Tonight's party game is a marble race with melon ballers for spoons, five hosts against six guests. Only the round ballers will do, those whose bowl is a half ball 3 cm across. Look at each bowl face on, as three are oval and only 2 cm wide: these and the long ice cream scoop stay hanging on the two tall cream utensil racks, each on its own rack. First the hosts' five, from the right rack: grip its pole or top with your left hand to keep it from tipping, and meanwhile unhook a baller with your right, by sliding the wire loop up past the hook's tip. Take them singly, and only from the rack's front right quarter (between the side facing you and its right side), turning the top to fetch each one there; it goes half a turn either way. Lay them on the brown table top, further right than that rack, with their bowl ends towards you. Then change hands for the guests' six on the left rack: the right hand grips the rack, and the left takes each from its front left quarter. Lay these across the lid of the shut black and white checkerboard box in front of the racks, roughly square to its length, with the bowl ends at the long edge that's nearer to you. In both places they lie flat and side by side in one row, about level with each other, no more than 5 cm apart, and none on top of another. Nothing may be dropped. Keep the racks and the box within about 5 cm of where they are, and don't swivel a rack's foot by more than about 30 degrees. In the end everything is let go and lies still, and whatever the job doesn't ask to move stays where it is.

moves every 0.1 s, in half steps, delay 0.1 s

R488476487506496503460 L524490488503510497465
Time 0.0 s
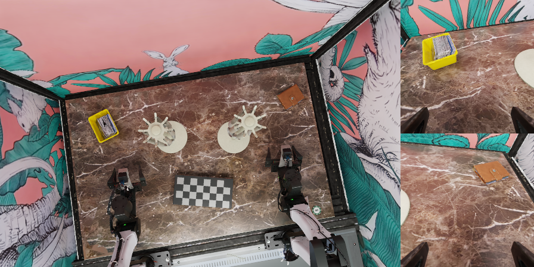C584 R585778263501548588599486506095 L426773242483543589598511513095

R474452472510492505460 L548480478504520496465
R465428462515490508460 L568472467506530495480
R468436472514490509475 L559470478506526495500
R470444471511492509485 L567476487507528493500
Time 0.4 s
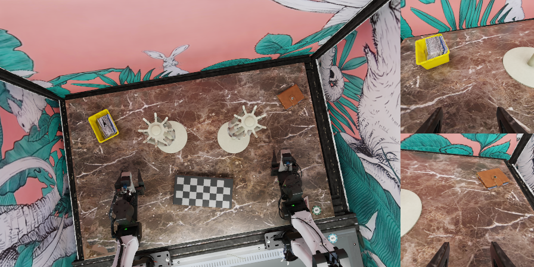C584 R581768259496541591599487510035 L432770239492541591600508505062

R469454466507492507500 L577486492505532493500
R461442457508488509500 L592488491505536493500
R471450469508492509500 L571482494506528495500
R474452469508494509500 L569482498509528495500
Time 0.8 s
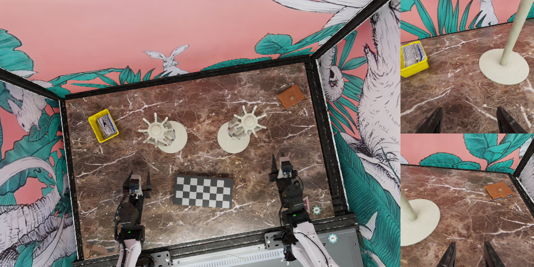C584 R576760255490536593598490515032 L442769238505541591600506492062

R470454468505492509500 L573484503509530492500
R465438462508490509500 L588484506509534492500
R477446472510494507500 L570484508510528493500
R477440478510496507500 L569482515512526492500
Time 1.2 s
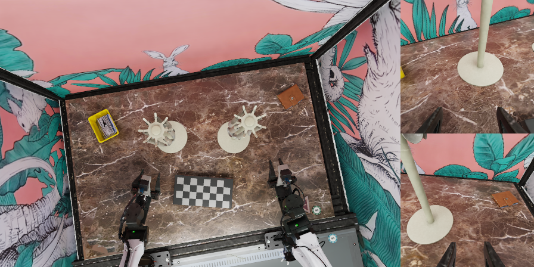C584 R571752250482531594598492521032 L453769238519540590597503478062

R472432479511496509500 L573476523514528492500
R464412476515492510500 L585472530516532491500
R475414485517496512500 L570466528517526492500
R476414486517498512500 L568464532519528491500
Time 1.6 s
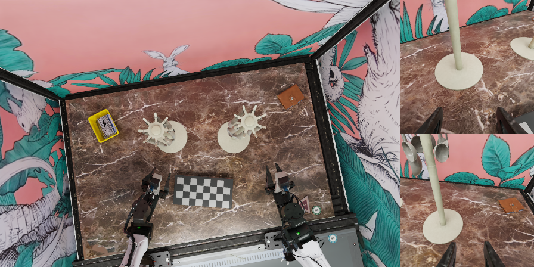C584 R565744245475525594596494527032 L465771240534538586593500463062

R474414486515496510500 L572468534519530488500
R465400483518492513500 L586472537519534488500
R478408488517496512500 L570470528517528489500
R478406491517496512500 L570468531517528489500
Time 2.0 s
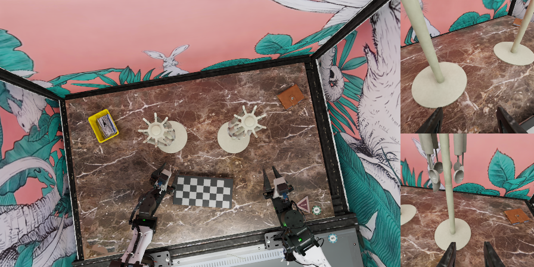C584 R560736243471520594595495531032 L474771243545535582588498452062

R475406493517496512500 L572470534517530489500
R466392493519492515500 L585476541517534489500
R475408496517494512500 L570478528515528489500
R477408508517494512500 L567480528515530489500
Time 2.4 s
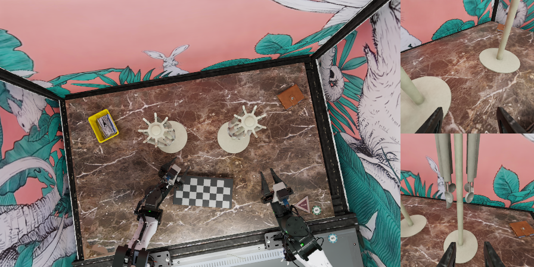C584 R555724241465512593593497536032 L486771249558530576580497440062

R477406519517494512500 L570482534516532488500
R468390524521490514500 L582488541516536488500
R474406519519492512500 L567486528513530491500
R480426516517492512500 L566488526513532491500
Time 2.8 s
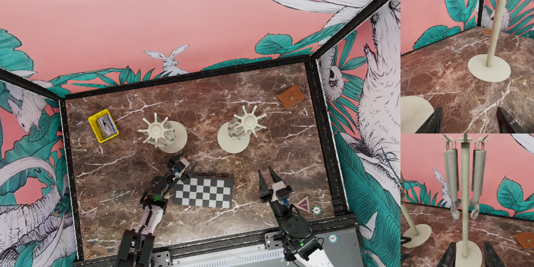C584 R551717244463509592593498538032 L494773254568525569572496431062

R490440515517496512500 L568490532515534489500
R489444521515498510500 L578498543515538489500
R491444514515498510500 L579502535513538491500
R495440507515498510500 L573498525513536491500
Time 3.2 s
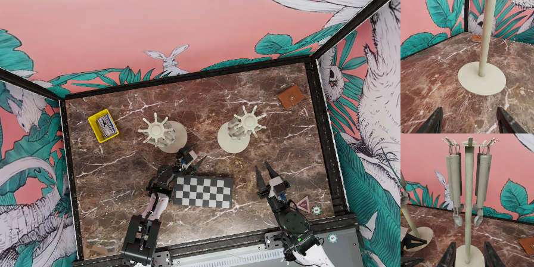C584 R549716247461509592592499539032 L503774261578520559561496421062

R499438501517498512500 L562496516512532492500
R500440500515498510500 L550498513509526495500
R500444500515498510500 L541498509506522495500
R500446500514500509500 L535500506504520496500
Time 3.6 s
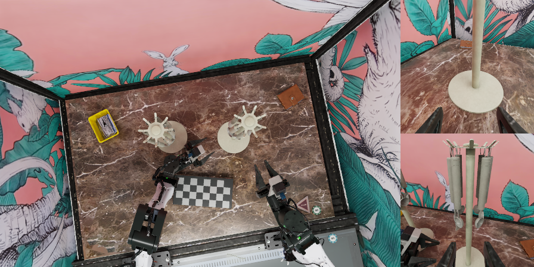C584 R548714248460507592592499540032 L513774266586514549550498413062

R500452500512500508500 L527502502503516497500
R500470500508500506500 L524506499501512499500
R501488499 L523506501500508500500
L524506502500506500500
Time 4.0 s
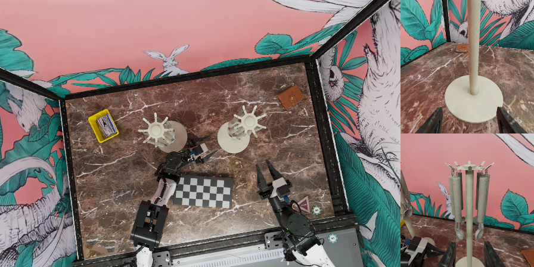C584 R548708248460500592592501540032 L515774267588512545546498411062

L525506504
R500504500 L521506505
R500504500 L515506505
R499504499 L510506505
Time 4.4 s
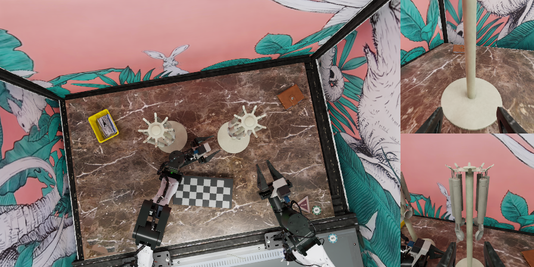C584 R548708248460500592592501540032 L518774267589512544544499410062

R500504500 L506506503
L506506503
R503504500 L506506503
R500504500 L504506502
L503502500
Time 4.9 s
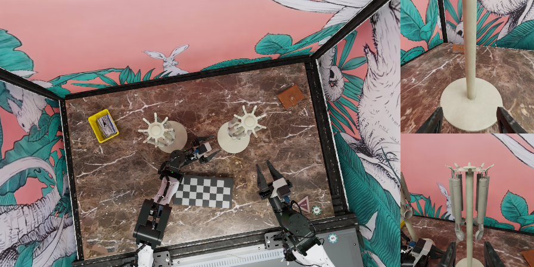C584 R548708248460500592592501540032 L519775268589512543544498410062

hold
hold
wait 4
R512504495499490499500 L525510515500498500488
R523504492499482499500 L550522527499496501488
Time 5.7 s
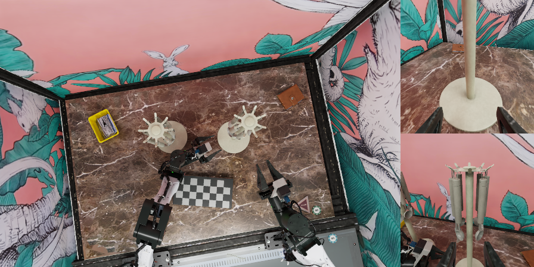C584 R549708248459500591591501541032 L519775268589512543544499410057

R532506487499474499500 L569534537496496501493
R516516485497472497500 L556536528494494503500
R513530493493462495500 L554528529493496501490
R518536505490452495500 L555520533496496501490
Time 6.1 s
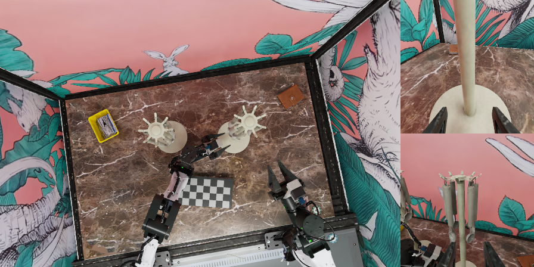C584 R556704248455496589589500545032 L531779272590512542543499409050

R513534505490458495500 L546510531497496500494
R507530507492450497500 L532508520497498500490
R500518508496440501500 L524508508497500500490
R516508523499438501500 L512506508497498500494
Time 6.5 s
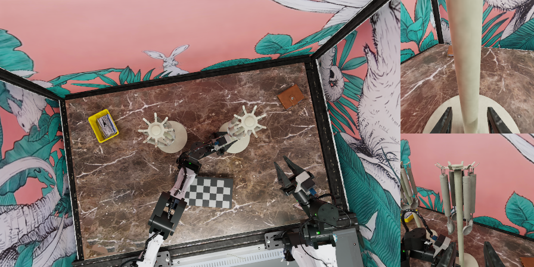C584 R564710252440501580580501560032 L539780276590512542542499409035

R520492528503436503500 L504506507
R505478526508430503500 L498504504
R498474521510432502500 L498502504
R493480510507446502500 L498502504
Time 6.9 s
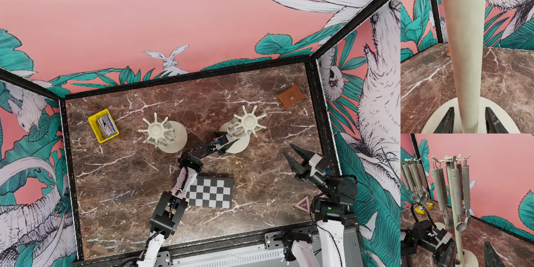C584 R570712261424501565565504576032 L539781276590512542543499410035

R487488507504454502500
R486494508501462501500
R487498518500466500500
R491504519496472501500
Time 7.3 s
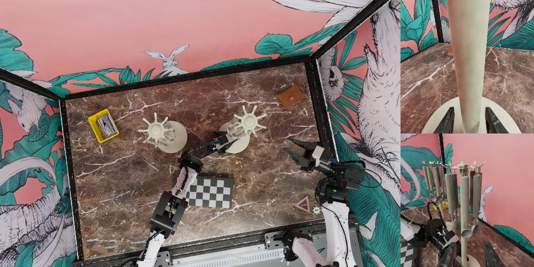C584 R569709264412498547547500589032 L539781277589512543543498410035

R492504512496480501500
R490504507493488501500
R487506507493494501500
R485506511491496503500
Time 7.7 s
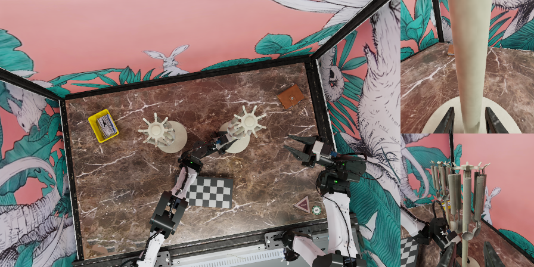C584 R568709265408498538538498592032 L539781277589512543544498410035

R480510513490498501500
R481512515490498501500
R488512517489500502500
R495516515489502502500
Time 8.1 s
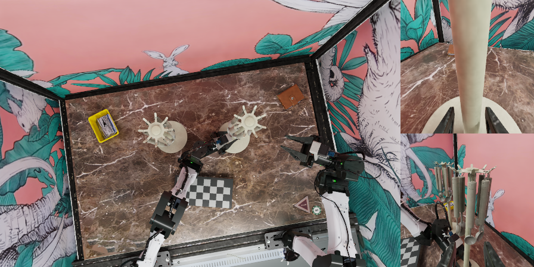C584 R565708265407498535535497593032 L539781277589512543544498410035

R499518517487504504500
R498516515489504502500
R498516515489504502500
R498516515489504502500
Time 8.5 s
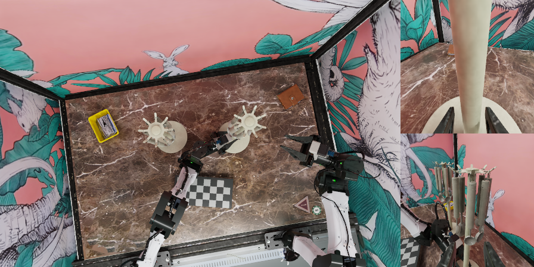C584 R565708265407498536536497593032 L539781277589512543544498410035

R498516513489502502500
R500510508491502503500
R500504503
hold
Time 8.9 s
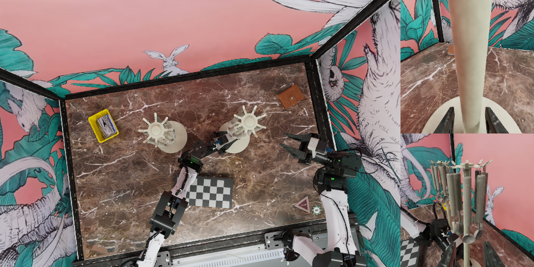C584 R565710267407499537537501593032 L539781277589512543544498410035

hold
hold
L500498500500500500476
L500500500500500500476
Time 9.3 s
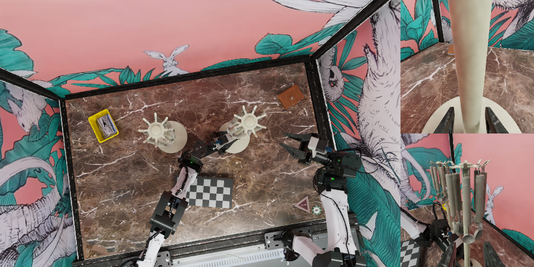C584 R565710267407499538538503593032 L539781277589512543544498410030

L500498500500500500486
L499500501500500500492
L499500501500500500492
L500500500500500500492
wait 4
R474498513501502499500
R448496529500506500500
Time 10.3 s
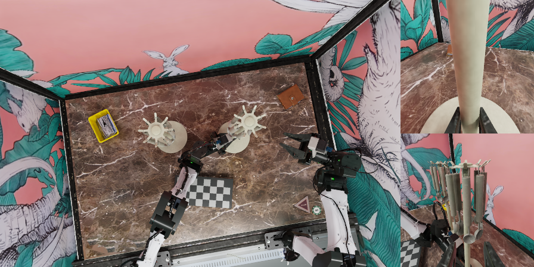C584 R565710267407499537537503593032 L539781276590512542543498410019

R429496544500510500500
R446498548500514500500
R450506549499512499500
R443508547499508499500
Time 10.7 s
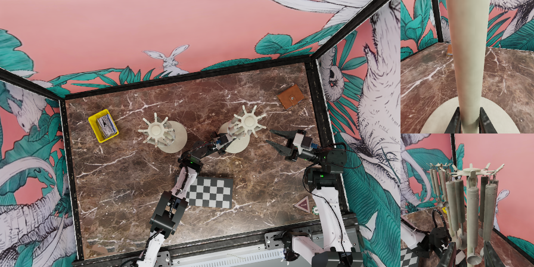C584 R553709271407498538537503593032 L539781276590512542543498410019

R445504540
R452504531501504499500
R464504526503504497500
R477500522503502497494
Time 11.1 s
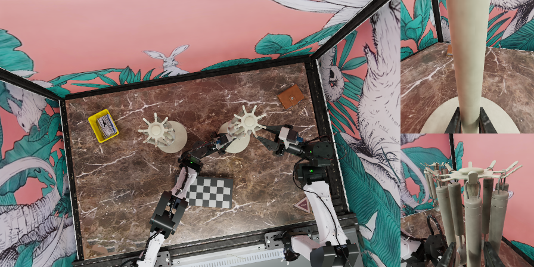C584 R543709274407499537536504593032 L539781276590512542543498410019

R484500518503502497494
R494504514501502499482
R500506511501502499485
R508496509501502499487
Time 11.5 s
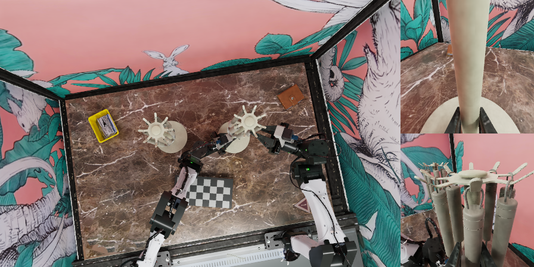C584 R541709275407499536536503593017 L539781276590512542543498410019

R517486503501500499493
R526476495501498499494
R532466487503496497494
R553480478493498498490
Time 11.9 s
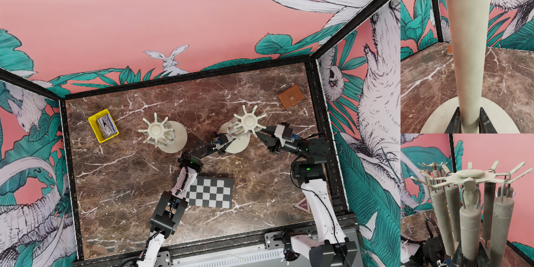C584 R542709275406500535535505593014 L539781276590512542543497410019

R572498469483500499490
R563504471483502499490
R568508473483508491490
R562500470486512483490
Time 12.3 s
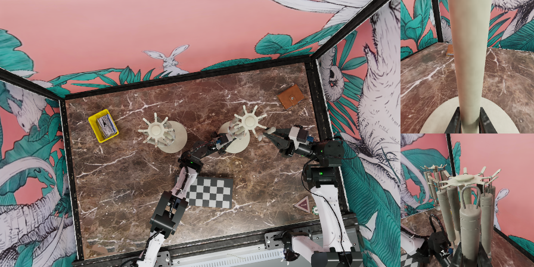C584 R553707273408503539539510591014 L539781276590512542543497410019

R567504460481516474490
R571506453479518468490
R567528452472520466490
R559560448462520465490
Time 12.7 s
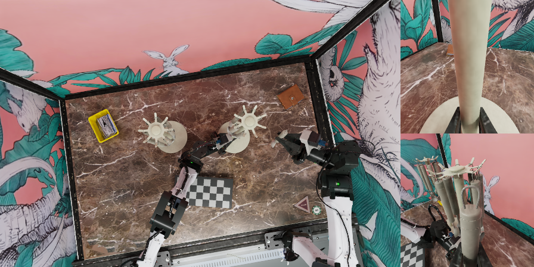C584 R561706269412515545547512587014 L539781276590512542543497410019

R549584449455520466490
R543588449455520466490
R536586450459520465490
R530580453462520465490
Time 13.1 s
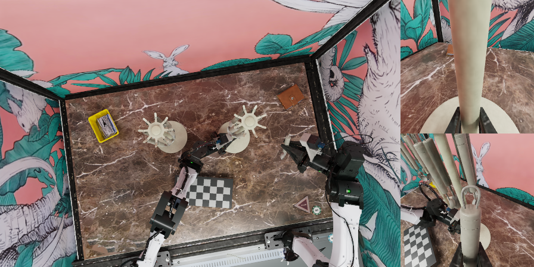C584 R569719262423542548560523576014 L539781276590512542543497410019

R524580458465522465490
R521586461465522465490
R511594462460522466490
R511598465457524466490
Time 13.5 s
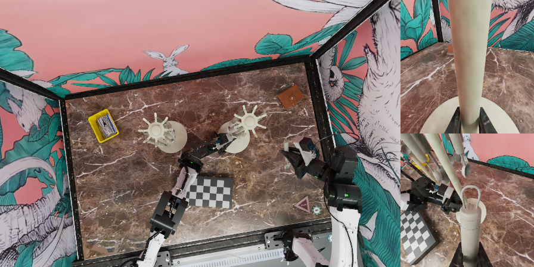C584 R571730258437562547572522566014 L539781276590512542543497410019

R511598471457526466490
R512600472457528469490
R512604475456528467490
R512608478456530467490
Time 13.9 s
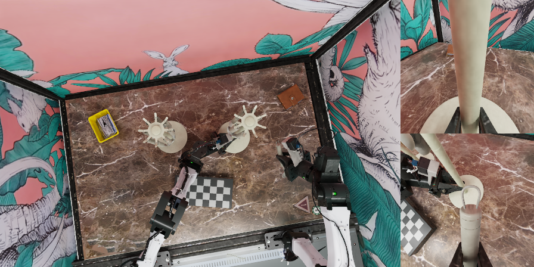C584 R571741254451577541580521556014 L539781276590512542543497410019

R512610481453530467490
R512610481455530466490
R512606481455530466490
R514604479457530466490
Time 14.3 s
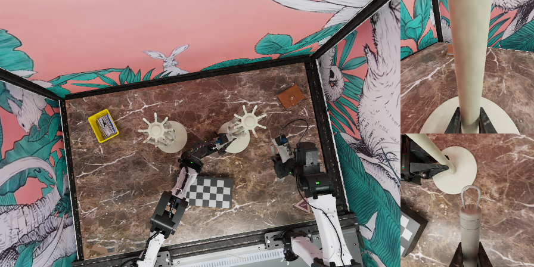C584 R570755253469591528589517542014 L539781276590512542543497410019

R515598481457530466490
R516590482459530467490
R515564486470524476490
R513548491477520478490
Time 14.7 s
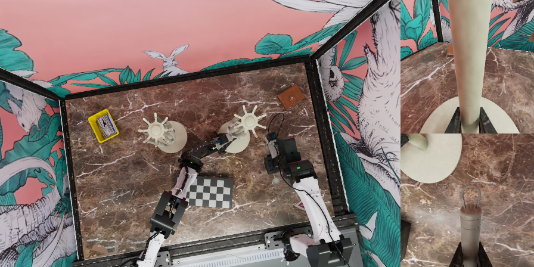C584 R570771251487599511596510527014 L539781276590512542543497410019

R513536491479516481490
R509536492478514482490
R509538489477512484490
R509528483482510487490
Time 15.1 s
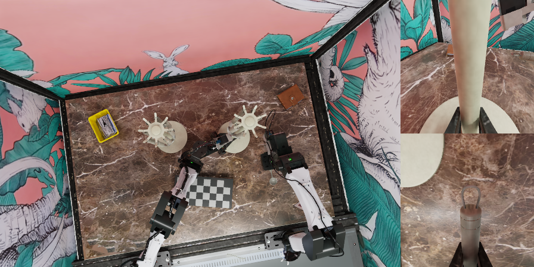C584 R570777251495600504598504519014 L539781276590512542543497410019

R509522483486506491490
R508518485489504494490
R508524485490502495490
R508528485490502495490
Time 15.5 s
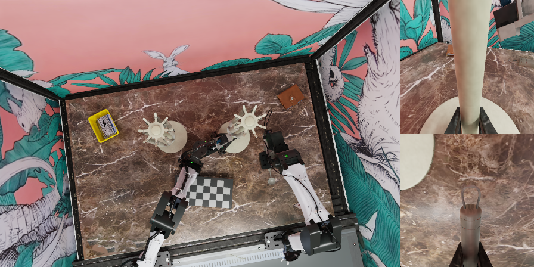C584 R570780251499600500599501516014 L539781276590512542543497410019

R508532485490500495490
R508530482490500495490
R508528479489500497490
R508522479489500497490
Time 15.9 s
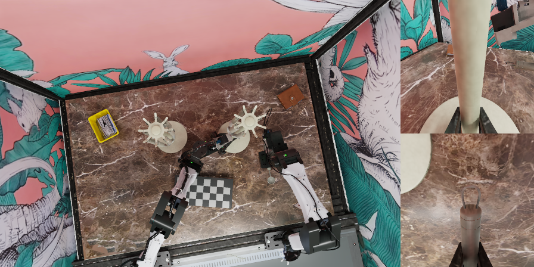C584 R570781252499600501599501516014 L539781276590512542543497410019

R508520479489500497490
R508520479489500497490
R508520479489500497490
R506518480489500497490
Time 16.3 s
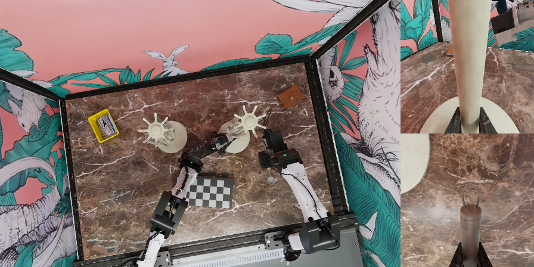C584 R570782251499600500599501516014 L539781276590512542543497410019

R505510485492500497490
R503502489
R503500492
R503500494
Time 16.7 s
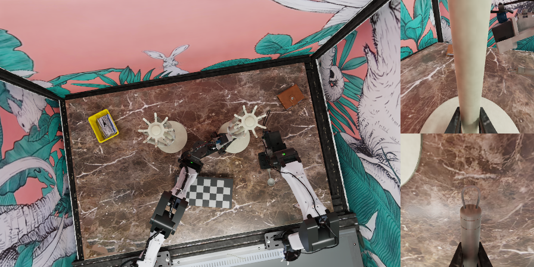C584 R571784250500600497599500516014 L539781276590512542543497410019

hold
hold
hold
hold
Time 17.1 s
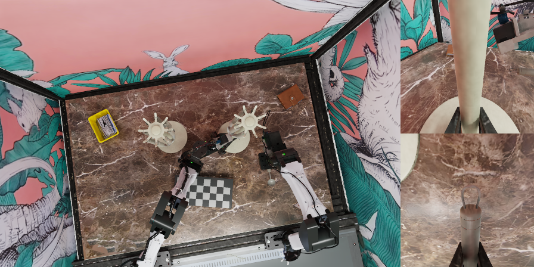C584 R571784249500600496599500516014 L539781276590512542543497410019

hold
R498522515504500502490
R497546530508500503490
R499556528507500502490
R499554525504502502490
R499532520
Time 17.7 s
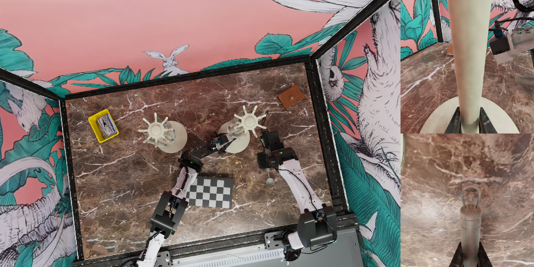C584 R571792250501600495599500516014 L539781276590512542543497410019

R499518517
R501508507503500500517
R503504500500500500517
R503472506501500501514
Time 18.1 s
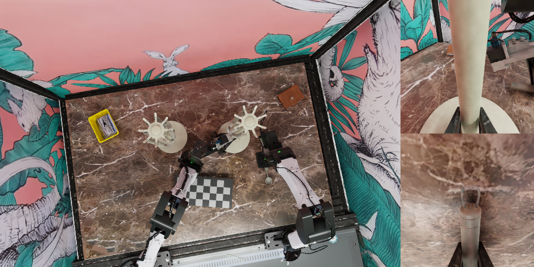C584 R571794250501600496599500516023 L539781276590512542543497410019

R501442510504500502500
R497410514518496508500
R494382520536492513500
R491364519550490519500
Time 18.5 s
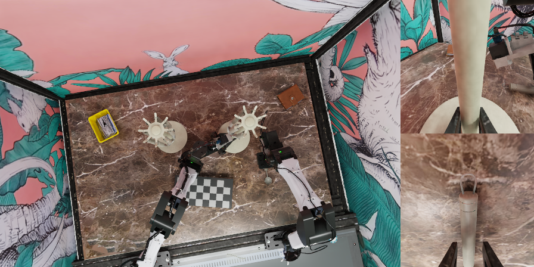C584 R571786250500600499599500516030 L539781276590512542543497410019

R491368514552488520500
R488382514550486522470
R485388516550486522470
R482388516552486523488
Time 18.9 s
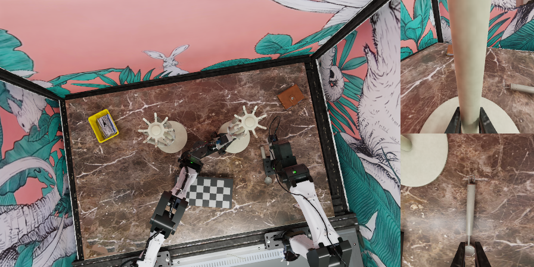C584 R571768249492597521598504521000 L539781276590512542543497410019

R478380520556484525500
R477376522559484525500
R474374522559484525500
R472374523559484525500
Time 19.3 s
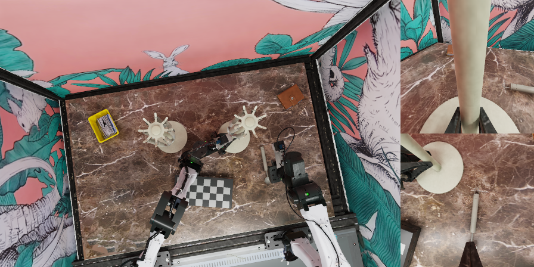C584 R569754248482590540596507526000 L539781276590512542543497410019

R471370524560484523500
R469368526561484525500
R469362526563484524500
R466358526564484525500
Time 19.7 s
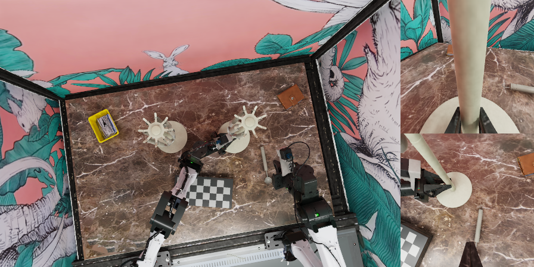C584 R567740249472577557594510533000 L539781276590512542543497410019

R465354527566484524500
R464352526567484525500
R464348526567484525500
R459344527570482525500
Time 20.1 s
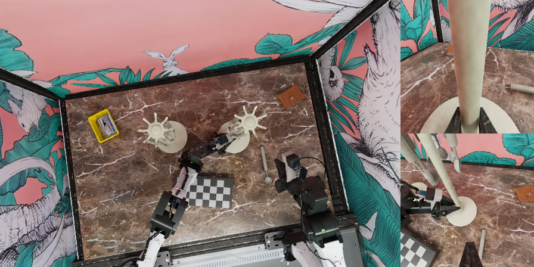C584 R564725250463559571591510539000 L539781276590512542543497410019

R457338527571482527500
R451336529573482525500
R449334531574482527500
R443340542574484527500
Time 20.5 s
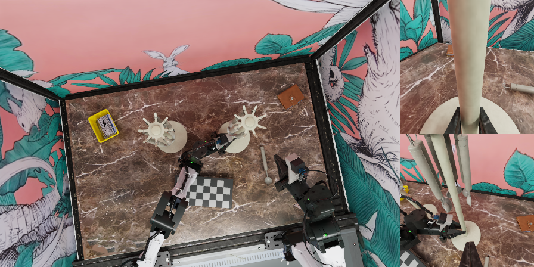C584 R558709255453535581588507548000 L539781276590512542543497410019

R441348554574484527500
R452380548559488522500
R468400530547492519500
R480408513539494516500
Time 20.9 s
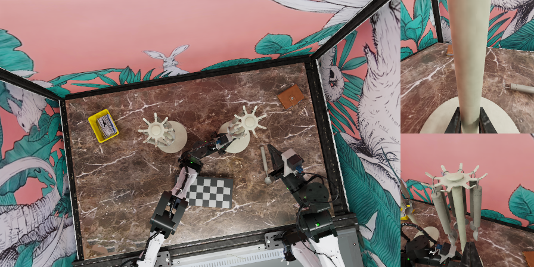C584 R551701263447518583585504553000 L539781276590512542543497410019

R484414506533496513500
R486426508528496512500
R487430504525496509500
R492426500526498511500
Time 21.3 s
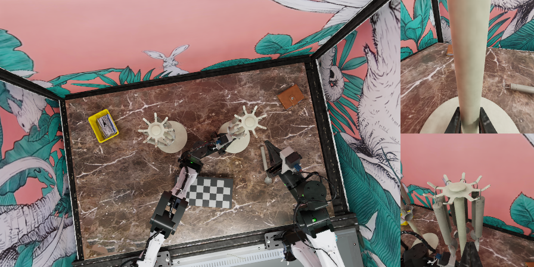C584 R550700265446514583584503554000 L539781276590512542543497410019

R496420496526498511500
R496420496526498511500
R499420496526498511500
R499420496526498511500
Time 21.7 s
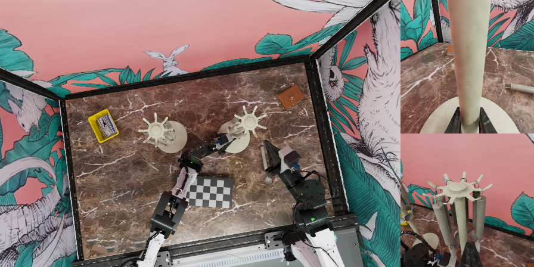C584 R549700265446514583584503554000 L539781276590512542543497410019

R499424496525498509500
R499436496521498508500
R499456496515498505500
R499478496508498503500
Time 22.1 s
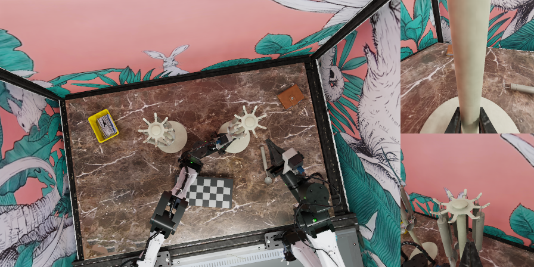C584 R549692265446505584584501554000 L539781276590512542543497410019

R499490496
R500496497
hold
hold
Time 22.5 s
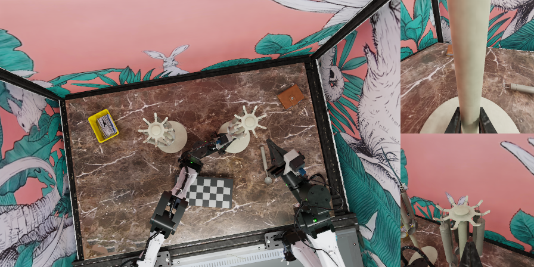C584 R549690265445502583583501555000 L539781276590512542543497410019

hold
R491490514501502501500
R482478530504502502500
R471482546
R467502558
R477520554496508498500
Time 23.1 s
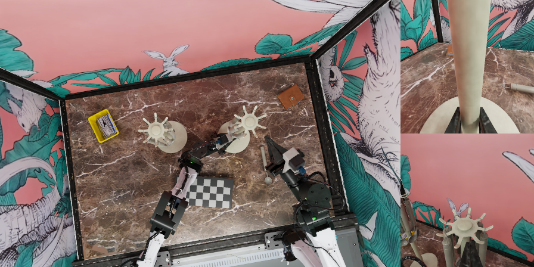C584 R545685269443498582582500557000 L539781276590512542543497410019

R487522545493512498500
R500526527493526498500
R509532516492540497500
R507536507492552497500
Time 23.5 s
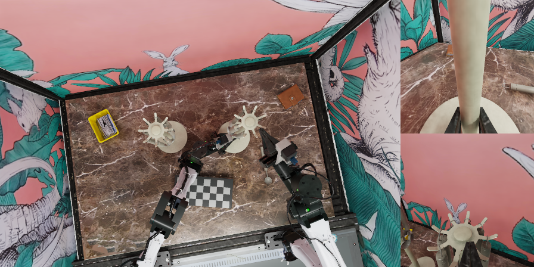C584 R542687272447500585585500553000 L539781276590512542543497410019

R508536506494562497500
R507526502496566498500
R506516500499568501500
R501520507497568500500
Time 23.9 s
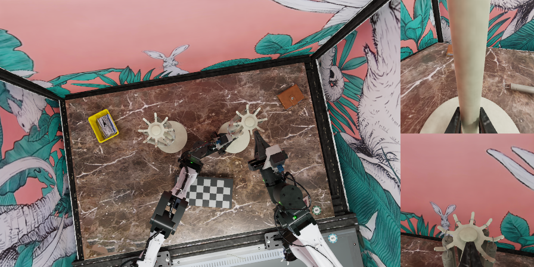C584 R539686270468499595595501532000 L539781276590512542543497410019

R497524511497568500500
R495526513496566498500
R495528513494564497500
R492530515493562493500
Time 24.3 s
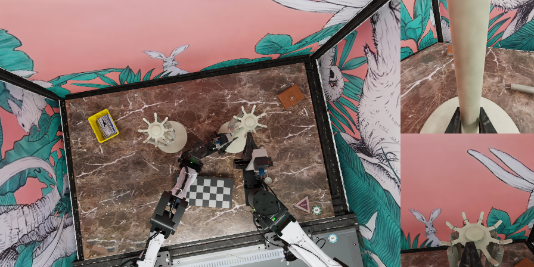C584 R534687270495499600600502505000 L539781276590512542543497410019

R487534518492560491500
R484528518492548491500
R482524516492538491500
R490528501492524488500
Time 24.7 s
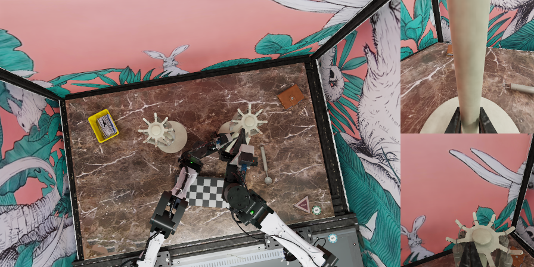C584 R530687273521499598598505479000 L539781276590512542543497410019

R496536487491516487500
R487540460491508487500
R478540438491504487500
R478536433492502488500
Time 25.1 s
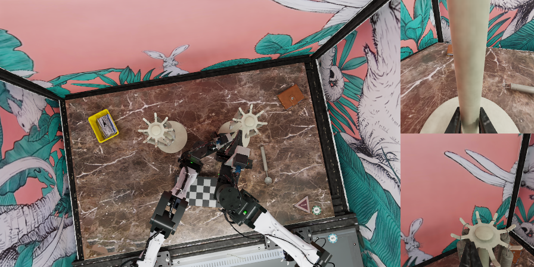C584 R526688269524499597597505476000 L539781276590512542543497410019

R480532426495488488532
R483532426496474490532
R489530444496478490521
R502536446497468491500
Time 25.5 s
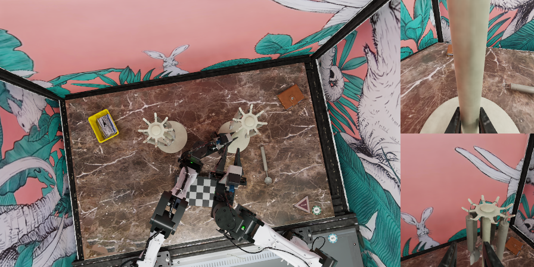C584 R523690258516499599599504484031 L539781276590512542543497410019

R512552445498460489500
R512558457496466484500
R523546463498470489500
R534546472499474490500
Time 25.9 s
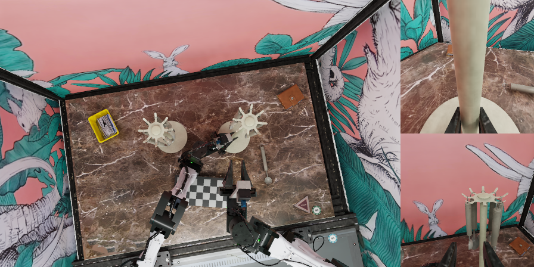C584 R528692249499498600600505502031 L539781276590512542543497410019

R543562473496476484500
R553562478495470486500
R557560482496464487500
R537558490495468486500
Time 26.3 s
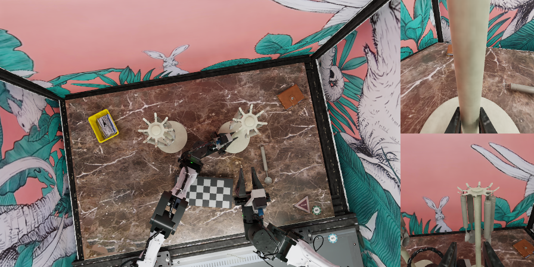C584 R536696244487497599599505513031 L539781276590512542543497410019

R531568496494464484500
R524574502492460483500
R520584504491462481500
R514574509491464484500
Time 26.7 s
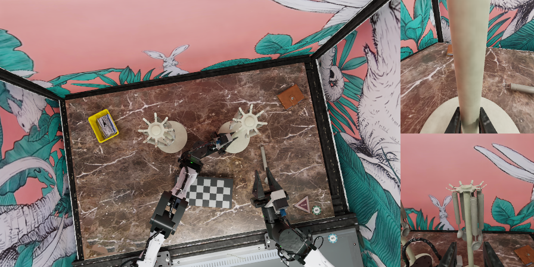C584 R550700244474494596596504526031 L539781276590512542543497410019

R499566514491462487500
R495570518489464485500
R495568515489470488500
R488558508489472491500
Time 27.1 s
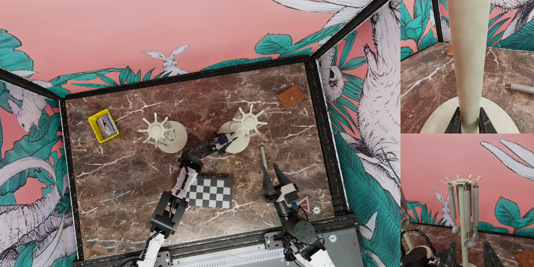C584 R553703247463495593593501537031 L539781276590512542543497410019

R487548504490478493500
R484540506492484494500
R484538512493492495500
R484538518493496495500
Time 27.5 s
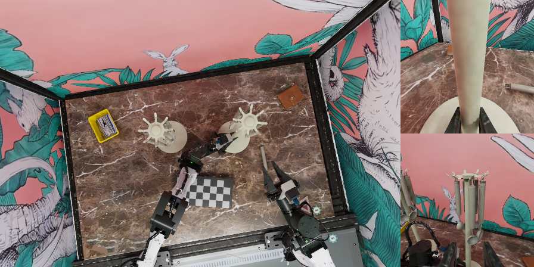C584 R552705247454496589589500546031 L539781276590512542543497410019

R488536522493498495500
R491532522493500495500
R494526517494500497500
R497522511
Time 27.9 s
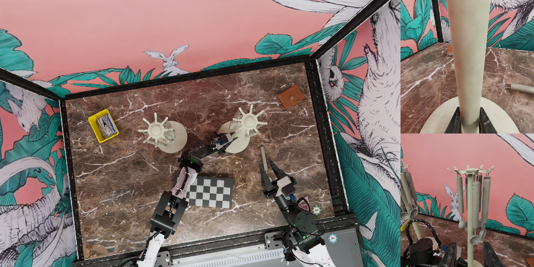C584 R550708249452498588588500548031 L539781276590512542543497410019

R500516508
R500516508
R500518508
R500518508
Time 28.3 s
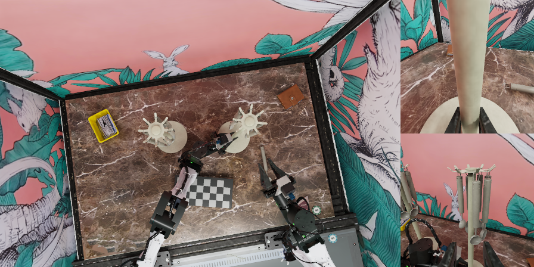C584 R550708249452498588588500548031 L539781276590512542543497410019

R501518507
R501514504
R501512501
R500510500
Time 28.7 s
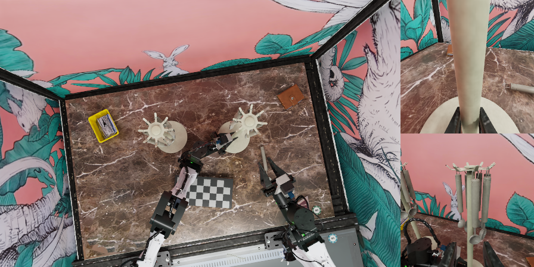C584 R550709250453499588588500547031 L539781276590512542543497410019

R500510500
R500510500
R500510500
R500506500
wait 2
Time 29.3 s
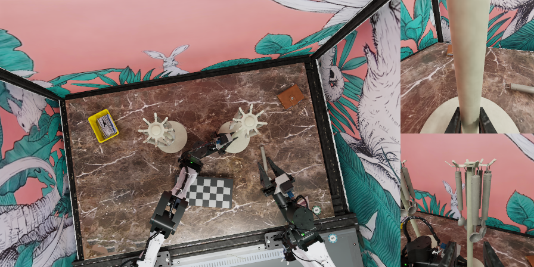C584 R550710250453500588588500547031 L539781276590512542543497410019

hold
R491486514504484502500
R482472528508468503500
R480472554508466503500
R472458564511466503500
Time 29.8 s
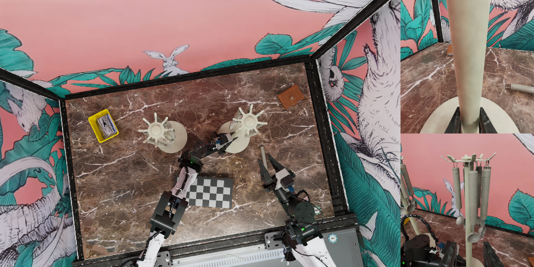C584 R550713255449502586586501551031 L539781276590512542543497410019

R470448553514470503500
R460450551513482505500
R454456553511492503500
R460462548510498505500
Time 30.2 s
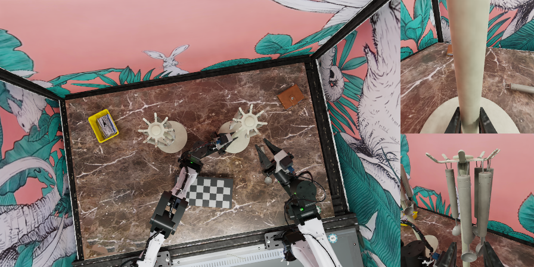C584 R546712267440502580580501560031 L539781276590512542543497410019

R463468540508498503500
R469470531507500502500
R476464525508500503496
R482466516507500502500
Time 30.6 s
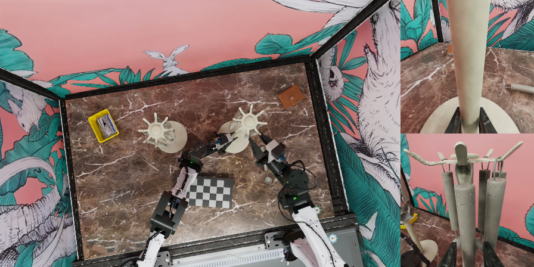C584 R541712273439502579579502561030 L539781276590512542543497410019

R491470508507500502482
R493472504504500502484
R500470500503500500487
R507466496500502500493
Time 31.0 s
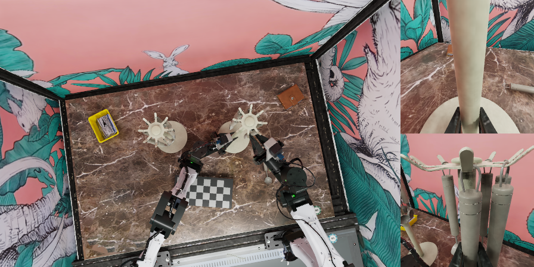C584 R540712273439501579579501561015 L539781276590512542543497410019

R513458488500500500494
R518448475500500500494
R531464454496500498490
R543482441490500495490
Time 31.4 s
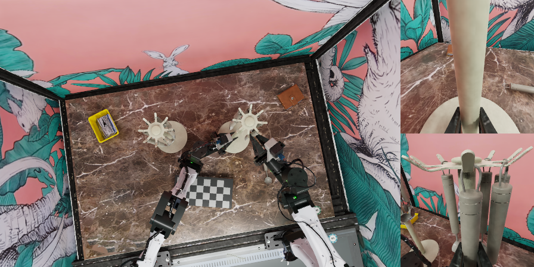C584 R541711272439504579579502561014 L539781276590512542543497410019

R537496446489500497490
R540504443482502492490
R543500444476504489490
R537498452479504489490
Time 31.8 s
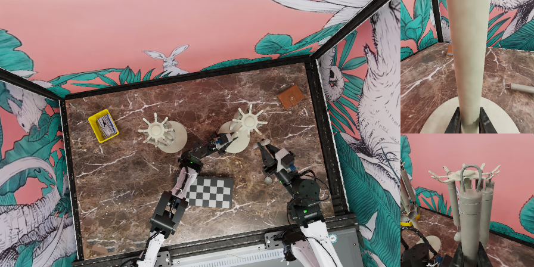C584 R548707264440507580580503560014 L539781276590512542543498410019

R543506446474506486490
R547516445465506483490
R540516458471504486490
R543526455468504483490
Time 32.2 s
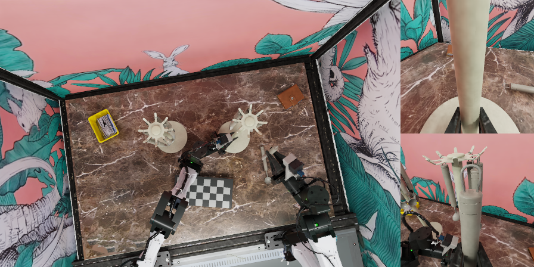C584 R555709258445520581583507555014 L539781276590512542543498410019

R544542454463504480490
R551558455456506479490
R554562455454506477490
R548572461451504477490
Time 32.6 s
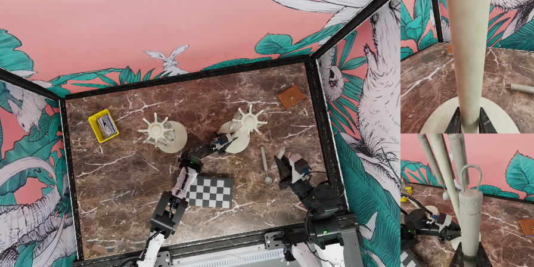C584 R565718253453542578588511547014 L539781276590512542543498410019

R544580468451504477490
R538588476450504475490
R536592480450504475490
R536588486450506475490
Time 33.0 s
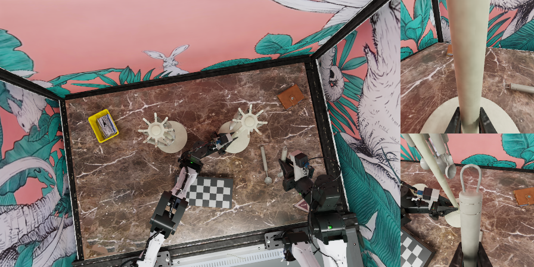C584 R570729251460561568590513541014 L539781276590512542543498410019

R537582487453508476490
R526554487467504482490
R525554485467504482490
R526558490465506480490
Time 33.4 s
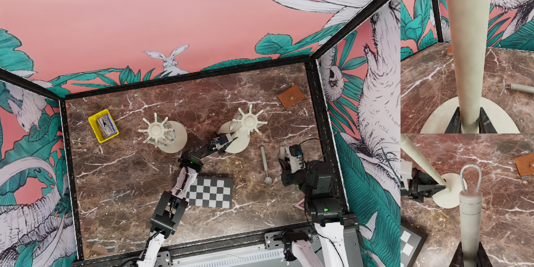C584 R575744251470579553593513534014 L539781276590512542543498410019

R520544492471504483490
R520556492467506482490
R520560489463506480490
R516544491469504485490
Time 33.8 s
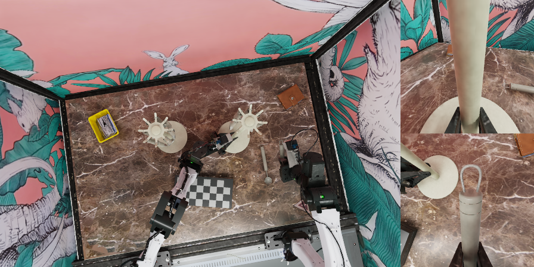C584 R578754252479589541595510528014 L539781276590512542543497410019

R513556488464506485490
R513560485460508483490
R509544486467506485490
R508556482462506483490
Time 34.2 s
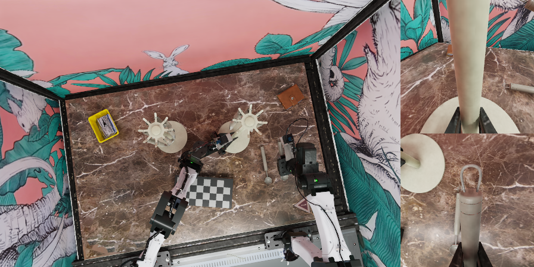C584 R580765254487596526597507523014 L539781276590512542543498410019

R509556478460508483490
R506544480465506486490
R506546478465506486490
R505536473467504487490
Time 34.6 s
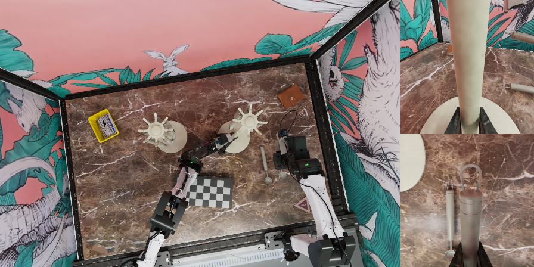C584 R581774254493599513598504518014 L539781276590512542543497410019

R502532476469504488490
R502530473469504488490
R504522469472502490490
R503514470476500492490
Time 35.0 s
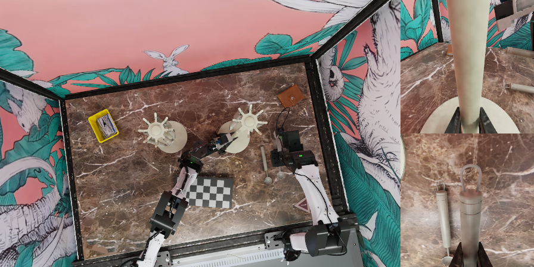C584 R581780254498600504599502516014 L539781276590512542543498410019

R504510472482500495490
R503510470485498495490
R501512472486498497490
R501518472486498497490
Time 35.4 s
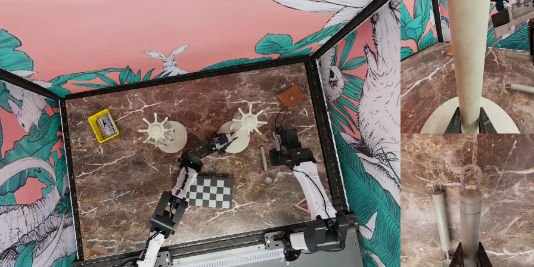C584 R581781255498600503599501515014 L539781276590512542543497410019

R501520469485498495490
R503518465482498495490
R503512465482498495490
R503510465483498497490
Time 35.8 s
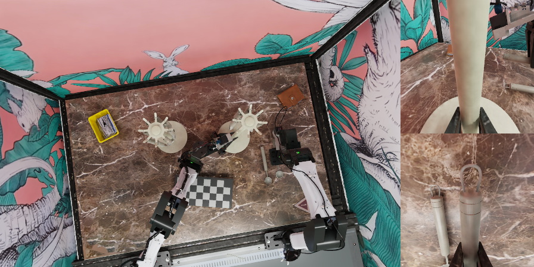C584 R581783255498600504599501514014 L539781276590512542543498410019

R503508465483498497490
R503508465483496497490
R503508465483496497490
R501506469486498497490
R502502476490498498490
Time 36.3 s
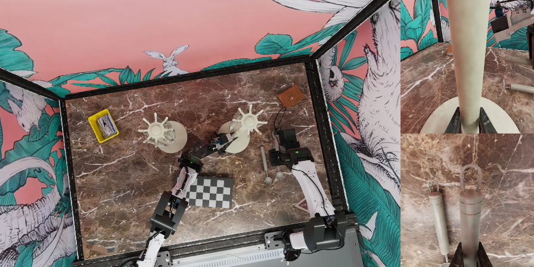C584 R581784253499600499599501515014 L539781276590512542543498410019

R502500485493498498490
R502498493
hold
hold
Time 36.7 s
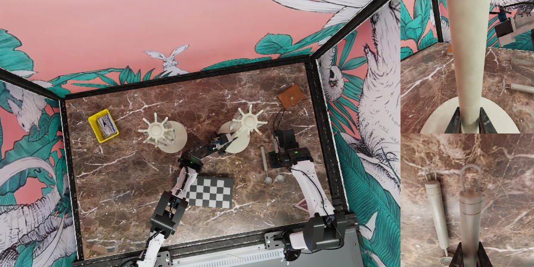C584 R581784250500600496599500515014 L539781276590512542543498410019

R500498506
R500498506
R500498506
R500498506
R500498506
R500498506
R500498506
R500498506
R497522511507500502490
R494546517510500502490
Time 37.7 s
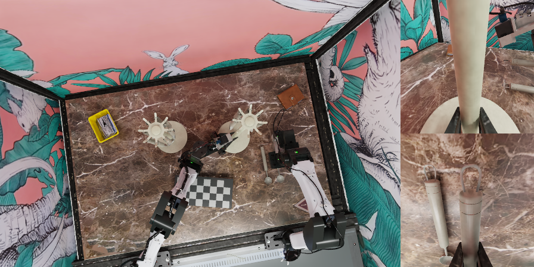C584 R581784251500600496599500516014 L539781276590512542543498410019

R495558510507500502490
R497560494
R497540491500500500490
R499524493
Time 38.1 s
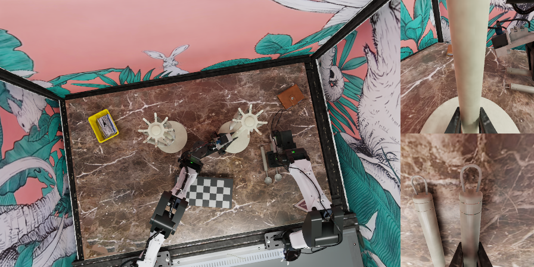C584 R581791251500600498599500516014 L539781276590512542543498410019

R499514490497500500517
R501512480493500498517
R501482483494500500514
R499450490497500500500
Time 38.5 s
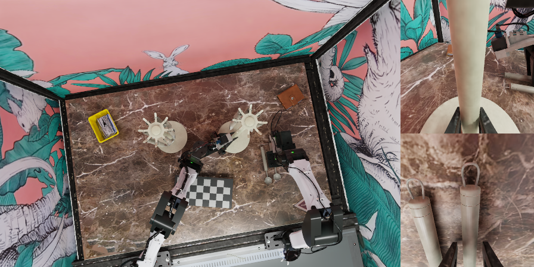C584 R581793251500600498599500516030 L539781276590512542543498410019

R497426494510494510500
R497406503526486519500
R497398500534480528500
R497404497536478532500
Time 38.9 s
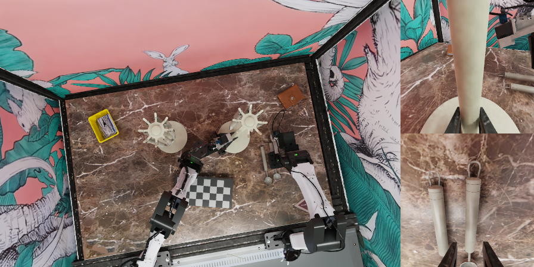C584 R581784251497600504598503520030 L539781276590512542543498410019

R496418498534476534500
R490424501535472535500
R486422505538470535500
R483416508541470538500
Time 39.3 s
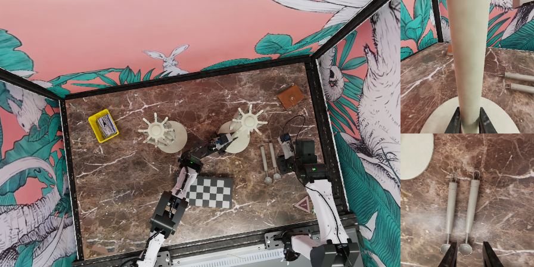C584 R582769251480596521594513532030 L539781276590512542543498410019

R483412511542470540500
R481412512542468540500
R480412513545468540500
R477406516547468539500
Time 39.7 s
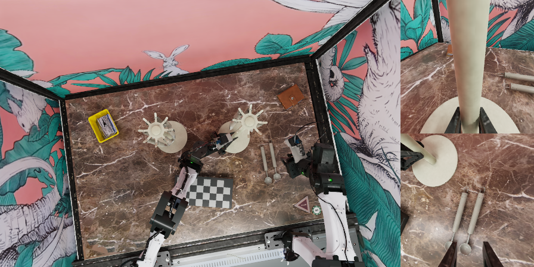C584 R583760253464588532588520543030 L539781276590512542543498410019

R477398519549468541500
R475392520551466540500
R476384525554466540500
R475378526557466540500
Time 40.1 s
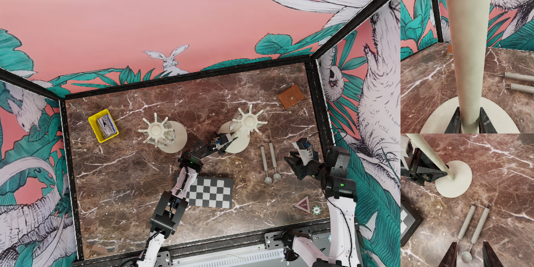C584 R583750255447575540578526556030 L539781276590512542543498410019

R474378524555468542500
R474382524555468542500
R472384526554468540500
R472388526552466542500
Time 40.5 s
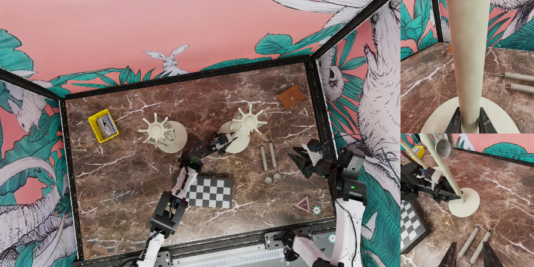C584 R581735259429552548565523572030 L539781276590512542543498410019

R471390527552466542500
R469392526552468542500
R465394524552468542500
R459392524552468542500
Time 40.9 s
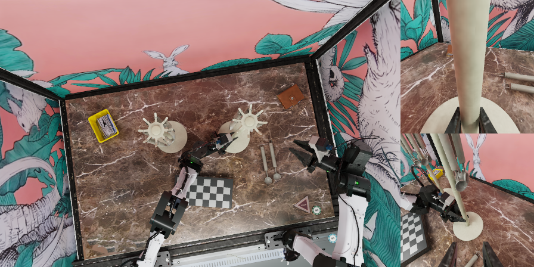C584 R578723265417530547553515583030 L539781276590512542543498410019

R450406522549466541500
R437422517545464540500
R443438509536472530500
R453446503528478521500
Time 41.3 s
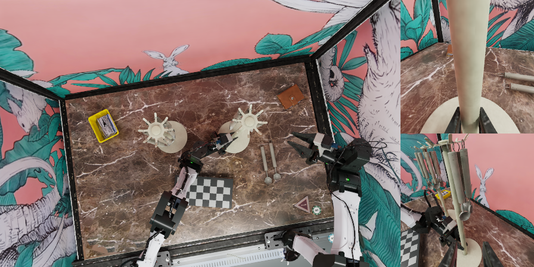C584 R573716270410510543544509589030 L539781276590512542543498410019

R456456494521482514500
R464462490515488508500
R476472489511492503500
R488484490507496502500
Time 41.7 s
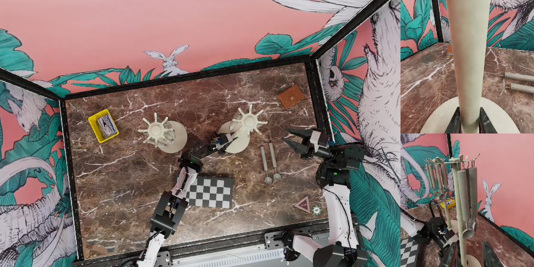C584 R567711271407500537537504593030 L539781276590512542543498410019

R493490493
R496494493
R496494493
R496496493
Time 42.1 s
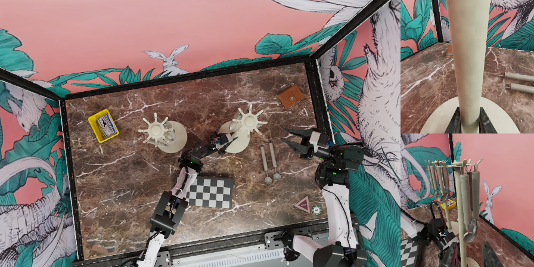C584 R566710271407499536536503593030 L539781276590512542543498410019

R496496493
R496496493
R497500494
R499500496
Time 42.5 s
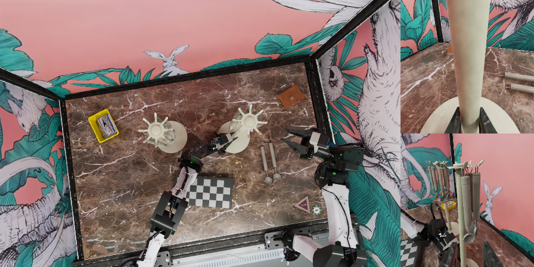C584 R566710271407499536536502593030 L539781276590512542543498410019

R499498496
R499498496
hold
hold
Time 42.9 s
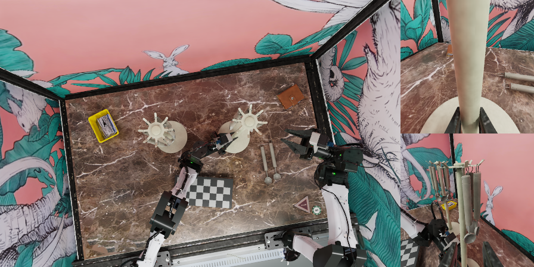C584 R566710270407499536536503593030 L539781276590512542543498410019

R500496497
R500496497
R500496497
R500496497
R500496500
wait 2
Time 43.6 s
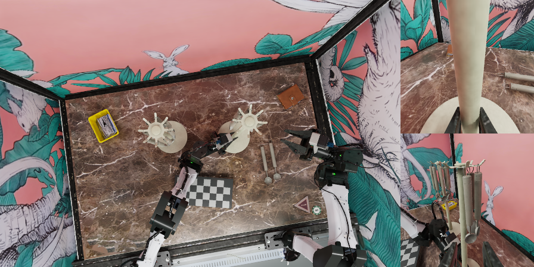C584 R566710270407499536536502593030 L539781276590512542543498410019

hold
R474498516500504500500
R449498531500506500500
R428496545499510501500
R444494549500514500500
R447498555500514500500
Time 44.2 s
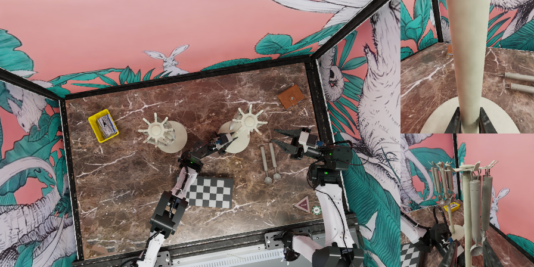C584 R556709271406498533533503594030 L539781276590512542543498410019

R446506556499512499500
R440508553499508499500
R445508543499504499500
R456506538500504500500
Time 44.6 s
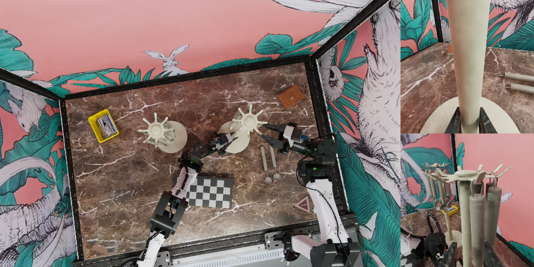C584 R545709275406499534534503594030 L539781276590512542543498410019

R473506533
R485504528501504499500
R495502524501504499482
R499500523501502499482
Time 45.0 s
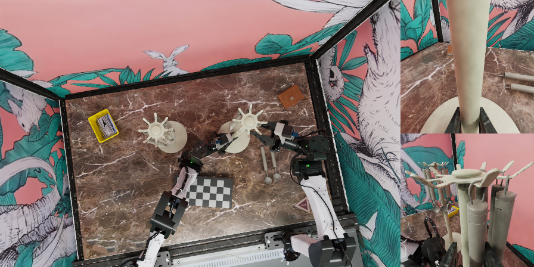C584 R541709277406499534534503594023 L539781276590512542543498410019

R508494517501502499485
R515488513501500499493
R527476508501498499493
R532464503504496499494
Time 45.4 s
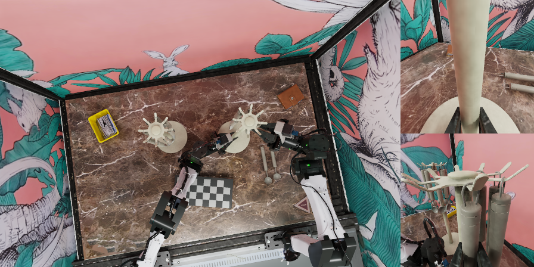C584 R541709277406500534534504594015 L539781276590512542543498410019

R558472504496500498490
R576484500486500499490
R588482492486510491490
R597480487489520483490
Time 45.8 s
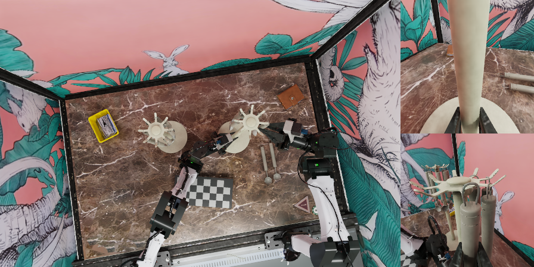C584 R548707277406501533533507594015 L540781276590512542543498410019

R591492475484524474490
R579504462477520469490
R571534459467520468490
R572562460457522466490
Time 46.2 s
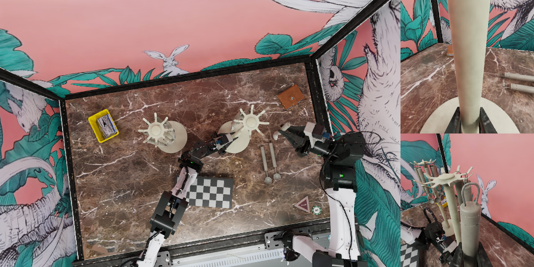C584 R563703274411514544545510589015 L540781276590512542543498410019

R571586459452524466490
R567588454453522464490
R561588454456522464490
R557586455457522466490
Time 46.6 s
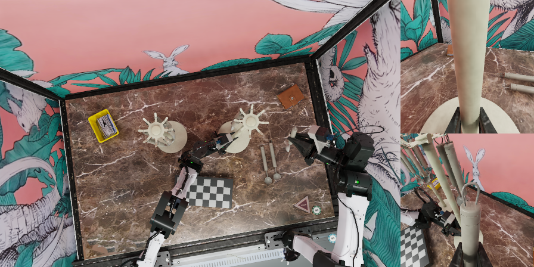C584 R573714269421537548558520579015 L539781276590512542543498410019

R551584458459522465490
R550584459462522465490
R537562469471516475490
R534570472468516475490
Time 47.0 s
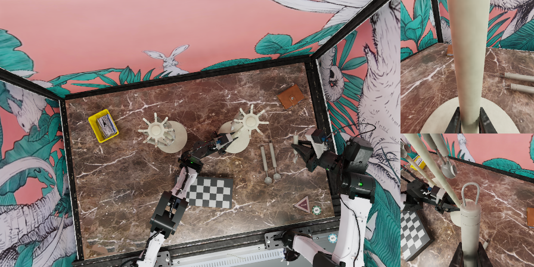C584 R580726264434559547569524568015 L539781276590512542543498410019

R534576472467518473490
R535590470461522470490
R534598469460524469490
R528596471459526467490
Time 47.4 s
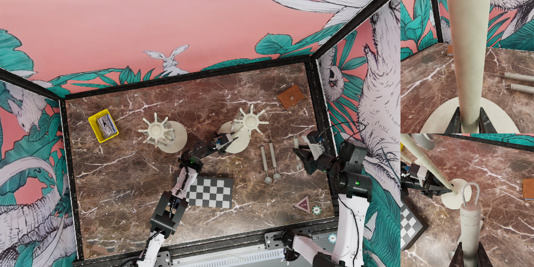C584 R585737260447574542578523558015 L539781276590512542543498410019

R526598473459526467490
R528598477459528467490
R528602480459530467490
R527610485456530467490
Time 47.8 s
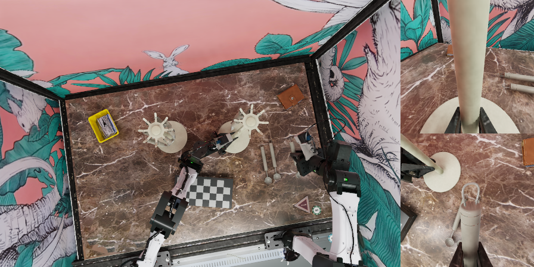C584 R587751255466589530588518544015 L539781276590512542543498410019

R524614488455530466490
R524612491457530466490
R522604491460530466490
R522578491470524473490
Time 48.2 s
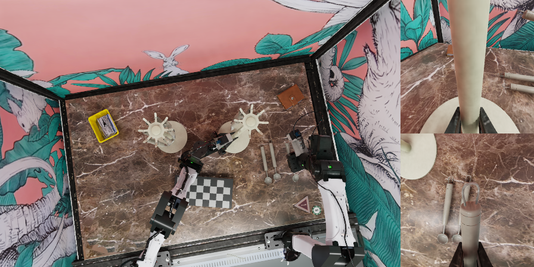C584 R588765254482597516594513531015 L539781276590512542543498410019

R519566494474522478490
R519558494478520479490
R513556493477516481490
R510552493478514482490
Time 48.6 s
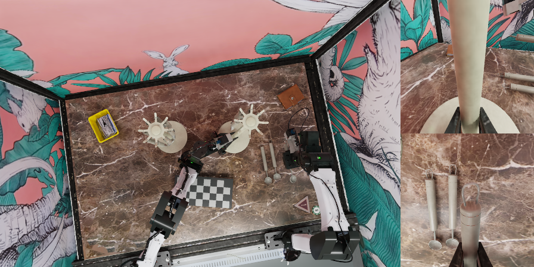C584 R590774253493600506598506521015 L539781276590512542543498410019

R510540496482512487490
R510530499489508491490
R508524500492506494490
R504524502493504495490
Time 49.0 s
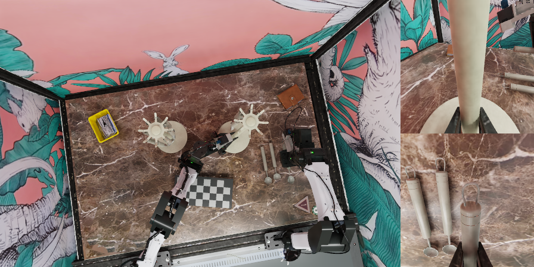C584 R590779253499600499599502517015 L539781276590512542543498410019

R504530499493502495490
R504534496492502497490
R505532493492502497490
R503530489490502498490
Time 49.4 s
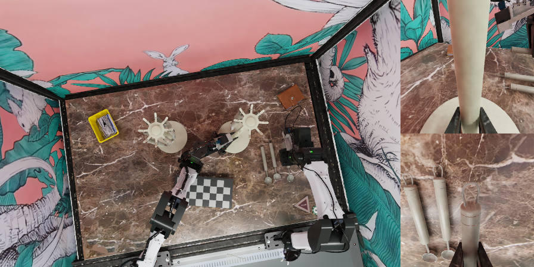C584 R590780254499600501599501516015 L539781276590512542543498410019

R503526486490500498490
R503524486490500498490
R503522486489500497490
R503520486489500497490
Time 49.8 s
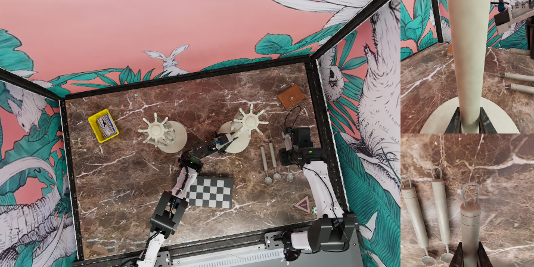C584 R590782254499600501599500516015 L539781276590512542543498410019

R503518486490500498490
R503510489493500498490
R502504490
R502502493
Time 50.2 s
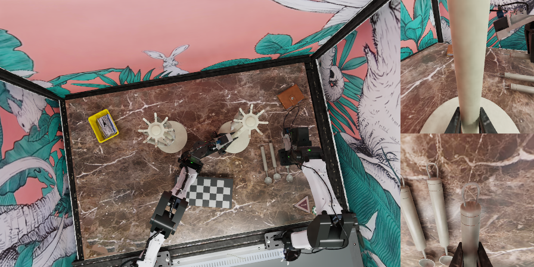C584 R591784253500600498599500516015 L539781276590512542543498410019

R500502494
R500502494
hold
hold
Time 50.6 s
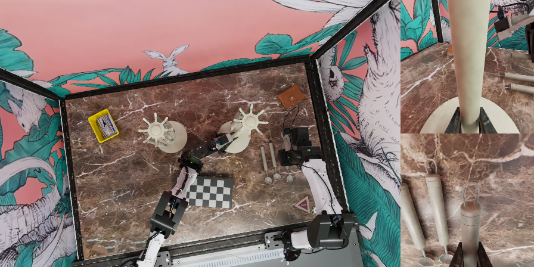C584 R591784253500600497599500516015 L539781276590512542543498410019

hold
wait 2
R497522514504500502490
R495546527507500502490
R495556527
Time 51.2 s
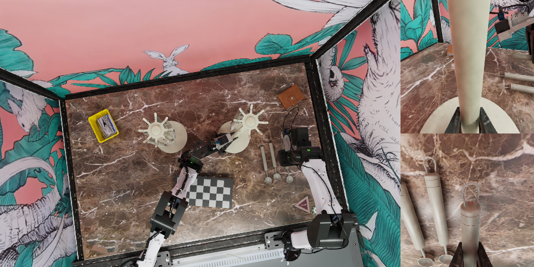C584 R591785252500600497599500516015 L539781276590512542543498410019

R495554521504500502490
R497532517
R498516515
R498506507503500500517
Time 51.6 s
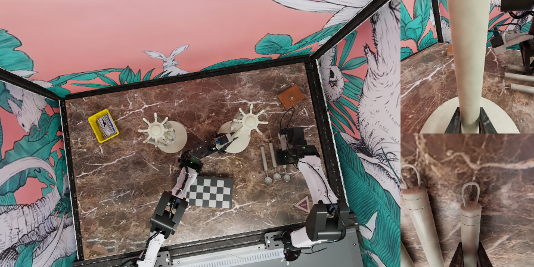C584 R591793253500600496599500516015 L539781276590512542543498410019

R499502499499500501517
R498472504500502500514
R504442510504502499500
R498402513521504499500
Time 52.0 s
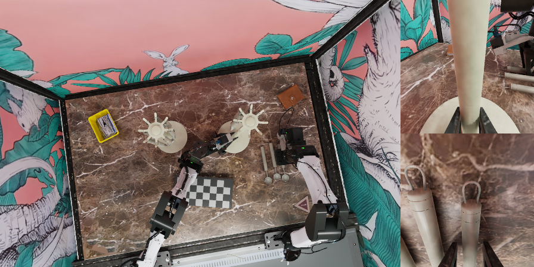C584 R590793252500600494599501516030 L539781276590512542543498410019

R491366517541506500500
R475342515557508502500
R463342504559508502500
R453362500557508502470
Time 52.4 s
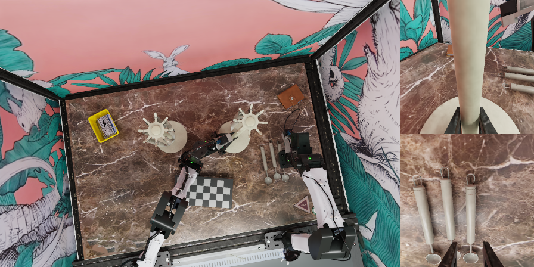C584 R587772253500599516599498515030 L539781276590512542543498410019

R446374501555510503470
R442376505558512504487
R440372509562514505500
R437370512565516505500
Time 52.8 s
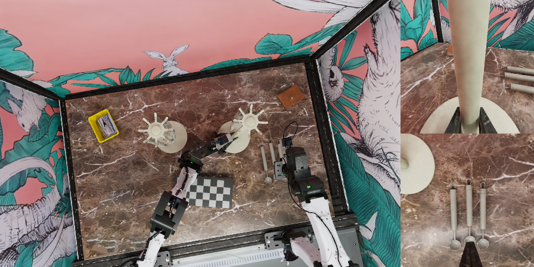C584 R578757250499593536599495514000 L539781276590512542543498410019

R436370513566518507500
R433370516566520507500
R431366517570522508500
R430356521572524510500
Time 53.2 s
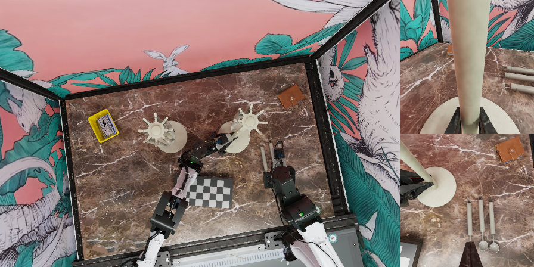C584 R565742247500582558599492512000 L539781276590512542543497410019

R430342524577524513500
R458362531564522517500
R458362531563522518500
R451358526566522518500
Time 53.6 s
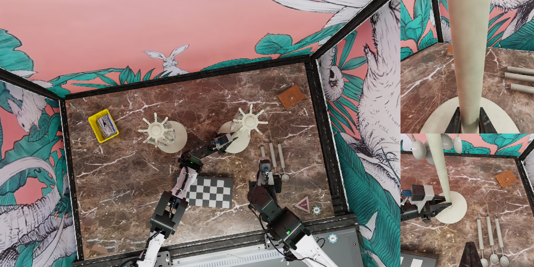C584 R553729247503564577599488507000 L539781276590512542543497410019

R426340523574520518500
R444368522559518519500
R451368526560520521500
R448360529563520521500
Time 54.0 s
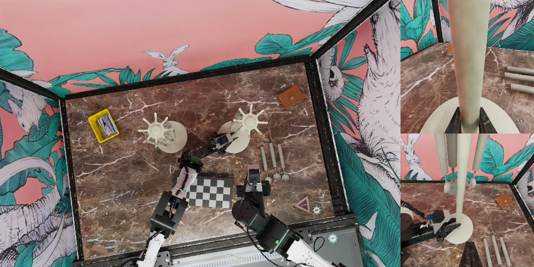C584 R541718247502546589599487504000 L539781276590512542543497410019

R430342530571520521500
R447364522557516521500
R463362540559516522500
R474354557561516522500
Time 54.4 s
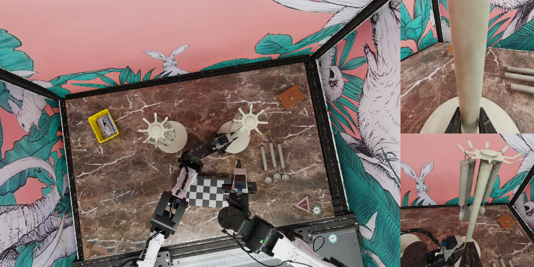C584 R530707250504525597599488499000 L539781276590512542543497410019

R482372555552514523500
R496400542536510521500
R515414527526508522500
R520418522522506523500
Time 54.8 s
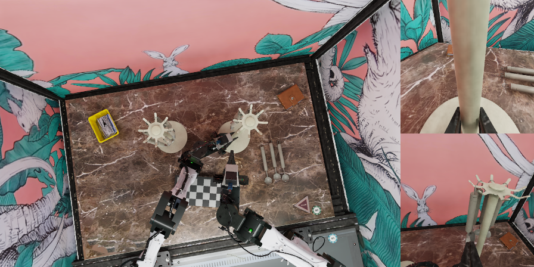C584 R525699258507508599599489494000 L539781276590512542543497410019

R518430519519506521500
R512440513515504519500
R507444507514502517500
R505446506514502517500
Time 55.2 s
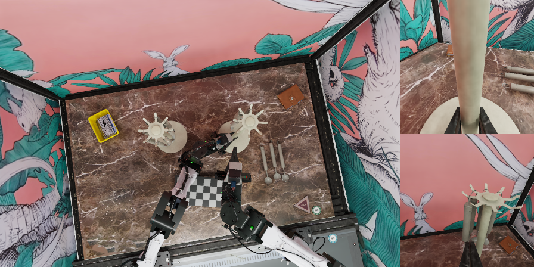C584 R526697260509506599599491492000 L539781276590512542543497410019

R507446505514502517500
R507448505514502517500
R508454503512500516500
R507468502508500512500
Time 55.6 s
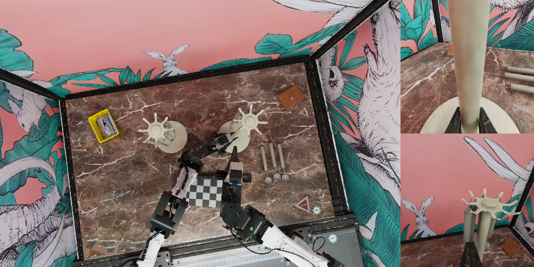C584 R526693260509503600599495491000 L539781276590512542543497410019

R506482500505500506500
R503488497
R501492499
R501496499
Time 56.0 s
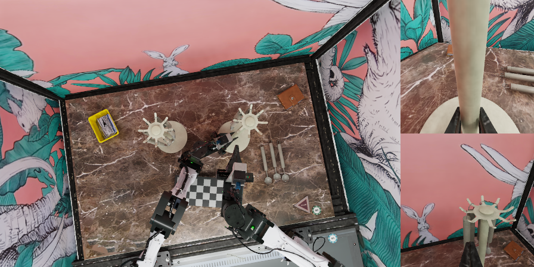C584 R526690261510501600600499490000 L539781276590512542543497410019

hold
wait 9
R510494523499496501500
R519490547499494501500
R520492563
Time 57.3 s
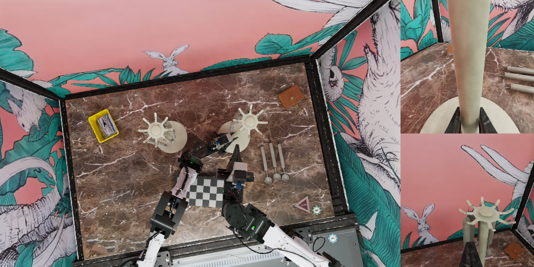C584 R528689264509500600600499491000 L539781276590512542543497410019

R509502563499496499500
R490516548497494497500
R479532539493492495500
R475538523490478493500
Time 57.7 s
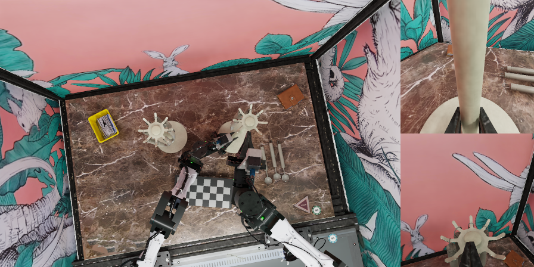C584 R533685271510499600600501490000 L539781276590512542543497410019

R478534509489468491500
R486526499492456494500
R492522488494448497500
R496522484494442500500
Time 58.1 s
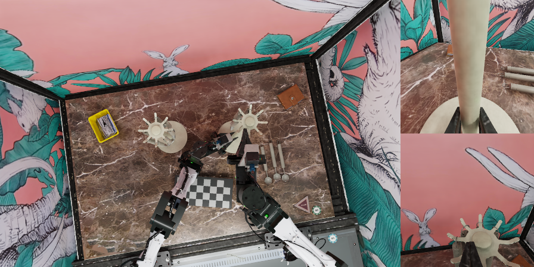C584 R532686271492501600600498508000 L539781276590512542543497410019

R496524487494438500500
R493532490494438500500
R486538491493436498500
R482540489494434500500
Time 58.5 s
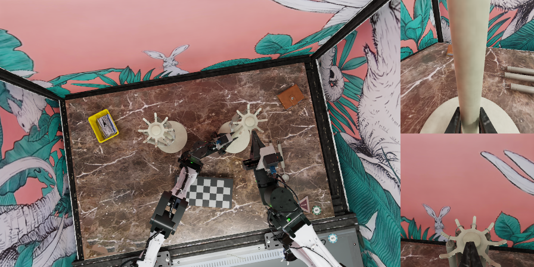C584 R537684270471500596596499529000 L539781276590512542543497410019

R483534491496434501500
R485538492496434501500
R485536495496434501500
R485522495500434503500
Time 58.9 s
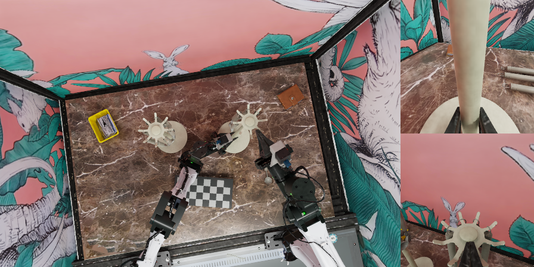C584 R541687271448502585585499553000 L539781276590512542543497410019

R486510497501436504500
R484514504500436503500
R488514508499438501500
R491514511499440501500
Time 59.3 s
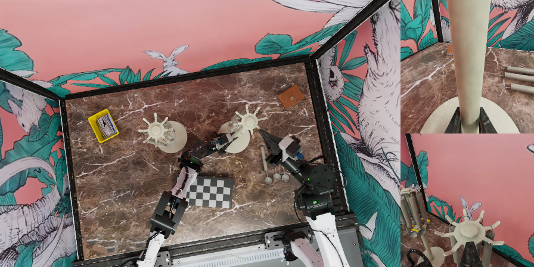C584 R543688272426501568568499574000 L539781276590512543543497410019

R494518511499440501500
R494522514497442500500
R495524515496442501500
R494528520492446500500
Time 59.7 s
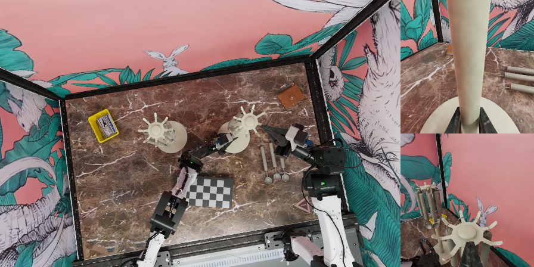C584 R544687275411500546546498589000 L539781276590512543543497410019

R495532524489448500500
R495526527487458501500
R496524528486468499500
R505532517484480501500
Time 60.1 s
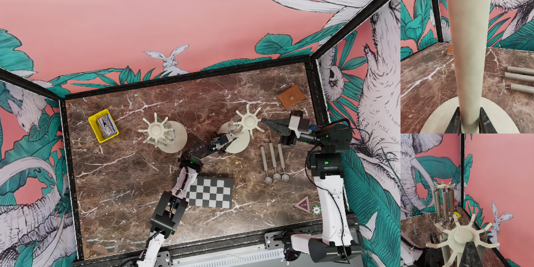C584 R544686278403499524524496597000 L539781276590512543543497410019

R514538509484488501500
R544542503484496501500
R568542503486500499500
R571540503486502499500
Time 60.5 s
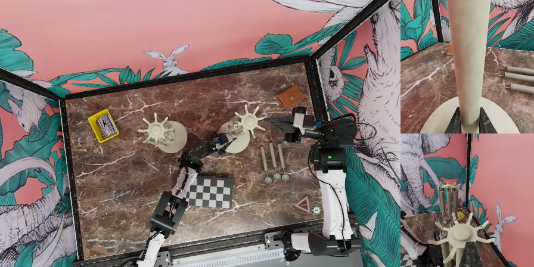C584 R548686279402499519519496598000 L539781276590512543543497410019

R575534496490516501532
R573534490493530501532
R551528491494526503521
R542530480497534503500
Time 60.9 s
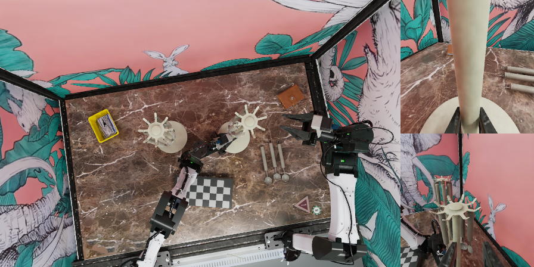C584 R560690278404500528528498596031 L539781276590512543543497410019

R542546472494542503500
R533552480490536504500
R522546471493534504500
R513548464493532504500
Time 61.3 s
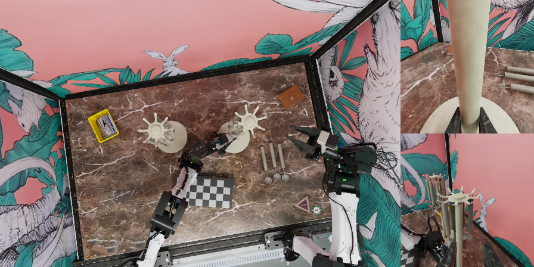C584 R565693271409499542542497591031 L539781276590512543543497410019

R507562458486530505500
R500556453490536504500
R496556452493544504500
R498554472490536504500
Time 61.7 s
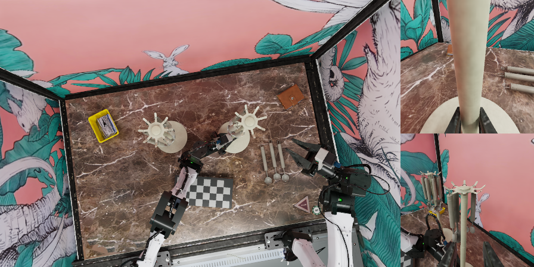C584 R566698261417499555555498583031 L539781276590512543543497410019

R490554474491538503500
R488558484490542504500
R486572485486538505500
R487564495487538504500
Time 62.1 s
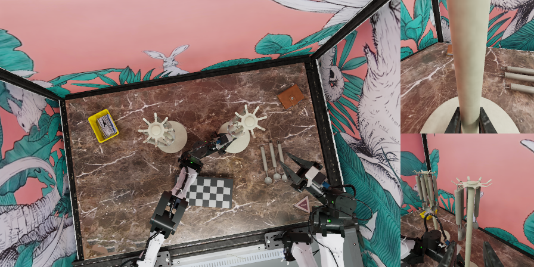C584 R561701251425496567567497575031 L539781276590512543543497410019

R491556511487538501500
R487562515484536501500
R491560514486534499500
R498558515489530500500
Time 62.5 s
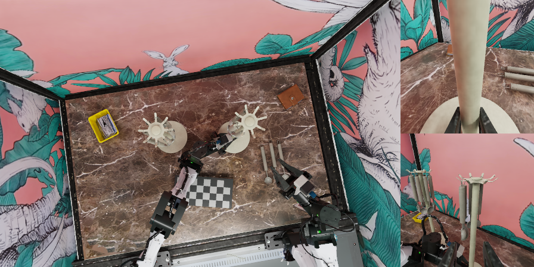C584 R556704248434496575575499566031 L539781276590512543543497410019

R502550523489524500500
R503544530490518498500
R500536533490512498500
R495534532493508498500
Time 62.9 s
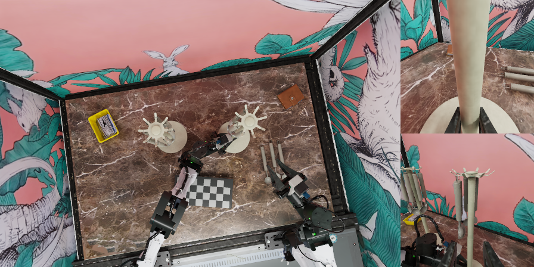C584 R556707250441498581581500559031 L539781276590512543543497410019

R492526527496506498500
R494516520
R495508513
R497506511
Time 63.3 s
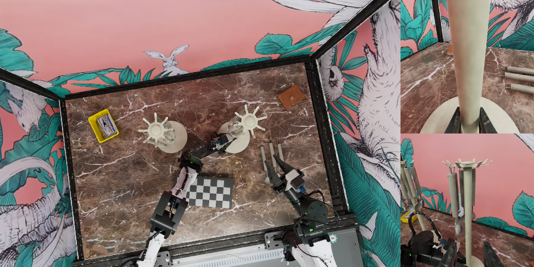C584 R555710252443501582582501557031 L539781276590512543543497410019

R497506511
R495506510
R497508508
R498506504
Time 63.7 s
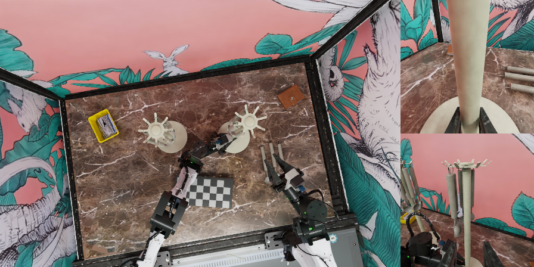C584 R555710253443500582582501557031 L539781276590512543543497410019

R501504501
R500506500
R500510500
R500510500
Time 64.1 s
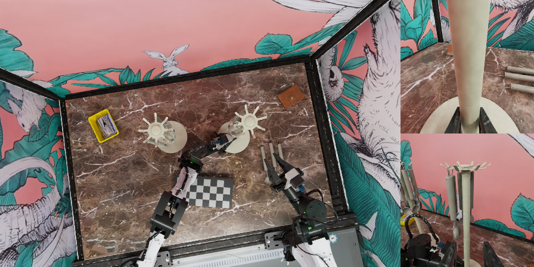C584 R555709253444499583583501556031 L539781276590512543543497410019

R500510500
R500510500
R500508500
R500506500
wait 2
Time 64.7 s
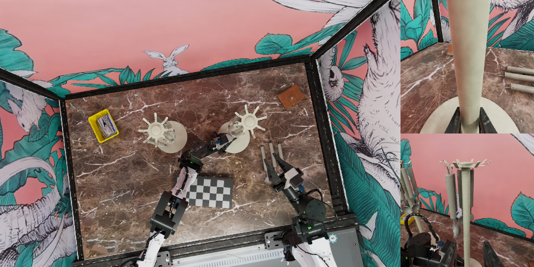C584 R555710253444500583583501556031 L539781276590512543543497410019

hold
R479474484497510500469
R460444466497520500469
R440414474497530500487
R444382495503542500500
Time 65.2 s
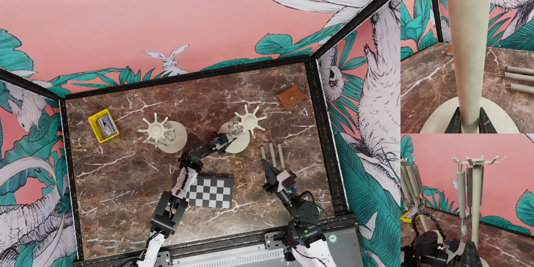C584 R547709249443502582582501557000 L539781276590512543543497410019

R460390542500554500500
R468418574494558497500
R495458568493548495500
R514476544496532496500
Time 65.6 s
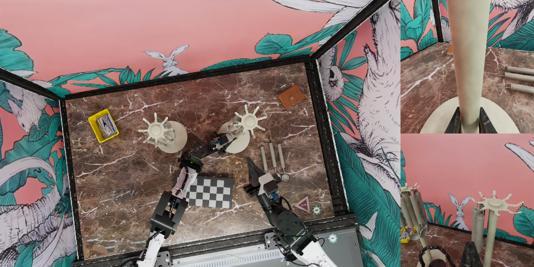C584 R534692254458500591591501542000 L539781276590512543543497410019

R523484522499518499500
R516476518501510501500
R508474517503506503500
R507476513
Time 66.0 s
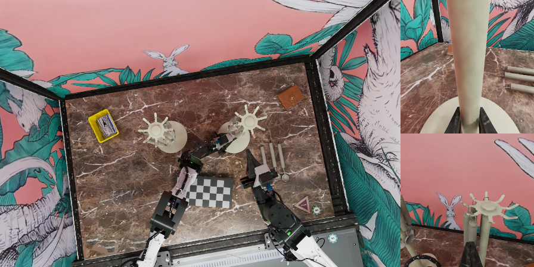C584 R534693258466503594594499534000 L539781276590512543543497410019

R508476506
R510472502503504503500
R510470502504504504500
R510470502504504504500
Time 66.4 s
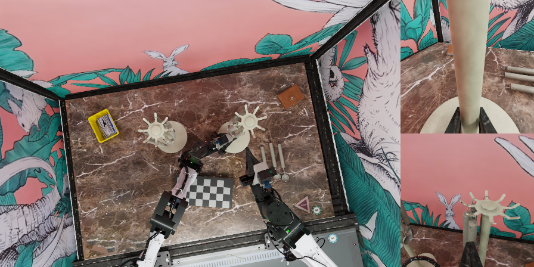C584 R534693259466504594594499534000 L539781276590512543543497410019

R508476503
R507490502
hold
hold
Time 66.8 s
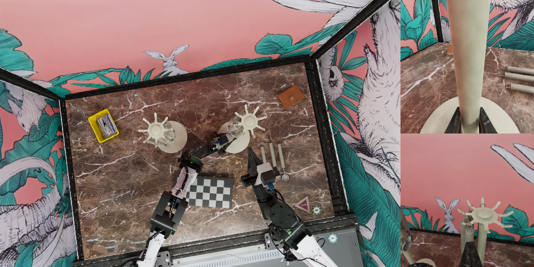C584 R535689259468501595595500532000 L539781276590512543543497410019

hold
hold
hold
R494492522501498501500
R490486545503496503500
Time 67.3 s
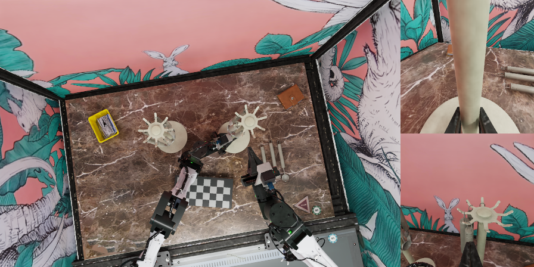C584 R535690260468502595595500532000 L539781276590512543543497410019

R484486559
R477494557501494501500
R472494537503490503500
R475490523503488503500
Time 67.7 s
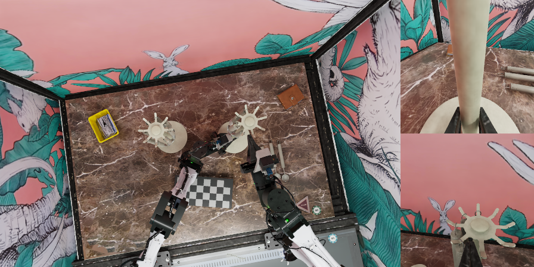C584 R535690269470503595595499530000 L539781276590512543543497410019

R483496502501476501500
R489502488500464500500
R495502483501450501500
R501500477503442503500
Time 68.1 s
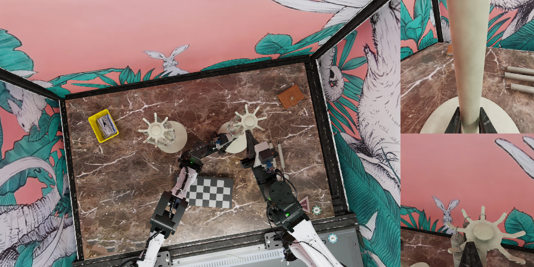C584 R534690271462504592592499538000 L539781276590512543543497410019

R505504482503438503500
R508508485503440503500
R512498489506442503500
R514488492508444503500
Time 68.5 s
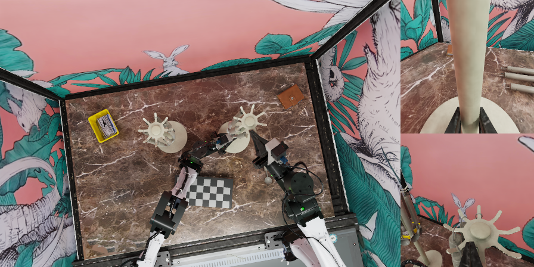C584 R539690271437504578578501563000 L539781276590512543543497410019

R507492496508442503500
R500496500507440502500
R497500503504440502500
R497502506504442502500
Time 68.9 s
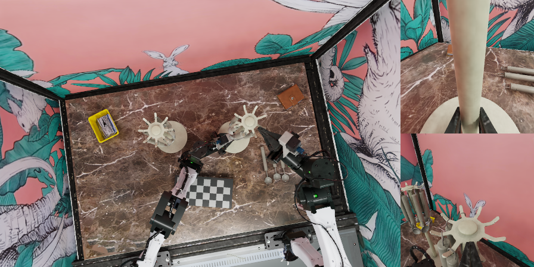C584 R543690274423502563563501577000 L539781276590512543543497410019

R498506510500446500500
R498510515497448500500
R498504515497458500500
R498504515496466501500
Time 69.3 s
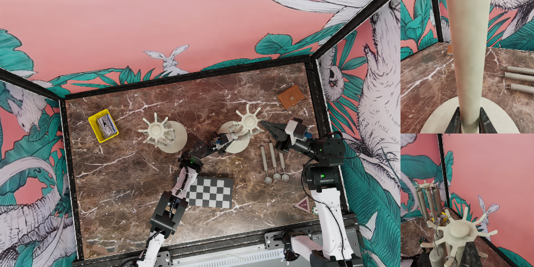C584 R544689279409500541541500591000 L539781276590512543543497410019

R503512500494478500500
R510520490492486500500
R538520476494490500500
R559518467494492500500
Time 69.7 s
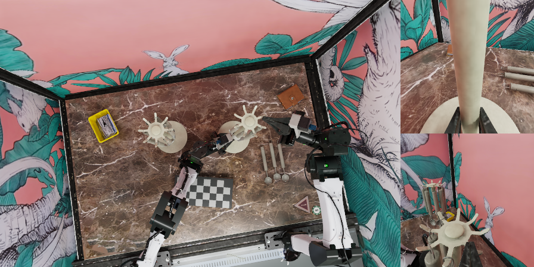C584 R546689280407500535535499593000 L539781276590512543543497410019

R562516461496492501500
R565512456500500500532
R563512453504504502532
R547512459503504500522
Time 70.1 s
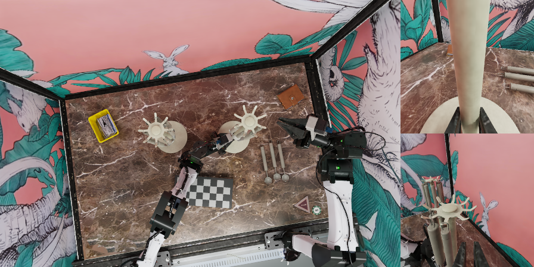C584 R559692278408500539539500592030 L539781276590512543543497410019

R540528455503506500500
R537544449501508501500
R527546453499506501500
R519546450497506503500
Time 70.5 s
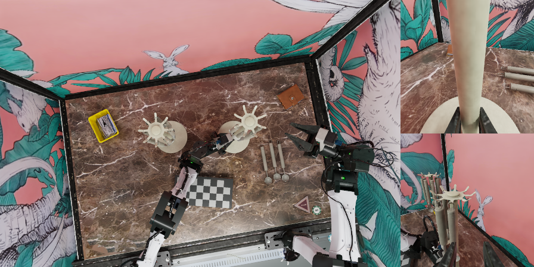C584 R566696273410499544544499590031 L539781276590512543543497410019

R509546448494506503500
R505556446490506504500
R497550456493508504500
R488544467496508504500
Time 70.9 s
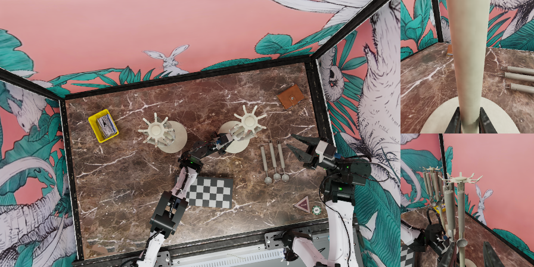C584 R568703264412499548548500588031 L539781276590512543543497410019

R484542474497508503500
R487534480497508503500
R484528482497506503500
R482520489
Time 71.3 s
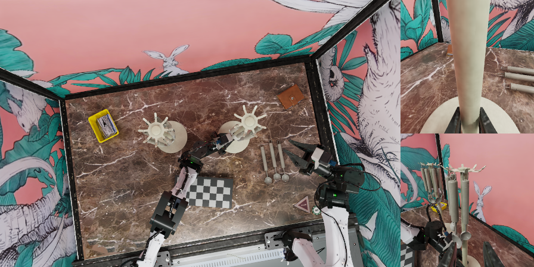C584 R568708262414499552552501586031 L539781276590512543543497410019

R480516496
R480514502
R479516503
R480516505493500501500
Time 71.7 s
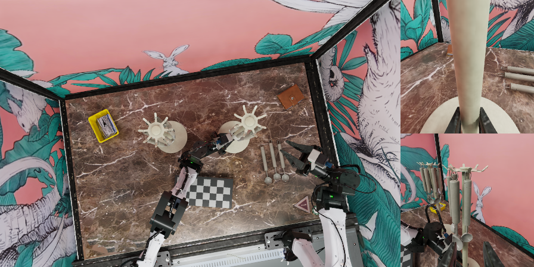C584 R565708262415498553553500585031 L539781276590512543543497410019

R484516504493500501500
R491516503493500501500
R494518503493500501500
R493518501493500501500
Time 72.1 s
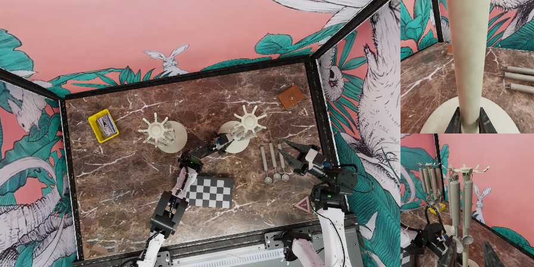C584 R564708262415498553553500585031 L539781276590512543543497410019

R493518501493500501500
R493518501493498501500
R494516500493498501500
R497516500494498500500
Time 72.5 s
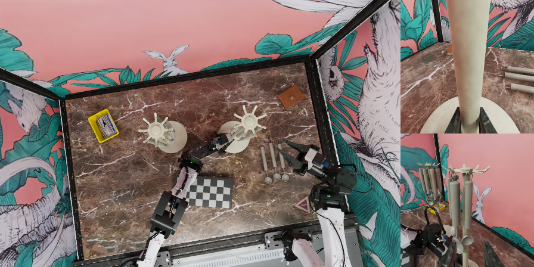C584 R564708262415498553553500585031 L539781276590512543543497410019

R497514500
R499512499
R499510499
R499508499
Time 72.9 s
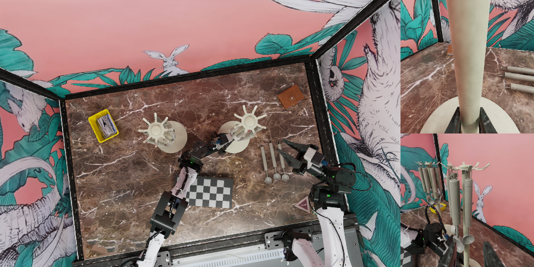C584 R563709262415499553553502585031 L539781276590512543543497410019

R499504499
hold
hold
hold
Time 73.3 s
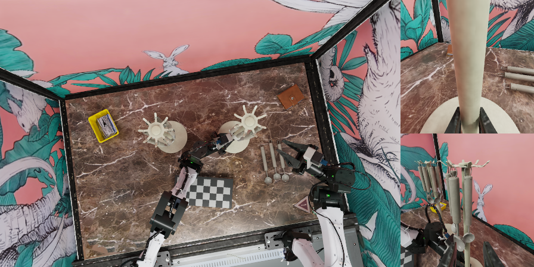C584 R563710262415500553553502585031 L539781276590512543543497410019

R487492509503488500500
R472486520506476500500
R450482538506474500500
R439468546511476500500
R445460535514482501500
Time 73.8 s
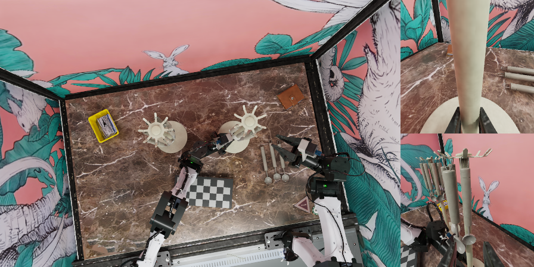C584 R557713268410501544544506590031 L539781276590512543543497410019

R442464535511492500500
R439470537508500500500
R443472536508504500500
R454476532507506502500
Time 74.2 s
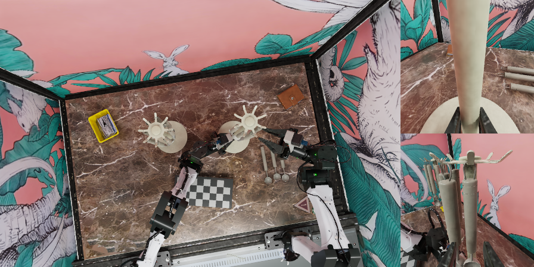C584 R547712272407501538538505592031 L539781276590512543543497410019

R465478527506506500500
R477474522507504502495
R484472515507502502495
R494474511507502502482
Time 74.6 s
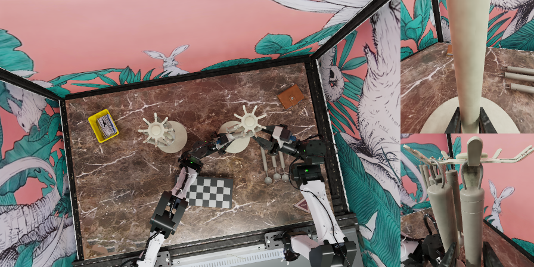C584 R540713275407501538538505592027 L539781276590512543543497410019

R498474507507502502484
R508464503507500502488
R516456499507500502493
R526444492507498502494
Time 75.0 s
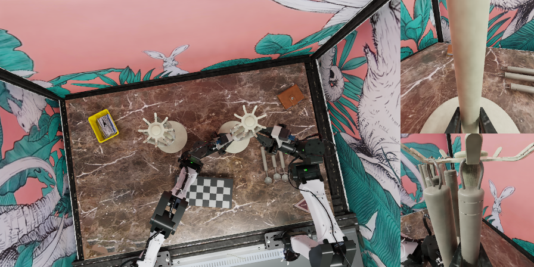C584 R540713275407501538538506592014 L539781276590512543543497410019

R532434484508496500494
R553448472500498500490
R571466464490500501490
R562474467490502501490
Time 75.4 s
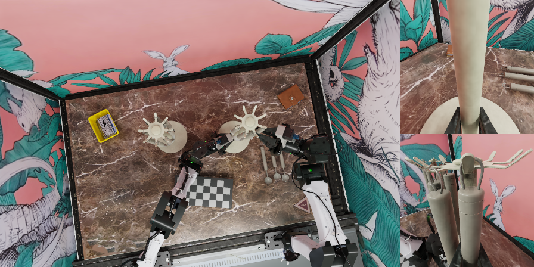C584 R544711274407503536537508593014 L539781276590512542543498410019

R569478469490508493490
R566476466494512484490
R549470468498510486490
R558470465495512480490
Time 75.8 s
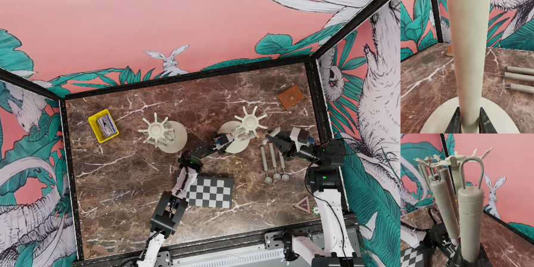C584 R555711271410509542543514589014 L539781276590512542543498410019

R564484463485514475490
R577504459474518472490
R582520456469520469490
R577538453464520468490
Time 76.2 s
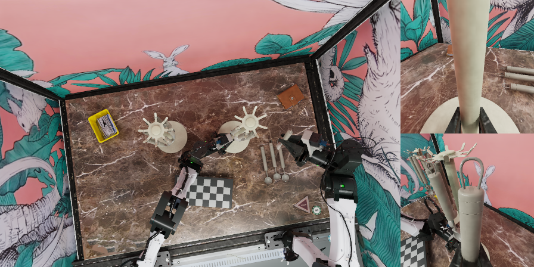C584 R567711268416525549553517583014 L539781276590512542543498410019

R573548452463518466490
R568558456462518467490
R568566461460520469490
R563574468459520467490
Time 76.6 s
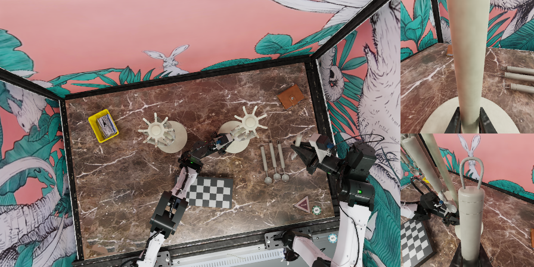C584 R578719262428547550565522573014 L539781276590512542543498410019

R562574473462520467490
R559572478463520466490
R559572481464522468490
R544548486475516476490
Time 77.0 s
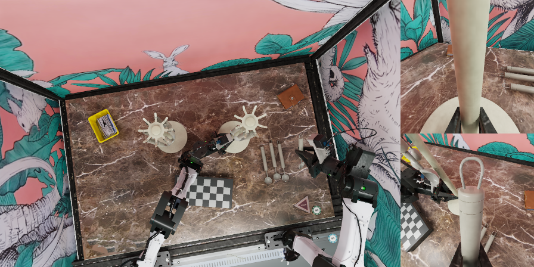C584 R585731259440566546574524563014 L539781276590512542543498410019

R541552489474518478490
R542564486470520476490
R533554488475516482490
R533566486471520481490
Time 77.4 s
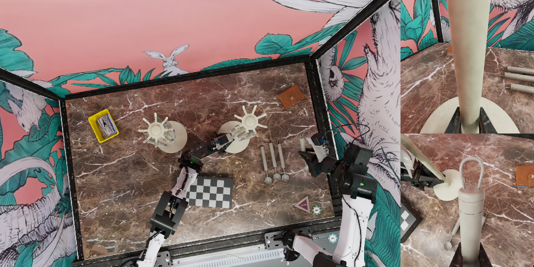C584 R591739258453578541581521554014 L539781276590512542543498410019

R532570487468522478490
R524554491474518483490
R524562494471520481490
R527570494471524478490
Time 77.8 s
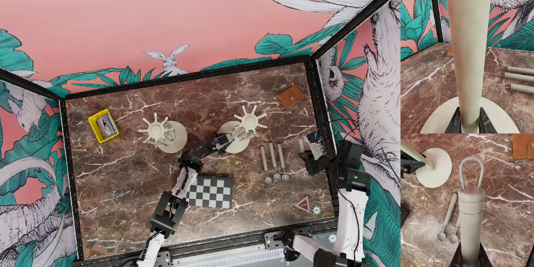C584 R595749256464588532587519545014 L539781276590512542543498410019

R520556492475520482490
R521564494474522481490
R524568497473524476490
R518554499479520481490
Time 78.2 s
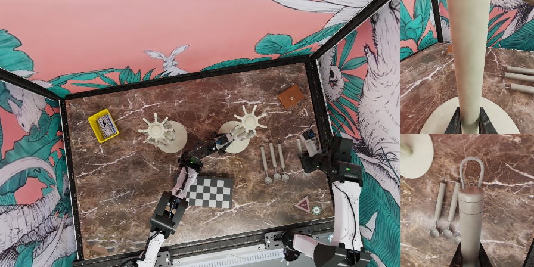C584 R597759255475595522592516536014 L539781276590512542543498410019

R517564498475520479490
R519562496475522476490
R516552499478520479490
R513550496479520481490
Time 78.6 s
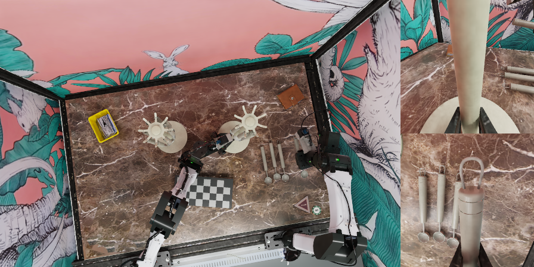C584 R599770255487599510596510528014 L539781276590512542543498410019

R514542498482520481490
R513538499484518482490
R510534499485516487490
R510524499489514488490
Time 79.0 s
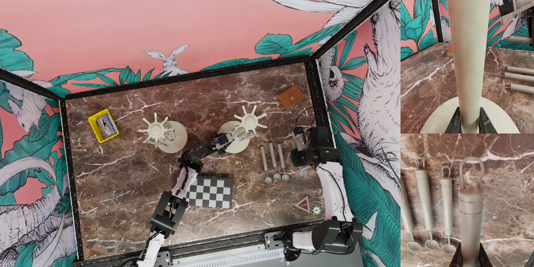C584 R600778254496600500598504521014 L539781276590512542543498410019

R508514503495510491490
R507510505497508494490
R504512504500506497490
R504514502
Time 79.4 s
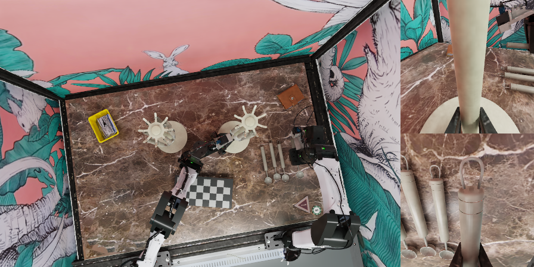C584 R600781254499600497598501518014 L539781276590512542543498410019

R501518499
R502516496
R503512494
R502506493
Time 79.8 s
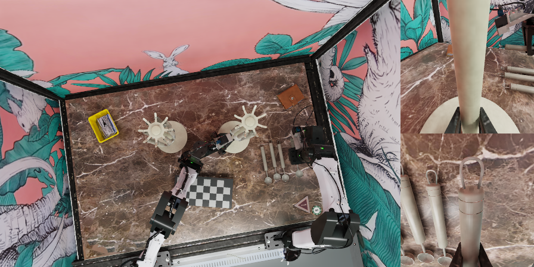C584 R600783255500600498598501517014 L539781276590512542543498410019

R502504493
R500504492496504498490
R502504493
R502504493
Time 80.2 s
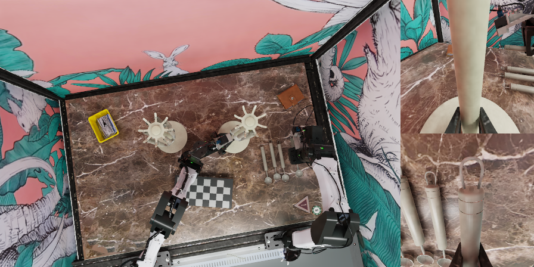C584 R601784255500600498599500517014 L539781276590512542543498410019

R500502492
R499502493
R500500494
R499500496
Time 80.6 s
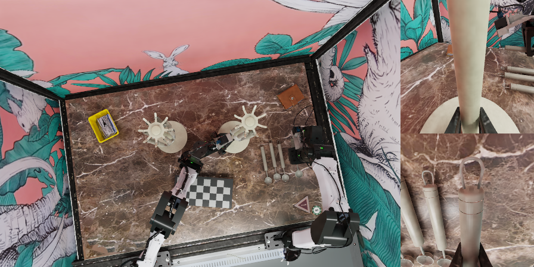C584 R601784255500600498599500515014 L539781276590512542543498410019

hold
hold
hold
hold
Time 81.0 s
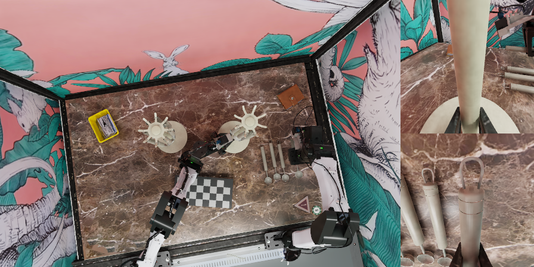C584 R601784254500600497599500515014 L539781276590512542543498410019

R500524506504500502490
R498548510507498502490
R497556506506498500490
R497550506506498500490
R498528510507500502490
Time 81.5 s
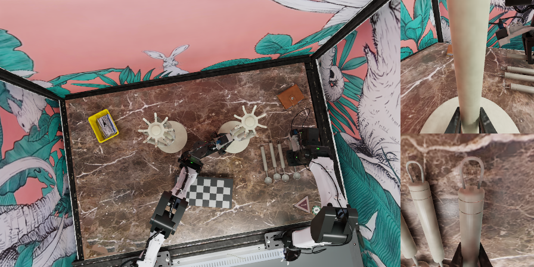C584 R600791252500600495599501516014 L539781276590512542543498410019

R500516511507500502490
R498506507504500502517
R499504499499500501517
R500472503501500501514
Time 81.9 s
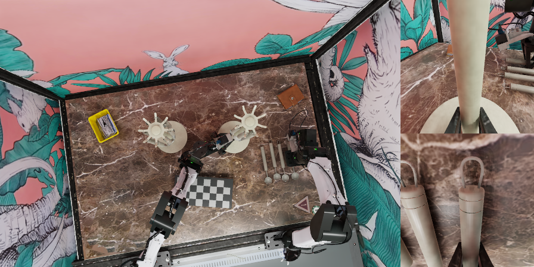C584 R599793252499600495599502516029 L539781276590512542543497410019

R505444509504500499500
R500402511523502501500
R494364517541502503500
R480338513556502505500
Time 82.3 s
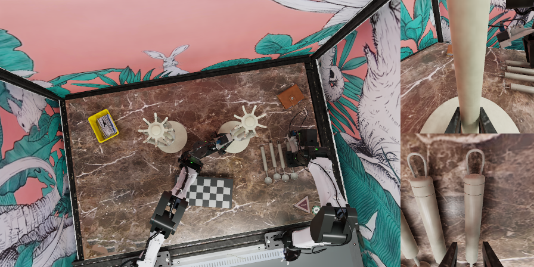C584 R599788251500600497599501516030 L539781276590512542543497410019

R466342504558502509500
R446362495555502512470
R438374495553502513470
R429376497556502513488
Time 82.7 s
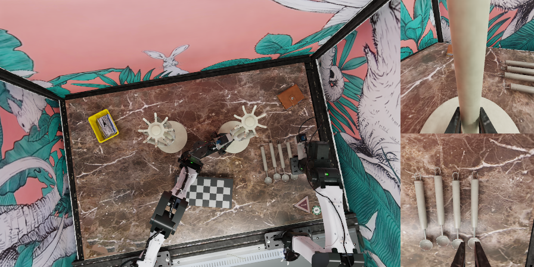C584 R593763250498596527599498516000 L539781276590512542543497410019

R428370504560504515500
R426368509563504515500
R426368511565506514500
R427370513566508512500
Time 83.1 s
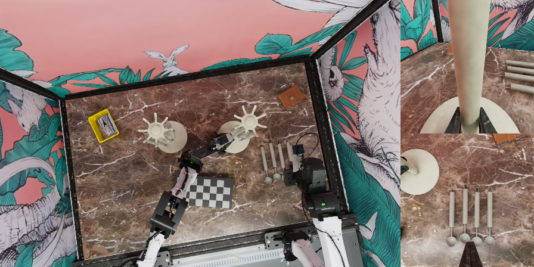C584 R580746247492586550598499518000 L539781276590512542543497410019

R426368514566510512500
R427364519569514512500
R427358521572516515500
R427352524574516518500
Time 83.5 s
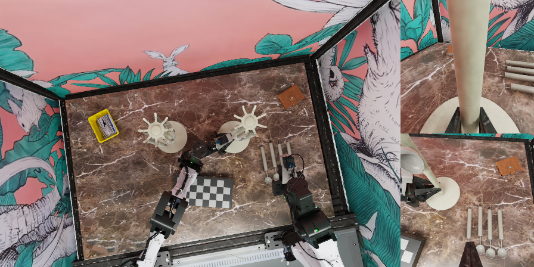C584 R566732244488572569598496521000 L539781276590512542543497410019

R428342526577518521500
R428334528578518523500
R458360528563518524500
R456354530563520526500
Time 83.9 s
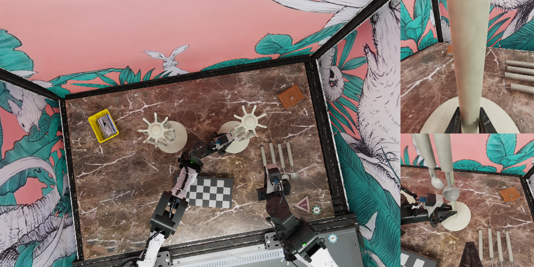C584 R553722244486554583597492522000 L539781276590512542543497410019

R446344533567518528500
R455358528557514526500
R449348528561512528500
R456340546565512529500
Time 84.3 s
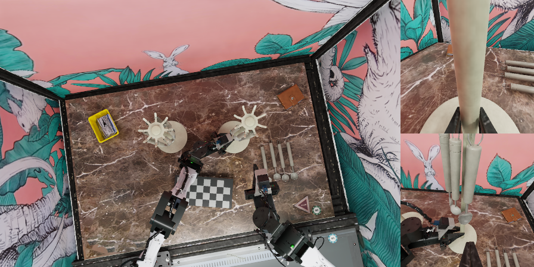C584 R543711247487535593598491517000 L539781276590512542543497410019

R466356540557510526500
R463354551561508528500
R482370539549506526500
R492382532540506526500
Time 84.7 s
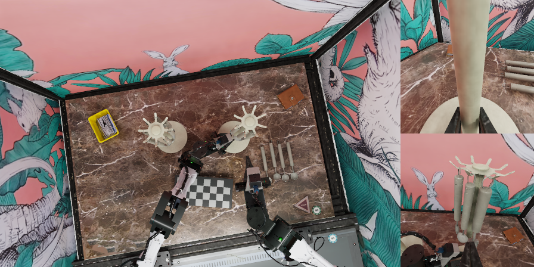C584 R535704254487519597598490515000 L539781276590512542543497410019

R506398524530506524500
R512404519527504524500
R515416519523504522500
R512424513521502519500
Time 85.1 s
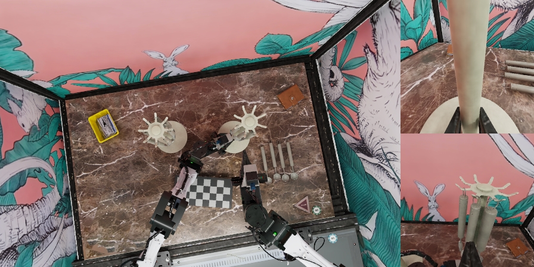C584 R533699257488511599599492513000 L539781276590512542543497410019

R507426507519500521500
R507424502519500521500
R507424502519500521500
R507426502519500521500
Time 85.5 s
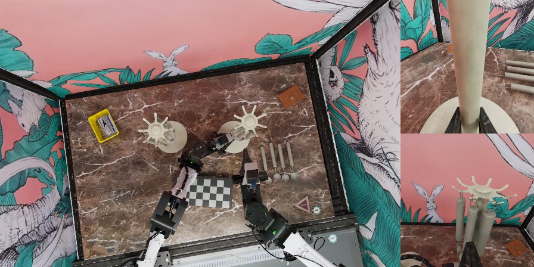C584 R534699258489511599599492512000 L539781276590512542543497410019

R507428502518500519500
R507436502516502518500
R507452499514502512500
R504472499510500507500
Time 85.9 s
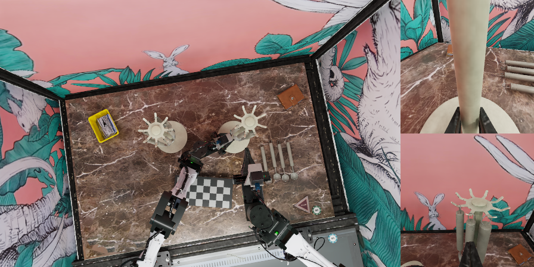C584 R534693259488505599599497512000 L539781276590512542543497410019

R504486499504500504500
R504494499
R503498497
R503498497
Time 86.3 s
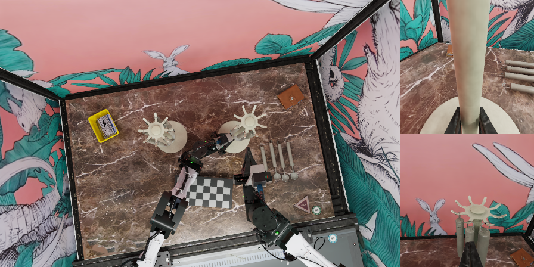C584 R534690259488502599599499512000 L539781276590512542543497410019

hold
hold
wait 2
R500504500
R500504500
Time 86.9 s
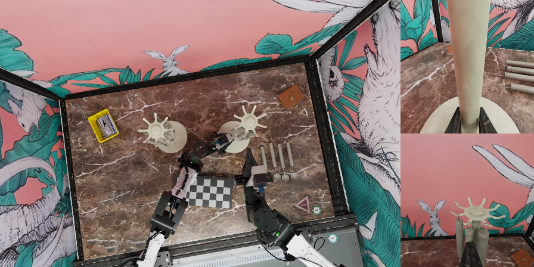C584 R534689259488501599599499512000 L539781276590512542543497410019

R500506500
R501498524500498500500
R503488547501496501500
R499488561
R488498566500496500500
R475514550497492497500
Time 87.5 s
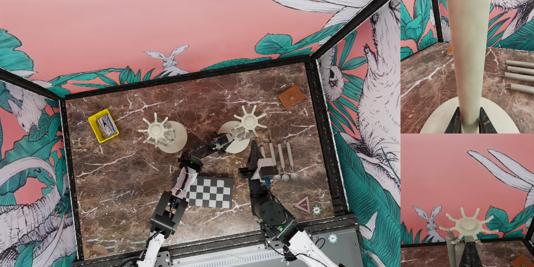C584 R538686266490499599599501511000 L539781276590512542543497410019

R473518539497490497500
R477522519496478496500
R480526508495466494500
R487526501496452496500
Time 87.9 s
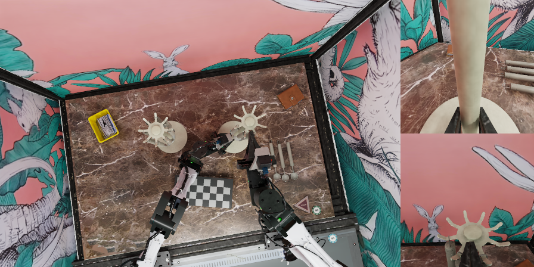C584 R536688270484501599599500516000 L539781276590512542543497410019

R490526493494444497500
R496522490497438497500
R493522493499434499500
R496518498499436499500
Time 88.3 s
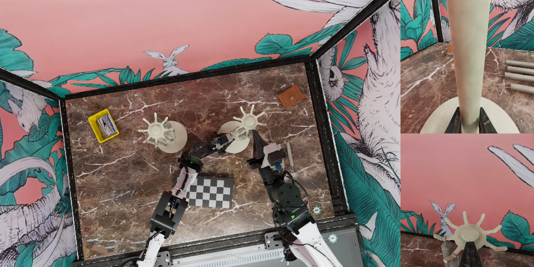C584 R539688271462501592592500538000 L539781276590512543543497410019

R497510503501436499500
R498510507500450500500
R499512514497462500500
R497522508494478500500
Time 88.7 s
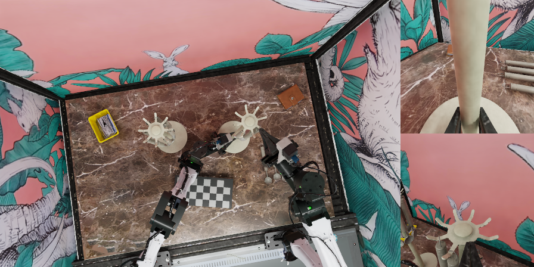C584 R543688273439501579579501561000 L539781276590512543543497410019

R503532500493488498500
R519530474493494498500
R537528452494496500500
R542524445
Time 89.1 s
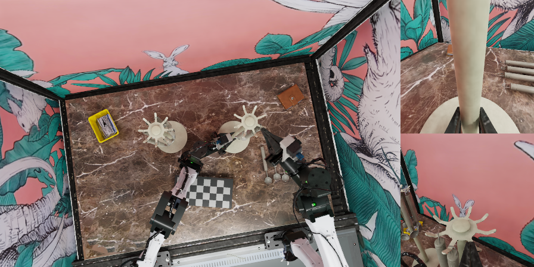C584 R546690272436502577577501564000 L539781276590512543543497410019

R543522441500502500532
R543532441501504501532
R540546452499506501522
R531558457499506501500
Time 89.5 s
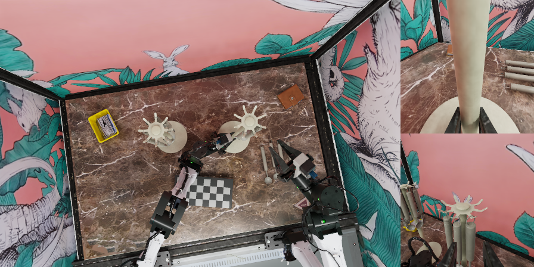C584 R554691261438501578578500562031 L539781276590512543543497410019

R519564458499506501500
R513576458497506503500
R508554476
R500546492501506501500
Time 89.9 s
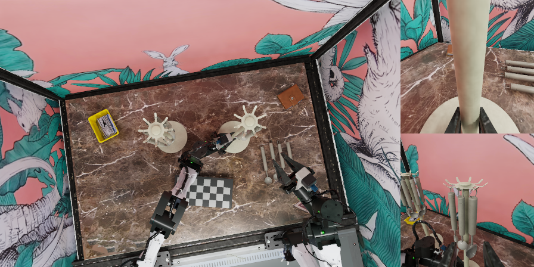C584 R558701251439502579580501561031 L539781276590512543543497410019

R494544500501508501500
R489554500500508503500
R490548498501508501500
R496534501503508503500
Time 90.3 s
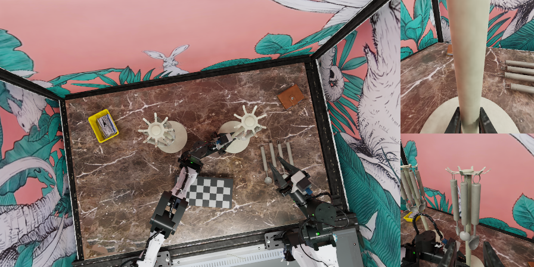C584 R557707250441502580580501559031 L539781276590512543543497410019

R497524503503508503500
R495518510503506503500
R492514515
R491512519
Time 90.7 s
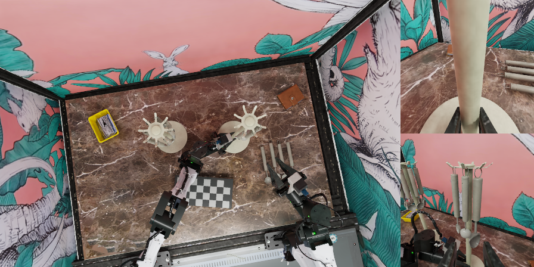C584 R556708250442500581581501558031 L539781276590512543543497410019

R489516524
R488516522
R491510517
R494504511
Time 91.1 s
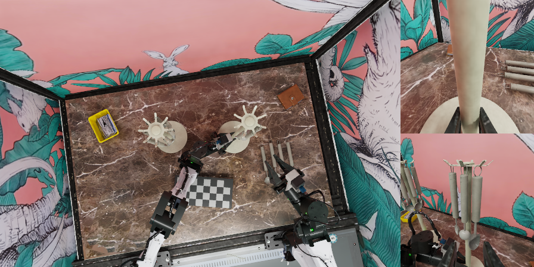C584 R555710252442501582582501558031 L539781276590512543543497410019

R497502508
R497502508
R497502508
R497504508
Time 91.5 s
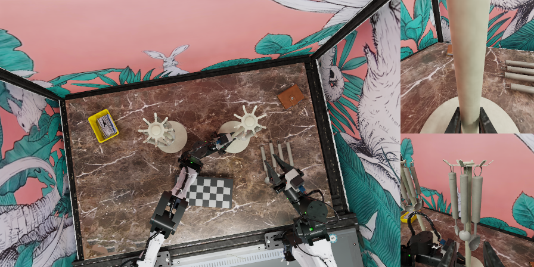C584 R555710252443500582582501557031 L539781276590512543543497410019

R498504507
R498504504
R499504501
R499504501
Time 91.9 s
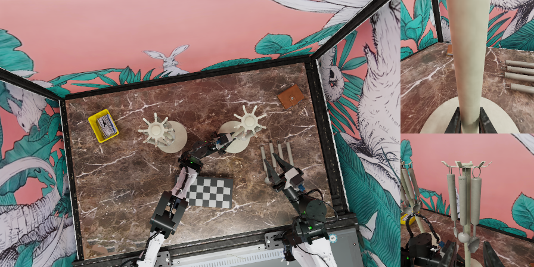C584 R554709253443499582582501557031 L539781276590512543543497410019

R500506500
R500508500
R500506500
R500508500
R500506500
R500506500
R500506500
R500504500
hold
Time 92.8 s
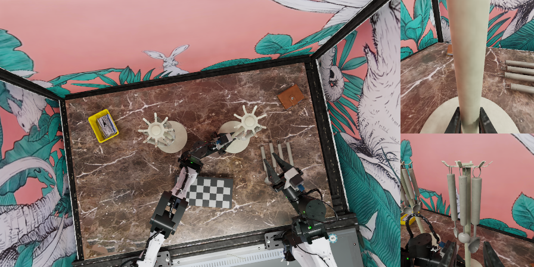C584 R554710253443500582582501557031 L539781276590512543543497410019

hold
hold
R495488515501516501500
R489474529504534502500
R492472529506540503500
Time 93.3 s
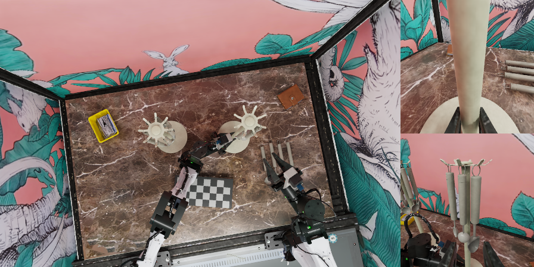C584 R553711254445501584584502555031 L539781276590512543543497410019

R510462523510542505500
R502452531513538505500
R473450539513532505500
R456452544513524505500
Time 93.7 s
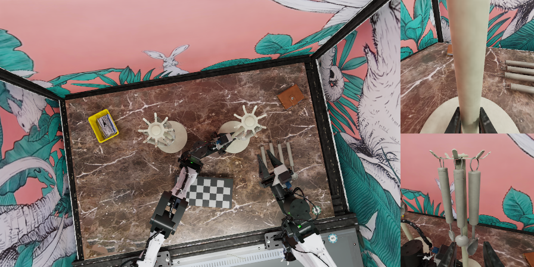C584 R549712257458503591591502542031 L539781276590512543543497410019

R458456555513514505500
R468454565513504505500
R478450556513500505500
R483452546513498505500
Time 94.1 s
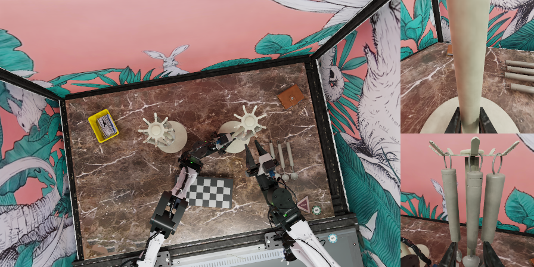C584 R540713266462504593593501538031 L539781276590512543543497410019

R487456539511498503500
R490456531511498503495
R494462522511498503495
R497464511510498502482
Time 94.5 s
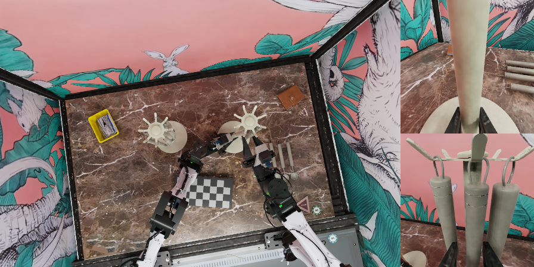C584 R538713271462504593593501537029 L539781276590512543543497410019

R498462507510498502485
R499458499507500502487
R499454493506500500493
R505446482506500500494
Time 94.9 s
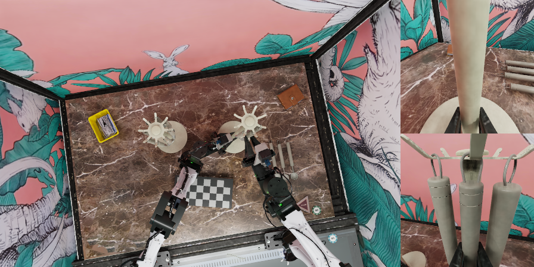C584 R538713272463504593593501537014 L539781276590512543543497410019

R512436472506500500494
R522454450502500496490
R528474433496500493490
R526490440495500491490
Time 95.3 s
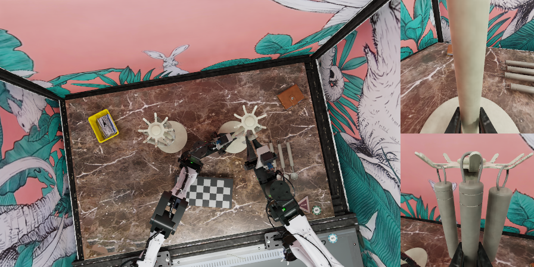C584 R539710268463506593593501537014 L539781276590512542543497410019

R534500436486502491490
R541500438482502492490
R543492435480502494490
R557502438473504495490
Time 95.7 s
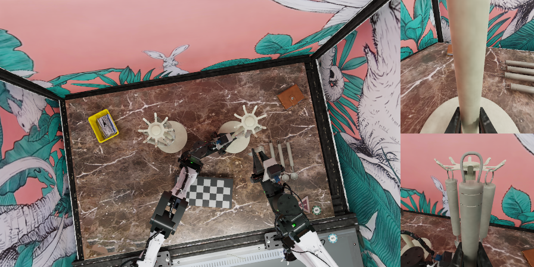C584 R545707257463512592593500537014 L539781276590512542543497410019

R566522447465506492490
R567532457464506490490
R575534466462504492490 L499500501500500500536
R575536469462502492490 L500500500500500500536
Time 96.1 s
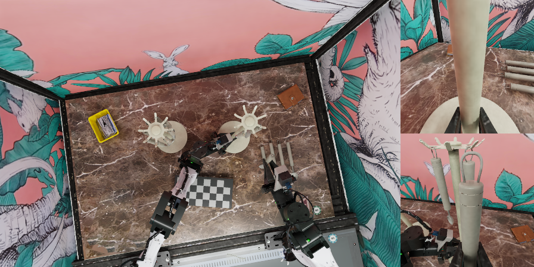C584 R554712251467526591594501534014 L539781276590512542543498410025

R568532473463500493490 L500500500499500499524
R560534474463496493490 L499498499494500497500
R559538478463494493490 L494498497493498495500
R554536482466494493490 L493498495493500495500
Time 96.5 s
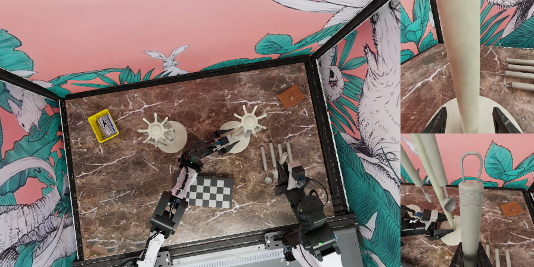C584 R569720249474547585596504527014 L539781276590513542543501410053

R550540486465492492490 L474494486494500497500
R548544490462490492490 L455482481
R547540492465490492490 L446472477
R547542495465490492490 L434440479507500490500
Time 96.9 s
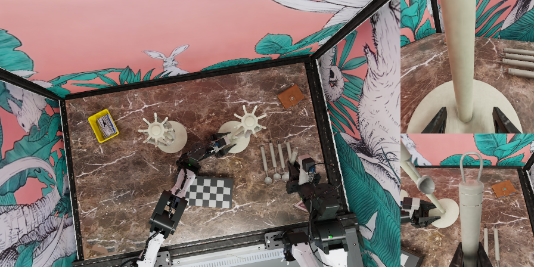C584 R580729250479563574597505522014 L534789272589518542543496410053

R544546495465488492490 L430424478510500490500
R541542497468490492490 L433426475512502489500
R543546499468490492490 L459428486513504491500
R543548499466492493490 L485434495515506489500
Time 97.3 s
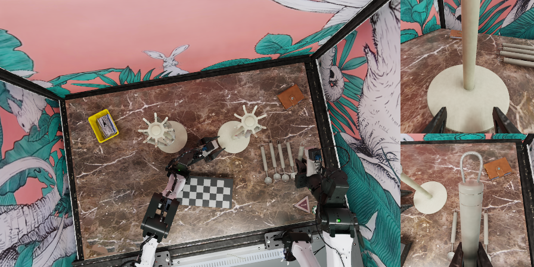C584 R589738251483577561598505521014 L522786268588518544546495411053

R544544500468492492490 L501440499513506491500
R542550502466492493490 L504446499512506492500
R542552502465494492490 L506450497510504493500
R541552500466494493490 L506452497510504493500
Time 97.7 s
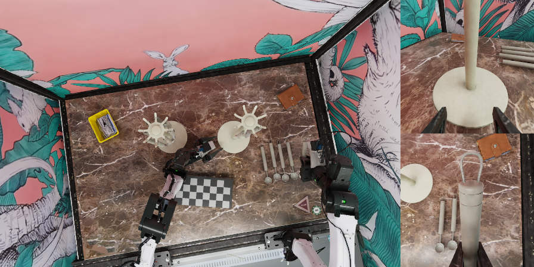C584 R597748253486587547598505520014 L522784268589516543544496411053

R541556500464496490490 L504456499509504495500
R543560499464498490490 L503468500506502495500
R540558499464498490490 L503486500
R538564494461500490490
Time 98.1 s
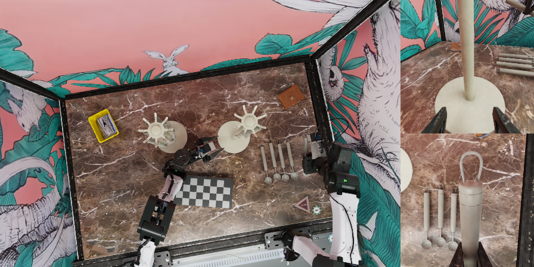C584 R603759256490595531598504518014 L523778268590511543543499410053

R537568493459500489490 L500508500
R533566491461500490490 L499508501
R526562487462500492490 L499508501
R519554482465500492490 L500508500
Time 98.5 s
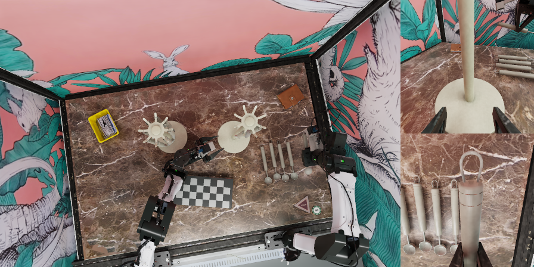C584 R607770258495599516599502517014 L523778268590511543543499410053

R513544482469500493490 L500508500
R509536481473500495490 L500506500
R508526479475500496490 L499506501
R504518477479500498490 L499506501
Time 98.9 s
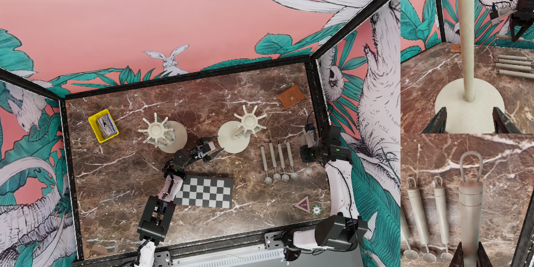C584 R610779258499600505599500516014 L523778268590511543543499410053

R499514479483500499490 L499506501
R497512479484500501490 L500506500
R495514480487500501490 L500506500
R494518479487500501490 L500506500
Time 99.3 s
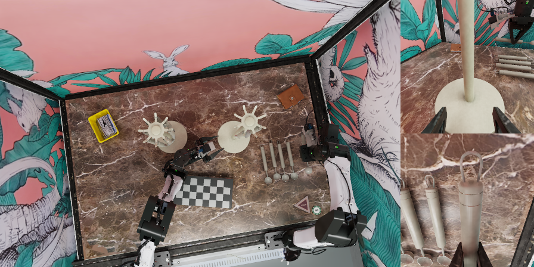C584 R611781258501600502599499515014 L523778268590511543543499410053

R494520479489498502490 L500506500
R494520476487498504490 L499506501
R493518471484498504490 L500506500
R493514471484498504490 L500506500
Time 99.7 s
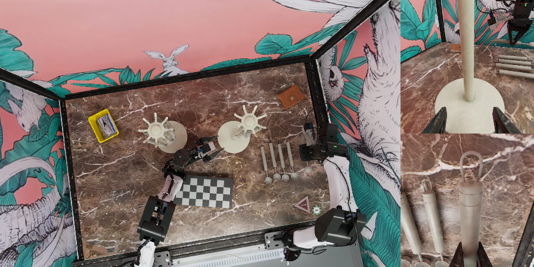C584 R612783259502600503599498515014 L523778268590511543543499410053

R493510471484498504490 L500506500
R493508471487498504490 L499506501
R493508471487498504490 L499504501
R493508471487498504490 L500506500
R494506476489498502490 L500506500
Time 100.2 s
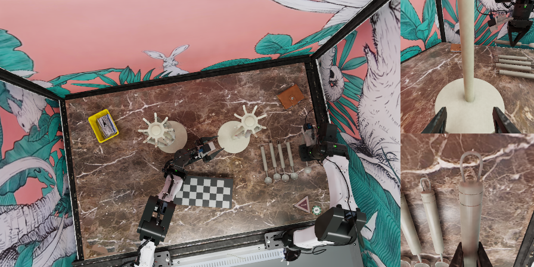C584 R611783258501600501599499515014 L523778268590511543543499410053

R495504483491500503490 L500504500
R496502490 L500504500
R496500496 L500504500
L500504500
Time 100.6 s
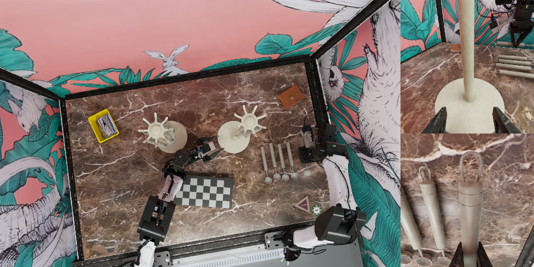C584 R611784255500600496599500515014 L523778268590511543543499410053

L499504501
hold
hold
hold
hold
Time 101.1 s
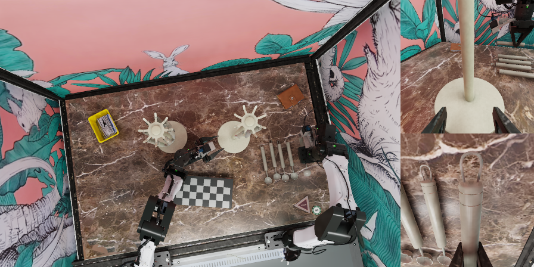C584 R611784255500600496599500515014 L523778268590511543543498410053

hold
hold
hold
R501516504503500500490 L478486488500490500479
R503530506506500500490 L453472476503480500479
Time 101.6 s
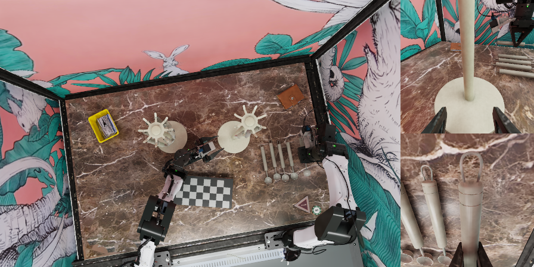C584 R610784255500600496599501515014 L522779268589512543544498410046

R503542506508500500490 L435456465504472499486
R501540504507500499490 L429410473514468495500
R504532504 L428374485524464491500
R504526504504500499490 L431372485527464491500
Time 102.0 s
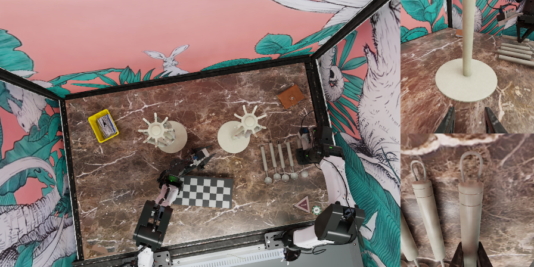C584 R610790254500600497599501515014 L512780260582518554556494417034

R504520504 L433382478524464491500
R503514503 L433392475521462494500
R503510503 L433396472519462494500
R503508497500500500517 L433390472519462494500
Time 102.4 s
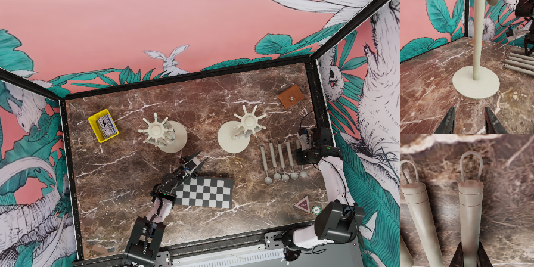C584 R610792254500600497599501515014 L504771255573516566567497426034

R502504496497500500517 L436388469520462492500
R500504492496500501514 L438394468519462494500
R503474497497500500500 L435390459516458494500
R503442503500500500500 L428386452513452493500
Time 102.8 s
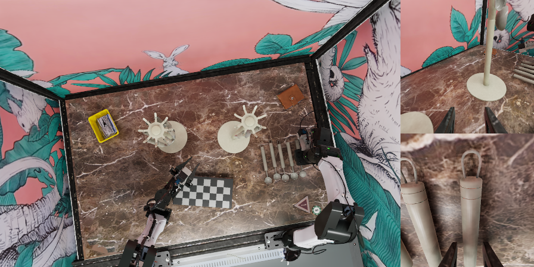C584 R610793253499600496599501515030 L494756248559510580581501441034

R482408498514492509500 L429380444512450495500
R459382491528484518500 L426382443509446495500
R434386482535480523530 L430404454503450497500
R419410474533478524530 L434430461496452498500
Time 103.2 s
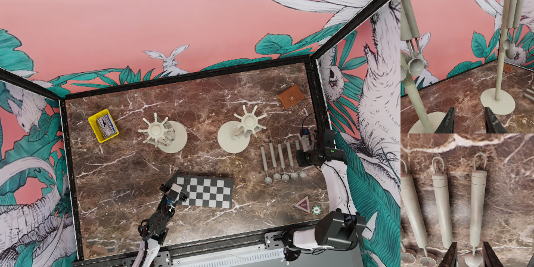C584 R607782252495600502598504518037 L486737240542501591591503458034

R410442474527476524516 L438452468492456500500
R409464481525478524500 L444450475492458500500
R410466494530480524500 L447430481496460498500
R409462502533482524500 L447410484502460496500
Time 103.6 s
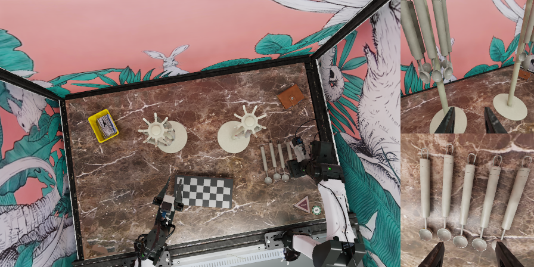C584 R593774246483598511594513530059 L479728235524502597597502476034

R406462508536482524500 L446406495504460496500
R406464513537484525500 L447412505503460497500
R406466513536486527500 L450416514503460497500
R405468518536488527500 L464440517501472499500
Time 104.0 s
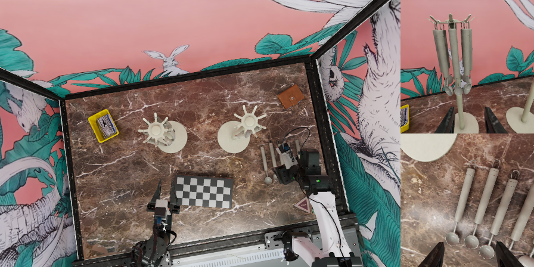C584 R577772243470593521588518544059 L472712236503500600600501497034

R403468522537488528500 L475468520500482500500
R401468526537488528500 L485490522497490500500
R403468530539488530500 L491492514
R401466535541488530500 L491480505
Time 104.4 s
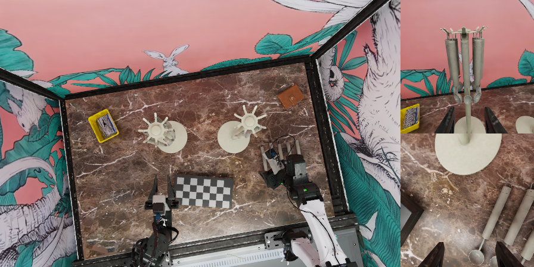C584 R563772241458587527581522554059 L471711239497503600600503503034

R400464536543488531500 L490474498507498496500
R397460541543488531500 L490472495509498495500
R396458547544488533500 L492472497509498495500
R396456550544488536500 L492472497509498495500
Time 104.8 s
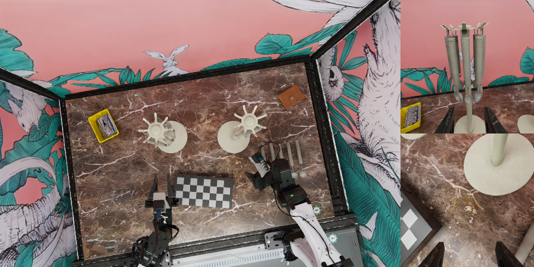C584 R550773241449580532574523563059 L470711240496503600600503504034

R398466549541488535500 L492472497509498495500
R396470550540488534500 L493472495509500495500
R395464551543486534500 L496476496507500496500
R395460554544486536500 L499480496506500497500
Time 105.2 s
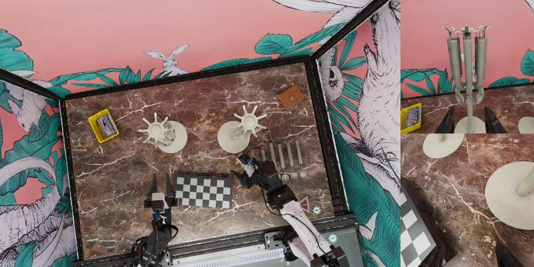C584 R536774244437569536566523571059 L470710240496502600600502504034

R396456556545486537500 L500488497
R396456556544486538500
R396452558544484538500
R396446561547484541500
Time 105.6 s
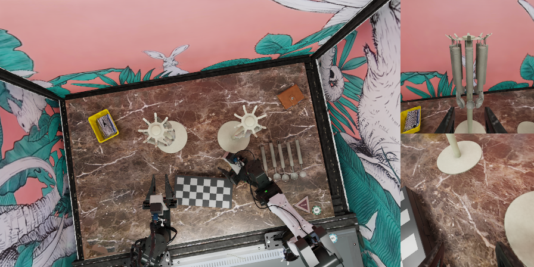C584 R522779247428559537558521579059 L469708239495499600600501505034

R391432568548484543500 L503504500
R390426572552484544500 L503504500
R391424571551484546500 L500504500
R397428568549482544500 L501504499
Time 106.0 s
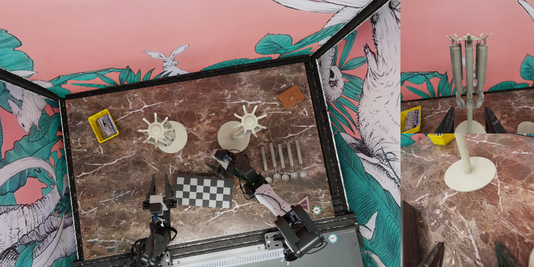C584 R506782254418544536547517587059 L469708239495499600600501505034

R407430564547484541500 L501504499
R420428561544484538500 L500504500
R433428551540488534500
R446432542536488530500
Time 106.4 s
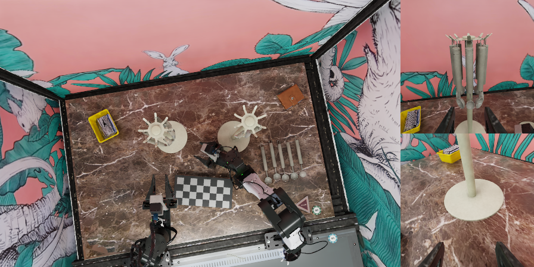C584 R496783261411531534539512591059 L469708239495499600600501505034

R456436535533490527500 L503504500
R462442530529492525500
R471444524526494522500
R474446522522496518500
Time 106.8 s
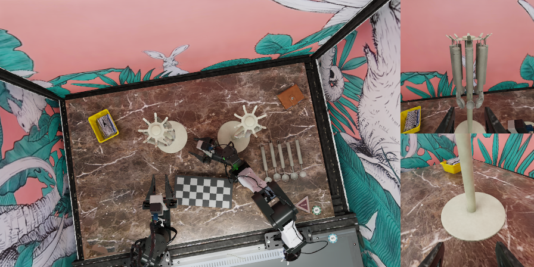C584 R490782266408522532534508594059 L469708239495499600600501505034

R474444519521498516500
R471446519519500515500
R471450519518500513500
R475456520517500512500
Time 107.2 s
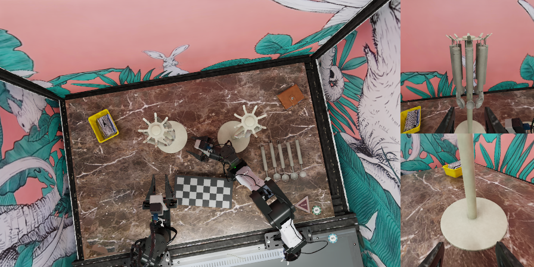C584 R487781266407520531533507594059 L469708239495499600600501505034

R482458522517502512500
R488460519515504510500
R491462517512504510500
R491462517512504510500
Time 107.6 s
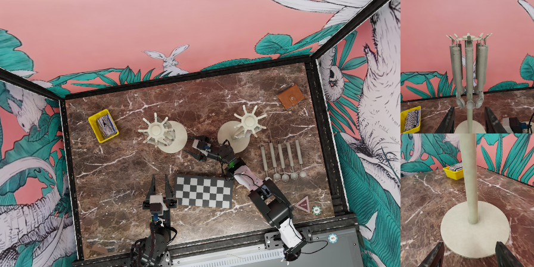C584 R485780266407519530532506595059 L469708239495499600600501505034

R492462518514504512500
R494462520514504512500
R495464518512504510500
R498470513510502507500
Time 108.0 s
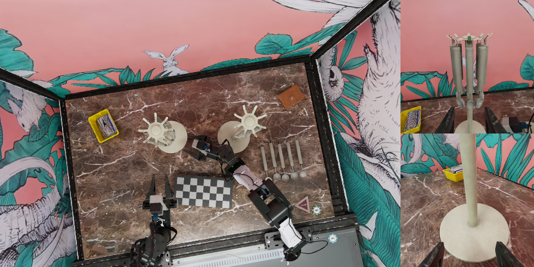C584 R485779267406517531532504595059 L469708239495499600600501505034

R500478508507502505500
R501486504
R503492503
R501494501
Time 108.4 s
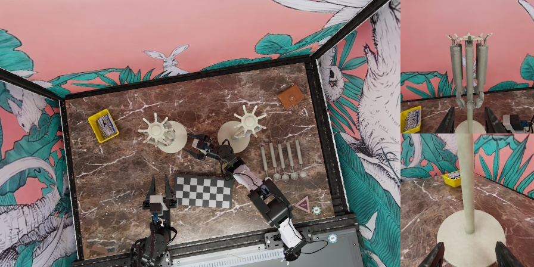C584 R484776268406513532533502594059 L469708239495499600600501505034

R501496501
R501496501
R501496501
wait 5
R472508502496486498490 L477492496500514500466
R443518504492472497490 L458482493499528499466
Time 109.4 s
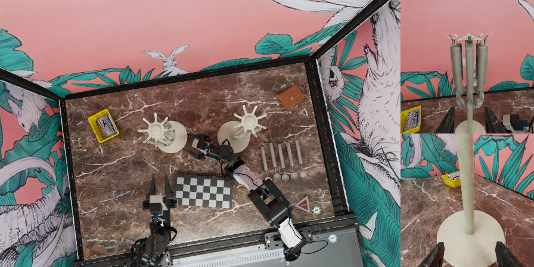C584 R484776269406513532533502594057 L469708239496499600600501504024

R438526503490468495494 L455478490499532499486
R449554498486462491500 L465468497499546499500
R459574494482456487500 L477470513497558500500
R472570493483462488500 L488476517497552500500
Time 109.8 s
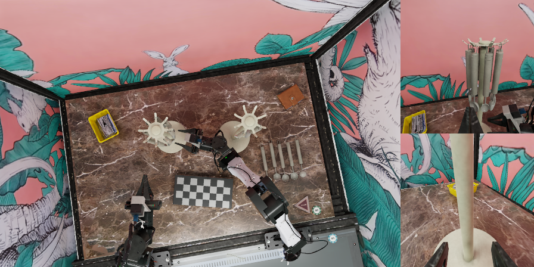C584 R473772273402509517518501598050 L455705240505501600600501495000

R474558489485462490492 L499460525499558499500
R476552489486460491492 L509454533500566497500
R479548489489466491495 L505454528501556499500
R481548488493472493491 L504454531503556497500
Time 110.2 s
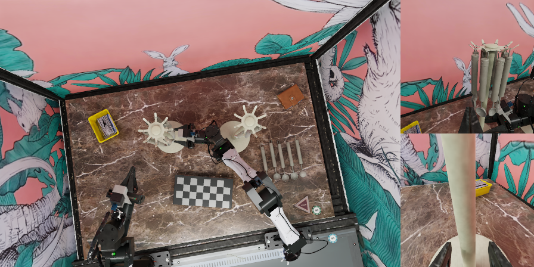C584 R468772275400509503503501600043 L448702247522503597597500478000

R485552484493478493491 L516452532503558497500
R486548488495482494495 L516452532504552499500
R493548487493488493500 L516458529503546500500
R499548487490492493500 L528466521503542500500
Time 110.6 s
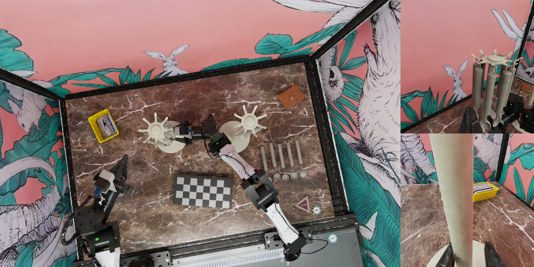C584 R465772276401509494494499600034 L446697255544502590590498456000

R502546487490494493500 L528464521503538500500
R502544490490494493500 L519472518501532499500
R502544490490494493500 L515478513500526500500
R502544490492494494500 L511482506500520500500
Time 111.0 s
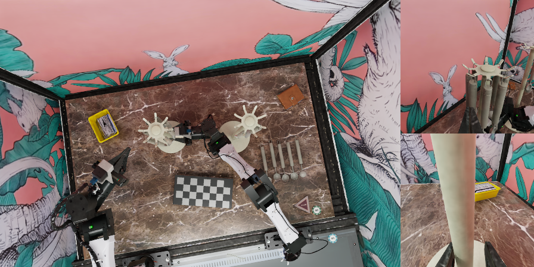C584 R465773275401509493493499600034 L449693260557501582582499443000

R503542492492496494500 L513486502500514500500
R502530493493498495500 L513488502500510500500
R502512496 L514488506500506500500
L515488510
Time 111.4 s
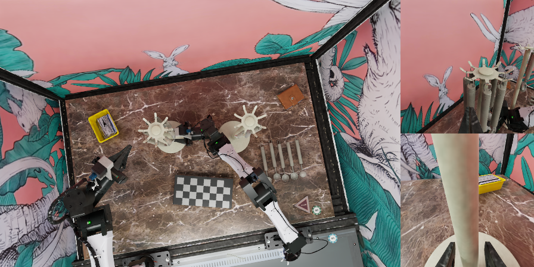C584 R466779274401512491492503600034 L450693261560501580580498440000

L515490510
R500496500 L512490508
L507490505
L504488502
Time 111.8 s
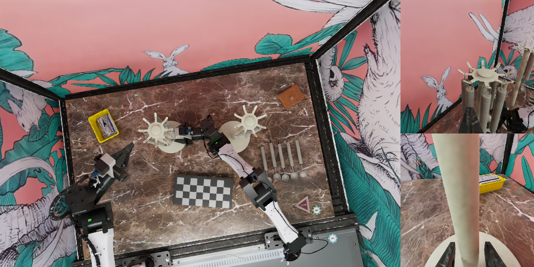C584 R466779274401512491492503600034 L451693263562502579579498438000

L503488500
L503488500
L503490500
L501494501
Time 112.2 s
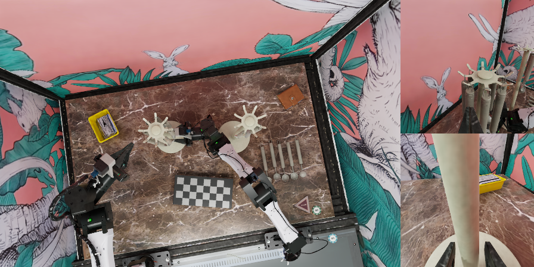C584 R466779274401512491492503600034 L452692263562501579579499438000

hold
hold
hold
R500498500503500500477
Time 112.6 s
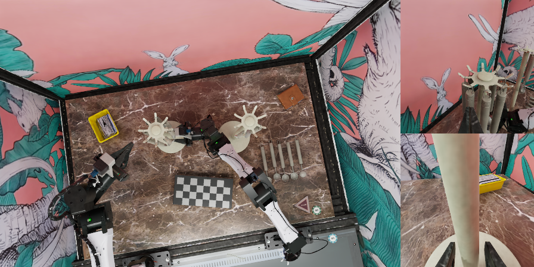C584 R466779274401512491492503600034 L452692263562501579579498438000

R500498500503500500477
R501498499500500500487
R501498501497500500491
R500498500497500500491
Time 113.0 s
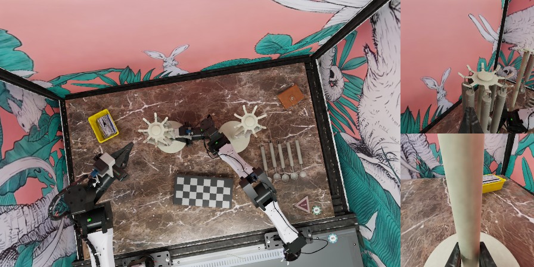C584 R466779274401512491491501600020 L452692263562501579579498438000

R500498500497500500491
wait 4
L518496519501498499500
L535492541501496499500
L545492551
L541494552
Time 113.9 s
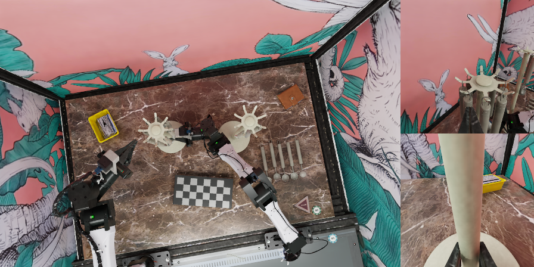C584 R466779274401512491491501600020 L456691266563501578578499437000

L520498539499492499500
L509500527499490499500
L497504511496478498500
L489506500493466498500
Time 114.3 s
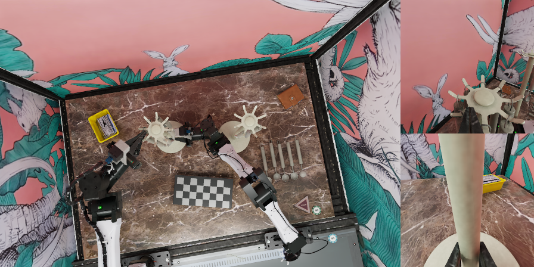C584 R466779274401511491492502600020 L461691272561501579579499439000

L488504490496454498500
L488502478499444499500
L491504476500438500500
L492502474500436500500
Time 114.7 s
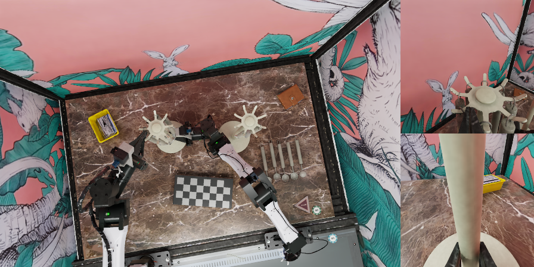C584 R466778274401511492492503600020 L461691271545502589589499455000

L494500473503434500500
L492502474503434500500
L494508479503434500500
L495512483503434500500
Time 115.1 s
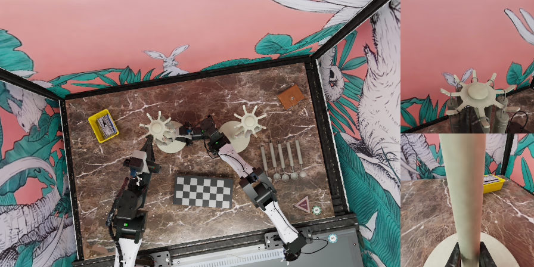C584 R466778274401511491492502600020 L465692268518503598598500482000

L494500484506436497500
L493486487507436496500
L496490493507436496500
L499492499507436496500
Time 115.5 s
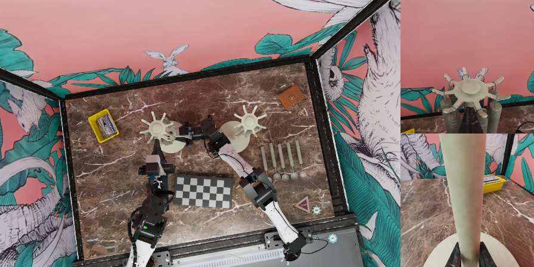C584 R466778274401511491491502600020 L470693266487503599599502513000

L501496499506438497500
L500500500506440497500
L503502503501442499500
L507506507499444501500
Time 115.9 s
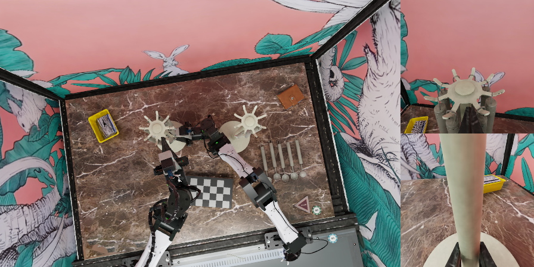C584 R466778274401511491491502600020 L473693267464501593593501536000

L508500509499456501500
L510498510499466501500
L506504495497480503500
L503510483497488503500
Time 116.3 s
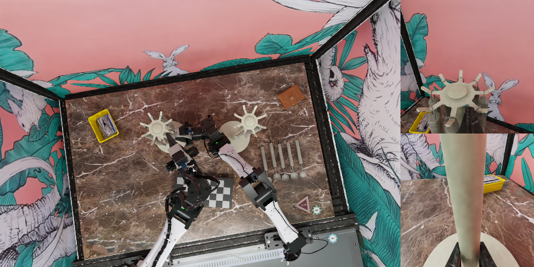C584 R466778274401511491491502600020 L476692270446500584584499554000

L521514458497496503500
L538512441497500503500
L538506435
L535494426503516497532
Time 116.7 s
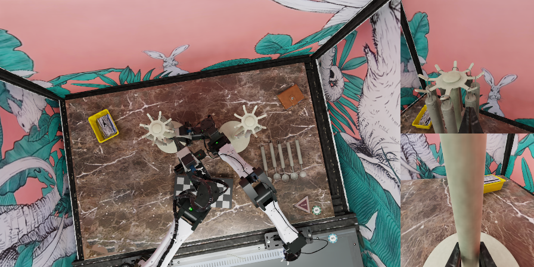C584 R466778274401511491491502600020 L485696265446501584584503554000

L530490423507530496532
L514490441507526496522
L504500442507534496500
L499516441506544497500
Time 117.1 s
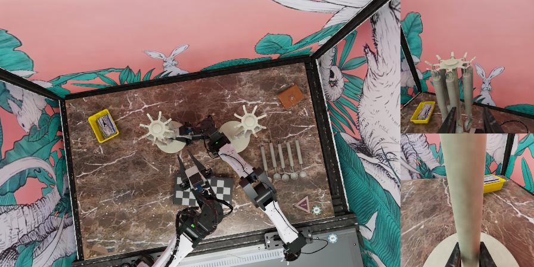C584 R466778274401511491491502600020 L488696255455500589589501545030

L478536433501544501500
L464526435501540499500
L462514448503532497500
L454520456503536497500
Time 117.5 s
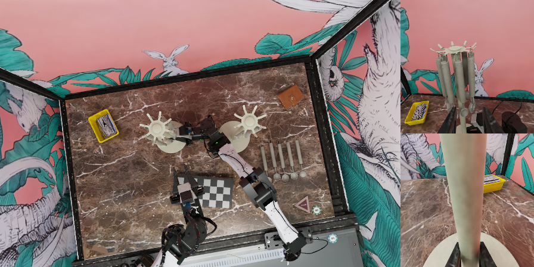C584 R466778274401511491491502600020 L484702245472501596596503528030

L449532460503540497500
L443542465503546497500
L450534473504548496500
L472524482504544496500
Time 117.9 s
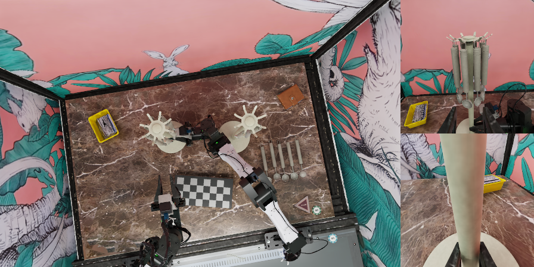C584 R466778274401511491491502600020 L471707239486502599599503514030

L489520494504544496500
L499520501503542497500
L493522504503536497500
L496514501504532496500
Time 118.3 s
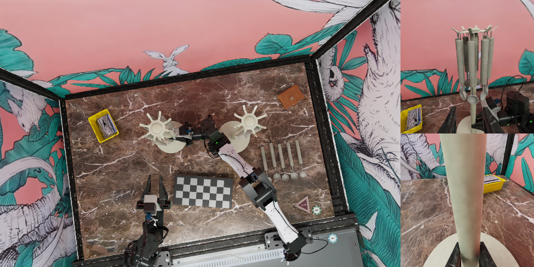C584 R466778274401511491491502600020 L464712239503503600600502497030

L502504496507530496500
L509496497507522496500
L513492502509516495500
L514490506507512496500
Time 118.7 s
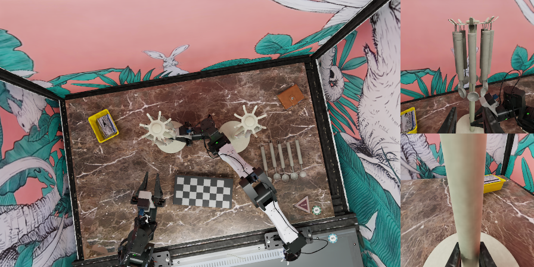C584 R466778274401511491491502600020 L463713240511503599599502489030

L509492513507508496500
L505492514507504496500
L503484509507502496500
L501476501510502496500
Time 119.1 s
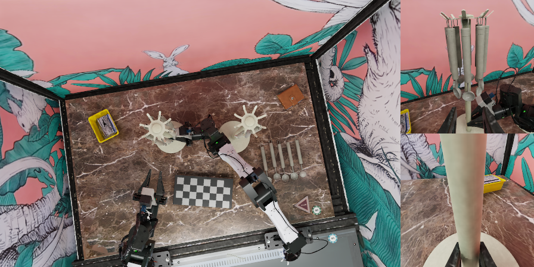C584 R466778274401511491491502600020 L465716242515505599599501485030

L499472499512502495500
L499472499512502495500
L499472499510502496500
L499474499510502496500
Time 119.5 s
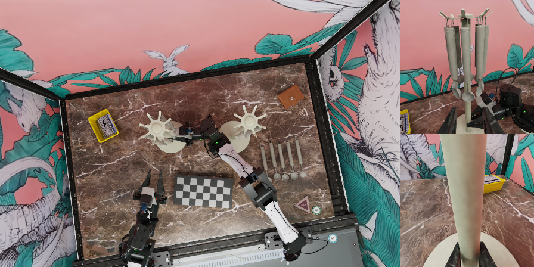C584 R466778274401511491491502600020 L465715242515504599599501485030

L499476499509502495500
L499480499507500496500
L500486497
L500492497
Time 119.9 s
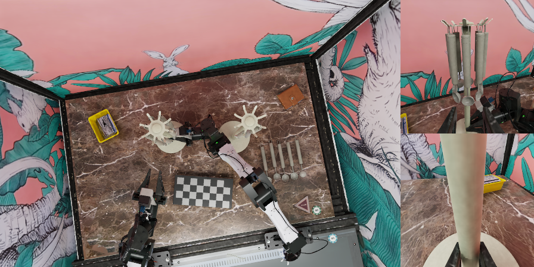C584 R466778274401511491491502600020 L465713243515501599599500485030

L499496499
hold
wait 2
L503490527503504500500
L506480554504508499500
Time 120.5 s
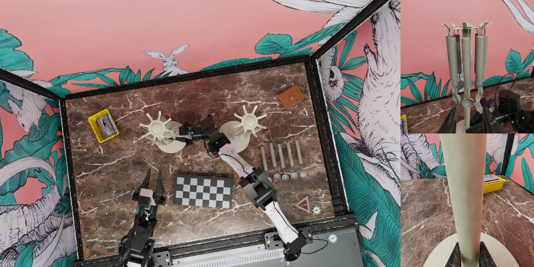C584 R466778274401511491491502600020 L465712243516500599599500484030

L510476581506512500500
L513490570503514500500
L516504570499510501500
L516508573499506501500
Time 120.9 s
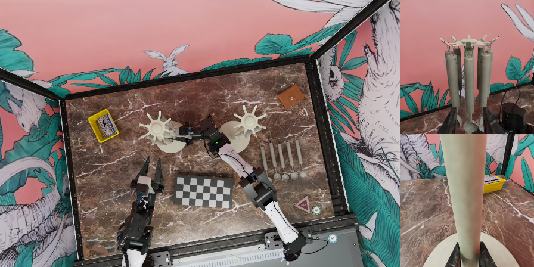C584 R466778274401511491491502600020 L465707253519496598598500481030

L511510580496500501500
L510518570
L509522557
L506522538496500501496
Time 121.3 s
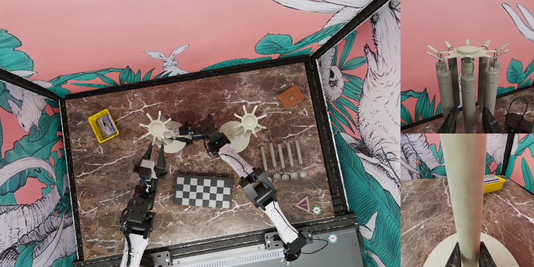C584 R466778274401511491491502600020 L467706264520496598598500480030

L506522527
L504522516494500503482
L502522511494500503484
L501518504493500501487
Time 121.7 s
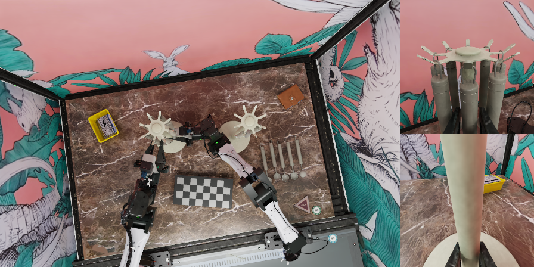C584 R466778274401511491491502600020 L468706267520496598598500480018

L499518499489500502494
L496518487486500502494
L492520474484500504494
L486528447480498505490
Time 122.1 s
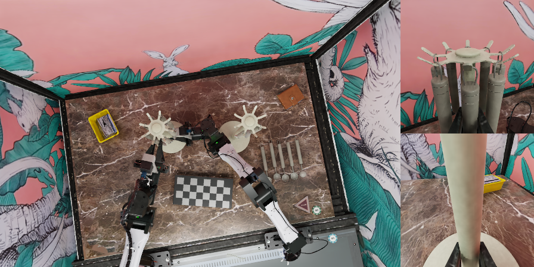C584 R466778274401511491491502600020 L468706267520498598598500480014

L480540426474498505490
L481536414469498504490
L482530416462498506490
L487532444466498504490
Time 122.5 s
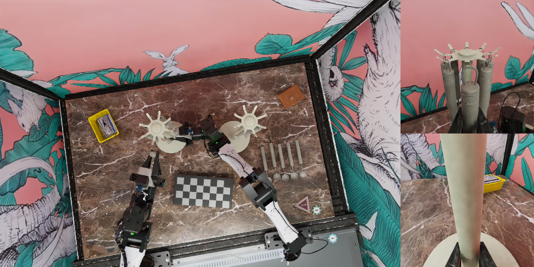C584 R466778274401512491492502600020 L466702256520502598598500480014

L491550443454496507490
L494562438445496508490
L499574425436496510490
L503576415433494510490
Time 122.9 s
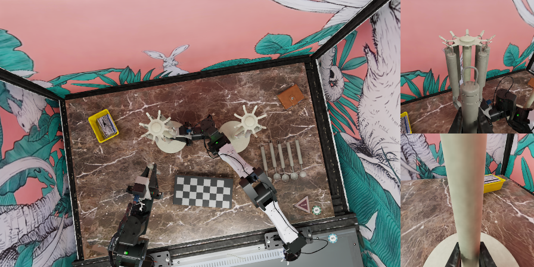C584 R466778274401512491492502600020 L464703245519521596598498481014

L510594420432494512490
L511612427427492513490
L512626437426492514490
L512628445426490514490
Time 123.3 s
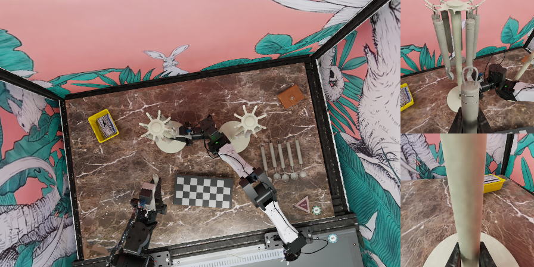C584 R466778274401512491492502600020 L469710234518546587598496482014

L513632458427490516490
L513634464427490516490
L510632466429490517490
L508626468430490516490
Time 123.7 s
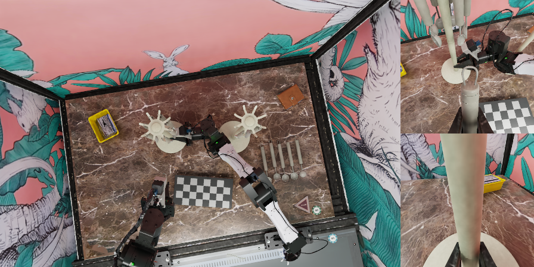C584 R466778274401512491492502600020 L473723232515568572599495484014

L505624468430492516490
L504622466430492516490
L504622463430494516490
L507620461429496514490
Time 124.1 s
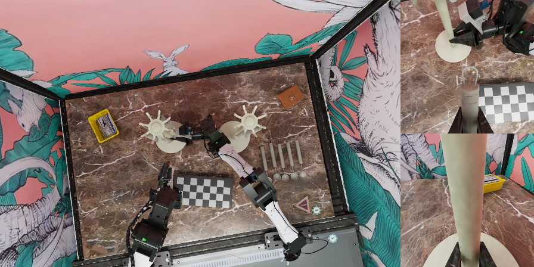C584 R466778274401512491492502600020 L475738232509586551599496489014

L504620458427496513490
L500612456430498513490
L493588454443498512490
L490576452447498511490
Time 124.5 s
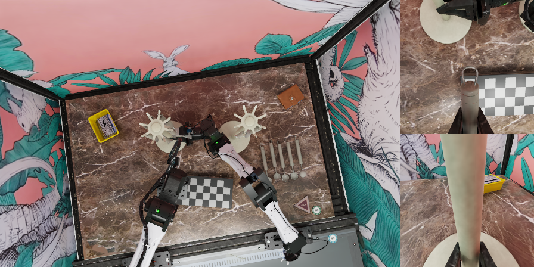C584 R466778274401512491492502600020 L478753232505596526600497491014

L486564453452498510490
L485562457453498511490
L482564454453498511490
L482554451459498511490
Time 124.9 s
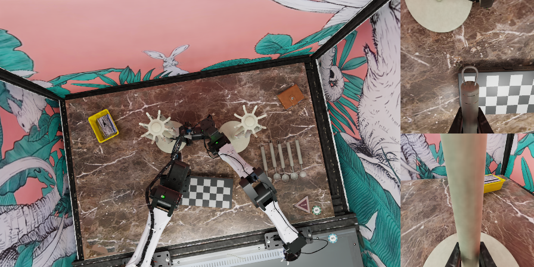C584 R466778274401512491492502600020 L479759232504599514600497492014

L483546453466498510490
L482540454470498509490
L482542457474498508490
L482546457474498508490
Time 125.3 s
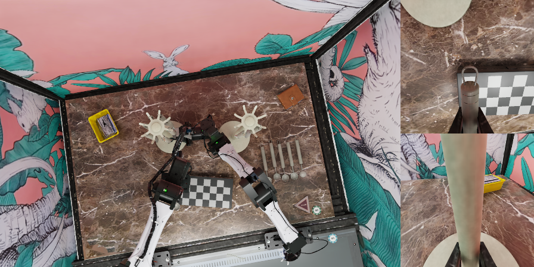C584 R466778274401512491492502600020 L479762232503600509600497493014

L480552455474498510490
L481552453474500510490
L482546454474500510490
L480542455474500510490
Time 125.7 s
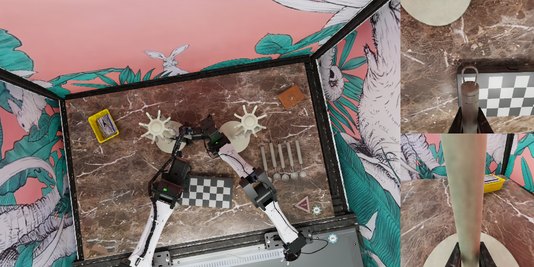C584 R466778274401512491492502600020 L479764231503600508600497493014

L480538455474500510490
L480538455474500510490
L482538454474500510490
L483534458476500509490
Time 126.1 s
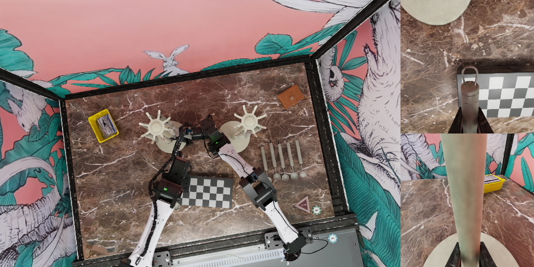C584 R466778274401512491492502600020 L479766231502600506600498493014

L484522465481500506490
L490508477490500504490
L493500487
L497496494
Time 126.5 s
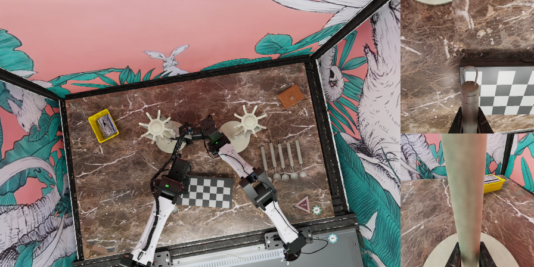C584 R466778274401512491492502600020 L477770227499600498600501493014

L499494499
L500494500
L501494501
L501496501
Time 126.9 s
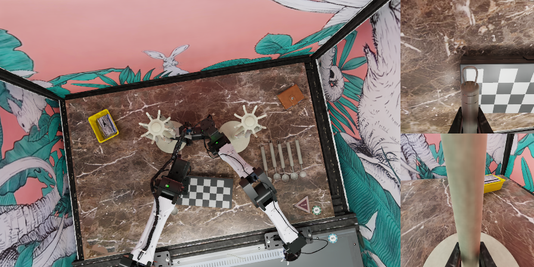C584 R466778274401512491492502600020 L477770226499600497600501493014

L501496501
L501496501
L501496501
L501496501
L501496501
L501496501
L506520519504500499490
L511546536507500496490
L517570550510502496490
L514566542506502497490
L509572530
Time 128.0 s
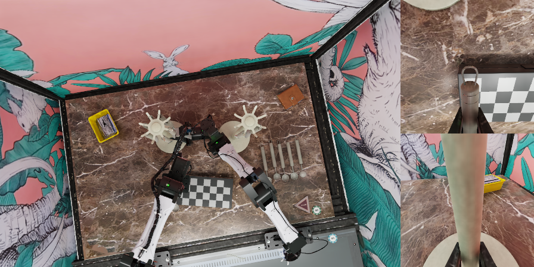C584 R466778274401512491492502600020 L478773229501600501600500493014

L505570520496500501490
L502562511
L500556506494500503490
L496540496491500503517
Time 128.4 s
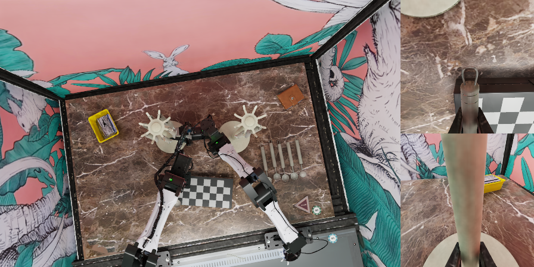C584 R466778274401512491492502600020 L479781231500600500600500493014

L495530491490500504517
L499496499494500503515
L500466503
L501440501509506495500
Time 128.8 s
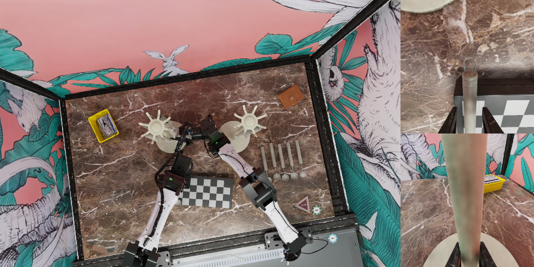C584 R466778274401512491492502600020 L478781231500600499600500493029

L503422500523512487500
L495416491532518481500
L492412497539522477500
L488418511543522476500
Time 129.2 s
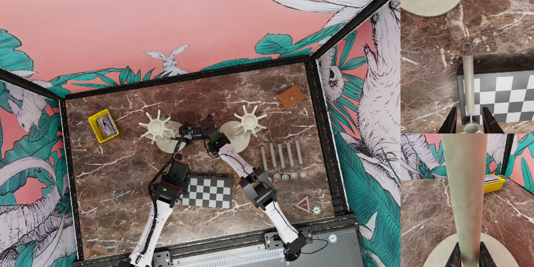C584 R466778274401512491492502600020 L477769228506599509599496488029

L485426519543524476500
L482430525545526475500
L481428529545526475500
L478428532548528475500
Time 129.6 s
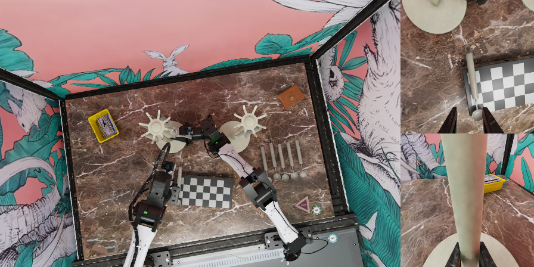C584 R466778274401512491492502600020 L471756227520594529596487477029

L479426536549530474500
L476426539549530474500
L476426542552532474500
L474424543552532474500
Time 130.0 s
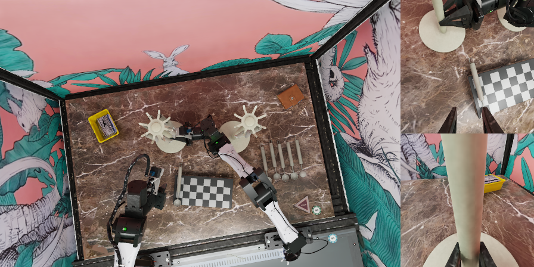C584 R466778274401512491492502600020 L464747229531585543593482468029

L474424543555534474500
L473422544556534472500
L473422544558536474500
L471420546560536474500
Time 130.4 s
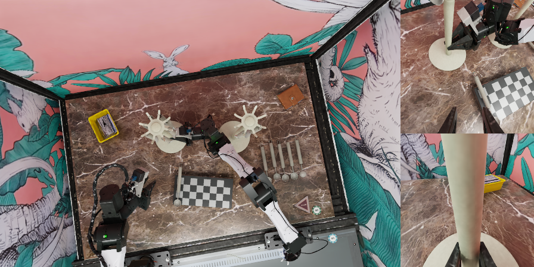C584 R466778274401512491492502600020 L455738234547568557587478455029

L470418547560536474500
L470420550560536474500
L467422553559536475500
L465416557562536475500
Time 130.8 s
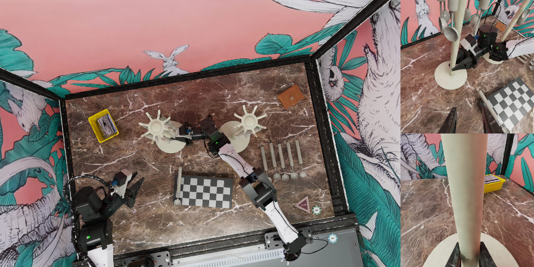C584 R466778274401512491492502600020 L448731238558550564580478444029

L464408558565536476500
L468406560566536477500
L471408560566534477500
L491410563563534477500
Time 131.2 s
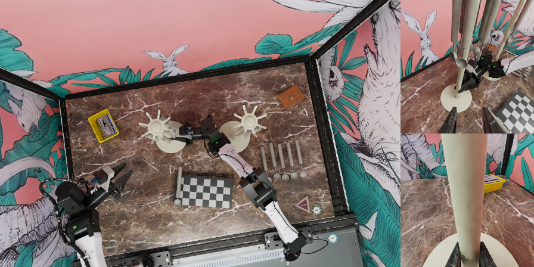C584 R466778274401512491492502600020 L440722247571523566570484430029

L508414564563532477500
L519436547547526486500
L524456532533520491500
L529468522524516497500
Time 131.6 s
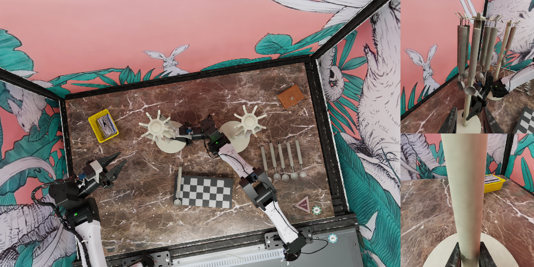C584 R466778274401512491492502600020 L439714254577505563564491423029

L526478517517512501500
L519490515513508502500
L511500515508506500500
L505504514506504500500
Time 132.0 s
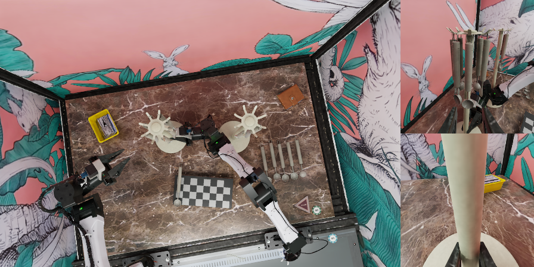C584 R466778274401512491492502600020 L443710256580499560560496420029

L502506511
L502506511
L502508511
L502508511
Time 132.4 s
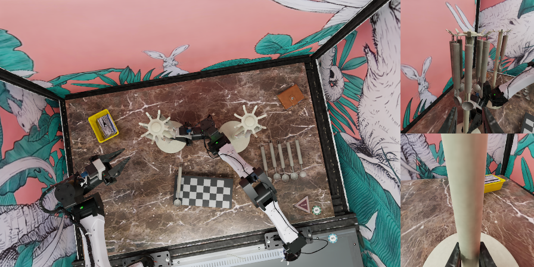C584 R466778274401512491492502600020 L443710256580499559559496420029

L503506509
L503502506
L501496501
L500494500
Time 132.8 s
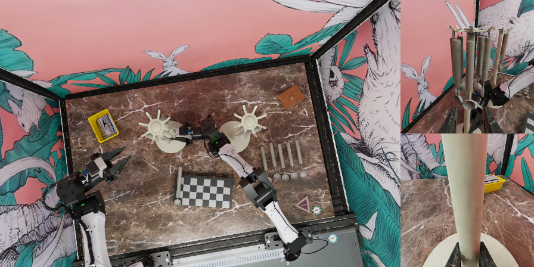C584 R466778274401512491492502600020 L443711257581498559559497419029

L500496500
L499496501
L499496501
hold
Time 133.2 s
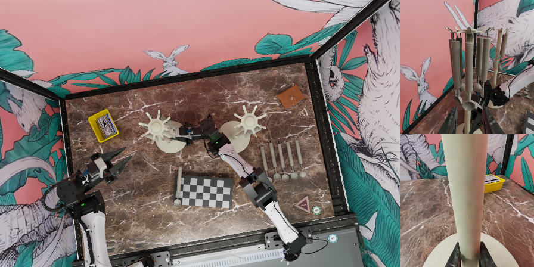C584 R466778274401512491492502600020 L443711257581498558558498419029

hold
hold
hold
L520502522497496500500
L542500543497492500500
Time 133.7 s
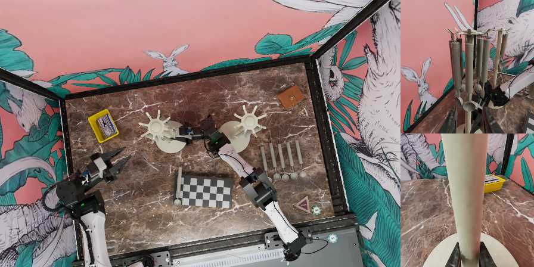C584 R466778274401512491492502600020 L444710257581498558558498419029

L559502560497490500500
L546506555497488500500
L542508554497488500500
L546508553497490500500
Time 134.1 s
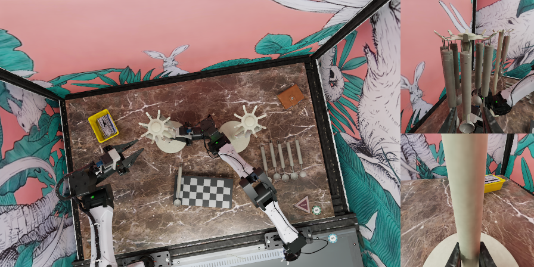C584 R466778274401512491492502600020 L455710264582499557557497418029

L544504547500492500500
L544502538501496501500
L536502530
L520500522503496503500
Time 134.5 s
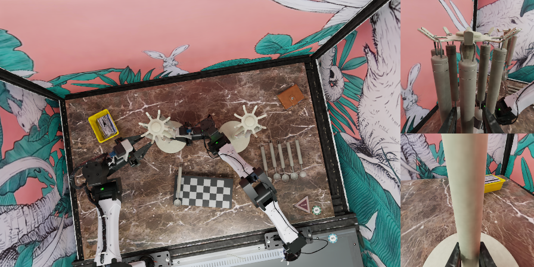C584 R466778274401512491492502600020 L463711270582499557557497418029

L509500516
L502502511501496501482
L498504507501496501482
L490494501501496501484
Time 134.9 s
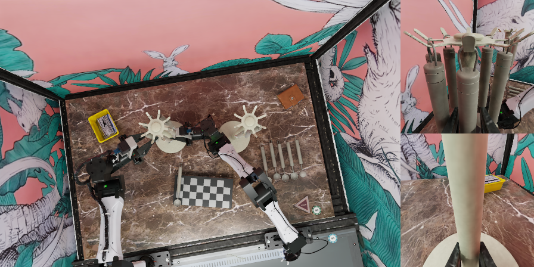C584 R466778274401512491492502600020 L465710271582499557557497418019

L482484495501498501494
L475472485501498501495
L471462478501500501495
L452478463492500500490
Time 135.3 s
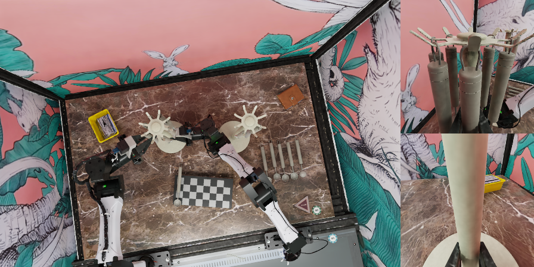C584 R466778274401512491492502600020 L464710271582499557557496418013

L435492451482498495490
L441496454483496497490
L435496448484488506490
L440494441485484516490
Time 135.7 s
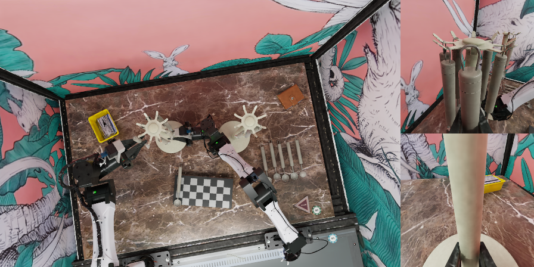C584 R466778274401511491492501600020 L456709267582502558558491419013

L460500422479484525490
L472502408475484529490
L498522407468482530490
L516546409459482530490
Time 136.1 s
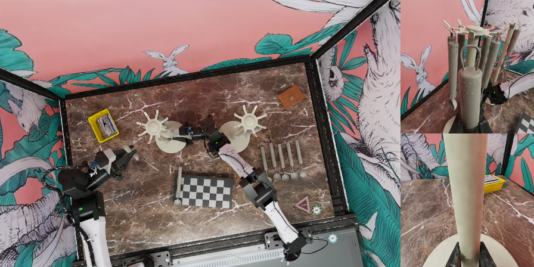C584 R466778274401511491492502600020 L449709257575518564566488426013

L531564416455480528490
L543574422452480528490
L551582428451480529490
L548582434452478531490
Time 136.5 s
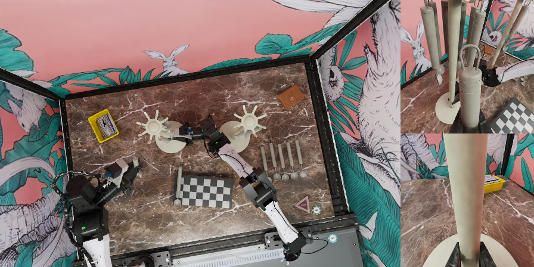C584 R466778274401511491492502600020 L455715248567537564573483433013

L543580441452474531490
L539578445454472529490
L536576448454470529490
L533578450454468529490
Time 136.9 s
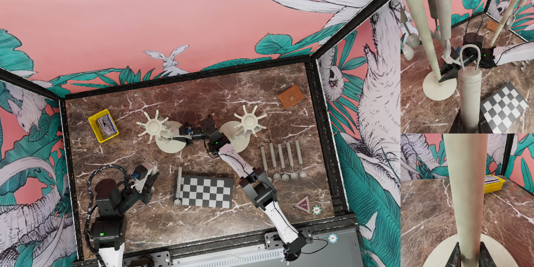C584 R466778274401511491492502600020 L467726239555562556580480444013

L530578453454468529490
L527580456455468531490
L524584461455466531490
L524588467455466531490
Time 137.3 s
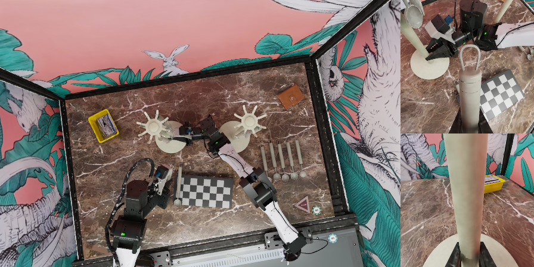C584 R466778274401511491492502600020 L477737233541580545587480456013

L519584471455466531490
L518578475458466531490
L514576476459468530490
L512580475459468530490
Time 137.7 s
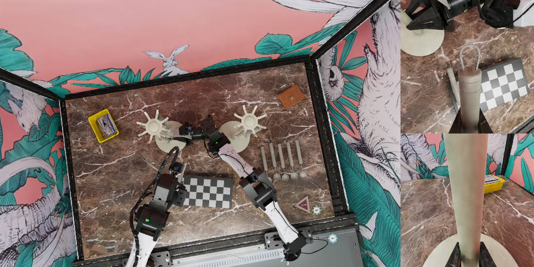C584 R466778274401511491492502600020 L483749230526592530593484468013

L505584473458470531490
L501580475459472530490
L492558477469478523490
L485548478474480522490
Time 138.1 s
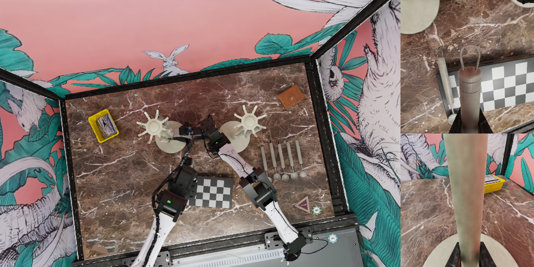C584 R466778274401511491492502600020 L488762228513598513598490481013

L482538478478482520490
L485538481478486520490
L485538478477488519490
L482530478480490516490
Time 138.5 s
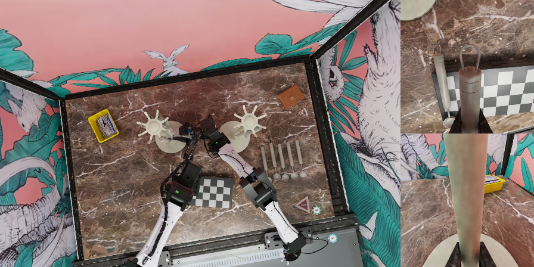C584 R466778274401511491492502600020 L489768228506600505599494489013

L481524479485494514490
L481520479490496512490
L481520479491498511490
L481524479493498510490
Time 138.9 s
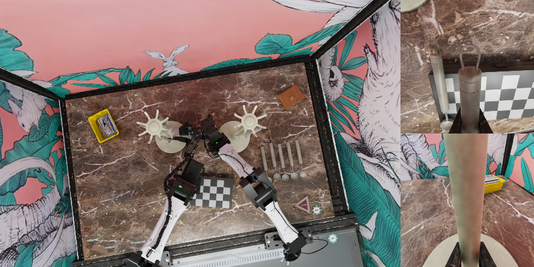C584 R466778274401511491492502600020 L489771228504600501600496492013

L481530479493498510490
L481530479493498510490
L481524479493498510490
L482518481493498510490
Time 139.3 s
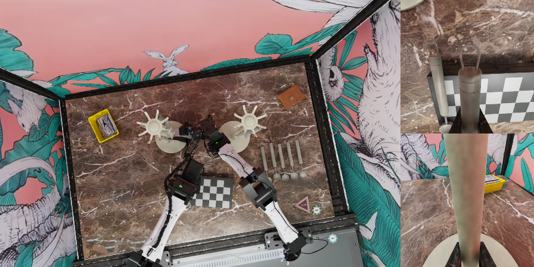C584 R466778274401511491492502600020 L489773228504600501600496492013

L481516479491500511490
L481516477491500511490
L481516477491500511490
L482514478491500508490
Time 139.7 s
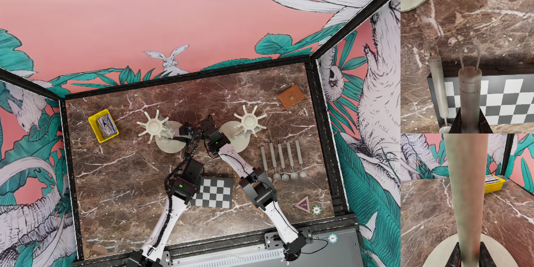C584 R466778274401511491492502600020 L489774228503600501600497492013

L486508483493500507490
L489504488496500504490
L493502493
L496502496
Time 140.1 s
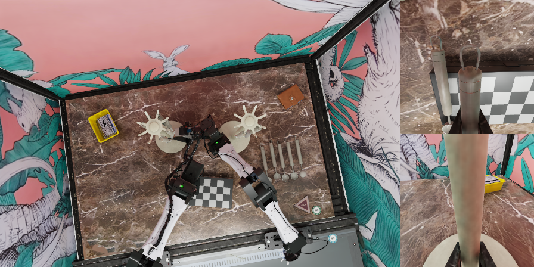C584 R466778274401511491492502600020 L487775226500600498600500492013

hold
hold
hold
L502522511503498497490
L505548523507498496490
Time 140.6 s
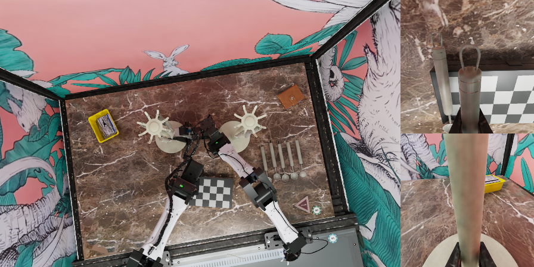C584 R466778274401511491492502600020 L487776225500600498600500492013

L503556521506498497490
L502554520504498499490
L504534519
L502520517506498497490
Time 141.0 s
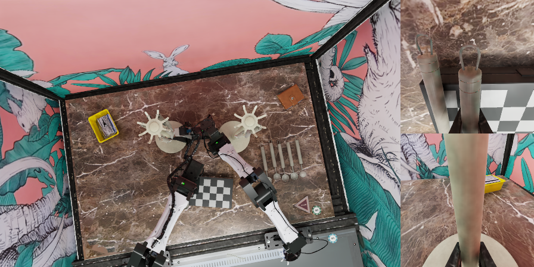C584 R466778274401511491492502600020 L487784225499600496600501492013

L498510510503498497518
L494506503500498500518
L497476506501498499515
L502444511
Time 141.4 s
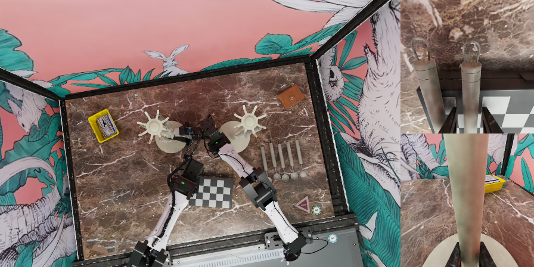C584 R466778274401511491492502600020 L487785225499600497600501492028

L504414513518494502500
L506390519535488506500
L502380514546484509500
L505372514553482510500
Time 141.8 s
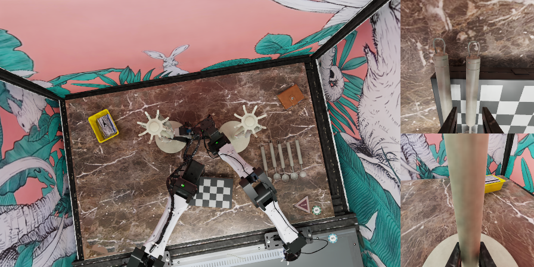C584 R466778274401511491492502600020 L487776226496600503600504495028

L502378520555480512471
L498384524555478515471
L497382530555476515487
L501372537559476514500
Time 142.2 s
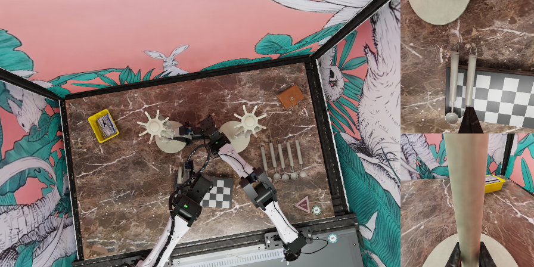C584 R466778274401511491492502600020 L488761227488596525599511503000

L503364541563476512500
L500362541565476511500
L496362542565476511500
L494362544565476511500
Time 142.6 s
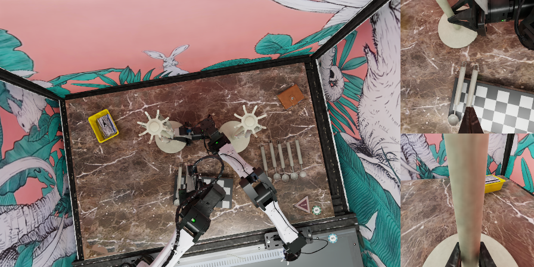C584 R466778274401511491492502600020 L491745231476585548597518516000

L494360546565476511500
L494362546565476511500
L493368548565476514500
L494380549562476516500
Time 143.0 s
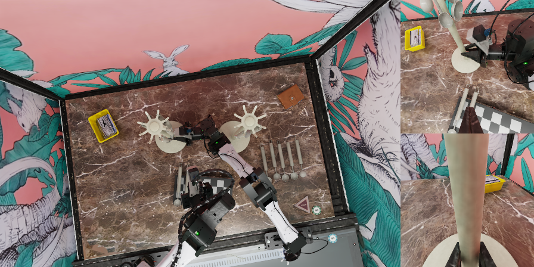C584 R466778274401511491492502600020 L491727237468567567594516529000

L497386552560476518500
L495384554562476516500
L495378556563476515500
L494374558565476514500
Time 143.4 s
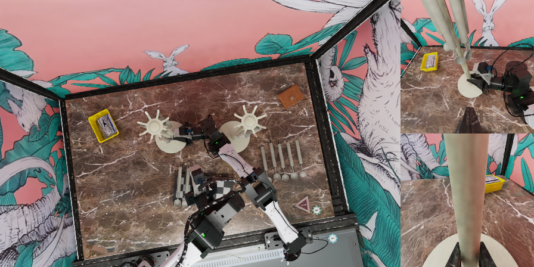C584 R466778274401511491492502600020 L492716243457549576590516540000

L491374563565478514500
L486378565565478514500
L473388571565476514500
L459392573565474511500
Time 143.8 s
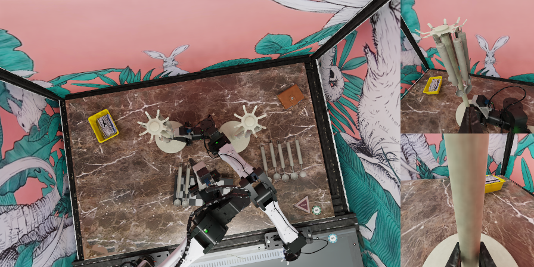C584 R466778274401511491492502600020 L493705252449524583586513549000

L457394554554480502500
L459396535547484495500
L460408521539488492500
L467424512529492490500
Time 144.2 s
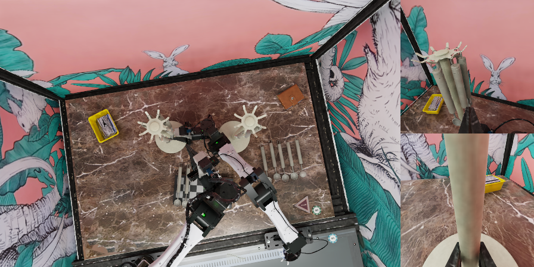C584 R466778274401511491492502600020 L489699262442505581581511558000

L476440506520496489500
L482452501516498491500
L487458498514500492500
L490460498513500491500
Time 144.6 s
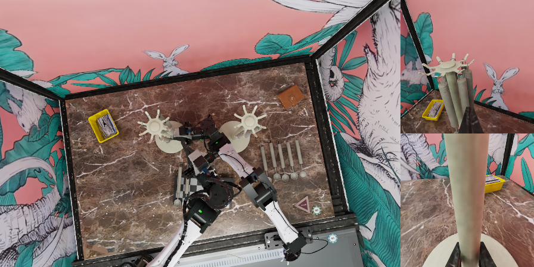C584 R466778274401511491492502600020 L487696263440503580580508559000

L490462498513500491500
L490464498512500492500
L492464497512500492500
L492466497512500492500
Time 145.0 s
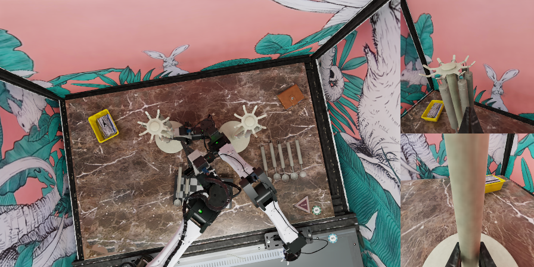C584 R466778274401511491492502600020 L486695264440502580580507560000

L493470495510502493500
L494474497509502495500
L496480496504502496500
L497484494
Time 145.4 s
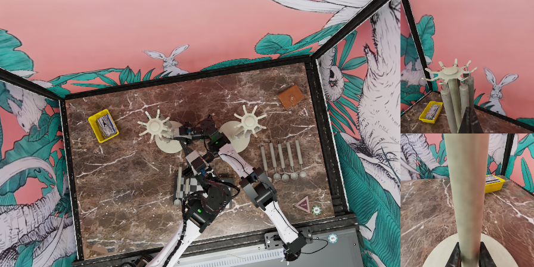C584 R466778274401511491492502600020 L486693264440501580580503560000

L499490496
hold
L503506500
L503510503
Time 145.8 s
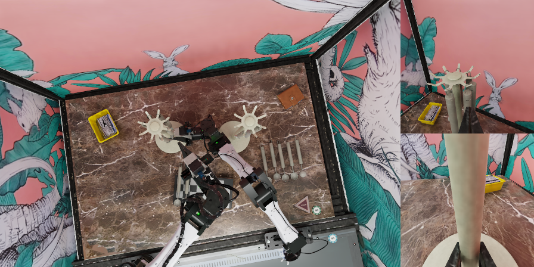C584 R466778274401511491492502600020 L485690263440500580580501560000

L503508503
L503506503
L501506501
L501504501
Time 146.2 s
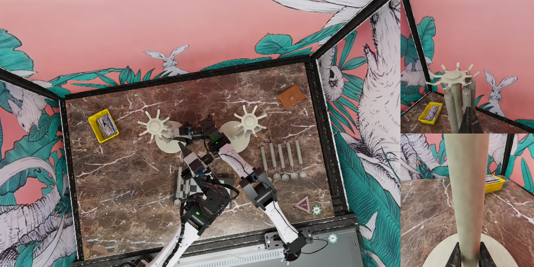C584 R466778274401511491492502600020 L485691263440501580580502560000

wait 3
L477504519499502501500
L453506535497504503500
L453506535497504503500
L459498535
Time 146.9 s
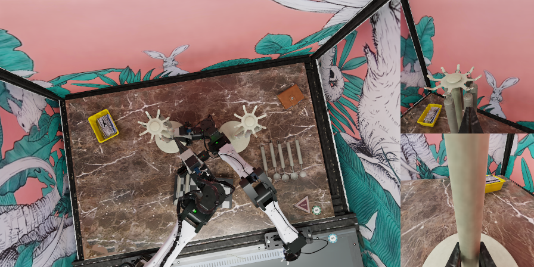C584 R466778274401511491492502600020 L481691266440501580580502560000

L472490534500504500500
L483490529
L486490526
L497502517499516501500
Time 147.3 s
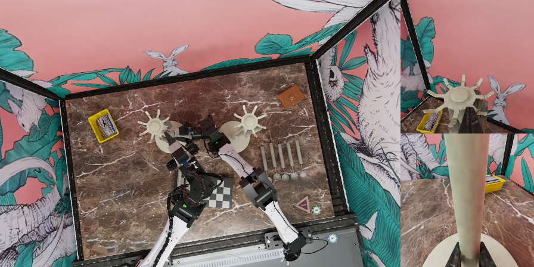C584 R466778274401511491492502600020 L475688270441500581581501559000

L505508509493530504500
L510506499496544504500
L505492487500554500500
L502492485503558497500
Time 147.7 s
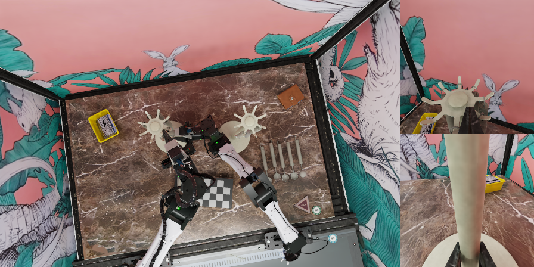C584 R466778274401511491492502600020 L474689271452502588588504548000

L501490486504560496500
L498494489504560496500
L499496490506562497500
L499498493506564497500
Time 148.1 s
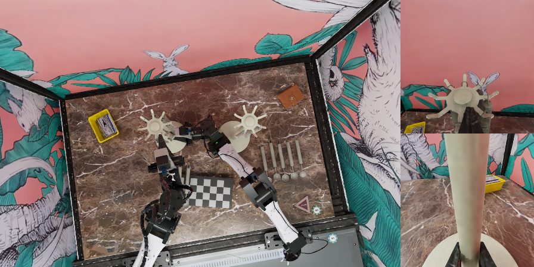C584 R466778274401511491491502600020 L471689268482504598598503518000

L500498494506564497500
L500498497507564496500
L503500497507564496500
L499490501509562497500
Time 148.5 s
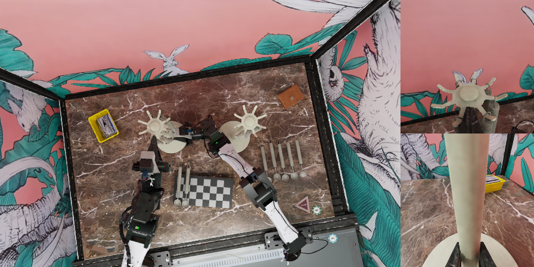C584 R466778274401511491491502600020 L466691267511506599599500489000

L495480507511558498500
L493478510510546499500
L490478515510534499500
L491490508506520500500
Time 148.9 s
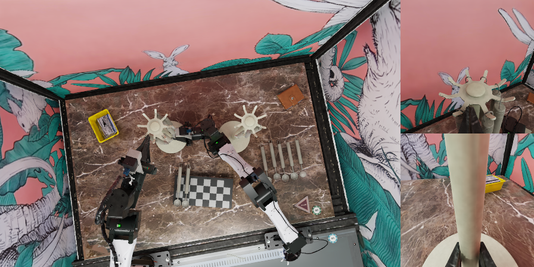C584 R466778274401511491492502600020 L463691268531505595595498469000

L490506498503508500500
L487506468503504500500
L481504441506504500500
L480494431508504500500
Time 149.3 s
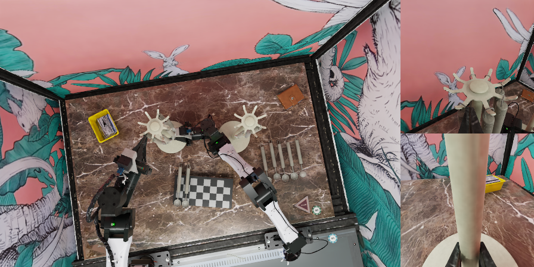C584 R466778274401511491492502600020 L460693266536506593593497465000

L479484424514506501532
L479492424517506501532
L477508434517506501523
L479528445514504501500
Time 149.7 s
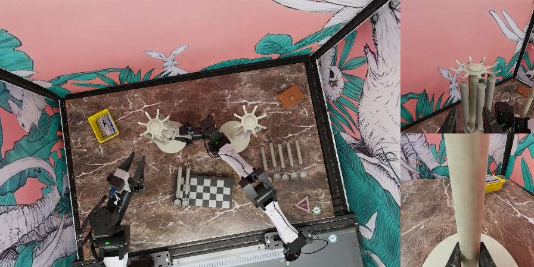C584 R466778274401511491492502600020 L456693253536504593593498464030

L486538456511504500500
L487550460508502500500
L491532473508500500500
L498526483511502500500
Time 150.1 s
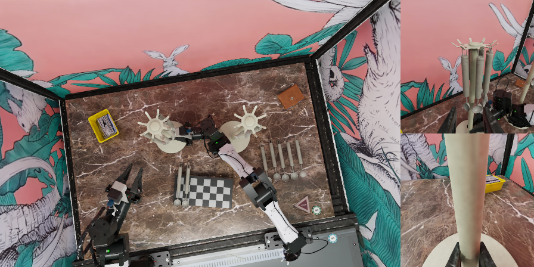C584 R466778274401511491492502600020 L452703245537505593593496464030

L506520492515502502500
L506526495513502502500
L506520497513502502500
L507508499515502502500
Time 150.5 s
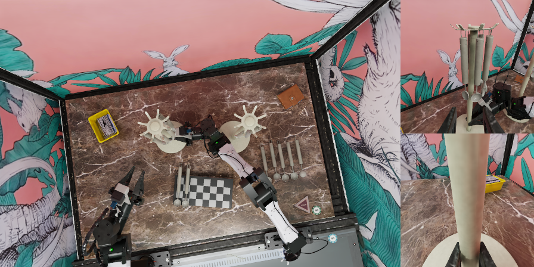C584 R466778274401511491492502600020 L452711243537506593593496463030

L507502499515502502500
L510496505513502502500
L510490510513502502500
L511488517513502502500
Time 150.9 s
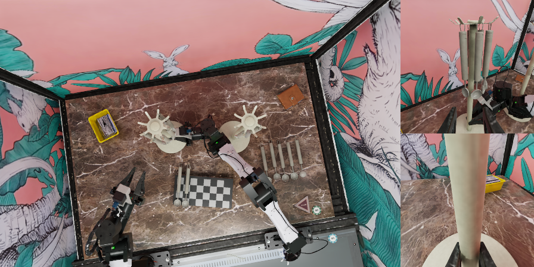C584 R466778274401511491492502600020 L453712243537503593593497463030

L510492523510500502500
L509494524508500500500
L504488519508498500500
L499480514510498502500
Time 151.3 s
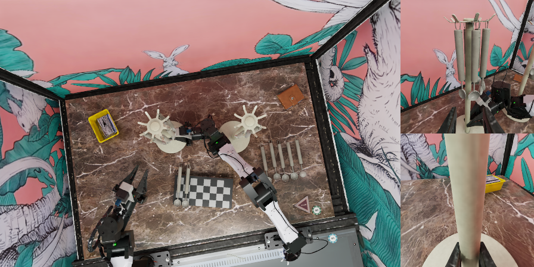C584 R466778274401511491492502600020 L455714245539504592592496461030

L498476513513496502500
L500476511513496502500
L500478511513496502500
L500478511511498503500
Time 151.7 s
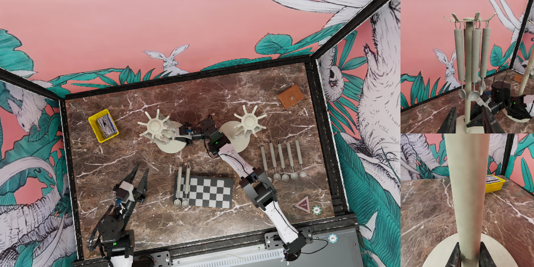C584 R466778274401511491492502600020 L455714245539504592592497461030

L498482510510498502500
L498486507507498502500
L500490503
L500494500
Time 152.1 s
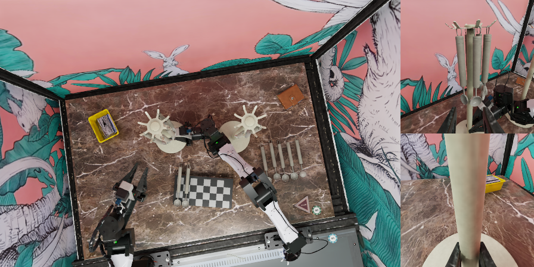C584 R466778274401511491492502600020 L455712246538500593593498462030

hold
hold
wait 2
L502494517500484500500
L507488534500466500500
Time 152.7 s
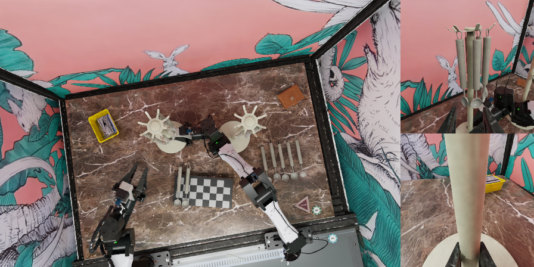C584 R466778274401511491492502600020 L455711247537499593593499463030

L504490531500462500500
L489500521497460500500
L495506530497464500500
L515502546499470499500
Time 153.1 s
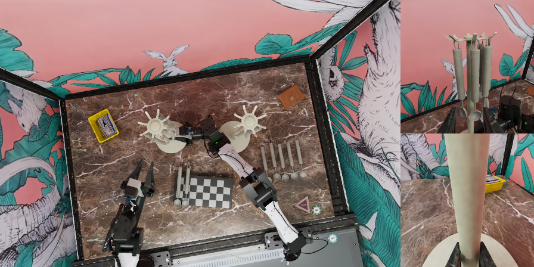C584 R466778274401511491492502600020 L459708250525497597597499475030

L533500554500478500500
L530500562501488501500
L523496569501494501500
L518492560503500500500
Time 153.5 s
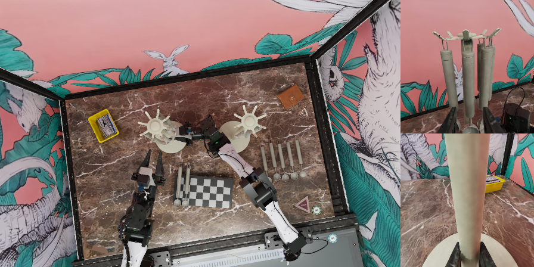C584 R466778274401511491492502600020 L466709259518499598598499482030

L512496549
L511498539
L507498529501502501496
L506498519
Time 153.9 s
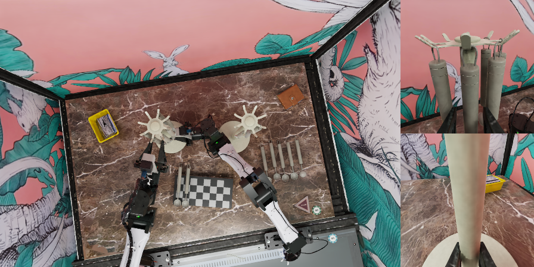C584 R466778274401511491492502600020 L467709268517499598598499483030

L504500507500502500482
L503504503500502500483
L502500496497502500486
L500498492496502501494
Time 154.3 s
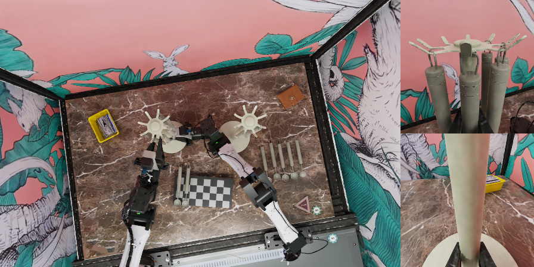C584 R466778274401511491492502600020 L467709269517499598598500483014

L497500479491502503494
L496502466489500502495
L488510440484500504490
L482518419481500504490
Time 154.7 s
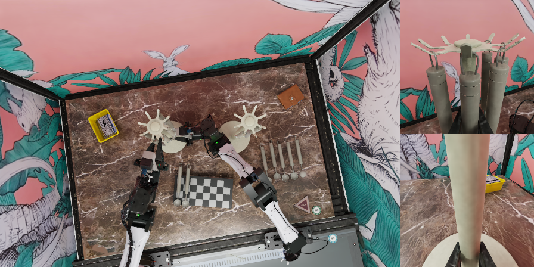C584 R466778274401511491491502600020 L467708268517501598598500483014

L484516403474500505490
L488514402469500504490
L493512425472500505490
L503536424460500504490
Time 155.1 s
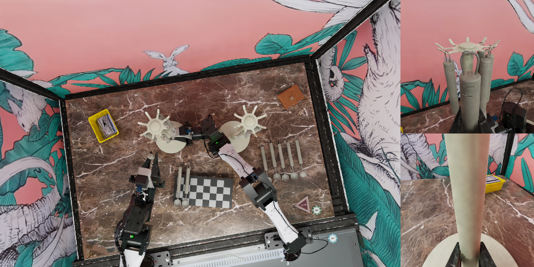C584 R466778274401511491491502600020 L465703253517507598598500483013

L510554423450498505490
L510550434456498505490
L512552431454496507490
L517562430450494505490
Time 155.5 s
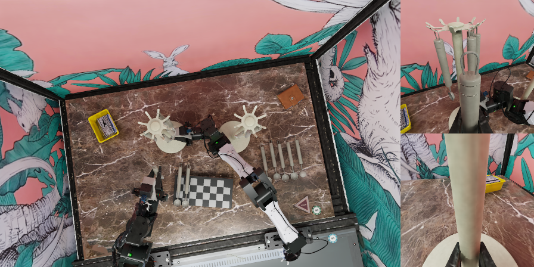C584 R466778274401511491492502600020 L468707245518524595598499481013

L514558441457494504490
L518564443454492507490
L521570443452490507490
L514556454459490506490
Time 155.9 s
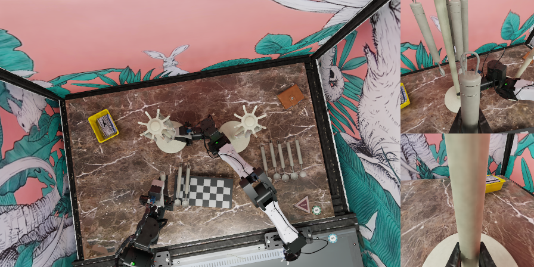C584 R466778274401511491492502600020 L473714237517542589598499482013

L520572460454490507490
L521588461449488509490
L515576467456490508490
L521580467454492507490
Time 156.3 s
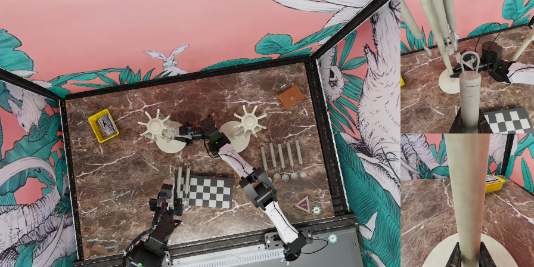C584 R466778274401511491492502600020 L480721233515559580598498483013

L518584467453490508490
L515568472460490507490
L520578468454492510490
L517584468452490510490
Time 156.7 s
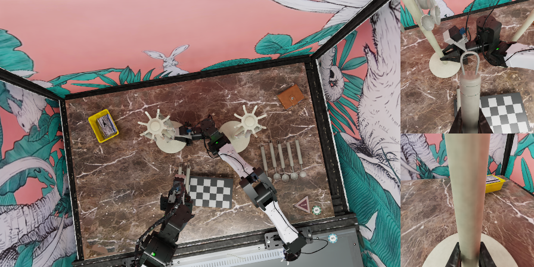C584 R466778274401511491492502600020 L486731230513574566599497485013

L512572472459492508490
L514584468454492510490
L515590464449494509490
L514572468454494507490
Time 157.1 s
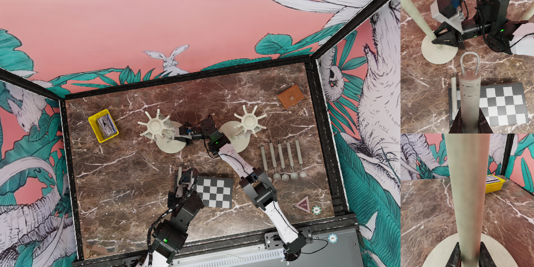C584 R466778274401511491492502600020 L490741230508585552599498488013

L511584465450494508490
L510588461446494509490
L506576462453496508490
L503586459449496509490
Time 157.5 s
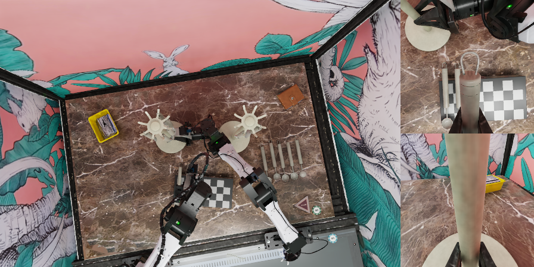C584 R466778274401511491492502600020 L494750230506592538599498489013

L497586456446496509490
L497574462453496508490
L492572459453496508490
L482564457454494510490
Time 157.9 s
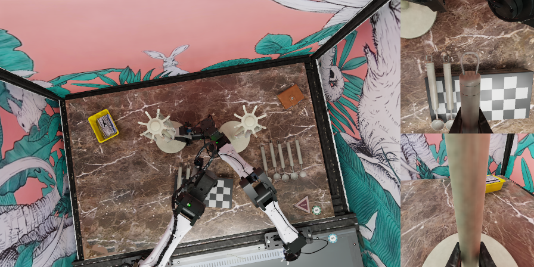C584 R466778274401511491492502600020 L498763229504598519599498489013

L480556461457494510490
L480552461460494510490
L477544458463494510490
L476530457469496507490
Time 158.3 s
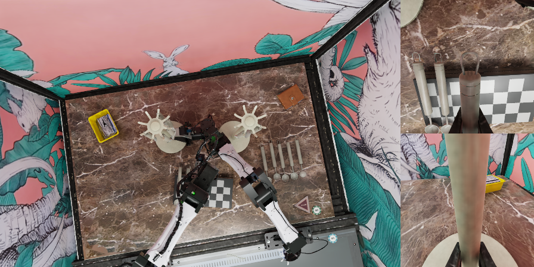C584 R466778274401511491492502600020 L499769229503600509599498490013

L476526459474496508490
L475526461477496508490
L475530461478496509490
L475536461478496509490
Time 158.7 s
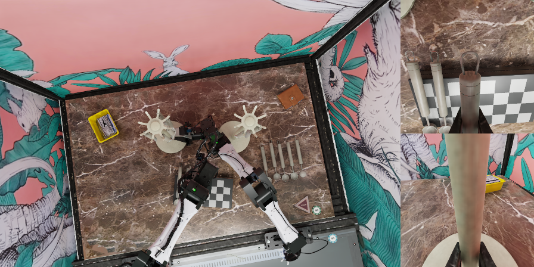C584 R466778274401511491492502600020 L499770229503600506600497491013

L475542461478496509490
L473542459478496509490
L473538459478496509490
L473530459478496509490
L473528459478496509490
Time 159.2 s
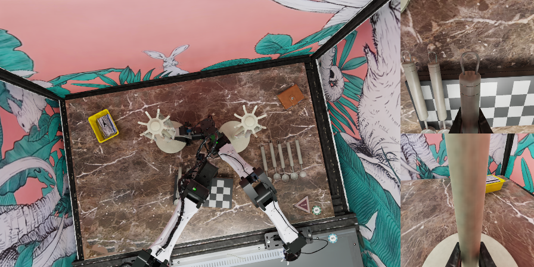C584 R466778274401511491492502600020 L499772229503600506600497491013

L473528459478496509490
L474524464481496509490
L480514470486498508490
L488504481491498505490
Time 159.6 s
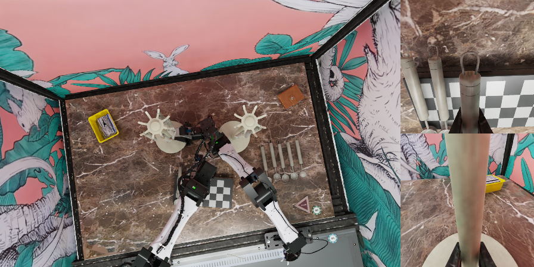C584 R466778274401511491492502600020 L497775226501600501600499492013

L493500490
L497498494
hold
hold
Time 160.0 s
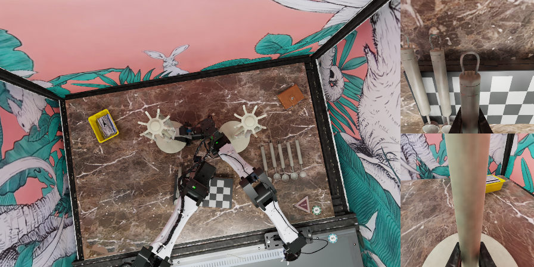C584 R466778274401511491492502600020 L496776224499600498600501493013

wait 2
L505522514503500497490
L507544529507500496490
L507552529506500497490
L505552526
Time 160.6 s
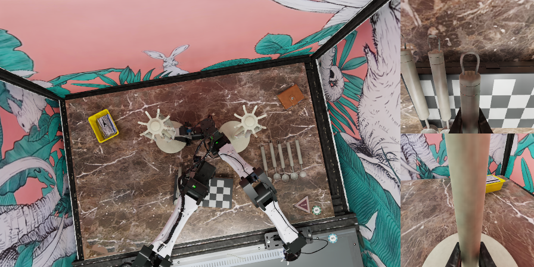C584 R466778274401511491492502600020 L496779225499600497600501493013

L505534520503502497490
L506520516
L504510510501502499518
L500506503500502500518
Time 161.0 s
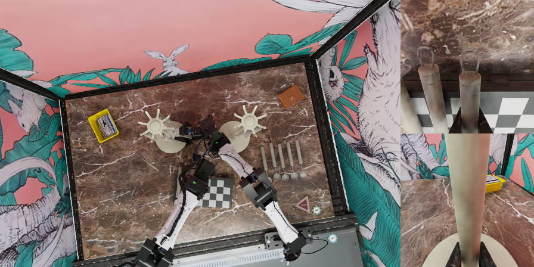C584 R466778274401511491492502600020 L495784226499600497600501494015

L503476506501504499515
L505446509
L507414513518498502500
L506392519535492506500
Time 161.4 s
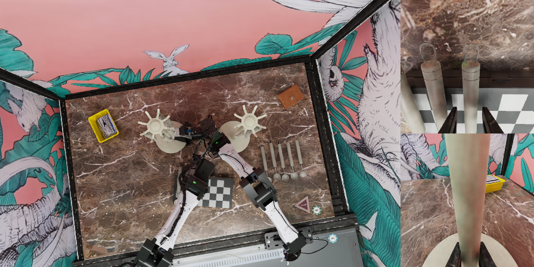C584 R466778274401511491492502600020 L495782226498600496600502494028

L499382514546488512500
L499370517553484513500
L496372523557482515471
L490376531559480516471
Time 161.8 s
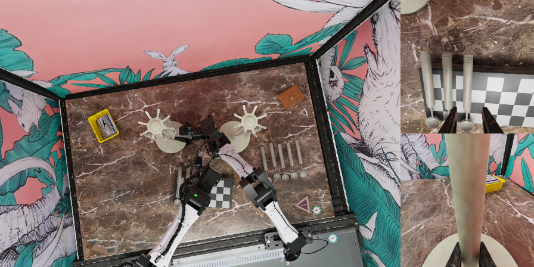C584 R466778274401511491492502600020 L497768226494599513600506499021

L489372538562478516487
L490364542563478515500
L488360543566478515500
L487358545566478515500
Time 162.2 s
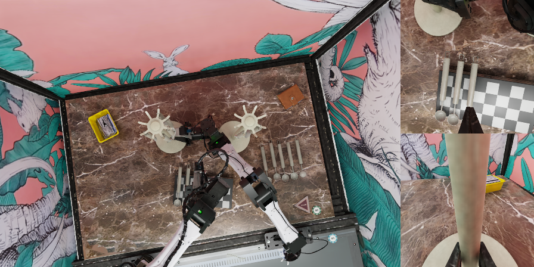C584 R466778274401511491492502600020 L497752230483591537598514510000

L483358546566476515500
L481356547566476515500
L478358547567476514500
L478362547567478517500
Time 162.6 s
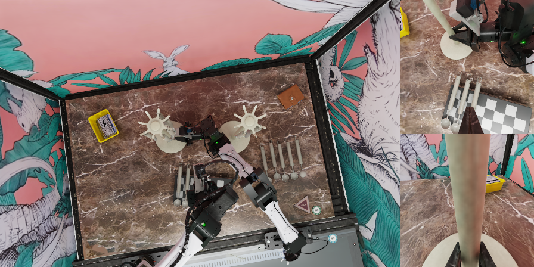C584 R466778274401511491492502600020 L496738234474580555596517521000

L478366547566478518500
L480364552566476518500
L480368554566476518500
L481376556563476521500
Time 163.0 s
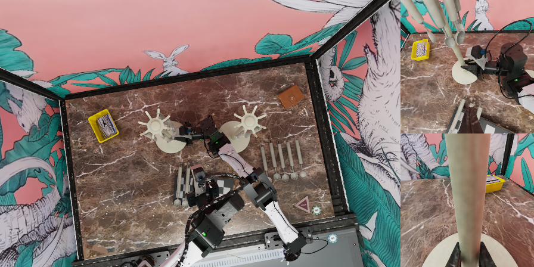C584 R466778274401511491492502600020 L494721240464561571593515534000

L479382557563476521500
L481376562566478518500
L475376564566476518500
L469376567567476517500
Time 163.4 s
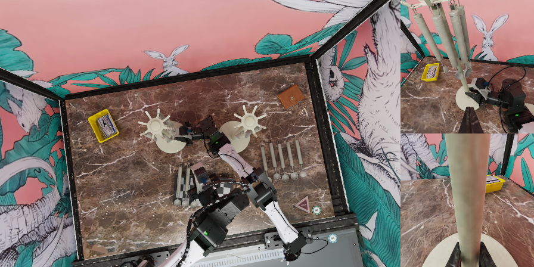C584 R466778274401511491492502600020 L493709248454538580589513544000

L456382568567474517500
L449380566569474512500
L453378546559478502500
L454380529553482495500
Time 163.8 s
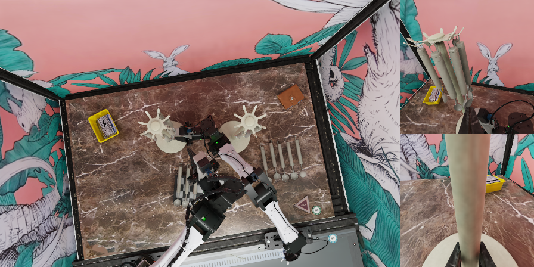C584 R466778274401511491492502600020 L491705260446516583584516551000

L454392515541486492500
L460410504532490490500
L472428496523492490500
L479442492519494491500
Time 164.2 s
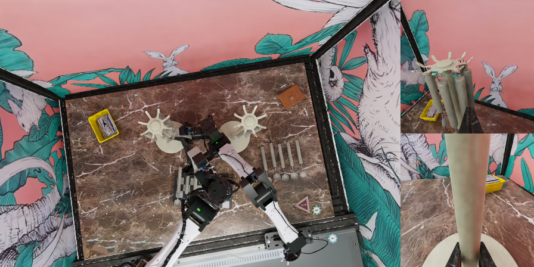C584 R466778274401511491492502600020 L486697266442504582581509557000

L483448488516496491500
L485452487516496491500
L485454487514496492500
L485454487514496492500
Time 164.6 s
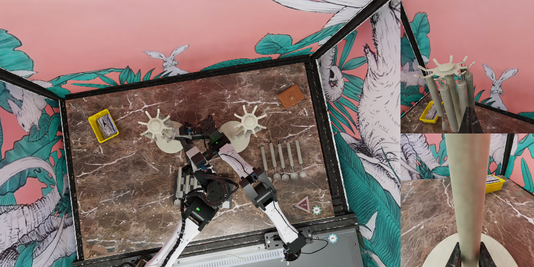C584 R466778274401511491492502600020 L486696266442503581581508558000

L486460488512496492500
L488466490510498493500
L490474493507498493500
L496484496504500496500
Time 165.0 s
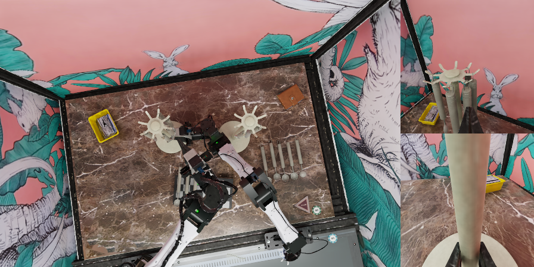C584 R466778274401511491492502600020 L484692265441501581581504559000

L500494500
hold
hold
hold
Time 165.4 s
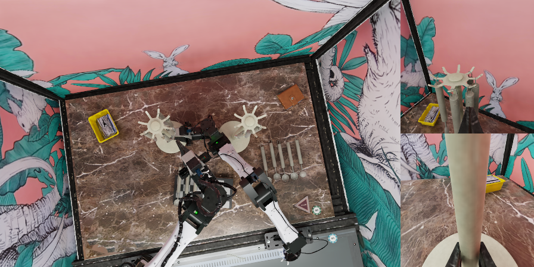C584 R466778274401511491492502600020 L484690264440500580580502559000

L503502503
L503504503
L503506503
L501506501
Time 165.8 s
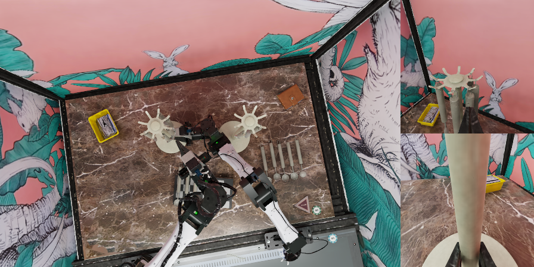C584 R466778274401511491492502600020 L484690264440500580580501560000

L501506501
L501506501
L501504501
L501504501
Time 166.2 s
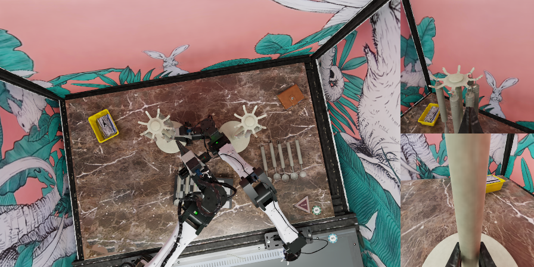C584 R466778274401511491492502600020 L484690264440501580580502559000

L484500521500502500500
L467498541503504500500
L457498554500504500500
L463502557
L484506545499506501500
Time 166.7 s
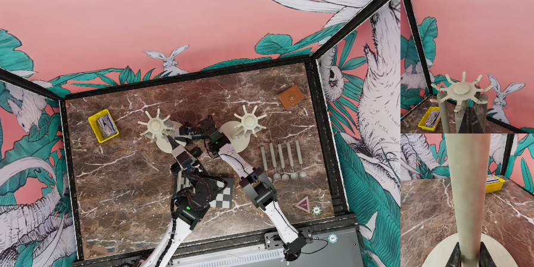C584 R466778274401511491492502600020 L476688268439500579579500561000

L500520538496510504500
L510524526491520505500
L514518515491532505500
L514512501494546505500
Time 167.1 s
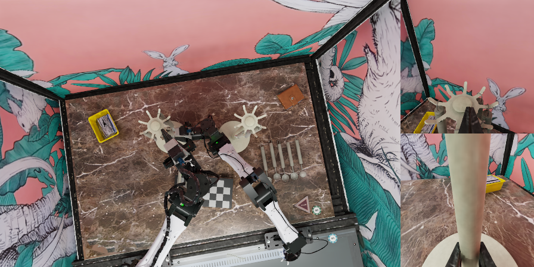C584 R466778274401511491492502600020 L474687272443500582582500557000

L510506490497556503500
L505504487499560501500
L499504490500560500500
L499506490501562499500
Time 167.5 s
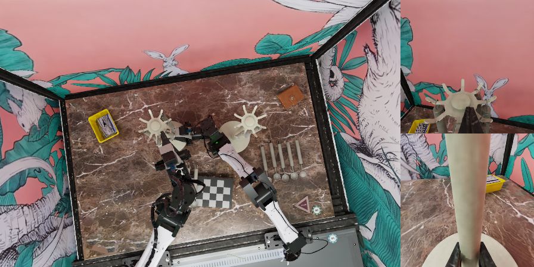C584 R466778274401511491492502600020 L472688270468502595595502532000

L500508492501564499500
L502510496501566499500
L503512497503566500500
L504514499503568500500
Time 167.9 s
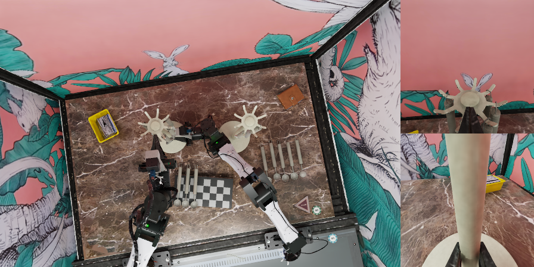C584 R466778274401511491492502600020 L468688268492503600600501508000

L506518500503568500500
L503510506503564500500
L500504511504562502500
L497504514503548500500
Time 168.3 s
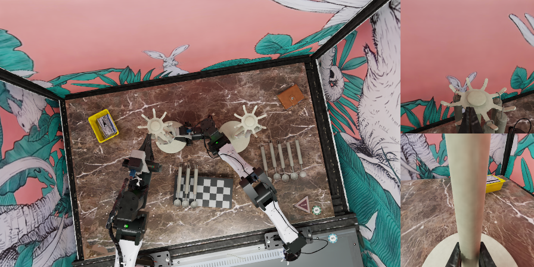C584 R466778274401511491492502600020 L463688269520502598598500480000

L494504520500536500500
L497512508497522500500
L494520497497510500500
L491518467500506500500
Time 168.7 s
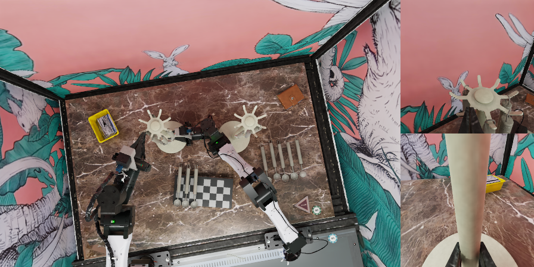C584 R466778274401511491492502600020 L460689270534503594594499466000

L487512439501506501500
L484496427506508500500
L480480420514508501532
L480490420520510501532
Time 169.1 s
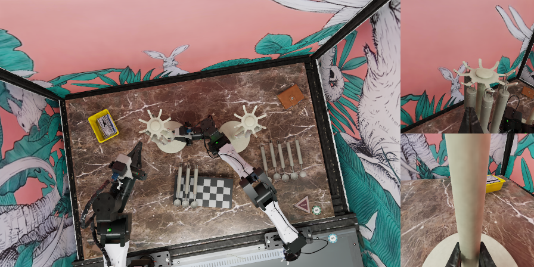C584 R466778274401511491492502600020 L456693262535506594594497465004

L480508428517510501523
L485526443514508501500
L493536452511506500500
L497546453510504502500
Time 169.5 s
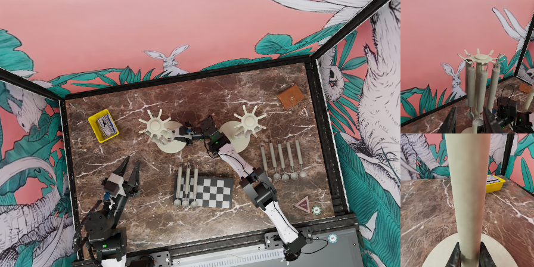C584 R466778274401511491492502600020 L452697251536504593593497464030

L498532466510502502500
L506524478513504502500
L513520488515504502500
L516524491515504502500
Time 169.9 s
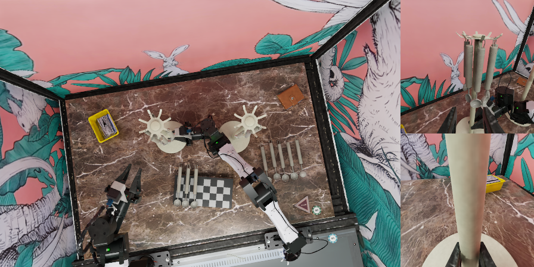C584 R466778274401511491492502600020 L451706245536506593593496464030

L517520492515504502500
L516506494515504502500
L514496495515504502500
L513488502515502502500
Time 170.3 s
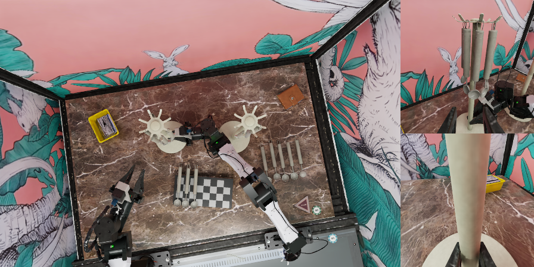C584 R466778274401511491492502600020 L452713244537505593593496464030

L512486508515502502500
L515488513513502502500
L512494519510502502500
L511498520507500502500
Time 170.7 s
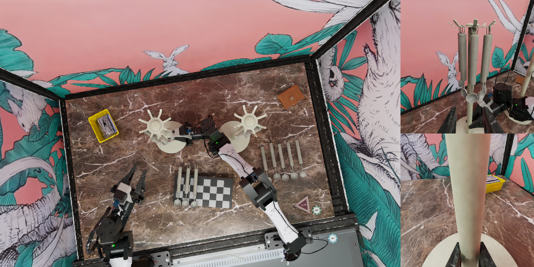C584 R466778274401511491492502600020 L454712245538503592592497462030

L506492516508500500500
L505484512511500500500
L503480509513500502500
L503482509513500502500
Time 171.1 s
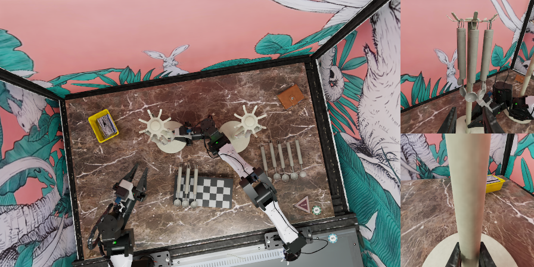C584 R466778274401511491492502600020 L454714246538504592592496462030

L503484509510500502500
L503484509510500502500
L504486507510500502500
L501484504507498502500
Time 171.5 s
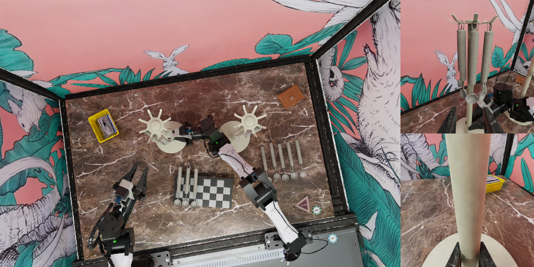C584 R466778274401511491492502600020 L454713247538503592592497462030

L501486501507498502500
L500492500
L500494500
hold
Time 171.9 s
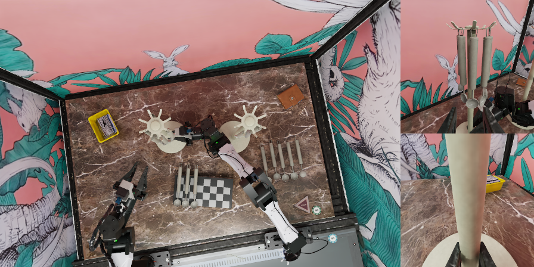C584 R466778274401511491492502600020 L455712247538500593593499462030

hold
hold
L512494527500496500500
L522486553503490500500
L530480576503486500500
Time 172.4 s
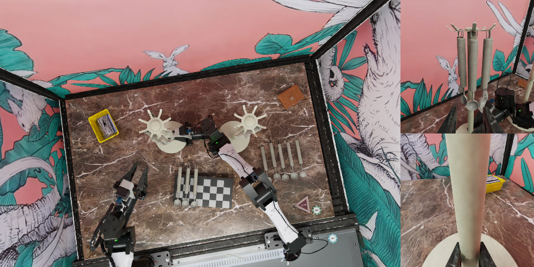C584 R466778274401511491492502600020 L456711249537499593593499463030

L517486563503484500500
L516490561503488500500
L522492564501494501500
L525496562
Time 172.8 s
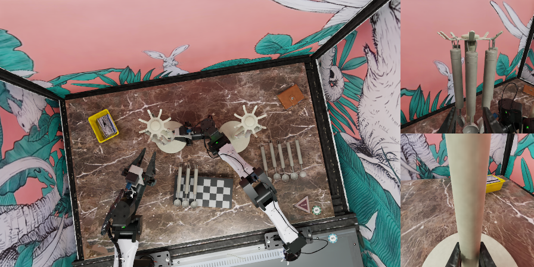C584 R466778274401511491492502600020 L462708261534498594594499466030

L522502553500500500500
L515504540499500501500
L509502530500500500496
L506502519
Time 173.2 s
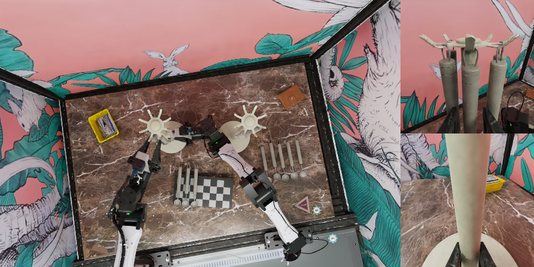C584 R466778274401511491492502600020 L466709268534499594594499466030

L503506509499502501482
L501506507499502501484
L494500500497502500486
L489496494496502501494
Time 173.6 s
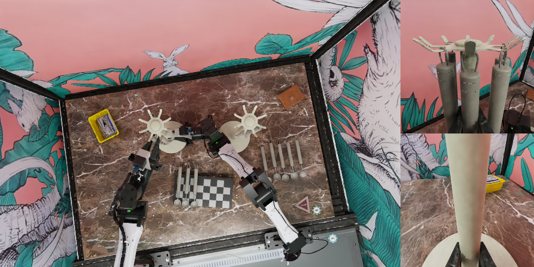C584 R466778274401511491492502600020 L466708270534499594594499466014

L487498480493502501494
L486498467490502501494
L478504441484502501490
L472514420482502501490
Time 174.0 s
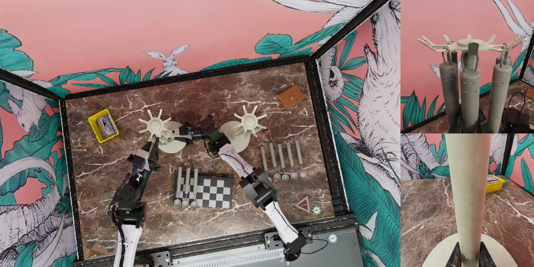C584 R466778274401511491492502600020 L465708268534500594594499466014

L471514407476500503490
L475514406470498506490
L487514427473500506490
L500538426464500509490
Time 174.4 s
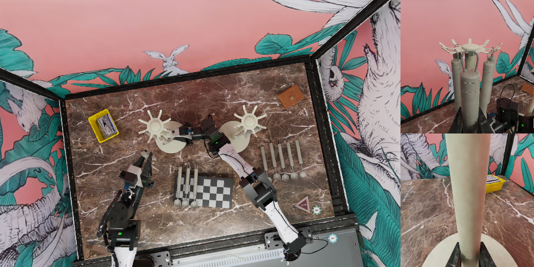C584 R466778274401511491491502600020 L461703255533506594595498467014

L508558424454498510490
L509556439459496508490
L522554436457496510490
L529554437456494511490
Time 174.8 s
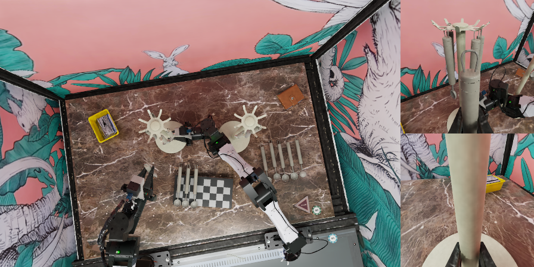C584 R466778274401511491492502600020 L463708245532524592595496468014

L525548447461494508490
L527552447460492510490
L529558449456488511490
L521550458461488508490
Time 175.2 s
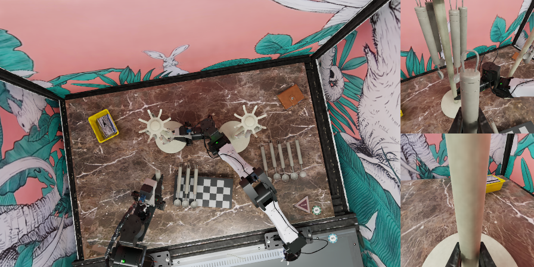C584 R466778274401511491492502600020 L470713239530539587595496469014

L528558460459488508490
L528574466453486511490
L524568473460486510490
L529572470457488510490
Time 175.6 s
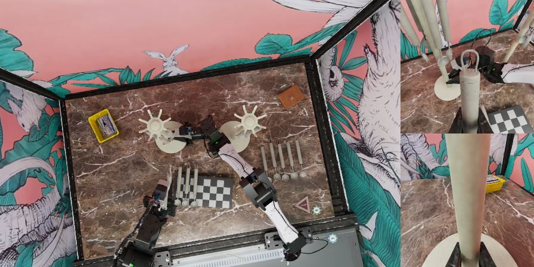C584 R466778274401511491492502600020 L478718233528554580595495471014

L528572468456484511490
L521558475463486510490
L526568473459486511490
L525576471454484512490
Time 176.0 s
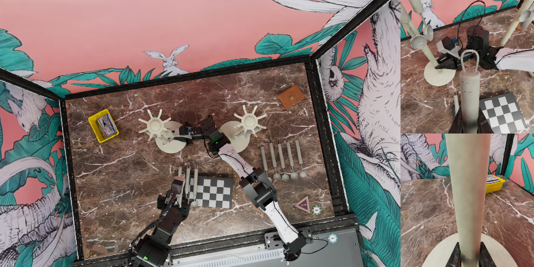C584 R466778274401511491492502600020 L486726231524567570596494474014

L516564477461486511490
L522574471457488513490
L520578468453486514490
L515564475460488513490
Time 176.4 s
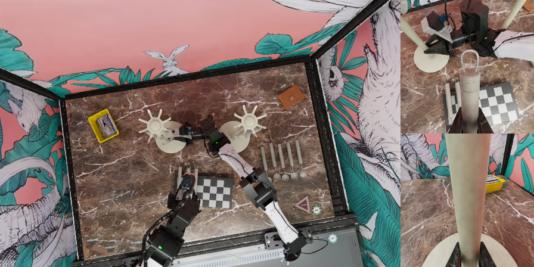C584 R466778275401511491492502600020 L493734229519579558597493478014

L518576470458488514490
L514584465454488515490
L511568468460490513490
L512578469456490514490
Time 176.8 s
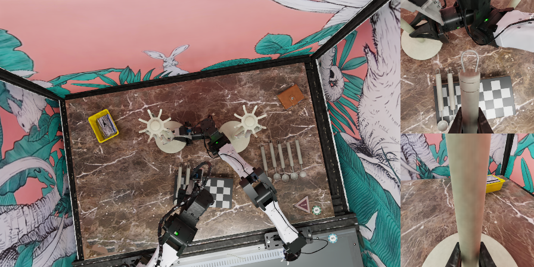C584 R466778275401511491492502600020 L500744229512589544598495483014

L513584464450490514490
L508572465456492511490
L506584462450492514490
L500584456448492515490
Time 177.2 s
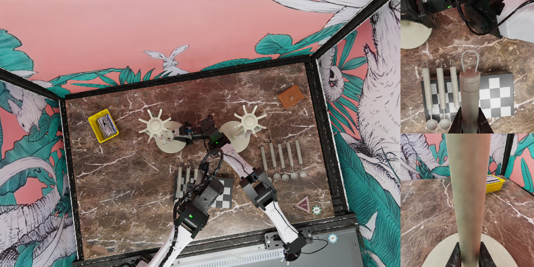C584 R466778275401511491492502600020 L503753229509595531599495487014

L500572462454492512490
L490572457456494514490
L483564456456494514490
L482556460460494513490
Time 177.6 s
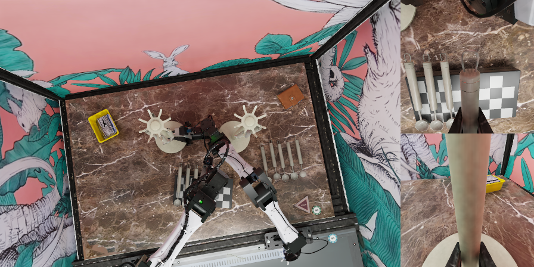C584 R466778275401511491492502600020 L507764228505599515599497489014

L482552460461494511490
L477546458464494511490
L475538461470494512490
L472534464474494510490
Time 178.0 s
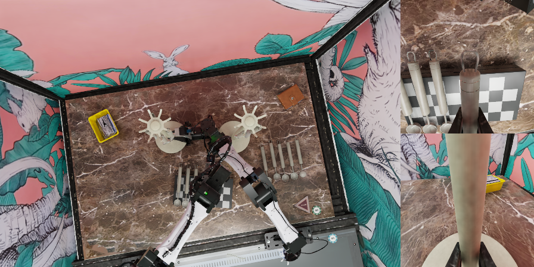C584 R466778275401511491492502600020 L509769228504600508599497489014

L470532465477494510490
L470534465480494511490
L470540465480494511490
L470542465478494512490
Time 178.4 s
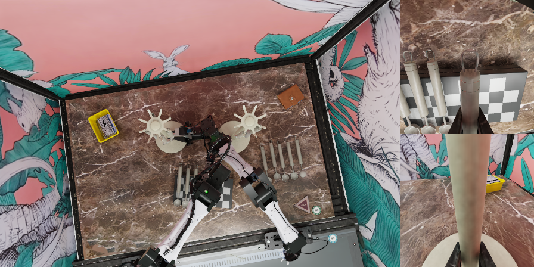C584 R466778275401511491492502600020 L509771228504600506599497490014

L470536465478494512490
L470530465480494511490
L470528465480494511490
L469526463480496511490
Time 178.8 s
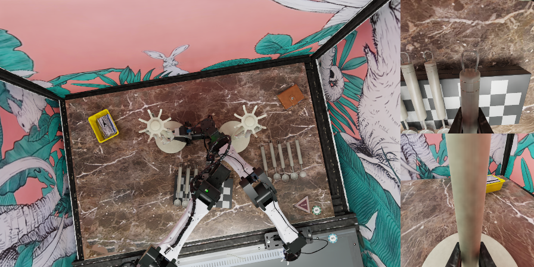C584 R466778275401511491492502600020 L509772228504600506599497490014

L469526463480496511490
L472522466480496511490
L478516471484496509490
L487508480490498507490
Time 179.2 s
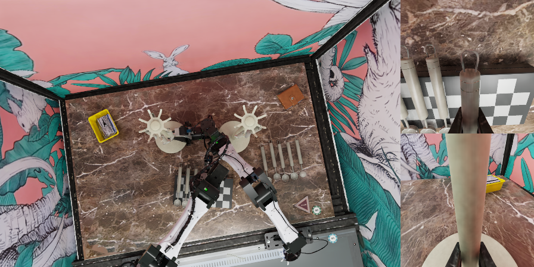C584 R466778275401511491492502600020 L506775225501600500600499492014

L492502486494500503490
L496500493
hold
L501496501
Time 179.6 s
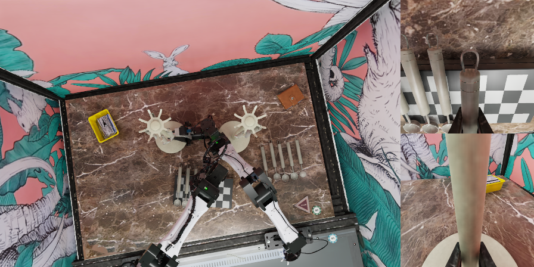C584 R466778275401511491492502600020 L505776223499600497600501492014

L501496501
L501496501
L501496501
L501496501
L501496501
L501496501
L501496501
L501496501
L504520516504500499490
L507542529507500496490
L507552529506500497490
L506544524
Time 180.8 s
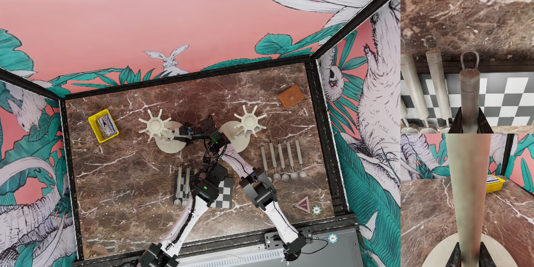C584 R466778275401511491492502600020 L505777224500600498600500493014

L506532516
L504520510
L503516509
L503516506
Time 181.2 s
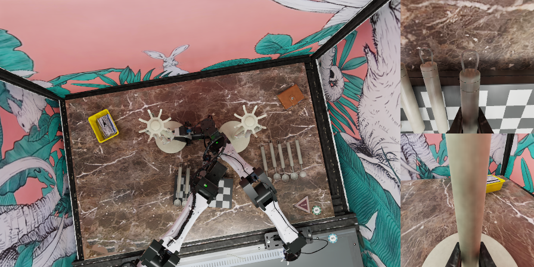C584 R466778275401511491492502600020 L506780226501600499600499493014

L503516506
L501514504
L500512503
L499504501
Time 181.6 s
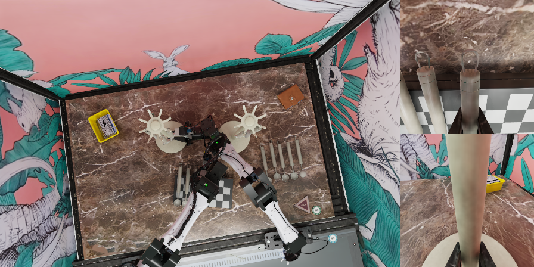C584 R466778275401511491492502600020 L506782227501600499600499492014

hold
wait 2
L501504501499500484490
L504508504496498469490
L499504501495498472490
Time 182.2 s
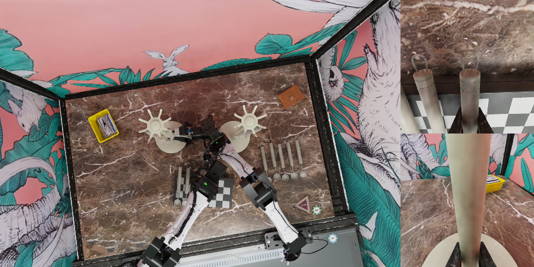C584 R466778275401511491492502600020 L505784226503600498600497492014

L499494501499500482490
L500496500502502493490
hold
L497496494499500499517
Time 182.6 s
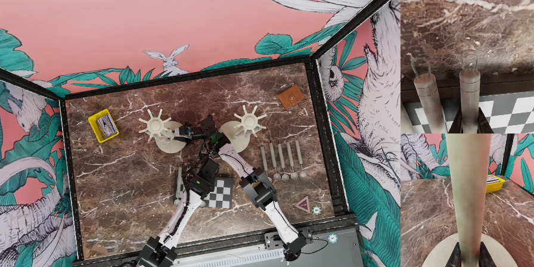C584 R466778275401511491492502600020 L505785227511599496599489494014

L495496488497500500517
L497466494500500500515
L496438496501500501500
L496408498517496503500
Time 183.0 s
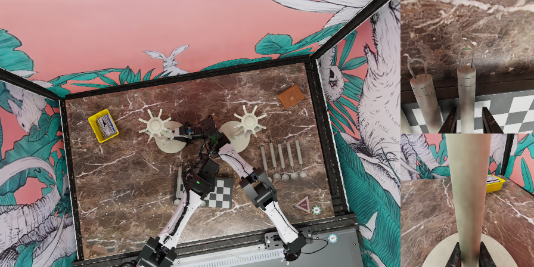C584 R466778275401511491492502600020 L505784226512599495599488494028

L498380507535492506500
L495364510548488507500
L495358507553486508500
L488370508553484510471
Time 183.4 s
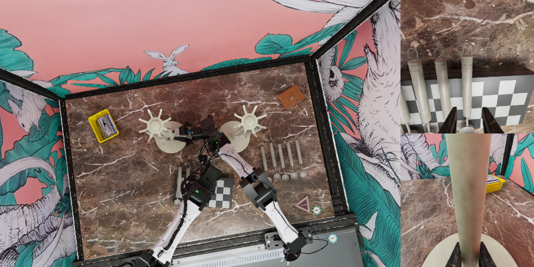C584 R466778275401511491492502600020 L505768227509599513600492494029

L481382512552480512471
L475386517553478513486
L474382522555478512500
L472374526558478512500
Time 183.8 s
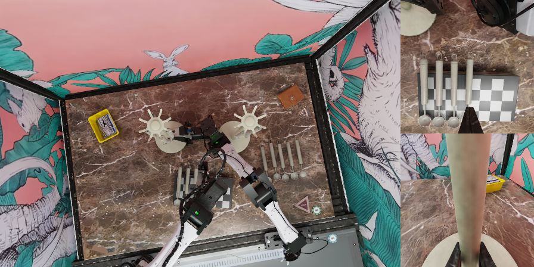C584 R466778275401511491492502600020 L503754228500594535600500500000

L471368527561480509500
L470360533563480509500
L470352539566480507500
L472348543569480504500
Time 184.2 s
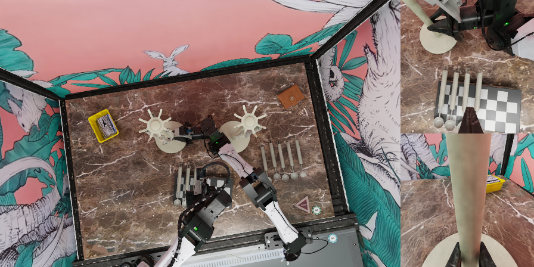C584 R466778275401511491492502600020 L499743230491585552600507505000

L471346546569480504500
L469346546571480503500
L469342546571482503500
L466342545571482503500
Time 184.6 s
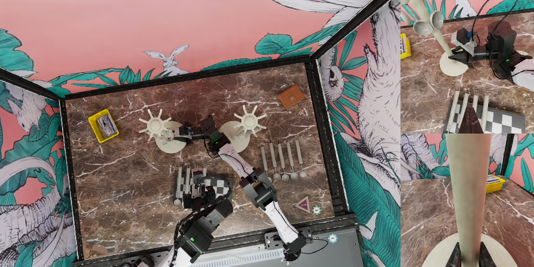C584 R466778275401511491492502600020 L495727237481566573598511516000

L463342545571482503500
L460348548571482503500
L459354547571482505500
L453358552569480504500
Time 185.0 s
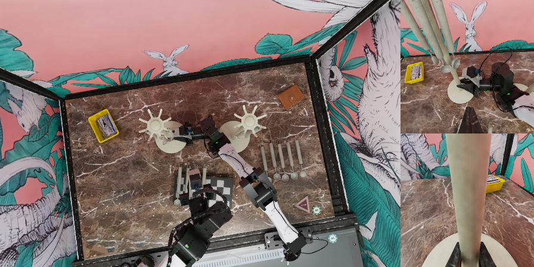C584 R466778275401511491492502600020 L492714243476545586597510522000

L451358556569480504500
L451360562571482503500
L451364565572482501500
L463384548558488498500
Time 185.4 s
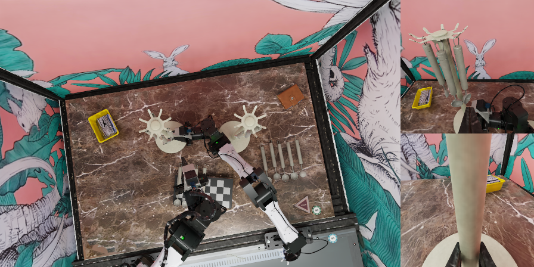C584 R466778275401511491492502600020 L485702255466517593594511532000

L476406530543492493500
L489434518529496493500
L494454514520500492500
L494460514516500494500
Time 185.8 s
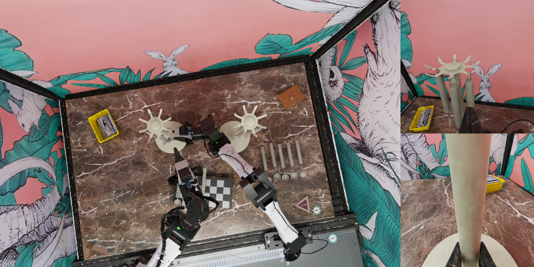C584 R466778275401511491492502600020 L482695259463505593593507536000

L497460508514500492500
L501460504513502491500
L503458500515502489500
L501454499515502489500
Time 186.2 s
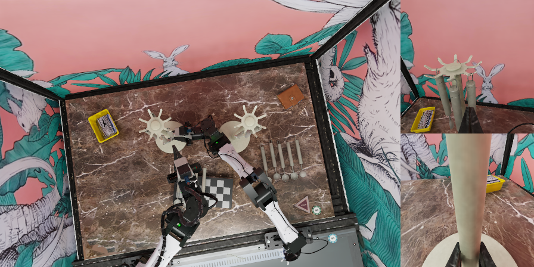C584 R466778275401511491492502600020 L481696261462505592592509538000

L501454499515502489500
L501454499515504489500
L501460499513502491500
L501472499510502493500
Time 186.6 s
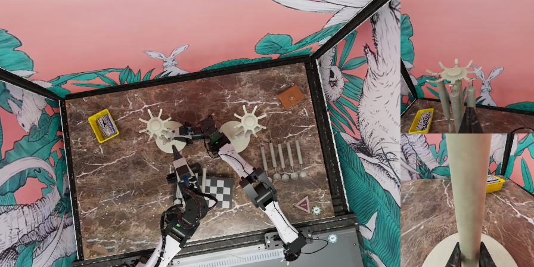C584 R466778275401511491492502600020 L481692261462503593592505538000

L501482499507502496500
L501492499
L501496499
hold
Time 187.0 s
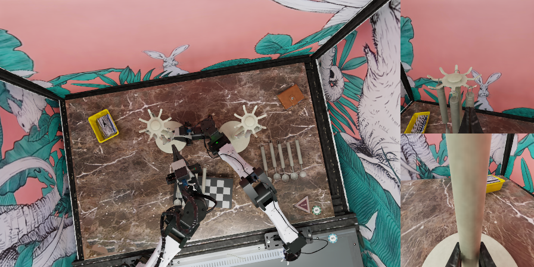C584 R466778275401511491492502600020 L481690261463500593593501537000

hold
hold
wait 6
L488500522499502501500
L477500549497506500500
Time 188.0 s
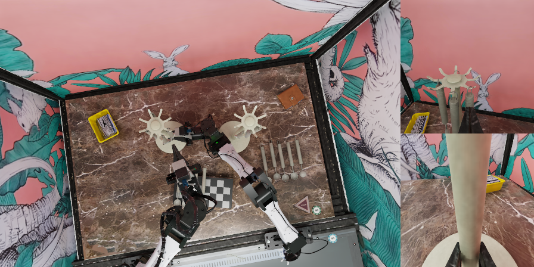C584 R466778275401511491492502600020 L481690261463500593593502537000

L469500564497504500500
L476502568497502500500
L495516556496504501500
L507524543494508503500
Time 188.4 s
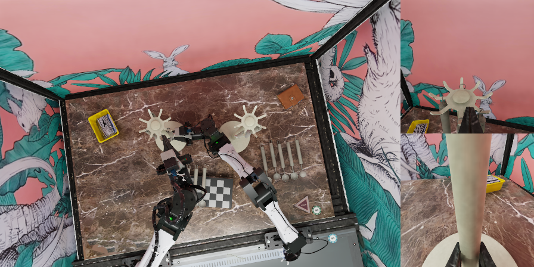C584 R466778275401511491492502600020 L474687269462499593593500538000

L509520522491520503500
L511516509491532503500
L509512497493544501500
L508508485497554500500
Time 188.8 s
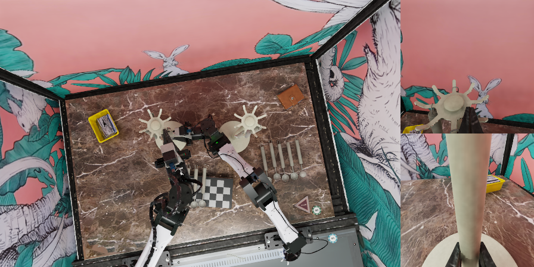C584 R466778275401511491492502600020 L475689272471500596596502529000

L505506482499560499500
L502502482500562497500
L502504485500562497500
L502506485500564497500
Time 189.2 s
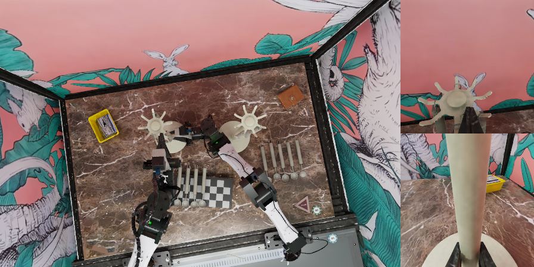C584 R466778274401511491491502600020 L472689269498502600600502502000

L501510486500564497500
L501514486500566497500
L500508492500564497500
L502498493503564497500
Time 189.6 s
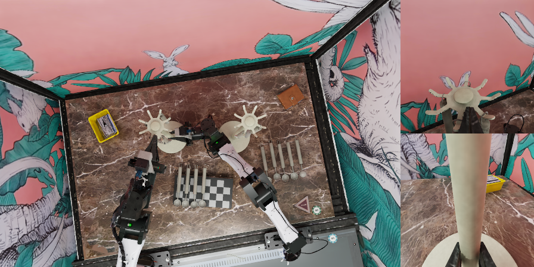C584 R466778274401511491491501600020 L467691268529502596596501471000

L499494499503562497500
L495496507503558497500
L491494514500546497500
L487494518497534497500
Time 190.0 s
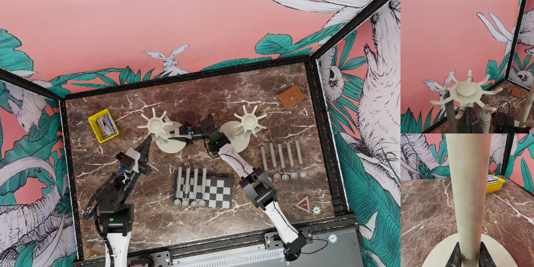C584 R466778275401511492492502600020 L464691268553502585585500447000

L488498505497520497500
L487508495497510497500
L481510465497510497500
L475506441500512497500
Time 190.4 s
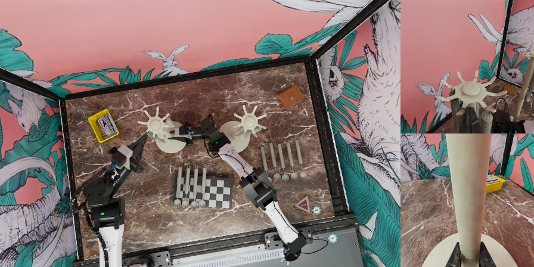C584 R466778275401511492492502600020 L462691268559502581581500441000

L474492428504512499500
L469484422511522500532
L467494424514532501532
L463512431511536500523
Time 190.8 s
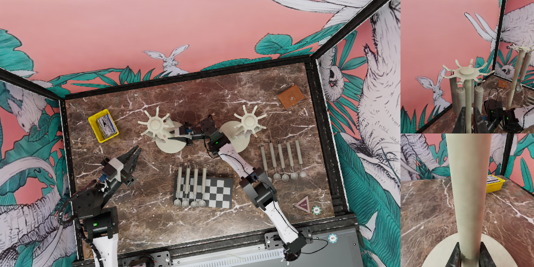C584 R466778275401511492492502600020 L454692257564501577577501436029

L461536457504530499500
L460544477500524497500
L455554495496518496500
L459558506492512494500
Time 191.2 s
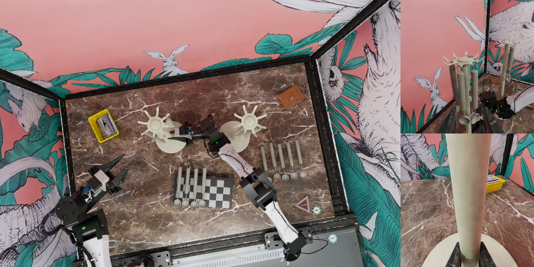C584 R466778275401511492492502600020 L447695252571498570570503429030

L468566516489514494500
L480562516493518495500
L484558518496520496500
L484552518496518496500
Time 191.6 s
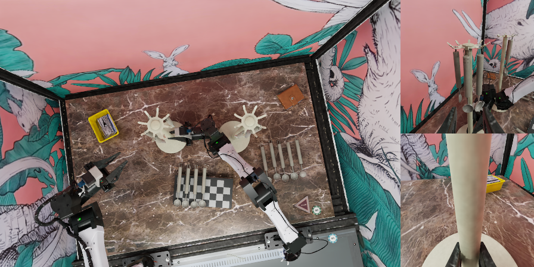C584 R466778275401511491492502600020 L442704253575499566566501425030

L487542515497514497500
L488532511497512497500
L491522508497508497500
L497514511
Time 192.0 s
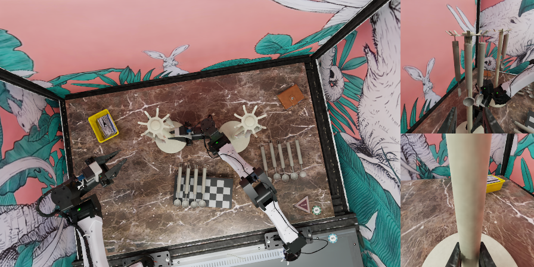C584 R466778275401511491492502600020 L440709255580498560560500420030

L504510516
L508510520
L510512523494500497500
L510512523494500497500
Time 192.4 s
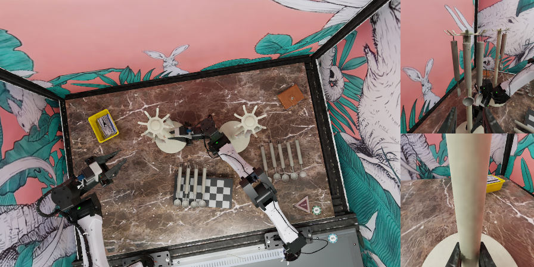C584 R466778275401511491492502600020 L441709255581498559559501419030

L506510521494498497500
L501510521494496497500
L495510521494496497500
L495512521494496497500
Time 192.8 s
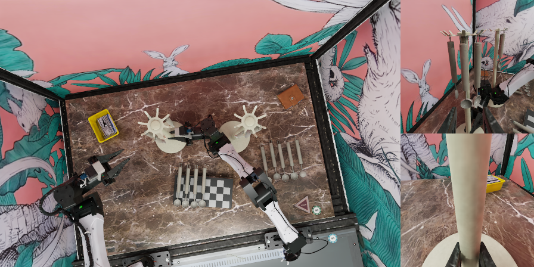C584 R466778275401511491492502600020 L442709255582498558558502418030

L495512521492496497500
L495512521492496497500
L497512517493496495500
L498510510494498497500
L498506504
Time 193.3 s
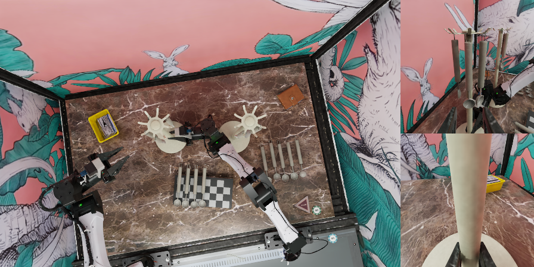C584 R466778275401511491492502600020 L442710257581499559559499419030

hold
hold
hold
L522498521500494500500
L544496541499486499500
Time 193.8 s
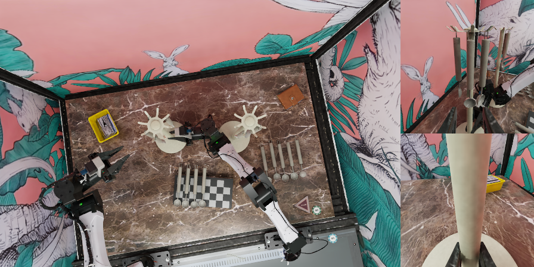C584 R466778275401511491492502600020 L442711258580499559559498420030

L560496559499482499500
L546496553500482500500
L542498551501486501500
L546498550503492503500
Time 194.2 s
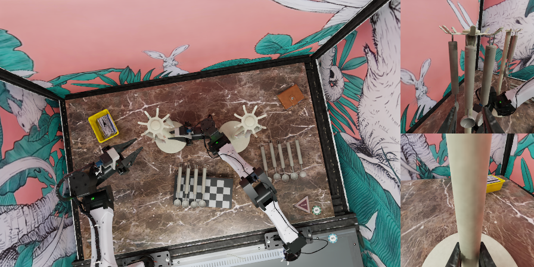C584 R466778275401511491492502600020 L453711265578499562562496422030

L558496550503496503500
L558496542503502503500
L548496532506502503500
L525496521506500503496
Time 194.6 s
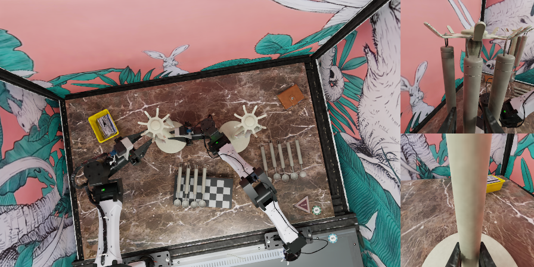C584 R466778275401511491492502600020 L463711272579500562562496422030

L511496512506500503500
L501494504506500503482
L499494501506500503484
L490484495504500502486
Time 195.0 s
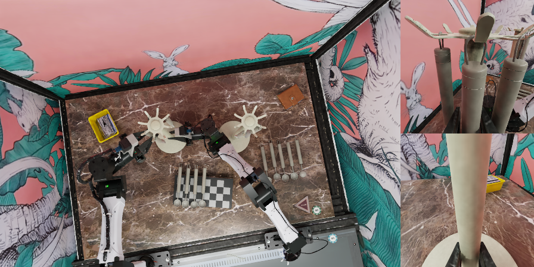C584 R466778275401511491492502600020 L465711274579500562562496421015

L485476490504502502493
L478464479504502502495
L473454471507504502495
L454468456496502498495
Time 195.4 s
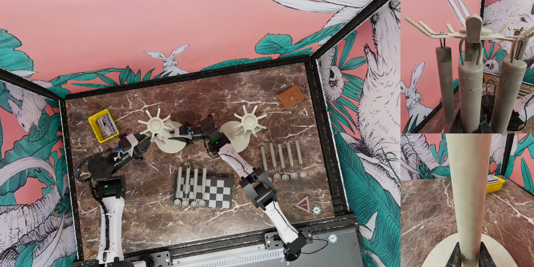C584 R466778275401511491492502600020 L464711273579501561561495421013

L440482441486502497490
L444488446486500497490
L444492434484496504490
L452494425485494511490
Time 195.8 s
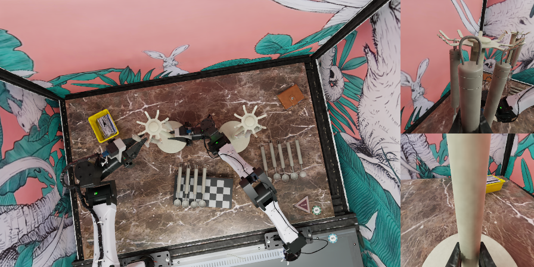C584 R466778274401511491491501600020 L456709269578503563563490423013

L472486425491498514490
L497496415487498515490
L523516410477498516490
L527528420474498513490
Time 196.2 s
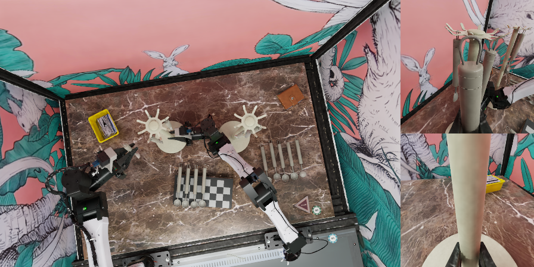C584 R466778275401511491492502600020 L451708259574514566567487427013

L540538425470496514490
L553546431467496514490
L552548438468494513490
L555546441467492514490
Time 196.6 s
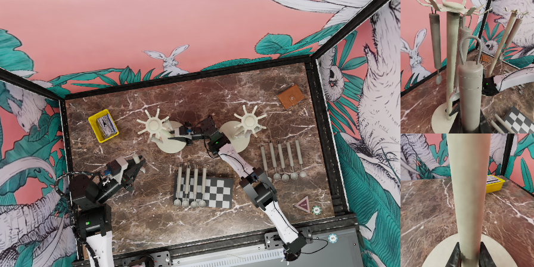C584 R466778275401511491492502600020 L457713251572527564569481431013

L554544444467490514490
L548538452471490513490
L553540454468490513490
L551542455467486514490
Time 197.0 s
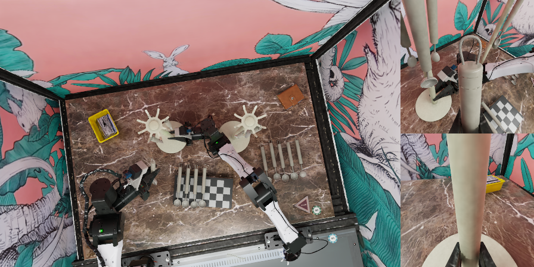C584 R466778275401511492492502600020 L467719244568543560572475436013

L545538461470488512490
L548536461470486512490
L548538461468484513490
L541532468473484512490
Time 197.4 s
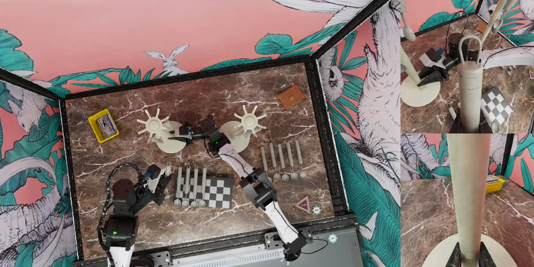C584 R466778275401511492492502600020 L477726239562557553576470443013

L546534468471486513490
L545534472470482512490
L539530480473484512490
L546538482470484512490
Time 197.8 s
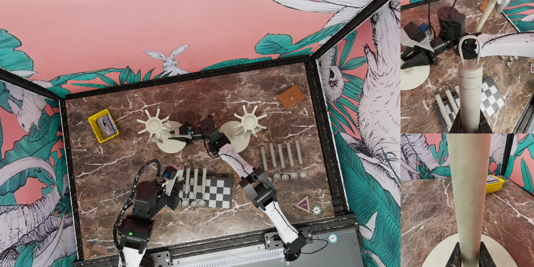C584 R466778275401511491492502600020 L487732233555570545581467451013

L546544482467482512490
L540538485471484510490
L543544482470484509490
L543546482468482510490
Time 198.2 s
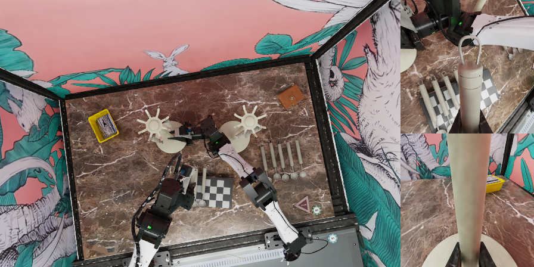C584 R466778275401511491492502600020 L495740229548580535585466460013

L540542485471484510490
L542548483468486510490
L540554482467484512490
L535548484471484510490
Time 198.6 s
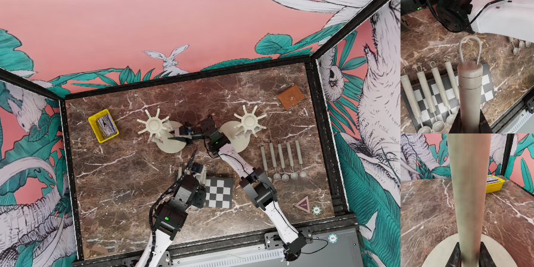C584 R466778275401511491492502600020 L503748227541588524589466470013

L532558481468486510490
L529564481466486513490
L523558487468486510490
L516558485470488509490
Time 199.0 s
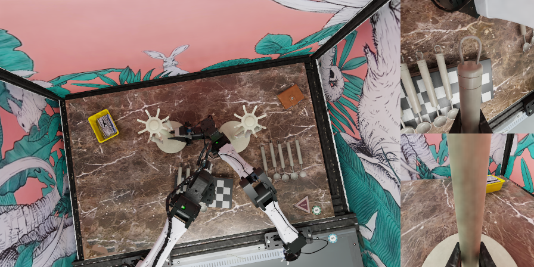C584 R466778275401511491492502600020 L510760225533594510593469482013

L506552483473488509490
L505544487476490506490
L506536486477492505490
L505530485479494503490
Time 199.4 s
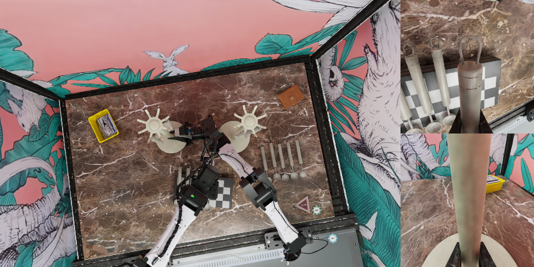C584 R466778275401511491492502600020 L511767225529596502595472489013

L506520483483496502490
L503516483486498499490
L503514483490498498490
L502516485492500497490
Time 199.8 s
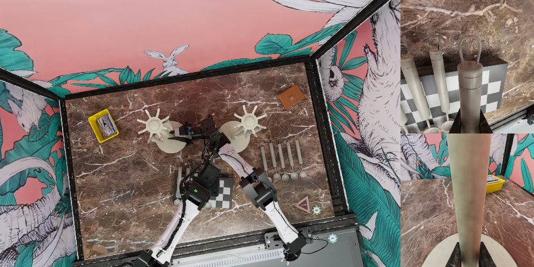C584 R466778275401511491492502600020 L512771225527596499596473492013

L502522485492500497490
L501528483490500498490
L499528482490500498490
L501522483492500500490
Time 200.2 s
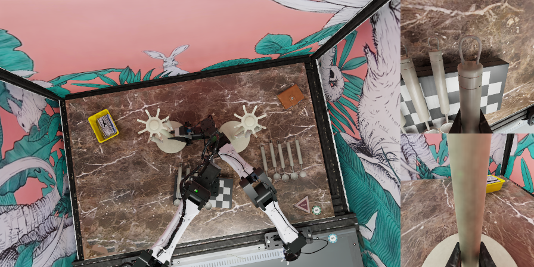C584 R466778275401511491492502600020 L512772225527596499596473492013

L499518482492500500490
L501514483493500498490
L499514482492500500490
L499514482490500498490
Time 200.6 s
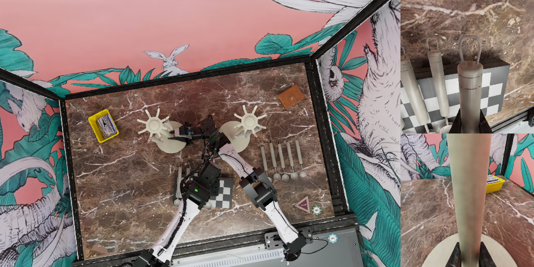C584 R466778275401511491492502600020 L512773225527596499596473492013

L499510484493500498490
L499508487493500498490
L499504493
hold
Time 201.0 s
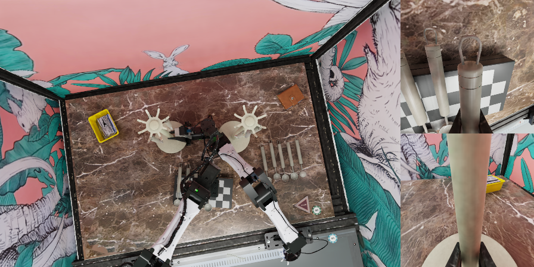C584 R466778275401511491492502600020 L512774223527596495596472493013

hold
hold
hold
L505522509504500499490
L511544515507500496490
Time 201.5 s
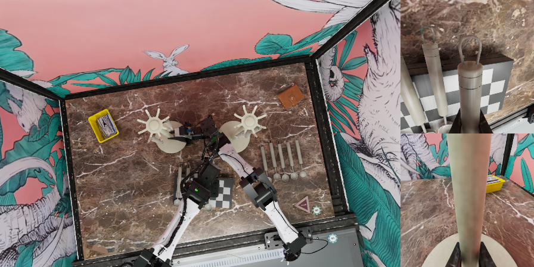C584 R466778275401511491492502600020 L512775223528596495596472493013

L507554510
L504552504503500500490
L504532504
L504518507
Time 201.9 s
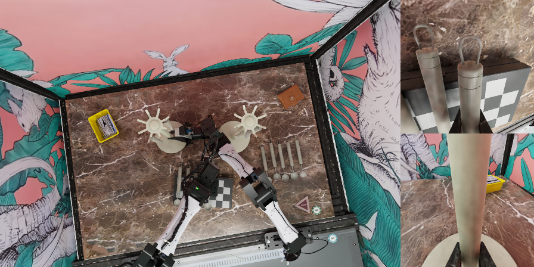C584 R466778275401511491492502600020 L512782223528596494596472494013

L500510500501500501518
L496506493497500503518
L499474499500500503516
L501442504503500500500
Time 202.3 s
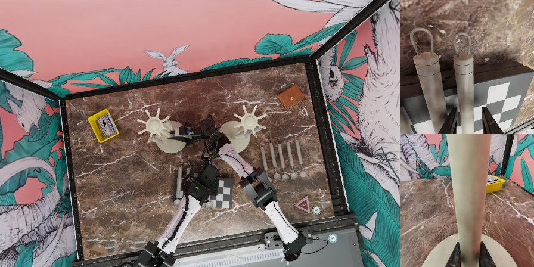C584 R466778275401511491492502600020 L512784223528596495596472494029

L500412508520498501500
L497392508538496500500
L484378504551494502500
L474372508561492504500
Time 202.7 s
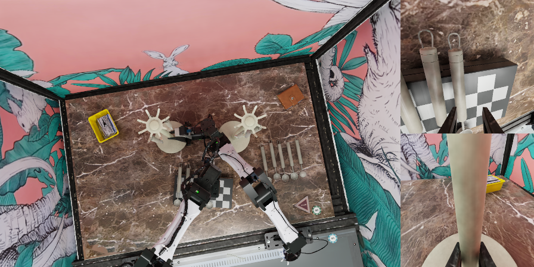C584 R466778275401511491492502600020 L512775222528596501596472492029

L464378520564490504500
L454390527565488505500
L447398531565488505500
L442396532568488505500
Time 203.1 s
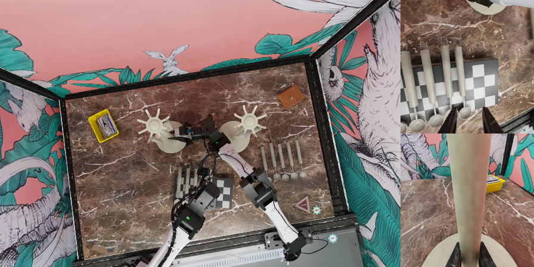C584 R466778275401511491492502600020 L507757221526592529596476488029

L439394535571488503500
L435392536572490504500
L432392539575490504500
L429390541575490504500
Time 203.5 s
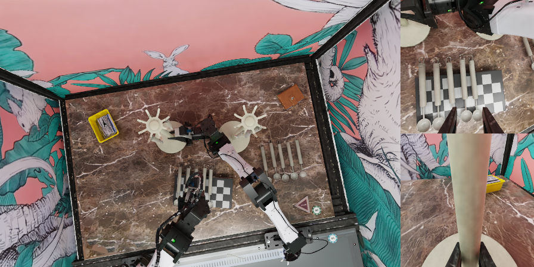C584 R466778275401511491492502600020 L498746222524581553597481485029

L426392544575490504500
L420388547576488503500
L419388548576488503500
L419386548578488501500
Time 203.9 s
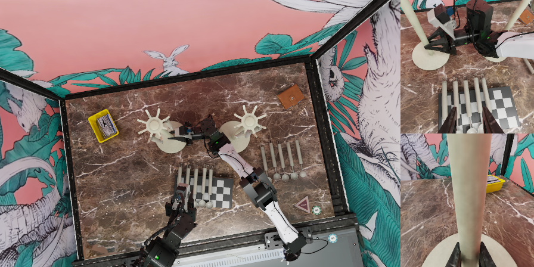C584 R466778275401511491492502600020 L487737224521564574598488483029

L419384551578490501500
L420382552579490503500
L426378555581490502500
L433374557582494500500
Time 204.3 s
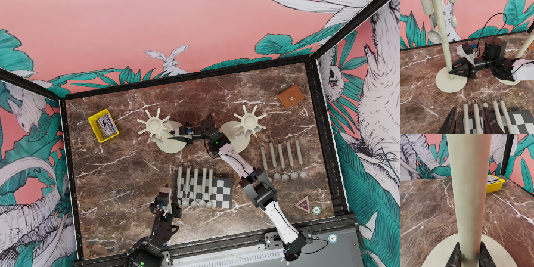C584 R466778275401511491492502600020 L473729231514542590599494487029

L454380556576496500500
L471384551568500500500
L488392543561502501500
L492408535552500501500
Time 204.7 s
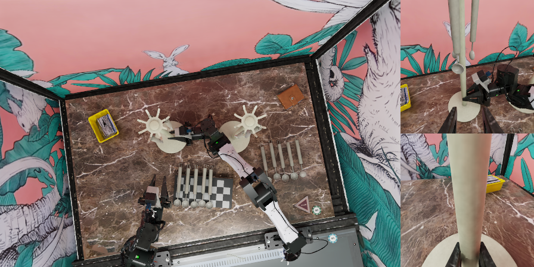C584 R466778275401511491492502600020 L467723238512522597599498488029

L489422526545498499500
L490430515537498499500
L490436512531498498500
L492442512527498500500
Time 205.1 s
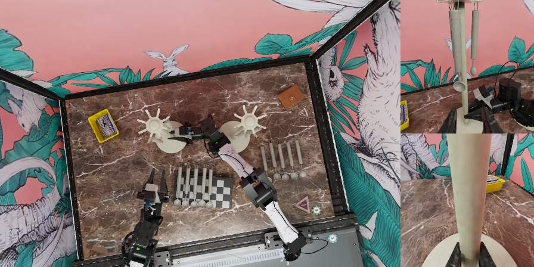C584 R466778275401511491492502600020 L467719243513511599599500487029

L495448515524498499500
L495448515521498499500
L494442514523496498500
L493436510524496497500
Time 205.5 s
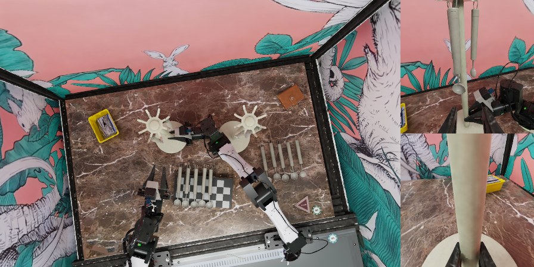C584 R466778275401511491492502600020 L467720245513511599599500487029

L491428505524496497500
L490426504524496497500
L491424503527496497500
L491430503524496497500
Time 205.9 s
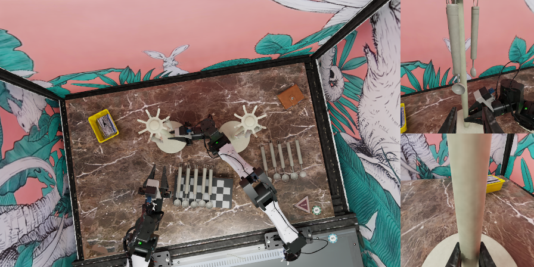C584 R466778275401511491492502600020 L467721246513511599599500487029

L490432501524496497500
L490438501521496497500
L492450500517498498500
L494468497513498499500
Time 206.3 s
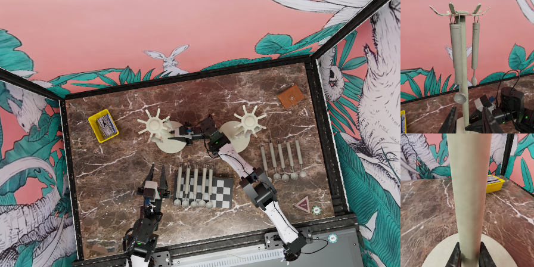C584 R466778275401511491492502600020 L467715247513504599599500487029

L497482497506498500500
L499492496
L499498496
hold
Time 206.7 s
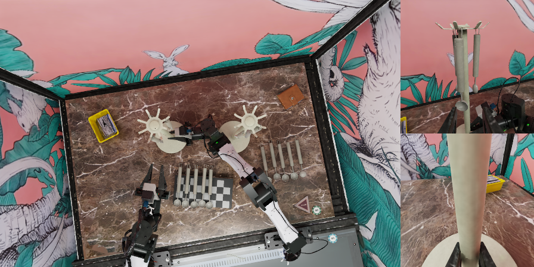C584 R466778275401511491492502600020 L466712247512500599599500488029

L501504499
L503506500
L501506501
L500506500
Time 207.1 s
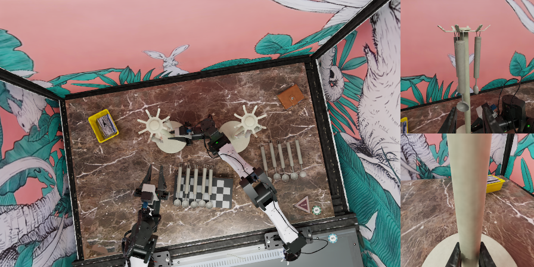C584 R466778275401511491492502600020 L466711246511499599599500489029

L500508500
L501508501
L500506500
L500504500
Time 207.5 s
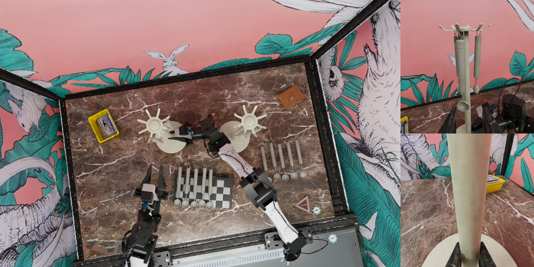C584 R466778275401511491492502600020 L466711246511500599599501489029

hold
hold
hold
hold
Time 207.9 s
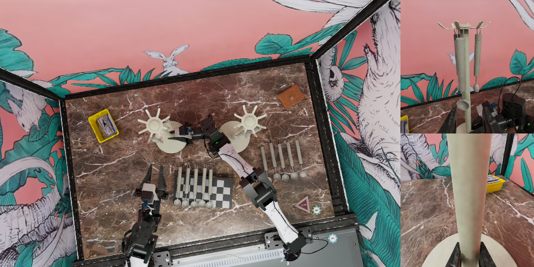C584 R466778275401511491492502600020 L466712246511501599599501489029

L504488516504518499500
L504474531507536499500
L499474558506536500500
L503484577503534500500
L515496563501528499500
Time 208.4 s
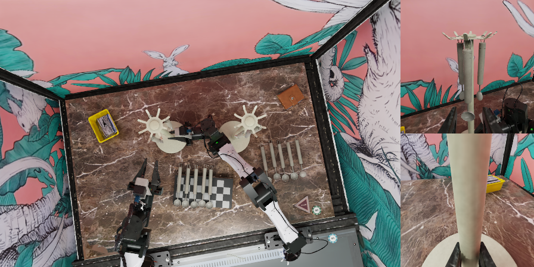C584 R466778275401511491492502600020 L462708252519499598598501481029

L520502566501518499500
L526500569503508497500
L521496557504504499500
L517500547
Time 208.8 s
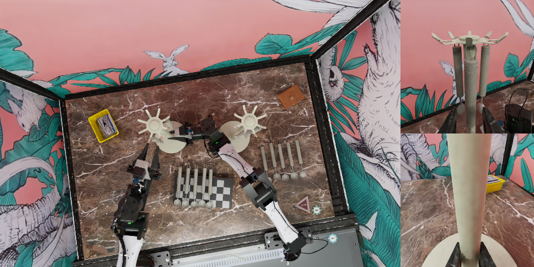C584 R466778275401511491492502600020 L464709264526500597597501474029

L517500539
L514496533
L512500524
L507504513501500499482
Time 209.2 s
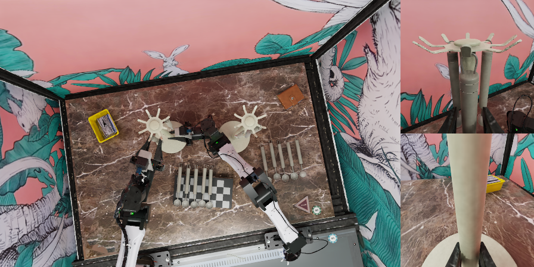C584 R466778275401511491492502600020 L466708269527500596596501473029

L504504510501500499482
L501500504500500497484
L499496499499502499494
L495500486494502500494
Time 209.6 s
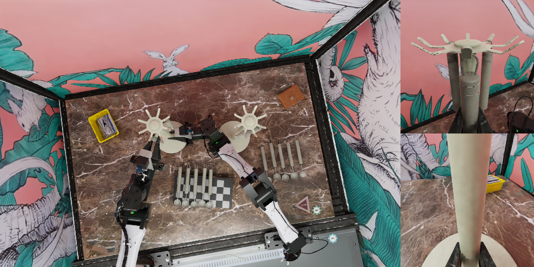C584 R466778275401511491492502600020 L466708270526500596596501474014

L490502474492502500494
L484506447489502500490
L477510426486500499490
L479510410482500501490
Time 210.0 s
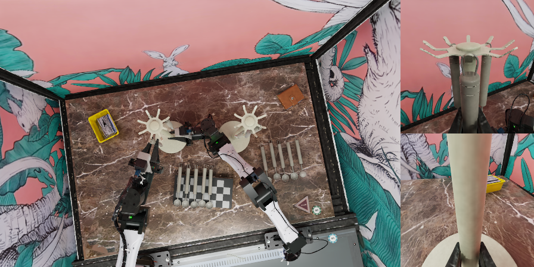C584 R466778274401511491491501600020 L464706264526502597597500474014

L484510409476500503490
L492516436477500502490
L504540439469500504490
L515562437459498506490
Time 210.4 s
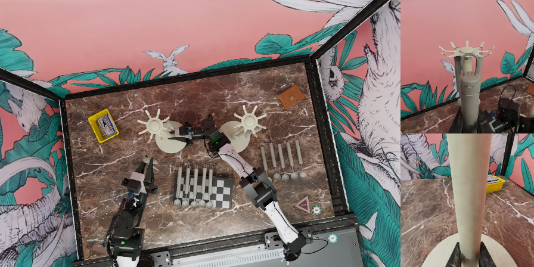C584 R466778274401511491491501600020 L462701252525507597597499475014

L515560451463498504490
R500498503500502500536 L526556446463498507490
R500496506503504500536 L532554446460494507490
R498490507511502503523 L526544460469494504490
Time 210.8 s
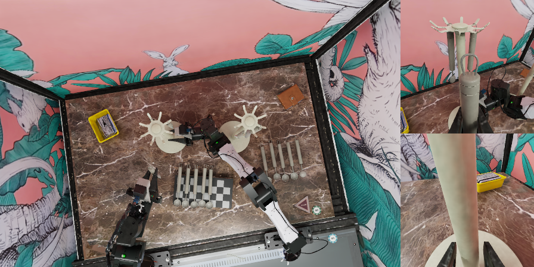C584 R466780274401514491492509599043 L466708244525524594597498475014

R500472508522508509500 L533540459469492504490
R504464507526512511500 L533546459464490506490
R503458509529510511500 L525536468472490505490
R511414515539522516500 L532544470469490504490
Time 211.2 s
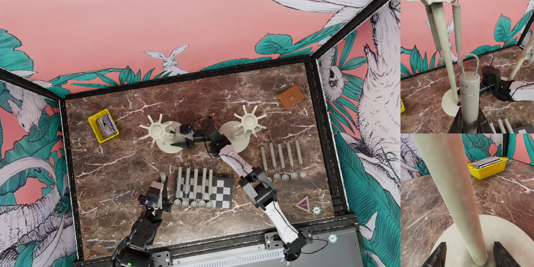C584 R468786272402518492495518598054 L474713237525538589596498474014

R522400515538534514500 L536558474463486507490
R518400513538530514500 L529554481467488506490
R519380518543534517500 L537558482466488507490
R522362515547538519500 L536564480461486508490
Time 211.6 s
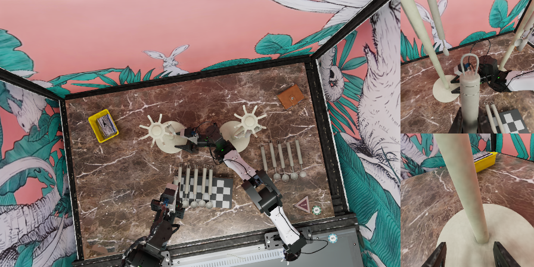C584 R474787271403523504509522597054 L482717232523551583597497475014

R517364512549530517500 L529550487469488507490
R522354509553530522500 L533556483469490507490
R535358506554532520500 L529562481466488507490
R544378497550528519500 L529556484469488507490
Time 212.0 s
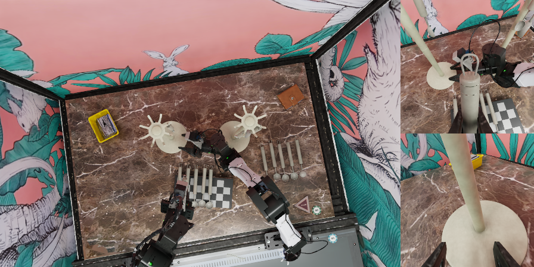C584 R482782268406526520526520594054 L489723229519564574598496478014

R548378499549526517500 L537560484467490509490
R552372503552524517500 L532564484466488510490
R557376502549522515500 L532560484466488510490
R562374505549522515500 L533566483466488510490
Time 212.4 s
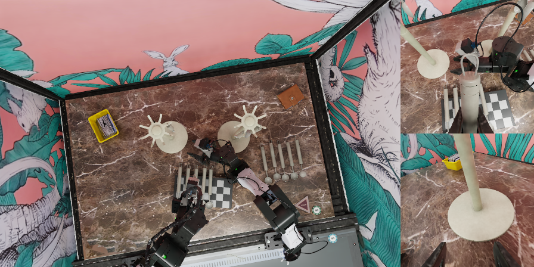C584 R490781262409529529536520591054 L496728228518573566598495480014

R565376505549522515500 L532570481464488511490
R565382508548522513500 L529568481466490513490
R566386507548522510500 L530570480464490511490
R568386505546522509500 L532572479461492511490
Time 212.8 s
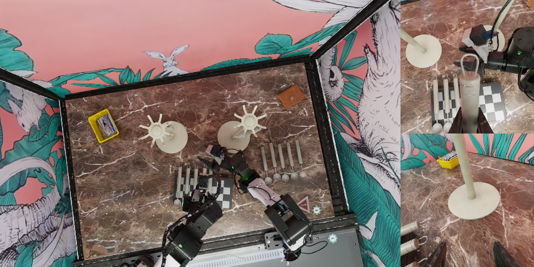C584 R502777258413531538545518587054 L504735227513582556598495483014

R565390502546520509500 L531570477463492510490
R568390503545520507500 L532574476461494511490
R569394501544522506500 L531580471459494511490
R565400502544520506500 L528576471460494513490
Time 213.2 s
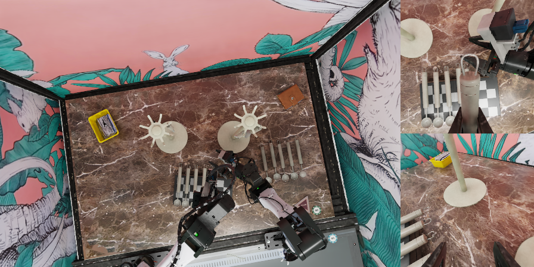C584 R516773253419533548555516582054 L511742227510590543599496486014

R568404500541520503500 L527582470459494511490
R572412498538520500500 L524584470457494513490
R569418498537520499500 L521580470460494513490
R571418497537520499500 L518584470458494514490
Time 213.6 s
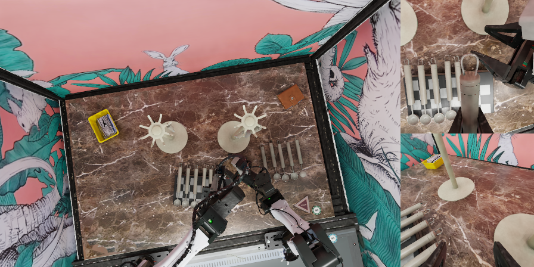C584 R527769249424533556563514577054 L517750227508595531599496488014

R574424494534520496500 L515586467456494514490
R571430494533520494500 L510584466456496514490
R565430497533518494500 L503584468458496514490
R557438499531514493500 L494578464460496515490
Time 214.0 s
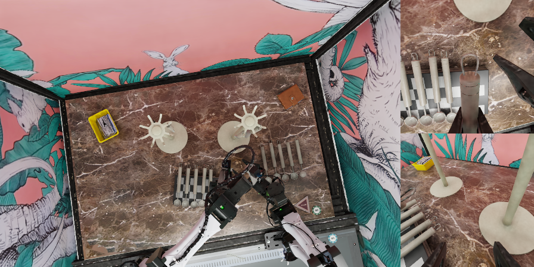C584 R538765245431534564571513569054 L523759227506598518599496490014

R552444501530512491500 L490568466464496514490
R544446503530510491500 L487560468467494514490
R532446505531508493500 L483554470470494514490
R524448508531504493500 L480546472473494512490
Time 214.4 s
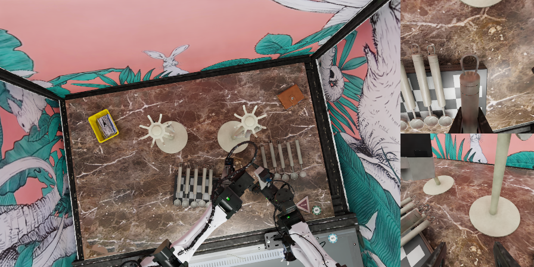C584 R547764242437536569576512564054 L525766225504600508599496490014

R514448512531502493500 L477546475477494513490
R506446516534500493500 L476544474480496513490
R501444518536498494500 L477548475481496512490
R499442520536498494500 L477552475481496512490
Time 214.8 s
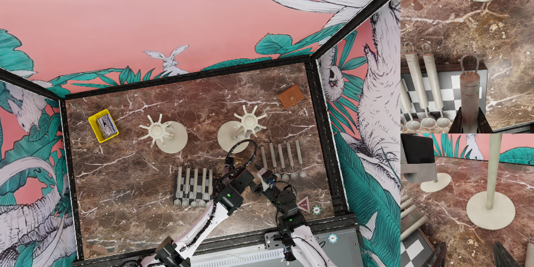C584 R549764240438538569577513562054 L526768225504600505599496490014

R499442520537498496500 L477556475483496514490
R499440523537498496500 L475554476483496514490
R498442521537498496500 L475548476484496512490
R498444518533498497500 L475544476484496512490
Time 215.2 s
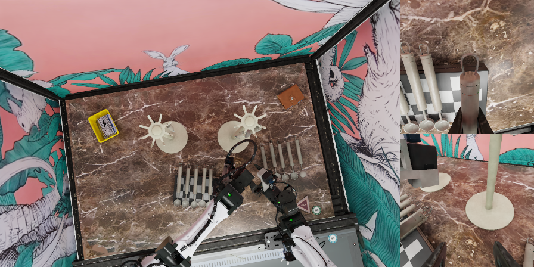C584 R549764241439537570577510562054 L526770225504600505599496490014

R497450517528498498500 L474542475484496512490
R498462513520500501500 L475536476484496512490
R497472511514500501500 L475536476484496512490
R497482508508500503500 L478530479485496511490
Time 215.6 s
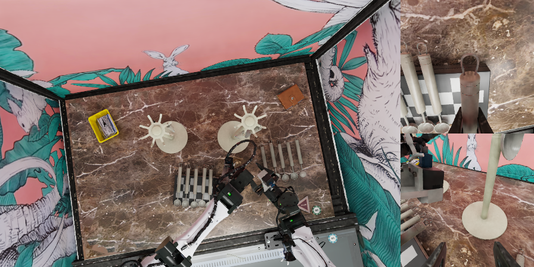C584 R549759242439530573577501564054 L525772224503600503600497491014

R497488506 L479524481487496509490
R497494503 L485516487491498508490
L492506491496500504490
L497500497
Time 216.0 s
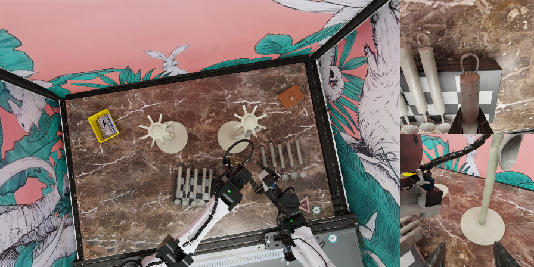C584 R549757243439527574577500564054 L523775222499600498600501492014

hold
hold
hold
hold
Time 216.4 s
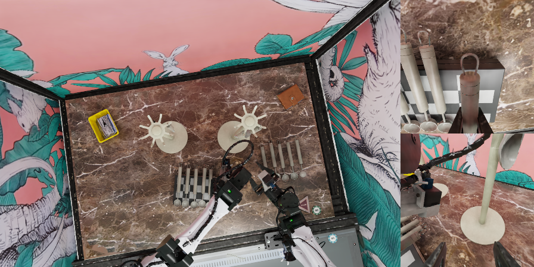C584 R549757243439527574577500564054 L523775222499600497600501492014

hold
hold
hold
hold
L502520514503500497490
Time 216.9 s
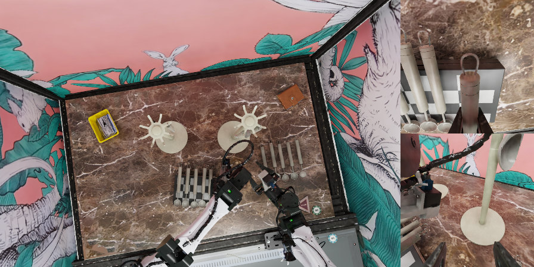C584 R549757243439527574577501563054 L523775222499600497600501492014

L503542530504500496490
L500552530
L498554527
L501538516501500499490
L505524512
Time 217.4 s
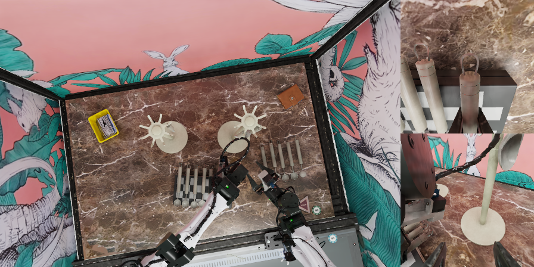C584 R549757243439527574577501564054 L521782224499600497600501493014

L505512506501502499517
L500506500499502501517
L501476501500502500515
L505446506501502499500
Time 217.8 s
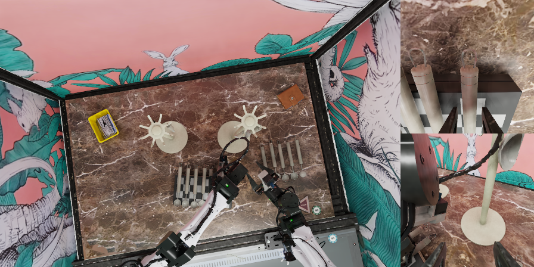C584 R549757243438527574577501564054 L521784224498600496600502493028

L508402506509502492500
L507374505513502488500
L499362496519502482500
L499342496526502476500
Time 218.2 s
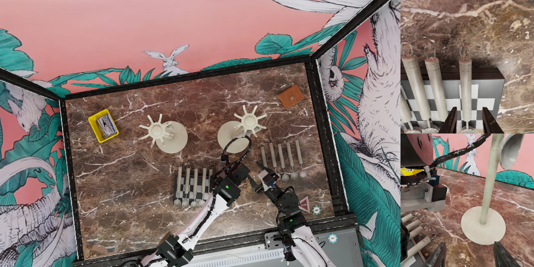C584 R549757243438527574577501564054 L522773226501600499600499493029

L501368499525502477500
L501414499518502484500
L504464499507502493500
L504490499
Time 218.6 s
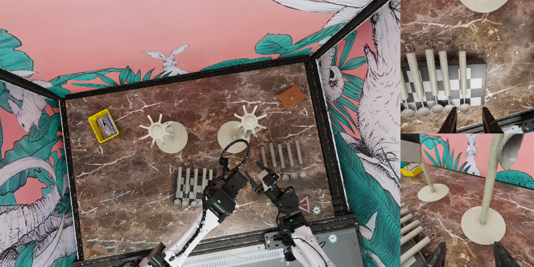C584 R549757243438527574577501564054 L522757226510599509599491493029

L504490499
L506490500
L506490503
L504490504
L504490504
L506490503
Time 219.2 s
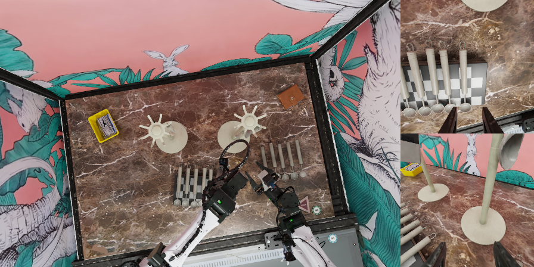C584 R549757243438527574577501564054 L521757225509599509599491493029

L504490502
L503490503
L503492503
L501492501
L501492501
L500494500
L500494500
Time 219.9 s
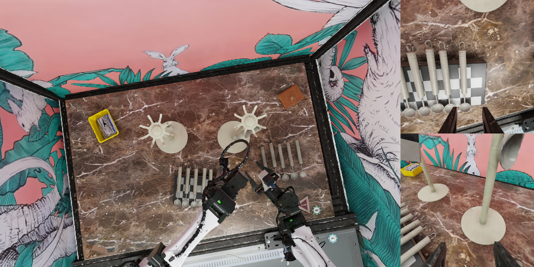C584 R549757243438527574577501564054 L522756226510599509599491492029

hold
hold
hold
hold
hold
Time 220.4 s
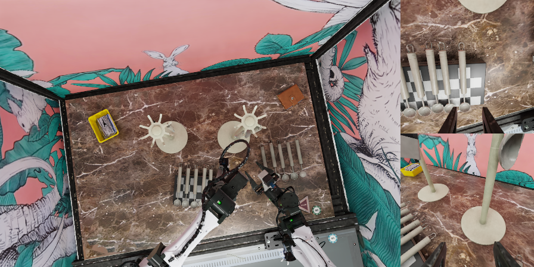C584 R549757243438527574577501564054 L522756226510599510599490492029

hold
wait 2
L481502479
L465502462
L456502453
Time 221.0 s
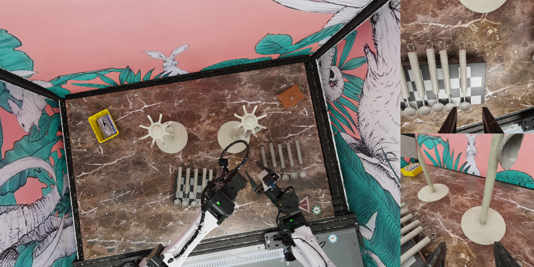C584 R549757243438527574577501564054 L519756223510599509599491493029

L474498472
L485504484
L488516487
L482520481
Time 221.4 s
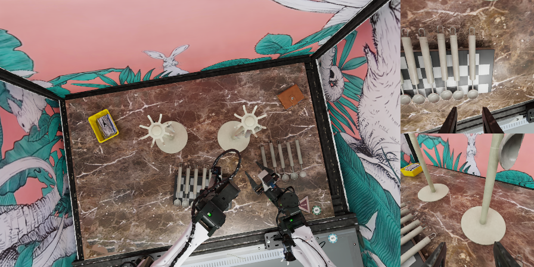C584 R549757243438527574577501564054 L514754217511599510599490492029

L484514482
L488510487
L489510488
L490514490
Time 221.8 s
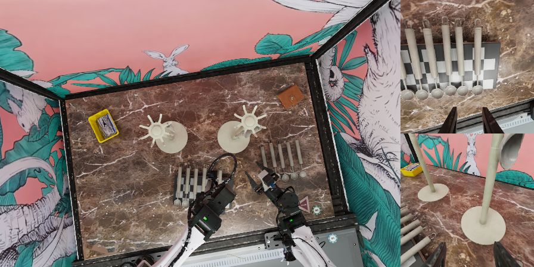C584 R549757243438527574577501564054 L512754214511599510599490492029

L489514488
L489514488
L493514493
L497514497
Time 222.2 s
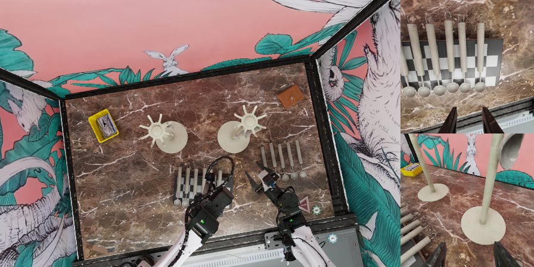C584 R549757243438527574577501564054 L510754213511599510599490492029

L500514500
L500516500
L499516499
L499514499
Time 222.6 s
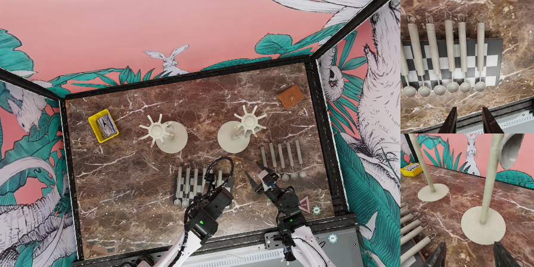C584 R549757243438527574577501564054 L510754213511599510599490492029

L500510500
L501506501
L501506501
L500506500
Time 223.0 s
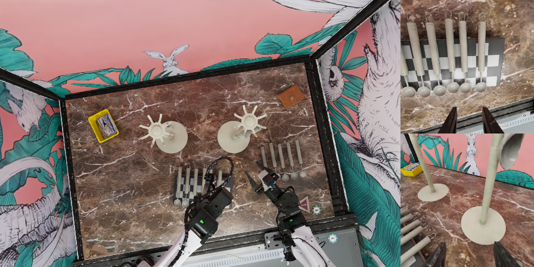C584 R549757243438527574577501564054 L510755213511599510599490492029

L500504500
L500506500
L500504500
L499504499
L499504499
L500504500
L500504500
L500504500
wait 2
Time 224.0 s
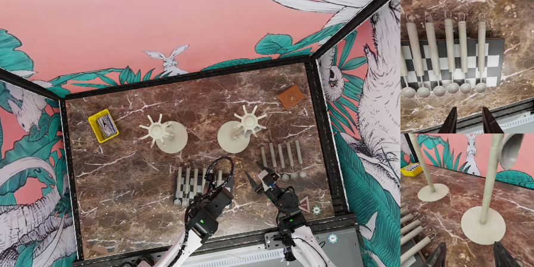C584 R549757243438527574577501564054 L510755213511599510599490492029

hold
hold
hold
hold
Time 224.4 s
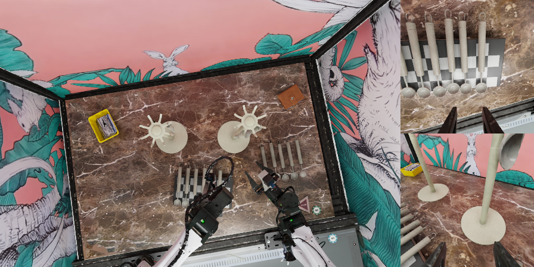C584 R549757243438527574577501564054 L510755213511599510599490492029

hold
hold
hold
hold
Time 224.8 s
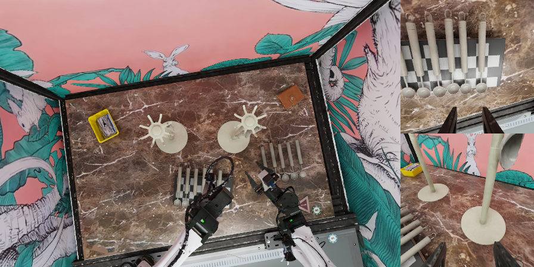C584 R549757243438527574577501564054 L510755213511599510599490492029

hold
hold
hold
hold
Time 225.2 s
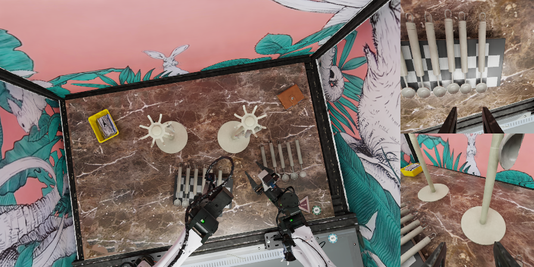C584 R549757243438527574577501564054 L510755213511599510599490492029

done
